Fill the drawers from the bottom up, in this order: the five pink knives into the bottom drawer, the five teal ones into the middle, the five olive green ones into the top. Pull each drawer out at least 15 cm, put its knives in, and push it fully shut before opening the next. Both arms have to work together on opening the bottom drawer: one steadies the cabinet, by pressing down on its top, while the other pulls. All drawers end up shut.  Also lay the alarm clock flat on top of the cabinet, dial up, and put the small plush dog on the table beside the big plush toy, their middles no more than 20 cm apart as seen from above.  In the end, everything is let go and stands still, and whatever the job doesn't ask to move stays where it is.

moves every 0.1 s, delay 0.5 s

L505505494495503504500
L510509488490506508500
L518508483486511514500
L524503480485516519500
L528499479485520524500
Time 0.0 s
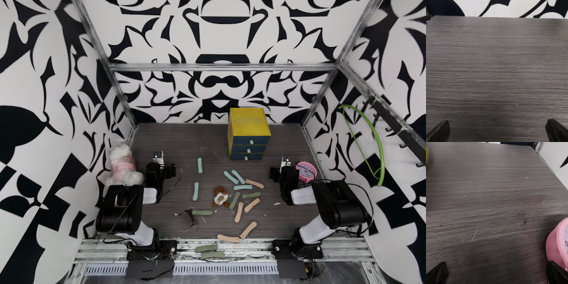C551 R596713374524547585597484481090 L436708377497544590600499503091

L528499478484523527500
L530500476483526529500
L530502474483528531500
L532501472483532533500
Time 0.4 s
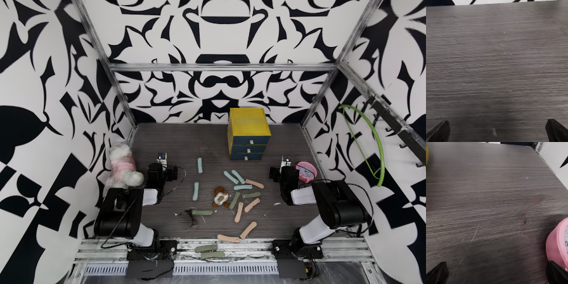C551 R596713374524547585597484481090 L439711374500551586600504498091

L532500470483534534500
L532498470484536534500
L531496471485538533500
L530497471486539533500
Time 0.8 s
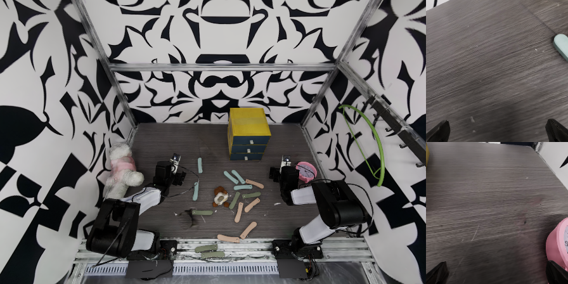C551 R596713374524547585597484481090 L451709369507562578593524473091

L529500470486539533500
L529503469485540533500
L528503469485541533500
L527501471486541532500
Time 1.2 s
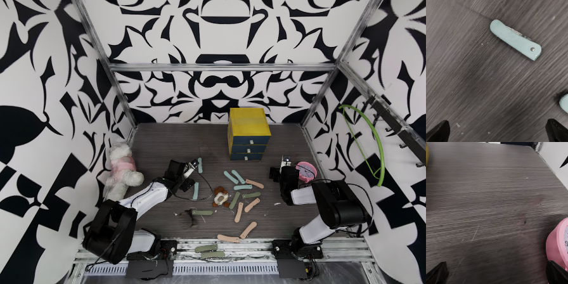C551 R596713374524547585597484481090 L466707361513576564562544435091

L526501471487542531500
L525501470487542531500
L525501470487542531500
L524501472487541530500
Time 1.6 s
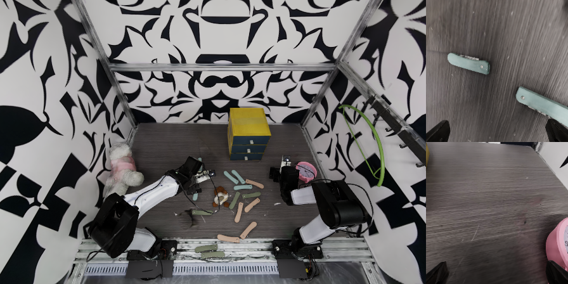C551 R596713374524547585597484481090 L480705354513586549516547413091

L522500473488540528500
L517501476489535526500
L515501478490532523500
L511504482491526520500
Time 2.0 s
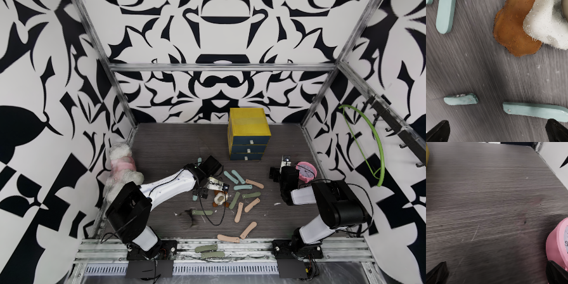C551 R596713374524547585597484481090 L494704347507593536466536413091

L507507485492523518500
L500510489494516514500
L496512491495511511500
L492509493496506509500
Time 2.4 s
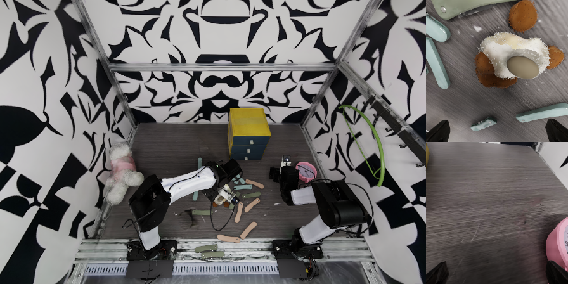C551 R596713374524547585597484481090 L507704341499596528429519432091

L492505495497504507500
L492503495497502506500
L492502495497502506500
L492502495497501506500
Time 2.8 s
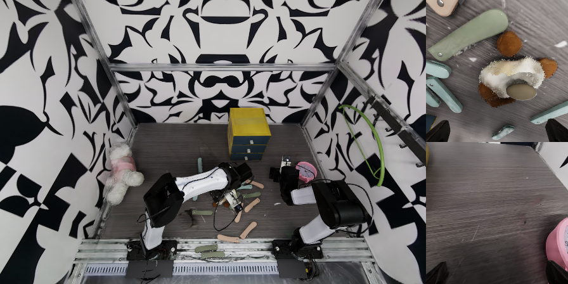C551 R596713374524547585597484481090 L514706338493597524415507448091

L492502495497501506500
L492502495497501506500
L492502496498501505500
L493501496498501505500
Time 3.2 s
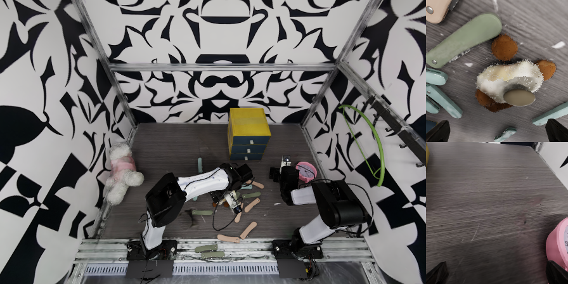C551 R596713374524547585597484481090 L514707338492597524413505451091

L493501496498501505500
L494501496498501504500
L494501496498501504500
L494501497498500504500
L495501497498500504500
L495501497498500504500
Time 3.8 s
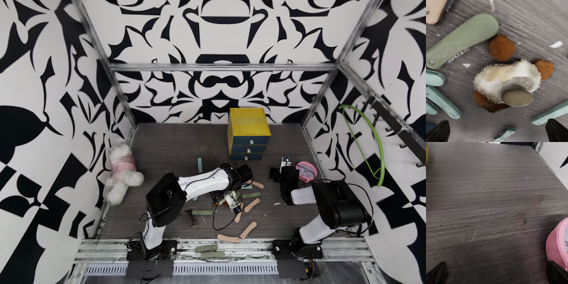C551 R596713374524547585597484481090 L513707338491597523413504451091

L495501497498500503500
L494501497498500503500
L494501497498500503500
L494501496498500503500
L494501496498500503500
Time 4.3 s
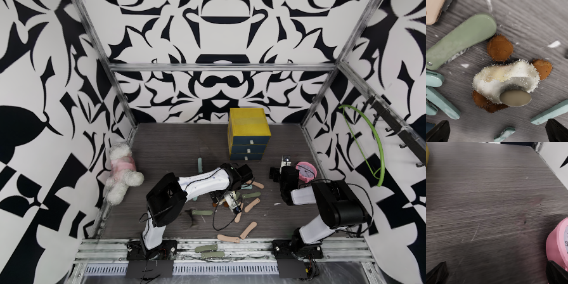C551 R596713374524547585597484481090 L513707338490597523413503452091

L494501496498500503500
L494501496498500503500
L494501497498500503500
L495501497498500503500
L496501498
L497501498
L498501499
L498501499
L502501497499501501500
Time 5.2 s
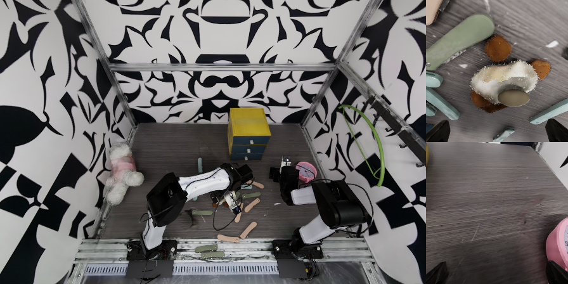C551 R596713374524547585597484481090 L513707337489597522413502452091

L505502495
L506512495500502501500
L505522496
L502529500
L498534502
L497532503
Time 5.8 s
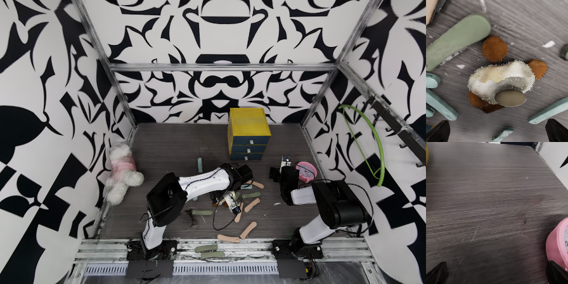C551 R596713374524547585597484481090 L512708337489597522412501452091

L499529503
L499524504
L499521504
L498517503
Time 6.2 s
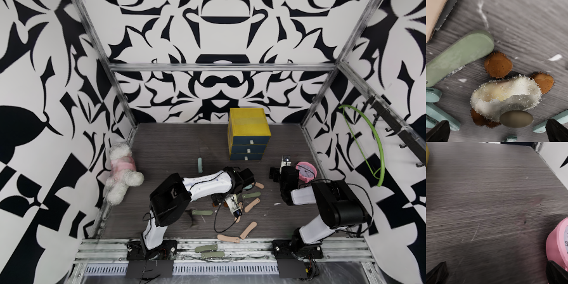C551 R596713374524547585597484481090 L514713336489597522411500454091

L498516503
L498513502
L498511501
L498510500498499500495
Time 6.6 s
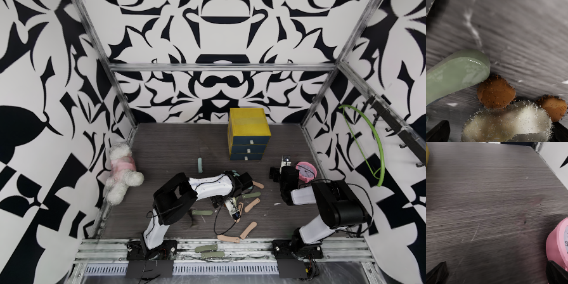C551 R596713374524547585597484481090 L514720336488597522411500454091

L497509500498499501495
L498508500498499501493
L499507500499499500493
L499506500499499500493
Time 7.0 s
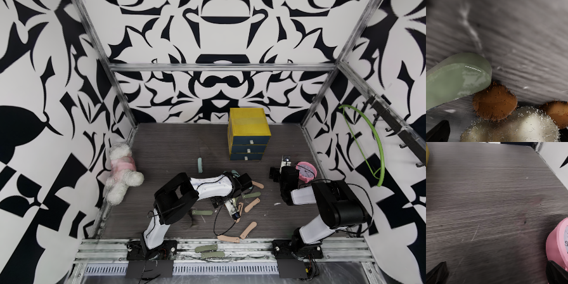C551 R596713374524547585597484481090 L514722337488596524411501454091

L499506499499499500493
L499506499499499500493
L499506499498499500493
L499506499498499500493
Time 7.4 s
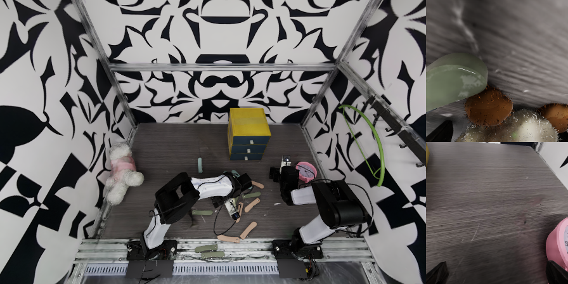C551 R596713374524547585597484481090 L514723337488596523411500454083

L499506499498499500493
L499506499498499500493
L499506499498499500493
L499506499498500500493
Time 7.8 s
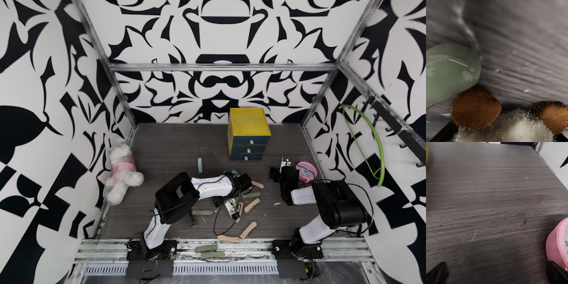C551 R596713374524547585597484481090 L514723337488596524411500454073

L499506499498500500493
L499505499499500500493
L499505498499500500495
L499505498499499500495
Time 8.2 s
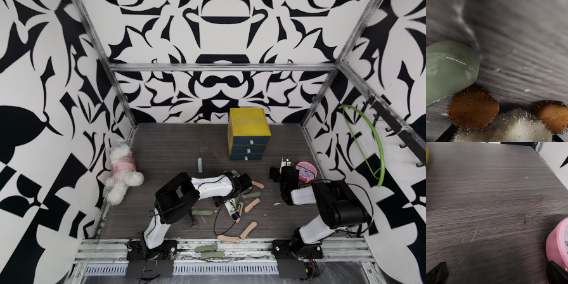C551 R596713374524547585597484481090 L514723337488596524411500454065

L499497498498500500506
L499488498
L490478501498498500500
L480468503498496501500
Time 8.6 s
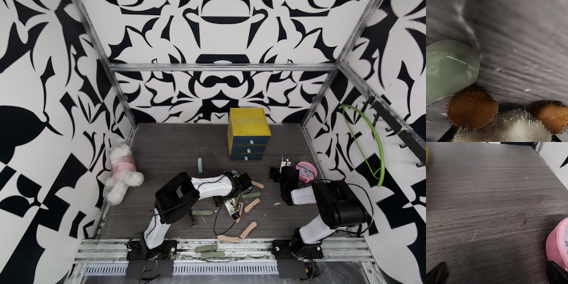C551 R596713374524547585597484481090 L514723337488596524411500454063

L459465512500490500500
L443462520502486499500
L428465523503482498500
L422471523502480499500
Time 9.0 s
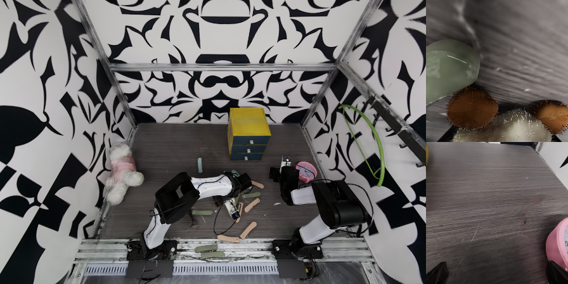C551 R596713374524547585597484481090 L513723337488597522411499454063

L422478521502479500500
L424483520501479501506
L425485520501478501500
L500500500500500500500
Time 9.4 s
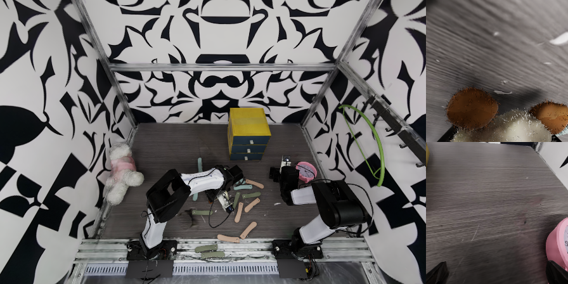C551 R596713374524547585597484481090 L501718342485597519418498443062

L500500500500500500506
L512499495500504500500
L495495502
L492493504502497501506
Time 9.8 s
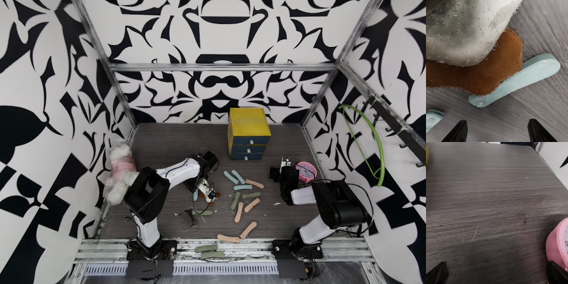C551 R596713374524547585597484481090 L478714350481597515434498425057

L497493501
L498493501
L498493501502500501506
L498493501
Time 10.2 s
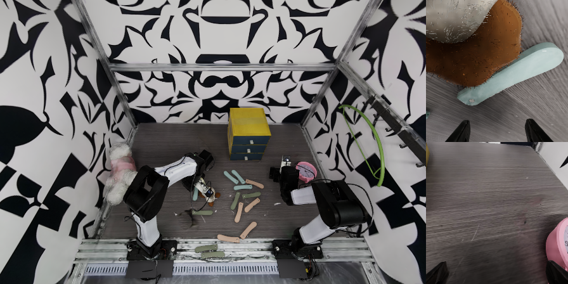C551 R596713374524547585597484481090 L474716351481597512438497422052

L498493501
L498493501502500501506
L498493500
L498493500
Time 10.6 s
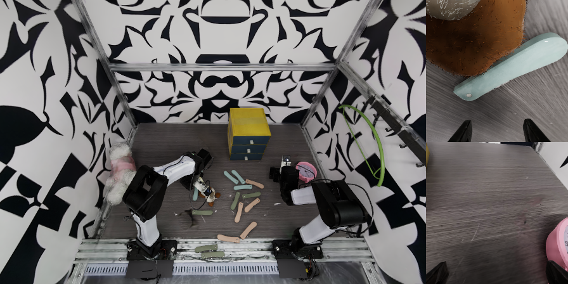C551 R596713374524547585597484481090 L472716352481597511440497420048

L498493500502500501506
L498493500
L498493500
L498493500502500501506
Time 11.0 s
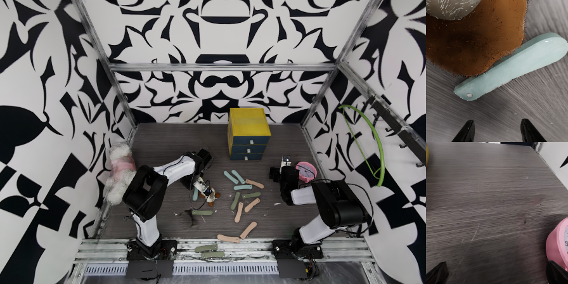C551 R596713374524547585597484481090 L472716352481597511440497420043

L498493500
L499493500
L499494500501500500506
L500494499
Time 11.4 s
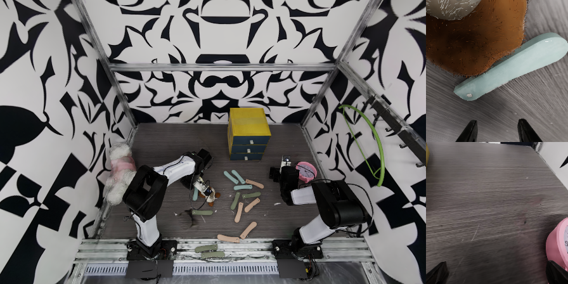C551 R596713374524547585597484481090 L472716352481597511440497420038

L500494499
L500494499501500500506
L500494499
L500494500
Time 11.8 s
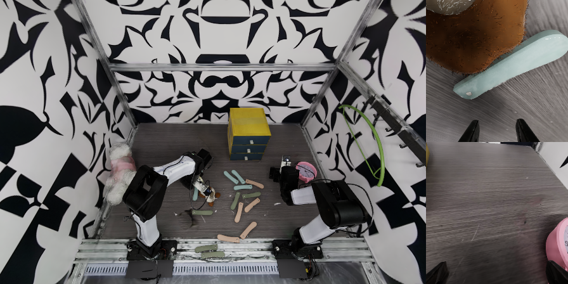C551 R596713374524547585597484481090 L472716352480597512440497420034

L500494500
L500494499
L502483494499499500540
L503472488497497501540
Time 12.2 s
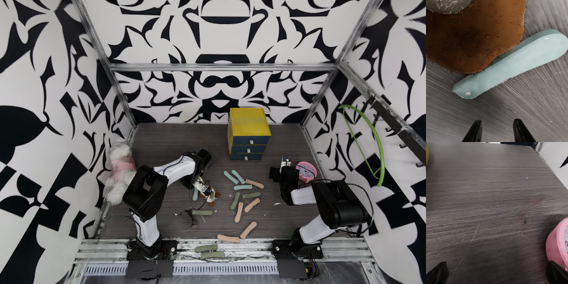C551 R596713374524547585597484481090 L472716352480597512440497420028

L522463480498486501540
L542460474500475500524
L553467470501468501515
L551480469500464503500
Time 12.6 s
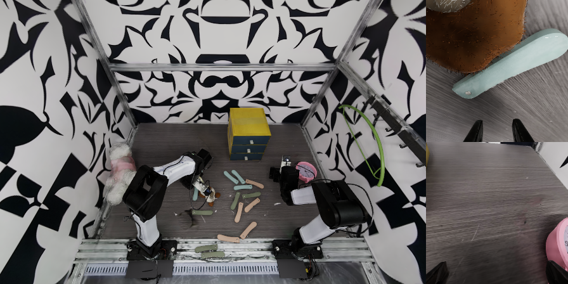C551 R596713374524547585597484481090 L472716352479597512440497420028

L540496472499464504500
L532504476500467504500
L517508484500475503500
L508511491500483502500
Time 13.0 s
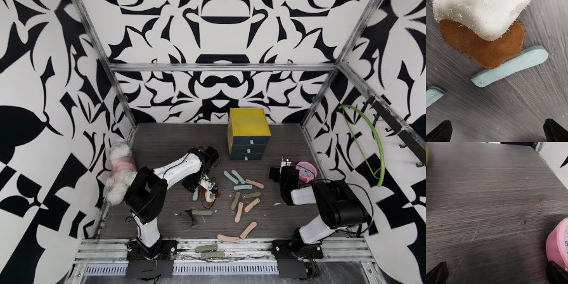C551 R596713374524547585597484481090 L481705349479597512449499414088

L501509495499490501500
L500507497499494501500
L500506497498497501500
L500506497498498501500
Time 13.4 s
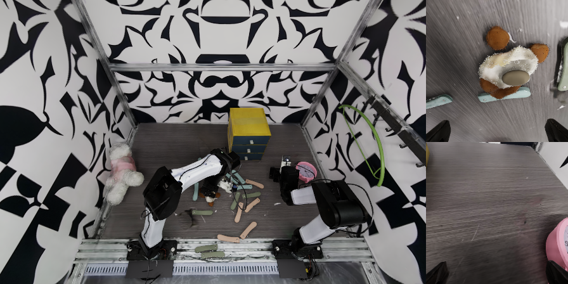C551 R596713374524547585597484481090 L497702342476597508474502403090

L500506497
L500506497
L500506497
L500506497
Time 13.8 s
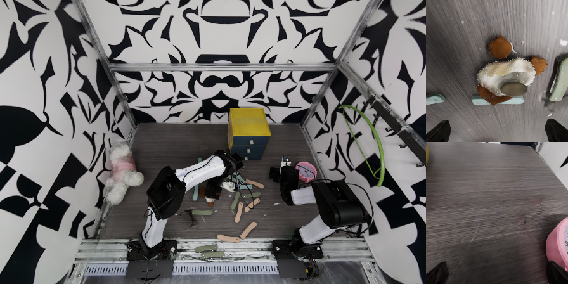C551 R596713374524547585597484481090 L498703341475597507484503401090

L500505497
L500504498
L499502498
hold
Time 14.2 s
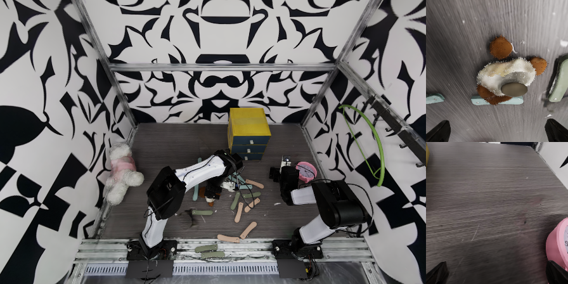C551 R596713374524547585597484481090 L498703341475597507485503401090

hold
hold
hold
L499511499499502500500
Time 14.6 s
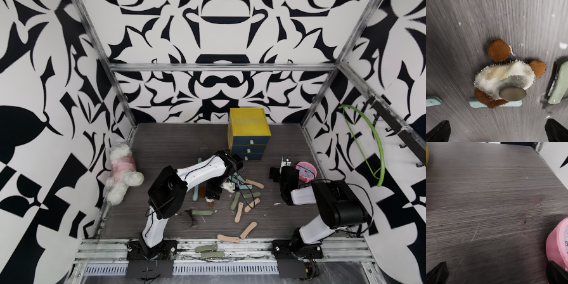C551 R596713374524547585597484481090 L498705340474596505486502401090

L498522500500503500500
L498529501500503500500
L500531504501503499500
L503529507502502498500
L503527508502502498500
L503522508502502497500
L502519508502502497500
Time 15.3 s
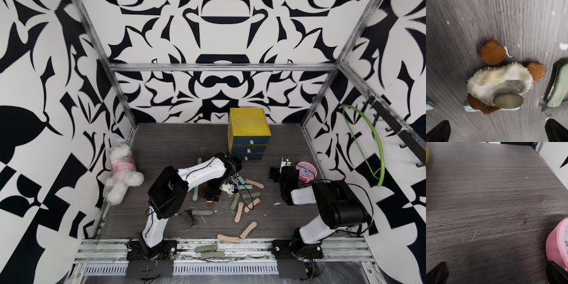C551 R596713374524547585597484481090 L496709339473596504486500401090

L501513508502501498500
L502509507
L502505506
L501503505
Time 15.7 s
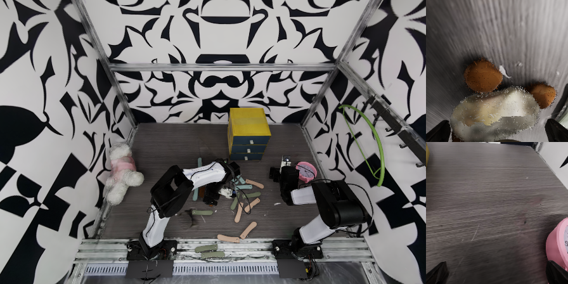C551 R596713374524547585597484481090 L496717338472596503485499401090

L500502505501501499495
L500502504501501499495
L500502503500501500493
L500501503500501500493
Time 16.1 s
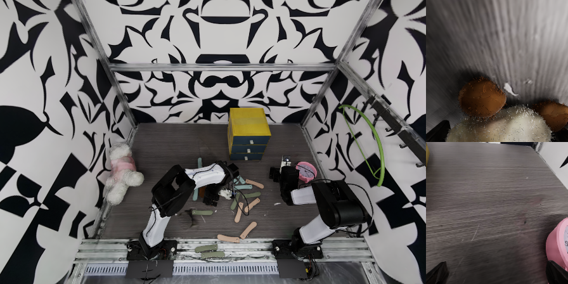C551 R596713374524547585597484481090 L496722339473596504484500401090

L500500503500501500493
L501500503500501500493
L501500503501501499493
L501499503501501499493
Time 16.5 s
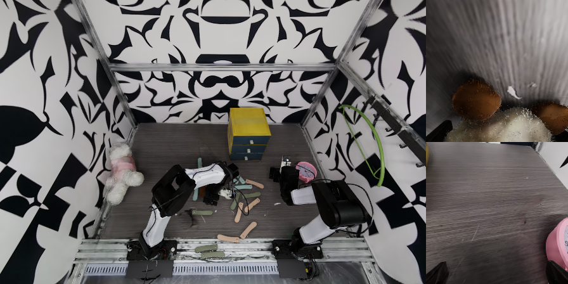C551 R596713374524547585597484481090 L496722339474596505484501401085

L501499503501501499493
L501499503501501499493
L501499503501501499493
L501499504501501499493
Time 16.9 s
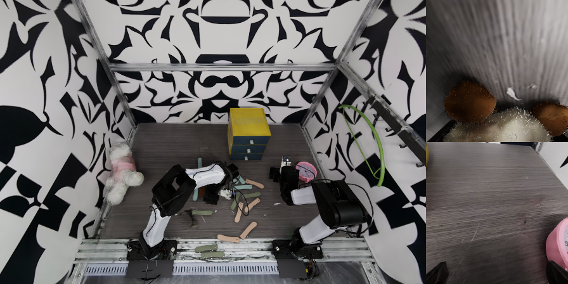C551 R596713374524547585597484481090 L496723339474596504484500401074

L501499504501500499493
L501499504501500499493
L501499504501500499495
L501499504501500499495
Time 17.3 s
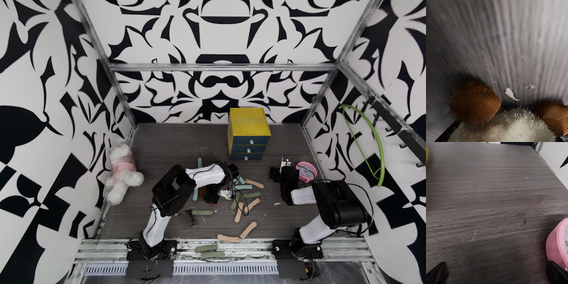C551 R596713374524547585597484481090 L496723339474596504484500401066

L501499504501500499506
L501499504
L501499504
L501499503
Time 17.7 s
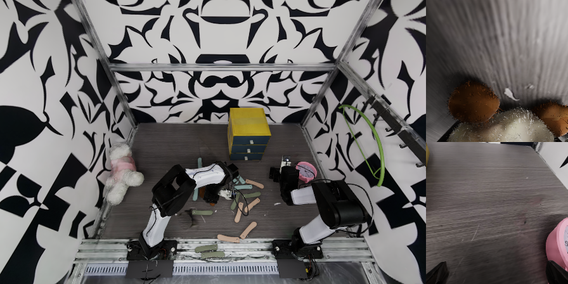C551 R596713374524547585597484481090 L496723339474596504483499401063

L501499504
L501499504
L501499503
L501499504
L501492504
L501484503
L501476503
L501468503
L491461506501499499500
L480455508
L459461515502497498500
L445468521502496498500
L434479523502495499500
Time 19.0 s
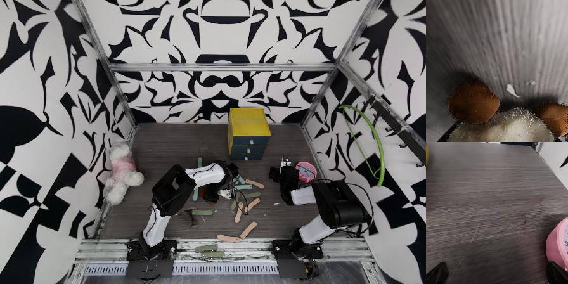C551 R596713374524547585597484481090 L496722340474596504483499401063

L431487523501495500500
L434491523502496500500
L436491524503497499500
L436490526503498499500
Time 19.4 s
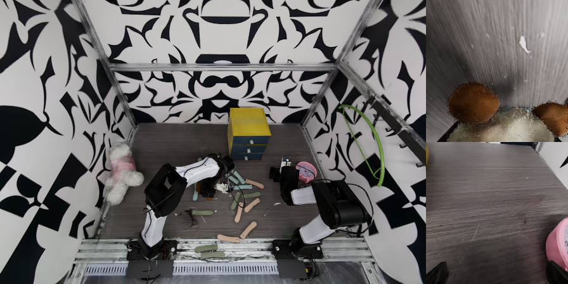C551 R596713374524547585597484481090 L489713344475597503487500401063

L436490527503498500500
L436492527504499501500
L437494527504499501500
L437499529503500501500
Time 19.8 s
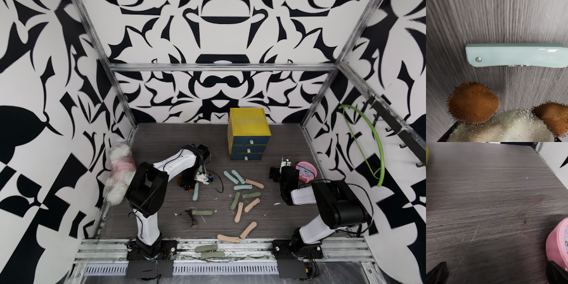C551 R596713374524547585597484481090 L465711351475597499499499400063

L437504531503501502500
L443509530502502502500
L449512527502503502500
L461512522502504502500
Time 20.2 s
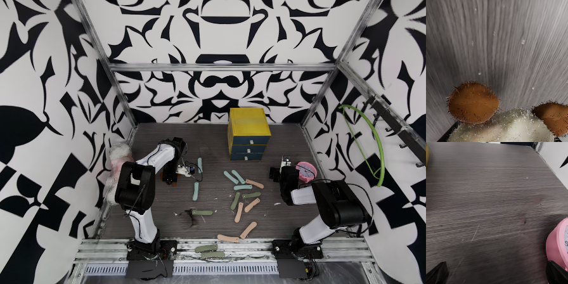C551 R596713374524547585597484481090 L443711358476597497508499400063

L468512521502504502500
L481511515501504502500
L489510511501503501500
L495504508501503501500
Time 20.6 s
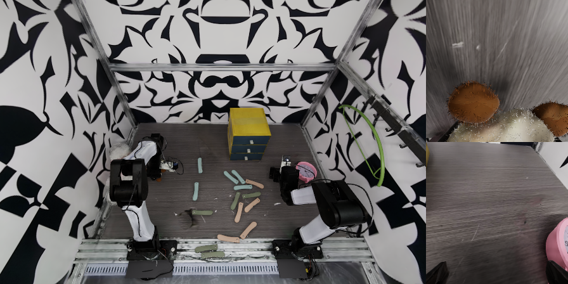C551 R596713374524547585597484481090 L422715365476597497513500401063

L498500506
L498499504
L499499503
L499499502
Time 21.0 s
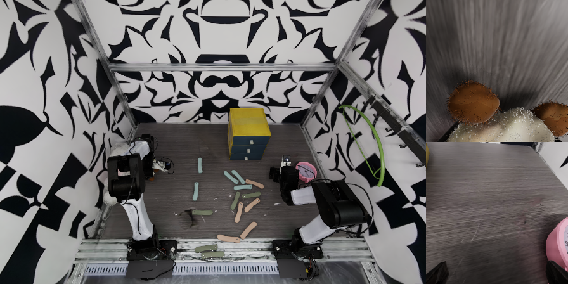C551 R596713374524547585597484481090 L412720368475597496511499401063

L499499502
L499499502
L499499502
L499499502
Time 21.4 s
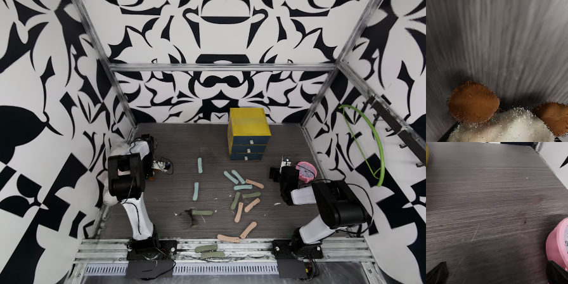C551 R596713374524547585597484481090 L412721369475597498509500400063

L499499502
L499498502
L499498502
L499497502
L499497502
L499497502
L499497502
L499498501
L499498501
L499498501
L499498501
L499498501
L499498501
L499498501
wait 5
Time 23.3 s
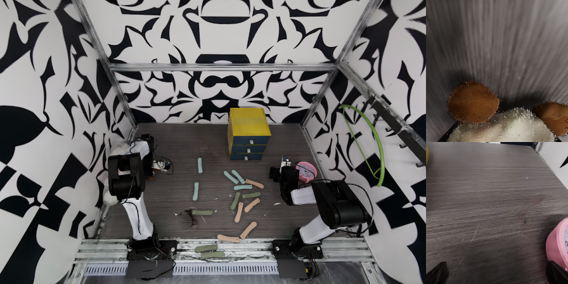C551 R596713374524547585597484481090 L411721370474597498509500400063

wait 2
R497503496495498500460 L500500500500500500523
R494506492491496499460 L500500500500500500523
R490504489487492498468 L500500500500500500514
R485499489485490498489
R480497488483486498494
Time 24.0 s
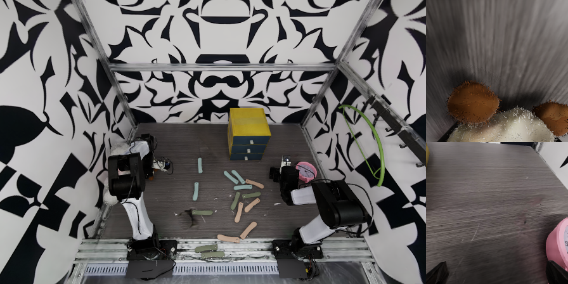C551 R596713374524547585597484481090 L411721370474597498509500400063

R477499485481484497500
R475505480477480496500
R473508477475478495500
R471509476473475494500 L501492500
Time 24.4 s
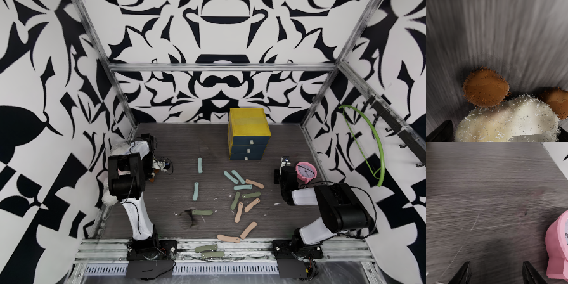C551 R596714371523553582597482485044 L411721370474597498509500400085

R469508474472472494500 L502484500
R468507471471469493500 L503471500
R467507468471466493500 L504459500
R465508465469463494500 L515453495502502497500
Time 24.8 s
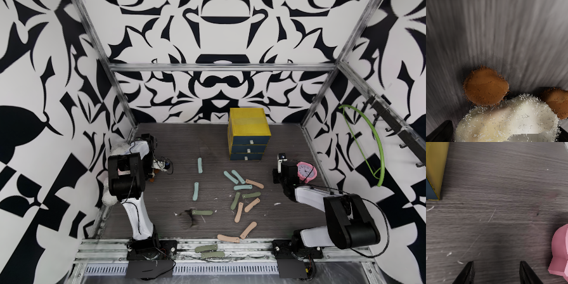C551 R591711369513564576597478502041 L411721370474597498509500400085

R465510463468461494500 L527449490503505494500
R465511464468460494500 L547457482504511490500
R467510464470459495500 L564466481506517486500
R470508467473462497500 L569478478506520484500
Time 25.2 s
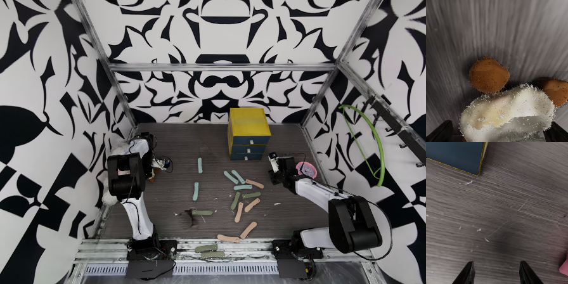C551 R584710366502577563593475527041 L411718370474597497509499400085

R474507469476465498500 L566488475503520484500
R478509473480471499500 L555492479502518486500
R480511477484475499500 L548493482502516487500
R486513481488482500500 L539493485502513489500
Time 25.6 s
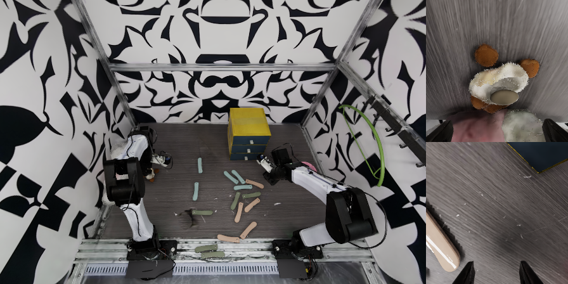C551 R573710361489592538572482566041 L417705369477597501504502400085

R490513484490488500500 L533493487502511491500
R494508488493493501500 L523494491502508493500
R495504489494495501500 L515496493502505495500
R495501490495497502500 L510497494501503496500
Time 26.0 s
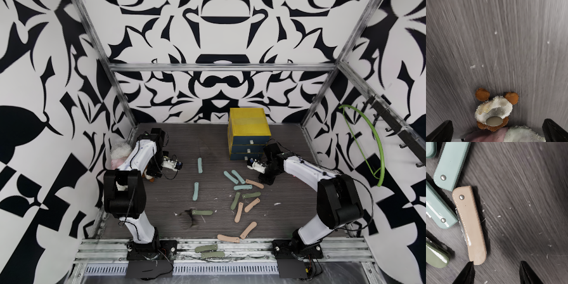C551 R565712357484597516547493588041 L436701363490599507484505401085

R495501490495497502500 L508496495502502497500
R495501490495498502500 L508496496502502497500
R495501490495498502500 L507496496502501497500
R495501491495498502500 L507496496502501497500
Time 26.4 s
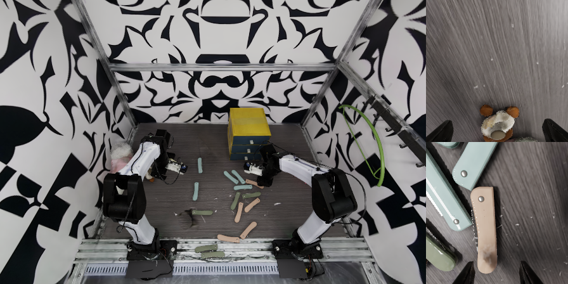C551 R564716355484598509538498593041 L444700360497600508475507404085

R495501490495498502500 L507496496502501497500
R495501491495498502500 L507496496502501497500
R496501491495498502500 L507496496502501497500
R496501491495498501500 L507496496502501497500
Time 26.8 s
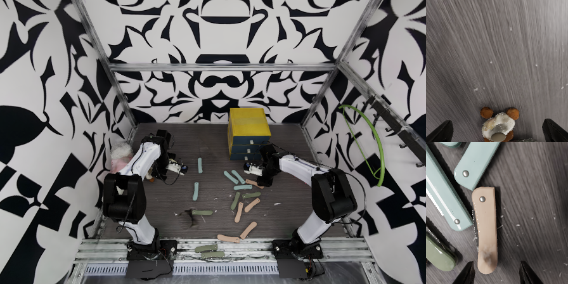C551 R563716355484598509537498593041 L444700360497600507474507404085

R496501491495498501500 L506496497502501497500
R496501491495499501500 L505497499
R496501491495498501500 L504499500
R496501491495498501500 L503501500
R496501491495499501500 L502501501
R496501491495499501500
R496501491495499501500
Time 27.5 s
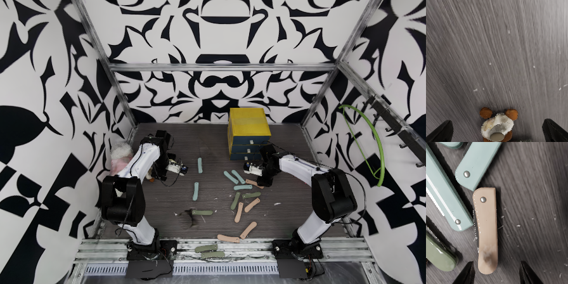C551 R563716355484598508536498593041 L445699359499600509474508404085

R496501491495498501500
R496501491495499501500
R496501492496499502500
R497500492496499502500
R497501492496499501500
R497501492496499501500
R497501493496499501500
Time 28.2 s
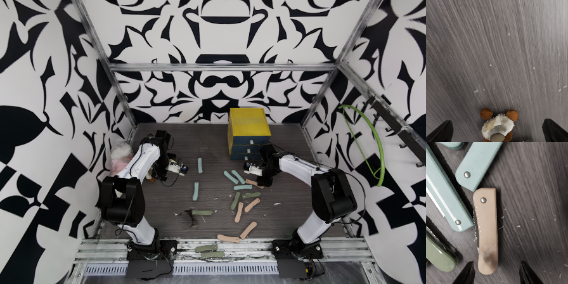C551 R563716355484598508536498593041 L445699359500600509473509404085

R497501493496499501500
R495500493496500501500
R492500494496500501500
R491507495496500501500
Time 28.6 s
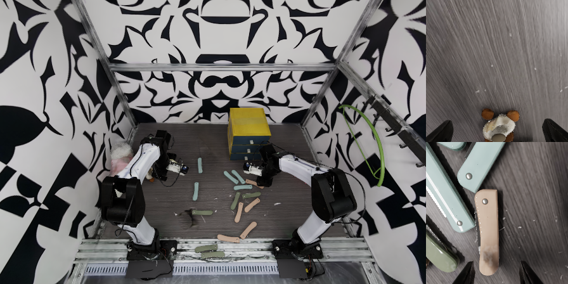C551 R563716355483598508536499593041 L446699359500600509473509404085

R491514496496501501500
R494519495496501501500
R495521495497501501500
R497520493497501501500
R497519493497501501500
R497514493497501501500
R498511493497501501500
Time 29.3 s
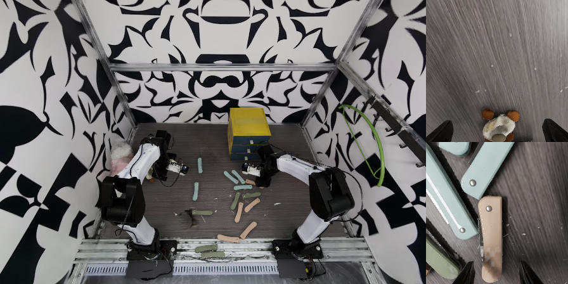C551 R561717355483598507535500594041 L446699359500600509473509404085

R498509492497500501500
R498509492497500501500
R498509492497500501466
R498509492497500501466
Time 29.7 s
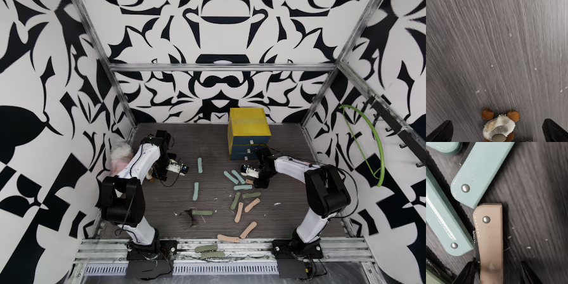C551 R561722355483598507536500593041 L446699359500600509473509404085

R499509493497500500483
R500509492497501500485
R500508492497501500485
R500509492497501500485
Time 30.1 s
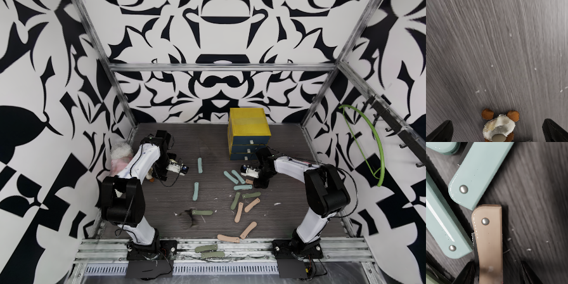C551 R560722355483598507536500593032 L446699359500600509473509404085

R500501492497500500490
R501493491497500500490
R502483491497500500490
R502473491497500500490
R511463492497504500490
R519455494498509500490
R541461498498520500490
R560471501498531500490
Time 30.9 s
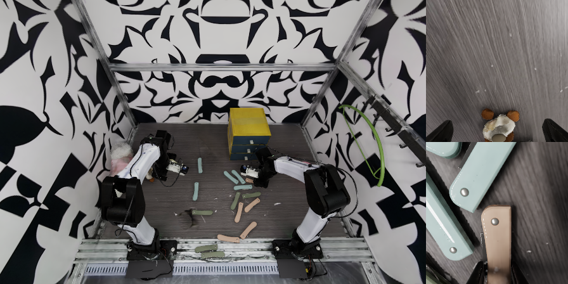C551 R560722356482598507536500593022 L446699359500600509473509404085

R571482503498537500490
R571489504499539501490
R559501503500533500490
R549512502501528500490
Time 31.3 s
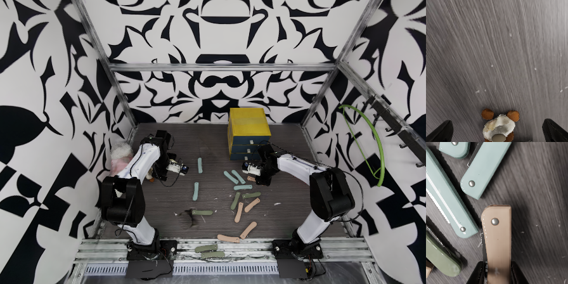C551 R561716355483598506537501593022 L446699359500600509473509404085

R530521499500518500490
R516526499500511500490
R507525499499506500490
R505521497499504500490
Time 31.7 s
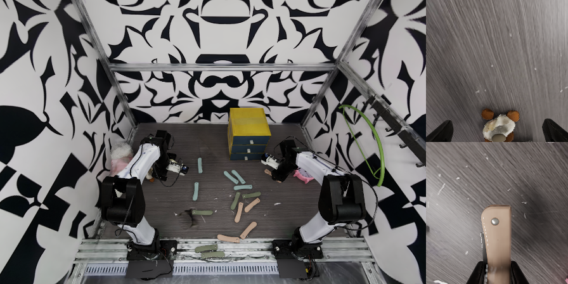C551 R584710359486598513570501571022 L446699359500600509473509404085

R505513497499503499490
R505508497
R504505497
R504504496498502500490
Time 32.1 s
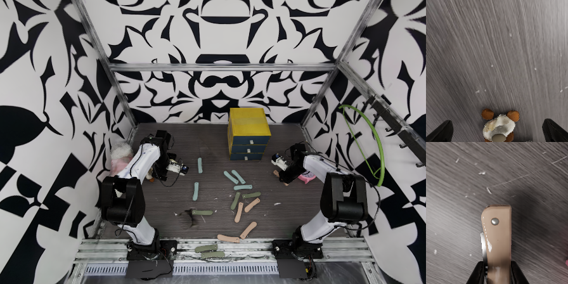C551 R593717358488598515582502557022 L446699359500600509473509404085

R504503496498502500490
R504502495498502500490
R504501496498502499490
R504501495498502499490
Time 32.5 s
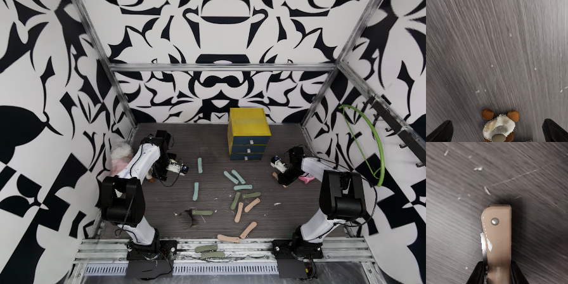C551 R593721358488598515583502556022 L446699359500600509473509404085

R504501495498502500490
R504501495498502500490
R504501495498502500490
R504501495498502500490
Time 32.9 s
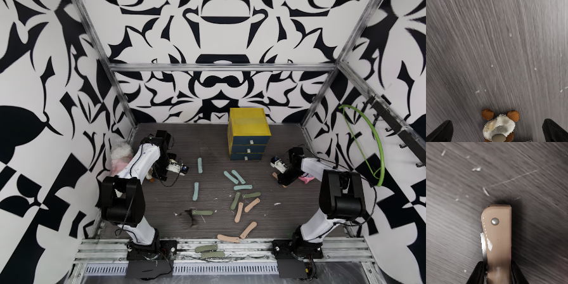C551 R593721358488598515583501556022 L446699359500600509473509404085

R504501495498502500490
R503501495498502500490
R501501495
R500501496
R500501496
R500500496
R500500496
R500500496
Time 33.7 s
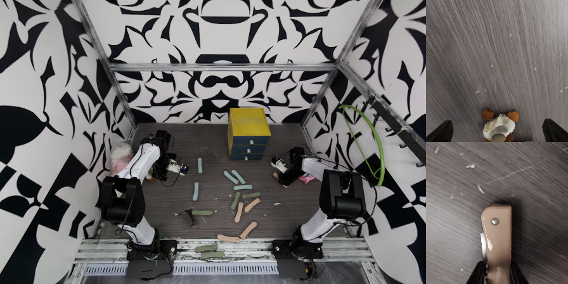C551 R594721358488598516583501555022 L446699359500600509473509404085

R500500496
R500500496
R500500497
R500500498
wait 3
R500500500500500499514
R500500500500500499513
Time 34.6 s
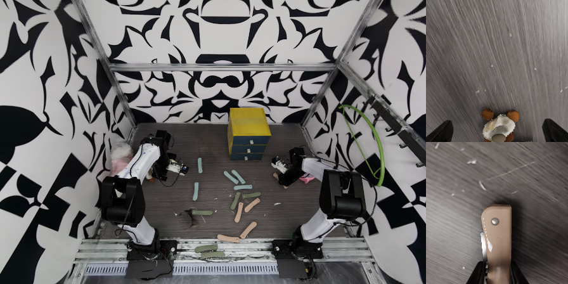C551 R594722357488598514584502555022 L446699359500600509473509404085

R500500500500500499511
hold
hold
hold
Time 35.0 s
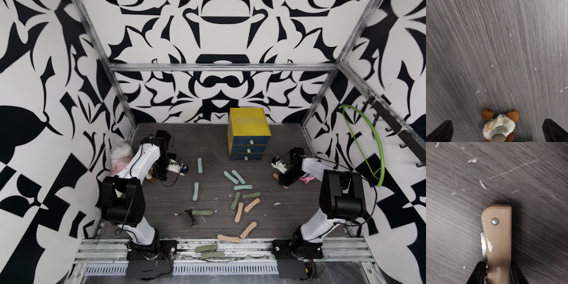C551 R594722357488598514584503555022 L446699359500600509473509404085

R496490497498499500500
R491481494497498500500
R470475497497494499500
R451469504498490498500
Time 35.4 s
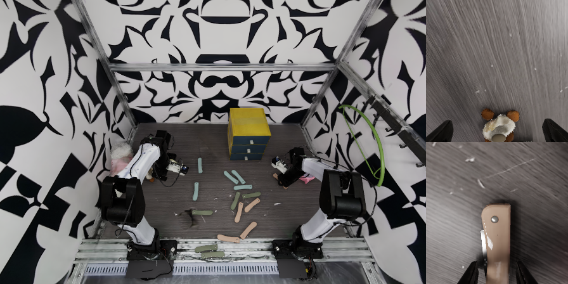C551 R594722357489598514584502554034 L446699359500600509473509404085

R434470508499487497505
R429474507499487497505
R429484505497490496500
R430493504496492495500
R430498505495494494500
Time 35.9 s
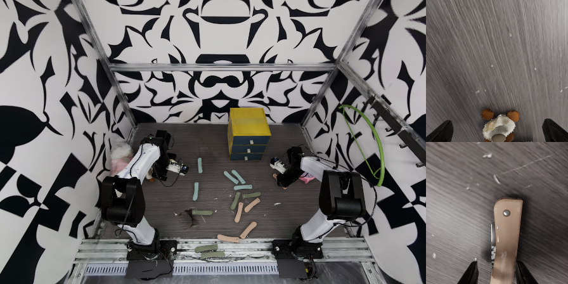C551 R590719355489599509582504557034 L446699359500600509473509404085

R430497505496496494500
R432497509497498494500
R434498510497500494500
R446500512496502495500
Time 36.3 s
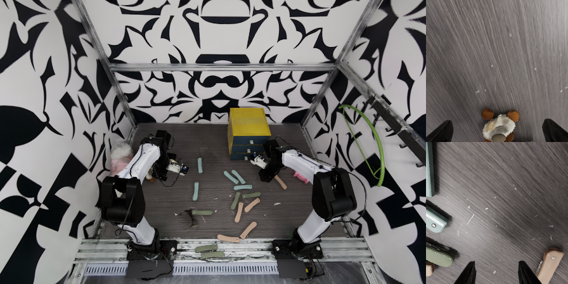C551 R569711358490599509572501570038 L446699359500600509473509404085

R456502512495503495500
R471503510495504496500
R478504510496504497500
R483506507496503498500
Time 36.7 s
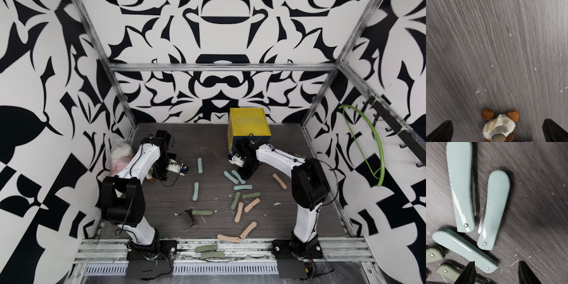C551 R544711361494600504564501577038 L446699359500600509473509404085

R484508507497502498500
R488511504
R491513501
R495510498
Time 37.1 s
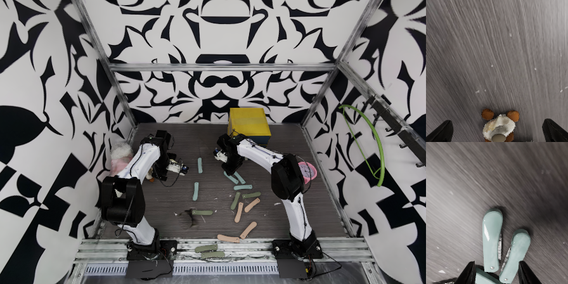C551 R526712367496600502565501576038 L446699359500600509473509404085

R495505499
R495502499
R495502499
R495502499
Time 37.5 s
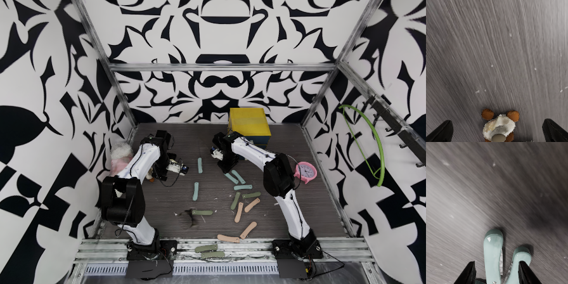C551 R521714370498600500567501574038 L446699359500600509473509404085

R495502500
R495502500
R495502499
R495502499
R495502499
R495502500
R495502500
R495502500
R496502500
R496502500
R497501500
R498501500
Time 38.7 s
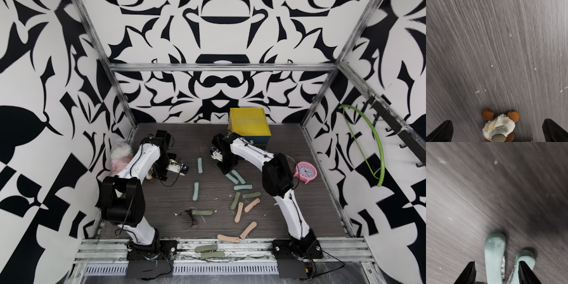C551 R521715370499600499568502574038 L446699359500600509473509404085

R498501500
hold
hold
hold
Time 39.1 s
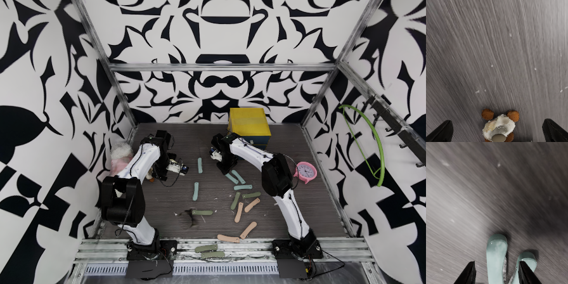C551 R520716370499600499567502574038 L446699359500600509473509404085

hold
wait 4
R501507500500502500500 L499500489
R502514500500503500500 L498500478
R502520499 L497498471
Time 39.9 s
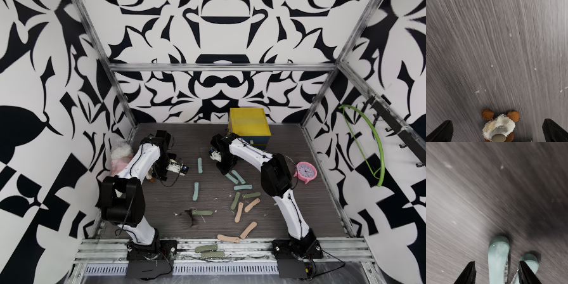C551 R520716370499600499567502574038 L446699359500600509473509404085

R502523499 L497490473504500500500
R501521501 L498488486505500500500
R500518503 L499490494504500500500
R500515502 L500494500
R501512502 L500495501
R501510501 L500495501
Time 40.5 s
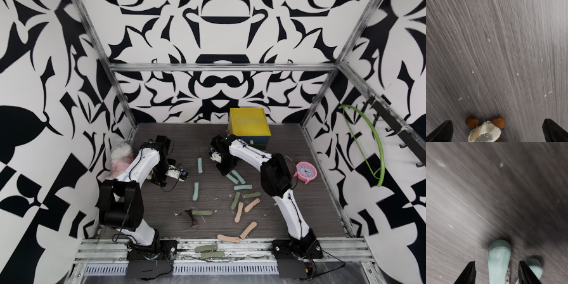C551 R520719369499600498568502573038 L445701352500600505473505404085

R502510500 L500495500
R502510500500501500468 L499495501
R502510500500501500468 L499495500
R502510499500501500483 L499495501
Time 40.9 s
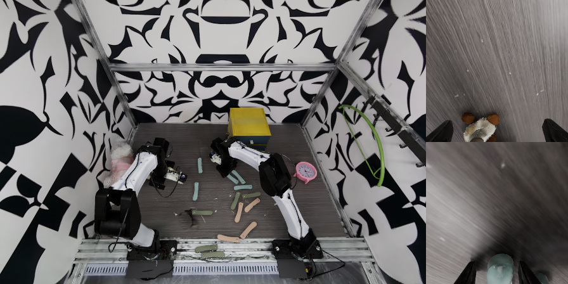C551 R520723369499600499568502573038 L445700349500600507473507404085

R503510499499501500485 L500495501
R503510499499501500485 L500495501
R503510499500501500485 L499495501
R503502499 L499495501
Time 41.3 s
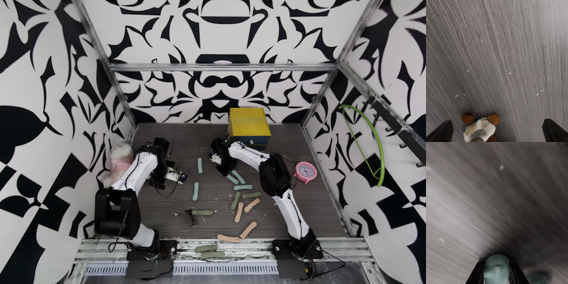C551 R520723369499600499569501573023 L445700349500600507473507404085

R503494499 L499495501
R503484499 L500495501
R502474500 L500495501
R496463493499498500490 L499495500
R492457485499496499490 L499495501
R474465469499491500490 L499495501
R459475455499487500490 L500495501
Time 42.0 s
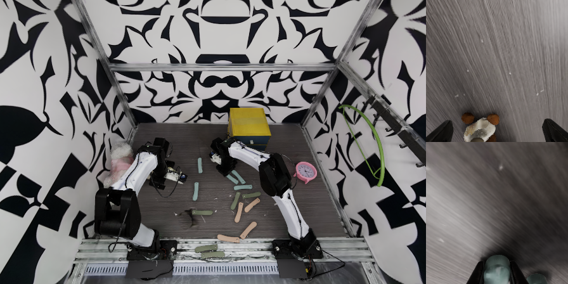C551 R520722369499600499569501573022 L445700349500600507473507404085

R452489452500486501490 L500495501
R451498457502486502490 L500495501
R468515474501492502490 L499495501
R482528491501497502490 L499495501
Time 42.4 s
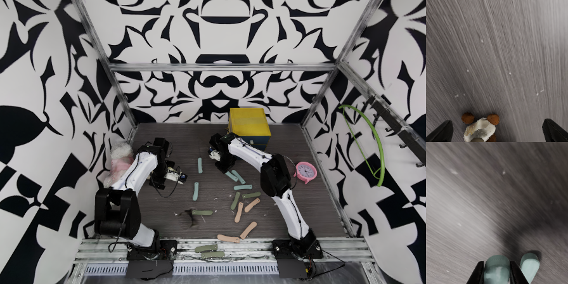C551 R517714369499600500567501574022 L445700349500600507473507404085

R495534500 L499495501
R502534504500502500490 L500495501
R503524504500502500490 L500496500
R502515505 L499496500
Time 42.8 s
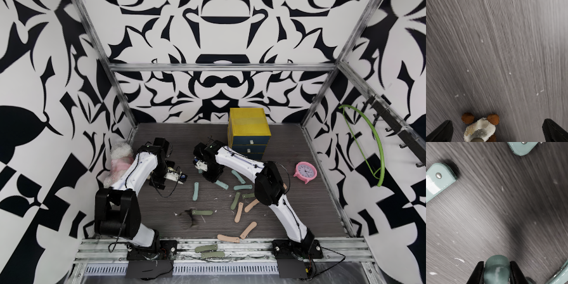C551 R501711353499600500553501585022 L445700349500600507473507404085

R502508505 L499497500
R503505504 L499498500
R502502504
R503501504
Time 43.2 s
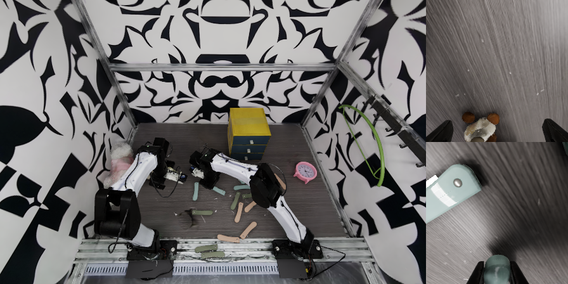C551 R499720349500600499551501586022 L445699349500600508473508404085

R504501504
R504501503
R504502503
R504501503
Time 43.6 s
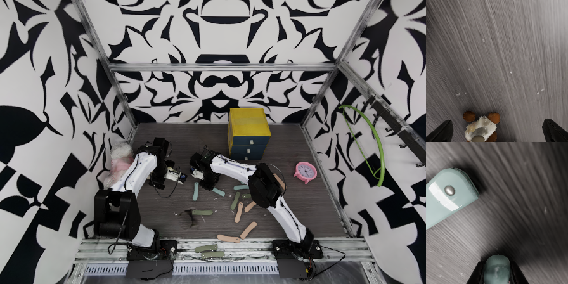C551 R499722350499600499551501586022 L445699349500600508473508404085

R504501503
R504501503
R504501503
R504501503
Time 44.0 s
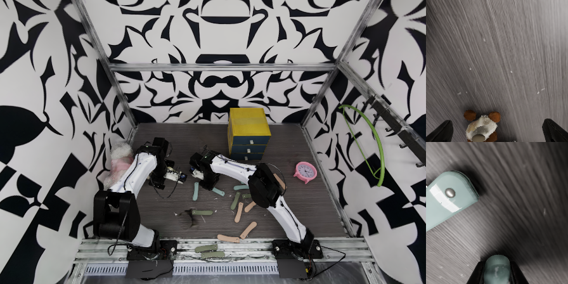C551 R499722350499600499551501586022 L445698349500600509473509404085

R504501503
R504500503
R503499503
R503500503
R503500502
R503500502
R503500502500500500514
R503499502500500500513
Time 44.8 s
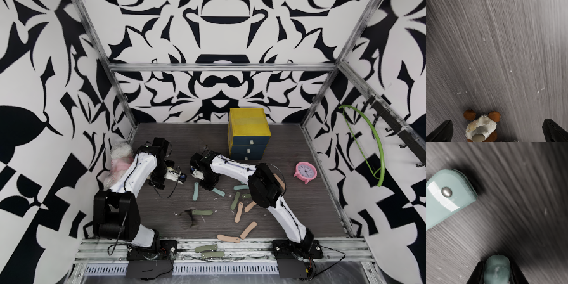C551 R499723350499600499552501586022 L444698349500600509473509404085

R503500502500500500511
R503500502
R503500502
R503500502
R506489505501501501500
R508478507502502503500
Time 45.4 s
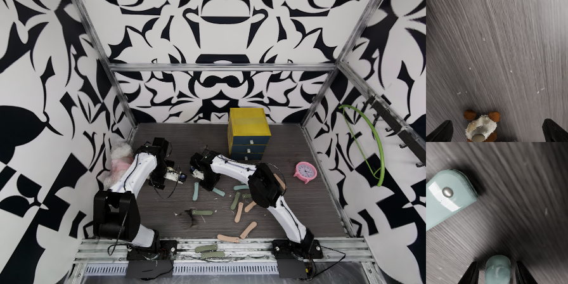C551 R499723350499600499552502586033 L444698349500600509473509404085

R518473513505505507500
R526468519508508511500
R536465524511511514507
R538463530515513517507
R541469531516515518500
R542474531517515518500
R538480529516515516500
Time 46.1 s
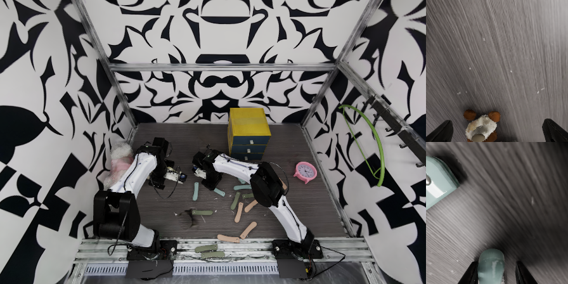C551 R503722351498600499555502584033 L444698349500600509473509404085

R535483528516514515500
R523489524513510513500
R514494519511507511500
R501497515508503508500
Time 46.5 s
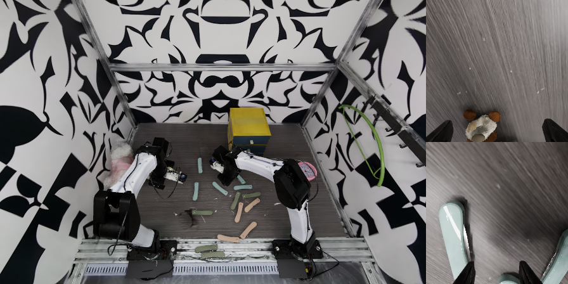C551 R522715356490599509567500574040 L444698349500600509473509404085

R496499510506501506500
R492494508505500506500
R492493506504500505500
R492492505504499505500
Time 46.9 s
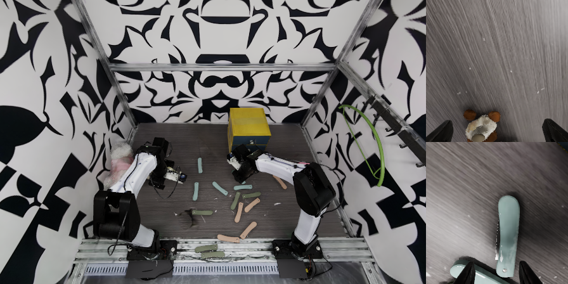C551 R537715361484597520578500563040 L444698349500600509473509404085

R492492504503499504500
R493492504503499504500
R493491504503499504500
R493491504503499504500
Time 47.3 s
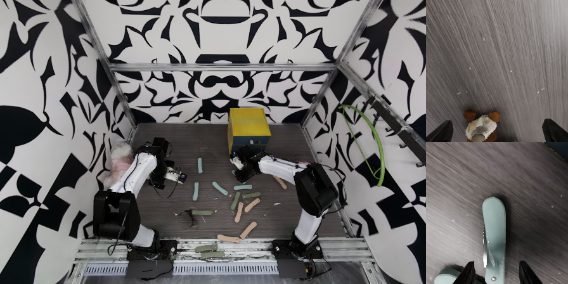C551 R539717363482596524580500561040 L444698349500600509473509404085

R493491503503499504500
R493492503503499504500
R493491504503499504500
R493491503503499504500
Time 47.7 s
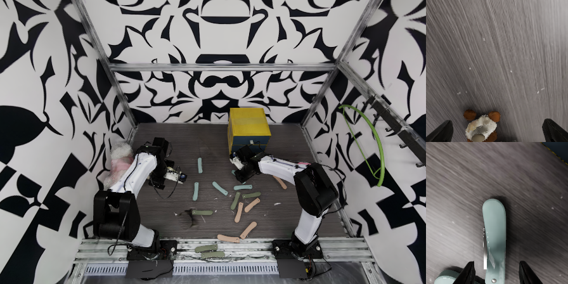C551 R539717363482595524580500560040 L444698349500600509473509404085

R493491504503499504500
R493491504503499504500
R493491504503499504500
R493491503503499504500
R493491503503499504500
R494491503502499503500
R495492503502499503500
R495492503502500503500
R495492503502500503500
R495492503502499503500
R496492503502499503500
R496492503502499503500
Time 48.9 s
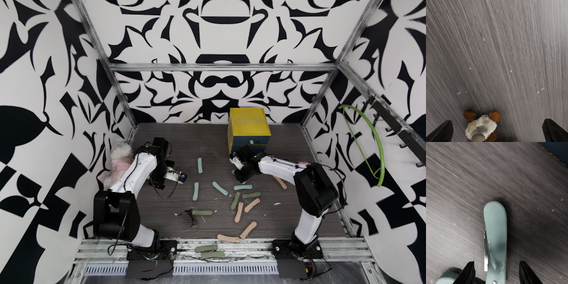C551 R538717363481595525580500561040 L444698349500600509473509404085

R495492503503499502500
R495492503503499502500
R496499505503500502500
R496507507503501502500
R496513507502501502500
R496518507
R496519506
R496518505
R496513504
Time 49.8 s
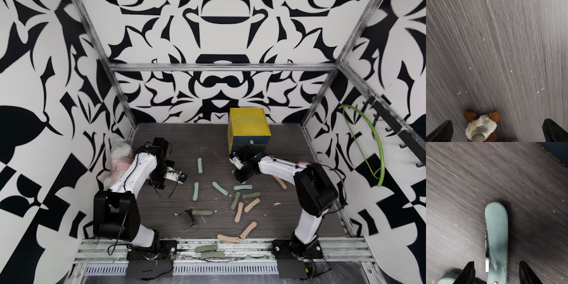C551 R538717363480595525580501561040 L444698349500600509473509404085

R496509505
R498509502
R499509500
R500509499499500500466
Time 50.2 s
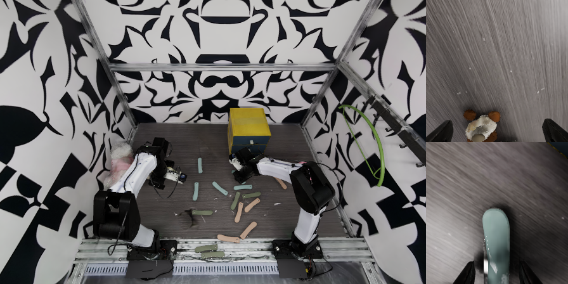C551 R537722364480595526580501560040 L444698349500600509473509404085

R500509499499500499466
R501509498499500499483
R502509498499500499485
R502509499499500499485
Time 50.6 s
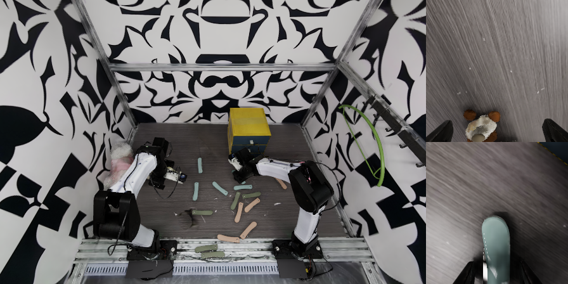C551 R536722365478594528580501560040 L444698349500600509473509404085

R502509499499500498485
R503501498
R503494496
R504484495
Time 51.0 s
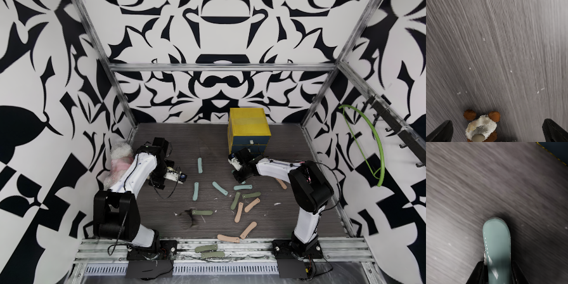C551 R536722366477593528580501560022 L444698349500600509473509404085

R505475494
R515465486499502499490
R522456481500503499490
R540460468502507500490
R556473456501510499490
R568488445498514498490
R568493445498516498490
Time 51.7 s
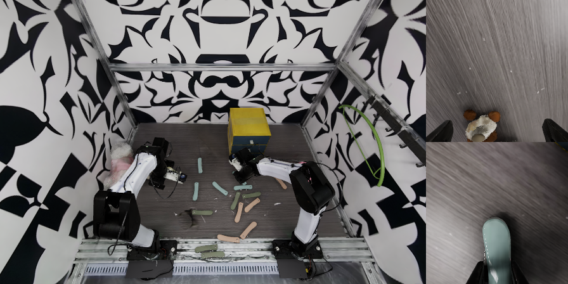C551 R537721363479595525580502560022 L444698349500600509473509404085

R565496448500518499490
R563499450501520499490
R554508460502520500490
R546516468502519500490
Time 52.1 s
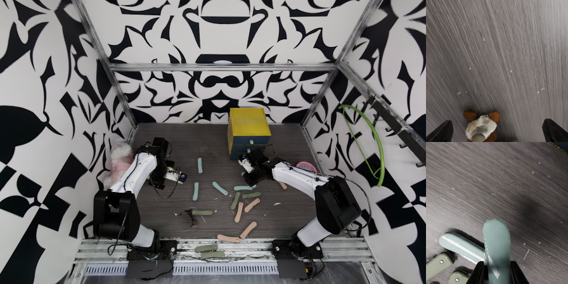C551 R547710355479594528583502556022 L444698349500600509473509404085

R529525481501513500490
R516528491501507499490
R505522500502503500490
R501513506504501500490
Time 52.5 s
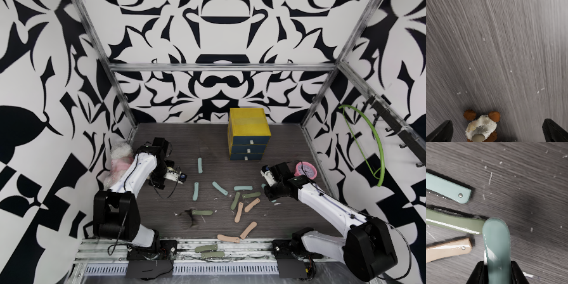C551 R571709336485594532593502537022 L444698349500600509473509404085

R500506509504501500490
R500502508504501500490
R501500507503501500490
R501500506
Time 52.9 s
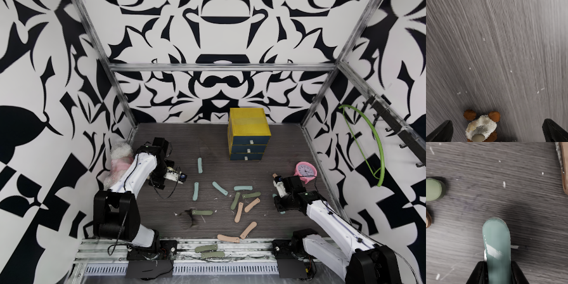C551 R581717326490594532597502523022 L444698349500600509473509404085

R501499505
R501499505
R501498505
R501498504
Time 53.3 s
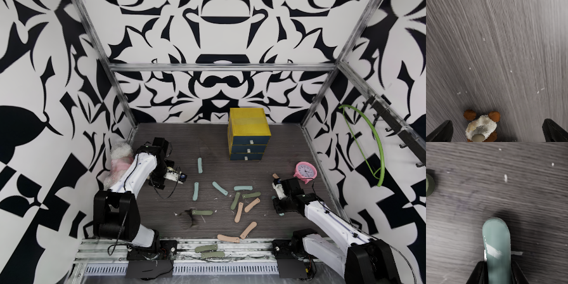C551 R581721326490594531597502523022 L444698349500600509473509404085

R501499504
R501499504
R501498504
R501498504
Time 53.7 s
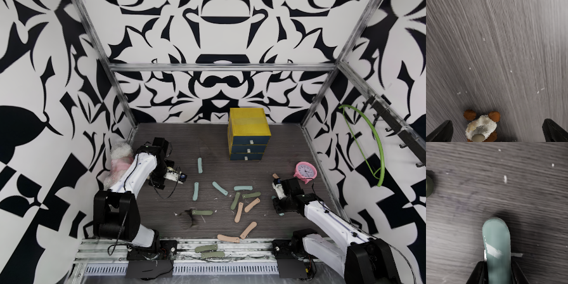C551 R581721327490594531597502523022 L444698349500600509473509404085

R501498504
R501498504
R501498504
R501498504
R501499504
R501499503
R501499502
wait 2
R500500500500500499514
R500500500500500499513
R500500500500500500510
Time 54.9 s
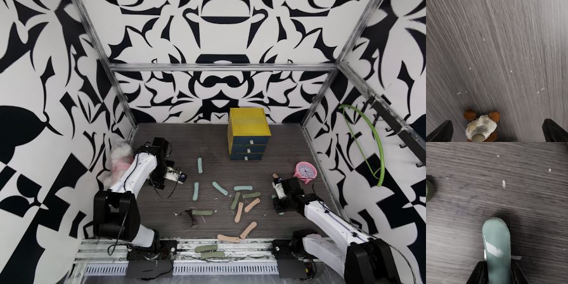C551 R581721327491594533597502522022 L444698349500600509473509404085

hold
hold
hold
hold
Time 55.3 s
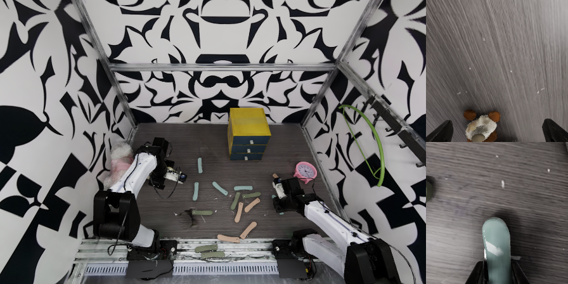C551 R581721328491594533598502522029 L444698349500600509473509404085

hold
R499490501500499500500 L511501506504496502468
R498480502499498499500 L521501513508492504468
R491463517501497500500 L542502520515484505482
R484449533504495500500 L553503526520475504500
R478444543505494501466 L563504529524467500500
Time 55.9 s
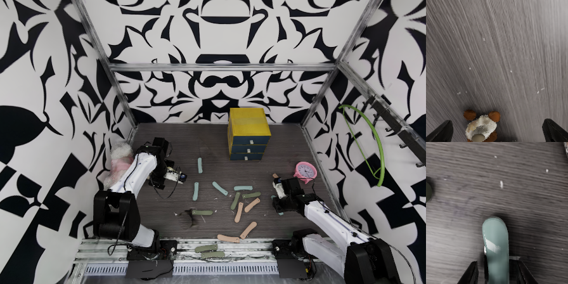C551 R581721328491594533598501522034 L444698349500600509473509404085

R475445546505494501466 L567506532526460496500
R476448545504495501486 L569506535529456490500
R475447546504495501500 L572502538531453485500
R475448547504496501500 L573495542534453478500
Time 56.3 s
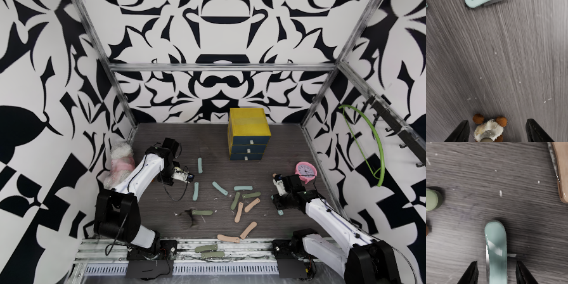C551 R580714331491593535597501522034 L454698351496599516475515404053

R474449546504496501500 L575492543535453474500
R474450545504496501500 L573493540534454470500
R474451544503497501500 L572494538533456467500
R475453543503497501500 L570494536532458464500
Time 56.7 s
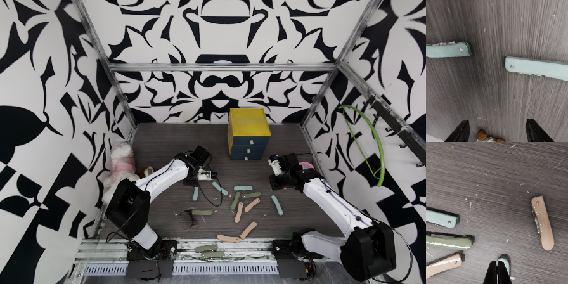C551 R573696349487590542596501528000 L477703354491594533501533406053

R475457542503497501500 L569493536531460461500
R477464540503498501500 L568491536530462459500
R477469540503498500500 L568490536529464457500
R479477538502499500500 L564493533527468457500
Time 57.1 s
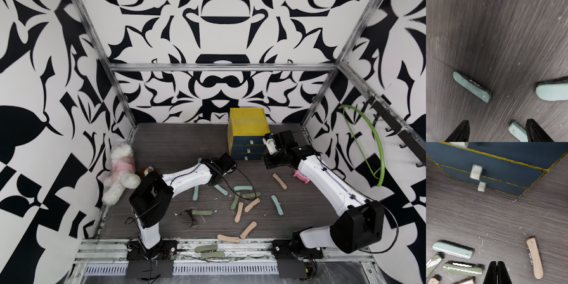C551 R566680364483586547595501531000 L498704360491585551536551422053

R480483538502499500500 L560498530525471458500
R484492533501499500500 L551505527522475463500
R485497530501500500500 L545510525519478467500
R487504525501500500500 L532510525516482474500
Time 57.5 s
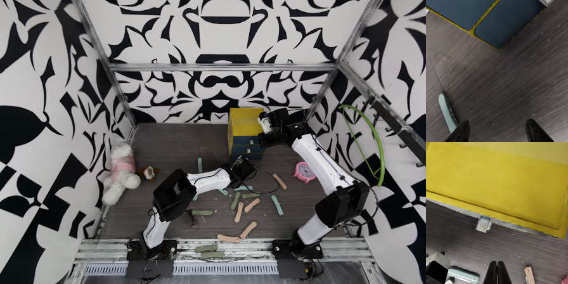C551 R558664382480582554594501533000 L520706366495573569574549453053

R488508523 L523508526513485480500
R491511514 L513502523510489486500
R492510508 L509497520508492490500
R494506503 L503496516507493494500
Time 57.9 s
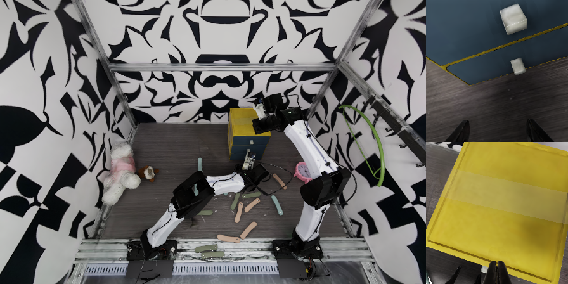C551 R552656397478578558594501534000 L541710373500557582596522485053

R494503502 L500496514506494496500
R494500502 L498499512505494497500
R494500502 L497501511505495498500
R494500502 L497502510505495498500
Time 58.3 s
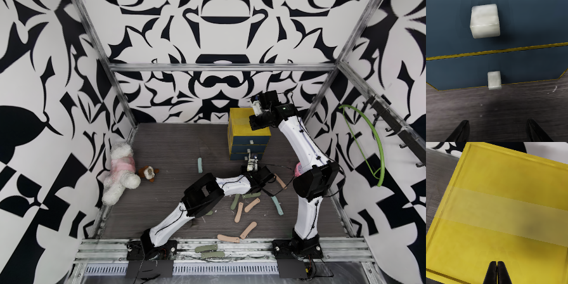C551 R550658404478578558594501534000 L549714378501551586600506495053

R495500502 L497501510505495498500
R496500501 L497502510505495498500
R496500501 L497502510504495498500
R496500501 L497502510504495499500
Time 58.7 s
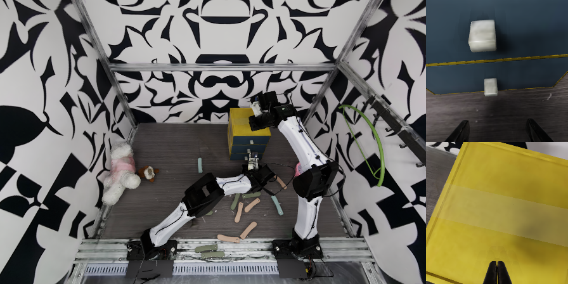C551 R550660404478579558594501534000 L550713379501550587600503497053

R496500501 L497502510504496499500
R496500501 L497502510504496499500
R496500501 L497503510504496499500
R496500501 L497503510504496499500
R498501501 L497503509504496499500
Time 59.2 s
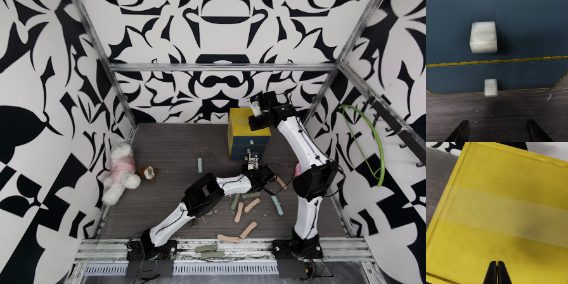C551 R549659404478578558594501534000 L550713379501550587600503497053

L497503509504496499500
L497503509504496499500
L497503509504496499500
L497503509504496499500
L497502508504496499500
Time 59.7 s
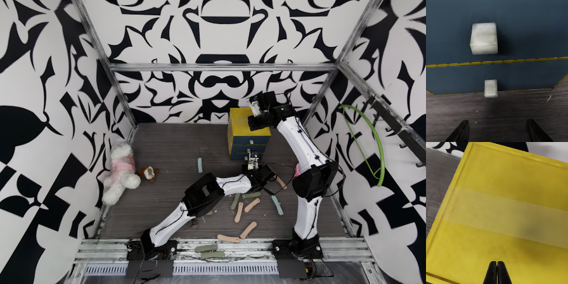C551 R549659404478578559594501534000 L550713379501550587600503497053

L498500506503497499500
L501496504502498499500
L502494502
L502495502
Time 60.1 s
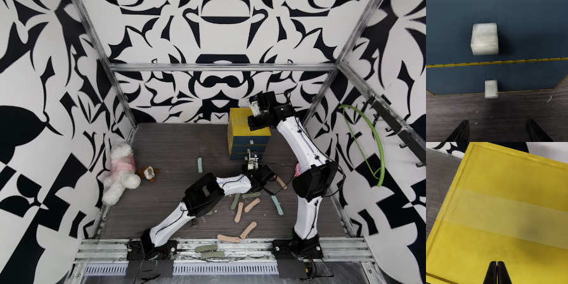C551 R548659404478578559594501534000 L550713379501549587600503498053

hold
hold
hold
R500504500 L498500500501499499490
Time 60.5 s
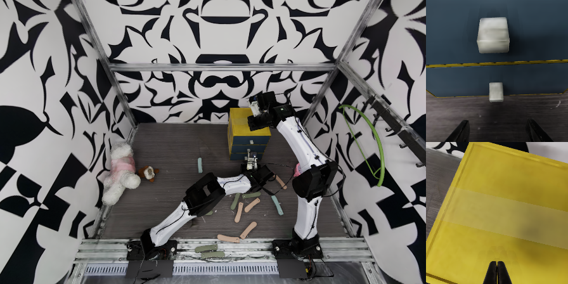C551 R548659404478578559594501534000 L549714381498547588600503500053

R500507500 L496502500501499499490
R500508500 L495503507500499500494
R500504500 L494504512
R500499501503500501500 L495505517
R500497500503500501500 L498504518
R501496499503500501500 L502502515
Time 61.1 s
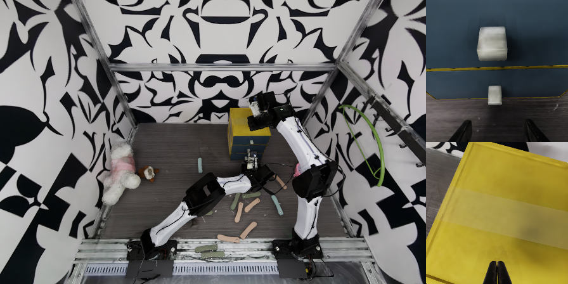C551 R548661404478578558594501534000 L550713381498546589600502501046

R501499497 L504501511
R502502496 L506501507499504500500
R502505495 L506502504499504500500
R503508494498500500500 L506502502499503500500
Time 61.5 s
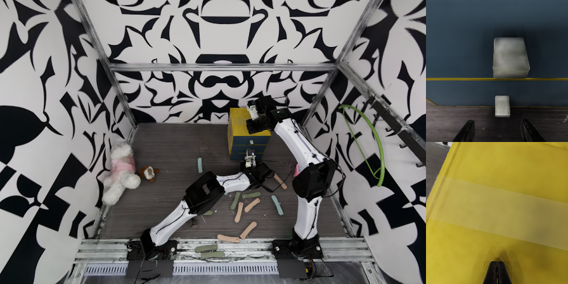C551 R548666404479580556594501534000 L548714384496546589600502503043

R504510492496500499500 L506502501498503500500
R504513490494500498500 L505502500498503500500
R505516488492500497500 L504502499498503500500
R505519486491500497500 L503503498498503501500
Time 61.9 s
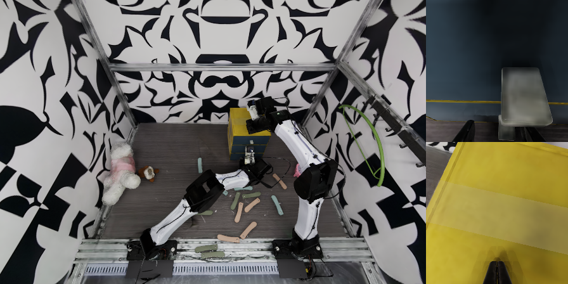C551 R548666405478577560594501534000 L547714389495545589600502505043

R506522485490500497500 L503503498498503501500
R506524483488500496500 L503503499498503501500
R507527482487500496500 L503503499498503501500
R508530480486500495500 L503503498498503500500
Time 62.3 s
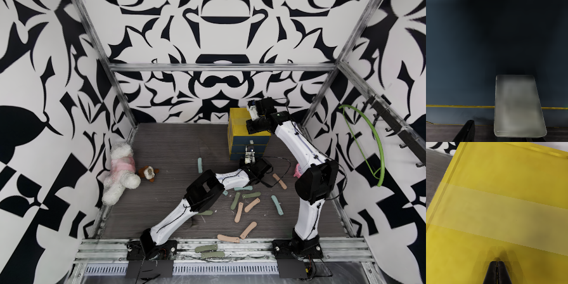C551 R548666406477576561594501534000 L547714390495545589600501505043

R508533479484500495500 L503503498498503500500
R509535477483500494500 L503503498498503500500
R509538475482500494500 L503503498498503500500
R509540475481500494500 L503503499498503500500
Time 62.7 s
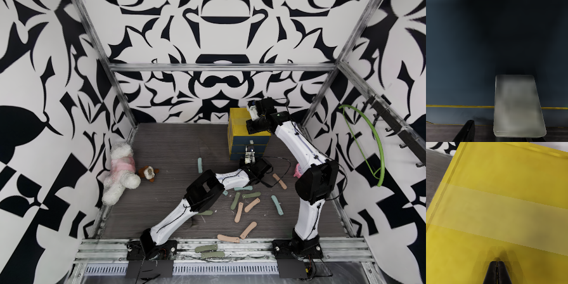C551 R548666406477576561594501534000 L547714390495545589600501505043

R510543473480500493500 L502503499
R510543473480500493500 L501502499
R510542473480500493500
R510542473480500493500
R510542473480500493500
R510542473480500493500
R510542473480500493500
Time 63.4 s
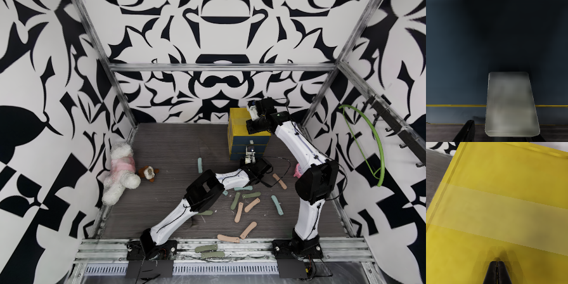C551 R548666406477576561594501534000 L548714390497546589600501503043

R510542473480500493500
R510542473480500493500
R510542473480500493500 L501497500
R510542473480500493500 L500497500
R510542473480500493500 L500497500
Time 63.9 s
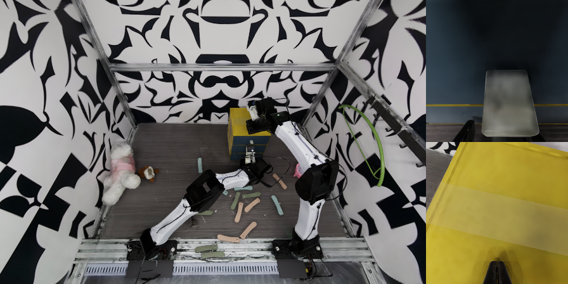C551 R548666406477576561594501534000 L548715390498546589600501502043

R510542473480500493500 L500497500
R510542473480500493500 L500497500
R510542473480500493500 L501497500
R510542473480500493500 L501497500
R510542473480500493500 L501496500
R510542473480500493500 L501496500
R510542473480500493500 L501496500
R510542473480500493500 L501496500
R510542473480500493500 L501496500
R510542473480500493500 L500497501
R510542473480500493500 L501497500
R510542473480500493500 L501497500
R510542473480500493500 L501497500
R510542473480500493500 L501497500
R510542473480500493500 L503497501501500500482
R510542473480500493500 L505497501501500500482
R510542473480500493500 L506497501501500500472
R510542473480500493500 L505497500500500500481
R510542473480500493500 L503501499500500501492
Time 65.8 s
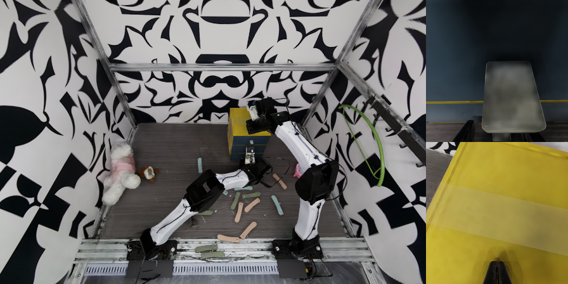C551 R548666406477576561594501534000 L548715390498547588600502502043

R510542473480500493500 L502502499500499501493
R510542473480500493500 L502501499500499501493
R510542473480500493500 L502501499500499501493
R510542473480500493500 L502502495
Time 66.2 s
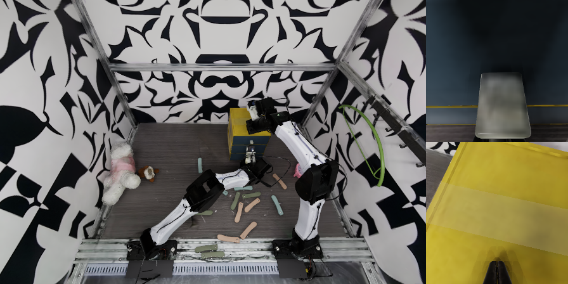C551 R548666406477576561594501534000 L549714390498546589600501501015

R510542473480500493500 L502502491
R510542473480500493500 L502502480
R510542473480500493500 L500502470
R510542474480500493500 L500501454
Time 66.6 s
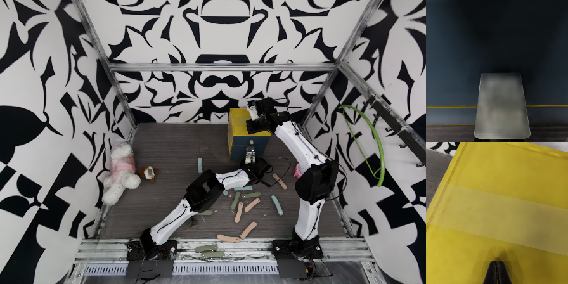C551 R548666406477576561594501534000 L549714390498547588600501502015

R510542474480500493500 L500501444
R510542474480500493500 L500501438
R510542474480500493500 L500501436
R510542474480500493500 L500500436
R510542474481500493500 L499500438
R509542474481500493500 L499500444
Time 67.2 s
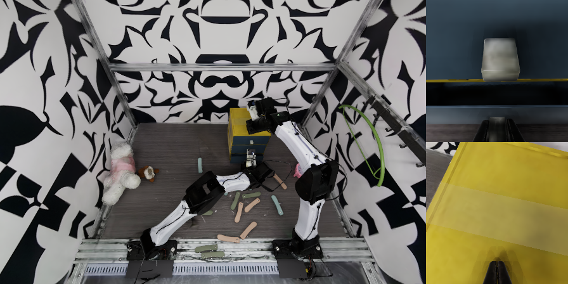C551 R548666405477576561594501534000 L549714383498547588600501502015

R509542474481500494500 L498500450
R509542474481500494500 L498500462
R509542474481500494500 L497500471
R509542474480499494500 L497499481
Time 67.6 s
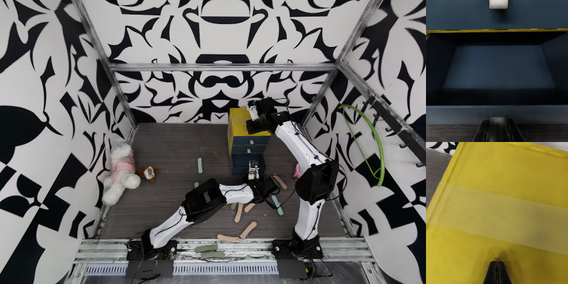C551 R548666405478576561594501534000 L550714365498546589600501502015

R509542474480499494500 L497499487
R509542474480500494500 L497499491
R509542474481500493500 L497499492
R510542475481500493500 L497499493
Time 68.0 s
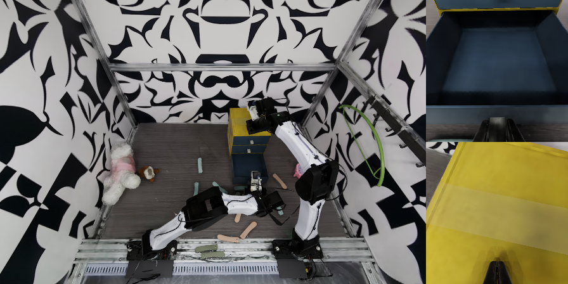C551 R548666405478576561594501534000 L550714352497546589600501503015

R509542474480499494500 L497499493
R509542474480499494500 L496499493
R509542474480500494500 L497499493
R509542475481500493500 L497499493
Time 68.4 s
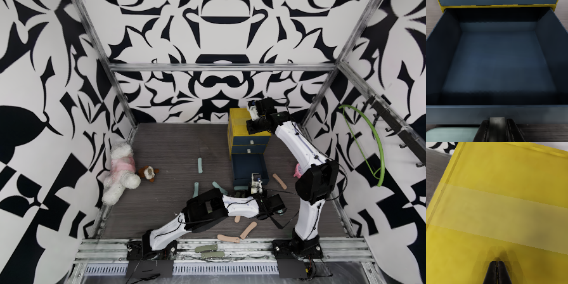C551 R548666405478576561594501534000 L550714350497546589600501503015

R509542475481500493500 L497499493
R509542474480500494500 L497499493
R509542474480499494500 L497499493
R509542474480499494500 L497499493
R509542474481500493500 L496499496
R509542475481500493500 L497499498
R509542474481500493500 L497499500
R509542474480499493500 L497499500
R509542475480499493500 L497499500
R509542474481499494500 L497499501
R509542474481499494500 L497499501
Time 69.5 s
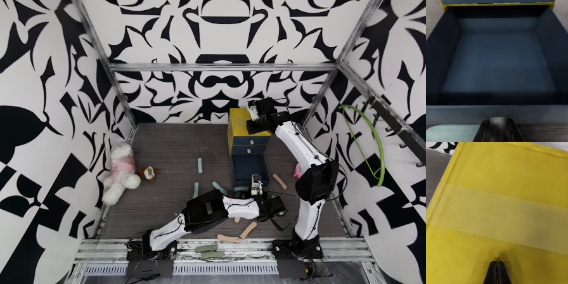C551 R548666405478576561594501534000 L550714348497546589600500503015

R509542474480499493500 L497499501
R509542475480499493500 L497499501
R509542475480499493500 L497499500
R509542475480499493500 L497499501
R509542475481499493500 L498499501
R505520486489499497500 L498499501500499501522
R501499497498499500500 L498499501500499501522
R505492491497499498540 L499499501500499501516
R508485483495499497540 L501498502
R520489465493496495526 L502497502
R530495449492494493500 L503497503
R541511434490492490500 L501490493499502497500
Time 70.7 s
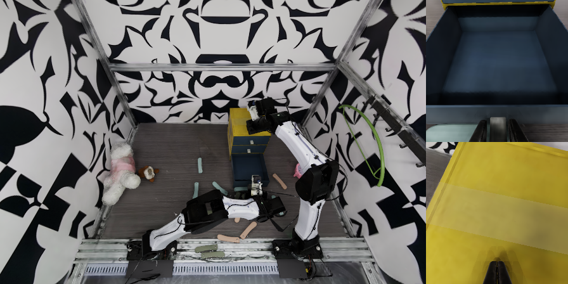C551 R548666405478576561594501534000 L550714348497546589600502503027

R550516430490492490500 L498484482497505496500
R552534436488492490500 L482480476491506492500
R549548444486491491500 L471476475486506488500
R546554453486491493500 L453477483482502484500
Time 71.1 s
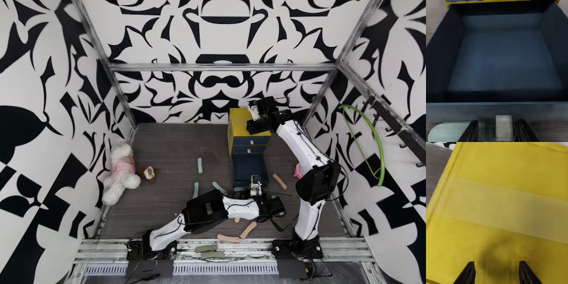C551 R549664403479578558594500534039 L549715348496547588600503503036

R543552459487491495500 L445481491479500482500
R540549467489491497500 L436487502477496481500
R538548473490492498500 L434492508476493480500
R530545479491492500500 L436493513477491479500
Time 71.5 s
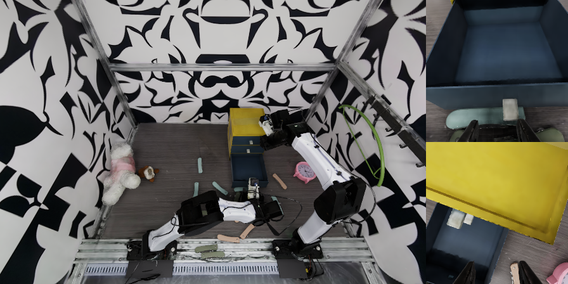C551 R566673380486587547592494539039 L543712341500552586600503498036

R524543484492492501500 L438494514478490478500
R515538489493492502500 L439494516480489477500
R509537491494493502500 L439494517481488477500
R503527493495494503500 L445495516484489478500
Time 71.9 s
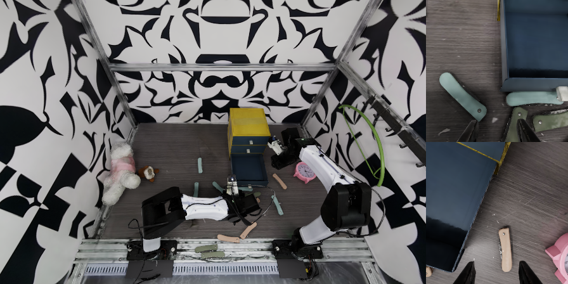C551 R581692367491595530591495542039 L524706337506565576600492500036

R499519494497495503500 L451495515487491480500
R498509496498496503500 L462496512490494483500
R497504496498497503500 L469496511493495485500
R497501496498498504500 L479496510496497488500
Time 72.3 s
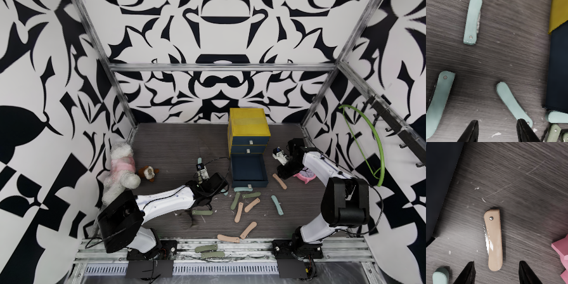C551 R592708360493598518589498546039 L494702345510579561593470523036

R497501495498499504500 L483496510498498491500
R497501494498499504500 L493496507499501494500
R497501494497499503500 L500496505500502496500
R497501493497498503500 L505496504501504497500
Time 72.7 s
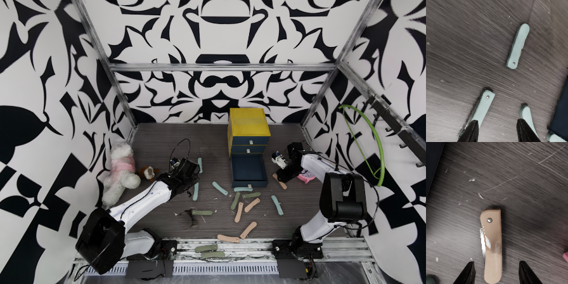C551 R593714360493598516587498549039 L474700350514583554579458544036

R497501493497498503500 L505495505502503497500
R497500493497499503500 L504495506503503498500
R497501493497499503500 L503495507503502498500
R497501493497499503500 L503495507503502498500
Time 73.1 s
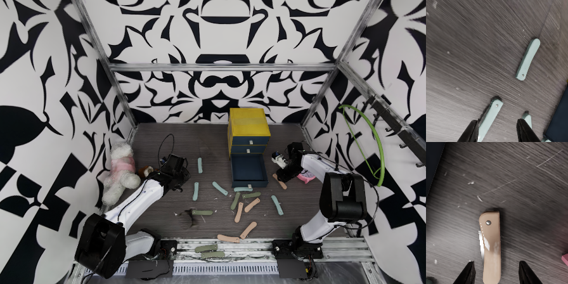C551 R593715360493598517587498549039 L467700352517584551573454551036

R497501493497499503500 L503495507503502498500
R497501493497499503500 L503495507503502498500
R497501493497499503500 L503495507503502498500
R497501493497499503500 L503495507503502499500
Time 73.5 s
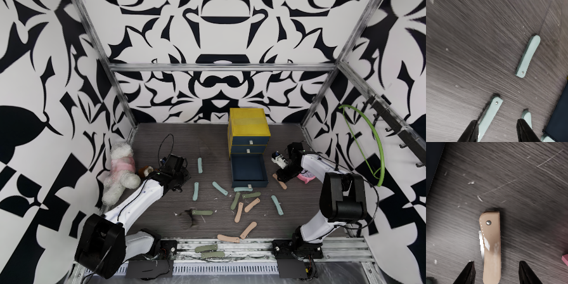C551 R593715360492598517587498549039 L468700351518584550573454551036

R498501493497499502500 L502496507503502499500
R499500494497499502500 L502496507502502499500
R499500495 L502496507502501499500
R499500496 L502496507502501498500
R499500497 L503496507502501498500
R499500498 L503496507502501499500
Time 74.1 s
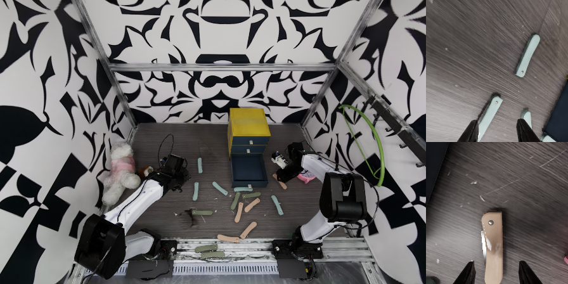C551 R592715360491598517587500549039 L468700351519584550573454550036

L503496507503501499500
L502496507
L502496507503501499500
R500500498 L502496507
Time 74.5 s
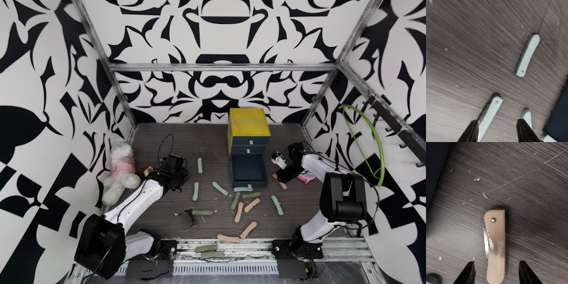C551 R592715359490598515587501550039 L468700351519584550573453550036

L502496507
L502496507
L502496506
L502497505
L502498503
L501499502
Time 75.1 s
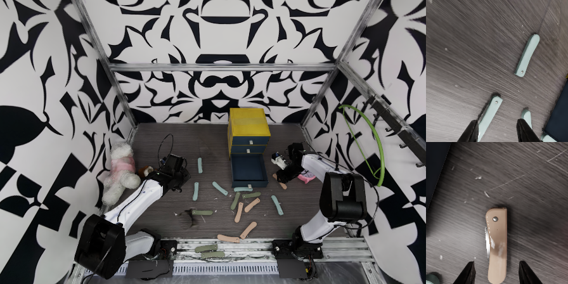C551 R592715359489598514587502550039 L468700351519584550573453550036

R500498502 L501499502
R500498502 L501499502
R500506502501501500500 L501499502
R501514501 L501499502
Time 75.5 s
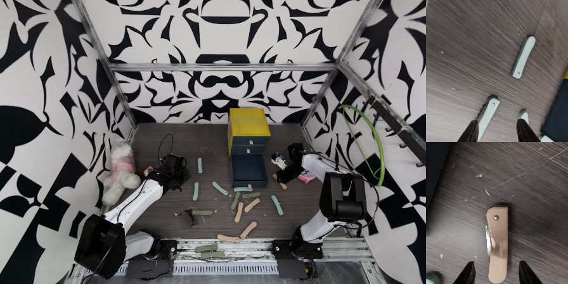C551 R592715358489598514587502550039 L468699353520583552573452548036

R501521501 L501499502
R500525500 L501499502
R500522502 L501499502
R500517504 L501499502
R500512505503502499500
R500510503
R499510503
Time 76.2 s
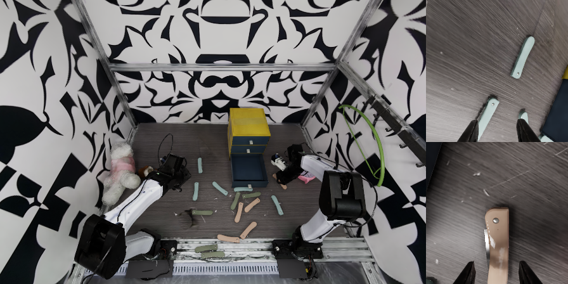C551 R592719358489599513587503550039 L468699353520583552573452548036

R499509501
R499509499500501499467 L500498501
R500510499500501499467 L500498502
R500509497499501500483 L500498501
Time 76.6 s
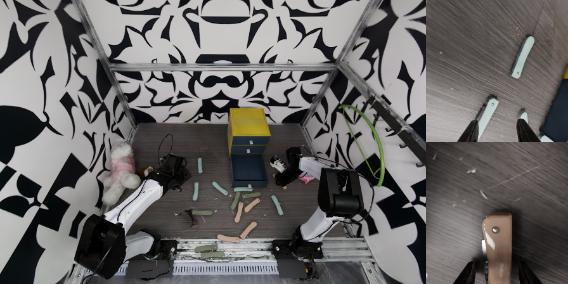C551 R592723358489599513587503550039 L468699353521583552573452548036

R500509496499501500485 L501498501
R499509496499501500485 L501498501
R498509496499501500485 L501498501
R499498495 L501498501
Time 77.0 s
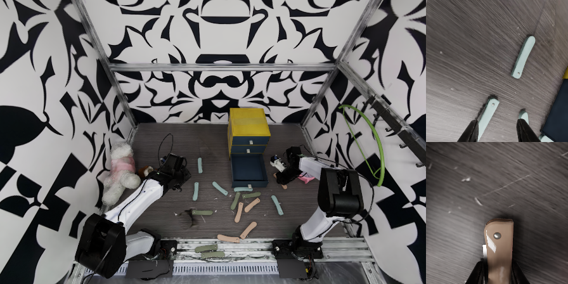C551 R593723360490598515587502549023 L468699353520583552573452548036

R499487494 L501498501
R499471491498499500490 L501498501
R498455490499498501490
R489435503507489501490
R481425512513481501490
R460435516516469500490
R441448517516460498490
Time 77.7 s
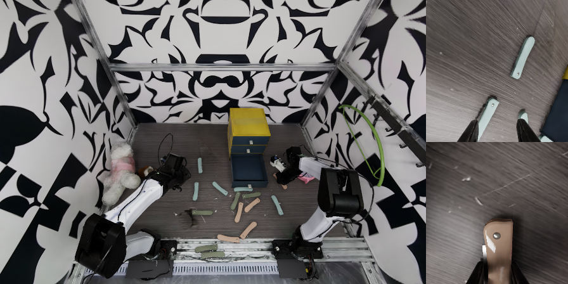C551 R592722359489598514587503549022 L468699353520583552573452548036

R425468516516454497490
R420479518517453497490
R424494522519456498490
R427506527522457499490
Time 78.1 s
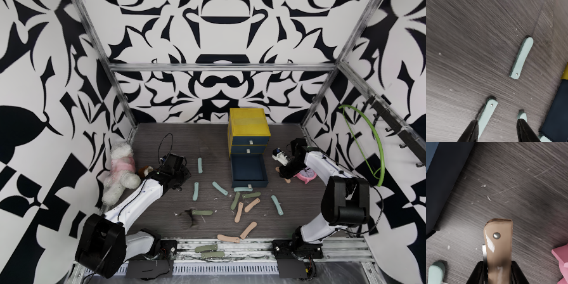C551 R590704362487597520582499557022 L468699353521583552573451548036

R445520527521466501490
R461528526519473502490
R478532527516481501490
R485530533515485501490
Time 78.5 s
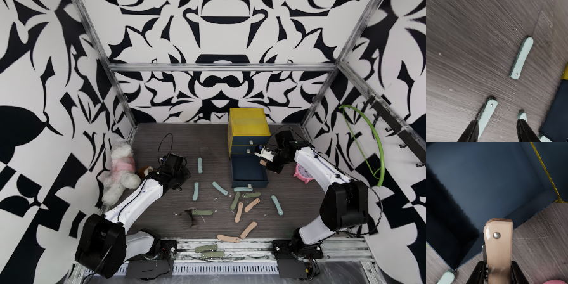C551 R571695365480595525553489584022 L468699353521583552573451548036

R489525533513489502490
R492522529511492502490
R496516520508495502490
R497512512505497501490
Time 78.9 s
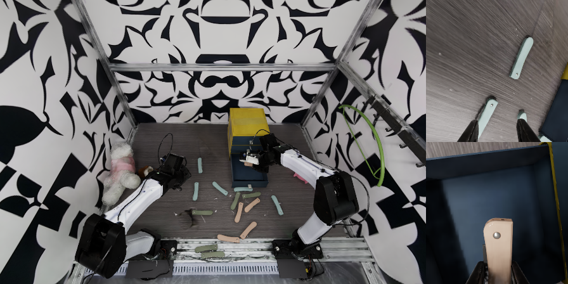C551 R554703371469591529517475595022 L468699353521583552573451548036

R497506506504498501490
R496502504503499502490
R497501503503500502490
R497501502
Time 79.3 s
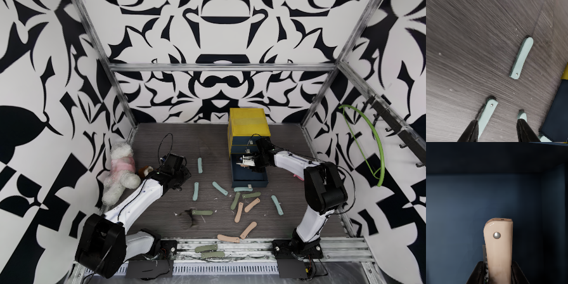C551 R551713378466589532506469595022 L468699353521583552573451548036

R497501502
R498501502
R497500502
R498500501
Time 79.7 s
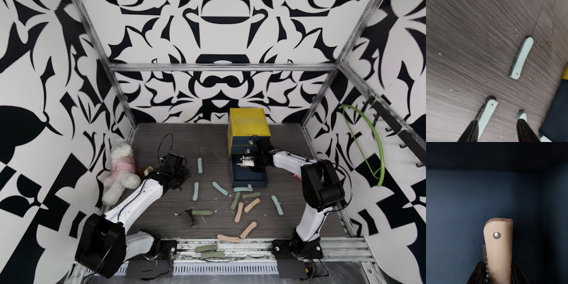C551 R551716380466588533504467594022 L468699353521583552573451548036

R498500501
R498500501
R498500501
R498500501
R498500502
R498498502
R498498502
R498498501
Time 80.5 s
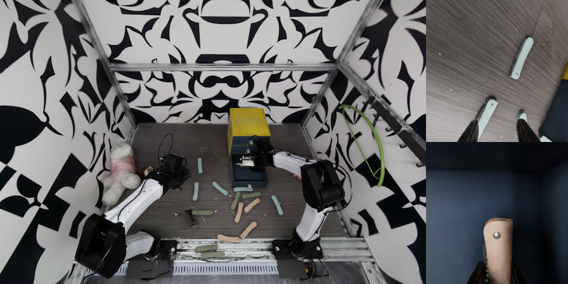C551 R551716380465588533504466594022 L468699353521583552573451548036

hold
hold
hold
hold
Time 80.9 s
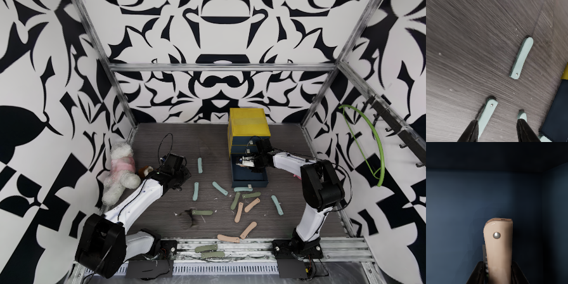C551 R551716380465587534504465594022 L468699353521583552573451548036

R499499500500500500514
R499499500500500500513
R500499500500500500511
hold
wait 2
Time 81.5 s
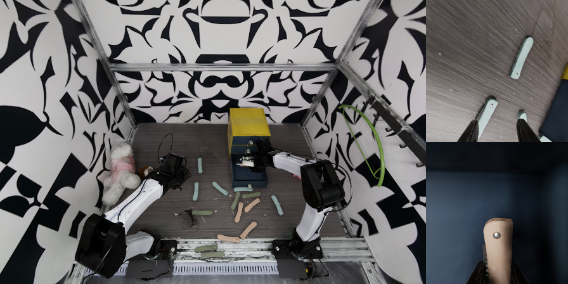C551 R551716380465587534504465594022 L468699353521583552573451548036

R502491491497499499500
R504484482495498498500
R507473464492495496500
R508461452492492494500
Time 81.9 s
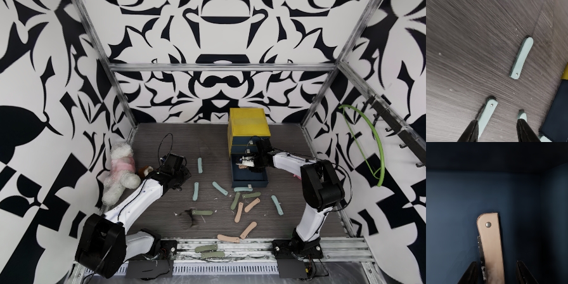C551 R551716380465587534505465594034 L468699353521583552573451548036

R507454452491490493506
R504456455489488492506
R501464452488484490500
R501469444487481489500
R501484429487477488500
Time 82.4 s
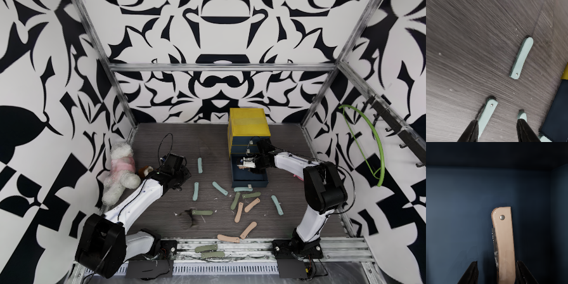C551 R552715376466589530504469595034 L468699353521583552573451548036

R502494422488473488500
R503512425489472488500
R505529429489473487500
R506537443490476488500
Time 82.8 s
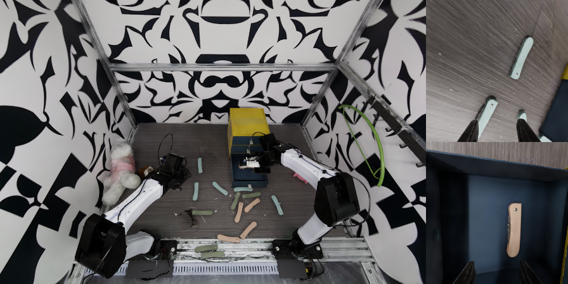C551 R552699365468593520491476597039 L468699353521583552573451548036

R506538455492478489500
R506531471495483491500
R505528481497486493500
R505523488498491494500
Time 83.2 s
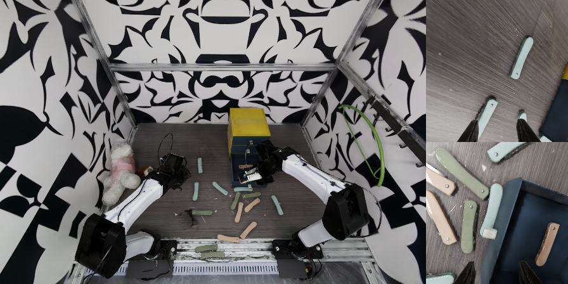C551 R550696347471595507469484594039 L468699353521583552573451548036

R506519490498493494500
R506512493499495495500
R506507495499496496500
R506505495499497496500
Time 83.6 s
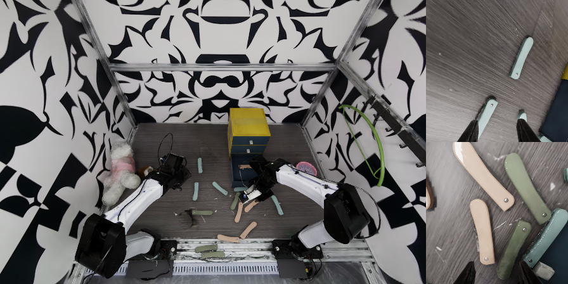C551 R550709330480597490447498585039 L468699353521583552573451548036

R506504495499498495500
R507504494498498495500
R507504494498498495500
R507504494498498495500
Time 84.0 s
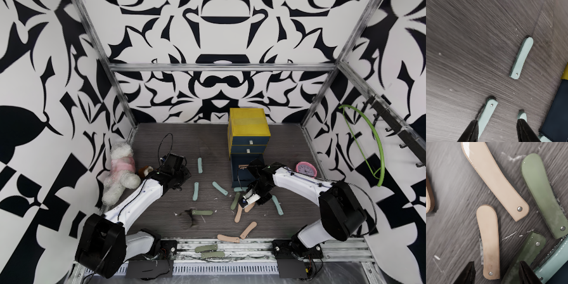C551 R550713329482598488443499582039 L468699353521583552573451548036

R507504494498498495500
R507504494498498495500
R508504494498498495500
R508504493498498495500
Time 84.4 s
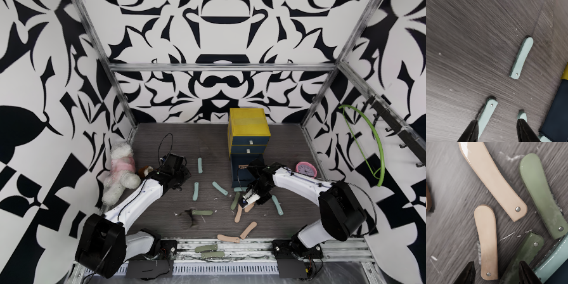C551 R550714329482598489442499582039 L468699353521583552573451548036

R508503493498498495500
R508503494498498495500
R507503494498498495500
R507503494498498495500
R507503494498498495500
R508503494498498495500
R507503494498498495500
R507503493498498496500
R506503493498498496500
R506503493498498496500
R506502493498498496500
R506502494498498496500
R506502494498498496500
R506502494498498496500
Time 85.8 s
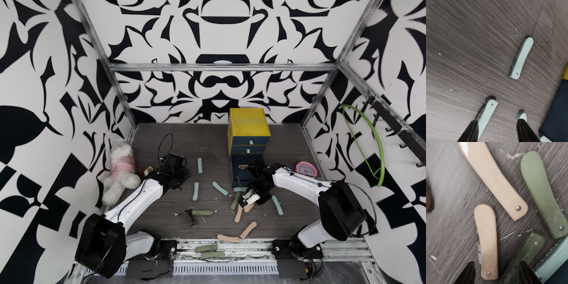C551 R550714329483598489442499582039 L468699353521583552573451548036

R505510492497497496500
R503518491497496496500
R503524492498496497500
R501524495499497498500
R500520500
R498516502
R499512502
R500510501
R500510500
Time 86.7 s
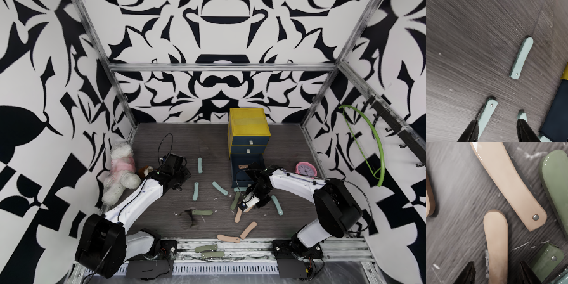C551 R551719326486598485440503580039 L468699353521583552573451548036

R500509500
R500509500501499499467
R500509500501499499467
R503509496499499498483
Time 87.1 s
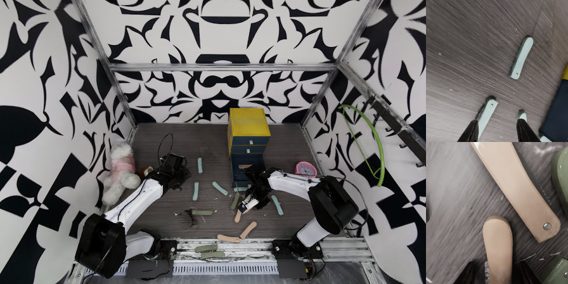C551 R551722326486598485440504580039 L468699353521583552573451548036

R504509496499499498485
R504509495499499498485
R504509495499499498485
R504509495
R504509495
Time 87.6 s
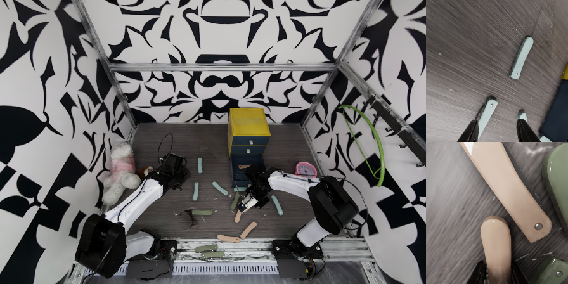C551 R550723327484598487440501580022 L468699353521583552573451548036

R504509495
R504509495
R504509495
R504509495
R505501496 L509502492499505503500
R505493496 L518504483498511505500
R505483497 L534506471498521509500
R506474498 L543507463498528511500
R507459502500502498490 L551508456499534513500
R510449506500506498490 L553508455500536515500
R510442522503514499490 L555508455502537515500
R511439536505522501490 L555507457503538515500
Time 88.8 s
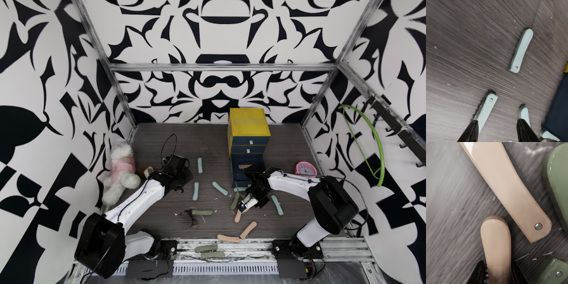C551 R550722327485598487440502580022 L472699350522584550577454544036

R508448556507527504490 L555506457504537515500
R505458569509529506490 L555506457505536515500
R503483576508529508490 L555507457506535514500
R501504579508527509490 L553508457506534514500
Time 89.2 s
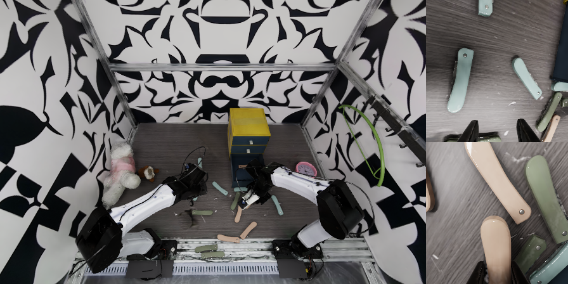C551 R550712330484598488441500581022 L490702335528588539593465513036

R501522567508523509490 L550509460506531514500
R499527559509519510490 L548509462506528513500
R500526546509515509490 L541509468506524511500
R502527537508513508490 L535509472506521510500
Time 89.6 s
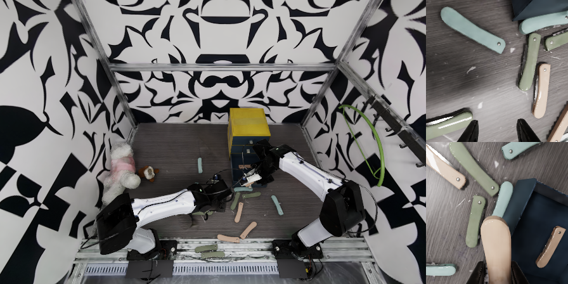C551 R551696349477597504463488592022 L511705320530591529594478472036

R503526527505510507490 L526511480505516509500
R502523521504508506490 L522513484505513507500
R501517514503506505490 L511515492503508506500
R500513509502504504490 L504515497502505505500
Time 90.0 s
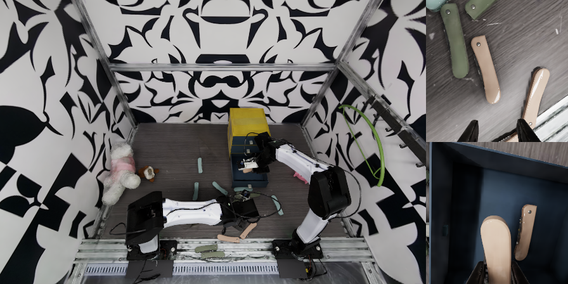C551 R552703365475596512483483597022 L528707307528593524583489445036

R499507506501503503490 L500510501502503503500
R499503506501502503490 L500505501502502502500
R499501505501502503490 L501503502
R500500505501502503490 L500503502
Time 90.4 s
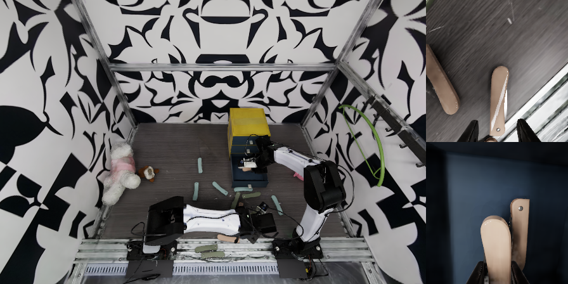C551 R554713372473594518494479598022 L541710297526594523570497429036

R500500504501502503490 L500503501
R500501503500502503490 L500503501
R500501503500502503490 L500503501
R500500503500502502490 L500503501
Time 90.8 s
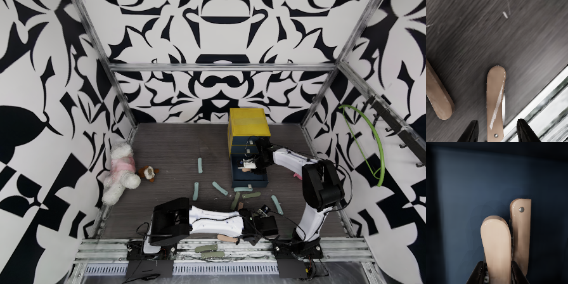C551 R554716373472594519496479598022 L542713297524594523569500427036

R500500503500502502490 L500503501
R500500503500502502490 L500503501
R500500503 L500502501
R500500503
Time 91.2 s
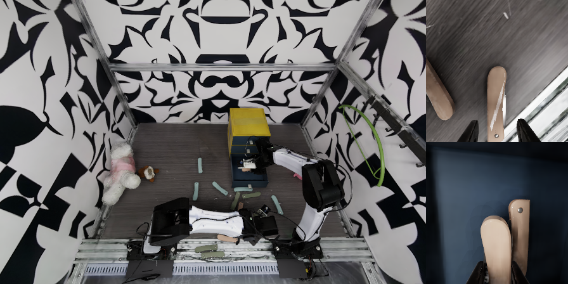C551 R554716373472594520496478597022 L542713297524594523569500427036

R500500503
R500500503
R500500502
hold
hold
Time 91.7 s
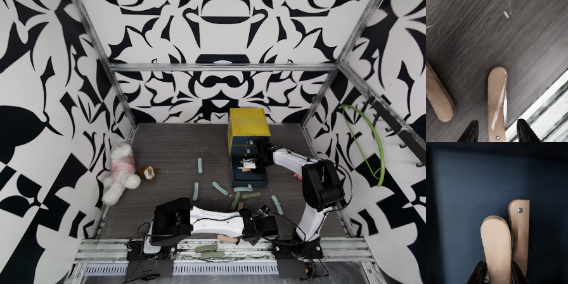C551 R554716373472594520496478597022 L542714297523594524568501427036

hold
hold
R500500501500500500514 L500507501
R500500500500500500513 L499514502
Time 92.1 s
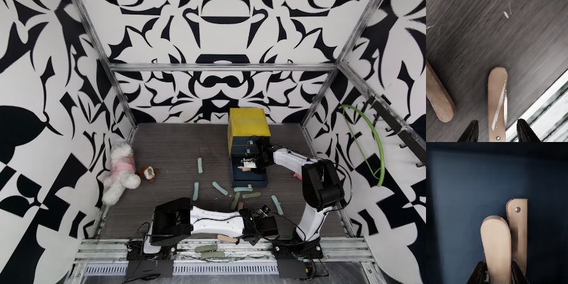C551 R554716374471594520498478598022 L542714297523594524568502426036

R500500500500500500511 L499520503
L497525502
R504489494498502500500 L496524501
R507478488496505499500 L497521502
R517462477494517500500 L497515502
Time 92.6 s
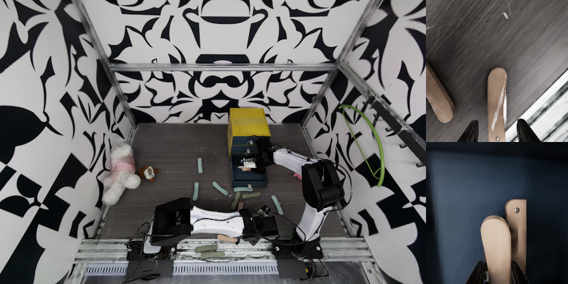C551 R554716374471593520498478598023 L542714297524594524568501426036

R525444470494529501500 L496512502
R533437463495540502500 L495509502
R540444456494547502500 L494508502
R545461445491550503500 L493507502499499502470
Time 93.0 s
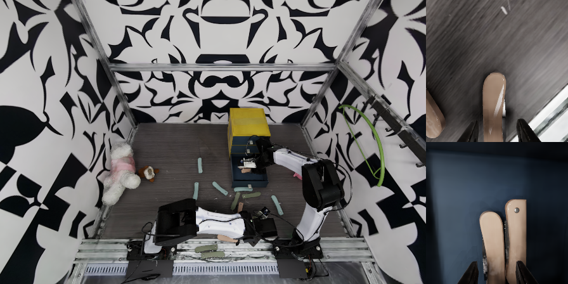C551 R554716373471594519499479598034 L543719297524594524567501426036

R546474438488552503500 L492508502499499502470
R545479436489552503500 L492507501499499502485
R543479438491552503500 L492507501499499502485
R540481443493550503500 L492507501499499502485
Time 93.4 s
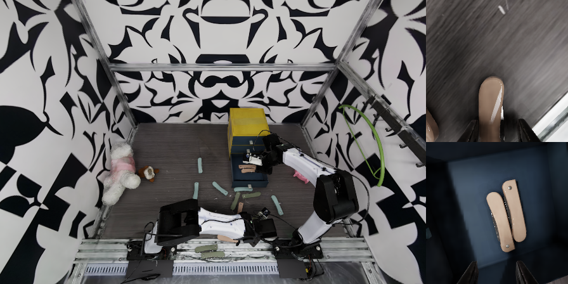C551 R559703368472593522519483597034 L544721297525594524567501426036

R537483448494547503500 L492507502
R532488456495541503500 L492507501
R528491462495536502500 L492507501
R522493471496529501500 L491496500
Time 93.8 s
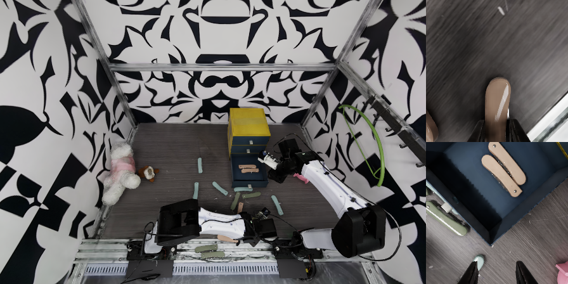C551 R572689350480593529568492573034 L544721298526594524567501426022

R518494478498524501500 L489486499
R513496486499516499500 L487473506497502504490
R510497491500510498500 L486460514495505504490
R508499494500505497500 L494450536494511502490
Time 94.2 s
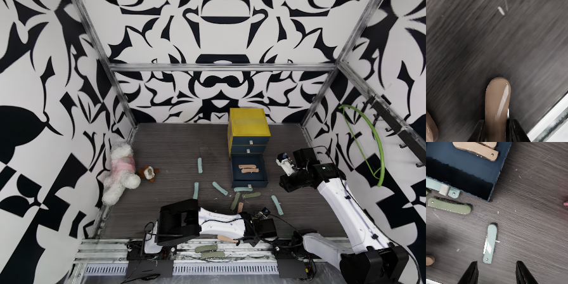C551 R580683337487593534591498541034 L544721298526594524567501426022

R507499496500503497500 L503445553494516498490
R507498496501502496500 L506448564495522496490
R506498496501501496500 L505455564495526497490
R506498497501501496500 L505463559496529498490
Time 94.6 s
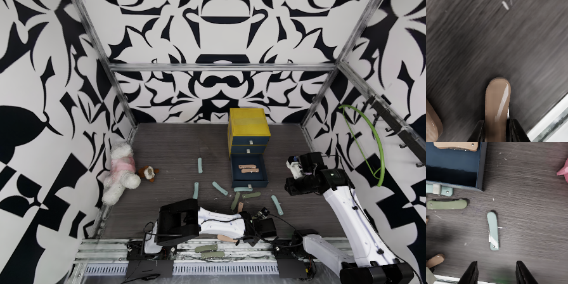C551 R584681331491594534599504516034 L542720298522595523567503426022

R506498497501501496500 L506472556496531499490
R506498497501501496500 L504482549496530500490
R506498497501501496500 L504486545496529500490
R506498497501501496500 L506492541497528497490
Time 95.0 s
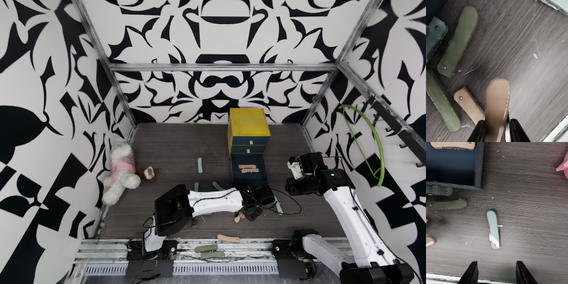C551 R584681330491594533599505513034 L543705319526595518560499420022

R507498497501501496500 L509496540498527495490
R506498497501501497500 L510513538500529492490
R505498498501500497500 L512527538502530490490
R504498498501500497500 L509537521502529491490
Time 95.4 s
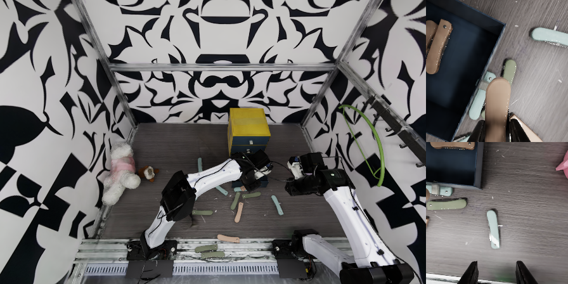C551 R584681330491594533599505513034 L546695344532594513541498409022

R504498498501500497500 L512536509502526490490
R504498498501500497500 L512528497502521490490
R504498498501500497500 L512522493501516490490
R504498498 L510514492500511492490
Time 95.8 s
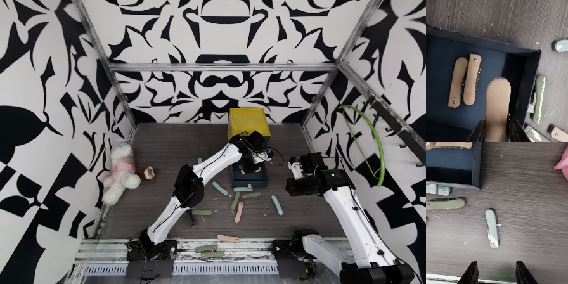C551 R585681330492594533599504513034 L549696362539592508520500402022

R503498499 L509504493500508493490
R503499499 L510493495500506493490
R502499499 L509490495500504493490
R502499499 L508490494499503494490
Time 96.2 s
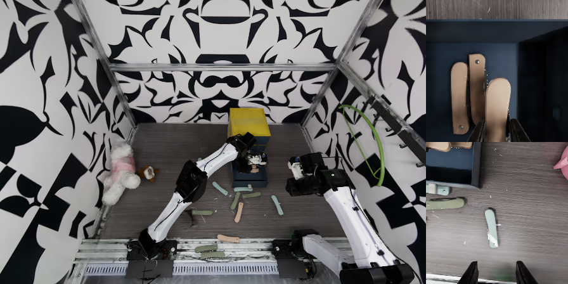C551 R585681330492594533599504512034 L548709367541591501501500400022

R502499499 L507490494498503494490
R502499499 L507487494498503494490
R502499499 L507486494498503494490
R502499499 L507486494498502495490
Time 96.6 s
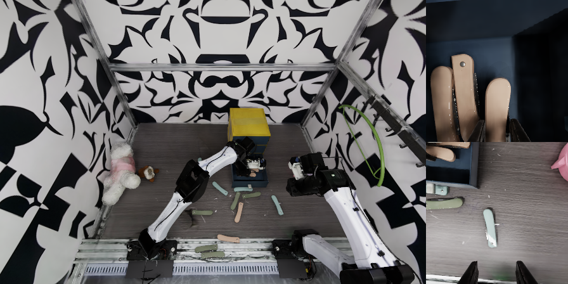C551 R586681330493594533599503512034 L548717366542591498493501400022

R502499499 L507487495499502495490
R502499499 L507487495499502495490
R502499499 L507487495499502495490
L507487495498502495490
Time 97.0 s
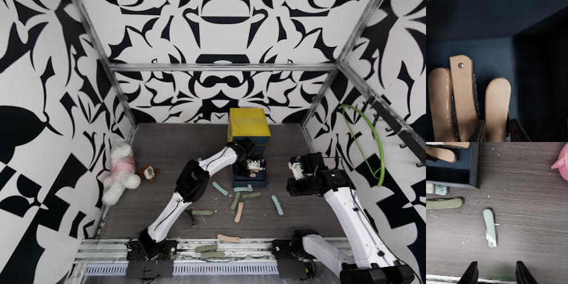C551 R586681330494594533599503512034 L548717366543590498493501400022

L507487495498502495490
L506487495499502495490
L506487496499502496490
L505488496499502496490
L505487496499501496490
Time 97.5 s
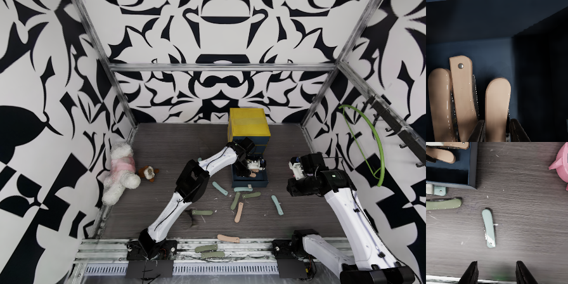C551 R586681330494594534599502512034 L549717366543590498492501400022

L505487496499501496490
L505487496499501496490
L505488496499501496490
L505487496499501496490
L504488497499501496490
L504488497500501496490
L504488497500501497490
L504489497500501497490
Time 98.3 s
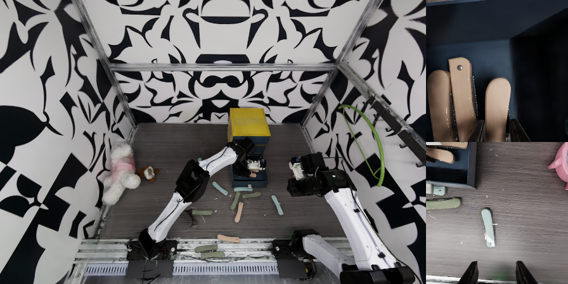C551 R586681329495594534599501512034 L549717366544590497492500400022

L503488498500501497490
L503488498500501497490
L503488498500501497514
L503488498500501497513
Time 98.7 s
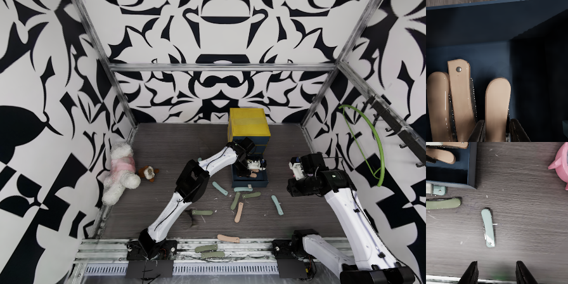C551 R586681329495594534599501512034 L549717365544590496492500400022

L503488498500501497511
L503488498
L502489499
L502491499
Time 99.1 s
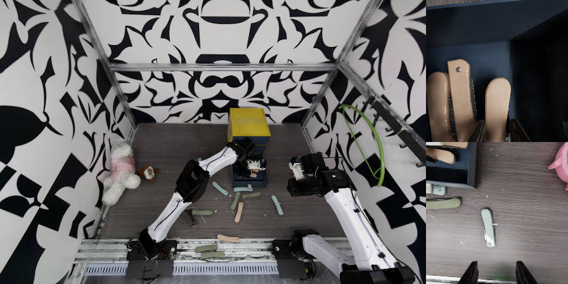C551 R586681329495594534599501512034 L549717365544590496492500400022

L495485498499498502500
L490480497497495506500
L485466500495484509500
L482456503494474512500
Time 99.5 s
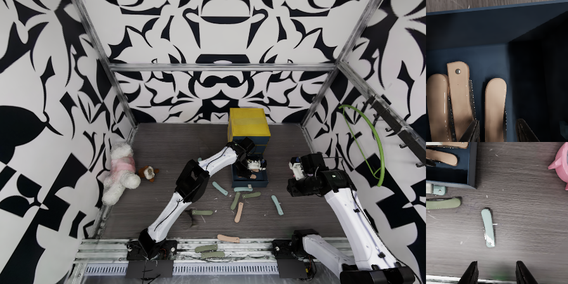C551 R586681329495594534599501512034 L550717365545589495491499400034

L478459487492463515506
L475467469489456517506
L473490446486454519500
L476498437488453517500
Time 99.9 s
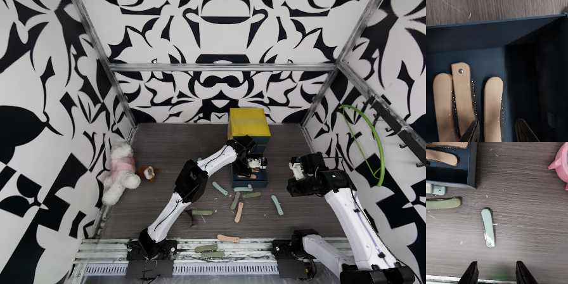C551 R586681329495594534599501512034 L549710365546589495493499400034

L475512436492452516500
L476521442496450514500
L478531449499450512500
L480537453502450510500
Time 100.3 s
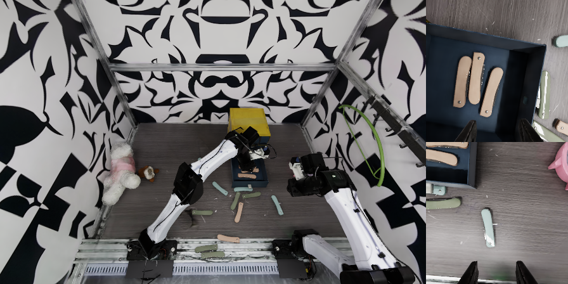C551 R586681329495594534599501512034 L546694361539592504523494403040

L482537460504454508500
L484534466506457506500
L488529478507464504500
L490527485507470503500
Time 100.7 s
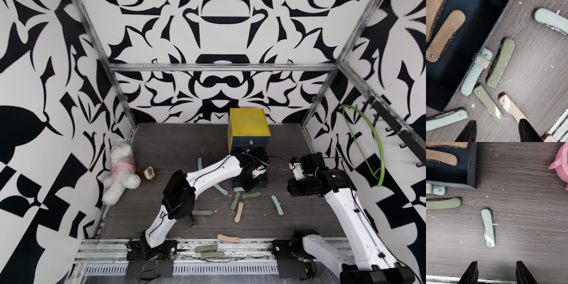C551 R586681329495594534599501512034 L540695335522597504559490420040

L491523496507478502500
L491520503506484503500
L492512507505489503500
L494507508505493503500
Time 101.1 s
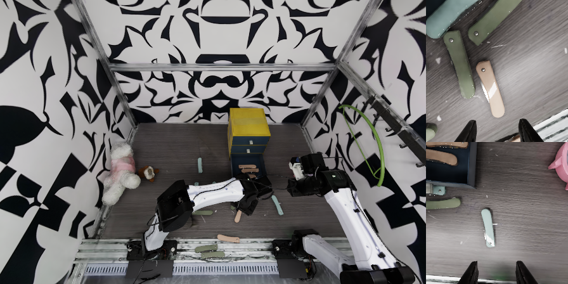C551 R586681329495594534599501512034 L534706316510599508584496446040

L493506508505495504500
L492507507505496504500
L491507507505497504500
L491507507504497505500
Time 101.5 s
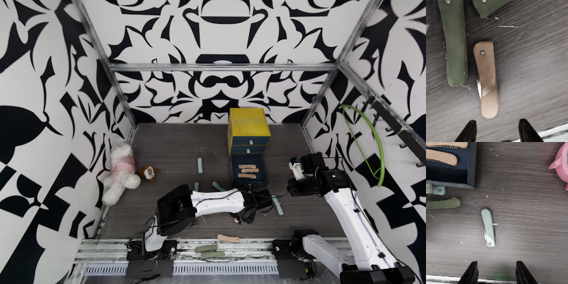C551 R586681329495594534599501512034 L533712311508599511593497463040

L490506507504498505500
L491505507504498505500
L491505506504498505500
L491505506504498505500
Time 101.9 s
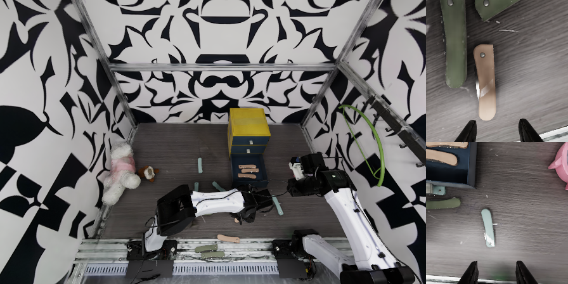C551 R586681329495594534599501512034 L534712311509599512594496466040

L491505506504498505500
L491505506504498505500
L491505507504498505500
L491505506504498505500
L492505504503498504500
L493505502502498504500
L493506502501499504500
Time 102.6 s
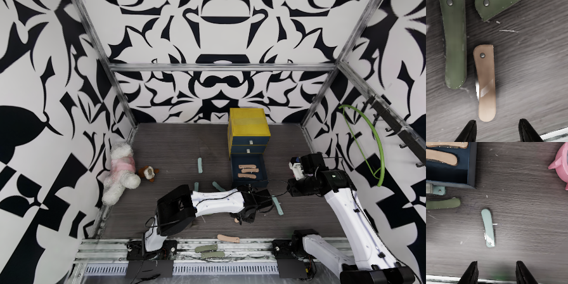C551 R586681329495594534599501512034 L534712311509599512594496466040

L493506502501499503500
L493506501501499503500
L494505501501499503500
L495504501501499503500
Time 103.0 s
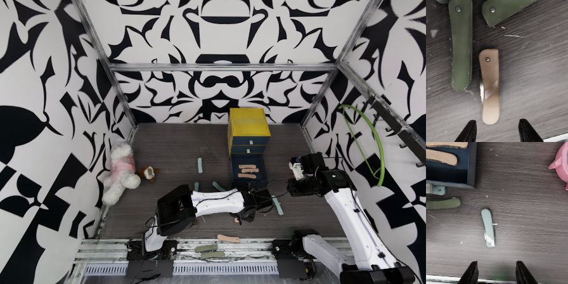C551 R586681329495594534599501512034 L533712313508599515594498467040

L496503502
L496504502
L496503502
L496503502
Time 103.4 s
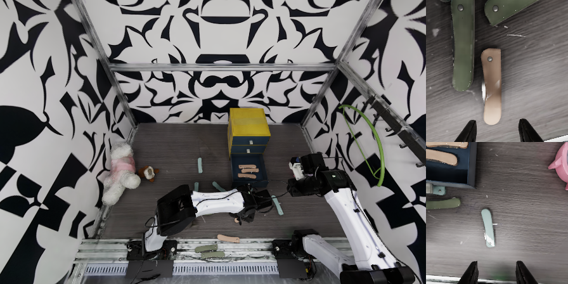C551 R586681329495594534599501512034 L533713313507599515594499467040

L494511503
L493518504
L494523504
L495525504
L498524505
L498525505
L497523505501499503500
L496523505500499504500
L494521505500499504500
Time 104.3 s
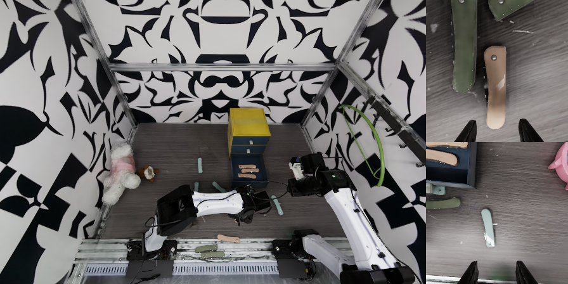C551 R586681329495594534599501512034 L532715312506599515594499467040

L493519504500499505500
L493517503500499505467
L493516503500499505467
L493516503500499505483
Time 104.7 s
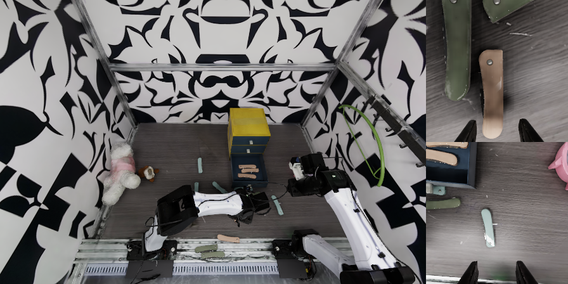C551 R586681329495594534599501512034 L533718312509598516594497467040

L493516503500499505500
L493516503500499505500
L493516503500499505500
L493504502500499505500
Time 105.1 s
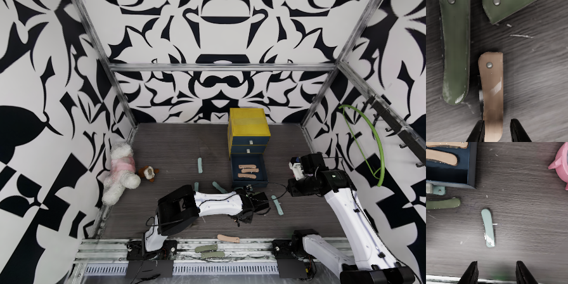C551 R586681329495594534599501512034 L533719313509598516594497467014

L494488500500500503500
L494471505500503504500
L495456510500505503500
L508441530503512499500
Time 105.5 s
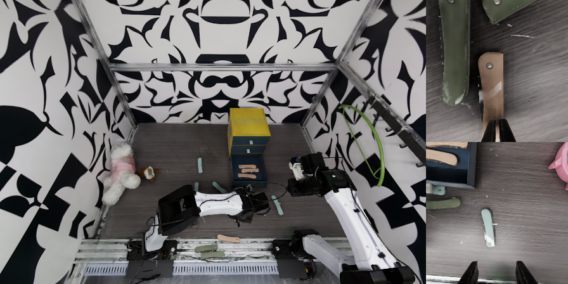C551 R586681329495594534599501512034 L533720313508598516595498467003

L514435544505519496500
L518439558507523496500
L519450564507526497500
L517470566506526500500
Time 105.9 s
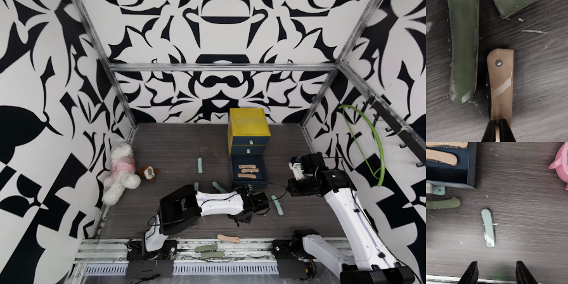C551 R586681329495594534599501512034 L531718313504599516594501467003

L516486565505525503500
L519496564506526502500
L524498563508527499500
L527512553509528496500
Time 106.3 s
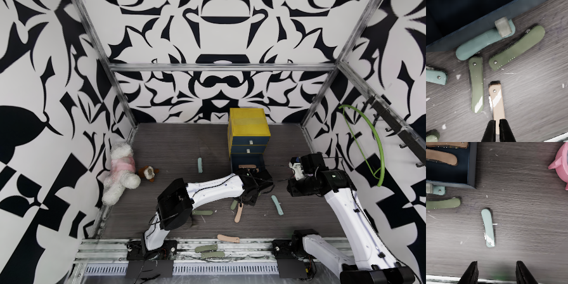C551 R586681329495594534599501512034 L536701326512597520591497458003

L529525545511529494500
L523535533508524494500
L522537529506519492500
L518533524504513492500
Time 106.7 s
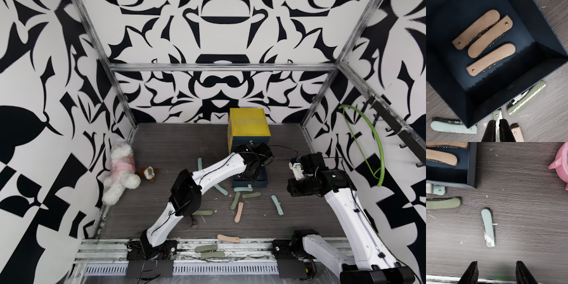C551 R586681329495594534599501512034 L542694352517595526581501442003

L515528520503509492500
L512520512502506493500
L511514506501505494500
L512507502501504495500
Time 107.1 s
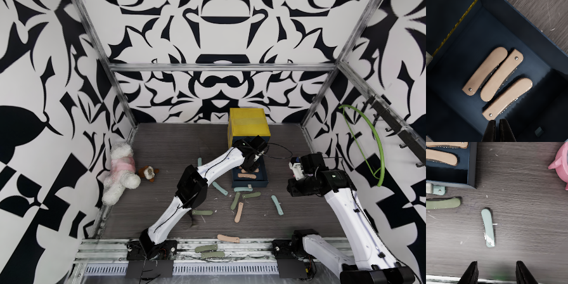C551 R586681329495594534599501512034 L547703369525593528565506424003

L512501502501504495500
L511500502500503496500
L509500501500503496500
L509500500500503497500
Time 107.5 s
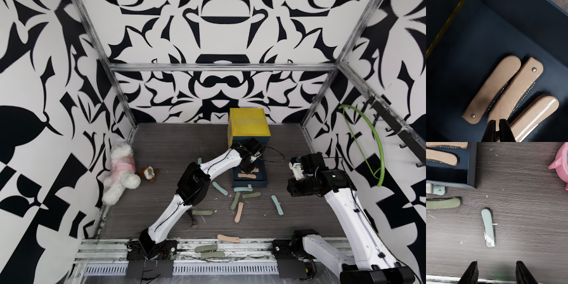C551 R586681329495594534599501512034 L547713374528592528561506421003

L509498501500503496500
L509497501500503496500
L509497501500502496500
L509497501500502496500
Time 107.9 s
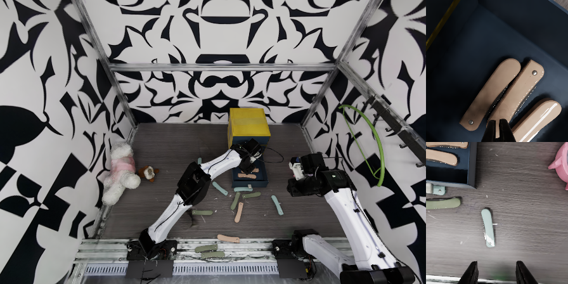C551 R586681329495594534599501512034 L547715375529592528560505420003

L509497501500502496500
L509497501500502496500
L508497501500502496500
L509497501500502496500
L508497502501502497500
L507497502501502497500
L507497502501502497500
L507497502501502497500
L507497502501502497500
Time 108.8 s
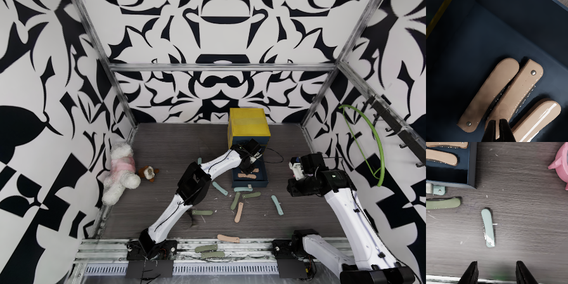C551 R586681329495594534599501512034 L548715374529592527560505420003

L507497502501502497500
L506498501
L505498501
L504499501
L504499500
L504499500
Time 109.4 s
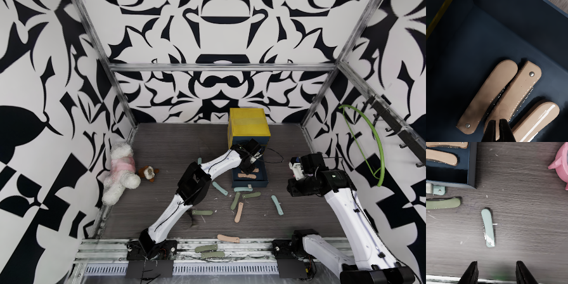C551 R586681329495594534599501512034 L548715374530591527559504420003

L503499500
L503499500500501499537
L503499500500501499537
L503499500500501499521
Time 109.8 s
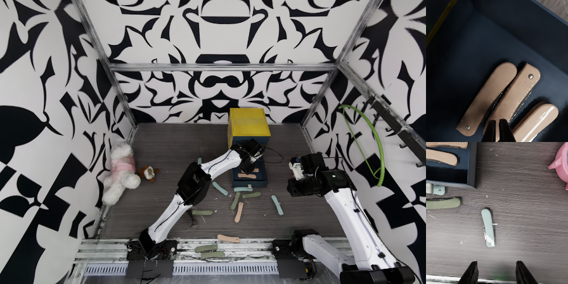C551 R586681329495594534599501512034 L549715375531591527559504419003

L503499500
L503499500
L503499500
L500490495498500501500
L496481490497499504500
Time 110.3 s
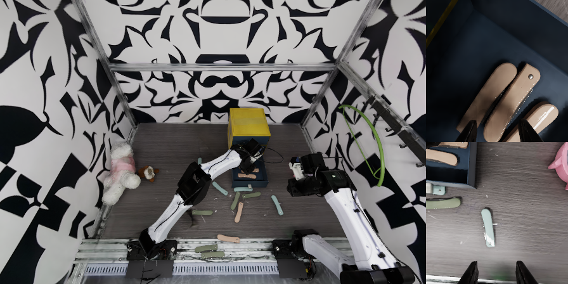C551 R586681329495594534599501512034 L549715375531591527559504419039

L496467478496497506500
L496459466495494508500
L489457450492486507500
L482457438489478506500
L473472430488474506500
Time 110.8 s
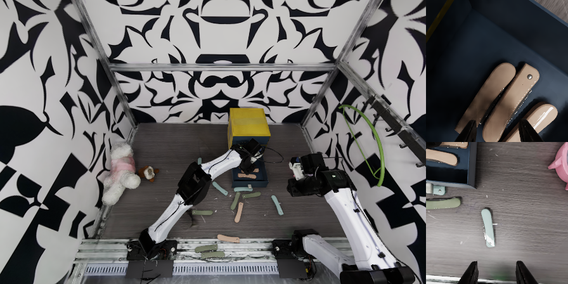C551 R586681329495594534599501512034 L549715375532591527558504419040

L470472430492472503500
L469483431494472502500
L473494432496472501500
L476507437497473500500
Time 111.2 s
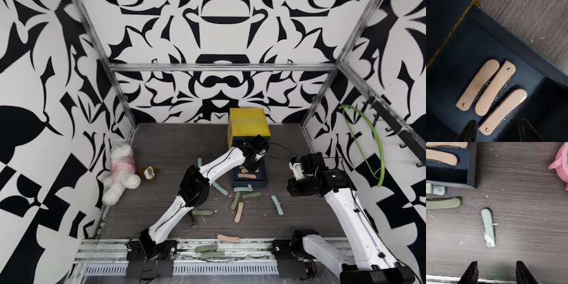C551 R586681329495594534599501512034 L550703367528593525563502422040

L476515441498474501500
L478515450500476501500
L482510458502478500500
L486507469503482498500
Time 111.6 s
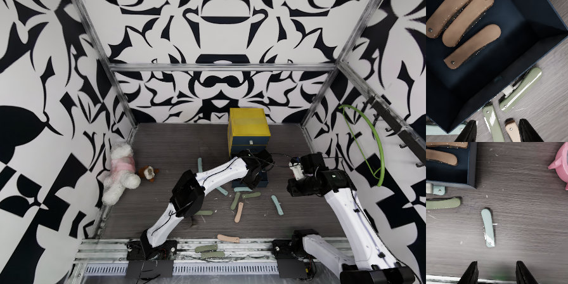C551 R586681329495594534599501512034 L543701346516597517576499435040

L488506477503485498500
L490504488503488498500
L491502495503491499500
L493496500504494499500
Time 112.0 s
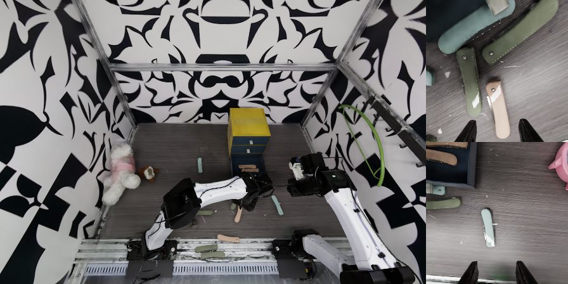C551 R586681329495594534599501512034 L535710322506599513588501453040

L493493501504496499500
L493491501504497500500
L491491501503498500500
L491490500503498501500
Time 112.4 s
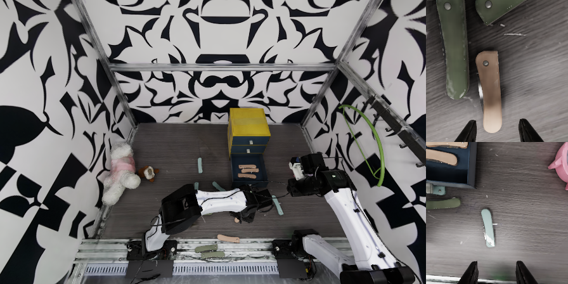C551 R586681329495594534599501512034 L533716313504599513593501463040

L491490500503498501500
L491490500503498501500
L491490500503498501500
L491490500503498501500
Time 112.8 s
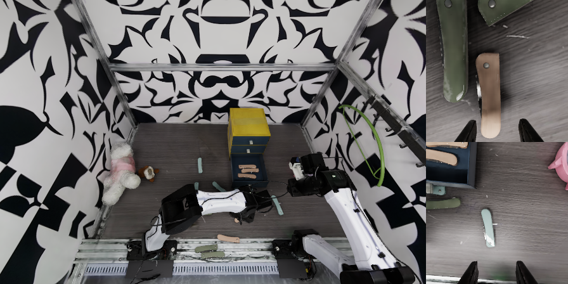C551 R586681329495594534599501512034 L534717313505599513594500466040

L491490500503498501500
L491490501503498501500
L491490501503499501500
L491490500503499501500
L491491500
L491492499
L492492499
L492492499
L492491499
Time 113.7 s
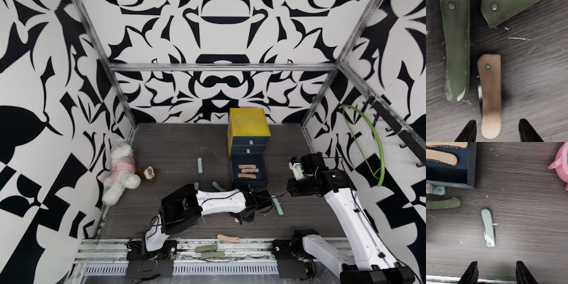C551 R586681329495594534599501512034 L533717313505599514594500467040

L492491499
L492492499
L492492499
L493492499
L493492499
L493492499
L493491499
L492500499
L492508499
L493514500
L496515501
L498515502
L497516502
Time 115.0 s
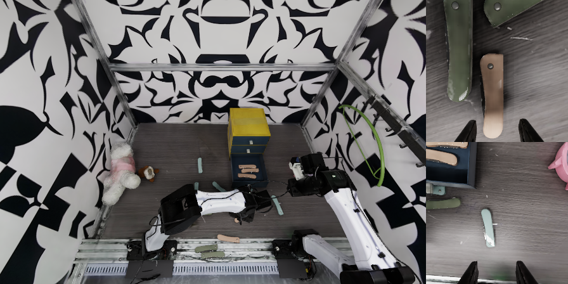C551 R586681329495594534599501512034 L533717313505599515595500467040

L496515501
L495514501
L493512500501500503500
L492509499501500503500
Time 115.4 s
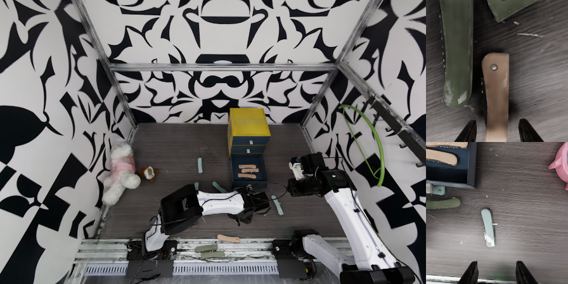C551 R586681329495594534599501512034 L532720313505599515594500467040

L491509499500500504467
L491509498500500504467
L492509498500500504483
L492509498500500504484
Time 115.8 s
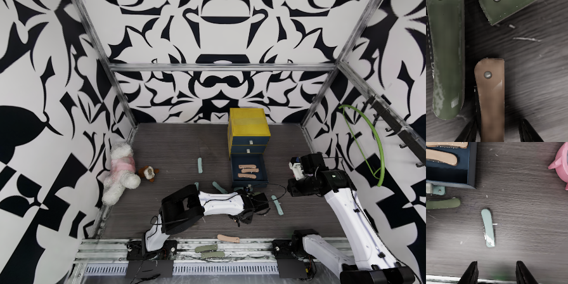C551 R586681329495594534599501512034 L533723314507598516594498467040

L492509498500500504484
L492509498500500504484
L492509498500500504490
L492509498500500503490
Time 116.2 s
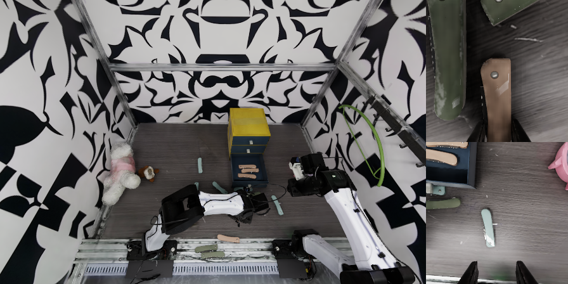C551 R586681329495594534599501512034 L533723314507598516594499467023

L492509499500500503490
L492509499500499503490
L492509498499499503490
L492509498499500503490
L492509498499500503490
L492509498499500503490
L492498497499499503490
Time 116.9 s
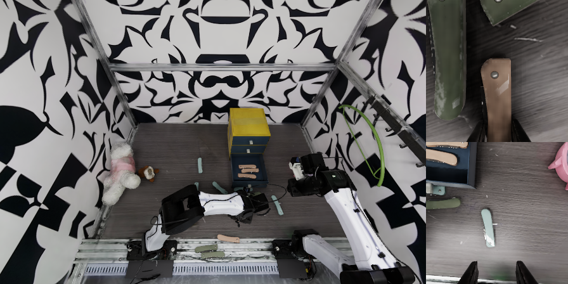C551 R586681329495594534599501512034 L533723314507598517594499467023

L492487496499500503490
L492471501500502503490
L492455507500505504490
L504438526502512499490
L516426544505518494490
L519429561507522493490
L519437566508524494490
L517456568507525497490
L515475568506525501490
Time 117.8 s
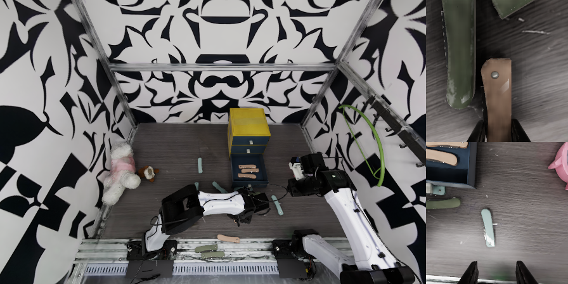C551 R586681329495594534599501512034 L531719314503599515594503465023

L517490567506525501490
L521493567507525498490
L525506558510526496490
L528517551512528494490
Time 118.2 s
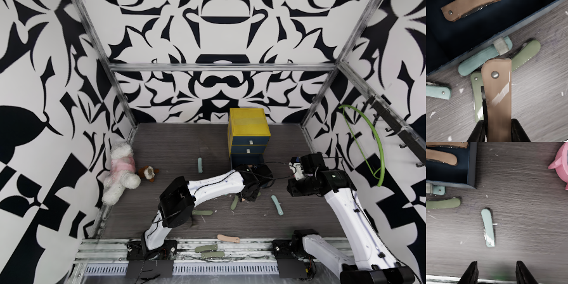C551 R586681329495594534599501512034 L539698334515596523587498451023

L522527538509524493490
L521529534507519491490
L515526527505512491490
L512521524504508491490
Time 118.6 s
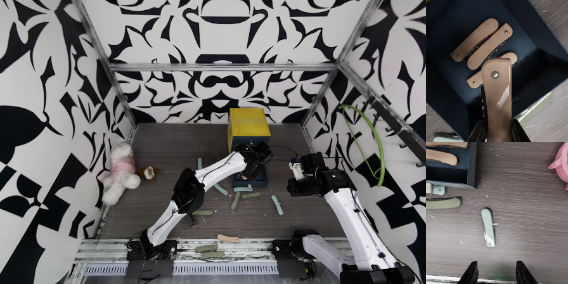C551 R586681329495594534599501512034 L545698359519595526576502435023

L510513516503505492490
L509507511502504494490
L509500507502503494490
L509495506502503495490
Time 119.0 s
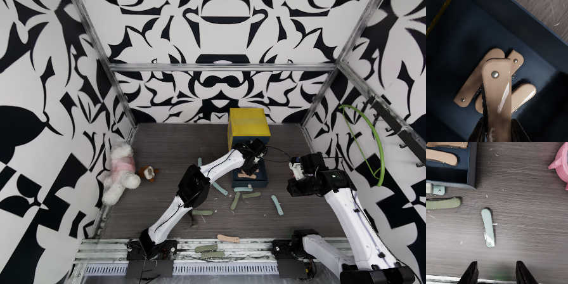C551 R586681329495594534599501512034 L548710370526593526562505422023

L508493505502502495490
L506494504501502496490
L506494504501502496490
L506494504501502496490
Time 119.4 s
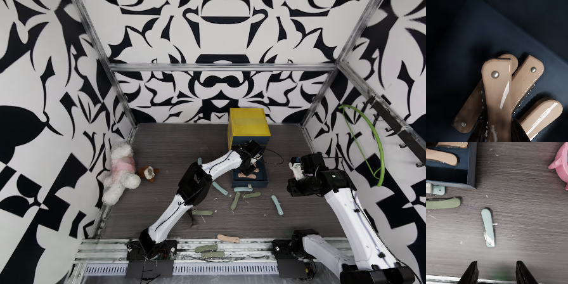C551 R586681329495594534599501512034 L548717373528592526560505420023

L506494504501502496490
L506494504501501496490
L506494504501501496490
L506494504501501496490
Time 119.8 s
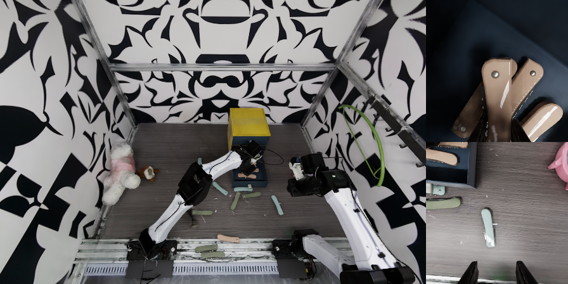C551 R586681329495594534599501512034 L548717374529592527559505419023

L506494504501501496490
L506494504501501496490
L505494504501501496490
L503495503501501497490
L502496503
L501496501
L501496501
L500496501
L500496501
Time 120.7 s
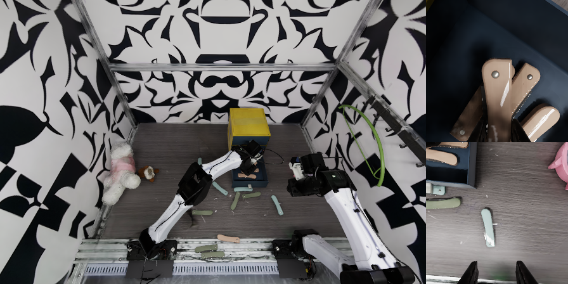C551 R586681329495594534599501512034 L549717374531591527558504419023

L500496501
L500496501
L500496501
L500496501
L500496501
L500496501
L500496501500500499514
L500496500500500499513
L501496500500500499510
L501496500
L500496499
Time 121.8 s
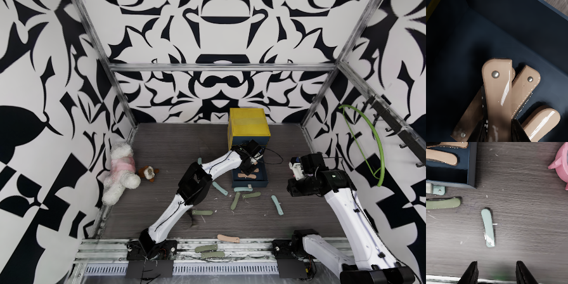C551 R586681329495594534599501512034 L550717375532591527558504419023

L500496499
L498485495500501501500
L496473490499502502500
L495452476501506502500
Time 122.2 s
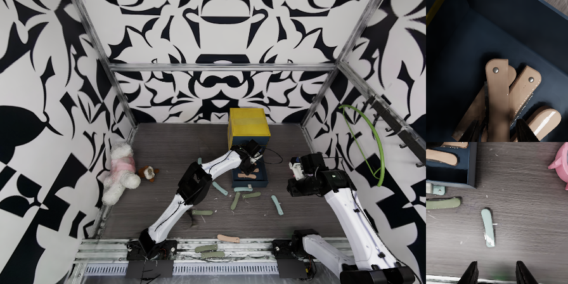C551 R586681329495594534599501512034 L550717375532591527558503419034

L497431465503510500500
L491423453505512496506
L487425443505513494506
L481447439503512493500
L482467444503511493500
L482488442502512494500
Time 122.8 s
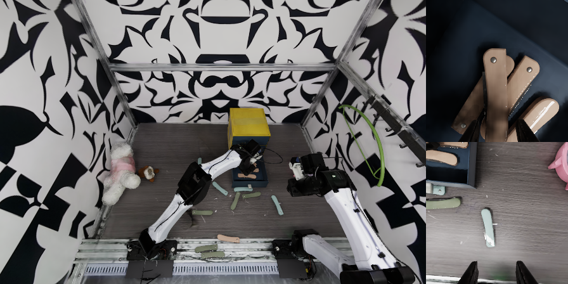C551 R586681329495594534599501512034 L547715372530592524556503417034

L482498439502514494500
L482500433502516493500
L483498429503518492500
L483498428503520491500
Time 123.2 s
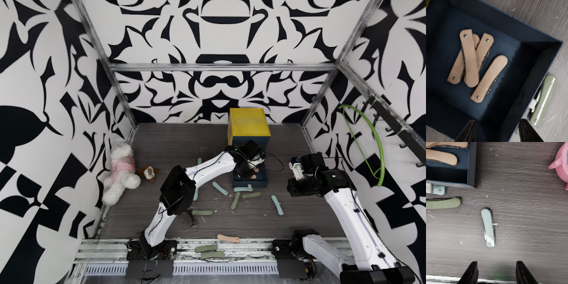C551 R586681329495594534599501512034 L542697355536591522546504411040

L482500428503521490500
L481504431502521491500
L482506434501521492500
L486505443501520493500
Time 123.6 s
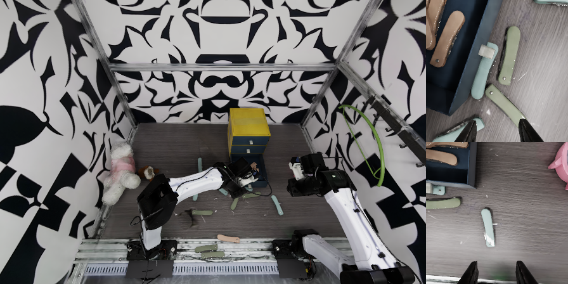C551 R586681329495594534599501512034 L532701337537591516536502407040

L489505449501519493500
L494506460501516493500
L496508468500513494500
L500506481500508496500
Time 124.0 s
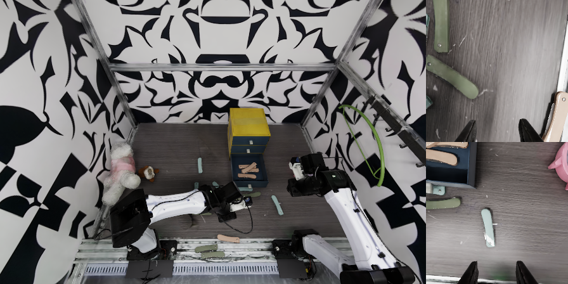C551 R586681329495594534599501512034 L521706310543590506513501401040

L503504489500505497500
L505499494500503496500
L504498496500502497500
L502499496
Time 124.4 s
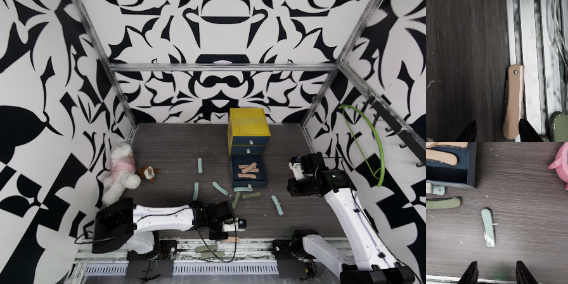C551 R586681329495594534599501512034 L516711294546589497493500400040

L501498496
L501498496
L501498496
L500498496
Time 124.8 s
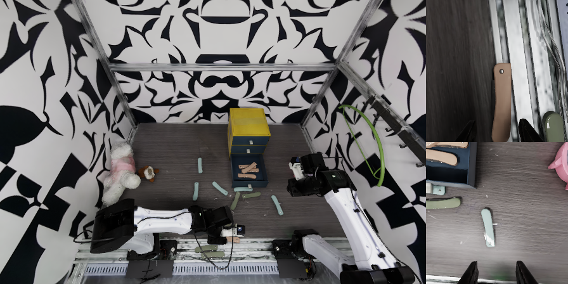C551 R586681329495594534599501512034 L516714291548588495489501401040

L500498496
L500498496
L501498496
L501498496
L500498496
L500498496
L500498496
L500498497
L500498497
L500499497
L500498498
L500498498
L500498498
L500498498
L500498498
L500498498
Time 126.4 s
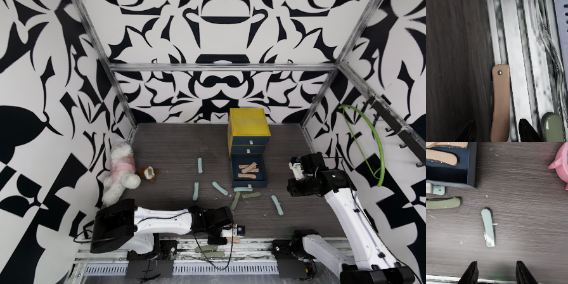C551 R586681329495594534599501512034 L516714291548588495488501401040

L500498498
L501498498
L500498499
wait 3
L503506500
L505513500
L506520500
L507524500
L506523500
L508519501
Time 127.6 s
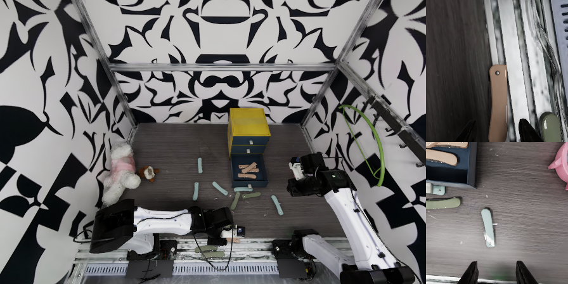C551 R586681329495594534599501512034 L516714290548587495488501401040

L508516501
L507514501
L505511500
L502512500
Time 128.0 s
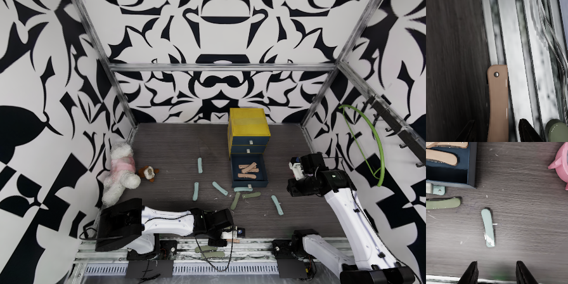C551 R586681329495594534599501512034 L517719290548588494487500401040

L498512500
L496512500500500504500
L494512500500500504467
L493512500500499505467
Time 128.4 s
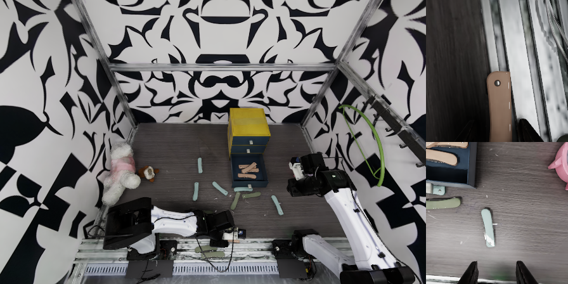C551 R586681329495594534599501512034 L519722290550586494487501401040

L493512501500499505483
L493512501500499505484
L493512501500499505484
L493512501500499505484
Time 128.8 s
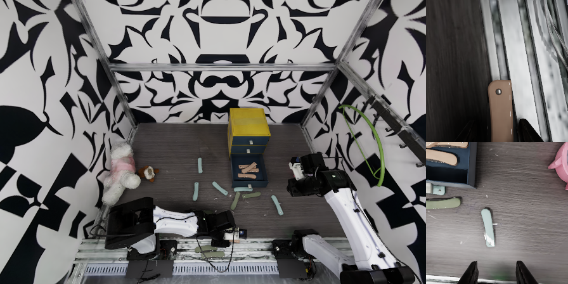C551 R586681329495594534599501512034 L521722290552585494486501401032

L493512501500499505490
L493512501500499505490
L493512501500499505490
L493512501500499505490
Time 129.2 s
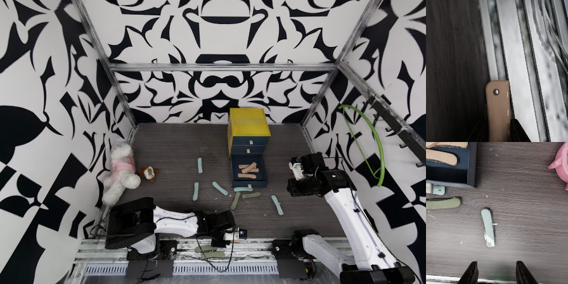C551 R586681329495594534599501512034 L521722289552585494486501401023

L493512501500499505490
L493512501500499505490
L493512501500499505490
L493512501500499505490
L490502501500499505490
L488491502500499505490
L485481508500496507490
L486471515500494508490
L503462539501487504490
L518459557502482502490
L524462568502480501490
L525468570501480503490
L523474569500481504490
L522475568499482504490
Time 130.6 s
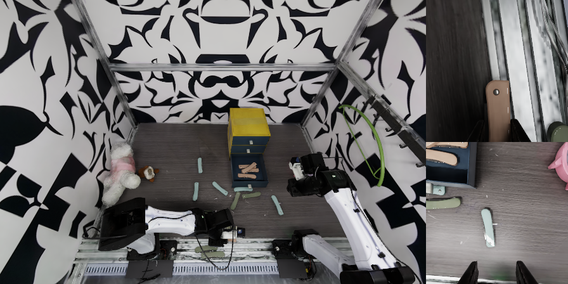C551 R586681329495594534599501512034 L517718291547588494489499401023

L523475568499483503490
L523476568499483503490
L522481567499485503490
L521486565499486504490
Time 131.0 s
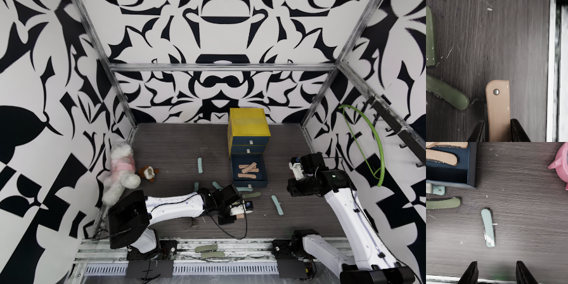C551 R586681329495594534599501512034 L525706309549587504506501400023

L520494563499487504490
L520500562499487503490
L520513559499488502490
L521522557500489501490
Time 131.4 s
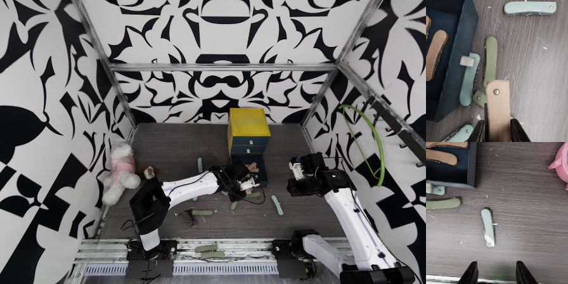C551 R586681329495594534599501512034 L534698331547587512523501403023

L519532546500490500490
L518537536500491499490
L513534524500493499490
L512528520502494498490
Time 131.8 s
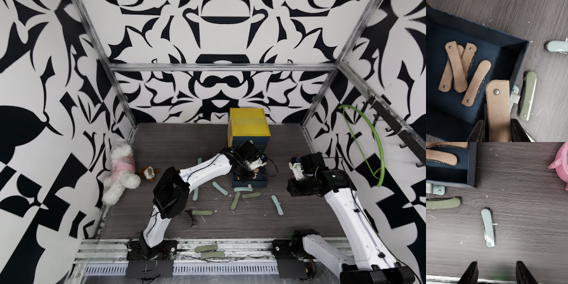C551 R586681329495594534599501512034 L545694355545587519536502407023

L508518516502495498490
L506512514503496498490
L503508511502497498490
L501507509501497499490
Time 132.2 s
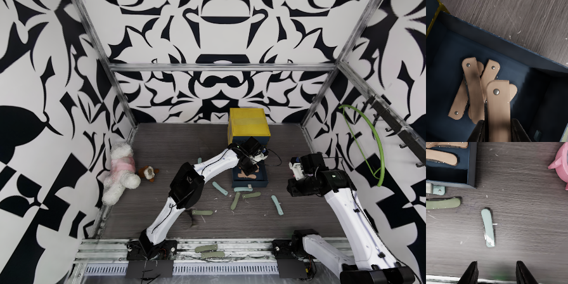C551 R586681329495594534599501512034 L551704366543588521543501410023

L500508508501497500490
L499508507
L499508507
L498508507
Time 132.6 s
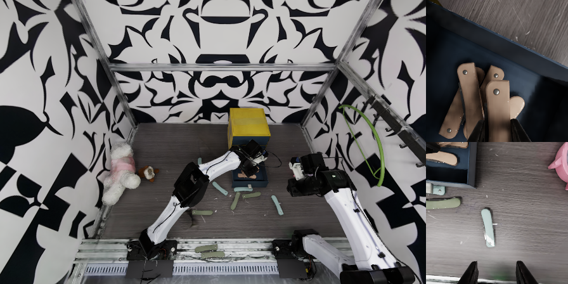C551 R586681329495594534599501512034 L553711369542588521545500411023

L498508507
L498508507
L498508507
L498508507
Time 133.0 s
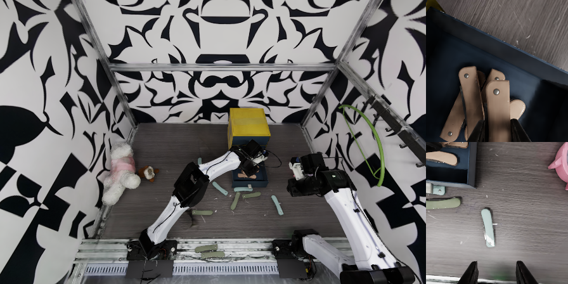C551 R586681329495594534599501512034 L554711369544587522545500411023

L498508507
L498508506
L498506505
L499502503
L500500502
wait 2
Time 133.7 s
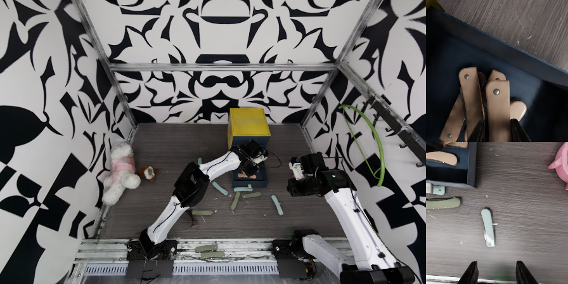C551 R586681329495594534599501512034 L554712370543587523546500411023

R496503507506501498511 L500499501500500500514
R493506513512501495511 L500499501500500500512
R483513517519502494506 L500499501500500500510
R478516520525504494500
R471519522529506496500 L495487500
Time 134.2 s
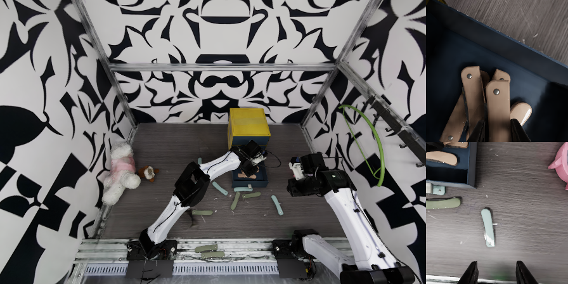C551 R586681329495594534599501512034 L553713370543587523547501412023

R469518525532509499500 L491475499501499500500
R469516526533511504500 L473460495503498500500
R470513526533512507500 L458443491505496499500
R472509525532512510500 L441433488508494497500
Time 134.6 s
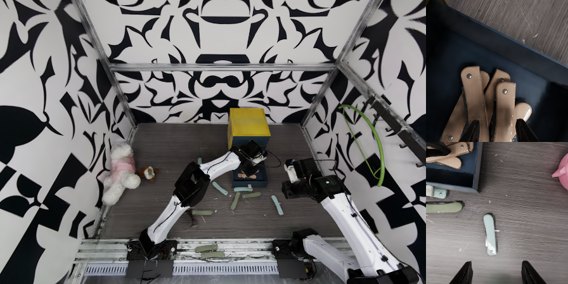C551 R582685330497591542598495517045 L553713370543587523547501412034

R472505523530511512500 L435427491511493494500
R475503521527510513500 L430445492511491494500
R476501519525509513500 L429465492510490495500
R478499518523508513500 L426484490508489497500
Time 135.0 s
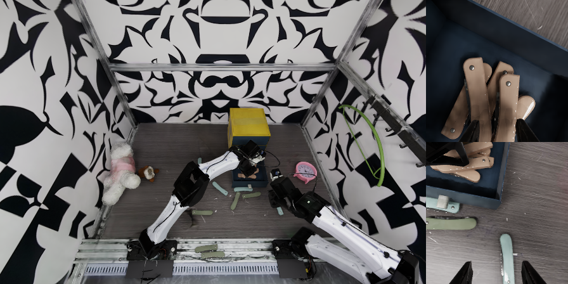C551 R570696332499579561597487519045 L549713369540589522548500412034

R479498516522507513500 L425493488507488498500
R482497515520506513500 L424492489508486498500
R483495513519505513500 L425490489509485498500
R484494513518505513500 L430489491509484498500
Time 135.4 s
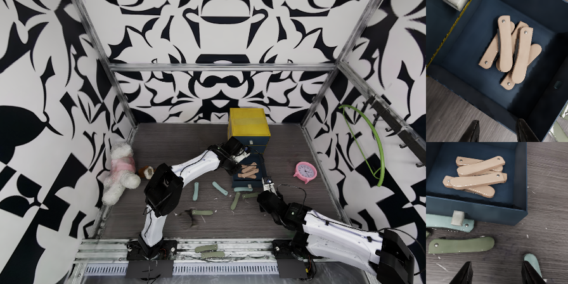C551 R562705334498564576598488513045 L526698365539587531556504417034

R484494511516504512500 L435492491508484498500
R487495510514504511500 L445494492507486498500
R489495510513503510500 L452496492506487499500
R492495510511503508500 L464495494505489499500
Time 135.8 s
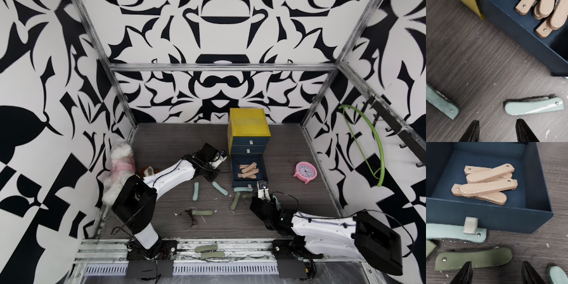C551 R557710336497555584599490510045 L502700360533587536566506425034

R494496509510503506500 L471494495505491499500
R495494508508503505500 L483493498504494499500
R497496508507503504500 L492493499504497499500
R500496507505503502500 L498493499504499499500
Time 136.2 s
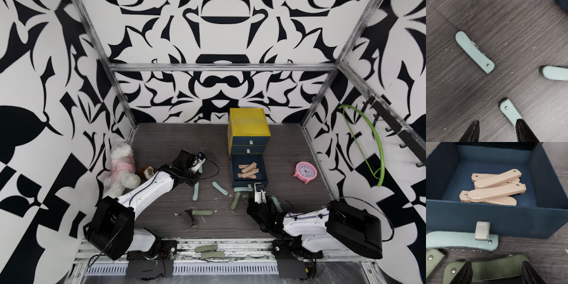C551 R553714338495545589600495508045 L477701355524585547580509441034

R502498506504503501500 L499494499503500499500
R503496505504503501500 L499493499503500499500
R503495504503503501500 L500492499503500499500
R504495503503503500500 L500492499503500499500
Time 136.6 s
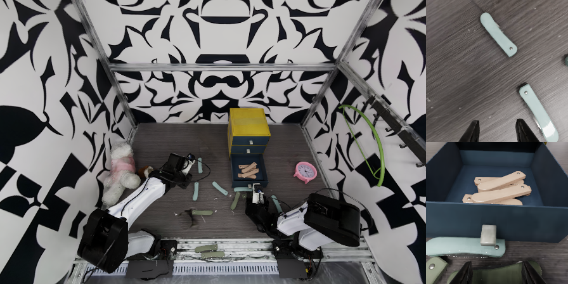C551 R551716340495540591600498507045 L468701354520584550585510449034

R504495503503503500500 L500492499503500499500
R504495503503503500500 L500492499503500499500
R504495503503503500500 L500492499503500499500
R504495503503503501500 L500494499
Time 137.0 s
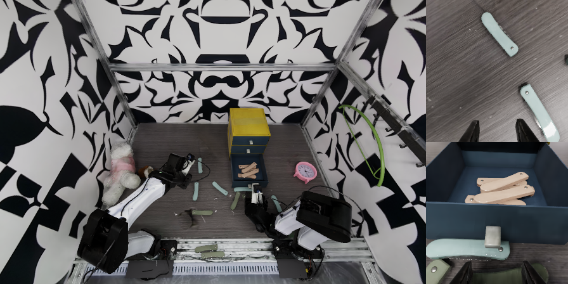C551 R550717341494539592600498507045 L468701354520584550585511449034

R504495503503503501500 L499497499
R504496503502502501500
R504497502 L500502499
R504498502 L500502499
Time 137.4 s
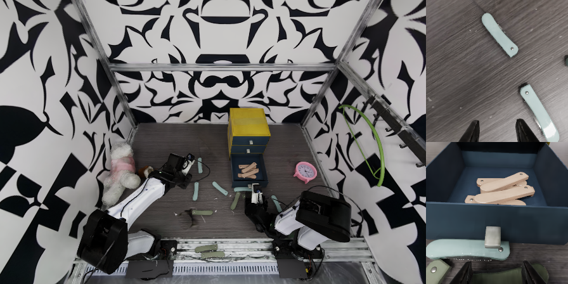C551 R550717341494539592600498507045 L468700354520584551585511449034

R503498501 L500502499
R503498501
R503498501
R503498501
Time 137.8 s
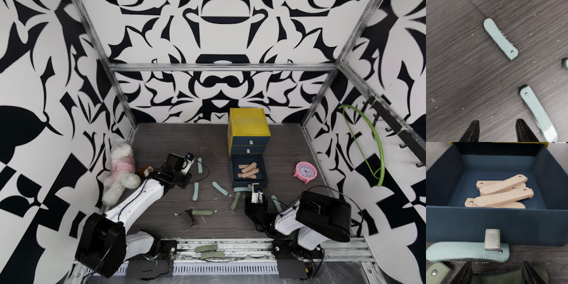C551 R550716341495538592600499506045 L468699354521582553586511449034

R503498501
R503498501
R503498501
R503498501
R503498501
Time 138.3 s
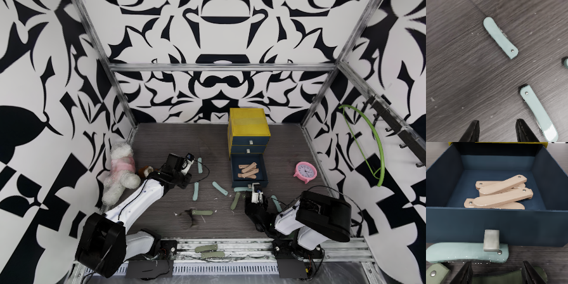C551 R550716341495538592600498506045 L468699354520583552586511449034

R502498501
hold
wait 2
R497499506501501500500
R494499512
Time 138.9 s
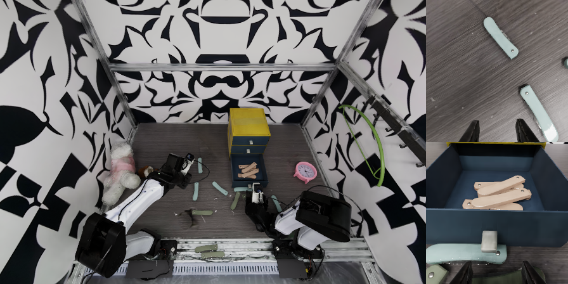C551 R551716342495537593600498505045 L468699354520583553586511450034

R494499515
R493499516
R492499514
R490501513499497501500
R489501519499497501500
R489502525499496501500
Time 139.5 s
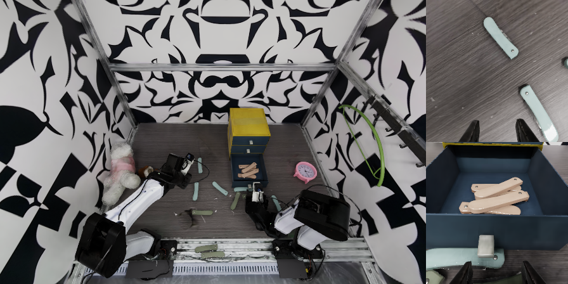C551 R552716344498536593600498503045 L468699354520583553586511450034

R489502535499496502500
R488501542499495502500
R487501549499495502500
R487501553499494501500
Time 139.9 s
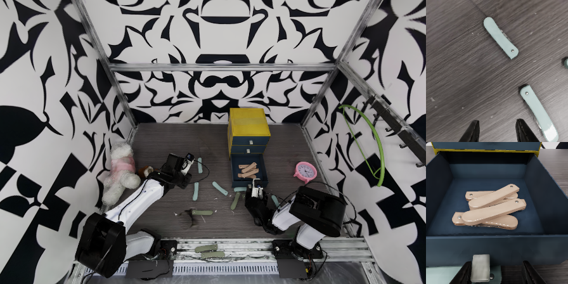C551 R552715348501535594600497500045 L468699354520583553586511450034

R487501555499494501500
R487502555499493501500
R486502552499493501500
R486504549498493500500
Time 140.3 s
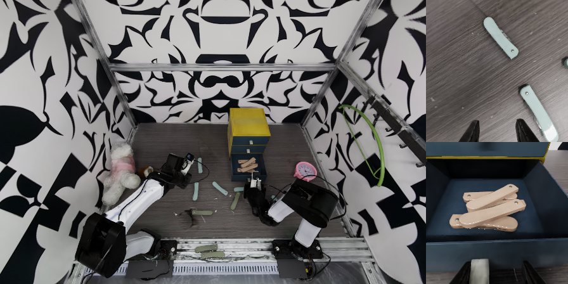C551 R552716359502536593600498499045 L468699354520583553586511450034

R486505542498493500500
R487506536497494500500
R488508525497494500500
R489509517497494500500
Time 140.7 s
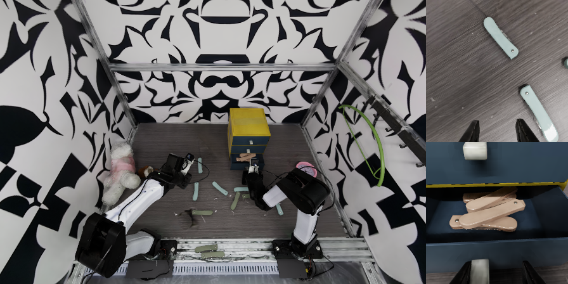C551 R552715377502536593600498498045 L468699354520583553586511450034

R490509510497495500500
R492508507497496501500
R493506500498496501500
R493505494498496501500
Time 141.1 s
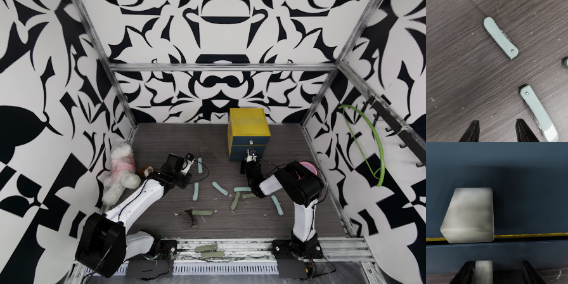C551 R551714390501535594600499499045 L468699354520583553586511450034

R493505482499497501500
R493505471499497501500
R493500472500497502500
R490490479503497504500
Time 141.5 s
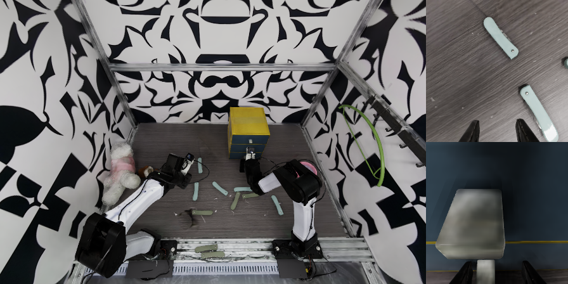C551 R550715393500536593600498501045 L468699354520583553586511450034

R490486491504498505500
R491488497504499505500
R491491500503499504500
R491493500502499504500
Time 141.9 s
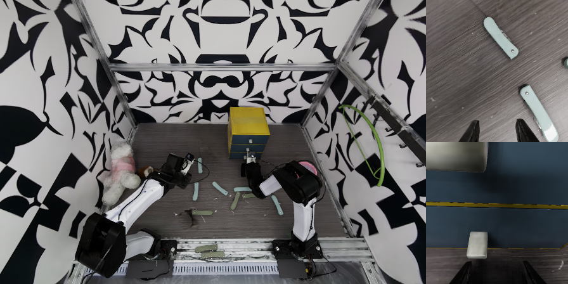C551 R552719388501540592600495501045 L468699354520583553586511450034

R491494499502498504500
R491494499502498504500
R491494499502498504500
R491494499502498503500
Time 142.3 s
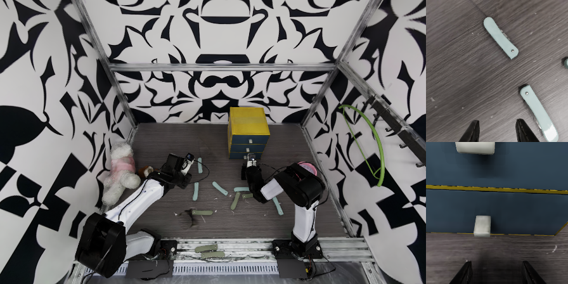C551 R552718383500539592600495502045 L468699354520583553586511450034

R491495499502498503500
R491495499501498503500
R491495499501498503500
R491495499501498503500
R491495499501498503500
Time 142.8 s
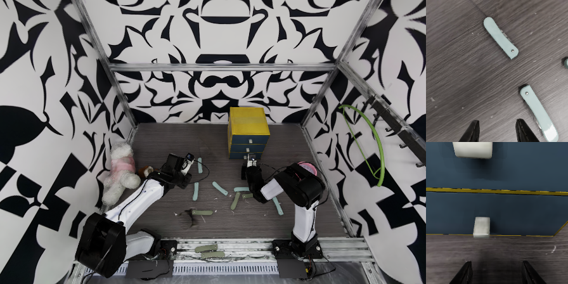C551 R552718383500539592600496502045 L468699354520583553586511450034

R491495499501498503500
R492496499501498503500
R494497500
R496499500
R497499500
R497499500
R497499500
R497499500
R497499500
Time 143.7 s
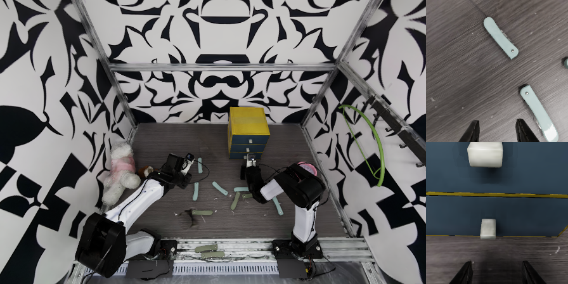C551 R550717383499538593600498502045 L468699354520583553586511450034

R497499501
R497499501
R498499501
R497501496496497498494
R497503492492496495494
R495501487488493491500
R495502483485491488500
R493502481483489486500
R492502481482488485500
R491504479480486483500
R492507477479485482500
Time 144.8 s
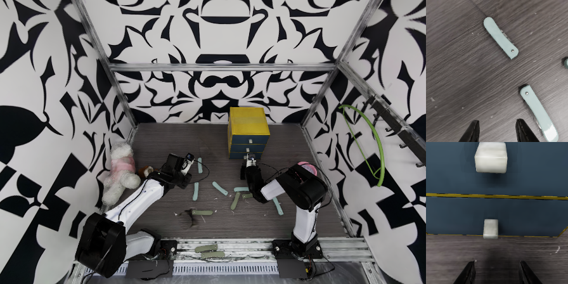C551 R550716382498539592600498503039 L468699354520583553586511450034

R492510474477482480500
R492512472476480479500
R491513470475478478500
R490513467475476477500
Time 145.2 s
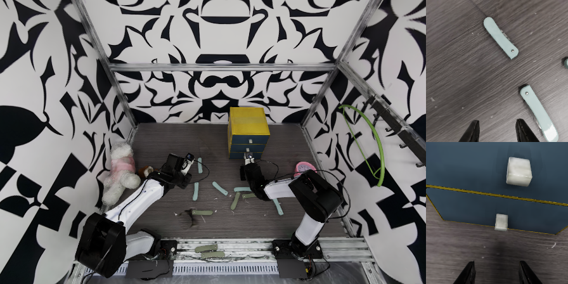C551 R547711377494550587599490513039 L468699354520583553586511450034

R490513465474473477500
R491512463473471477500
R492511462472469477500
R492512460471467477500
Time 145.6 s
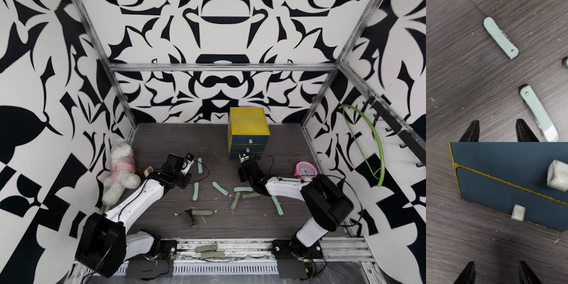C551 R543709373489564576593479531039 L468699354520583553586511450034

R492516457469464477500
R493521454468462476500
R494521454468461477500
R494518455469461479500
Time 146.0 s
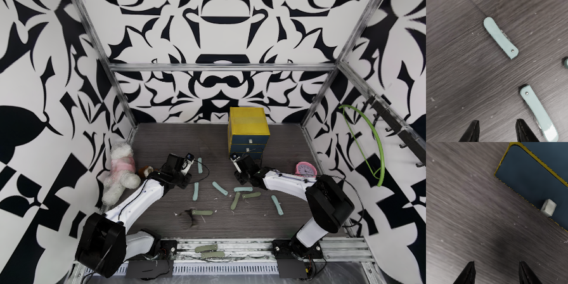C551 R538708366486580559578472556039 L468699354520583553586511450034

R496516460471464482500
R497515464474467484500
R499517468477472487500
R499519472480475489500
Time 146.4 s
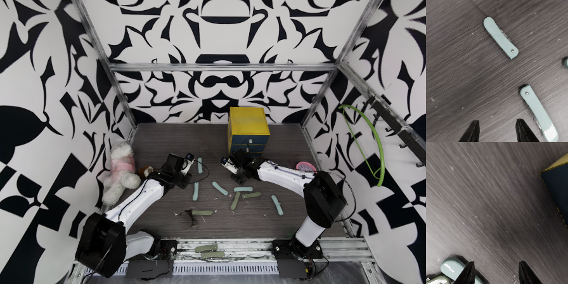C551 R533707360486591540555473579039 L468699354520583553586511450034

R502521477484482491500
R504521482487487493500
R506517484489492494500
R506513487491495496500
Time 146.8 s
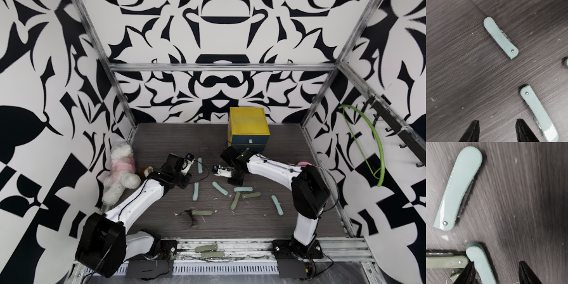C551 R528709353492599515518487597039 L468699354520583553586511450034

R506511487491497496500
R506510488491497496500
R506510488492497496500
R506510488492498496500
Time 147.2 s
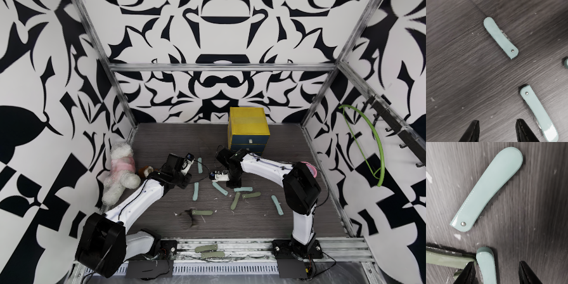C551 R526712350496600506502494600039 L468699354520583553586511450034

R506510488492498496500
R506510488492498496500
R506510488492498496500
R506510488492498496500
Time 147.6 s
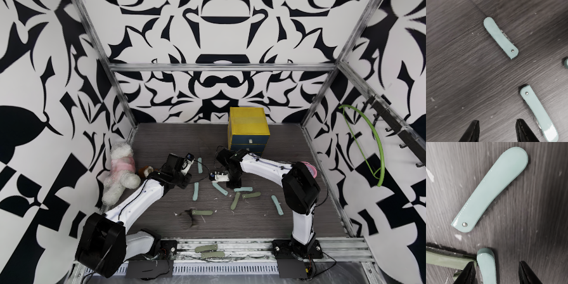C551 R526713350496600505500495600039 L468699354520583553586511450034

R506510488492498496500
R506509489492498496500
R504506492494499497500
R502501496497499499500
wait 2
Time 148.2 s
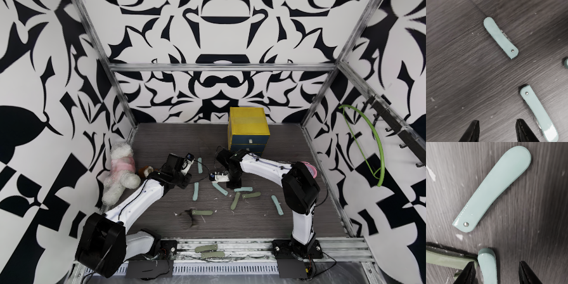C551 R526713349496600504500496600039 L468699354520583553586511450034

hold
hold
hold
hold
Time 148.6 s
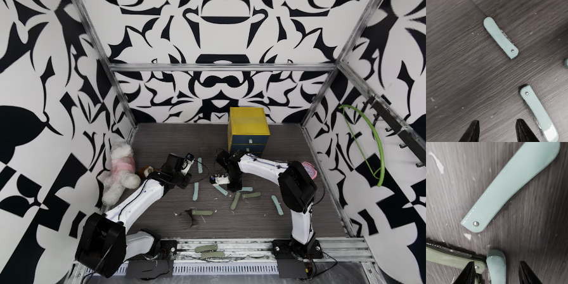C551 R527716347499600498499502600039 L468699354520583553586511450034

hold
hold
hold
R499507501
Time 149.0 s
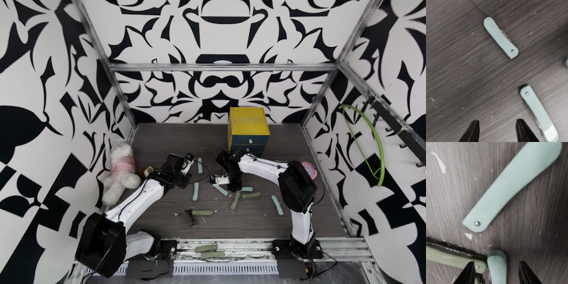C551 R527716347499600498498502600039 L468699354520583553586511450034

R498513501500499500500
R498519501
R499524500
R501525499
R501523498
R500518499
R500515499
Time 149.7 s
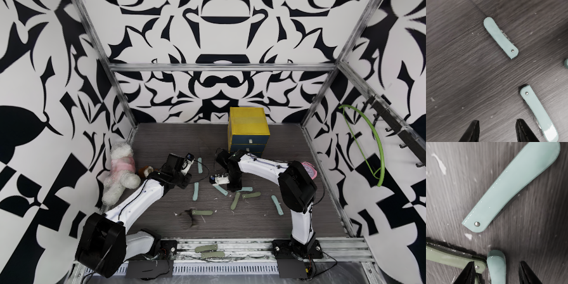C551 R527716347499600498498502600039 L468699354520583553586511450034

R501512499
R502511498
R505511497
R508510497
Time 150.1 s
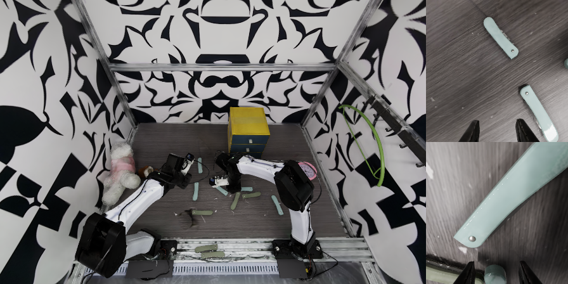C551 R527721347499600498497502600039 L468699354520583553586511450034

R514509497
R518507498
R524506499
R530506499
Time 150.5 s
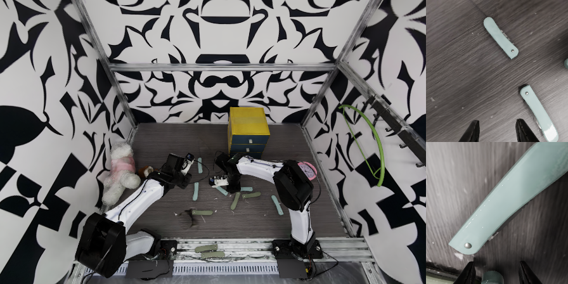C551 R526722348498600498497502600039 L468699354520583553586511450034

R532506499
R531506498
R526505497
R522505497
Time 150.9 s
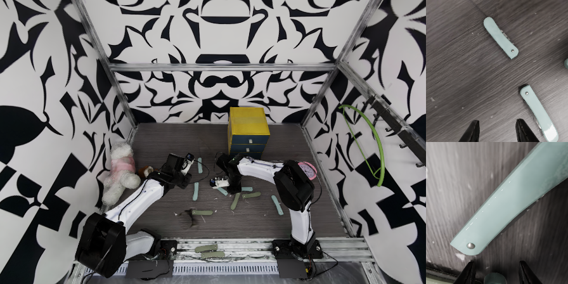C551 R528723347498600498496502600039 L468699354520583553586511450034

R516509496
R513513496
R512512496500501497467
R512512496499501497467
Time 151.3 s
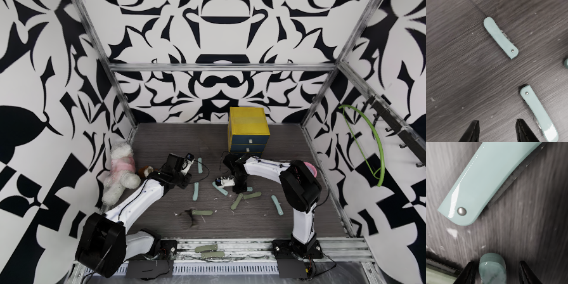C551 R534723348497600498496502600039 L468699354520583553586511450034

R512511495498501496484
R513511496499502496485
R512511495499501496485
R512511495499501496485
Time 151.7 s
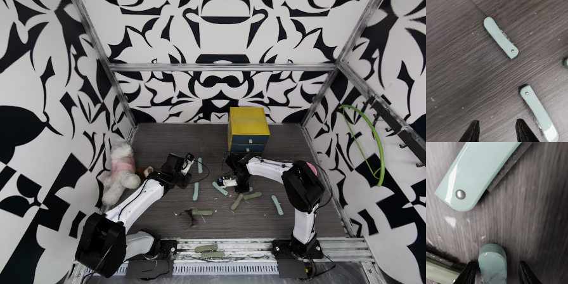C551 R536723348496600498496502600039 L468699354520583553586511450034

R512511495499501496490
R512511495499501496490
R512511495499501496490
R512511495499501496490
R512503495499501496490
R512495496499501496490
R512485495499501496490
R512476496499501496490
R515461501500503498490
R519450505502504499490
R532442515506508502490 L510498507503498501518
R542440522508510503490 L520496514506496503518
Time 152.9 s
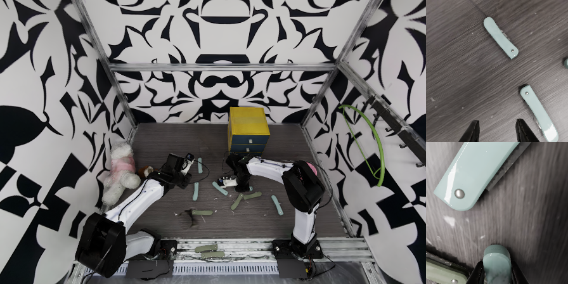C551 R536723347497600498496502600022 L468699354520583553586511450034

R550441528510512503490 L540494522509493502510
R550441530511512503490 L554488531513489501500
R549444530512511503490 L565482538517486498500
R549444530513511502490 L569480541519483495500
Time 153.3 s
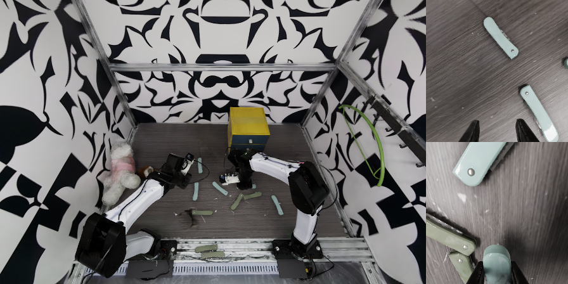C551 R539713348497600497498503600022 L468699354520583553586511450038

R549445530513511501490 L569481541520480493500
R548444531514510501490 L569482539521479491500
R546447530514509500490 L569483538521478489500
R544451528513508499490 L569483538522478488500
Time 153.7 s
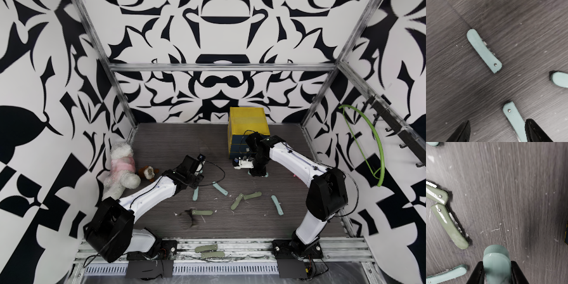C551 R553695358492599508512493599022 L482701356516581556585517450051

R539459526512507498490 L568484538522479486500
R534467525510506498490 L568485537522480485500
R528483522507505498490 L560487535521481485500
R525494520506504498490 L553488535519482486500
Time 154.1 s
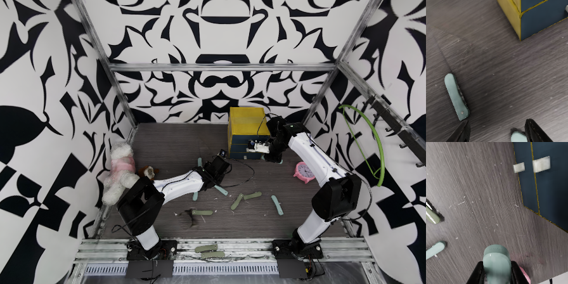C551 R568678369491597522526481595022 L507700365512571569590521463051

R517503513503503498490 L536490534516484488500
R510506510503502498490 L524491534513485490500
R505505509503501499490 L510494531509488494500
R504505508503501499490 L504496529507490496500
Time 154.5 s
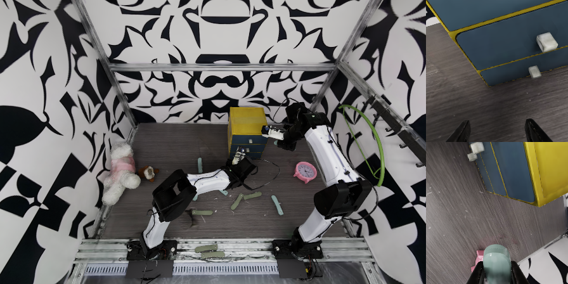C551 R580663378493593536533468589022 L532699375508556582597515480051

R504503508503501499490 L497499523504492498500
R504502508503501499490 L494501520503493500500
R504501507503501499490 L494503513501495501500
R504501507503502499490 L494504508501496502500
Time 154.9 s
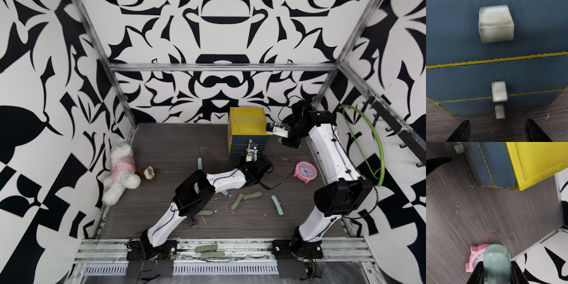C551 R584662380494593537535467588022 L547697383505544590599506491051

R504501507503502499490 L495505505500496502500
R504501507503502499490 L495505505500497502500
R504501507503502499490 L495505505500497502500
R504501507503502499490 L495506505501497502500
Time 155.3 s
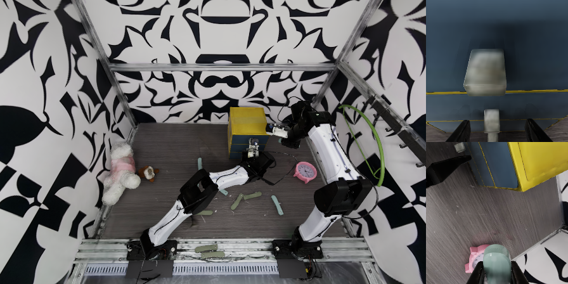C551 R584663380494593537534467588022 L549695390502539592600500498051

R504501507503502499490 L495506505500497502500
R504501506503502499490 L495506505501497502500
R504500505 L495506505501497502500
R504499503 L495506505501497502500
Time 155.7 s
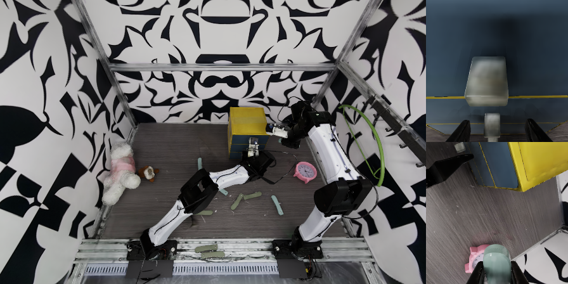C551 R584663380494593537534467588022 L549695390501539592600500499051

R503498502 L495506505501497502500
R503498501 L495506505500497502500
R503498500 L496505504
R503499500 L497502504
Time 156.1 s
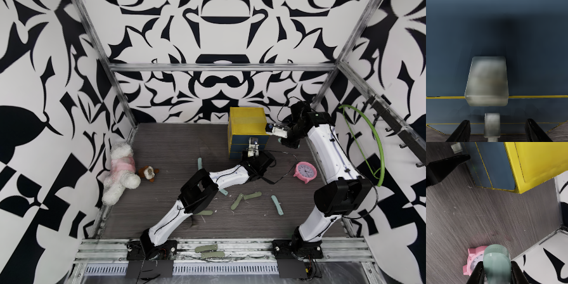C551 R584664381494592538534466588022 L549695390501539592600500499052

R503499500 L497499503
R503499500 L498498503
R503498500 L498499502
R503498500 L497499502
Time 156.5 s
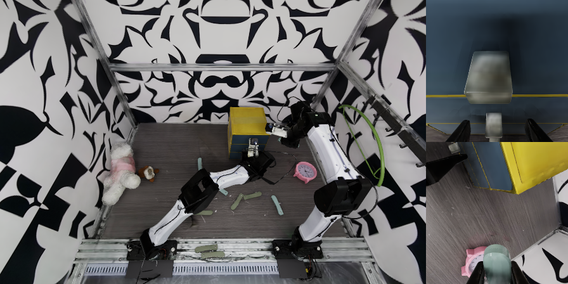C551 R584664382495592539534465587022 L549696390500539592600501500052

R503498500 L498499502
R503498500 L497500502
R503498500 L497500502
R503499500 L498500502
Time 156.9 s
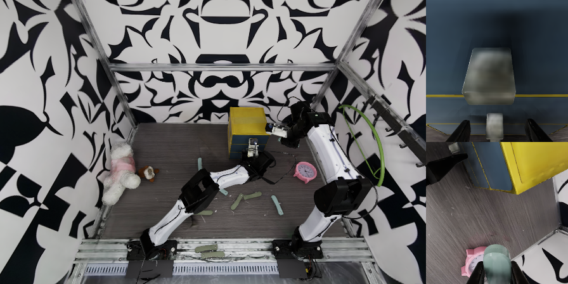C551 R584664382495592539534465587022 L549697391499539592600501500052

R502499499 L498500502
R501499499 L498500502
L498500502
R500498499 L498500502
L498500502
R500498499 L498501502
R500498499 L498501501
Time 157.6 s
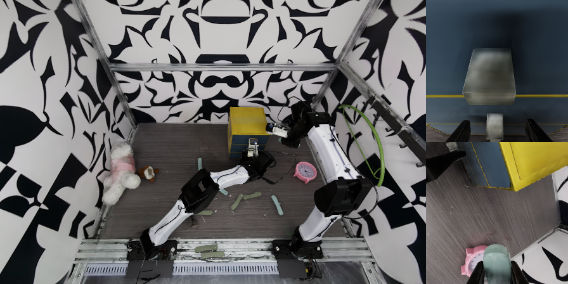C551 R585664382496592539535464587022 L549697391499539592600501500052

R500498499
hold
L500500499500500500473
L500500499500500500473
L500500499500500500467
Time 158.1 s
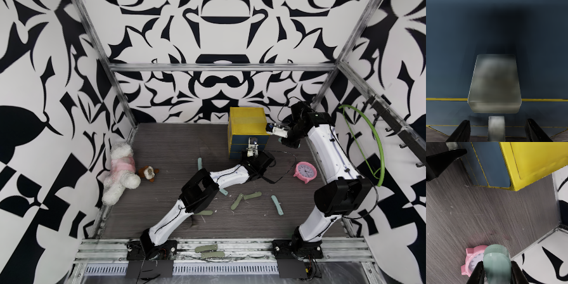C551 R585664382496592539535464587022 L548696391498539592600501501052

L500500499500500500481
R500498500 L500500499500500500492
L500500499500500500492
L499500499500500500492
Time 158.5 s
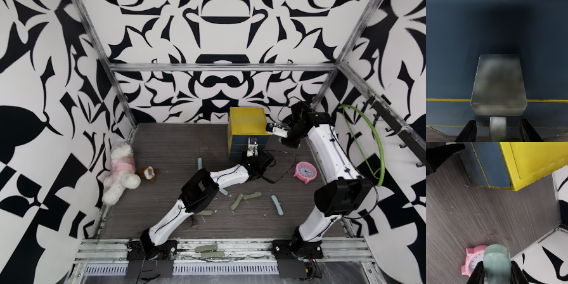C551 R585664382496592539535464587022 L548696391498539592600502501040

L500500495
L500500491
L500500479
L498500469
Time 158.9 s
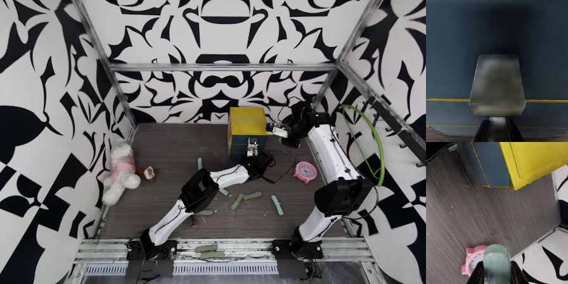C551 R585664382496592540535464587022 L548696391498539592600501501015

L498500455
L498499446
L498499440
L498499436
L497498437
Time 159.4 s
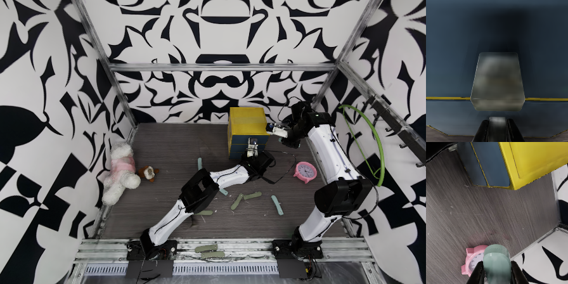C551 R585664382496592540535464587022 L548696390498538592600501501015

L497498438
L496498445
L495497451
L494497463
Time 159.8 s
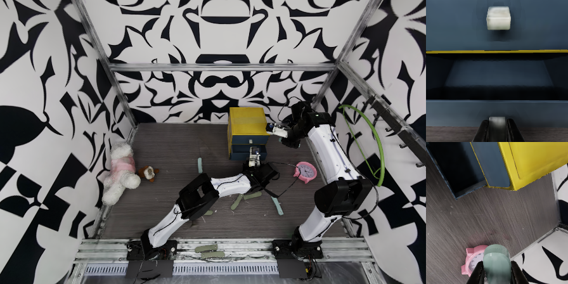C551 R585664382496592540535464587022 L548696375498538593600501502015

L494497472
L494497482
L493497488
L493497492
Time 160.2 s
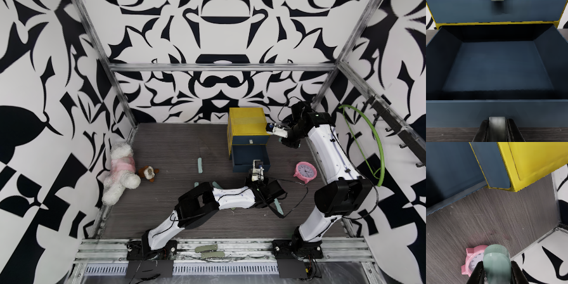C551 R585664382496592540535464586022 L549696358497537593600501502015

L494497494
L493497494
L493497494
L494497494
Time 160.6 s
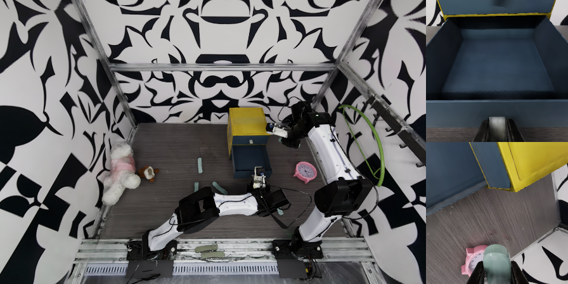C551 R585664382496592540535464586022 L550696352497537593600501502015

L494497494
L493497494
L493497494
L494497494
L493497494
L493497494
L494497494
L493497494
L494497494
L494497494
L494497494
L493497494
L493497494
L494497495
L495496496
L496496496
L496497497
L497496498
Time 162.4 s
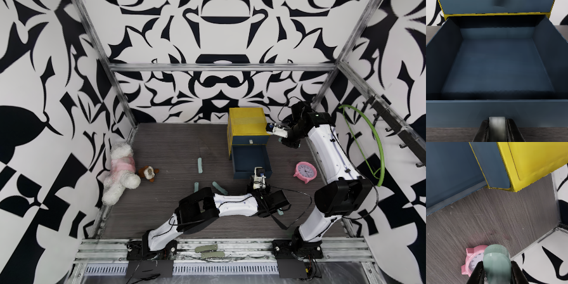C551 R585664382496592540535464586022 L550696351497537593600501502015

L497496498
R488503500500496500490 L497496498499501500522
R476506500501493499490 L497497498499501500522
R455514497501487499490 L498496498499501500516
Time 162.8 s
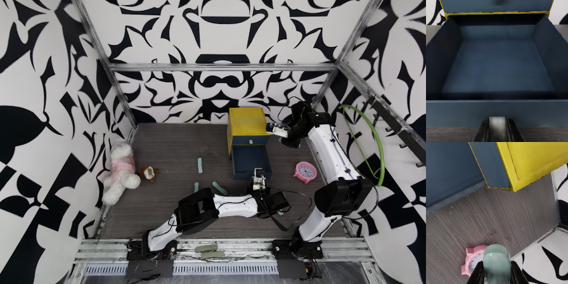C551 R585664382496592540535464586022 L549696350498537593600501502015

R436522492501482499490 L500492499
R425528489501479499490 L496491487496504499505
R422528490502479499490 L491491475493507500505
R431533495503482500490 L467495470485509501500
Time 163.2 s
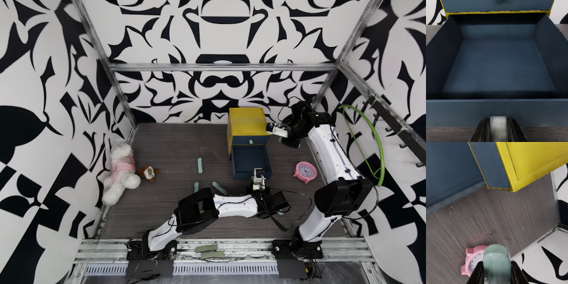C551 R585664382496591540535464586022 L549697349497537593600502502027

R439540497503485501490 L449498469478510501500
R458550502501490501490 L431503482473506502500
R470555507500494501490 L426507495471503501500
R481552511499497501490 L428513515470498499500
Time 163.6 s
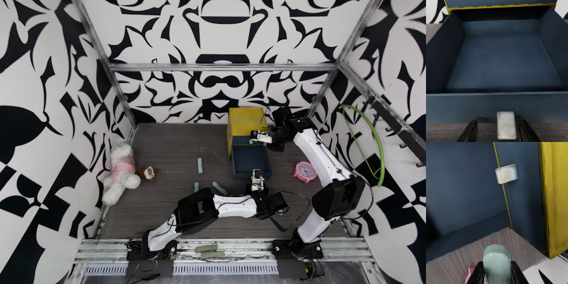C551 R565670379489591539517463591022 L546698348497539592600504502039

R485549511498498500490 L430519524470497500500
R489539505497498500490 L440520536471497498500
R492532500497498500490 L446520543471498497500
R494524496496498500490 L455519548473500496500
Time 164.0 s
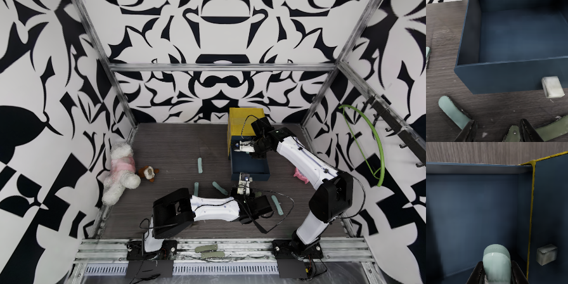C551 R547680377482590539502461592022 L529697340501556583600506494040

R494520494496498499490 L462517550475502495500
R494517494496498499490 L476517550479504495500
R495517493496498499490 L483520546481506496500
R495518493496498499490 L490521537485507497500
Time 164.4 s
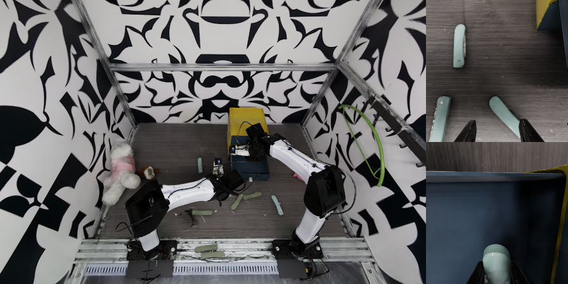C551 R545692380481590538502461592022 L503702352493577563600504506040

R495518493495498499490 L495519532489507497500
R495518492495498499490 L500517520493506498500
R495518492495498499490 L503515513496506498500
R495518492495498499490 L505510507497505498500
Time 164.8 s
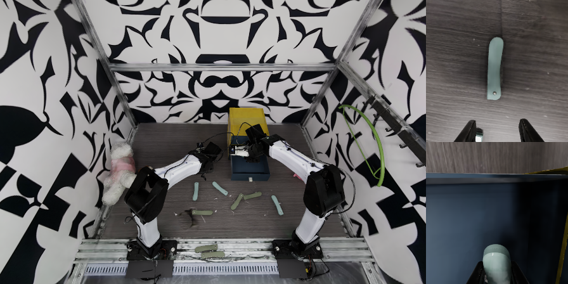C551 R545693381481590539502461592022 L487705368491588546599502516040

R495518492495498499490 L506506506499505498500
R495518492495498499490 L505503507500504498500
R495518492495498499490 L505502507500504499500
R496516492495498499490 L505502507500503499500
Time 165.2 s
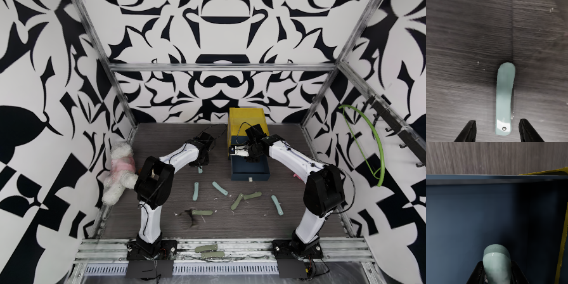C551 R545693381481590539502460592022 L482711380492593535599502515040

R497511494497499499490 L504502507500503499500
R499504497 L504502507500503499500
R499501498 L504502506500503499500
L504502506500503499500
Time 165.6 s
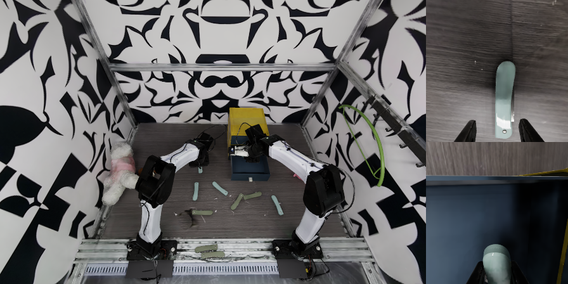C551 R544694381481590539502461592022 L482713380493594532599503513040

L504502506500503499500
L504502506500503499500
L504502506500503499500
L503502505500503499500
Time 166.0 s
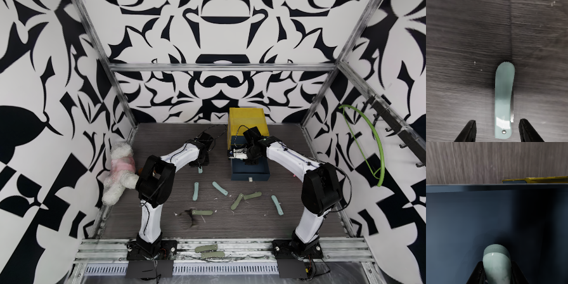C551 R544697379482592536500464593022 L482713380493594533599503513040

L502502504
L502500503
L502500503
L502500503
L502500503
L502499503
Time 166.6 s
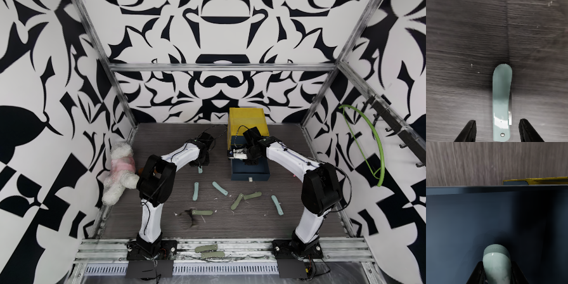C551 R544697379482592535500464593022 L482714381494594532599503512040

L502500503
L502500503
L502499503
L501499502
L501499502
L501499502
R500499500500500501514 L501507503
R500499500500500501513 L501514504501499499500
R500499500500500501511 L501521504
L500525503
R504488492498501500500 L498526500
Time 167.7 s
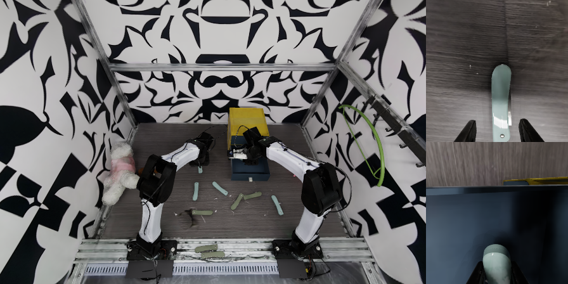C551 R543697379482592535500464593022 L483714381494595532599502510040

R508479485495503500500 L498524500
R518462470493510501500 L498520500
R524445459492517504500 L499517500
R534438450492526507506 L499514499
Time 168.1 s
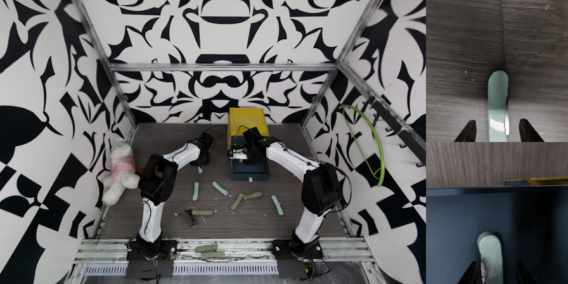C551 R543698379482592535500464593034 L483717383495594533599501511040

R541441445491533509506 L498513498
R544465438490536509500 L497513496
R546488433489537509500 L497513494
R544516430487537508500 L496513493497500501466
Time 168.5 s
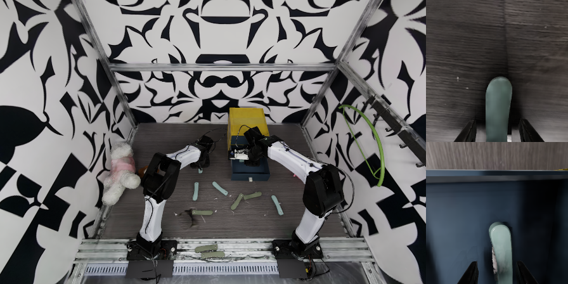C551 R545696376483593531502469595034 L483722383495594533599502511040

R543531433487537508500 L496512492497500501466
R541542443488539508500 L496512492497500501483
R540547449490540508500 L497512492497500501485
R536549459492541508500 L497512491497500501485
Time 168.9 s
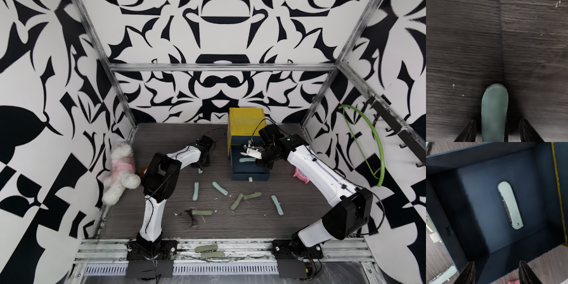C551 R554676362482592534530472591039 L484723385496594535599500511040

R532548467494540507500 L497512492497500501485
R525545482494537506500 L497512492497500501490
R519543493494534505500 L497513491497500501490
R512536503495526503500 L497502490497500501490
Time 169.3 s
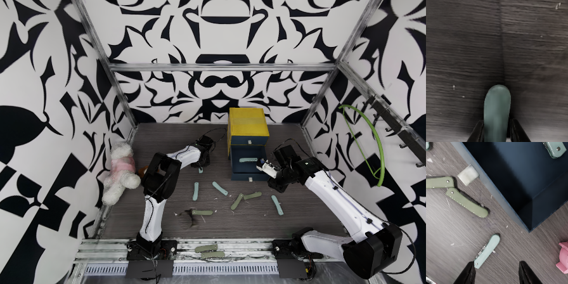C551 R569686336487595527565487575039 L484723385496593536599500511023

R507531506497519502500 L497491488497500501490
R504521506498512501500 L502476482496504500490
R503515504499508500500 L508461478495509499490
R503506504501505500500 L523441477498520496490
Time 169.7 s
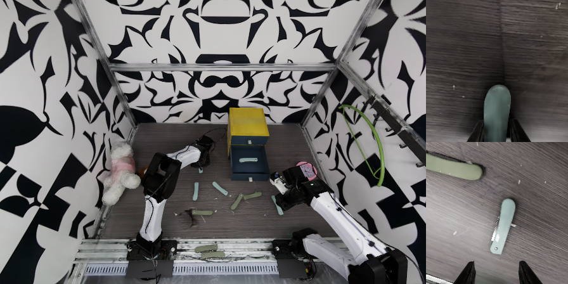C551 R579701324492597523587496548039 L484723385496593536599500511023

R503503503 L537424481503529493490
R503501502 L548416482506536491490
R503500501 L551417481507540490490
R504500500 L552424479506542491490
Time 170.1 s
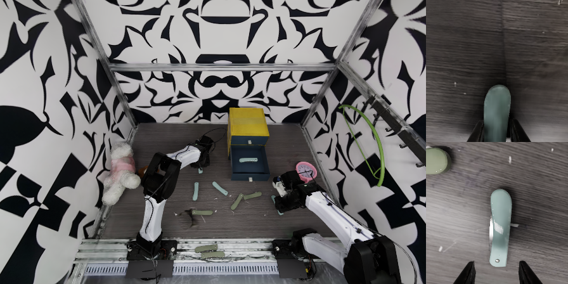C551 R582713323494598516596501528039 L483722383495594533599501510023

R504501499 L552430477506544493490
R504501499 L557438476506546494490
R504501499 L563444475506547494490
R503501499 L567462476505546495490
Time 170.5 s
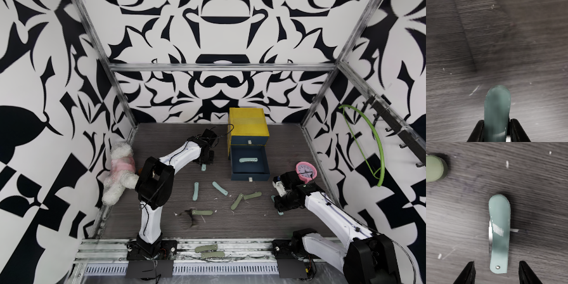C551 R581714323494598518597501526039 L491707379506594533599497489023

R503501499 L568482476503544497490
R503501499 L568501477502543498490
R503501499 L569507480504543496490
R503501499 L563519484506542494490
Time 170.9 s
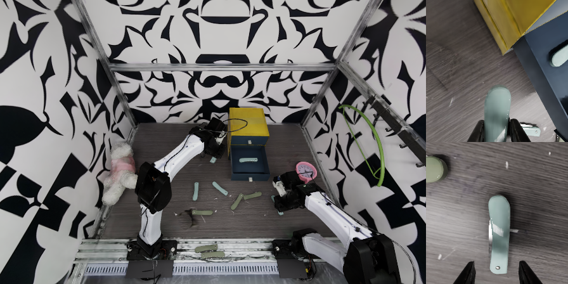C551 R581714324494598518597501525039 L510681376531589534583492445023

R503501499 L557528487508541492490
R503501499 L542537490507535492490
R503501499 L534537496508530491490
R502500499 L522531499507521492490
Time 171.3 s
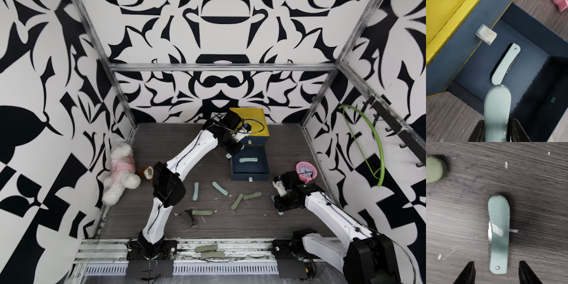C551 R582714324494598518597501525039 L532674374547585523553494415023

L516527499506516493490
L511520499503510494490
L509512499502507495490
L508503499501504495490
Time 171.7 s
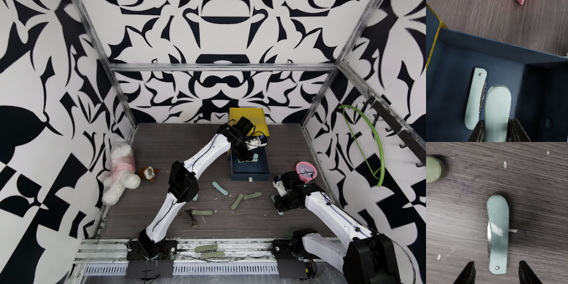C551 R582714324494598518597501524039 L547685370555583507519496402023

L507500499501503495490
L505501498500502496490
L504499497499502497490
L504496498500502497490
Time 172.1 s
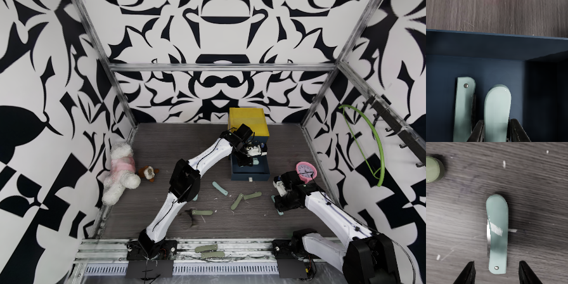C551 R582714324494598518597501524039 L550695370557582502505499400023

L505495498500502496490
L504495498500502496490
L505495498500502496490
L504495498499502497490
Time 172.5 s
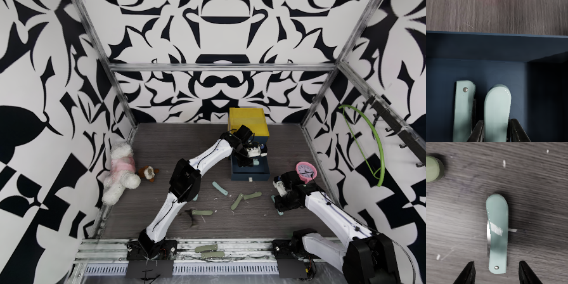C551 R582714323494598518597501524039 L550697370558582502503500400023

L504495498499502497490
L504495497499502497490
L504496498499502497490
L504497497499502497490
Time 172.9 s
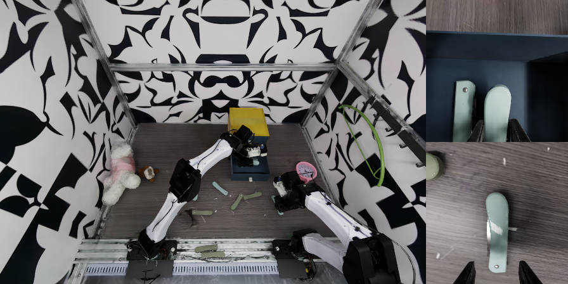C551 R582714323494598517597502524039 L551697370558582502503501400023

L504497497499502497490
L504497497499501497490
L504497497499501497490
L504497497499501497490
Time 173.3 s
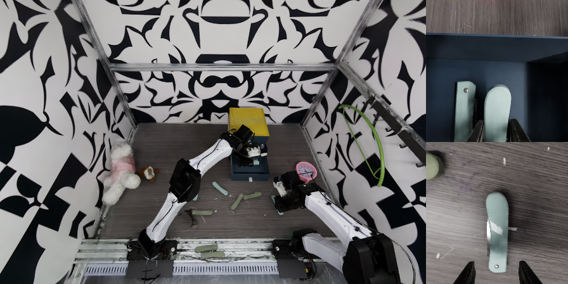C551 R582714323494598517597502524039 L551697370558581502503501400023

L504497497499501497490
L504497497499501497490
L503497497499501497490
L502497498
L502496499
L502494500
L501494500
L501494500
L501494500
R500509502 L501494500500500499514
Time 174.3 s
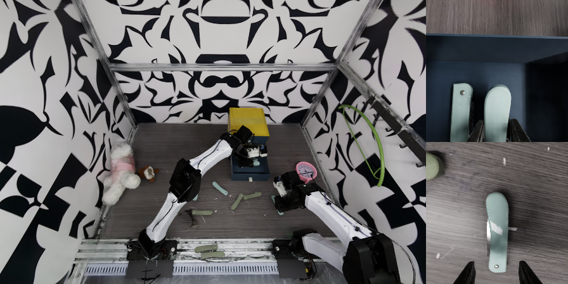C551 R582714323494598517597502524039 L551697370559581501502500400023

R500518504500501500500 L501494500500500499513
R500525504 L501494500500500499510
R501529502 L501494500
R501525502 L495484500500499500500
R500521504 L490474499500498502500
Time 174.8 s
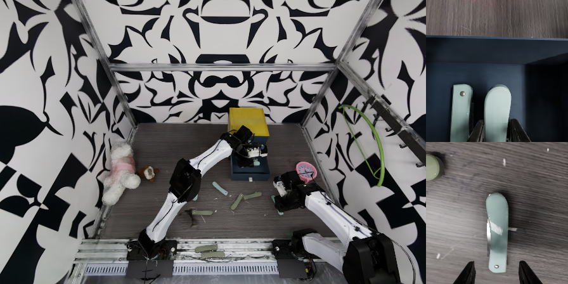C551 R582714323494598517597502524039 L551697370559580501501500400023

R500516504 L474459501503495503500
R500513502 L458448502505492504500
R501513500 L440447498508489505500
R501512501 L430444495510487504500
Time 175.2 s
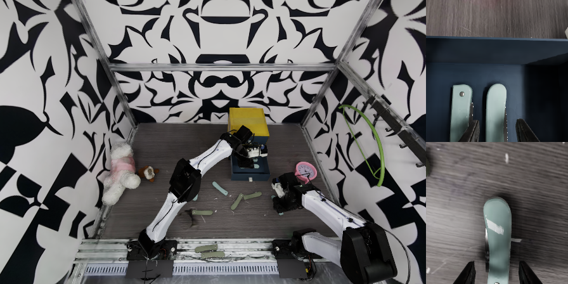C551 R582720324495599515597502524039 L551697370560580500501500400034

R501512500501501500467 L429460492512487504500
R501512499501501500467 L436475494513487503500
R502512496500501500483 L439498496513487504500
R502512495499501500485 L441510498512487505500
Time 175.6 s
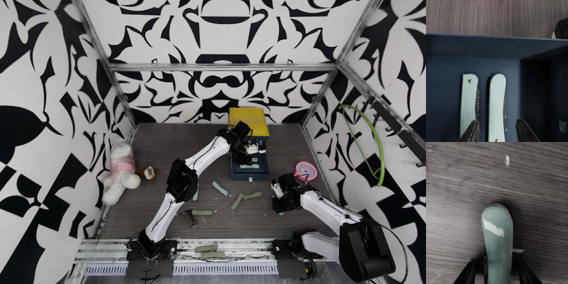C551 R582723325494599516597502524039 L545688370558581503505500400034

R502512494499501500485 L439517500513485505500
R502513494499501499485 L437516500515484505500
R502512494 L433517498516483506500
R502513494 L431518498517482507500
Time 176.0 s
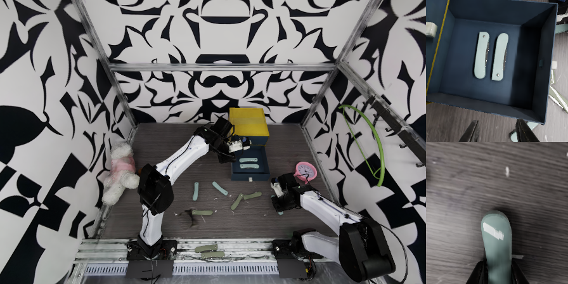C551 R581723326494598519597502524022 L523677365554583516517508402034

R503502493 L433518499515481507500
R504491492 L436519498514481507500
R504479483496499499490 L445516500512483507500
R503467477494496500490 L451514499511484506500
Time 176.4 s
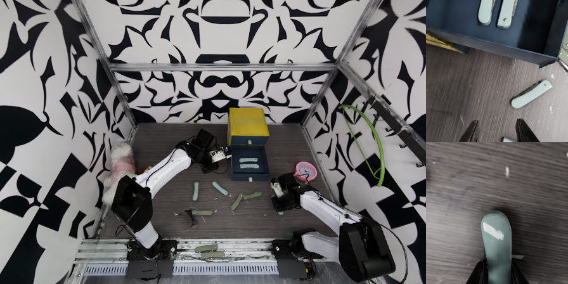C551 R581723326494598519597502524022 L502686360545585528529516405034

R495449480496485501490 L462510500509486505500
R488438481497474501490 L469509499507488504500
R476433495497464501490 L480503501505492503500
R466434506497457501490 L488499503505494502500
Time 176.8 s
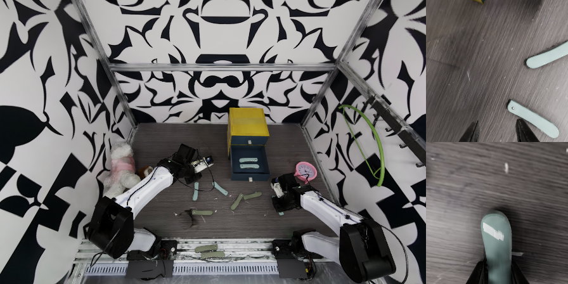C551 R582722325494598518597501524022 L481695355533585542543526414034

R462443517495457500490 L493497504504496502500
R463451523494459499490 L494497503504497501500
R465462532494464498490 L494498502503497501500
R467467539496468499490 L495498502503497501500
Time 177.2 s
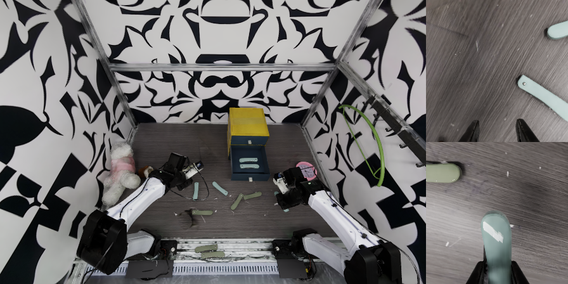C551 R581707324493598520595500532022 L471699353524584549550532420034

R467481549496472499490 L495498501503497501500
R467493555495474499490 L494498501503497501500
R467513558496475500490 L495498501503497501500
R468527558497475501490 L495499501503497501500
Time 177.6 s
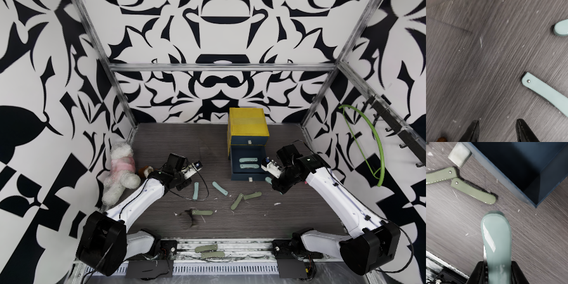C551 R569683336486598516572499570022 L469699354522583550552534422034

R478540542498479502490 L494499501503497502500
R485546533499483503490 L494499501503498502500
R493542518500488504490 L495499501502498502500
R498540509499491504490 L495499501502498501500
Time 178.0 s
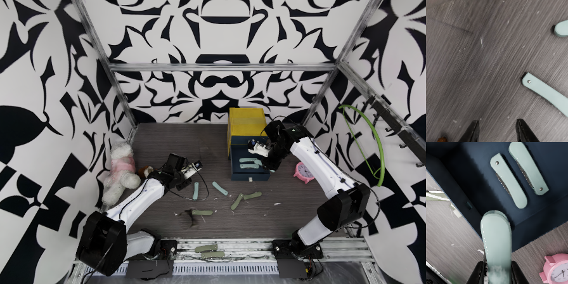C551 R560676357485598512552498586022 L469699354522583551552534422034

R500534503498494503490 L495499501502498501500
R499528499497496503490 L494499501503498502500
R496518498497497503490 L495499501503498502500
R496513497497498503490 L495499501503498502500
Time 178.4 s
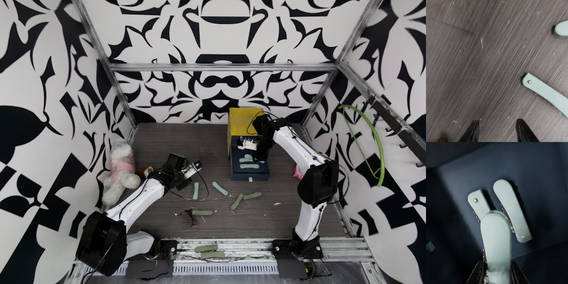C551 R554686371486599506536499593022 L469699354522583551552534422034

R496509497497499503490 L495499501502498502500
R497509496497499503490 L495499501502498501500
R497509495497499503490 L495499501502498501500
R497509495496499503490 L495499501502498502500
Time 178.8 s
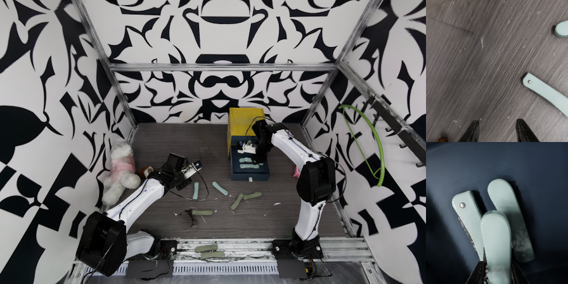C551 R555696373485599505530500595022 L469699354522583551552534422034

R497509494496499503490 L495499501502498502500
R497509494496499503490 L495499500502498502500
R498509494496499503490 L495499500502498502500
R498509494496499502490 L495499501502498502500
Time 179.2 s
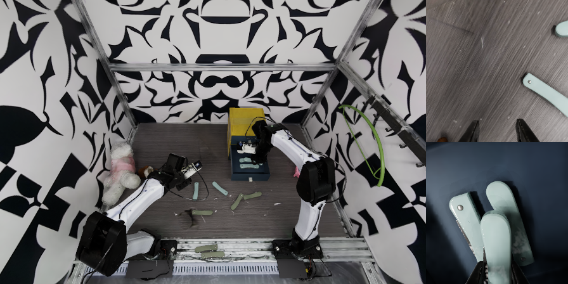C551 R555696373485599506529499596022 L469699354522583551552534422034

R498509494496500502490 L495499501502498502500
R498509494496500502490 L495499501502498502500
R498509494496500502490 L495499501502498502500
R498509494496500502490 L495499501502498502500
R498509494496500502490 L496499500502498501500
R498508495497500502490 L497499500
R498505497498500502490
R499503499
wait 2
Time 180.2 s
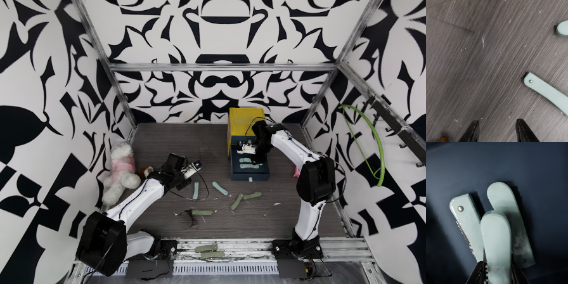C551 R554697373484599505529500596022 L468699354521583551553534422034

hold
hold
hold
hold
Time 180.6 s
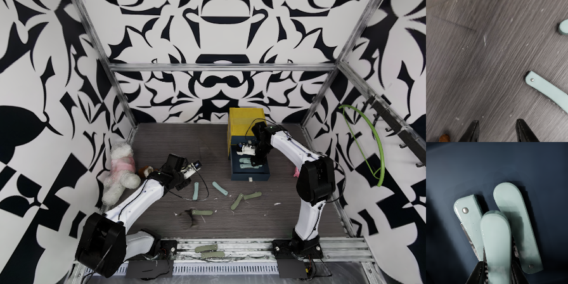C551 R554698372483598503529502596022 L468699354521583552553535423034

hold
R500500500499500500514 L499498498505500499500
R500500500499499500513 L498496496509500497500
R500500500500499500510 L496496490513500495500
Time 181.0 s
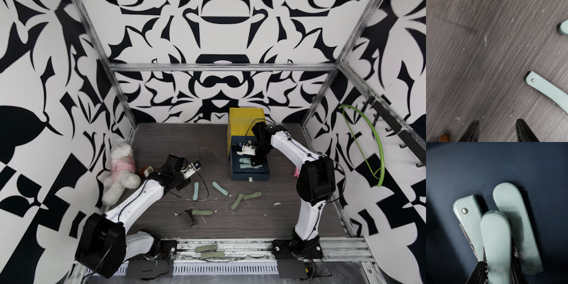C551 R554698372482598503529502596022 L468699354521582553553536423034

L496494487516500494500
R497486495499500499500 L496494487515500494500
R496474489497501498500 L496495489514501494500
R479457485498502497500 L498495493511501496500
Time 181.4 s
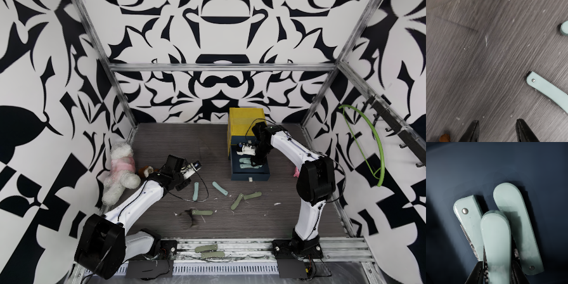C551 R554699372482598503529503596029 L467699353521581554554537424034

R463447481499504497500 L499498494508501497500
R444449475501505496506 L500498498505501498500
R437457471500507496506 L501498501503501499500
R435478469500509495500 L502498503
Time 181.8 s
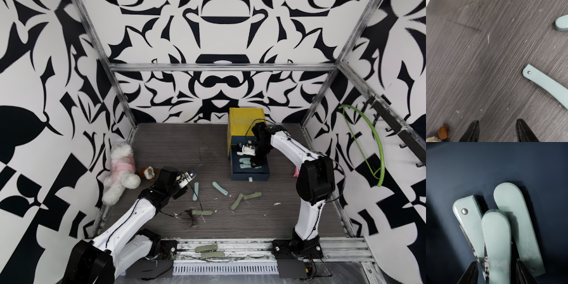C551 R554698372482598502529503596034 L465699347525572565556544430034

R434494471500511494500 L502498503
R439521473498515492500 L502499502
R442539479497518491500 L501499502
R457555486496522490500 L501500502
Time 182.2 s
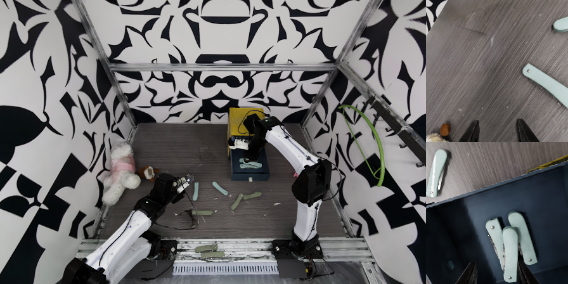C551 R543684370480598505529501596036 L464699344527566570558547434034

R466561493498524491500 L501499502
R481556497500524494500 L501500502
R492551497501524495500 L501500502
R499541499502520497500 L501500502
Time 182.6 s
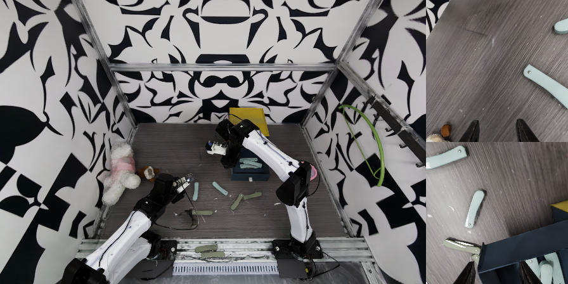C551 R516682358484599504533502594039 L464699345527565571558548434034

R500533500503516498500 L501500501
R499523501504510498500
R499515502504506499500
R498506503505503499500
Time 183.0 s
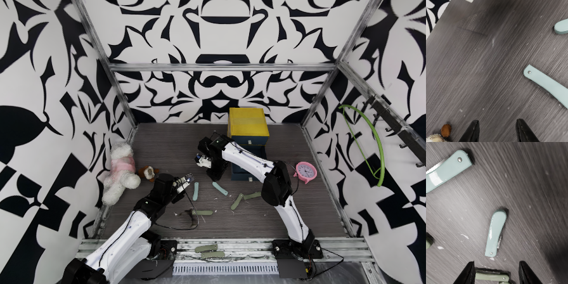C551 R506701353494600498548505587039 L464699345527565571558548434034

R498502503504502499500
R498498503504501499500
R499497503504500499500
R499497502504500498500
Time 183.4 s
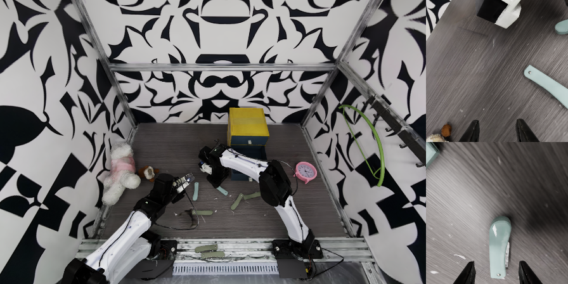C551 R508714350498600495563505578039 L464699345527565571558548434034

R500497502504500498500
R500497501504500498500
R500497501504500498500
R500497501503500498500
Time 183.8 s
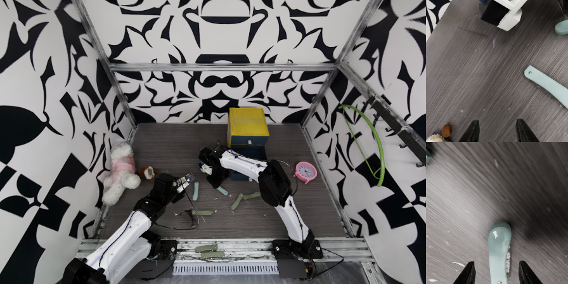C551 R508716351497600496565505576039 L464699345527565571558548434034

R500496501503500498500
R500496501504500498500
R500496501504500498500
R500496501503500498500
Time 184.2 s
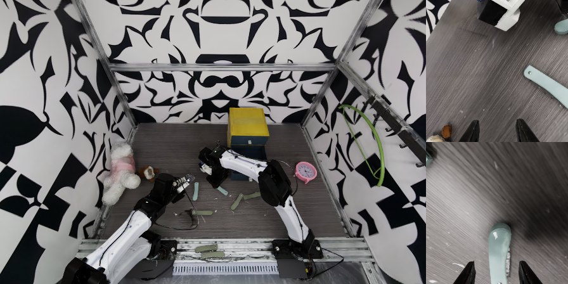C551 R507716351497600496565505576039 L464699345527565571557548434034

R500496501503500498500
R500496501503500498500
R500496501503499498500
R500496501503499498500
R500496501503499498500
R500496501503500498500
R499496501503500498500
R499496500503499499500
R499496500
R499496500
R499496500
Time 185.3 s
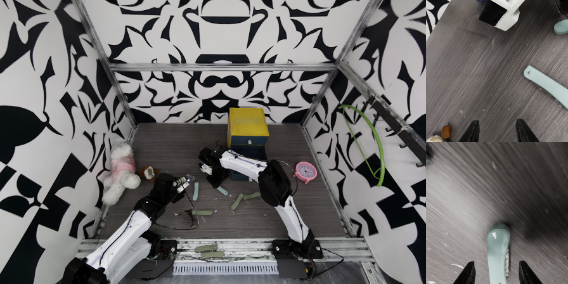C551 R508717351497600497565504576039 L464699345528565571557548434034

R499496500
R499496500
R500496500
R500496501
R500496502
R500496501
R501504500501501500500
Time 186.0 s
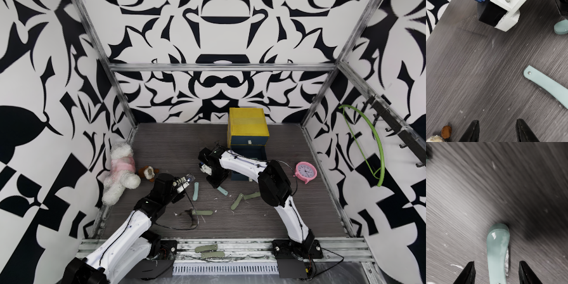C551 R508717351498600497565503576039 L464699345528565571557548434034

R502512500
R502517500
R500518501
R497515503
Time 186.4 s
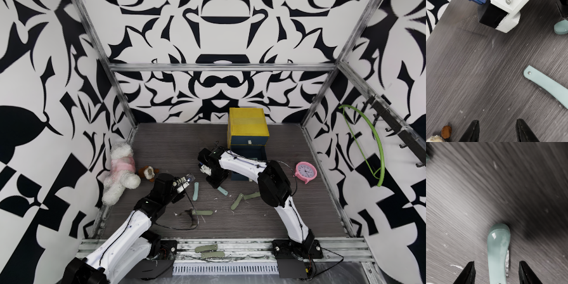C551 R508717351499600499564502576039 L464699345528565571557548434034

R497515503
R497512503
R499512502
R499512502
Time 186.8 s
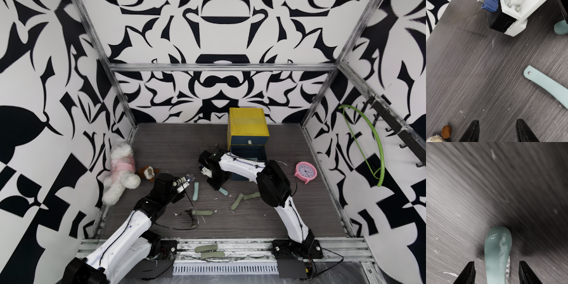C551 R509721350500600498564501576039 L464699345528565571557548434034

R499512502
R499512502500502501467
R499512502500501501467
R500512501499501500483
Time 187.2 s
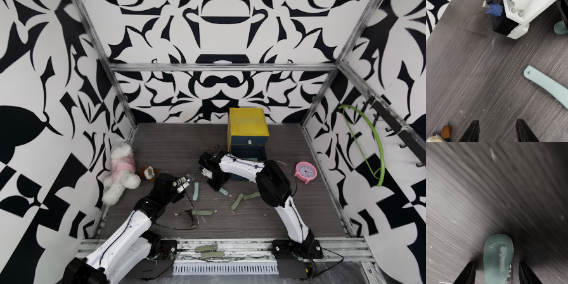C551 R509723350500600499564501576039 L464699345528565571557548434034

R501512501499501499485
R501512501499501499485
R501512501499501500485
R501512501
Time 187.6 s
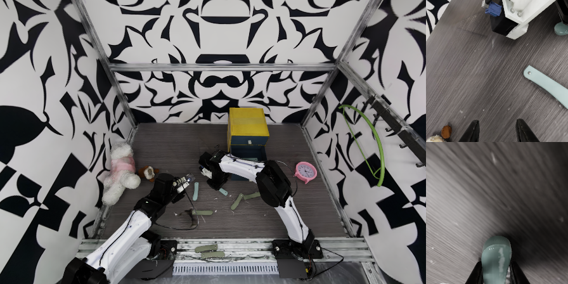C551 R508723350499600499564501576023 L464699345528565571557548434034

R501512501
R501512501
R501512501
R501512501
R501512501
R501501501
R501490501
R503472495499498497490
R504453491499495496490
R506431486501488497490
R509417481503483499490
R522407483505480502490 L501502500497494498506
R531404489506480504490 L502505499494488496506
R547417507507483504490 L507508498491478491500
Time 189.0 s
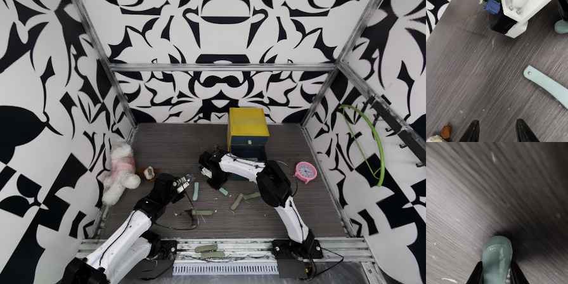C551 R508720350500600499564501577022 L464699345528565571557548434034

R556431523508486503490 L511508497489471487500
R565459543507490500490 L514508496488463483500
R566478555506492498490 L513508496488457481500
R558502555501491496490 L513509497490455481500
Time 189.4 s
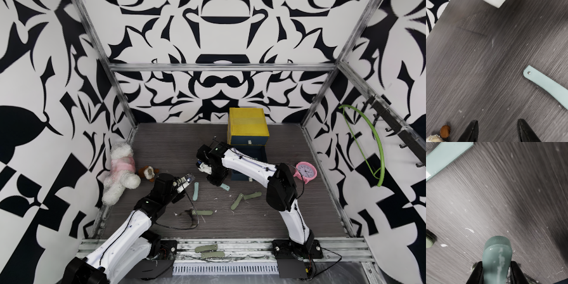C551 R508702347499600502554499584022 L464699345527565571558547434036

R550517552497490496490 L511509497492455481500
R530536535493488497490 L509509498495459483500
R515552519489487497490 L508509499497462484500
R502551503490488499490 L504511502499469488500
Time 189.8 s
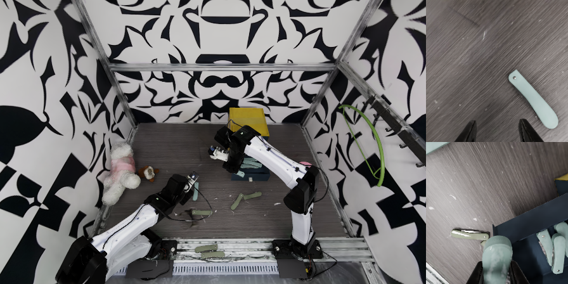C551 R525678354493599510543494590022 L471704343520572566577531444040

R493545496492490501490 L502514504500476491500
R493532496495494502490 L498511504501484495500
R494522498496496502490 L497507503502490498500
R494513500497497503490 L496503502502494500500
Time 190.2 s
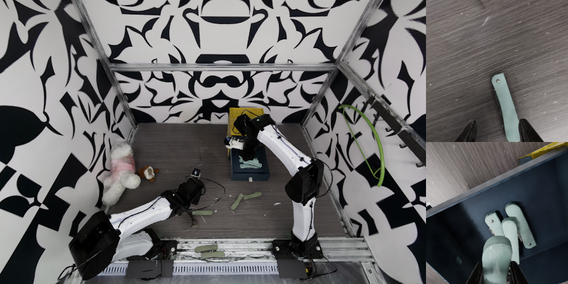C551 R542683369498600508539493592022 L478708341509577563596510473040

R494509499497498503490 L495502501502496502500
R495508498497498502490 L494502500501497503500
R496508497497499502490 L494502499501498504500
R496508497497499502490 L494502499501499504500
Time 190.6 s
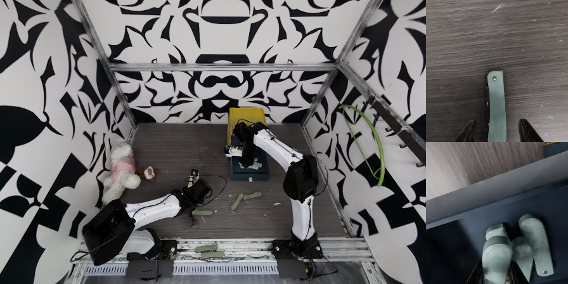C551 R543696368501600500531499595022 L480713341504578562600500494040

R496507497497499502490 L494502499501499504500
R496506497497499502490 L494502499501499504500
R496505498497499502490 L494503499501499504500
R496505497497499502490 L493503498500499504500
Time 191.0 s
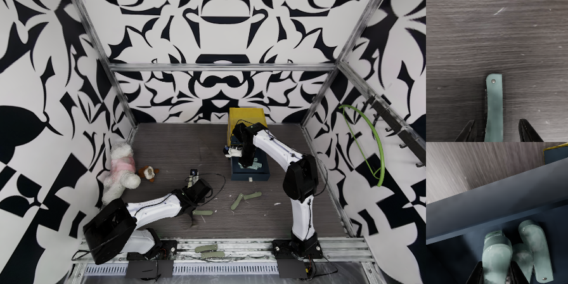C551 R543697369500600501530499595022 L480713342504578563600498497040

R496505497497499502490 L493503498500499505500
R496505497497499502490 L493503498500499505500
R496505497497499502490 L493503498500499505500
R496505497497499502490 L493503498500499505500
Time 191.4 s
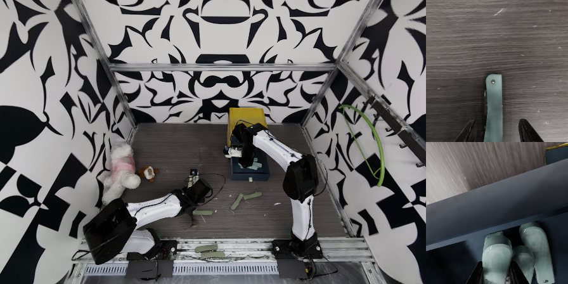C551 R543698369500600501530499595022 L481713342504577563600497497040

R497505497497499501490 L494503498500499505500
R498505498 L493503498500499505500
R499504499 L494503498500499504500
R499502499 L494502498500499504500
L494502498500499504500
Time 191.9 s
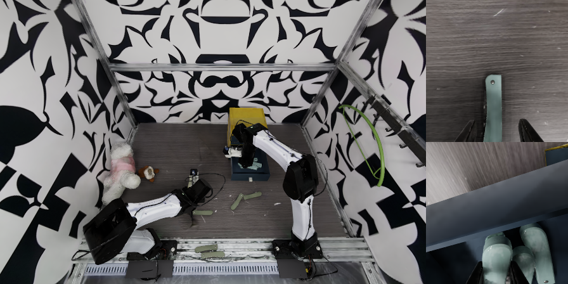C551 R542698369500600501530499595022 L481713342504577563600497497040

L494502498500499504500
L494502498500499504500
L494502498500500504500
L495502498500500503500
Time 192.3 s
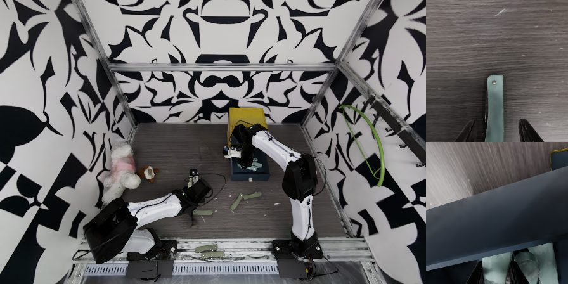C551 R542699368499600499530501596022 L480713342503577564600498498040

L495502498500500503500
L496502497
L496502497
R500499500500500500514 L496511498
R500498500500500500513 L496519499499502503500
R500499500500500500511 L496525500499502503500
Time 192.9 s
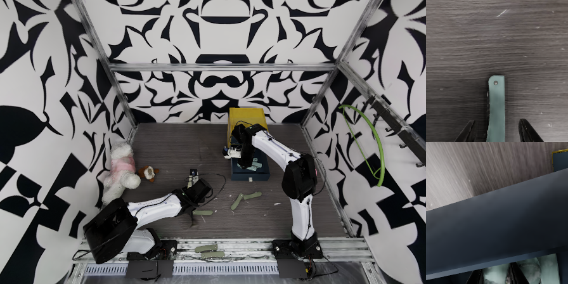C551 R542699368499600498529502596022 L480713342502577564600499498040

L497526501
R502487500 L500522504
R505475499500501501500 L501519506
R511456501505503504500 L501516506
R517444501510505506500 L501514504
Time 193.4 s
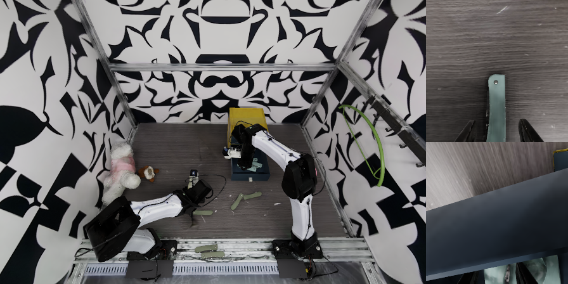C551 R542699368499600498529502596034 L480716342501577563600500498040

R524442488514505508500 L499513501
R528438477519505510500 L496514497
R527453466519503510500 L494514494496502502500
R523470465519502510500 L493515491495502502500
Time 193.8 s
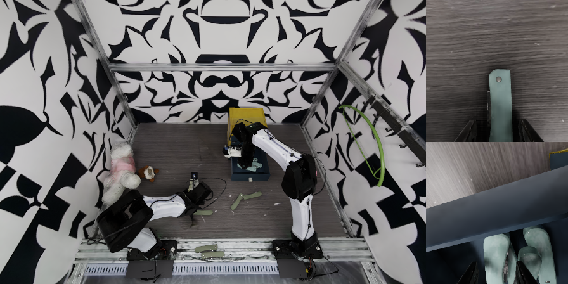C551 R541695368498600499529502596034 L479722343500577563600502498040

R519490470518501509500 L493515490495502503467
R517500472517501509500 L492515489494502503467
R515506477519501509500 L493515489494502503483
R514507480521501510500 L493515489494502503484
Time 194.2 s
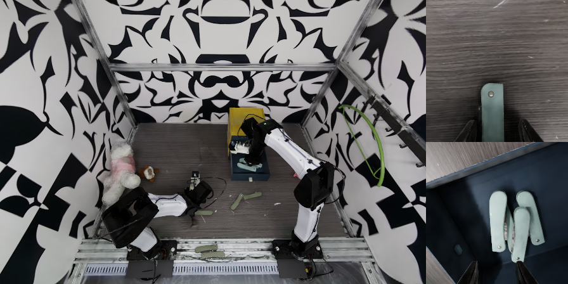C551 R548681362493599509532494595034 L481723346502574567600499498040

R514513487522503511500 L493515489494502503484
R515518494522504511500 L493515489494502503484
R514522501520506510500 L493515488494502503490
R514523507519507509500 L493515488494502503490
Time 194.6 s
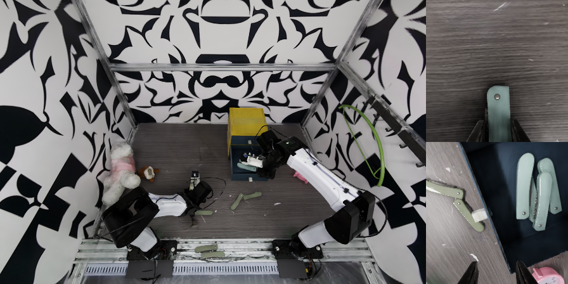C551 R556679347487597520532485593034 L481723347502573568600499498023

R511520510517506508500 L493504485494502503490
R510518511516506508500 L493494482493502503490
R508512511514505507500 L494484478492504505490
R506510509512505505500 L497474479491506506490
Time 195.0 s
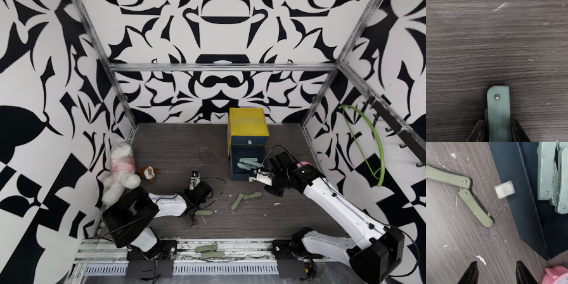C551 R563688336480592533535475590034 L481723347503573568600498498023

R503501510511503504500 L517455495494511503490
R500496511509503504500 L534441509496516500490
R500492512508502503500 L546433518498520499490
R500492512507503503500 L548433519499522500490
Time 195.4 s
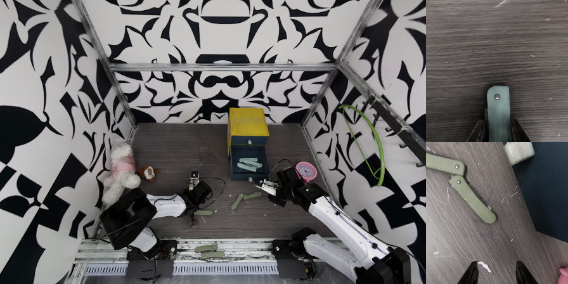C551 R567698333479589541540470586034 L480722345502574567600499498023

R501493510507502503500 L548438518499522502490
R501494510507502503500 L548444518498523503490
R501494510506502502500 L551451518498523504490
R500494509506502502500 L554453519498524503490
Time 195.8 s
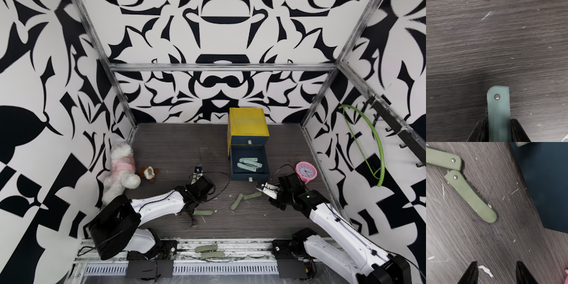C551 R569702333477586545542467584034 L486709345507579562599500488023

R500494508506502502500 L561463519498524503490
R500494509506502502500 L565473519498525502490
R501494509506502502500 L570490519498526502490
R501494509506503502500 L574501518499527502490
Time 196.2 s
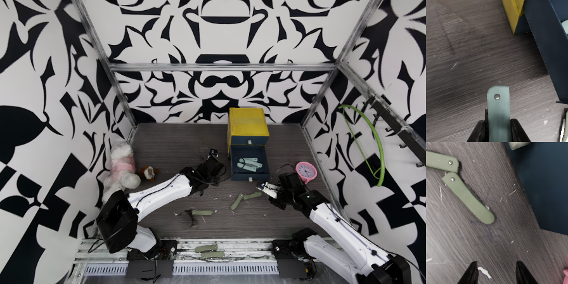C551 R569702333477586546543466584034 L500690353520577561596498472023

R501494509506502502500 L571513519500525502490
R500494509506502502500 L567520521501523500490
R501494509506502502500 L554523521502519499490
R500494508506502502500 L545523522503516498490
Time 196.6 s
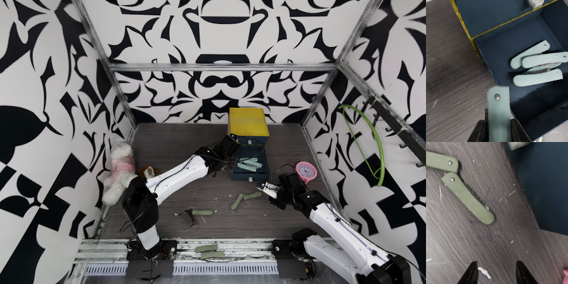C551 R569702333477586546543466584034 L522676364532578554587498450023

R501494509506502502500 L533519518504512497490
R500494508506502502500 L527513517505509496490
R501494509506502502500 L518507513505506496490
R500494508506502502500 L513501511505504496490
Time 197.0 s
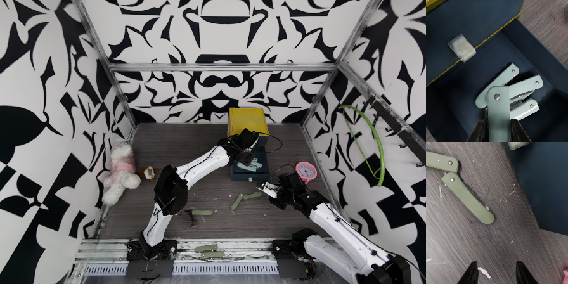C551 R569702333477586546543466584034 L544683372541580544574499433023

R501494509506502502500 L510494509505503495490
R500494508506502502500 L508492508504502496490
R501494509506502502500 L506494507503502496490
R500494509506502502500 L505495505502501497490
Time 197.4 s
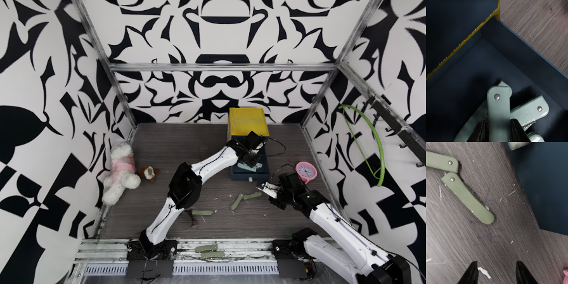C551 R569702333477586546543466584034 L551694376543581539567500426023

R501494509506502502500 L505495505502501497490
R500494509506502502500 L504495505502501498490
R501494509506502502500 L504496505502501498490
R500494508506502502500 L504495504502501498490
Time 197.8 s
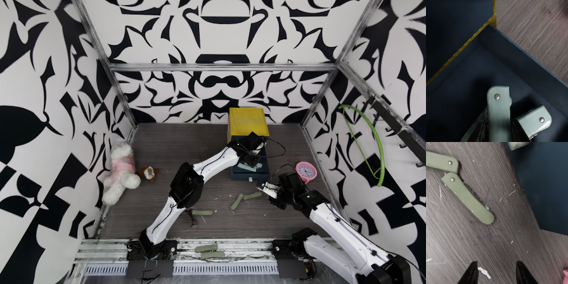C551 R569702333477586546543466584034 L554696378545580540565501424023

R501494508506502502500 L505495504502501497490
R500494509506502502500 L504496505502501497490
R501494509506503502500 L504496504502501498490
R500494508506502502500 L504496504502501498490
R501494509506502502500 L504496504502501498490
R501494509506503502500 L504496504502501498490
R501494509506503502500 L504496504502501498490
R501494509506502502500 L504496504502501498490
R501494509506503502500 L503497504
R501494509506502502500 L503497503
R500494508506502502500 L502498502
R501494509506502502500 L501499501
R501494508506502502500 L501499501
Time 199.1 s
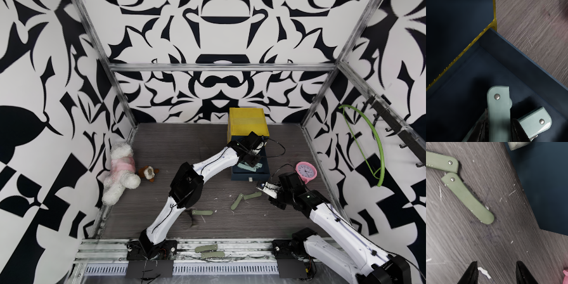C551 R569702333477586546543466584034 L554695378546579541565501424023

R501494509506502502500 L502498501
R500494508506502502500 L501498500
R500494508506502502500
R500494508506502502500
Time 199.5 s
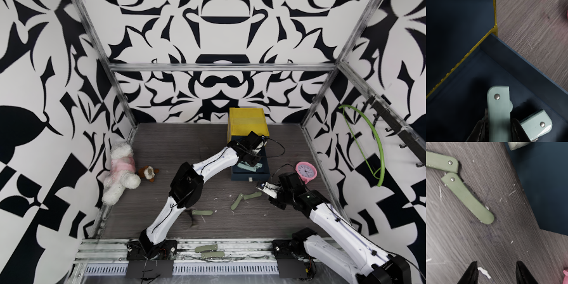C551 R569702333477586546543466584034 L554695379547578541565501424023

R500492512509508502511 L501499500500501499514
R500490515512514503511 L501499500500501499512
R495488517515522506506 L501499500500500499510
R492486517517529509500
R488484518519534515500 L493489495499500501500
R487481519521539519500 L487479490
R487479520523541525500 L469465480498499502500
R485477521525542530500 L452450471499498502500
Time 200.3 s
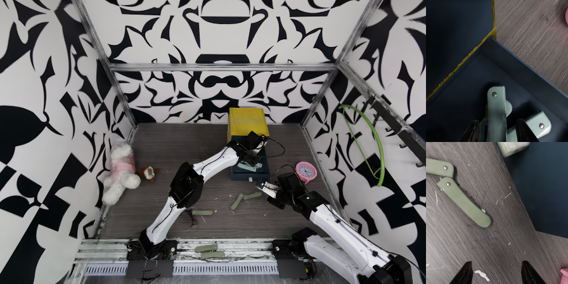C551 R568701334478584550545464582044 L555694379548578541565501424034

R485479520526541535500 L433439470500495501500
R484477520528540539500 L425433475502493499500
R485477518527535540500 L419452479502491498500
R486476518525531539500 L415477478501490500500
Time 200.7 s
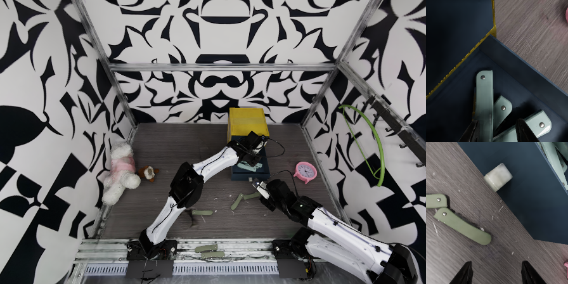C551 R562700335482576563562459567044 L555695379547578541564501424034

R491478517521525534500 L415502476499489502500
R493481515518520529500 L418510477499488502500
R498486514514516521500 L421511479500487501500
R500489513511512516500 L421510480501485500500
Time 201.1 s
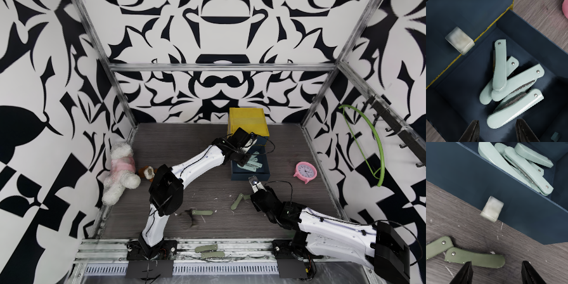C551 R553700337490559580588468535044 L535680371545579542568501427034

R503491511508510511500 L426508482501485500500
R505493509507508508500 L431509483501485500500
R506492507506507506500 L441508485501486500500
R507492506505507504500 L448509485501487500500
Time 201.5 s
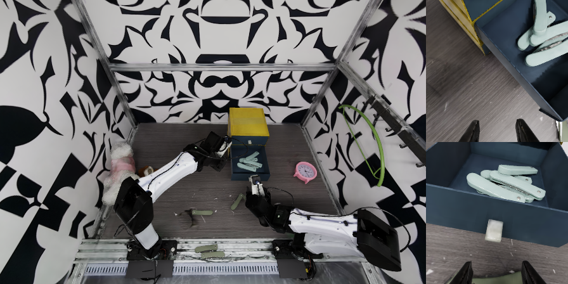C551 R549699340493545589598487515044 L510681364538581544576501434034

R508492506505507504500 L461506487501490500500
R508492506505507504500 L469504489501491500500
R508492506505507504500 L482501492501495500500
R508491506505506504500 L490500494
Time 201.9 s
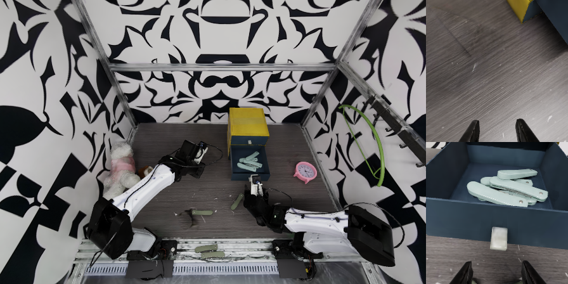C551 R547699342493541591599495510044 L482687358528583549587501450034

R508491506505506504500 L496499495
R508491505505506503500 L497499495
R508491505505506503500 L497499495
R508491505505506503500 L497499495
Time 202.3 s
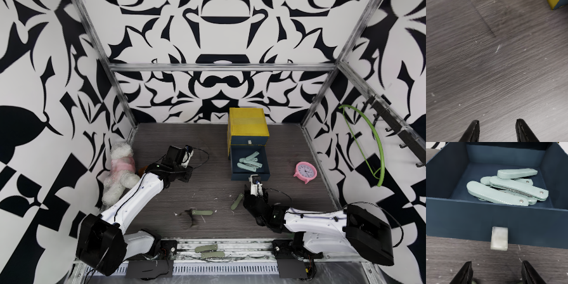C551 R547699342493541591599495509044 L470689355522583552592501460034

R508491505505506503500 L497499495
R508491505505506503500 L497499495
R508491505505506503500 L497499495
R507492504504505503500 L497499495
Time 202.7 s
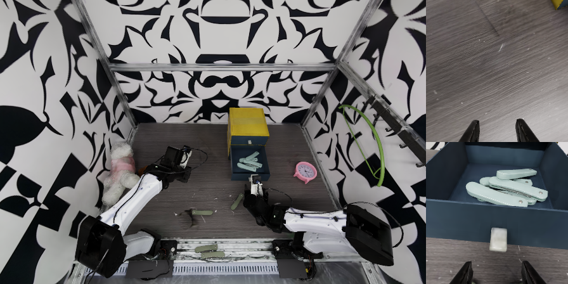C551 R547699342494541591600496509044 L469690355521583552592501461034

R505494502503504503500 L498498497
R503497501502502502500 L498499497
R501498501 L498500497
L498500497
L498500497
L498500497
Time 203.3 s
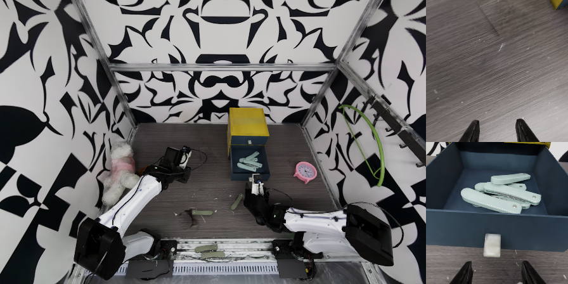C551 R548698343496538592600496505044 L468689354521582553592501461034

L498500497
L498500498
L498501498
L499502498
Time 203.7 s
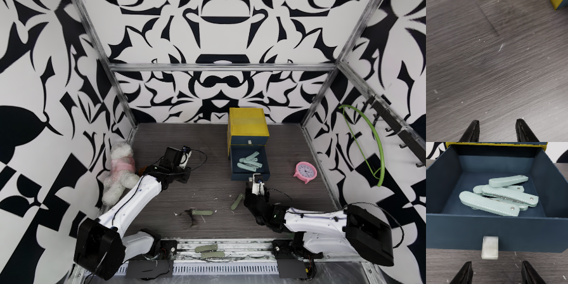C551 R548697344497537593600498504044 L468689354521582553592501461034

L499502498
L499502498
L499501498
L499501498
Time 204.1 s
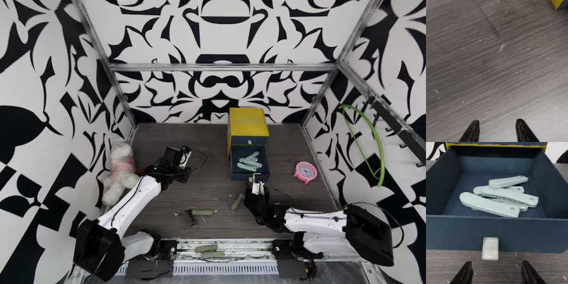C551 R548697344497537593600498504044 L468689354521582553592501462034

L499501498
R497500500500502500500
R494501500
R492501504500503500500
R490499509
R490496511
R492494512
R493494513
R491495514
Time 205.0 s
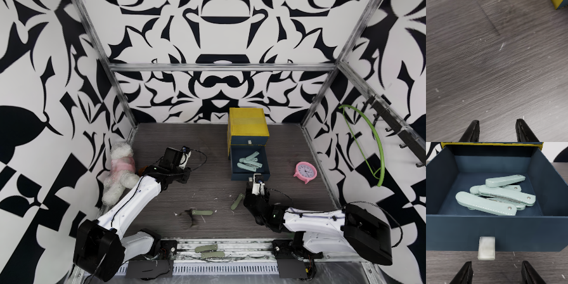C551 R549698344500537593600498501044 L468689354521582553592501462034

R490496520
R489496526499497501500
R488496536499496501500
R487495544500496502500
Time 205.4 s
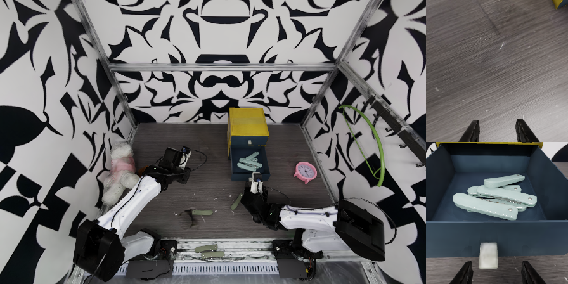C551 R549698346503536593600497498044 L468689353521582553592501462034

R487495551500495502500
R485494554501493502500
R485493557501493502500
R485493557501493502500
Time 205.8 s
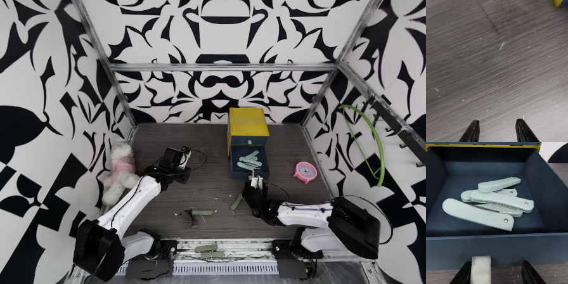C551 R550699352505537593600497495044 L468689353521582553592501462034

R485494555501493501500
R485494552502492501500
R485495545502492501500
R485495540502492502500
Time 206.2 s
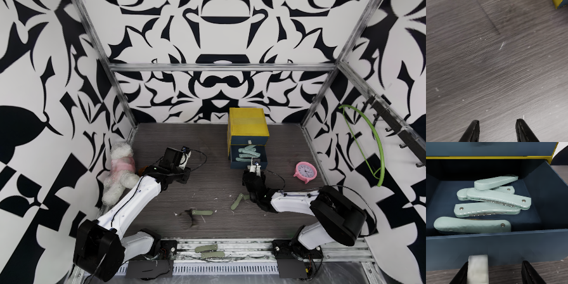C551 R551699367507538592600497493044 L468689353521582553592501462034

R485495530501493502500
R486495523501493502500
R486496514501494501500
R488497510501495501500
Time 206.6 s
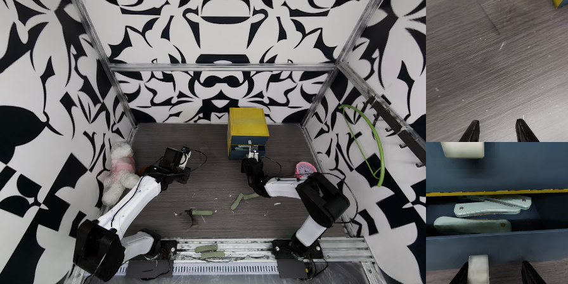C551 R551699382508538592600497493044 L468689353521582553592501462034

R490498495499494500508
R491499480498494500508
R492490468495494499500
R493479461493494499500
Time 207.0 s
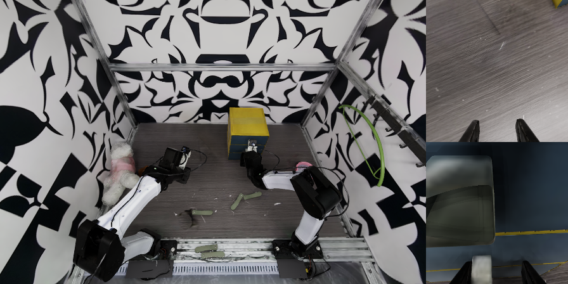C551 R550699391505538592600498495044 L468689353521582553592501462034

R490465467494495500500
R492465472494497500500
R493474479493498499500
R492477485493498499500
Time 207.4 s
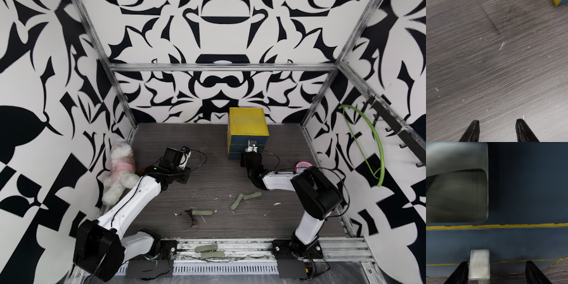C551 R550700390505539592600497496052 L468689353521582553592501462034

R492479495494499500500
R492479504496500501500
R493485509
R494492511499500501500
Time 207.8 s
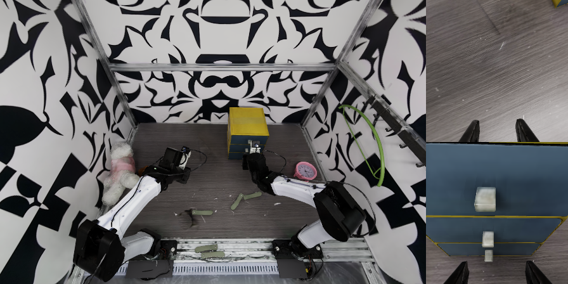C551 R549688380501541591600498500052 L468689353521582553592501462034

R495501508
R495504506
R495501504
R495498503
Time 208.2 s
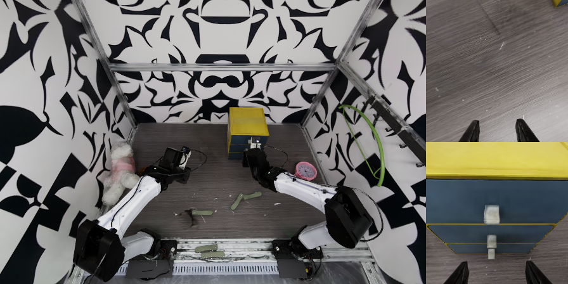C551 R548680379501544590600498500052 L468689353521582553592501462034

R495497503
R495497504
R495497504
R495497503
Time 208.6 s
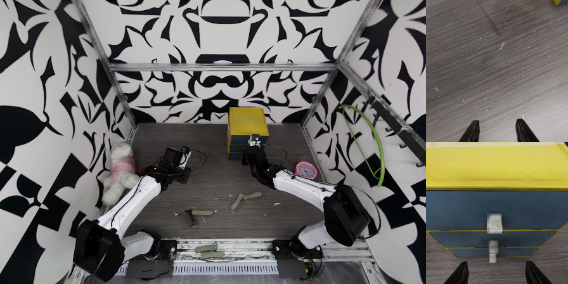C551 R548680380502544590600498499052 L468689353521582553592501462034

R495497503
R495497503
R495497503
R495497503
R495498503
R496500502
R497503501
R497503500
R497502500
R497502500
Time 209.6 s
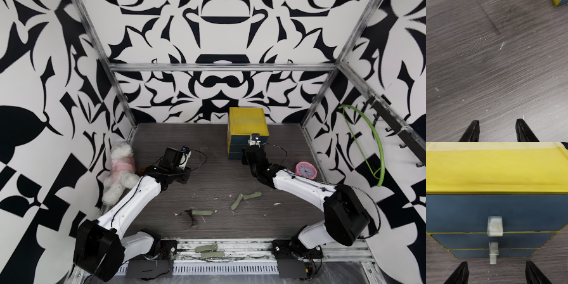C551 R547679381502544590600498499052 L468689353521582553592501462034

R497502500
R497501500
R497501500
R497501500
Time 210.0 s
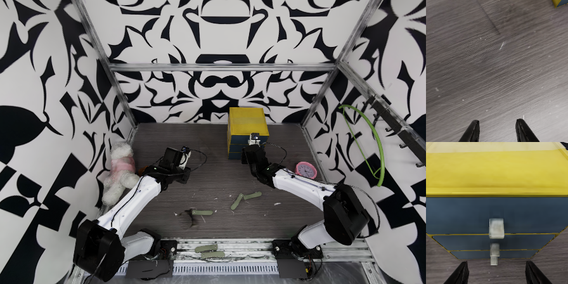C551 R547679381502544590600498499052 L468689353521582553592501462034

R497501500
R497501500
R497501500
R497501500
R498501500
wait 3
R501498507500500500490
R503495514500500500490
R503495519500500500494
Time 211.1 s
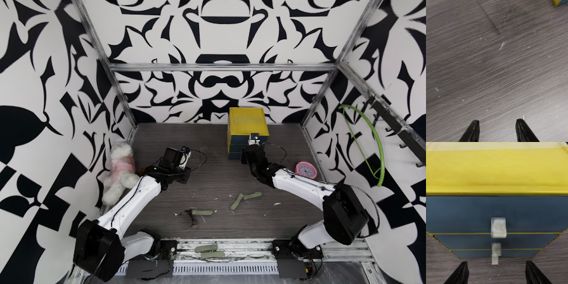C551 R547679381501545589600499500052 L468689353521582553592501462034

R503498520
R500501516
R499502513
R499500509
R500498507
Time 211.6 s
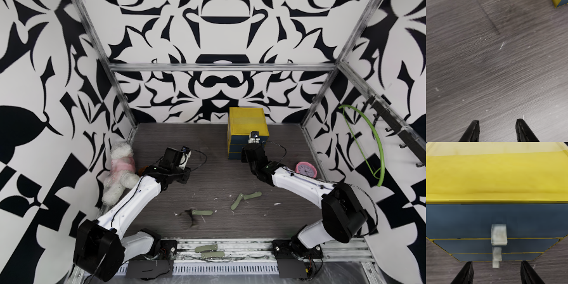C551 R547678384501545589600500499043 L468689353521582553592501462034

R500498505
R500499503
R500499502
hold
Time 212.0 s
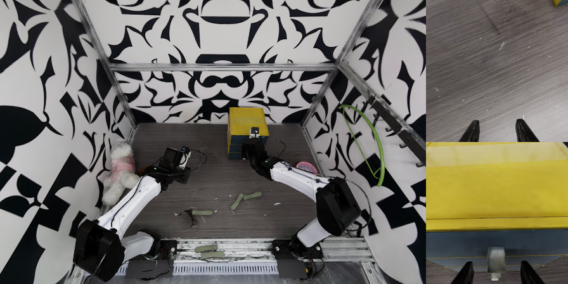C551 R547679389501546589600500498043 L468689353521582553592501462034

hold
hold
hold
hold
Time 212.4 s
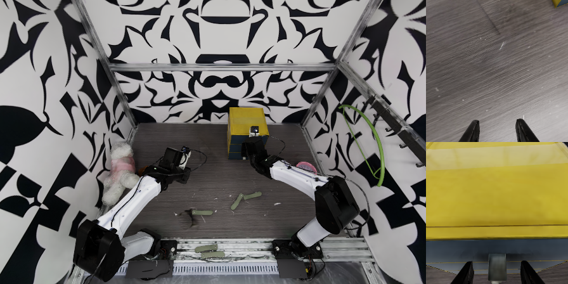C551 R547679390501546589600500499043 L468689353521582553592501462034

hold
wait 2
R498499501501500500482 L506506490498508500506
R496499501500500500482 L513511479496516500506
R496499500500500500472 L521518463495530501500
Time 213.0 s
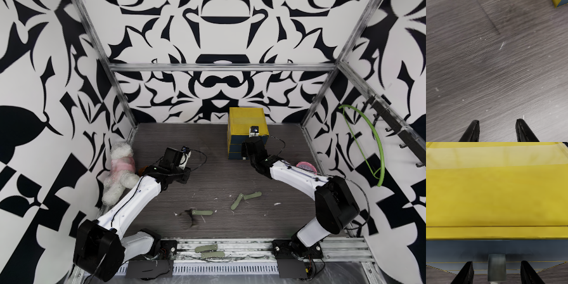C551 R547679390501546589600499500043 L468689353521582553592501462034

R497499500500500500481 L527521451495541502500
R499501498500500500492 L531524443496550502500
R499500499500500500493 L532526440496554502500
R499500498500500500493 L530525443497555501500
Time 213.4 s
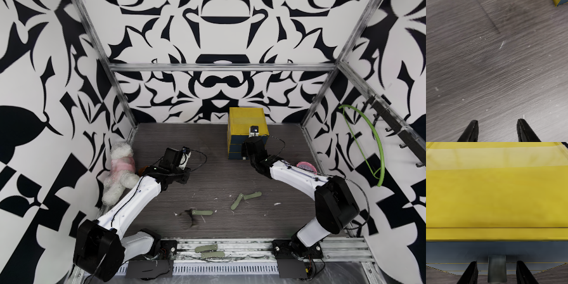C551 R547678391501546589600499500035 L468689353520583552592501462036

R498500498500500500493 L529524446498554500500
R498501494 L526521453500549499500
R498501490 L524520458501545499500
R499501479 L520521467500537498500
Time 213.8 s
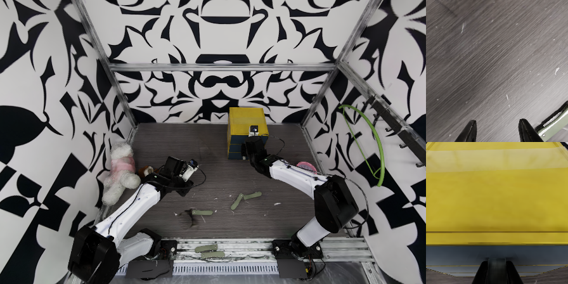C551 R547678391501545589600499500015 L473696342532585541577501436039

R499501467 L517522475500530498500
R499502452 L513518483499520498500
R498502444 L509514487499513498500
R498502438 L508506492499509498500
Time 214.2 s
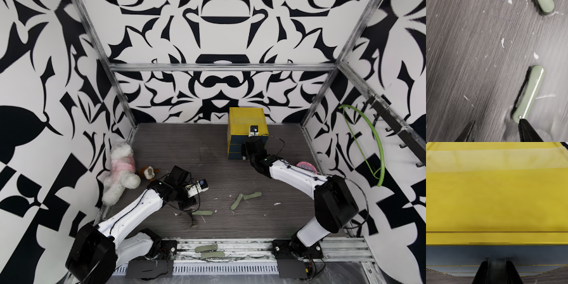C551 R547678391501545589600499500015 L481705326546587517532501405039

R499502436 L506503493498506498500
R499502436 L505501494498505498500
R500502439 L505500493497504498500
R500502446 L504500493497504498500
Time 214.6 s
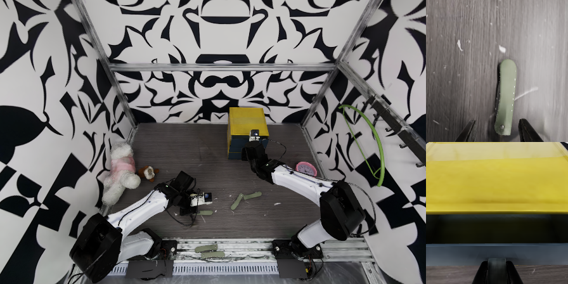C551 R547678383501545589600499500015 L485712319547588505507502400039

R501502451 L504500493497503498500
R501501463 L504500493497503498500
R502501472 L504501492497503498500
R503501482 L504501492497503498500
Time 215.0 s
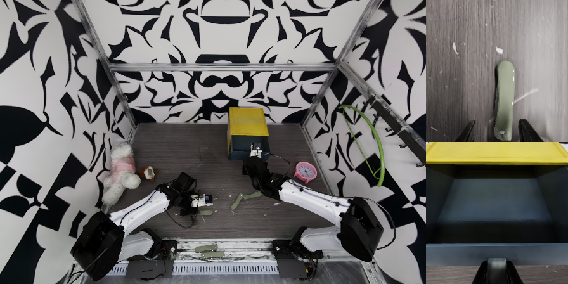C551 R546678367501545589600499499015 L485713319547588504503503400039

R503501487 L504501492496503498500
R503501490 L504500492496503498500
R503501492 L504500492496503498500
R503501492 L504500492496503498500
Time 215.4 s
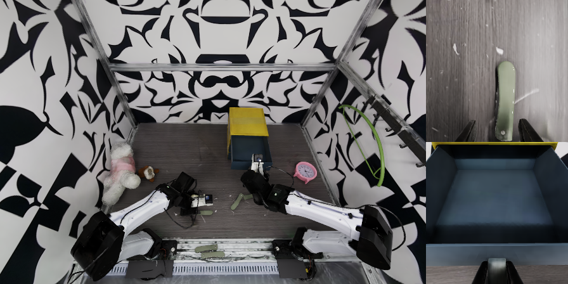C551 R545678352502545589600499499015 L485713319548588505503504400039

R503501492 L503500492496503499500
R503501492 L503500493497503499500
R503501492 L503500493497503499500
R503501492 L503500493497503499500
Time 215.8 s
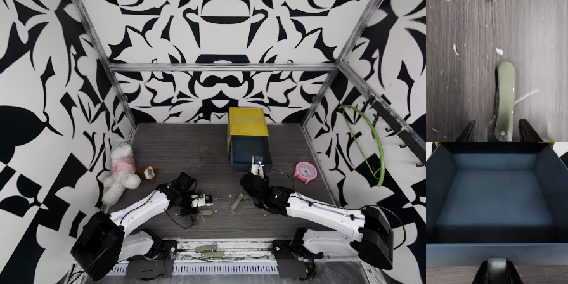C551 R545678351502545589600499499015 L486713319548588504503503400039

R503501494 L503500493496503499500
R503501496 L503500493497503499500
R502501499 L503500493497503499500
L503500493497503499500
L502500494497502499500
L502500494497502499500
L502500494497502499500
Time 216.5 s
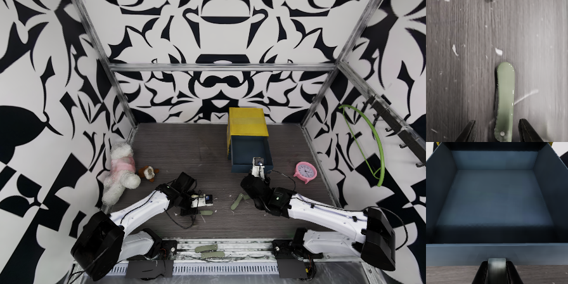C551 R546678349501545589600499499015 L486713319548588504503503400039

L502500494497502499500
L502500494497502499500
L502500495497502499500
L501500496
L501500497
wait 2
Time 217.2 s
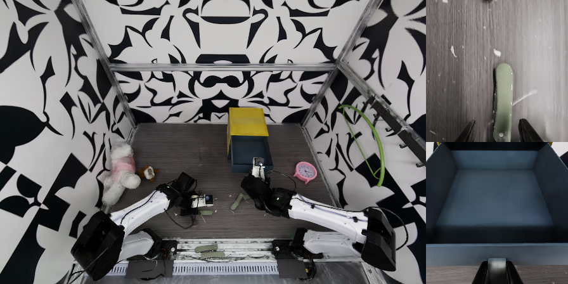C551 R546678349501545589600499500015 L486713319548587503502503400039

hold
R501500500500501499522 L503507501
R501500500500501499522 L507514501500502500500
R501500500500501500516 L508520502
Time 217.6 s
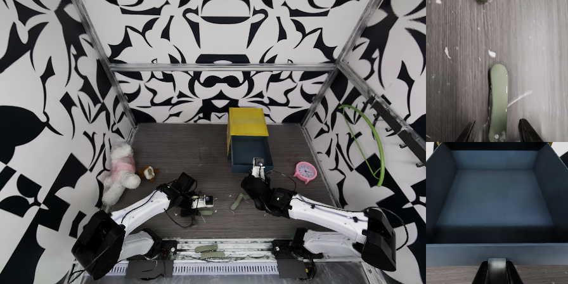C551 R546678349501545589600499500015 L486713318549587501501501400039

L507523502
R502502488497498500500 L506520504
R503503476494494501500 L506518505503499498500
R511504469488492508500 L506514506503498498500
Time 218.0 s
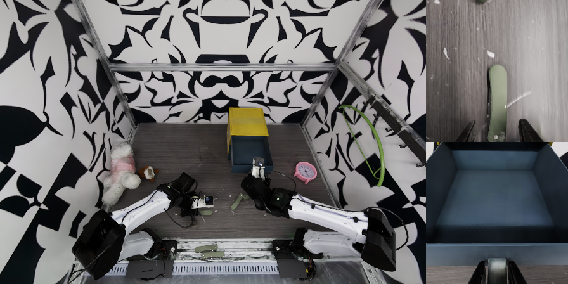C551 R546678349501545590600499500020 L486714317549587500500500400039

R519508469482492515500 L505512506502498498500
R525512476479495520500 L503511504
R527516482478496522500 L499512501
R524518485479497521500 L495512499500498503500
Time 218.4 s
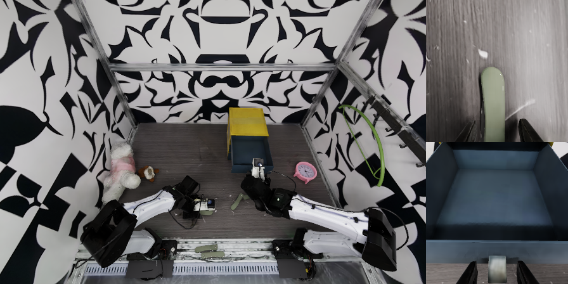C551 R546678347500545589600497502035 L488721316548588497497498400039

R519517486480496521500 L493512498500498505500
R513514487483496519500 L491512497499498505467
R510512489485496517500 L491512497499497506467
R505511489488495514500 L490512499499497506483
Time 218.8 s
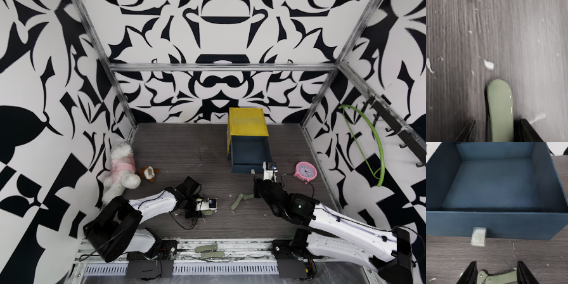C551 R551676340488551586599509508035 L491723318552586499497501400039

R504508491490495513500 L490512499500497506485
R502505493493496511500 L490512499500497506485
R502504496495498509500 L490512499500497506485
R497503496496497507500 L490512499500497506490
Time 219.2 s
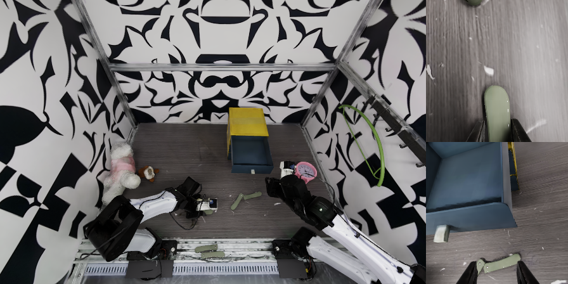C551 R564677338480559578595532500035 L492723318554584499496501400023

R495502496497497505500 L490512499500497506490
R494501497497497504500 L487502499500497506490
R495500498498498504500 L484491499500497506490
R496500499498499504500 L484478498498497507490
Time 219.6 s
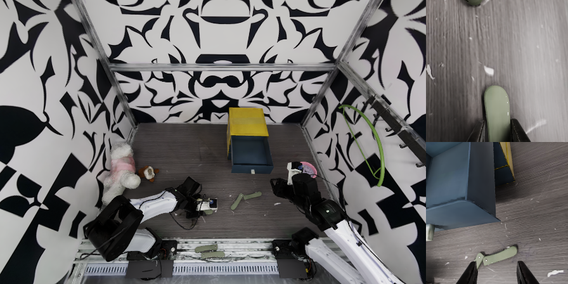C551 R569679337476562575592540497035 L492723318554584499496501400023

R496500499498499504500 L488465499498498506490
R496500499498499504500 L506447512501499503490
R496500499498499504500 L518437519503501501490
R497500499498499504500 L528432524505502500490
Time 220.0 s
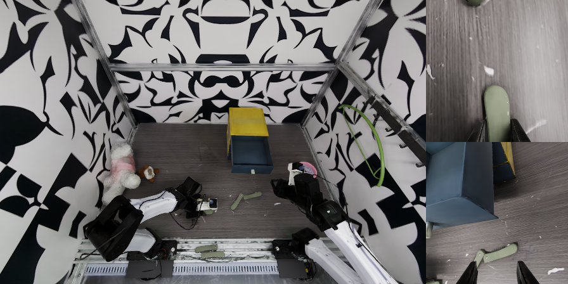C551 R569680336474562573591542497036 L492723318553585499497500400023

R497500499498499503500 L532433524505502500490
R497500499498499503500 L532438523503501501490
R497500499498499503500 L532440523502500501490
R497500500498500504500 L532442524503499500490
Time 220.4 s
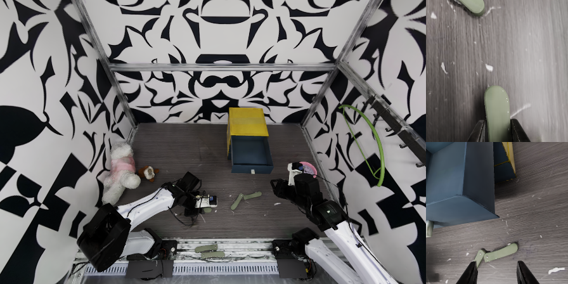C551 R569680336473563573591542497035 L491714317550586497497499400023

R497500500498500504500 L533444525503499499490
R497499500498500504500 L533450527503498499490
R497499500498500504500 L534454529503498499490
R496499500498500504500 L534462533504497499490
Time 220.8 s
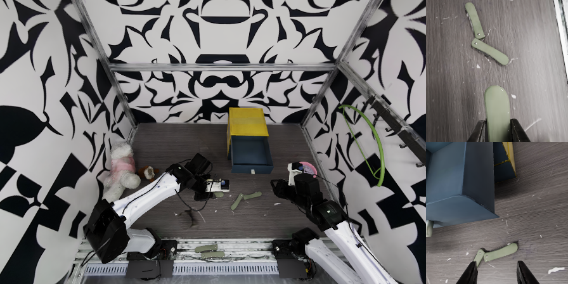C551 R569680336473563573591542498036 L503690327555584501492507401023

R497500500498500504500 L535467536504497499490
R497500500498500504500 L538476544505496497490
R497499500498500504500 L542483551506495495490
R497499500498500504500 L546499559506494492490
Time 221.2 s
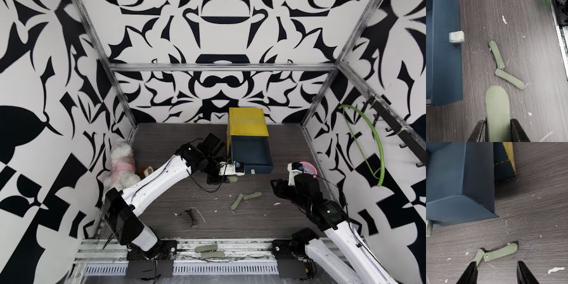C551 R569680336473563573591542498036 L517669335559581504489512401023

R497499500498500504500 L549511565507494490490
R497499500498500504500 L545523566507494489490
R496499500498500504500 L540527567508493487490
R497499500498500503500 L529524559508494487490
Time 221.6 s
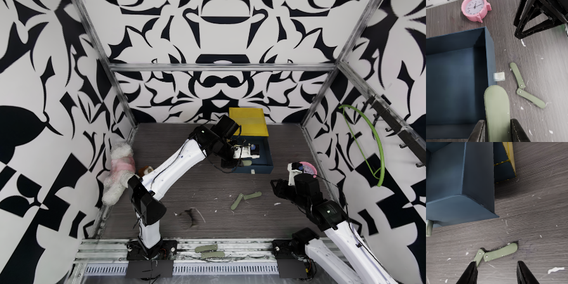C551 R569680336473563573591542498036 L532656348564577508490519402023

R497499500 L523518551508494487490
R498499500 L516515538506495489490
R498498500 L512517529504496492490
R498498500 L508516521503497495490
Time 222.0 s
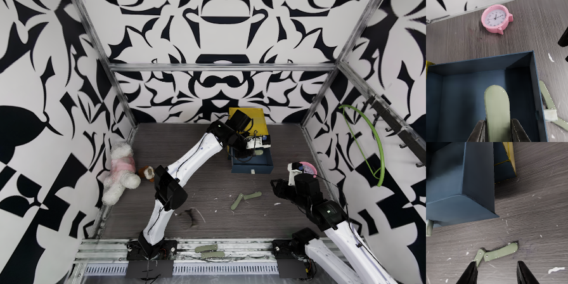C551 R569680336473563573591542498036 L546661363567573512493523403023

R498498500 L505514516502497496490
R498498500 L502509513501497497490
R498498500 L501504512501497497490
R498498500 L501498512502497497490
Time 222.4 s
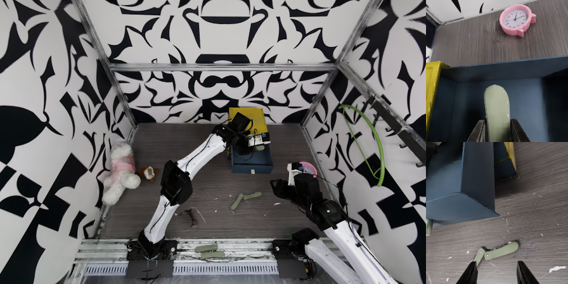C551 R569680336472563572590543498036 L552671376572567518499527404023

R499497501 L501498512502498497490
R499498501 L501499512502498497490
R499497501 L500499512502497497490
R499497501 L500499512502497498490
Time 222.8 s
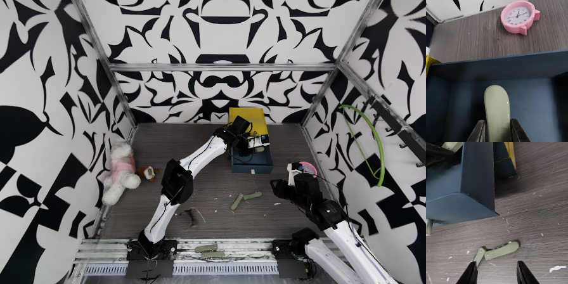C551 R569680336472564572590543497036 L554677378573566518500527404023

R500497501 L500500511502497498490
R500496501 L500500511501497498490
R500497501 L500500511501497498490
R500496501 L500500511501497498490
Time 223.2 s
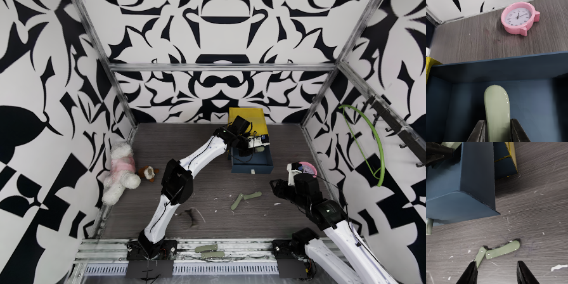C551 R568681336471564571590544497036 L554676378573566518500527404023

R500496501 L500500511501497498490
R500496501 L500500511502497498490
R500496501 L500500510502498498490
R500496501 L500500508
R500496501 L500502505
R500497501 L501503504
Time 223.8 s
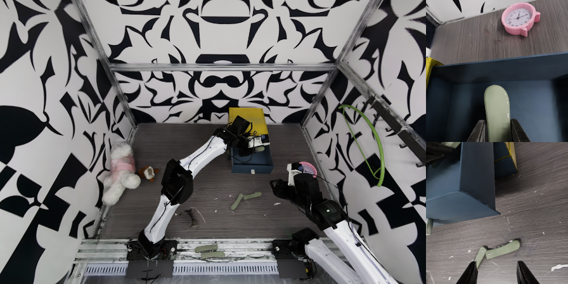C551 R568681336471564571590544497036 L554676378573565519500527404023

R500497501 L501503504
L501503504
L501503504
L501503504
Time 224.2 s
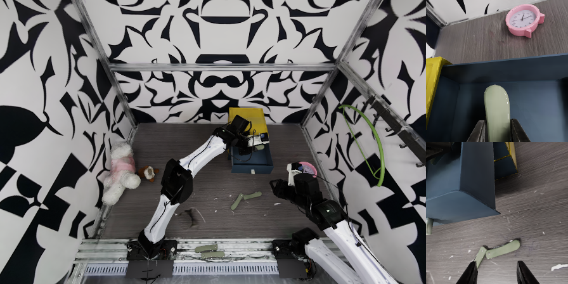C551 R568680336471564571590544497036 L554675380574564520502528404023

L500502504
L500501504
L500501504
L500501504
R497506496497501499500 L500501504500499500514
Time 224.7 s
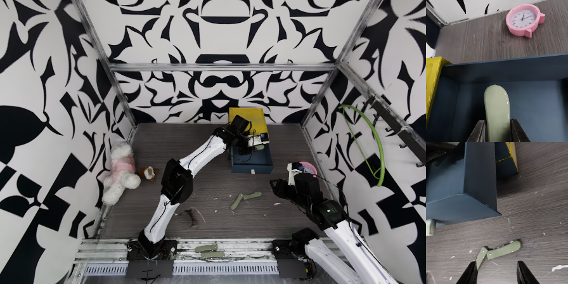C551 R568680336471563572590544497036 L554676380574564520502528404023

R493512492493502498500 L500501504500499500513
R483521484487503496500 L500501503500499500511
R476526479483504494500 L501500503
R470532475481507492500 L497490500500498501500
R469535474481511490500 L493482498499498503500
R467537475483515488500 L479464491501495504500
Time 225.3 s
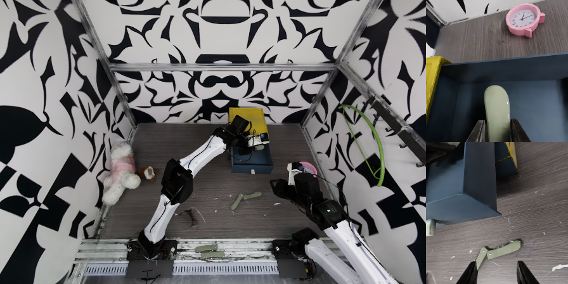C551 R568680335471564571589545497036 L554676380574564520502528404029

R467536477486518487500 L466451486503492506500
R469533484490521487500 L444452481505489506500
R471531489493522486500 L429444479508487504500
R477525498496523487500 L418451480510486503500
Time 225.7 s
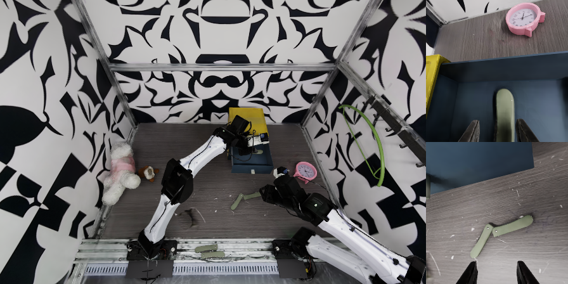C551 R556688328471578555592538494036 L554676380574565520502527404034

R480523503497522487500 L419459485513485502500
R489519510498522487500 L424481486513485503500
R495514514497521487500 L430498487512486505500
R502512517498519489500 L433510488513486506500
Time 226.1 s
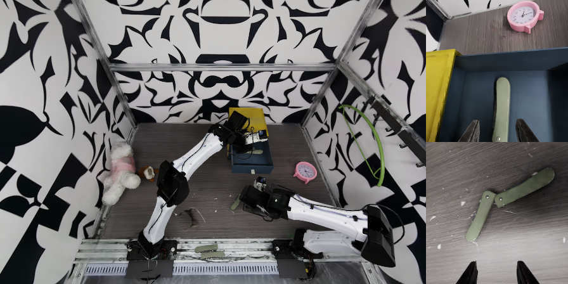C551 R541701319489591540596520479036 L545667376569568524506528404034

R508512518498518490500 L432513490514485506500
R515513512498513490500 L429516489515483506500
R516514505498508491500 L427514489516482506500
R516510499499504492500 L431513489515482506500
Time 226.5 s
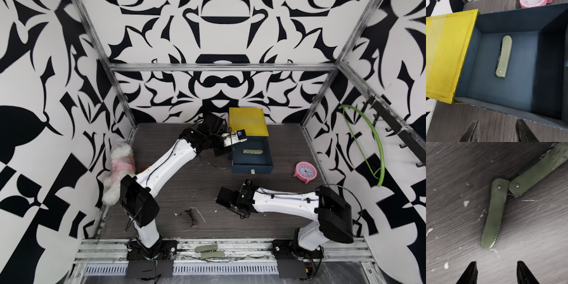C551 R530709321504594535591511461036 L522658369564568537517534407034

R515506497499502493500 L435513490514483506500
R515504497499501493500 L445511493512485506500
R514504497499501493500 L451511494510486506500
R514504497499501493500 L462507495509488505500
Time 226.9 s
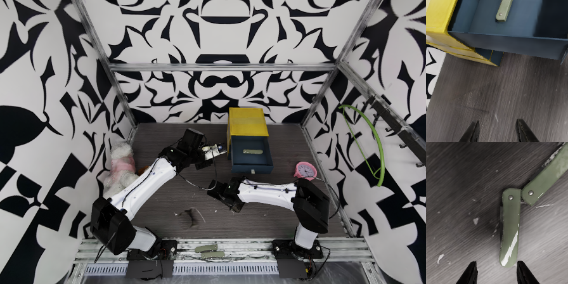C551 R526713328514594531583506444036 L497669362551570550529541414034

R514504496499500493500 L469505495507490504500
R514504496499500493500 L480499498506494503500
R514504496499500493500 L488496501506496502500
R514504496499500493500 L494494503505498502500
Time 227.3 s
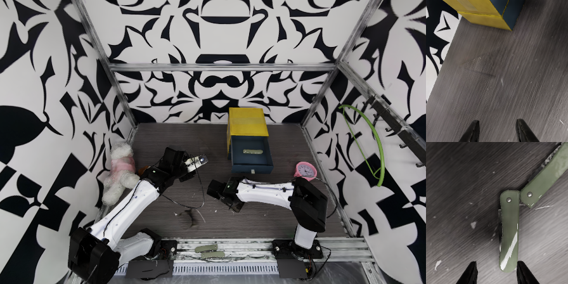C551 R526714328515594530582505443036 L479676356539568562539549422034

R514504496499500493500 L495495502504498502500
R514504496499500493500 L495495501504498502500
R513504497499500493500 L495494501504498502500
R512504497500500494500 L496494501504499502500
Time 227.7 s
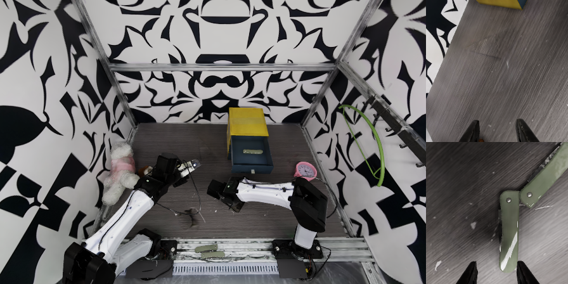C551 R526714328515594530581505442036 L469680354530567568545553428034

R509503499500500495500 L496494501504499501500
R507502499501500496500 L496495501504499501500
R507502499501500497500 L496494501504499502500
R506501500 L496495501504499502500
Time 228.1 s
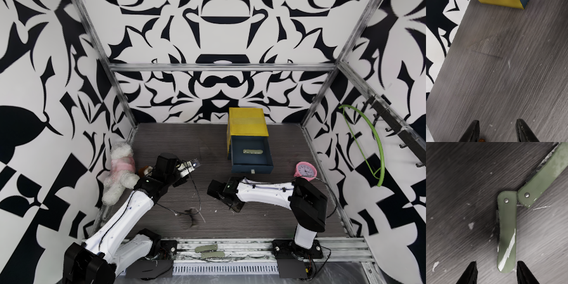C551 R527714328517594529582504442036 L469680354529567568545554428034

R506501500 L496495500504498502500
R506501500 L496495500503498502500
R506501499 L496495500503499501500
R506501499 L496495500503499501500
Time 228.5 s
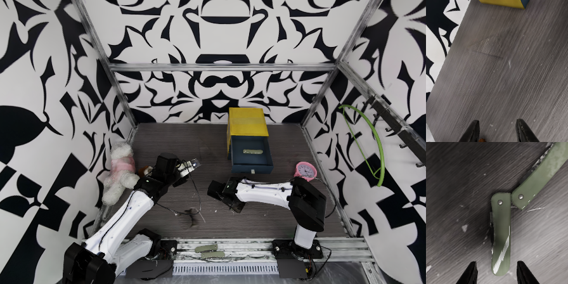C551 R528714327519594528581501442036 L469680354529567569545554429034

R506501500 L497495500503499501500
R506501500 L496495500503499501500
R505501500 L496495500503499501500
R505501500 L496495500503499501500
R505501500 L496495500503499501500
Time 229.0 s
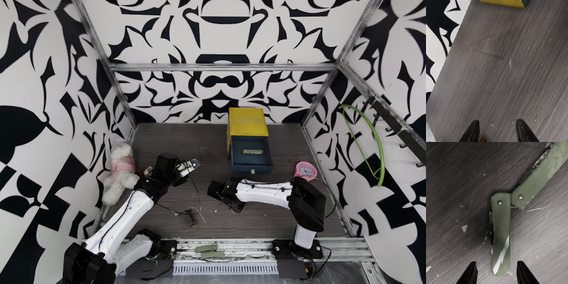C551 R528714327519594528581501442036 L469680354529566569545554429034

R505501500 L496495500503499501500
R506501500 L497496500503499501500
R505501499 L497497500503499501500
R504501499 L498499500
R502500500
R503500500
R502500500
R503508501
R503516503500501499500
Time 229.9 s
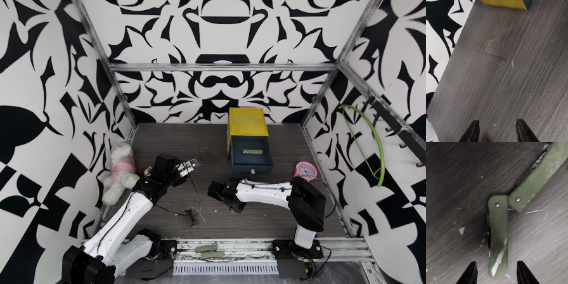C551 R529715327520594529581501442036 L468679354529565570545556430034

R503522504
R501524505
R499521505
R497517506
R496512506
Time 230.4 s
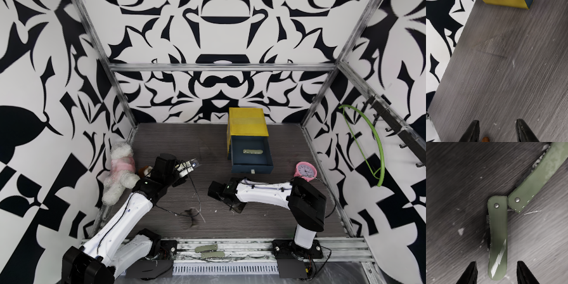C551 R530715327521593529581500442036 L468679354528565571545556431034

R497511505
R498511503
R499511502
R499511501499500501470
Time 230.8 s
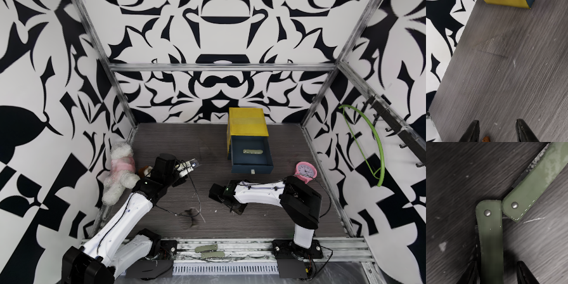C551 R531722327523593528581497441036 L468678354528564571545557431034

R500511500499500501470
R502511498498500500485
R501511498498499500485
R501511498498499500485
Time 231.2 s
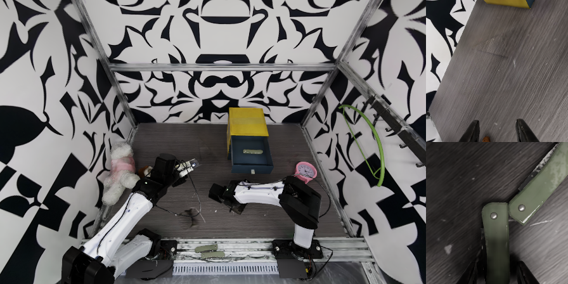C551 R531722329522593530581500441036 L468678354528564571545557431034

R500500497
R499489495
R498472487498492497490
R496456478499485495490
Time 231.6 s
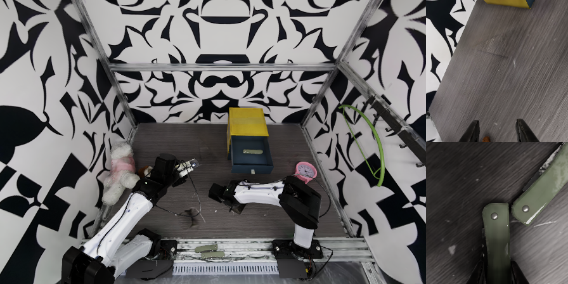C551 R530722329521593531581501441022 L468678354528564571545557431034

R490433474501473497490
R488418473502464499490
R499409487502466500490
R511408501501472499490
R518410510501476497490
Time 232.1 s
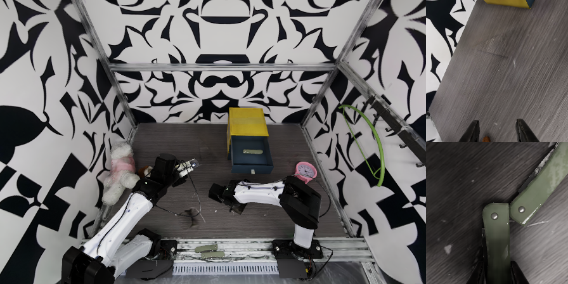C551 R531720328523593530582498442022 L468678354528564571545557431034

R521413514501477497490
R521419525501478498490
R519424534501478499490
R518443551500482501490
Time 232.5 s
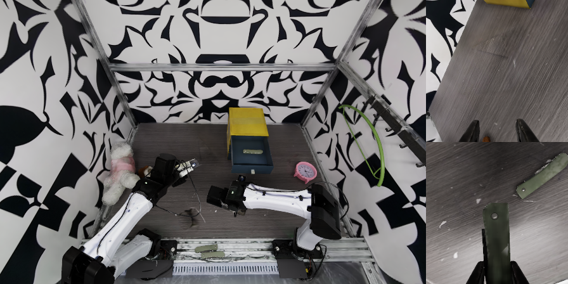C551 R526697321511592537595501469022 L468678354528564571545557431034

R513463562498483501490
R509488573496484499490
R502499579496482500490
R498515572497479501490
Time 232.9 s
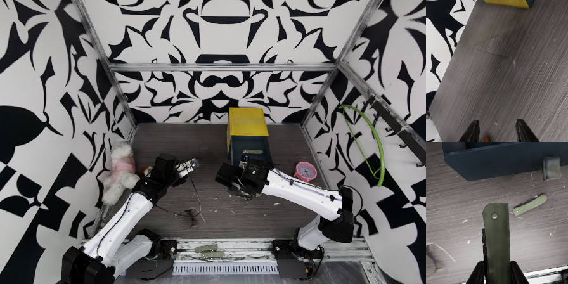C551 R530670329502591541599504486022 L468678354528564571545557431034

R496526564499476502490
R493534542501476502490
R490537529502478502490
R487533517502482503490
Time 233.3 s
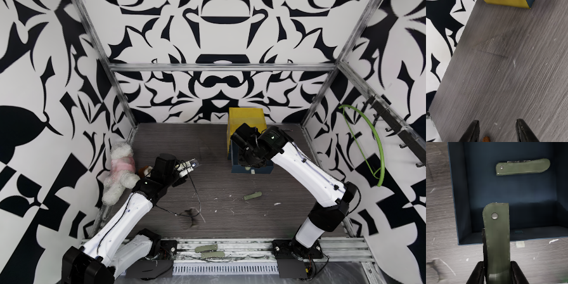C551 R537657349500591542600504491022 L468678354528564571545557431034

R486523513504486505490
R487511510505490506490
R490504508505494506490
R492497505504496506490
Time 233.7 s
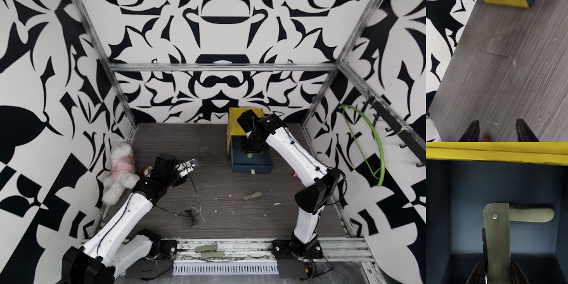C551 R543669370500594533600498506022 L468678354528564571545557431034

R492496503503496506490
R493496502502497505490
R493496501502497505490
R493496501502497505490
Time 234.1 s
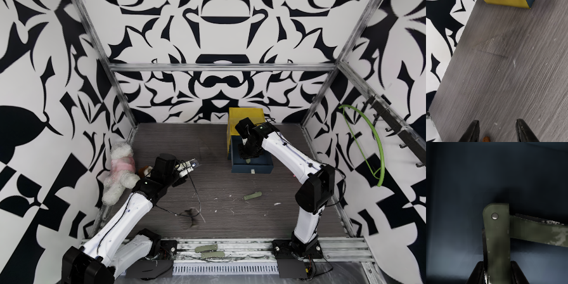C551 R542681371499595530598496517023 L468678354528564571545557431034

R493496501501497505490
R493496501501497505490
R493496501501497505490
R493496501501497505490
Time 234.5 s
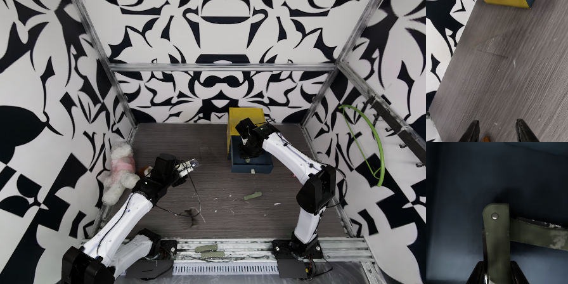C551 R542681372498595532598496518022 L468678354528564571545557431034

R493496501501497505490
R493495501501497505490
R494496501501498505490
R494496501501498505490
R494495501501498505490
R494496501501498504490
R494496501501498504490
R494496501501498505490
R493496501501498505490
R493496501501498505490
R493496501501498505490
R493496501501498505490
R493496501501498505490
R494496501501498504490
R495496501501498504490
R496496500501498503490
R497496500
R498496500
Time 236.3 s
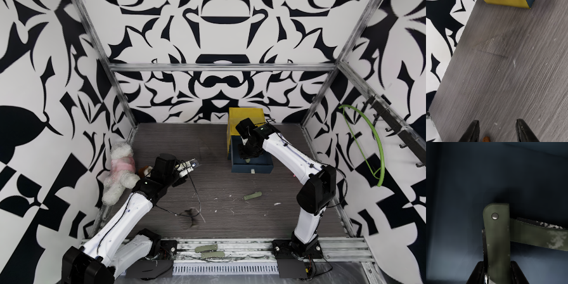C551 R542681372497594533598497518022 L468678354528564571545557431034

R498496499
R498496499501499501514
R498496499501499501513
R498495499501499501510
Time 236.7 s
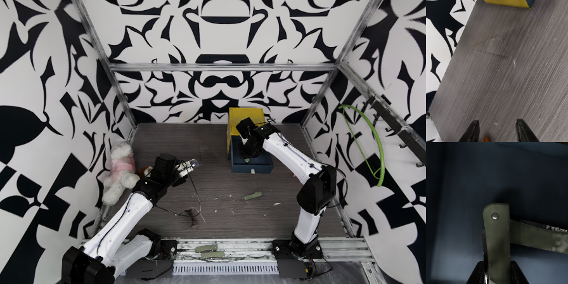C551 R541681372495594533598499519022 L468678354528564571545557431034

R498495500
R499495500
R499495500
R501485493499497501500
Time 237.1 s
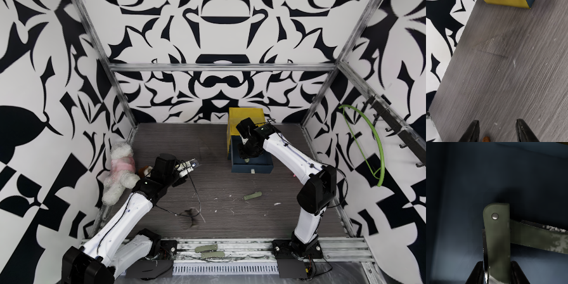C551 R541681372494594532598500520029 L468678354528564571545557431034

R503474486497495501500
R507454475496487504500
R509438466497479508500
R513436449499469510506
R514440435502461512506
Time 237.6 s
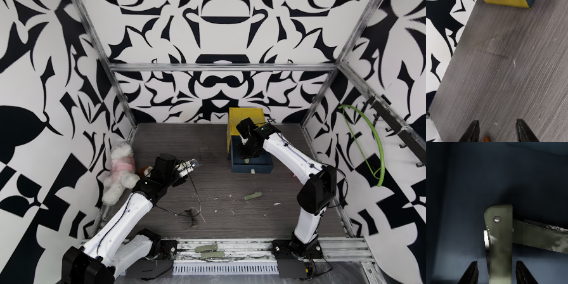C551 R540681372493595532598500520034 L468678354528564571545557431034

R513462427504455512500
R512485426505451512500
R509512437505452511500
R505526451507454512500
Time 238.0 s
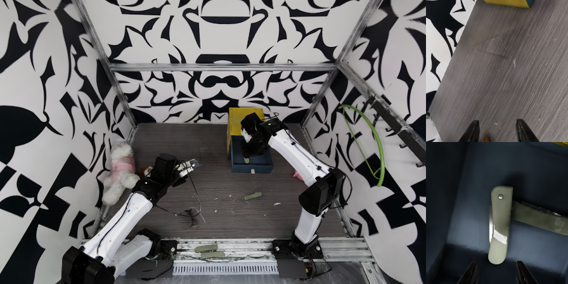C551 R542671367486595527595505531035 L468678354528564571545557431034

R503537465510456515500
R503541474513458517500
R503548482516459520500
R503552488518459522500
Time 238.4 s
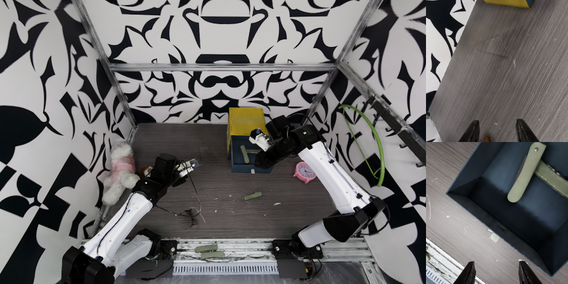C551 R550659345466592520575514565039 L468678354528564571545557431034

R498560492519458522500
R494564496520457523500
R487560502519459522500
R485554509517463522500
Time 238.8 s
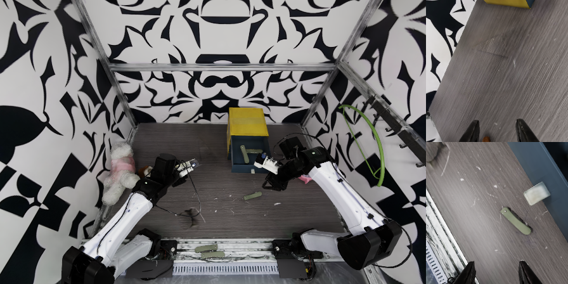C551 R557675331451587505545520587039 L468678354528564571545557431034

R485533523516472520500
R486517532513479518500
R488503537511486515500
R488496539510490512500
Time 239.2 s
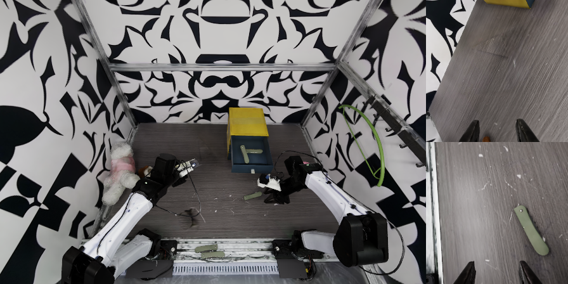C551 R560699325437577490508519598039 L468678354528564571545557431034

R489497526506493509500
R490501513502495507500
R492500503499497505500
R493498500498499504500
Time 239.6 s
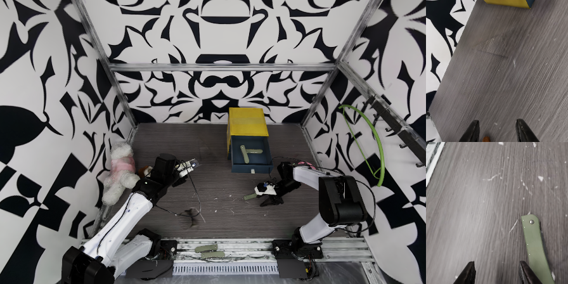C551 R557714330431568477479511597039 L468678354528564571545557431034

R494495500498499504500
R494495500498499504500
R494495499498499504500
R494495499497500504500
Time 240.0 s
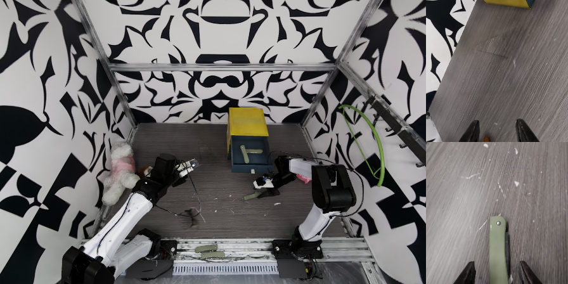C551 R556715339428566478472501596039 L468678354528564571545557431034

R494495499497500504500
R494495499497500504500
R494495499497500503500
R494495499497500503500
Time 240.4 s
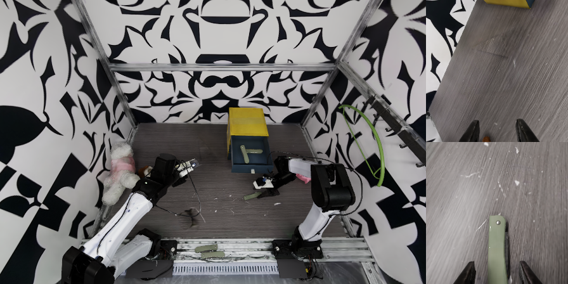C551 R556715339428566478471501596039 L468678354528564571545557431034

R494495499497500503500
R494495499497500503500
R494495499497500503500
R495496499497500503500
R495496498497500503500
R495496498497500502500
R495497498497500502500
R496497498497500502500
R496497498497499502500
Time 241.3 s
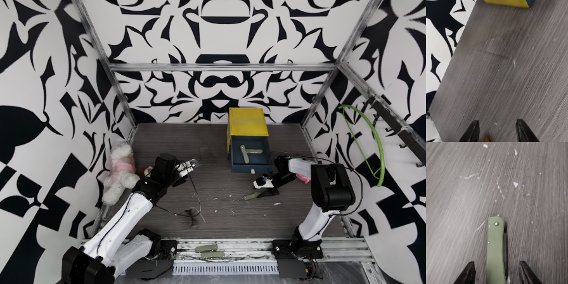C551 R555715339427565478471500596039 L468678354528564571545557431034

R496497498497499502500
R496497498497500502500
R496497497497500502500
R496497497497500502500
R496497497497499502500
R496497497497499502500
R493505496497499502500
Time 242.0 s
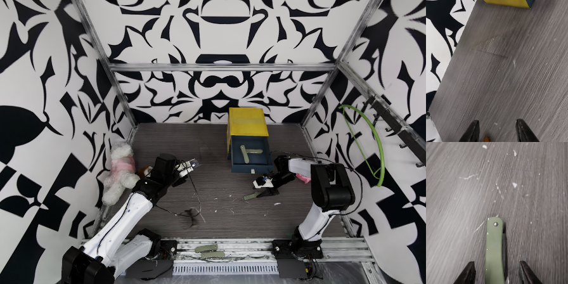C551 R555715340427565478471500596039 L468678354528564571545557431034

R491513496497499502500
R489519495497499502500
R489522493496500502500
R490519494497500502500
R491516496497501502500
R492511497498501502500
R494510497
R496510496
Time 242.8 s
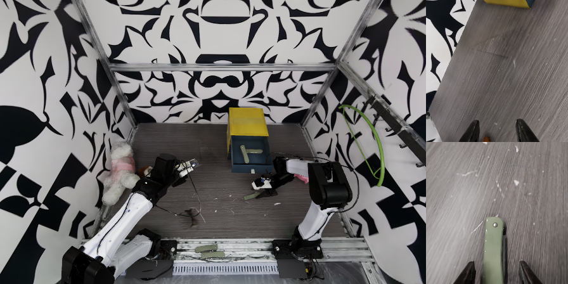C551 R554719339427565477470500595039 L468678354528564571545557431034

R497510496
R499511495498499498467
R499511495498498498467
R500511495498498497483
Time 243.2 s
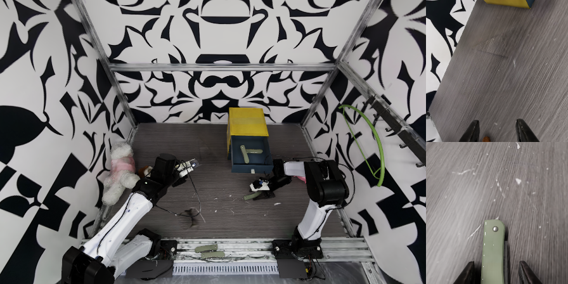C551 R552722339426563477471500596039 L468678354528564571545557431034

R501510495498498497485
R501511495498498497485
R501510495498498497485
R505500497498498497490
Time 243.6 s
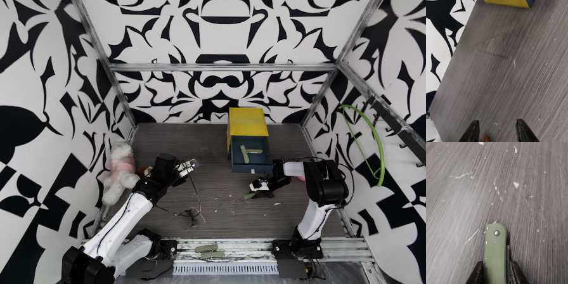C551 R551722339424561478471499596023 L468678354528564571545557431034

R508490498498499497490
R515478483498500497490
R519468467497502498490
R521451454498503499490
R518442446498504499490
R513431461497505498490
R508424474495507497490
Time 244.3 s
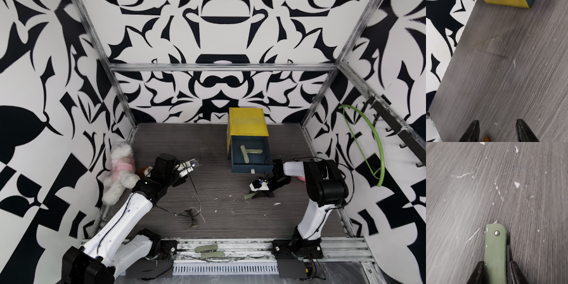C551 R552721339425562477471499596022 L468678354528564571545557431034

R503420492493508497490
R500418503493510496490
R495423512491512496490
R491429519490513495490
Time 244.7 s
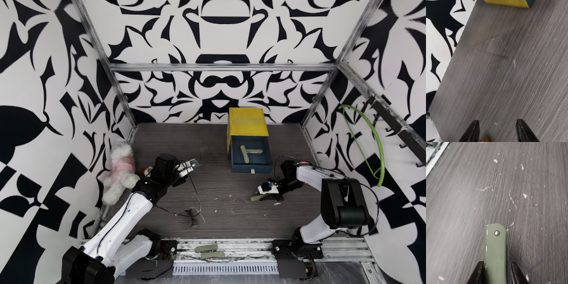C551 R557706330424563485475493597022 L468678354528564571545557431034

R485442530489512495490
R483454541488513495490
R481477557488515493490
R479492568490516492490
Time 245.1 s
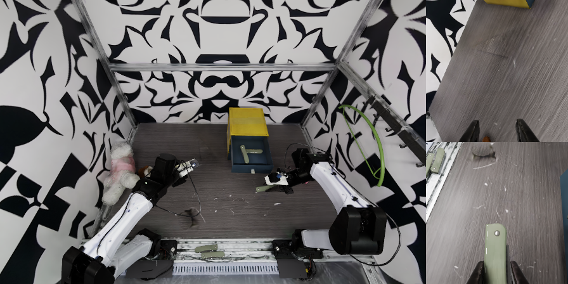C551 R558683332424565494481487597022 L468678354528564571545557431034

R479514569491516491490
R480529569493515491490
R484537557495513492490
R485537550497510493490
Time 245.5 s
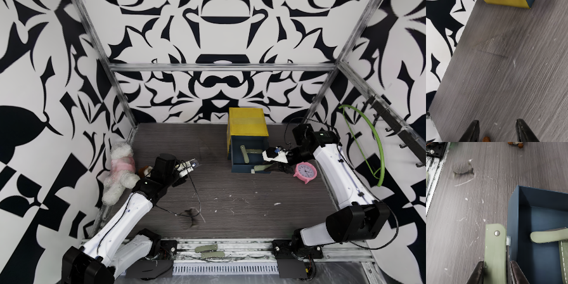C551 R554660344426567501490487599022 L468678354528564571545557431034

R488531538500508495490
R489526531501506496490
R492519519502504497490
R495516511500502498490
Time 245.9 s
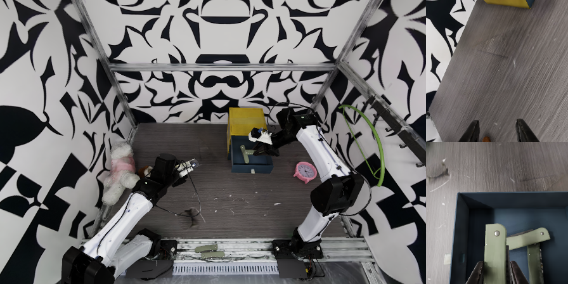C551 R546664366432574503503499600022 L468678354528564571545557431034

R497512506
R497509504
R497508503
R498507503
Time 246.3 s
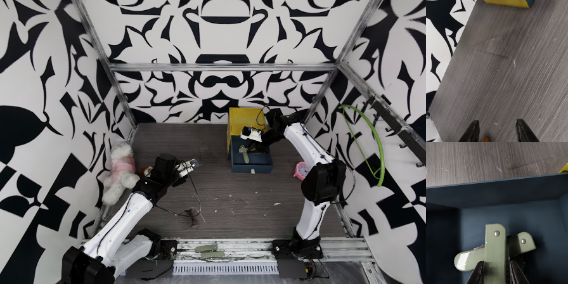C551 R543675376437577504510503599022 L468678354528564571545557431034

R498507502
R498507502
R498507502
R498506502
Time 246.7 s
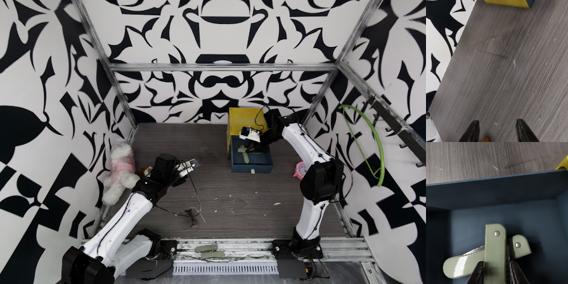C551 R542677378437578505511502599022 L468678354528564571545557431034

R498506502
R498506502
R498505501
R498505501
R498505501
R498505501
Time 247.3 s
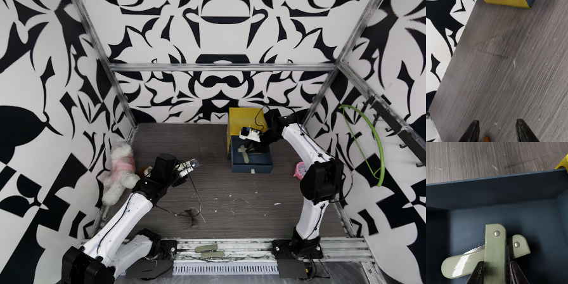C551 R542677378437578505511502599022 L468678354528564571545557431034

R498505501
R498504501
R499504501
R500502500
R500502500
R500502500
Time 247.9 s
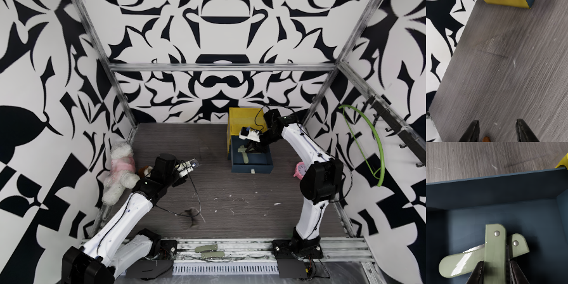C551 R542677378437578505511502599022 L468678354528564571545557431034

R501502500
R501502500
R501502500
R501502500
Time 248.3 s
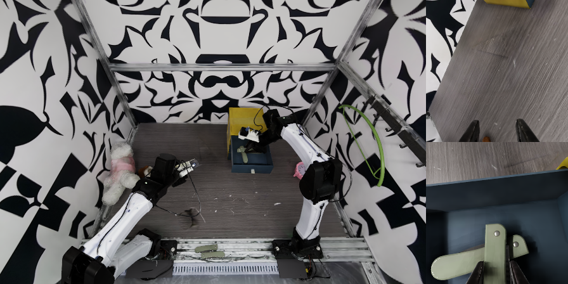C551 R542678378437578505511502599022 L468678354528564571545557431034

R501502500
R501502500500501499514
R501502500500501499513
R501502500500501499511
hold
R500498500
R499498499
R500488492498500499500
R500478485496500498500
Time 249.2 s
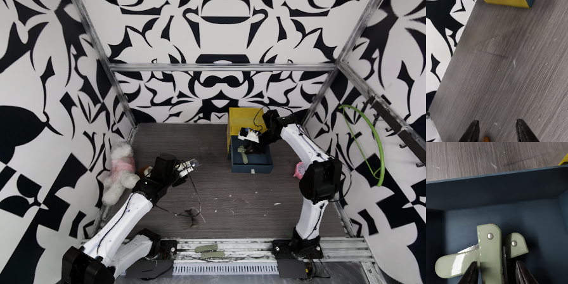C551 R542679378438578505512503599034 L468678354528564571545557431034

R497461471495502496500
R493448459495503494500
R488447443495503492506
R487444431498503492506
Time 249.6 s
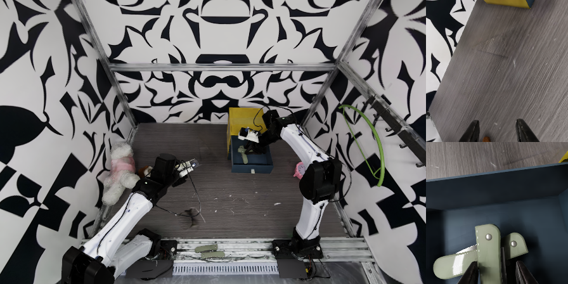C551 R542679378438579505512503599034 L468678354528564571545557431034

R487457424500502493500
R487472423501502493500
R488499425500502493500
R486516431500501493500
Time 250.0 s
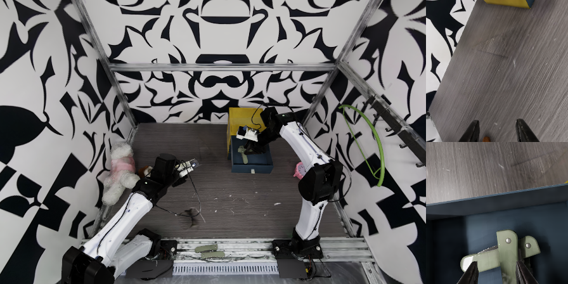C551 R539672372442582502513507599035 L468678354528564571545557431034

R485529439501501494500
R482532446503501496500
R480534450505501498500
R478534452506500499500
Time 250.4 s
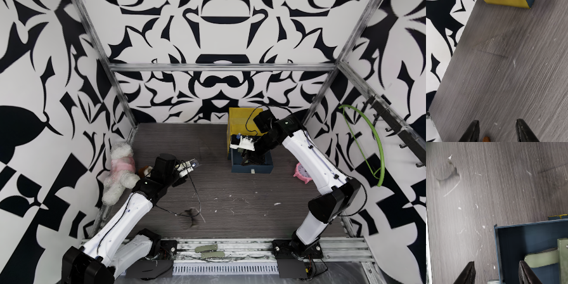C551 R532660348448585500510506599039 L468678354528564571545557431034

R476534453507500501500
R475534454507500503500
R474535454507500504500
R472535454507500505500
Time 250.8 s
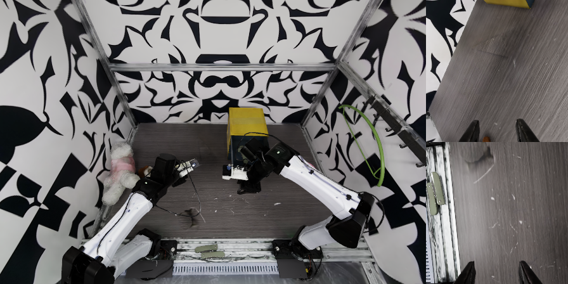C551 R527672323458591493505510599039 L468678354528564571545557431034

R471532456507501506500
R471531459506502506500
R473530466504503506500
R476529470503504506500
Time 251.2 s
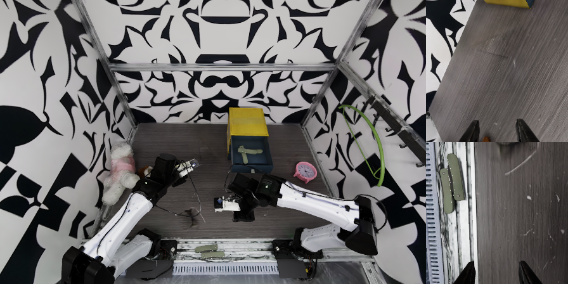C551 R522689302466594492497508600039 L468678354528564571545557431034

R479523479502504506500
R481519484502504506500
R484512493502504505500
R489509498501503504500
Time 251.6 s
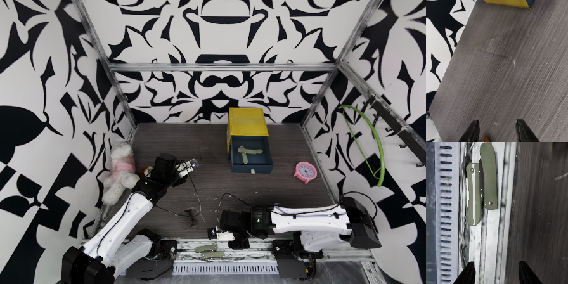C551 R518701285468594493490504599039 L468678354528564571545557431034

R491502502501502504500
R493498503501501503500
R494496503501501503500
R494496503501501503500
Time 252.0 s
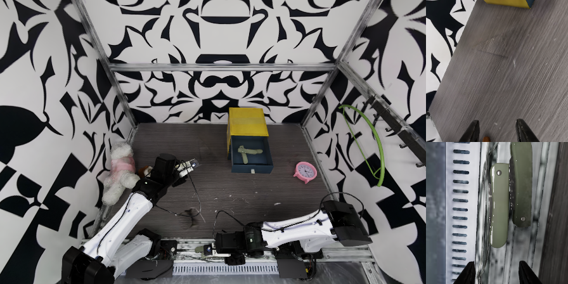C551 R515713274469595494490503599039 L468678354528564571545557431034

R494496503501501503500
R494496503501501503500
R495496503501501503500
R495497503
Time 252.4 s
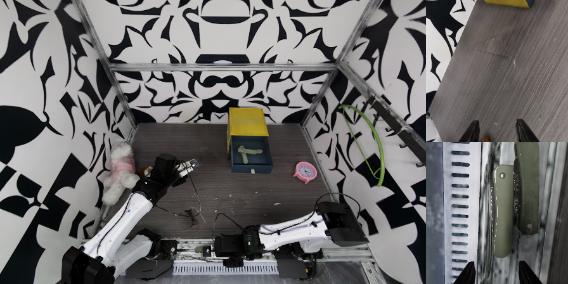C551 R514715273468595495491503600039 L468678354528564571545557431034

R496497503
R497497503
R497497503
R498497502
R498497502
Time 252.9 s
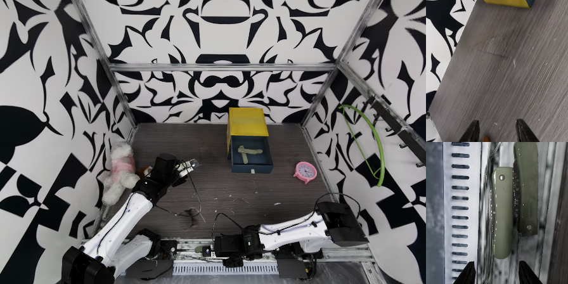C551 R513715273468594495492503600039 L468678354528564571545557431034

R498497502
R498497502
R498497502
R498498502
R498498502
R498498501
R499497501
R499498501
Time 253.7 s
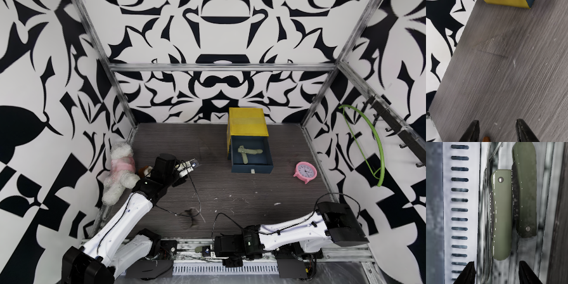C551 R513715274467594495492502600039 L468678354528564571545557431034

R499498501
R499498501
R499498501
R499497501
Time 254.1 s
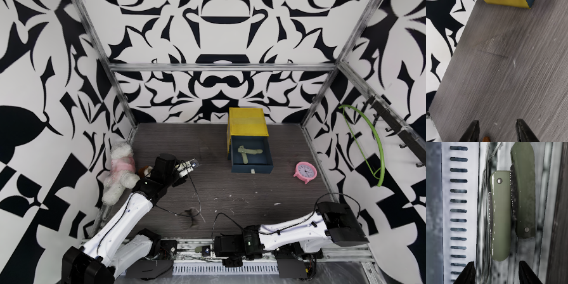C551 R513715274466594496492502600039 L468678354528564571545557431034

R498505502
R497513503500501500500
R497519503
R496522502
R496520502
R494516502
R494511502
R495509502
R499509502
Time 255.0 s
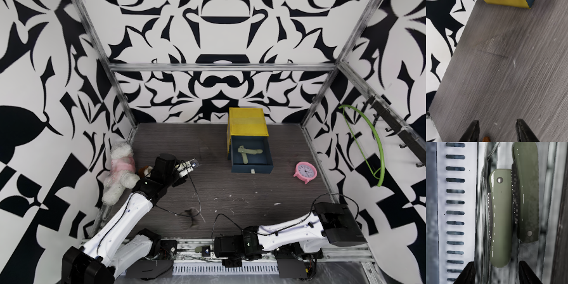C551 R513719274466594496492502600039 L468678354528564571545557431034

R502509502
R504509502501500497467
R505509502501500497467
R506509502500500497483
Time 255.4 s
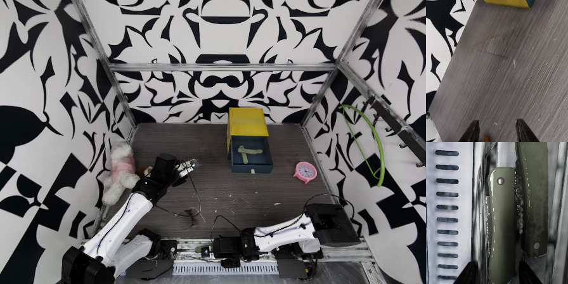C551 R512722274465594496492502600039 L468678354528564571545557431034

R507509502500500496485
R507509502500500496485
R507509502500500496485
R507509502500500496490
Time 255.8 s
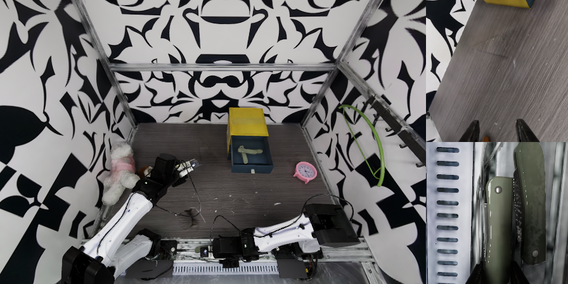C551 R510722274463593496493501600023 L468678354528564571545557431034

R507509502500500496490
R507509502500500496490
R507509502500500496490
R507509502500500496490
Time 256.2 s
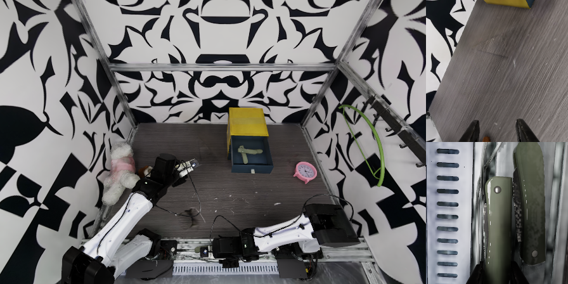C551 R510722274463593496493501600022 L468678354528564571545557431034

R507509502500500496490
R507509502500500496490
R507509502500500496490
R507501499500500496490
R507494496500500496490
R509483495500500496490
R511473496500500496490
R517461504500500495490
R519450512500501496490
R522441530499503499490
R526438545499504500490
R530439554499505500490
R531440553499504501490
R531441551499503501490
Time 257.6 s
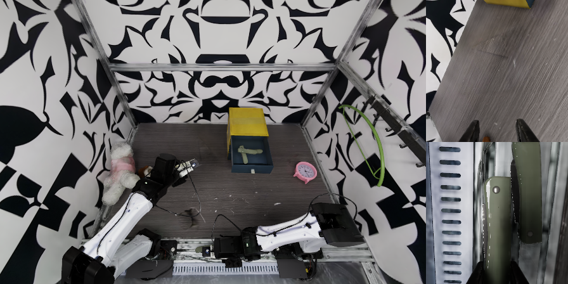C551 R514717274468595497493501600022 L468678354528564571545557431034

R532442549499502501490
R531442549499502502490
R530443548499502502490
R530445548499502502490
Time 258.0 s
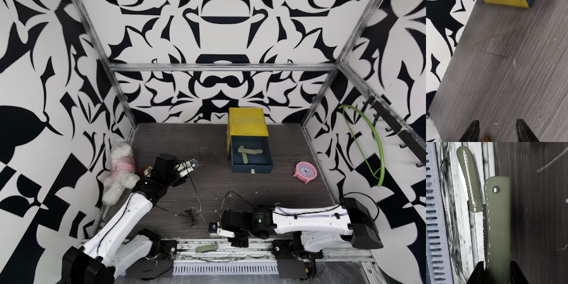C551 R520700291466594502505500600022 L468678354528564571545557431034

R528447548499501501490
R528451549498500501490
R528452550498499501490
R529462554499498502490
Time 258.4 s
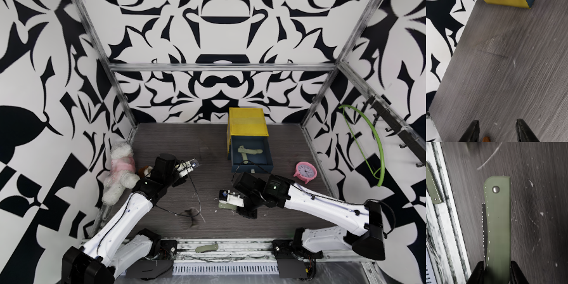C551 R528683313465593507518499598022 L468678354528564571545557431034

R529471557499498502490
R526492555498494501490
R522507555498492501490
R511525538497486501490
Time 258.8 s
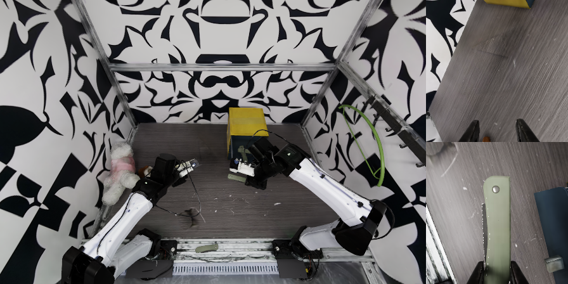C551 R538667335465593513528497596022 L468678354528564571545557431034

R502534525497482501490
R493532509498482502490
R489528502499484503490
R490519498499489504490
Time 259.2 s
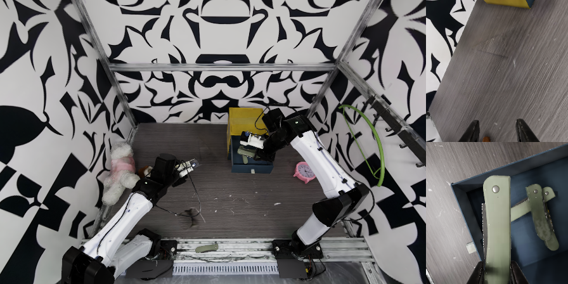C551 R548661359467593516533496594022 L468678354528564571545557431034

R491511497499492504490
R491503497500494505490
R492499497500496505490
R493497497499497504490
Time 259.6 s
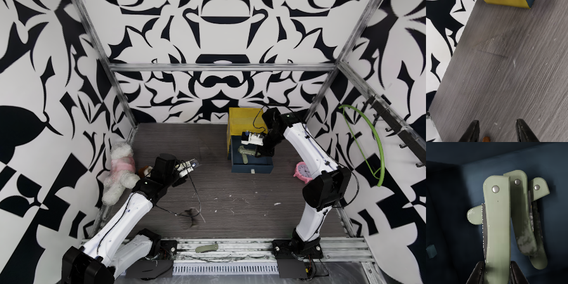C551 R552672368469595508524500597022 L468678354528564571545557431034

R494496496499498504490
R494496496499498503490
R495496496499498503490
R495496496499498503490
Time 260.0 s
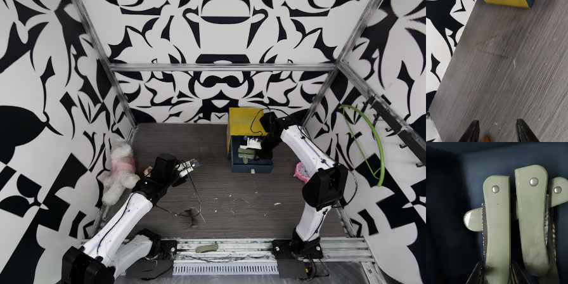C551 R552679368468595504517502599022 L468678354528564571545557431034

R495496496499498503490
R495496496499498503490
R495496496499498503490
R495496496499498503490
R496496496499499502490
R497497497
R498497497
R498497497
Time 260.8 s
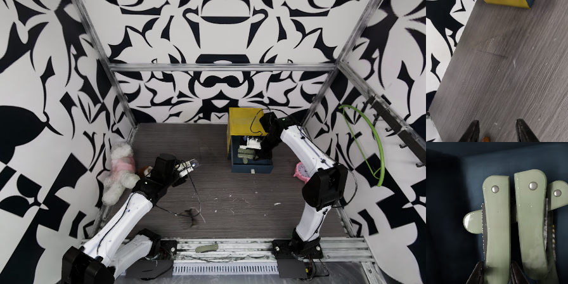C551 R551679368467594504516501599022 L468678354528564571545557431034

R498497497
R498497497
R498497497
R498497498
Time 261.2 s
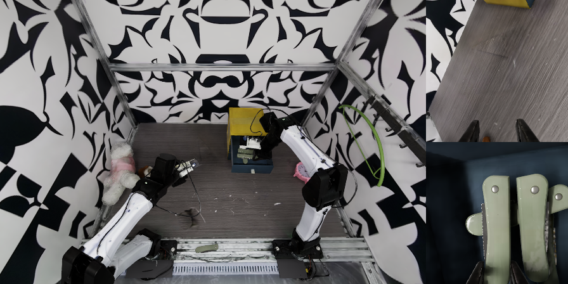C551 R551679368466594503515502599022 L468678354528564571545557431034

R498497498
R498497499
R498497499
R499497500
R498497500
R498497500
R498497500500500501514
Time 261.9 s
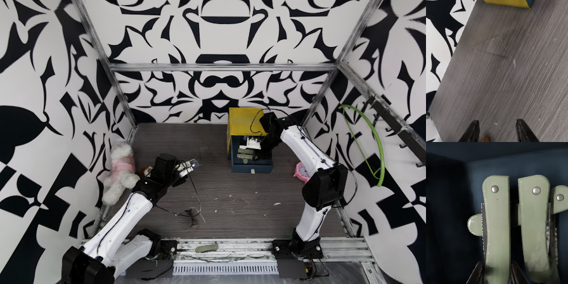C551 R550679368466594503515502599022 L468678354528564571545557431034

R498497500500499501513
R499497500500500501511
R499497500
R500498501
R500498501
R499488499
R499477497500501499500
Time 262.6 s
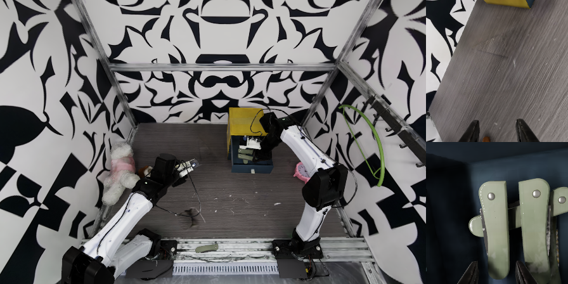C551 R550679367465594502515503599033 L468678354528564571545557431034

R489458495503504501500
R480448492506507502500
R471454471505506502507
R467462454504505501506
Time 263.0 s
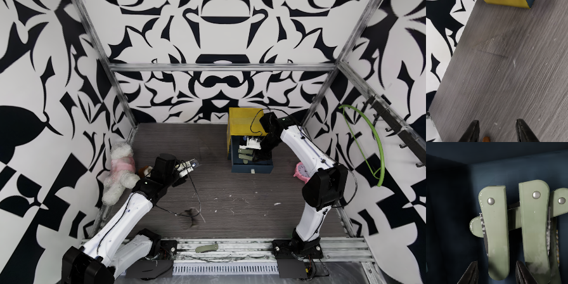C551 R550679367465594502515503599034 L468678354528564571545557431034

R469478439503502500500
R471489434504500500500
R472508438503499500500
R469520447504498500500
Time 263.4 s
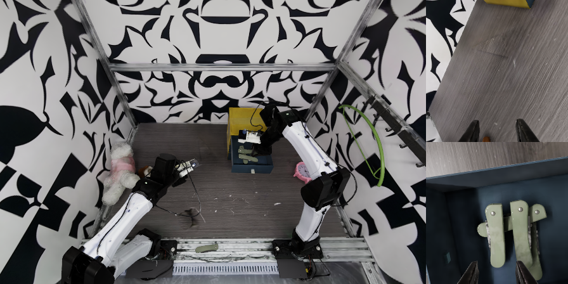C551 R545666367462592508516498599035 L468678354528564571545557431034

R466531454504498500500
R464535457504498501500
R464536459505499503500
R463535460506499504500
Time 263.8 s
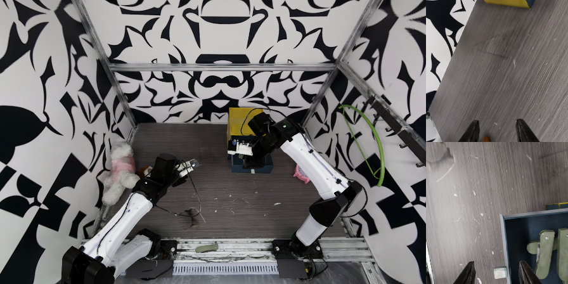C551 R532660345460592506510498600039 L468678354528564571545557431034

R462535461506499505500
R460536462505499506500
R460538462505500506500
R459540461504500506500
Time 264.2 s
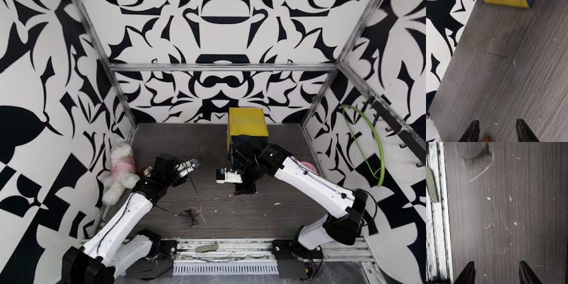C551 R524670325463593499500502600039 L468678354528564571545557431034

R459541463504501504500
R461542465503502503500
R465538472503504504500
R469534476503504504500
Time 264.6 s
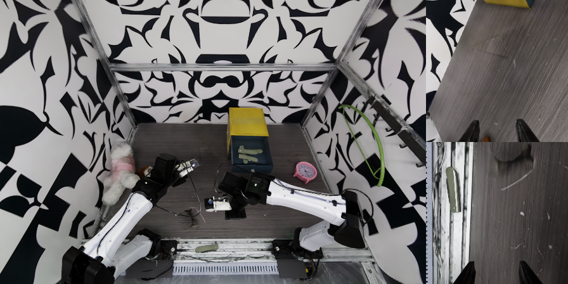C551 R514687304466594493489503599039 L468678354528564571545557431034

R474528484503505504500
R478524489503505504500
R485520496504505503500
R490516501504504502500
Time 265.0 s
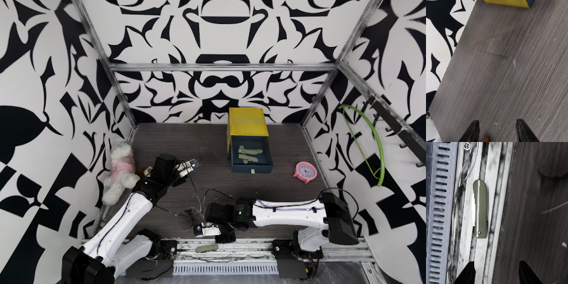C551 R505700289468594491483504598039 L468678354528564571545557431034

R492510504504504502500
R494505506504503503500
R495503506504503503500
R496503506504503502500
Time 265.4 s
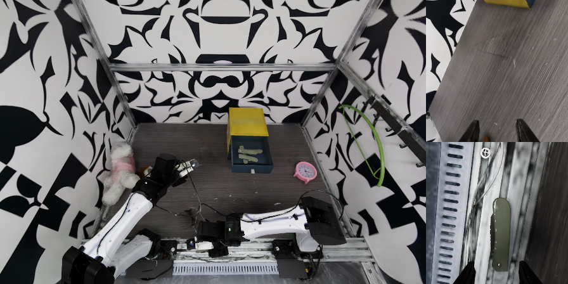C551 R499712279468594490482505598039 L468678354528564571545557431034

R496502505504503502500
R496501505504502502500
R496501505504502502500
R496501506504502502500
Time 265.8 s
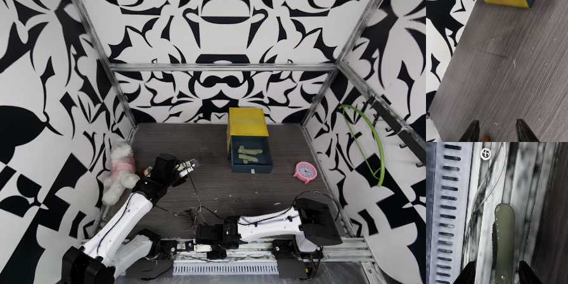C551 R498714278468594490483505598039 L468678354528564571545557431034

R496501505504502502500
R496501506504502502500
R496501505504502502500
R496501505504502502500
R496501506504502502500
R496501506504502502500
R496501506504502502500
R496501505504502502500
R496501505504502502500
R497502504503502502500
R497502504502502501500
R498502504
R498501504
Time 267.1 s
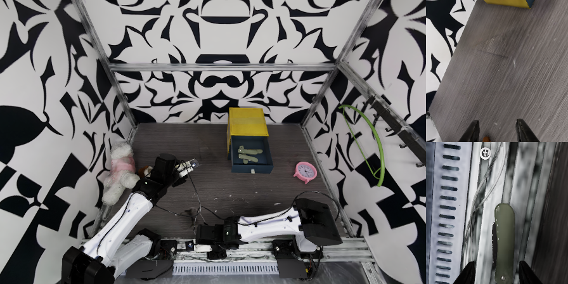C551 R498715278468594490484504599039 L468678354528564571545557431034

R498501504
R498501504
R498501503
R498501504
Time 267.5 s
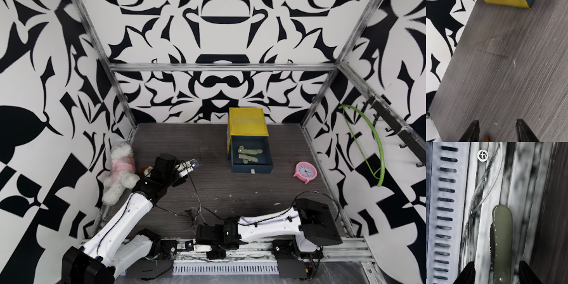C551 R498715279467594492484503599039 L468678354528564571545557431034

R497510504
R496519504
R496526504
R496527504
R494521504502501502500
R492516504502501503500
R494515504502501502500
R499516503
R503516503
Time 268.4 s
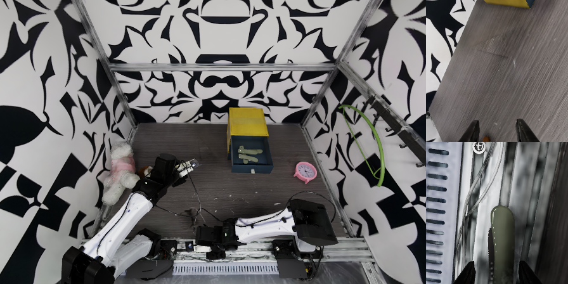C551 R498720279469595492484503599039 L468678354528564571545557431034

R506516503501501497500
R508516503501501496467
R509516502501501496467
R511516502501501495482
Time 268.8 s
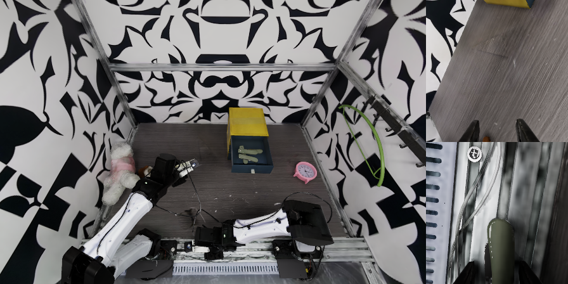C551 R495722279464593492485502599039 L468678354528564571545557431034

R511516502501501495482
R511516502501501495482
R513506502501501494490
R515495502501501494490
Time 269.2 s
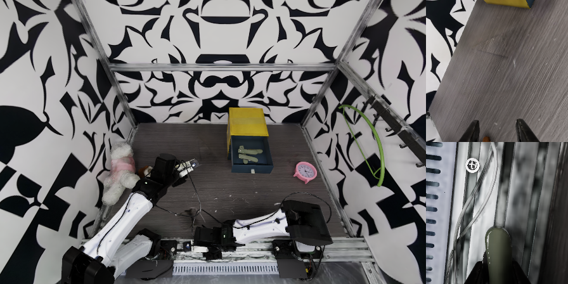C551 R493722279462592493485501599025 L468678354528564571545557431034

R524481509501503492490
R533467516501505491490
R536450532501510493490
R531437546501514498490
R528432555501518500490
R530435556501518500490
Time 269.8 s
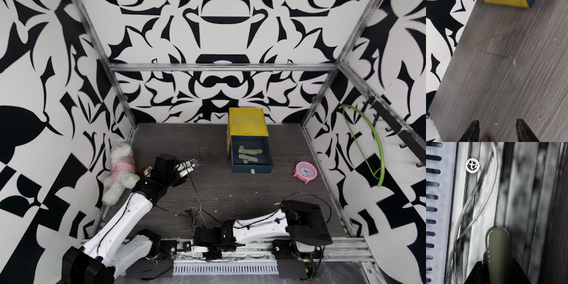C551 R494722279463593493485501599025 L468678354528564571545557431034

R532439553501518499490
R534441551501518498490
R534441551501518498490
R535440552501519499490
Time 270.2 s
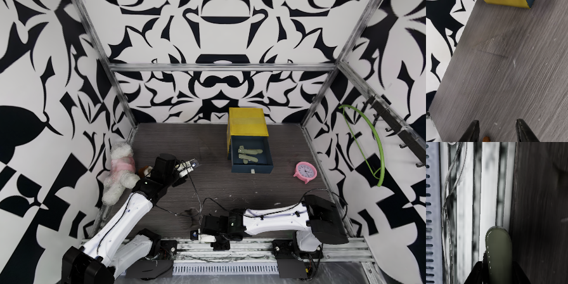C551 R502712286469595495492502600025 L468678354528564571545557431034

R536442553501519499490
R537444552500519499490
R536448554500519498490
R535455555499520497490
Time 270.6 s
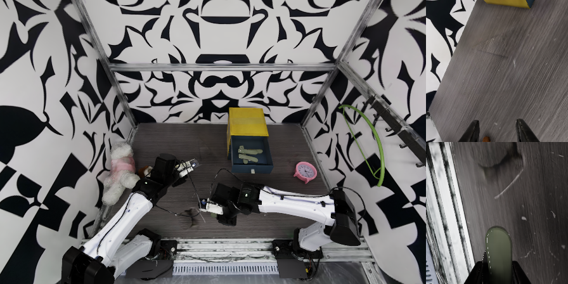C551 R510690307467594504517502599025 L468678354528564571545557431034

R536468559498520496490
R538475561497521496490
R540487566498522497490
R539495569499522499490
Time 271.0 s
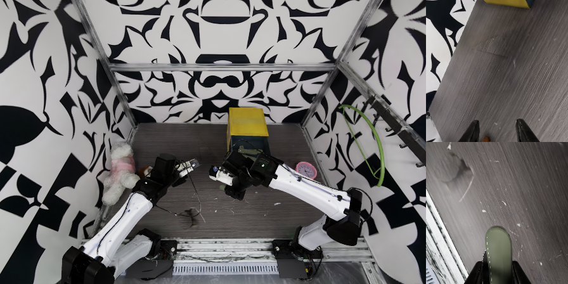C551 R518670327466593514539500592025 L468678354528564571545557431034

R533514562500519500490
R525526556501516501490
R512533537501510501490
R502534525502506502490
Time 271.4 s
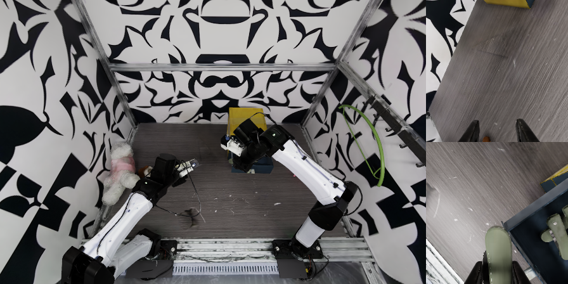C551 R528658349471593523561500579025 L468678354528564571545557431034

R497530514502503502490
R497523509503502502490
R498511507504501503490
R499503505504501503490
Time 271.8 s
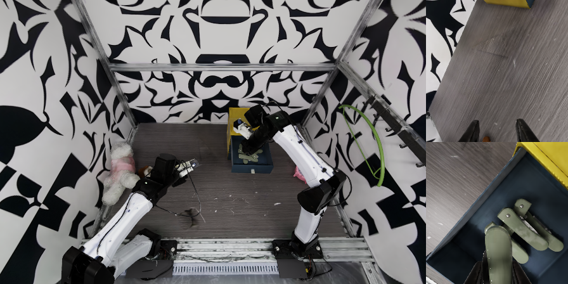C551 R539664368477594526576500565025 L468678354528564571545557431034

R503500501503502501490
R503499501
R504499500
R504499500
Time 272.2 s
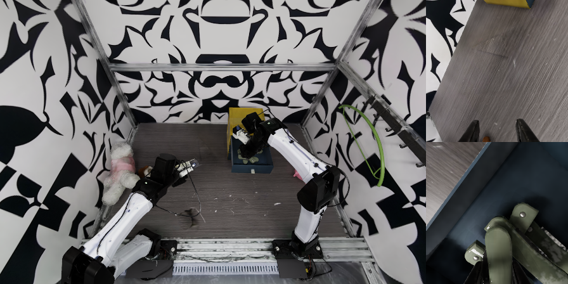C551 R539676370479595523577502563025 L468678354528564571545557431034

R504499500
R504499500
R504499500
R504499500
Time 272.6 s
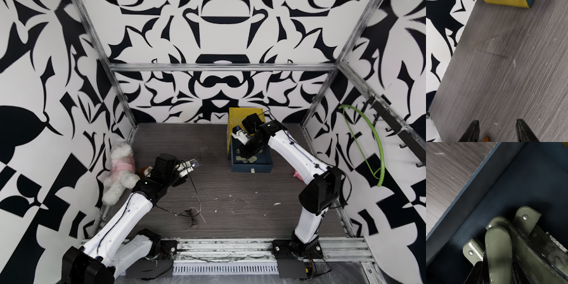C551 R538677371477594525577502563025 L468678354528564571545557431034

R504499500
R503499499
R502499499
R502499499
R502499499
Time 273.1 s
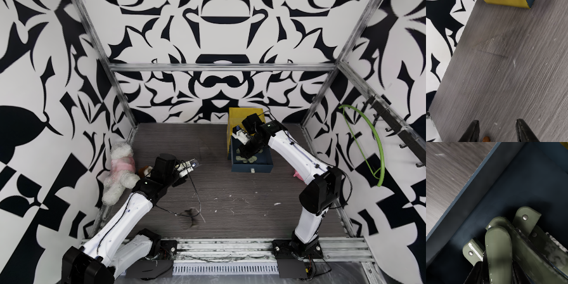C551 R538677371477594526578502563025 L468678354528564571545557431034

R502499499
R502499499
R502499499
R502499499
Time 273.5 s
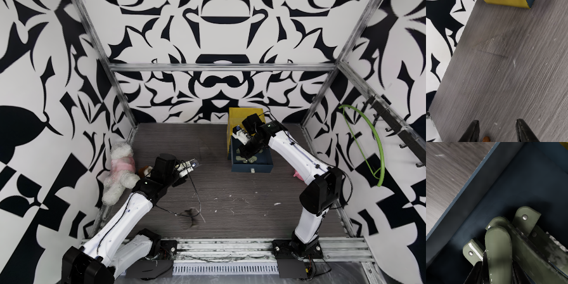C551 R538677371477594526578502562025 L468678354528564571545557431034

R501499499
hold
hold
hold
R501499499
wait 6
R500500500500500500514
R500500500500500500510
R500500500500500500508
R498498502
R497498503
R497498503
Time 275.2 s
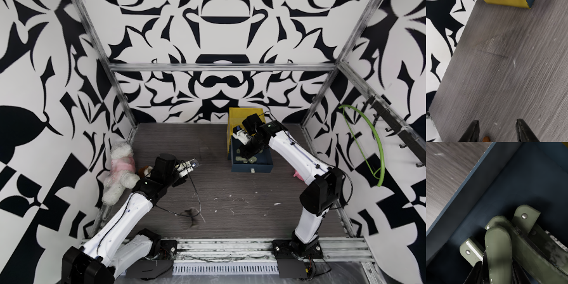C551 R538677371477594526578502562025 L468678354528564571545557431034

R500486502503502500500
R504474501504504498500
R506453491514514499500
R507439482523523500500
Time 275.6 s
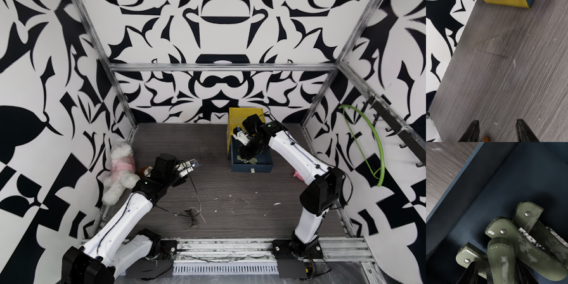C551 R539677370479595525578501562035 L468678354528564571545557431034

R506444463529527503511
R505452455532529506511
R506476459531527509506
R503491469531526512500
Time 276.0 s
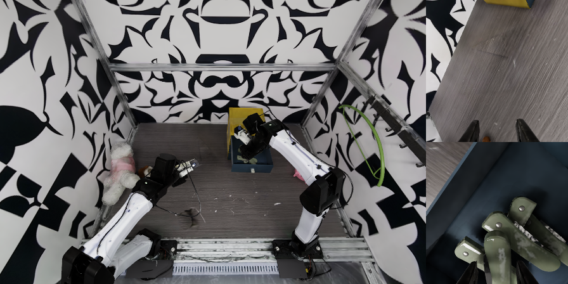C551 R540676370481595525579500561035 L468678354528564571545557431034

R501507479531524514500
R498512485531523517500
R496515493531521519500
R495516499530521521500
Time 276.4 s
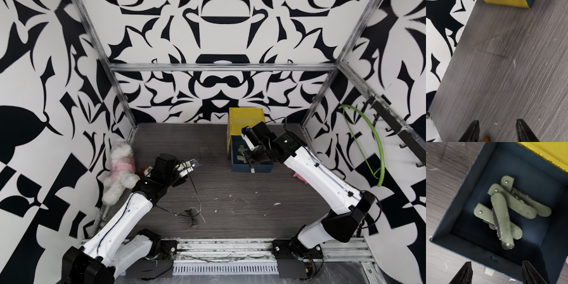C551 R543658354489584552590486542045 L468678354528564571545557431034

R495514506526518520500
R494512509522516519500
R494505512517512516500
R493502512514509514500
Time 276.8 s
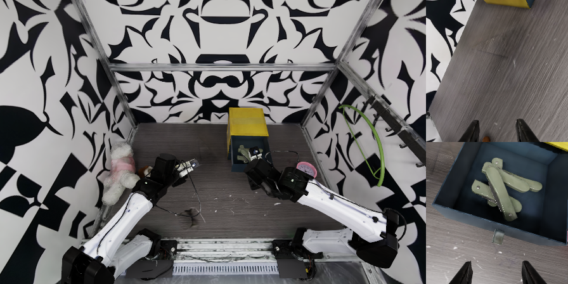C551 R545666340494569572596483524045 L468678354528564571545557431034

R494499512510507510500
R495499511507505507500
R495497509505504505500
R496498507504503504500
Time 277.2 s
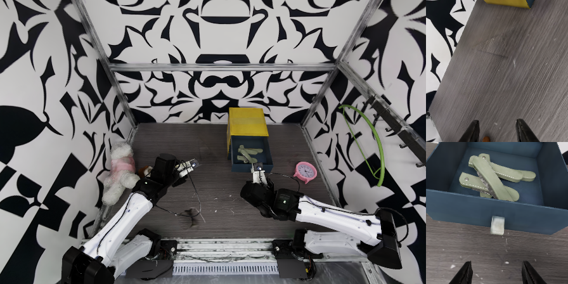C551 R546675338499555584599488509045 L468678354528564571545557431034

R497499506504503503500
R498499505504503502500
R498499505503503502500
R498498505503503502500
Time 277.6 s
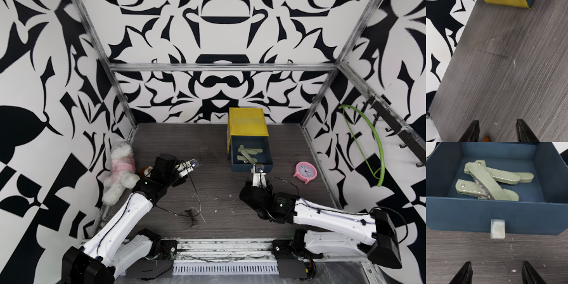C551 R546678340499548588600496503045 L468678354528564571545557431034

R497499505503502502500
R497498505503502502500
R497498505503502502500
R498499505503502502500
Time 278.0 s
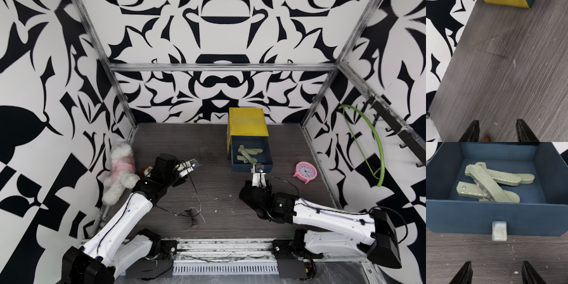C551 R545678340499547588600497502045 L468678354528564571545557431034

R498498504503502502500
R498499504503502501500
R498498504503502501500
R498498504503502501500
R498498504503502501500
R498499504503502501500
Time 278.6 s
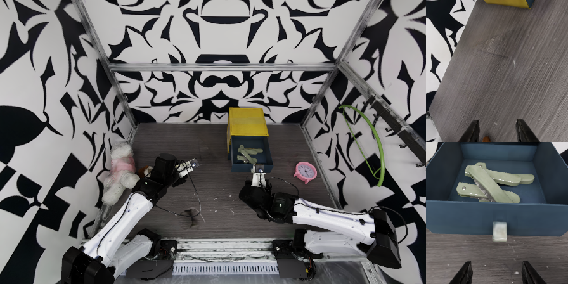C551 R545678340499547588600497502045 L468678354528564571545557431034

R498499504503502501500
R498499504502502501500
R498499503
R498499503
R498499503
R498498503
R498498503
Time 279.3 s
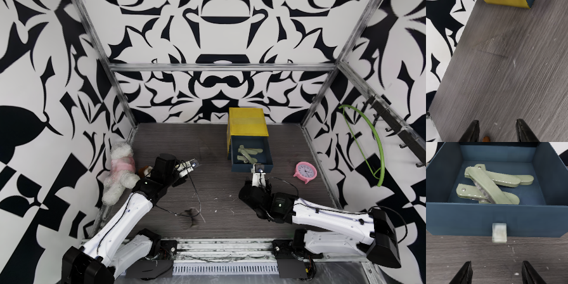C551 R545677341500546589600497501045 L468678354528564571545557431034

R498498503
R498498503
R500500509
R502502514
R503502517
R499503515
R494502512500496501500
R492502511499496501500
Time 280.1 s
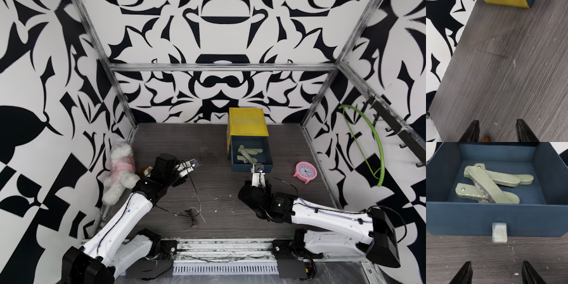C551 R545678341501546589600497501045 L468678354528564571545557431034

R493503510499496501500
R493504511499496501500
R493503517499496501500
R493503524499496501500
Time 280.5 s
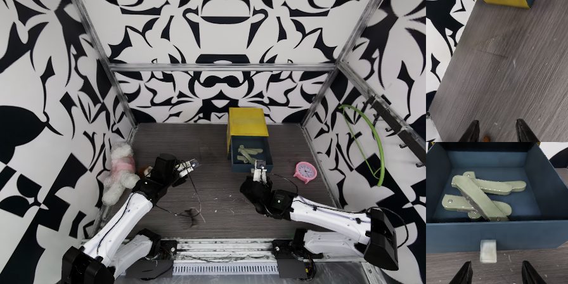C551 R548678345505544590600498496045 L468678354528564571545557431034

R493502533499495501500
R491500541499495502500
R489495549501494503500
R486490554502494504500
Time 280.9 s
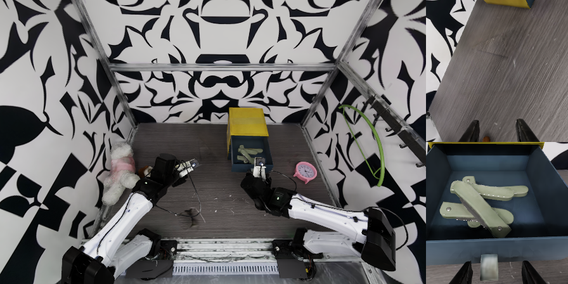C551 R548678350504543590600498496045 L468678354528564571545557431034

R485487557503493504500
R485486558503493504500
R485486555504492505500
R484487553504492505500
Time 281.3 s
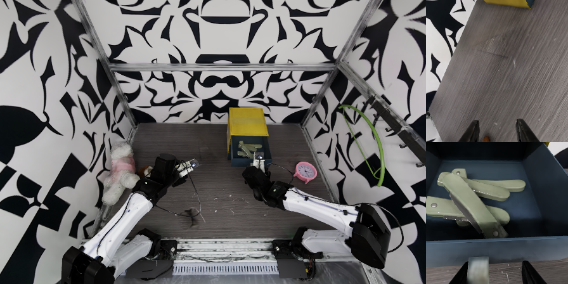C551 R550682359507547588600495494045 L468678354528564571545557431034

R485487546504493505500
R485487541504493504500
R486487531504493504500
R487488523504494504500
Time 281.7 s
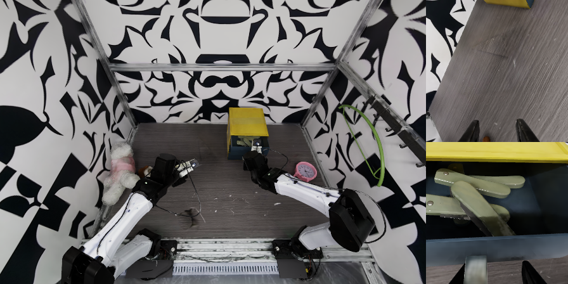C551 R550682376508548587600494494045 L468678354528564571545557431034

R488488515504494504500
R488488511504495503500
R489488505504496503500
R490488499504496504500
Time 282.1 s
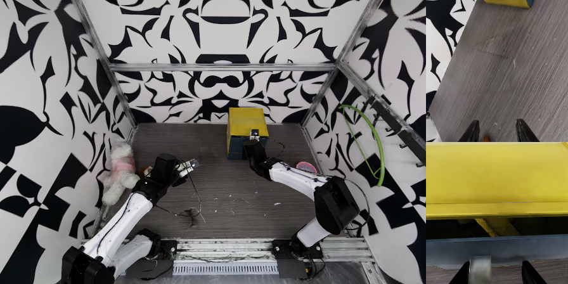C551 R550682389507548587600496495045 L468678354528564571545557431034

R489488489504496504500
R491489478504497504500
R491488474504497503500
R491486477505497504500
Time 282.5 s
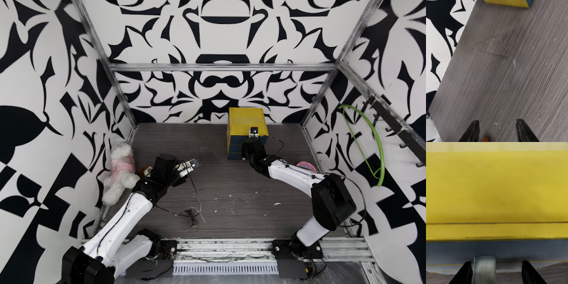C551 R549682391505549587600496497045 L468678354528564571545557431034

R494488488504498503500
R496492494503499503500
R495493498502499503500
R495493498502499503500
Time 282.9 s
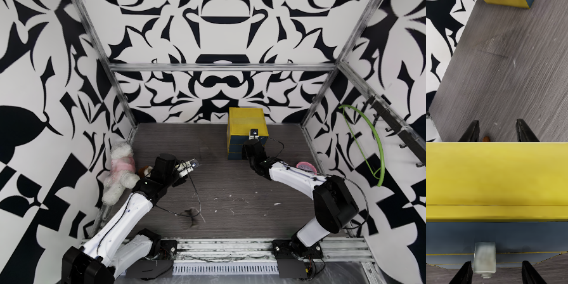C551 R549683389504549587600495498045 L468678354528564571545557431034

R494493498502498502500
R494494498502498502500
R494494498502498502500
R494494498502498502500
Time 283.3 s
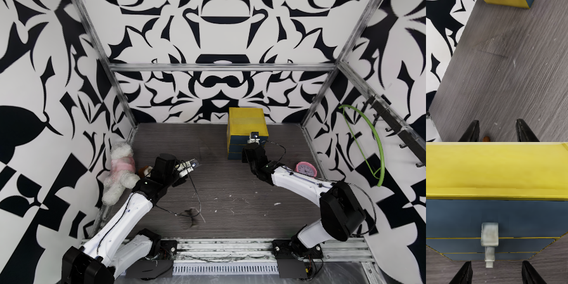C551 R548681384503547588600497498045 L468678354528564571545557431034

R494494498502498502500
R494494498502498502500
R495494498502498502500
R496494499502499502500
R498495500
R498496501
R498497501
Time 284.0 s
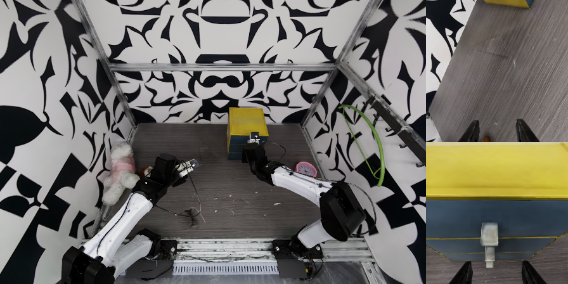C551 R548681383503547588600497498045 L468678354528564571545557431034

R498497501
R498497501
R498497501
R498497501
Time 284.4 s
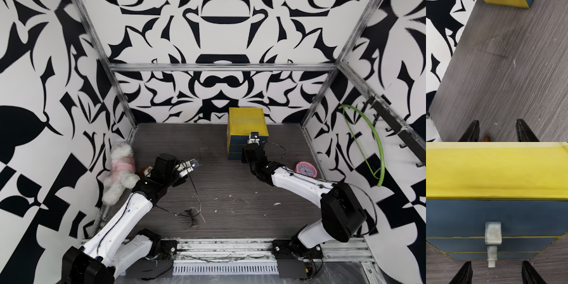C551 R547680383502546589600498499045 L468678354528564571545557431034

R498497500
R498498500
R499498500
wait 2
R509505493495500499533
R519512486490500497533
R537520479482503495518
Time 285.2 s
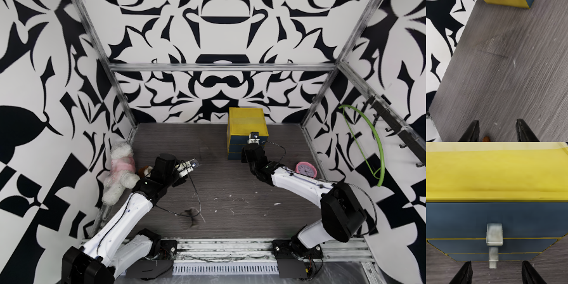C551 R547680383502546589600498499045 L468678354528564571545557431034

R551527476476505494500
R565532479470509495500
R570535480467511497500
R571533486465512500500
R570531490464512502500
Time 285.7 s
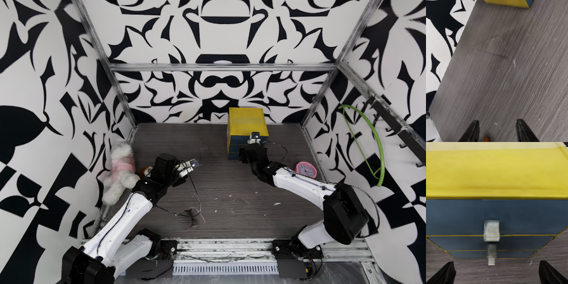C551 R549679381502548588600498499077 L468678354528564571545557431034

R568536494462511505500
R566541493460509507500
R564542492459507510500
R563539491460506512500
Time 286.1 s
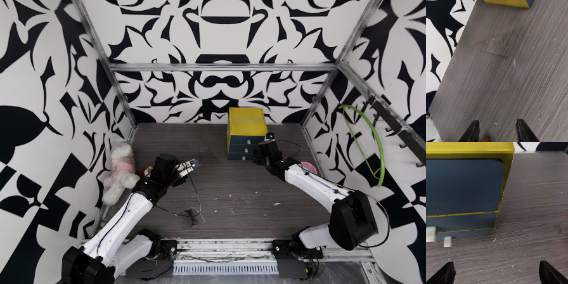C551 R567685378513564576599493489077 L468678354528564571545557431034

R557536491464504515500
R552534489466502516500
R543531487470500517500
R537528488472499517500
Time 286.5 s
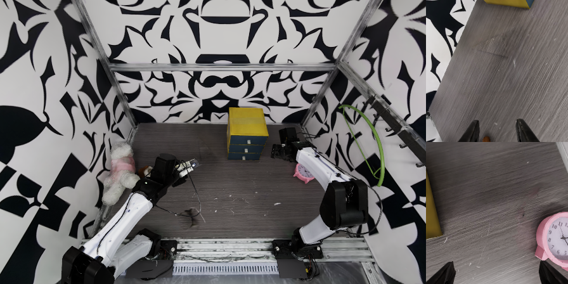C551 R595691381522585548595491471077 L468678354528564571545557431034

R528525486476499517500
R522522486479499516500
R514520483482498514500
R510518483484498513500
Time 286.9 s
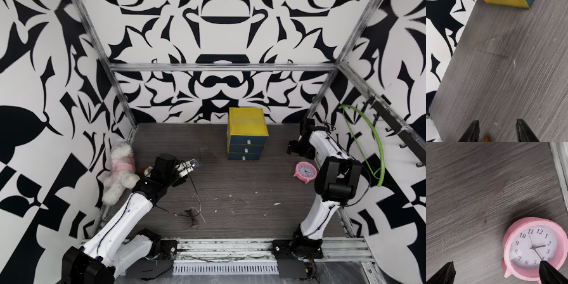C551 R615699385518596523593491463077 L468678354528564571545557431034

R506517484486498512500
R504518486488498511500
R502519485489499509500
R500520484490499509500
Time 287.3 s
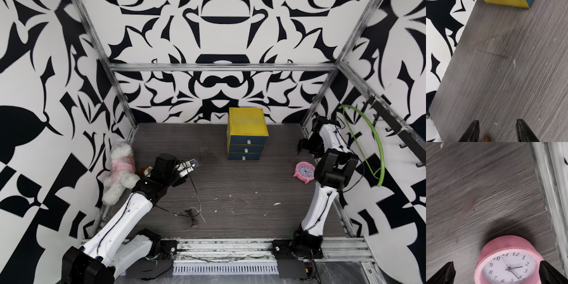C551 R631705389508600506592495461077 L468678354528564571545557431034

R497517484491499508500
R496514486492499507500
R496512486492499507500
R496512486492499507500
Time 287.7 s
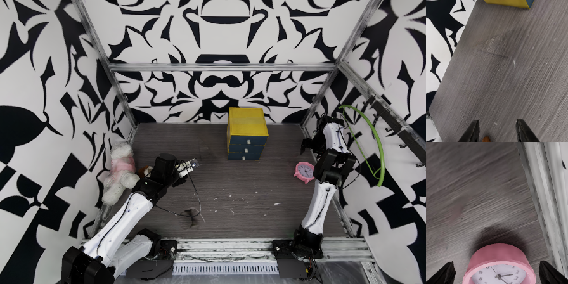C551 R636707390503600501592498462077 L468678354528564571545557431034

R496512487493499506500
R496513486492500506500
R496513486492500506500
R496513486492500506500
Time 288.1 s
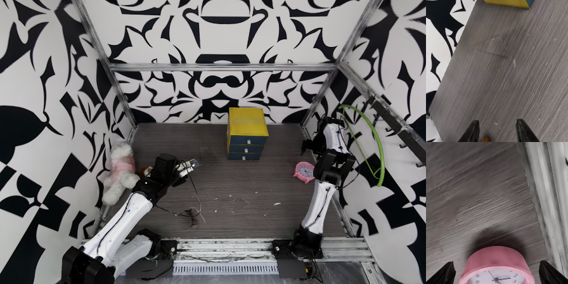C551 R637709390502600499592498462077 L468678354528564571545557431034

R496513486492500506500
R496513486492500506500
R496513486492500506500
R496511487493500506500
R497506490495500505500
R498500494498499503500
R498497497
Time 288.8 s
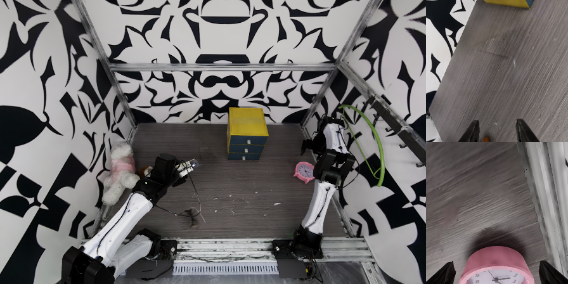C551 R637709390501600499593498462077 L468678354528564571545557431034

R498497498
R498497498
R498497498
R498497498
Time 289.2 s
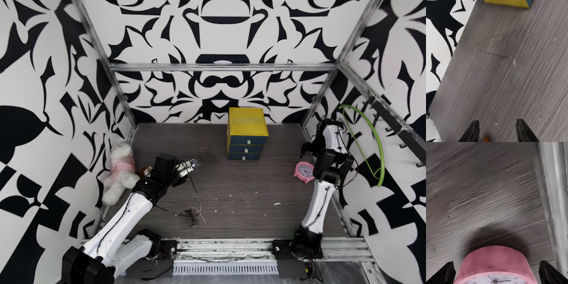C551 R636713387497600493592500462077 L468678354528564571545557431034

R498497498
R498497498
R499497498
R499497499
R500498499
R500498499
R498498497
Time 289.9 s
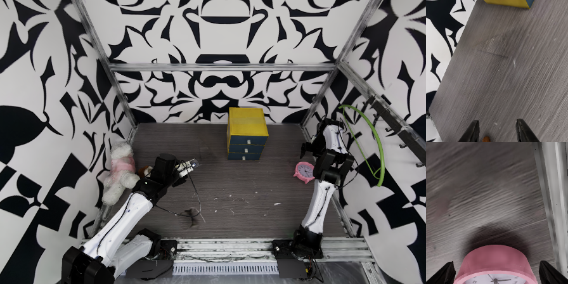C551 R636713387496600493593501463077 L468678354528564571545557431034

R496498494
R496502494
R498500499504501498500
R500498506506501497500
R502499508507501497500
R502500508506500497500
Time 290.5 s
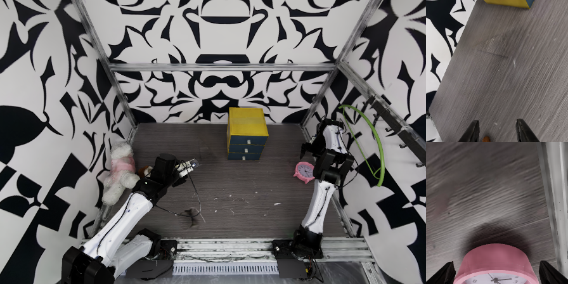C551 R635714386495599491593501463077 L468678354528564571545557431034

R502500507505500497500
R502496508505500497500
R502493507505501497500
R497492500505502497500
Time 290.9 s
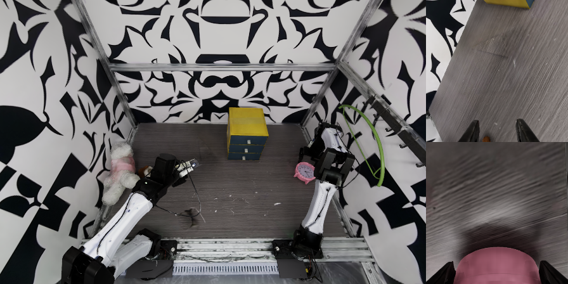C551 R634718383493599488593502463077 L468678354528564571545557431034

R492492494506503497500
R486489489507505497500
R484486490508507496500
R479487489508509496500
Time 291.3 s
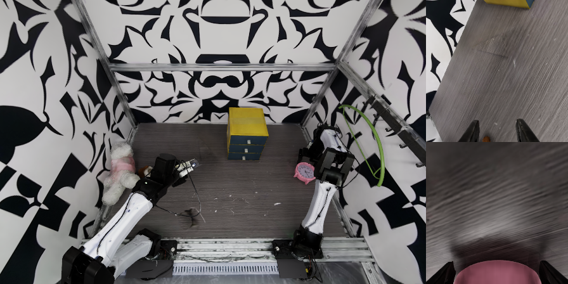C551 R634721383494599489593502463077 L468678354528564571545557431034

R474489488508510496500
R468491485507511497500
R465492483507513497500
R461492481507515497500
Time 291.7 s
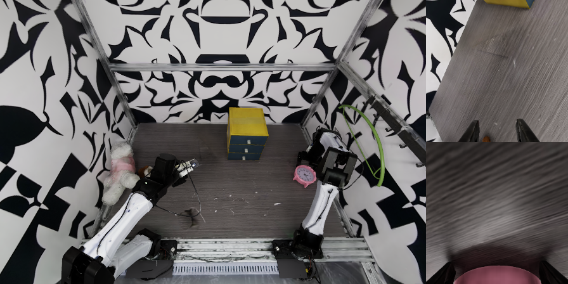C551 R631722377493599489592502461077 L468678354528564571545557431034

R457493478507516497500
R454493478507517497500
R451494477507518497500
R450495479506519497500
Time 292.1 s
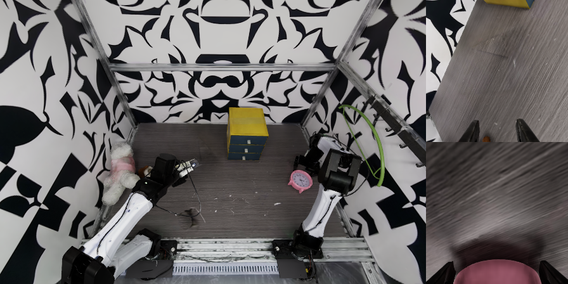C551 R624721370495599490589501455077 L468678354528564571545557431034

R448496480506520498500
R448496482506521498500
R447497481505521498500
R446497483505522498500
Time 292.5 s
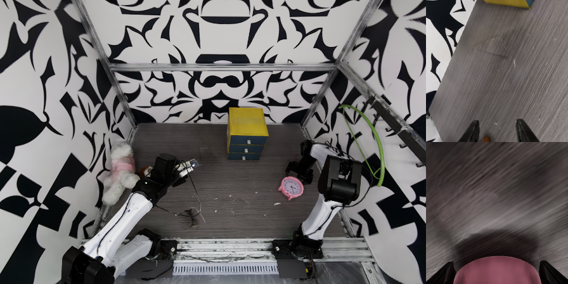C551 R611720359496600492583499445077 L468678354528564571545557431034

R445498484505522498500
R445498486505523498500
R445498488504523498500
R449499491504523498500
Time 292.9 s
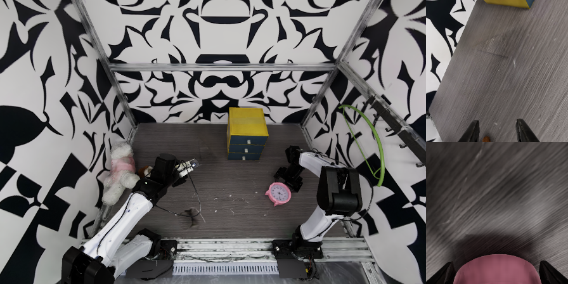C551 R592719349498600495574499433078 L468678354528564571545557431034

R453499493504522498500
R459499497504520498500
R463499500504518498500
R471499503504516498500
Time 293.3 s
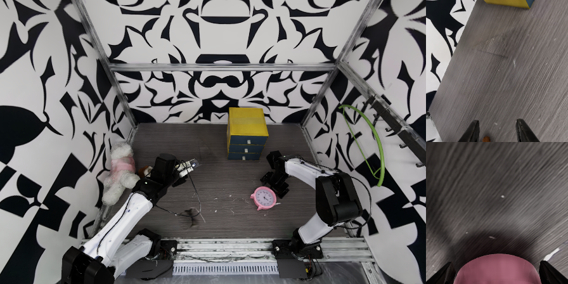C551 R573719342499600497564498423078 L468678354528564571545557431034

R476499504504513498500
R483500505504510498500
R487500505504508498500
R490500505503506498500
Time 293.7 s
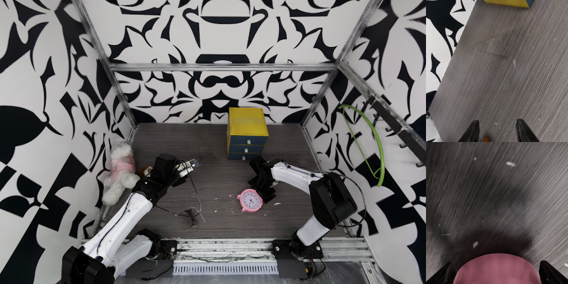C551 R558718338500600498552498415078 L468678354528564571545557431034

R490500505503505498500
R492500506503504498500
R495500505503503498500
R498500504503502498500
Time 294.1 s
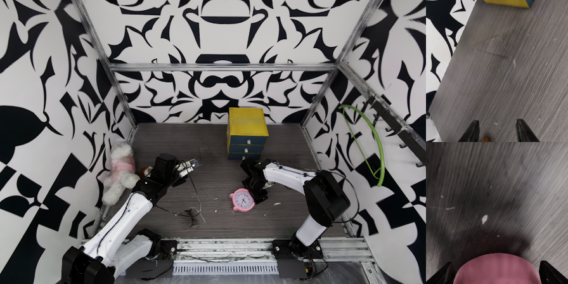C551 R550718337500600498544498410078 L468678354528564571545557431034

R498499504503502498500
R498499504503501498500
R499500504503501498500
R499500504503501498500
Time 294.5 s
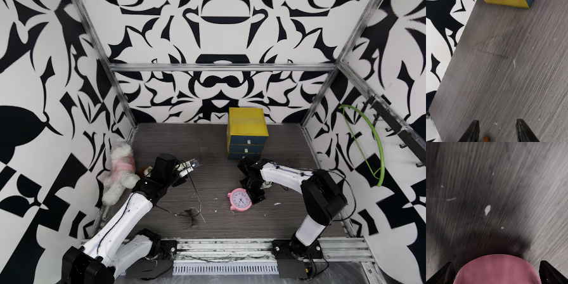C551 R548719337501600498540498409078 L468678354528564571545557431034

R499500504503501498500
R499500504503501498500
R499500504503501498500
R499500504503500498500
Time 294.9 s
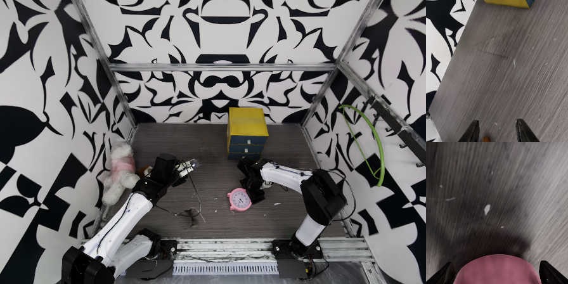C551 R548719337501600498539498408078 L468678354528564571545557431034

R499500504503500499500
R499499504
R499499504
R499500504
R499500504
R499499504
R499499504
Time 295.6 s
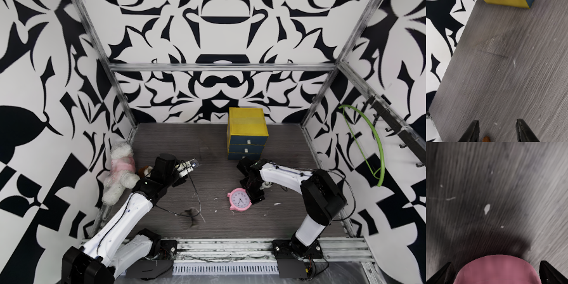C551 R548719337502600499539498408078 L468678354528564571545557431034

R499500504
R499500504
R499500504
R499500504
R499500504
R499500504
R499500503
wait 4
R502497501 L511506496495507499526
R503494502 L523511492491514497526
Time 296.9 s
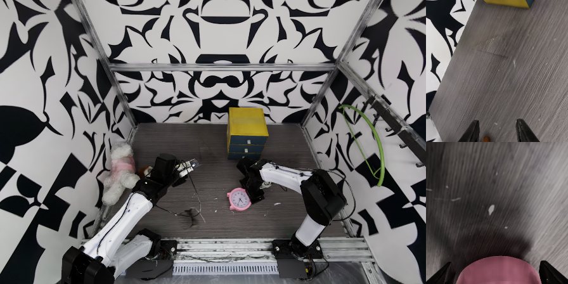C551 R547719338502600500539500408078 L468678354528564571545557431034

R506489503 L539519486485525496514
R509485503 L551522482481533494500
R509474498499494507460 L560525478479539493500
R508464493498487514460 L564526475477542493500
R506463490501477524460 L565528472476544492500
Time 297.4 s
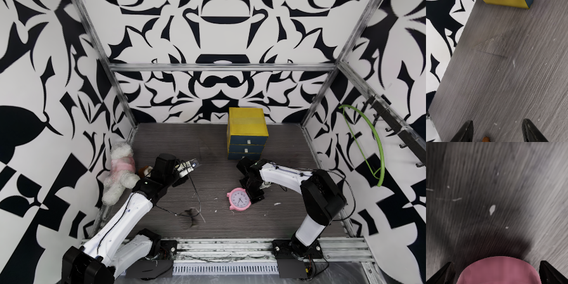C551 R547718338502600501539500408078 L468679354529565570544556430053

R504469487503468530461 L565527471476545492500
R505481481506461532470 L560525472477542492500
R503488480508458534493 L556523472478539492500
R499488481514457535500 L547520474480533492500
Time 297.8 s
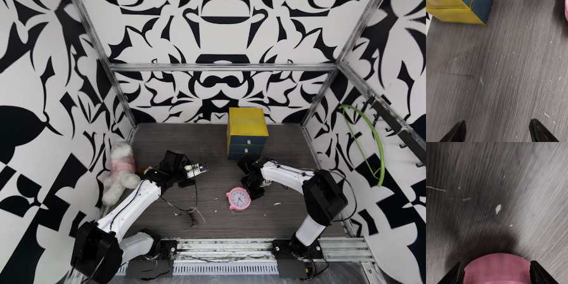C551 R548715340499600502541502409049 L482688352547576545523539411060

R497485485519458537500 L539517475482528493500
R496484486524460537500 L530515477485523494500
R497483488528462538500 L524513481487519494500
R496488490530465535500 L515512483489513495500
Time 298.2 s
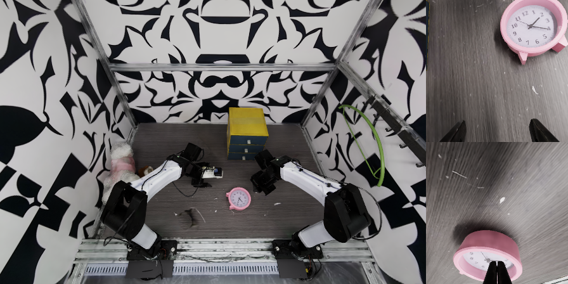C551 R553706338474597502558517421000 L502699348560580504485517402060

R495491493532469533500 L509513486491509497500
R493501496531474529500 L503508486492506498500
R493511498527478525500 L502503488493504498500
R493513498521483520500 L502500489493503498500
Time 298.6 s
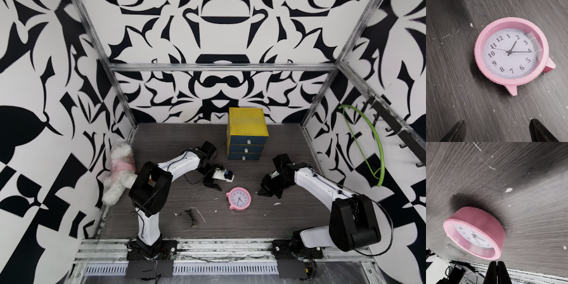C551 R557705334446584500571546447000 L515706346562576479460506408060

R493510500517488516500 L501499490493502498500
R494503500514493513500 L501500490493502499500
R494500499510496511500 L501500489493502499500
R495496499506498509500 L501500490493502499500
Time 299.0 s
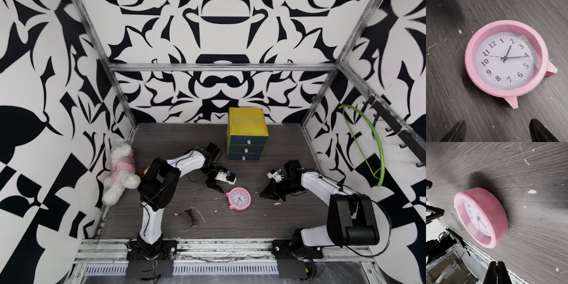C551 R558707332426567501566572478000 L518710344561574472453505412060

R496494499504499508500 L500501489493502499500
R496493498503499508500 L500501489493502499500
R496493498502500508500 L500501489493502499500
R496493498501500507500 L500501489493502499500
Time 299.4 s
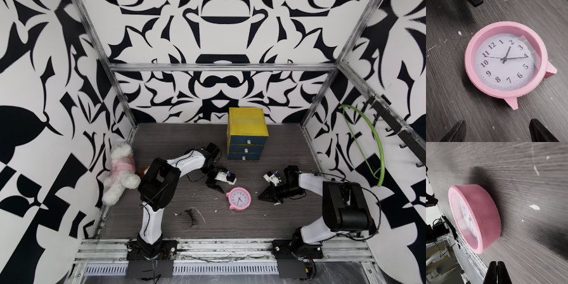C551 R558713331420560499560580496000 L518710344561574471453505412060

R497493498501501507500 L500501489493502499500
R497493498501501507500 L500501491494501500500
R497493498501501507500 L500501493495501500500
R497493497501501507500 L501499497
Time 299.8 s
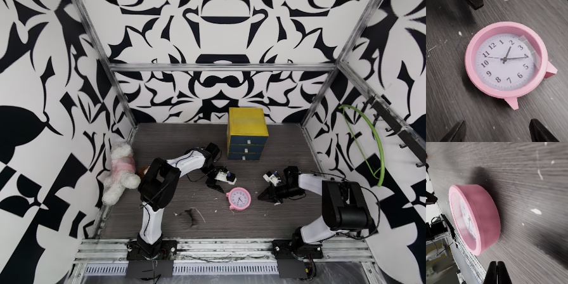C551 R557713332419559500559581499000 L518709344561574471452505412060

R496493497501501507500 L501499498
R496493497501500506500
R497493498501500506500
R497494498501500506500
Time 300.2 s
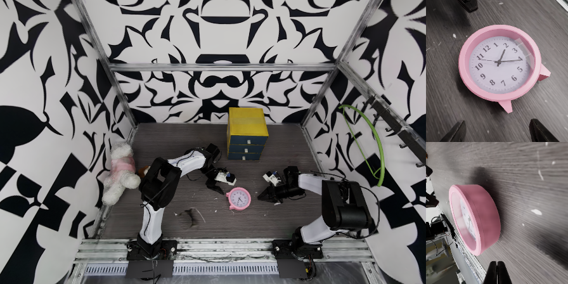C551 R557713332419559500559581500000 L518710342561572467451502413060

R497494498501500505500
R497494498500500505500
R497494498500500505500
R497494498500500505500
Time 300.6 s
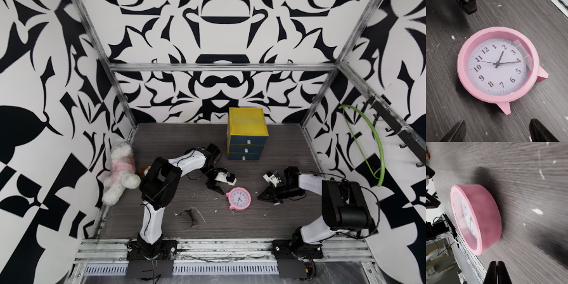C551 R557713332418558500558582499000 L518710342561572466451501413060

R497494498500500505500
R497494498500500505500
R498495498500501504500
R498497498499501503500
R499498497
R499499497
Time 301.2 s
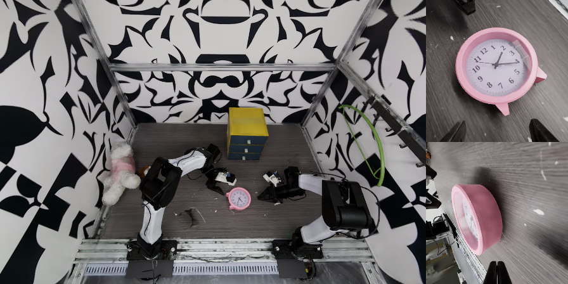C551 R557713332418557500557582500000 L518710342561571466451500413060

R500500497
R500500497
R500500497 L505500499
R500500497 L510500498
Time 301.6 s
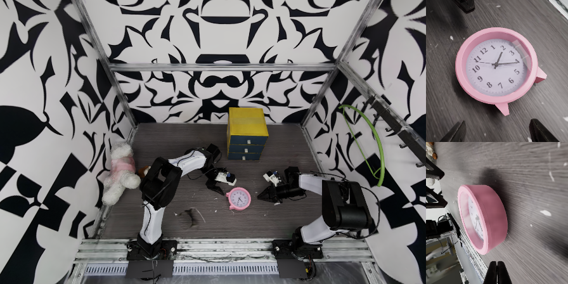C551 R557712332416554501554584501000 L518710342561571466451500413060

R500500497 L513500498
R500500497 L514499500
R500500497 L511507503
R500500498 L509516505
L506523505
L503526503
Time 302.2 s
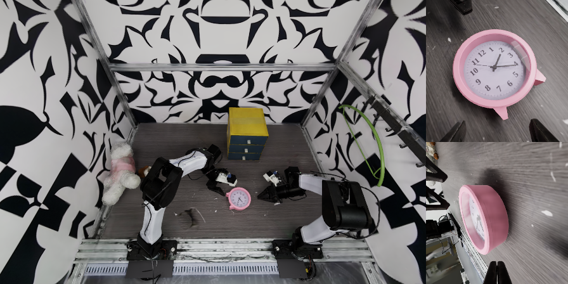C551 R556712332416554501554584501000 L520710340560571464450499413060

L500524501
L500521501
L500515502
L500511502
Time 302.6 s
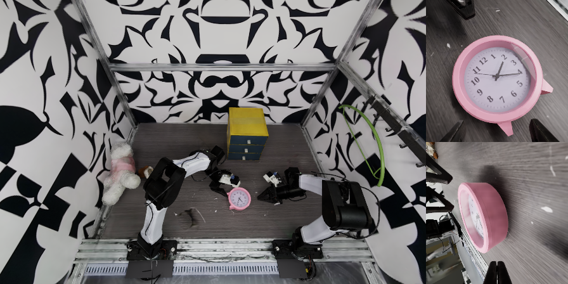C551 R556712331416554500554584499000 L523712340561571464450500414060

L504507501501496498500
L507504499501494496500
L506502498501491494500
L506496500501490493500
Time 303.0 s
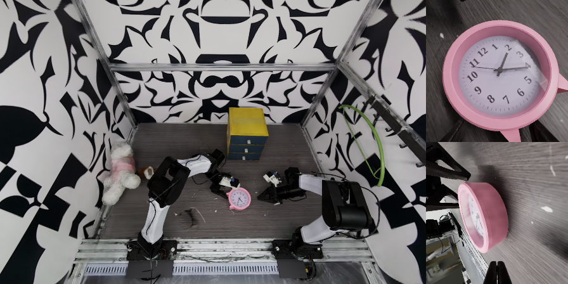C551 R556712331416554500554584499000 L523719340561571465450500413060

L504493502502488493500
L503492503502486493500
L501492503502485493500
L501492503502485493500
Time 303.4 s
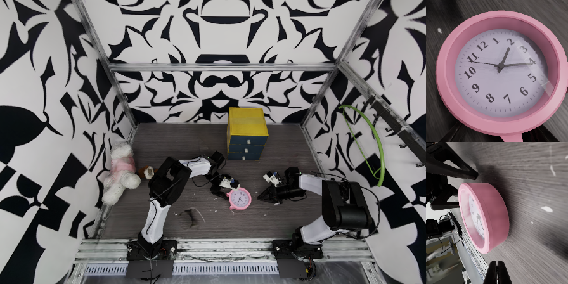C551 R556712331416554501554584499000 L524722340563570466452500412060

L502492504502485493500
L502492504502485493500
L502492505502485493500
L502491504503486493500
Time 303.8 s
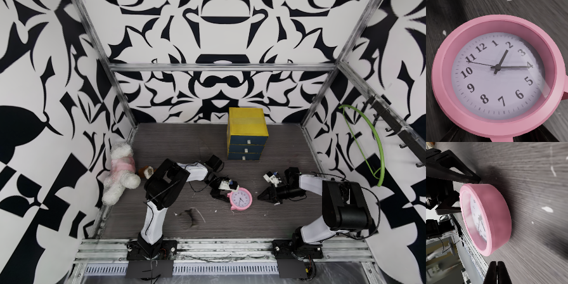C551 R556712331416554501554584500000 L525722338569566470460500408060

L502491504503485494500
L501491504503485494500
R499501500 L501492505503485495500
R498502501 L501492506502486495500
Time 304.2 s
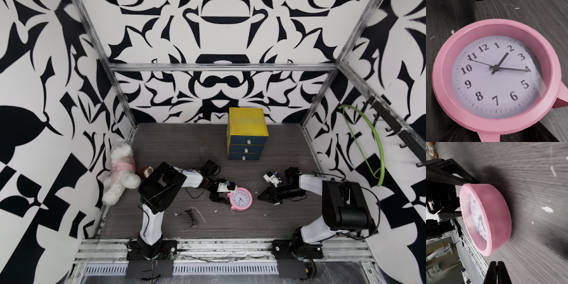C551 R556712331416554501554584500000 L524722336577560479473500404060

R497505501 L500493506502486496500
R495508502 L500493505502487496500
R494511503 L499494504502488497500
R492514503 L498494504501489498500
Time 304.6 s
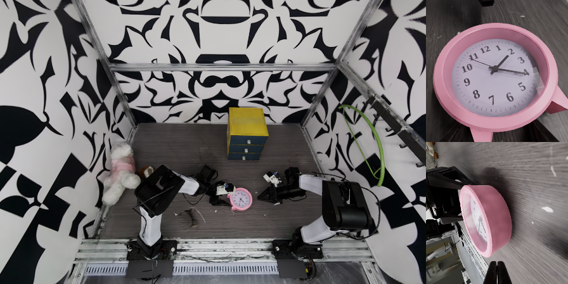C551 R556712331416554501554584499000 L524722334582556486483500401060

R491516504 L498495505501491499500
R490517504 L497495505501492499500
R491515505 L497496504502493500500
R491514505 L497497504502493500500
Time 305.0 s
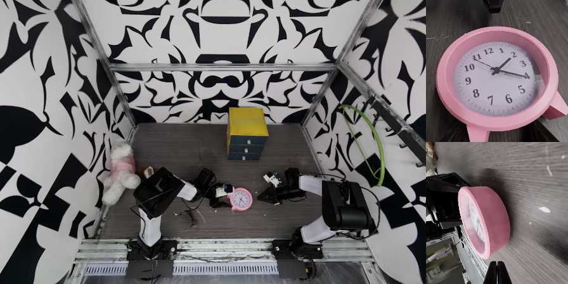C551 R556712331416554502554584498000 L524722333585553492491500400060

R493511505 L497498504502494500500
R494509503 L497500504502495500500
R491506503 L497500504502495500500
R488505501 L497499505503495501500
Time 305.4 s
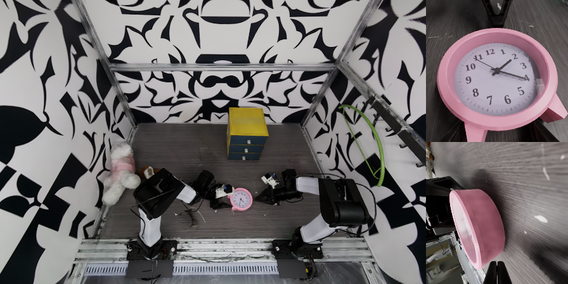C551 R554717331416554501554584498000 L524722332586551496496498400060

R484505500501498501500 L500499505504496499500
R483504501501498502500 L504499505505497498500
R485502501502497504500 L506499505505498497500
R484499500502496505500 L509498505506499496500
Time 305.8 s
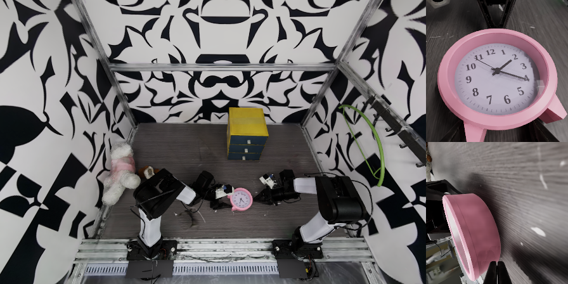C551 R553719332416554502554584498000 L524722332586550497498498400060

R483497500503495506500 L510497505506499495500
R483496499503494507500 L511496505506499495500
R483495499503493507500 L511496504506499496500
R483495498504493507500 L511496504506499497500
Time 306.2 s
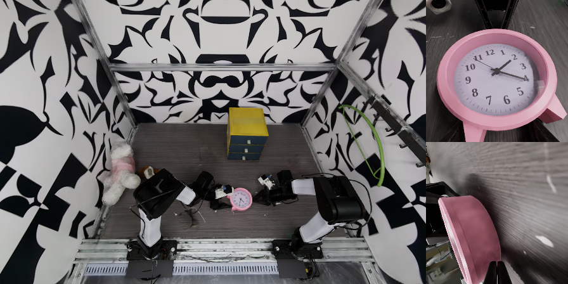C551 R551720332416554502554584496000 L524722332587550498498498400060

R483495498504493507500 L511496504506499497500
R483495498504493507500 L511496504506499497500
R483495498504493507500 L511496504506499497500
R483495498504493507500 L511496504506499497500
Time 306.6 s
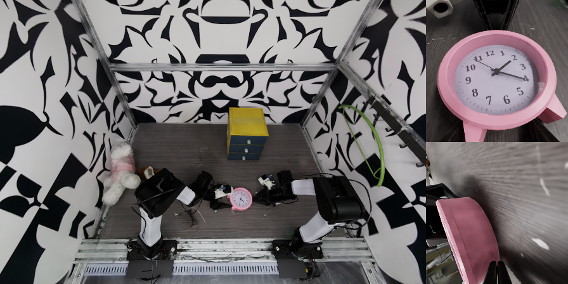C551 R551721332416555503554584495000 L524722333588548497498499400060

R483495498504493507500 L511496504506499497500
R483495498503493507500 L511496504506498497500
R483489498503493507500 L511495504506498497500
R482483498503493506500 L511494504506498497500
R483476497503493505514 L510494504506498498500
R484468497503494505508 L510494504505498498500
R485467497502494507520 L510494504505498498500
R484467497501494510513 L509495504505498499500
R484474497499495514522 L508495503504498499500
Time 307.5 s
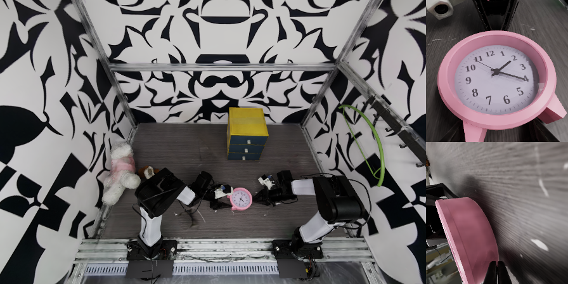C551 R551721332416555503554584495000 L524722333588548497497499400060

R482476497500495518513 L508495503504498499500
R478475497501495523507 L507495503504498500500
R475475498502495526500 L506496503503497500500
R476480498502496526500 L506496503503497500500
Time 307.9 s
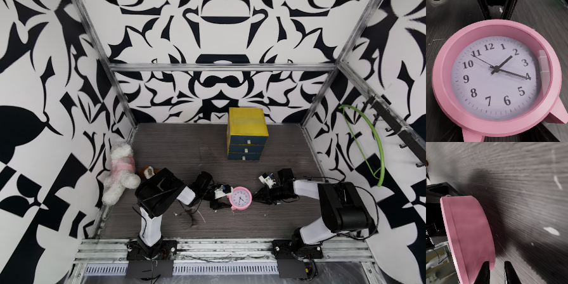C551 R552717332419558504558581496016 L524722333588548498498500400061

R479487499501497524500 L505496503502497501500
R482493499500498519500 L504496503502497501500
R485495501501498515500 L504497503502497501500
R485494501502498509513 L503497503502497501500
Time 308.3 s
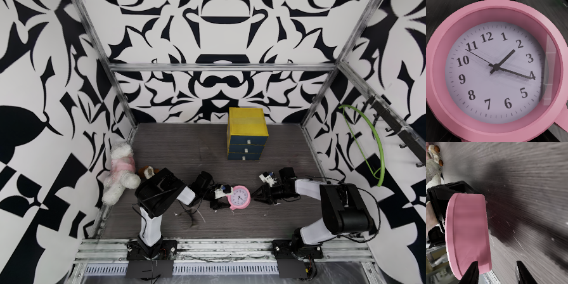C551 R550711332412548504548588495033 L524722333588548498498500400061

R484492502502497505513 L503497503502497501500
R484489503503497500517 L502497503501496502500
R486489504504498496510 L500498503501496503500
R488492504505499488512 L499498503500496503500
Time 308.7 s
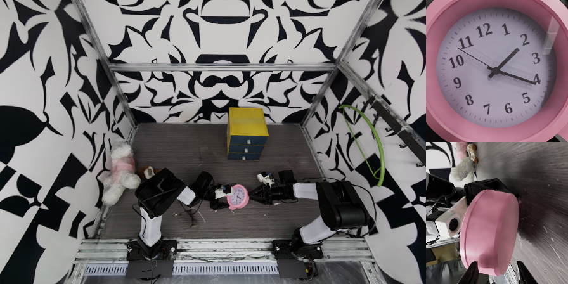C551 R545706332403525504525597495033 L524722333588548498498500400061

R489496507505500482507 L497499504500495503500
R490502508504500478500 L496499504500495503500
R492509507503500475500 L496499504500495503500
R496517506503501477500 L496499504500495503500
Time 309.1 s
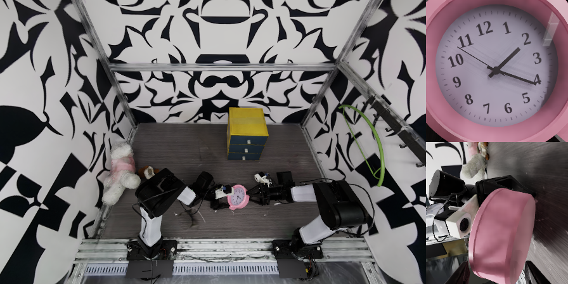C551 R541704331402519501519598494053 L525722333588548498497500400061

R498521505503501479500 L496499504501495503500
R503520505504501485494 L496499505501495502500
R506517507505500490494 L496499505501495502500
R505510509505500494460 L496499505501495502500
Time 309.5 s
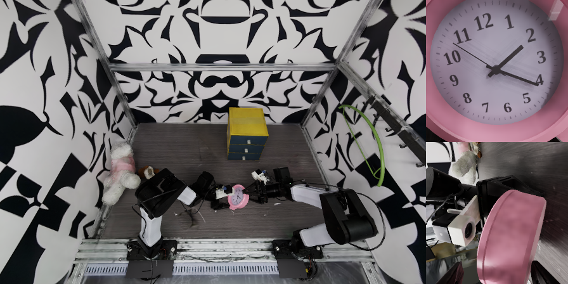C551 R538701331405532500532595497062 L525722332587549498497500400061

R503507509505499496463 L496499505501495502500
R501504509505499497480 L496499505501495502500
R498501509505499498483 L496499505501495502500
R498501508505499498483 L496499505501495502500
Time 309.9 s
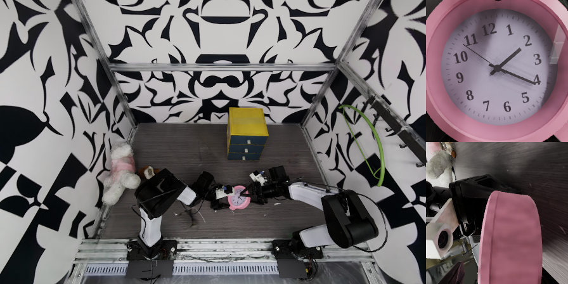C551 R538705330411546499546588495060 L525722332587549498498499400061

R498501509504499498483 L497499505501495502500
R498501509504499498490 L497499505501495502500
R498501509504499498490 L496499505500496502500
R498500509505500498490 L496499505500496501500
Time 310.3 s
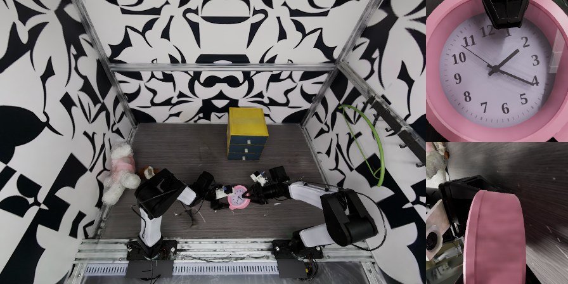C551 R539708330413550500550587495038 L525722332587549498497499400061

R498500509505500498490 L497499504500496501500
R498500508505500499490 L497499503501496501500
R498500508505500499490 L498499503501496501500
R498500508505500499490 L497499504501496501500
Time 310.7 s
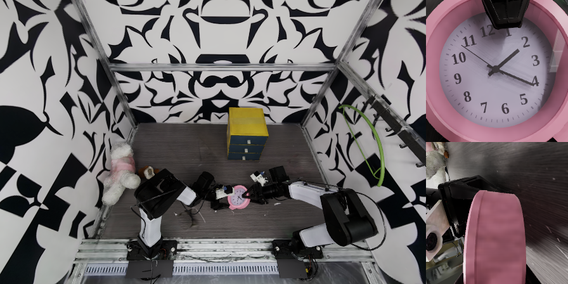C551 R539708330413550499550587495038 L525722332587550498498500400061

R498500508505500499490 L497499505501496501500
R498500508505500499490 L497499505501496501500
R498500508505500499490 L497499505501496501500
R498500508504500499490 L497499504501496501500
R499500507504500499490 L497499504501497501500
R499500505503500499490 L497499502
R499500504 L498499501
R500500504 L498499500
R500500504 L498499500
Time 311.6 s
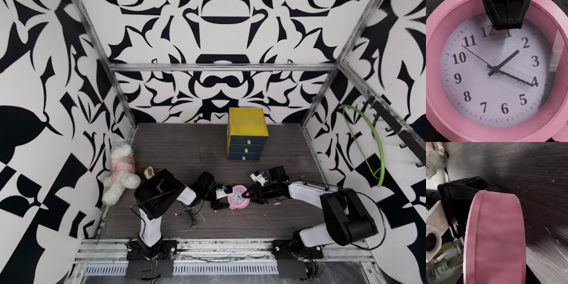C551 R539708331414550500550586496038 L524722333586550499499500400061

R500500503 L498499500
R500500503 L498499500
R500500503 L498499500
R500500503 L498499500
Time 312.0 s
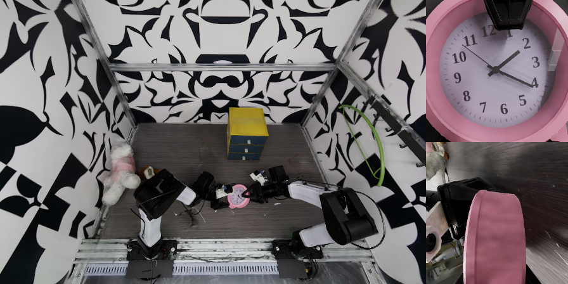C551 R539708331414551501550586497038 L524722333586551500501500400061

R500500503
R500500503
R500500502
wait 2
R503496502 L497497500
R506493502 L494496500
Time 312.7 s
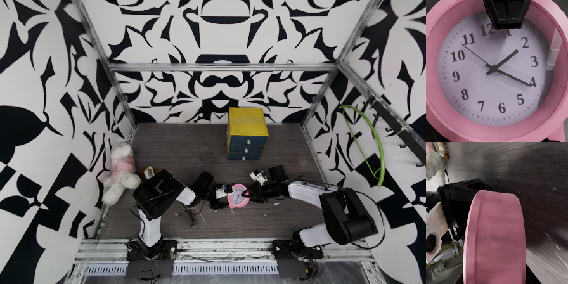C551 R539708332414551501551586498038 L524722333586551501501500400061

R512485502499503498490 L486492499
R516478500498506498490 L480489500
R518461509498515498490 L474484502
R516448517500522498490 L472481503502501498500
R512438526499528499490 L473481501502502498500
R509437531498532499490 L474484500502503498500
R508440534496534501490 L481489498502504498500
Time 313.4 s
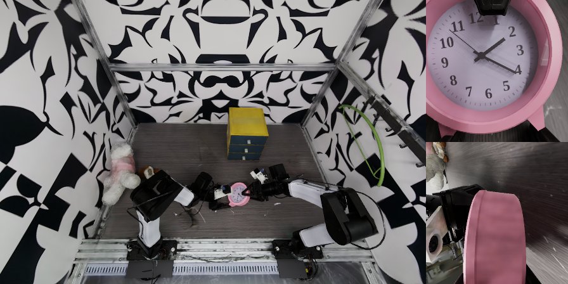C551 R540707334415553503553585500038 L521722332585552501502498400061

R508443533495535502490 L486492497501504499500
R507443533496535505490 L493494497502504499500
R508440535498535506490 L498494499502504498500
R508438538501535508490 L500495501503503498500
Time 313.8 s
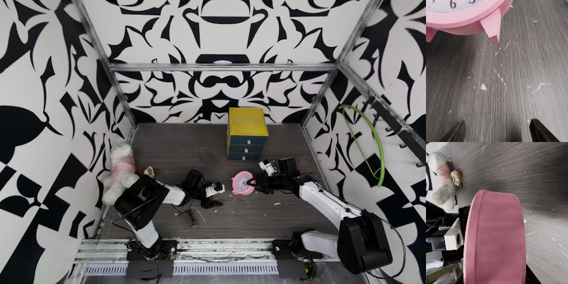C551 R544690341419554525554584497038 L511717333585552503505498400061

R509437541503535508490 L501495502503502498500
R509444547504535509490 L502495503503502498500
R510449552505535510490 L502495504503502498500
R511458559507535511490 L502494504503501497500
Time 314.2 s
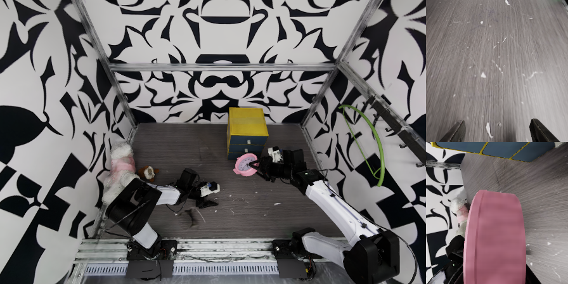C551 R544671353431552549550584481038 L506715332585553502504498400061

R512461565510535512490 L502494504503501497500
R512471570512534512490 L502494505503501497500
R512479572512532511490 L503493505503501497500
R511489570512529511490 L503493506503501497500
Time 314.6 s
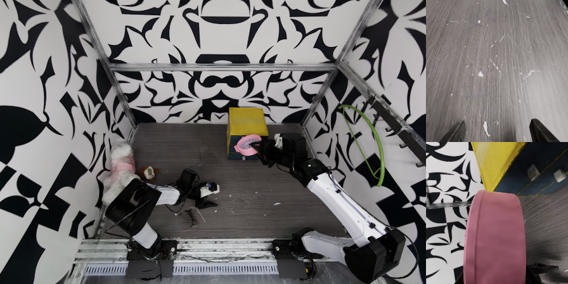C551 R544652366446546570538588472038 L506716332585553501503497400061

R510493568512527510490 L503493506503501497500
R509496559512523510490 L503493506503501497500
R508496552512520509490 L503493506503501497500
R508497538511515508490 L503493506503501497500
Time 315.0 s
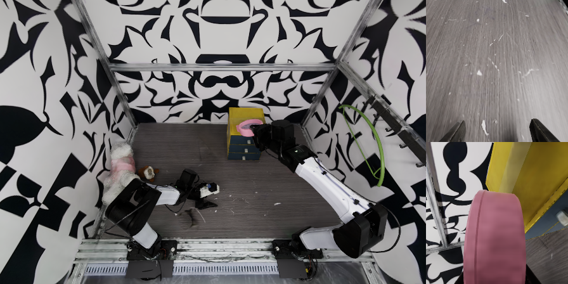C551 R544647383465541584525591467038 L506716331585553501503497400061

R507499528510512507490 L503493506503501497500
R507502516507508505490 L503494506503501498500
R506506509504505503490 L503495505503501498500
R506505505502504502490 L503495505503501499500
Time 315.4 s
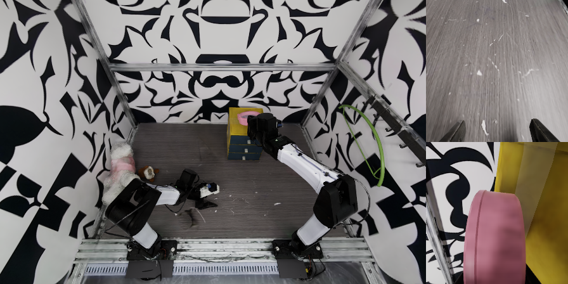C551 R545653404486536592513593466038 L506716331585553501503497400061

R506505502501503502490 L503495505503501499500
R505504501500503502490 L502496505503500499500
R505504501 L502496505
R505504501 L502496505
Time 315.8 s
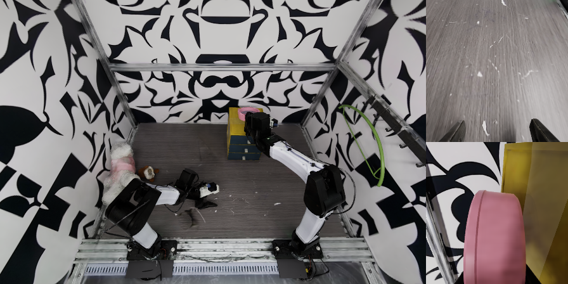C551 R545656414495528596505596472038 L506715332585552500502497400061

R505504501 L502496504
R505504501 L502496504
R505504501 L502496504
R505504501 L502496504
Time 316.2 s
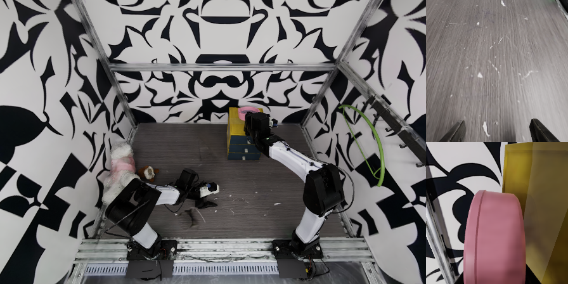C551 R545656415495527596505596473038 L506715332586552500502498400061

R504504501 L502496504
R502503500 L502497504
R501503500 L502497504
R501503500 L501497503
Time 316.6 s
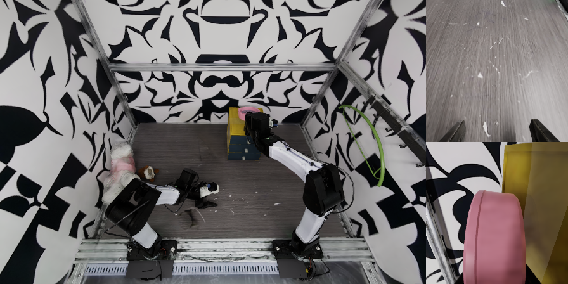C551 R546656415496527596504596473038 L506715332586552500502498400061

R501503500 L501498503
R501503500 L501498503
R501503500 L501498503
R500503500 L501498503
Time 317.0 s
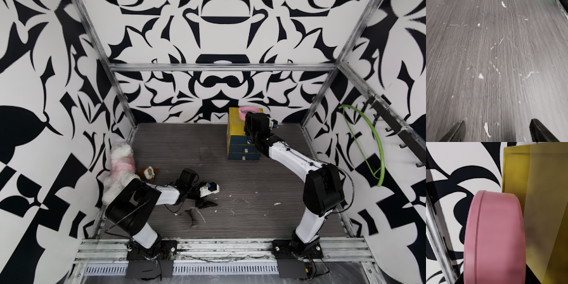C551 R546656415496526596502596474038 L506715332586551501502498400061

R501503500 L501498502
R500503500 L501498502
R500503500 L501499502
R501503500 L501499502
R501503500 L501499502
R500503499 L500499502
R500503500
R500503500
R500504501495500499514
R500504502490500499507
R500504504485500498517
R501501505482499498509
R502501501482499499516
R501506496483498499510
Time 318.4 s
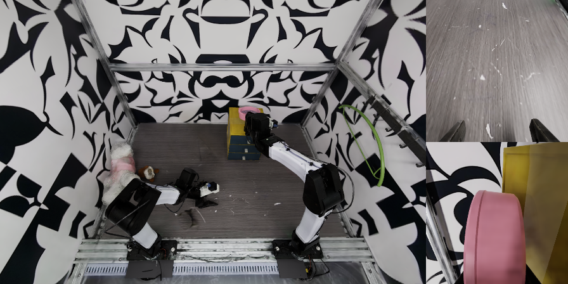C551 R546656415497526596502596474038 L506714332586551501502499400061

R500512487486498499505
R500513480489498499500
R499508474492498499500
R500502468495498500500
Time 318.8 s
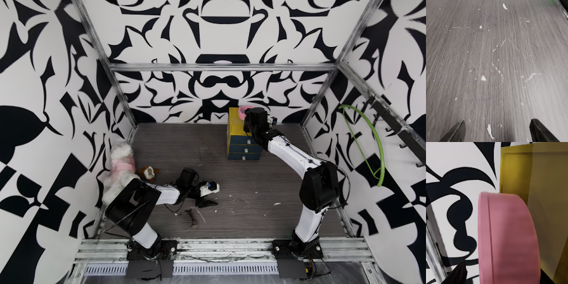C551 R546655418498535594502594465057 L506714333586551501502500400061

R501490462497498500500
R499488458498498500500
R498484459
R499480461
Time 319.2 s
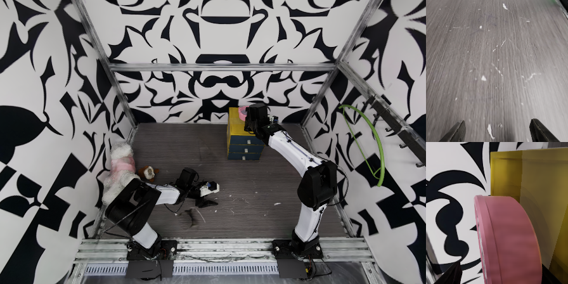C551 R547658417499545589503589455065 L506714333586551501502500400061

R501480467
R502483471
R502490477
R502495481497499498500
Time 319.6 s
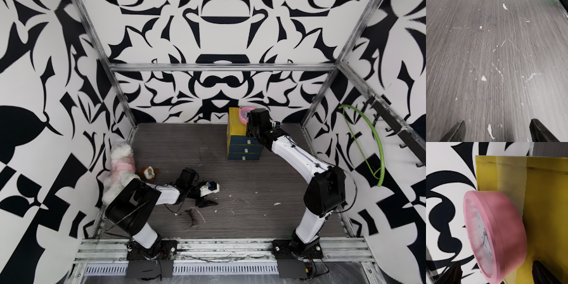C551 R548659410499547588503588453065 L506714333586551501502500400061

R501498485497499498500
R501498486497499498500
R501497487497499499500
R500496488
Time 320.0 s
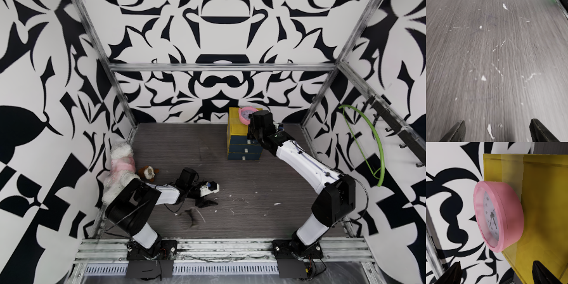C551 R547653402498545589502589455065 L506714333586551501502500400061

R500495488
R500494488
R499494489
R499493489
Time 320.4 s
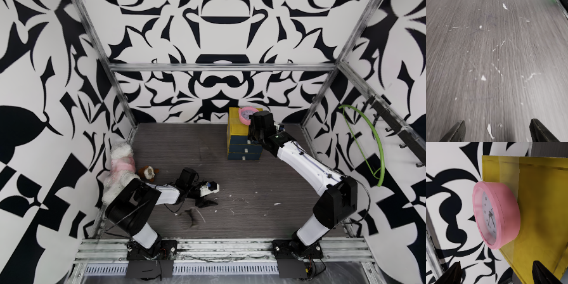C551 R548652400498546589503589454065 L506714333586551501502500400061

R499493489
R499493489
R499493489
R499493489
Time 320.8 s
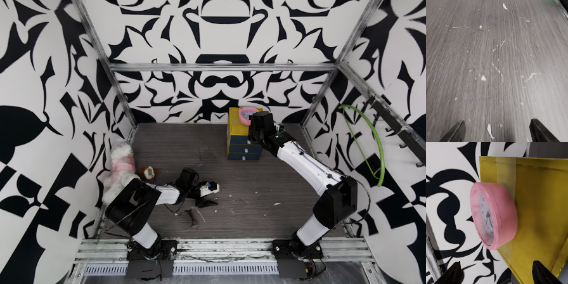C551 R548653400499547588503588453065 L506714333586551501502500400061

R500493490
R500494494
R501497496
R500499497
R500499498
R500498498
R500498498
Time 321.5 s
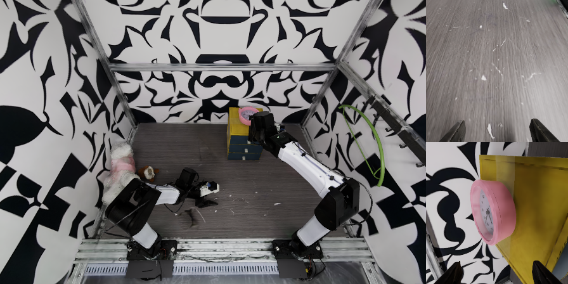C551 R548652398498548588503588452065 L506714333586551501502500400061

R500498498
R500498498
R500498498
R500498498
R499497498
R499496499
R499496499
R499496499
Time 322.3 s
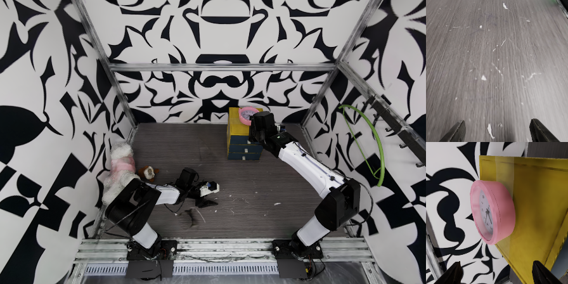C551 R548652397498548588504588452065 L506714333586551501502500400061

R499496500
R499496500
R499496500
R499496500
R499496500
R499496500
R500496500
R500496500
R500496500
R500497500
R499497500
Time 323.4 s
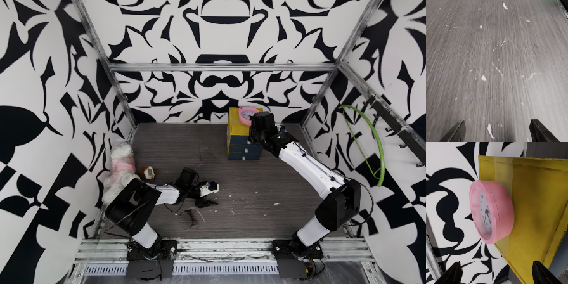C551 R548652397498548587504587452065 L506714333586551501502500400061

done
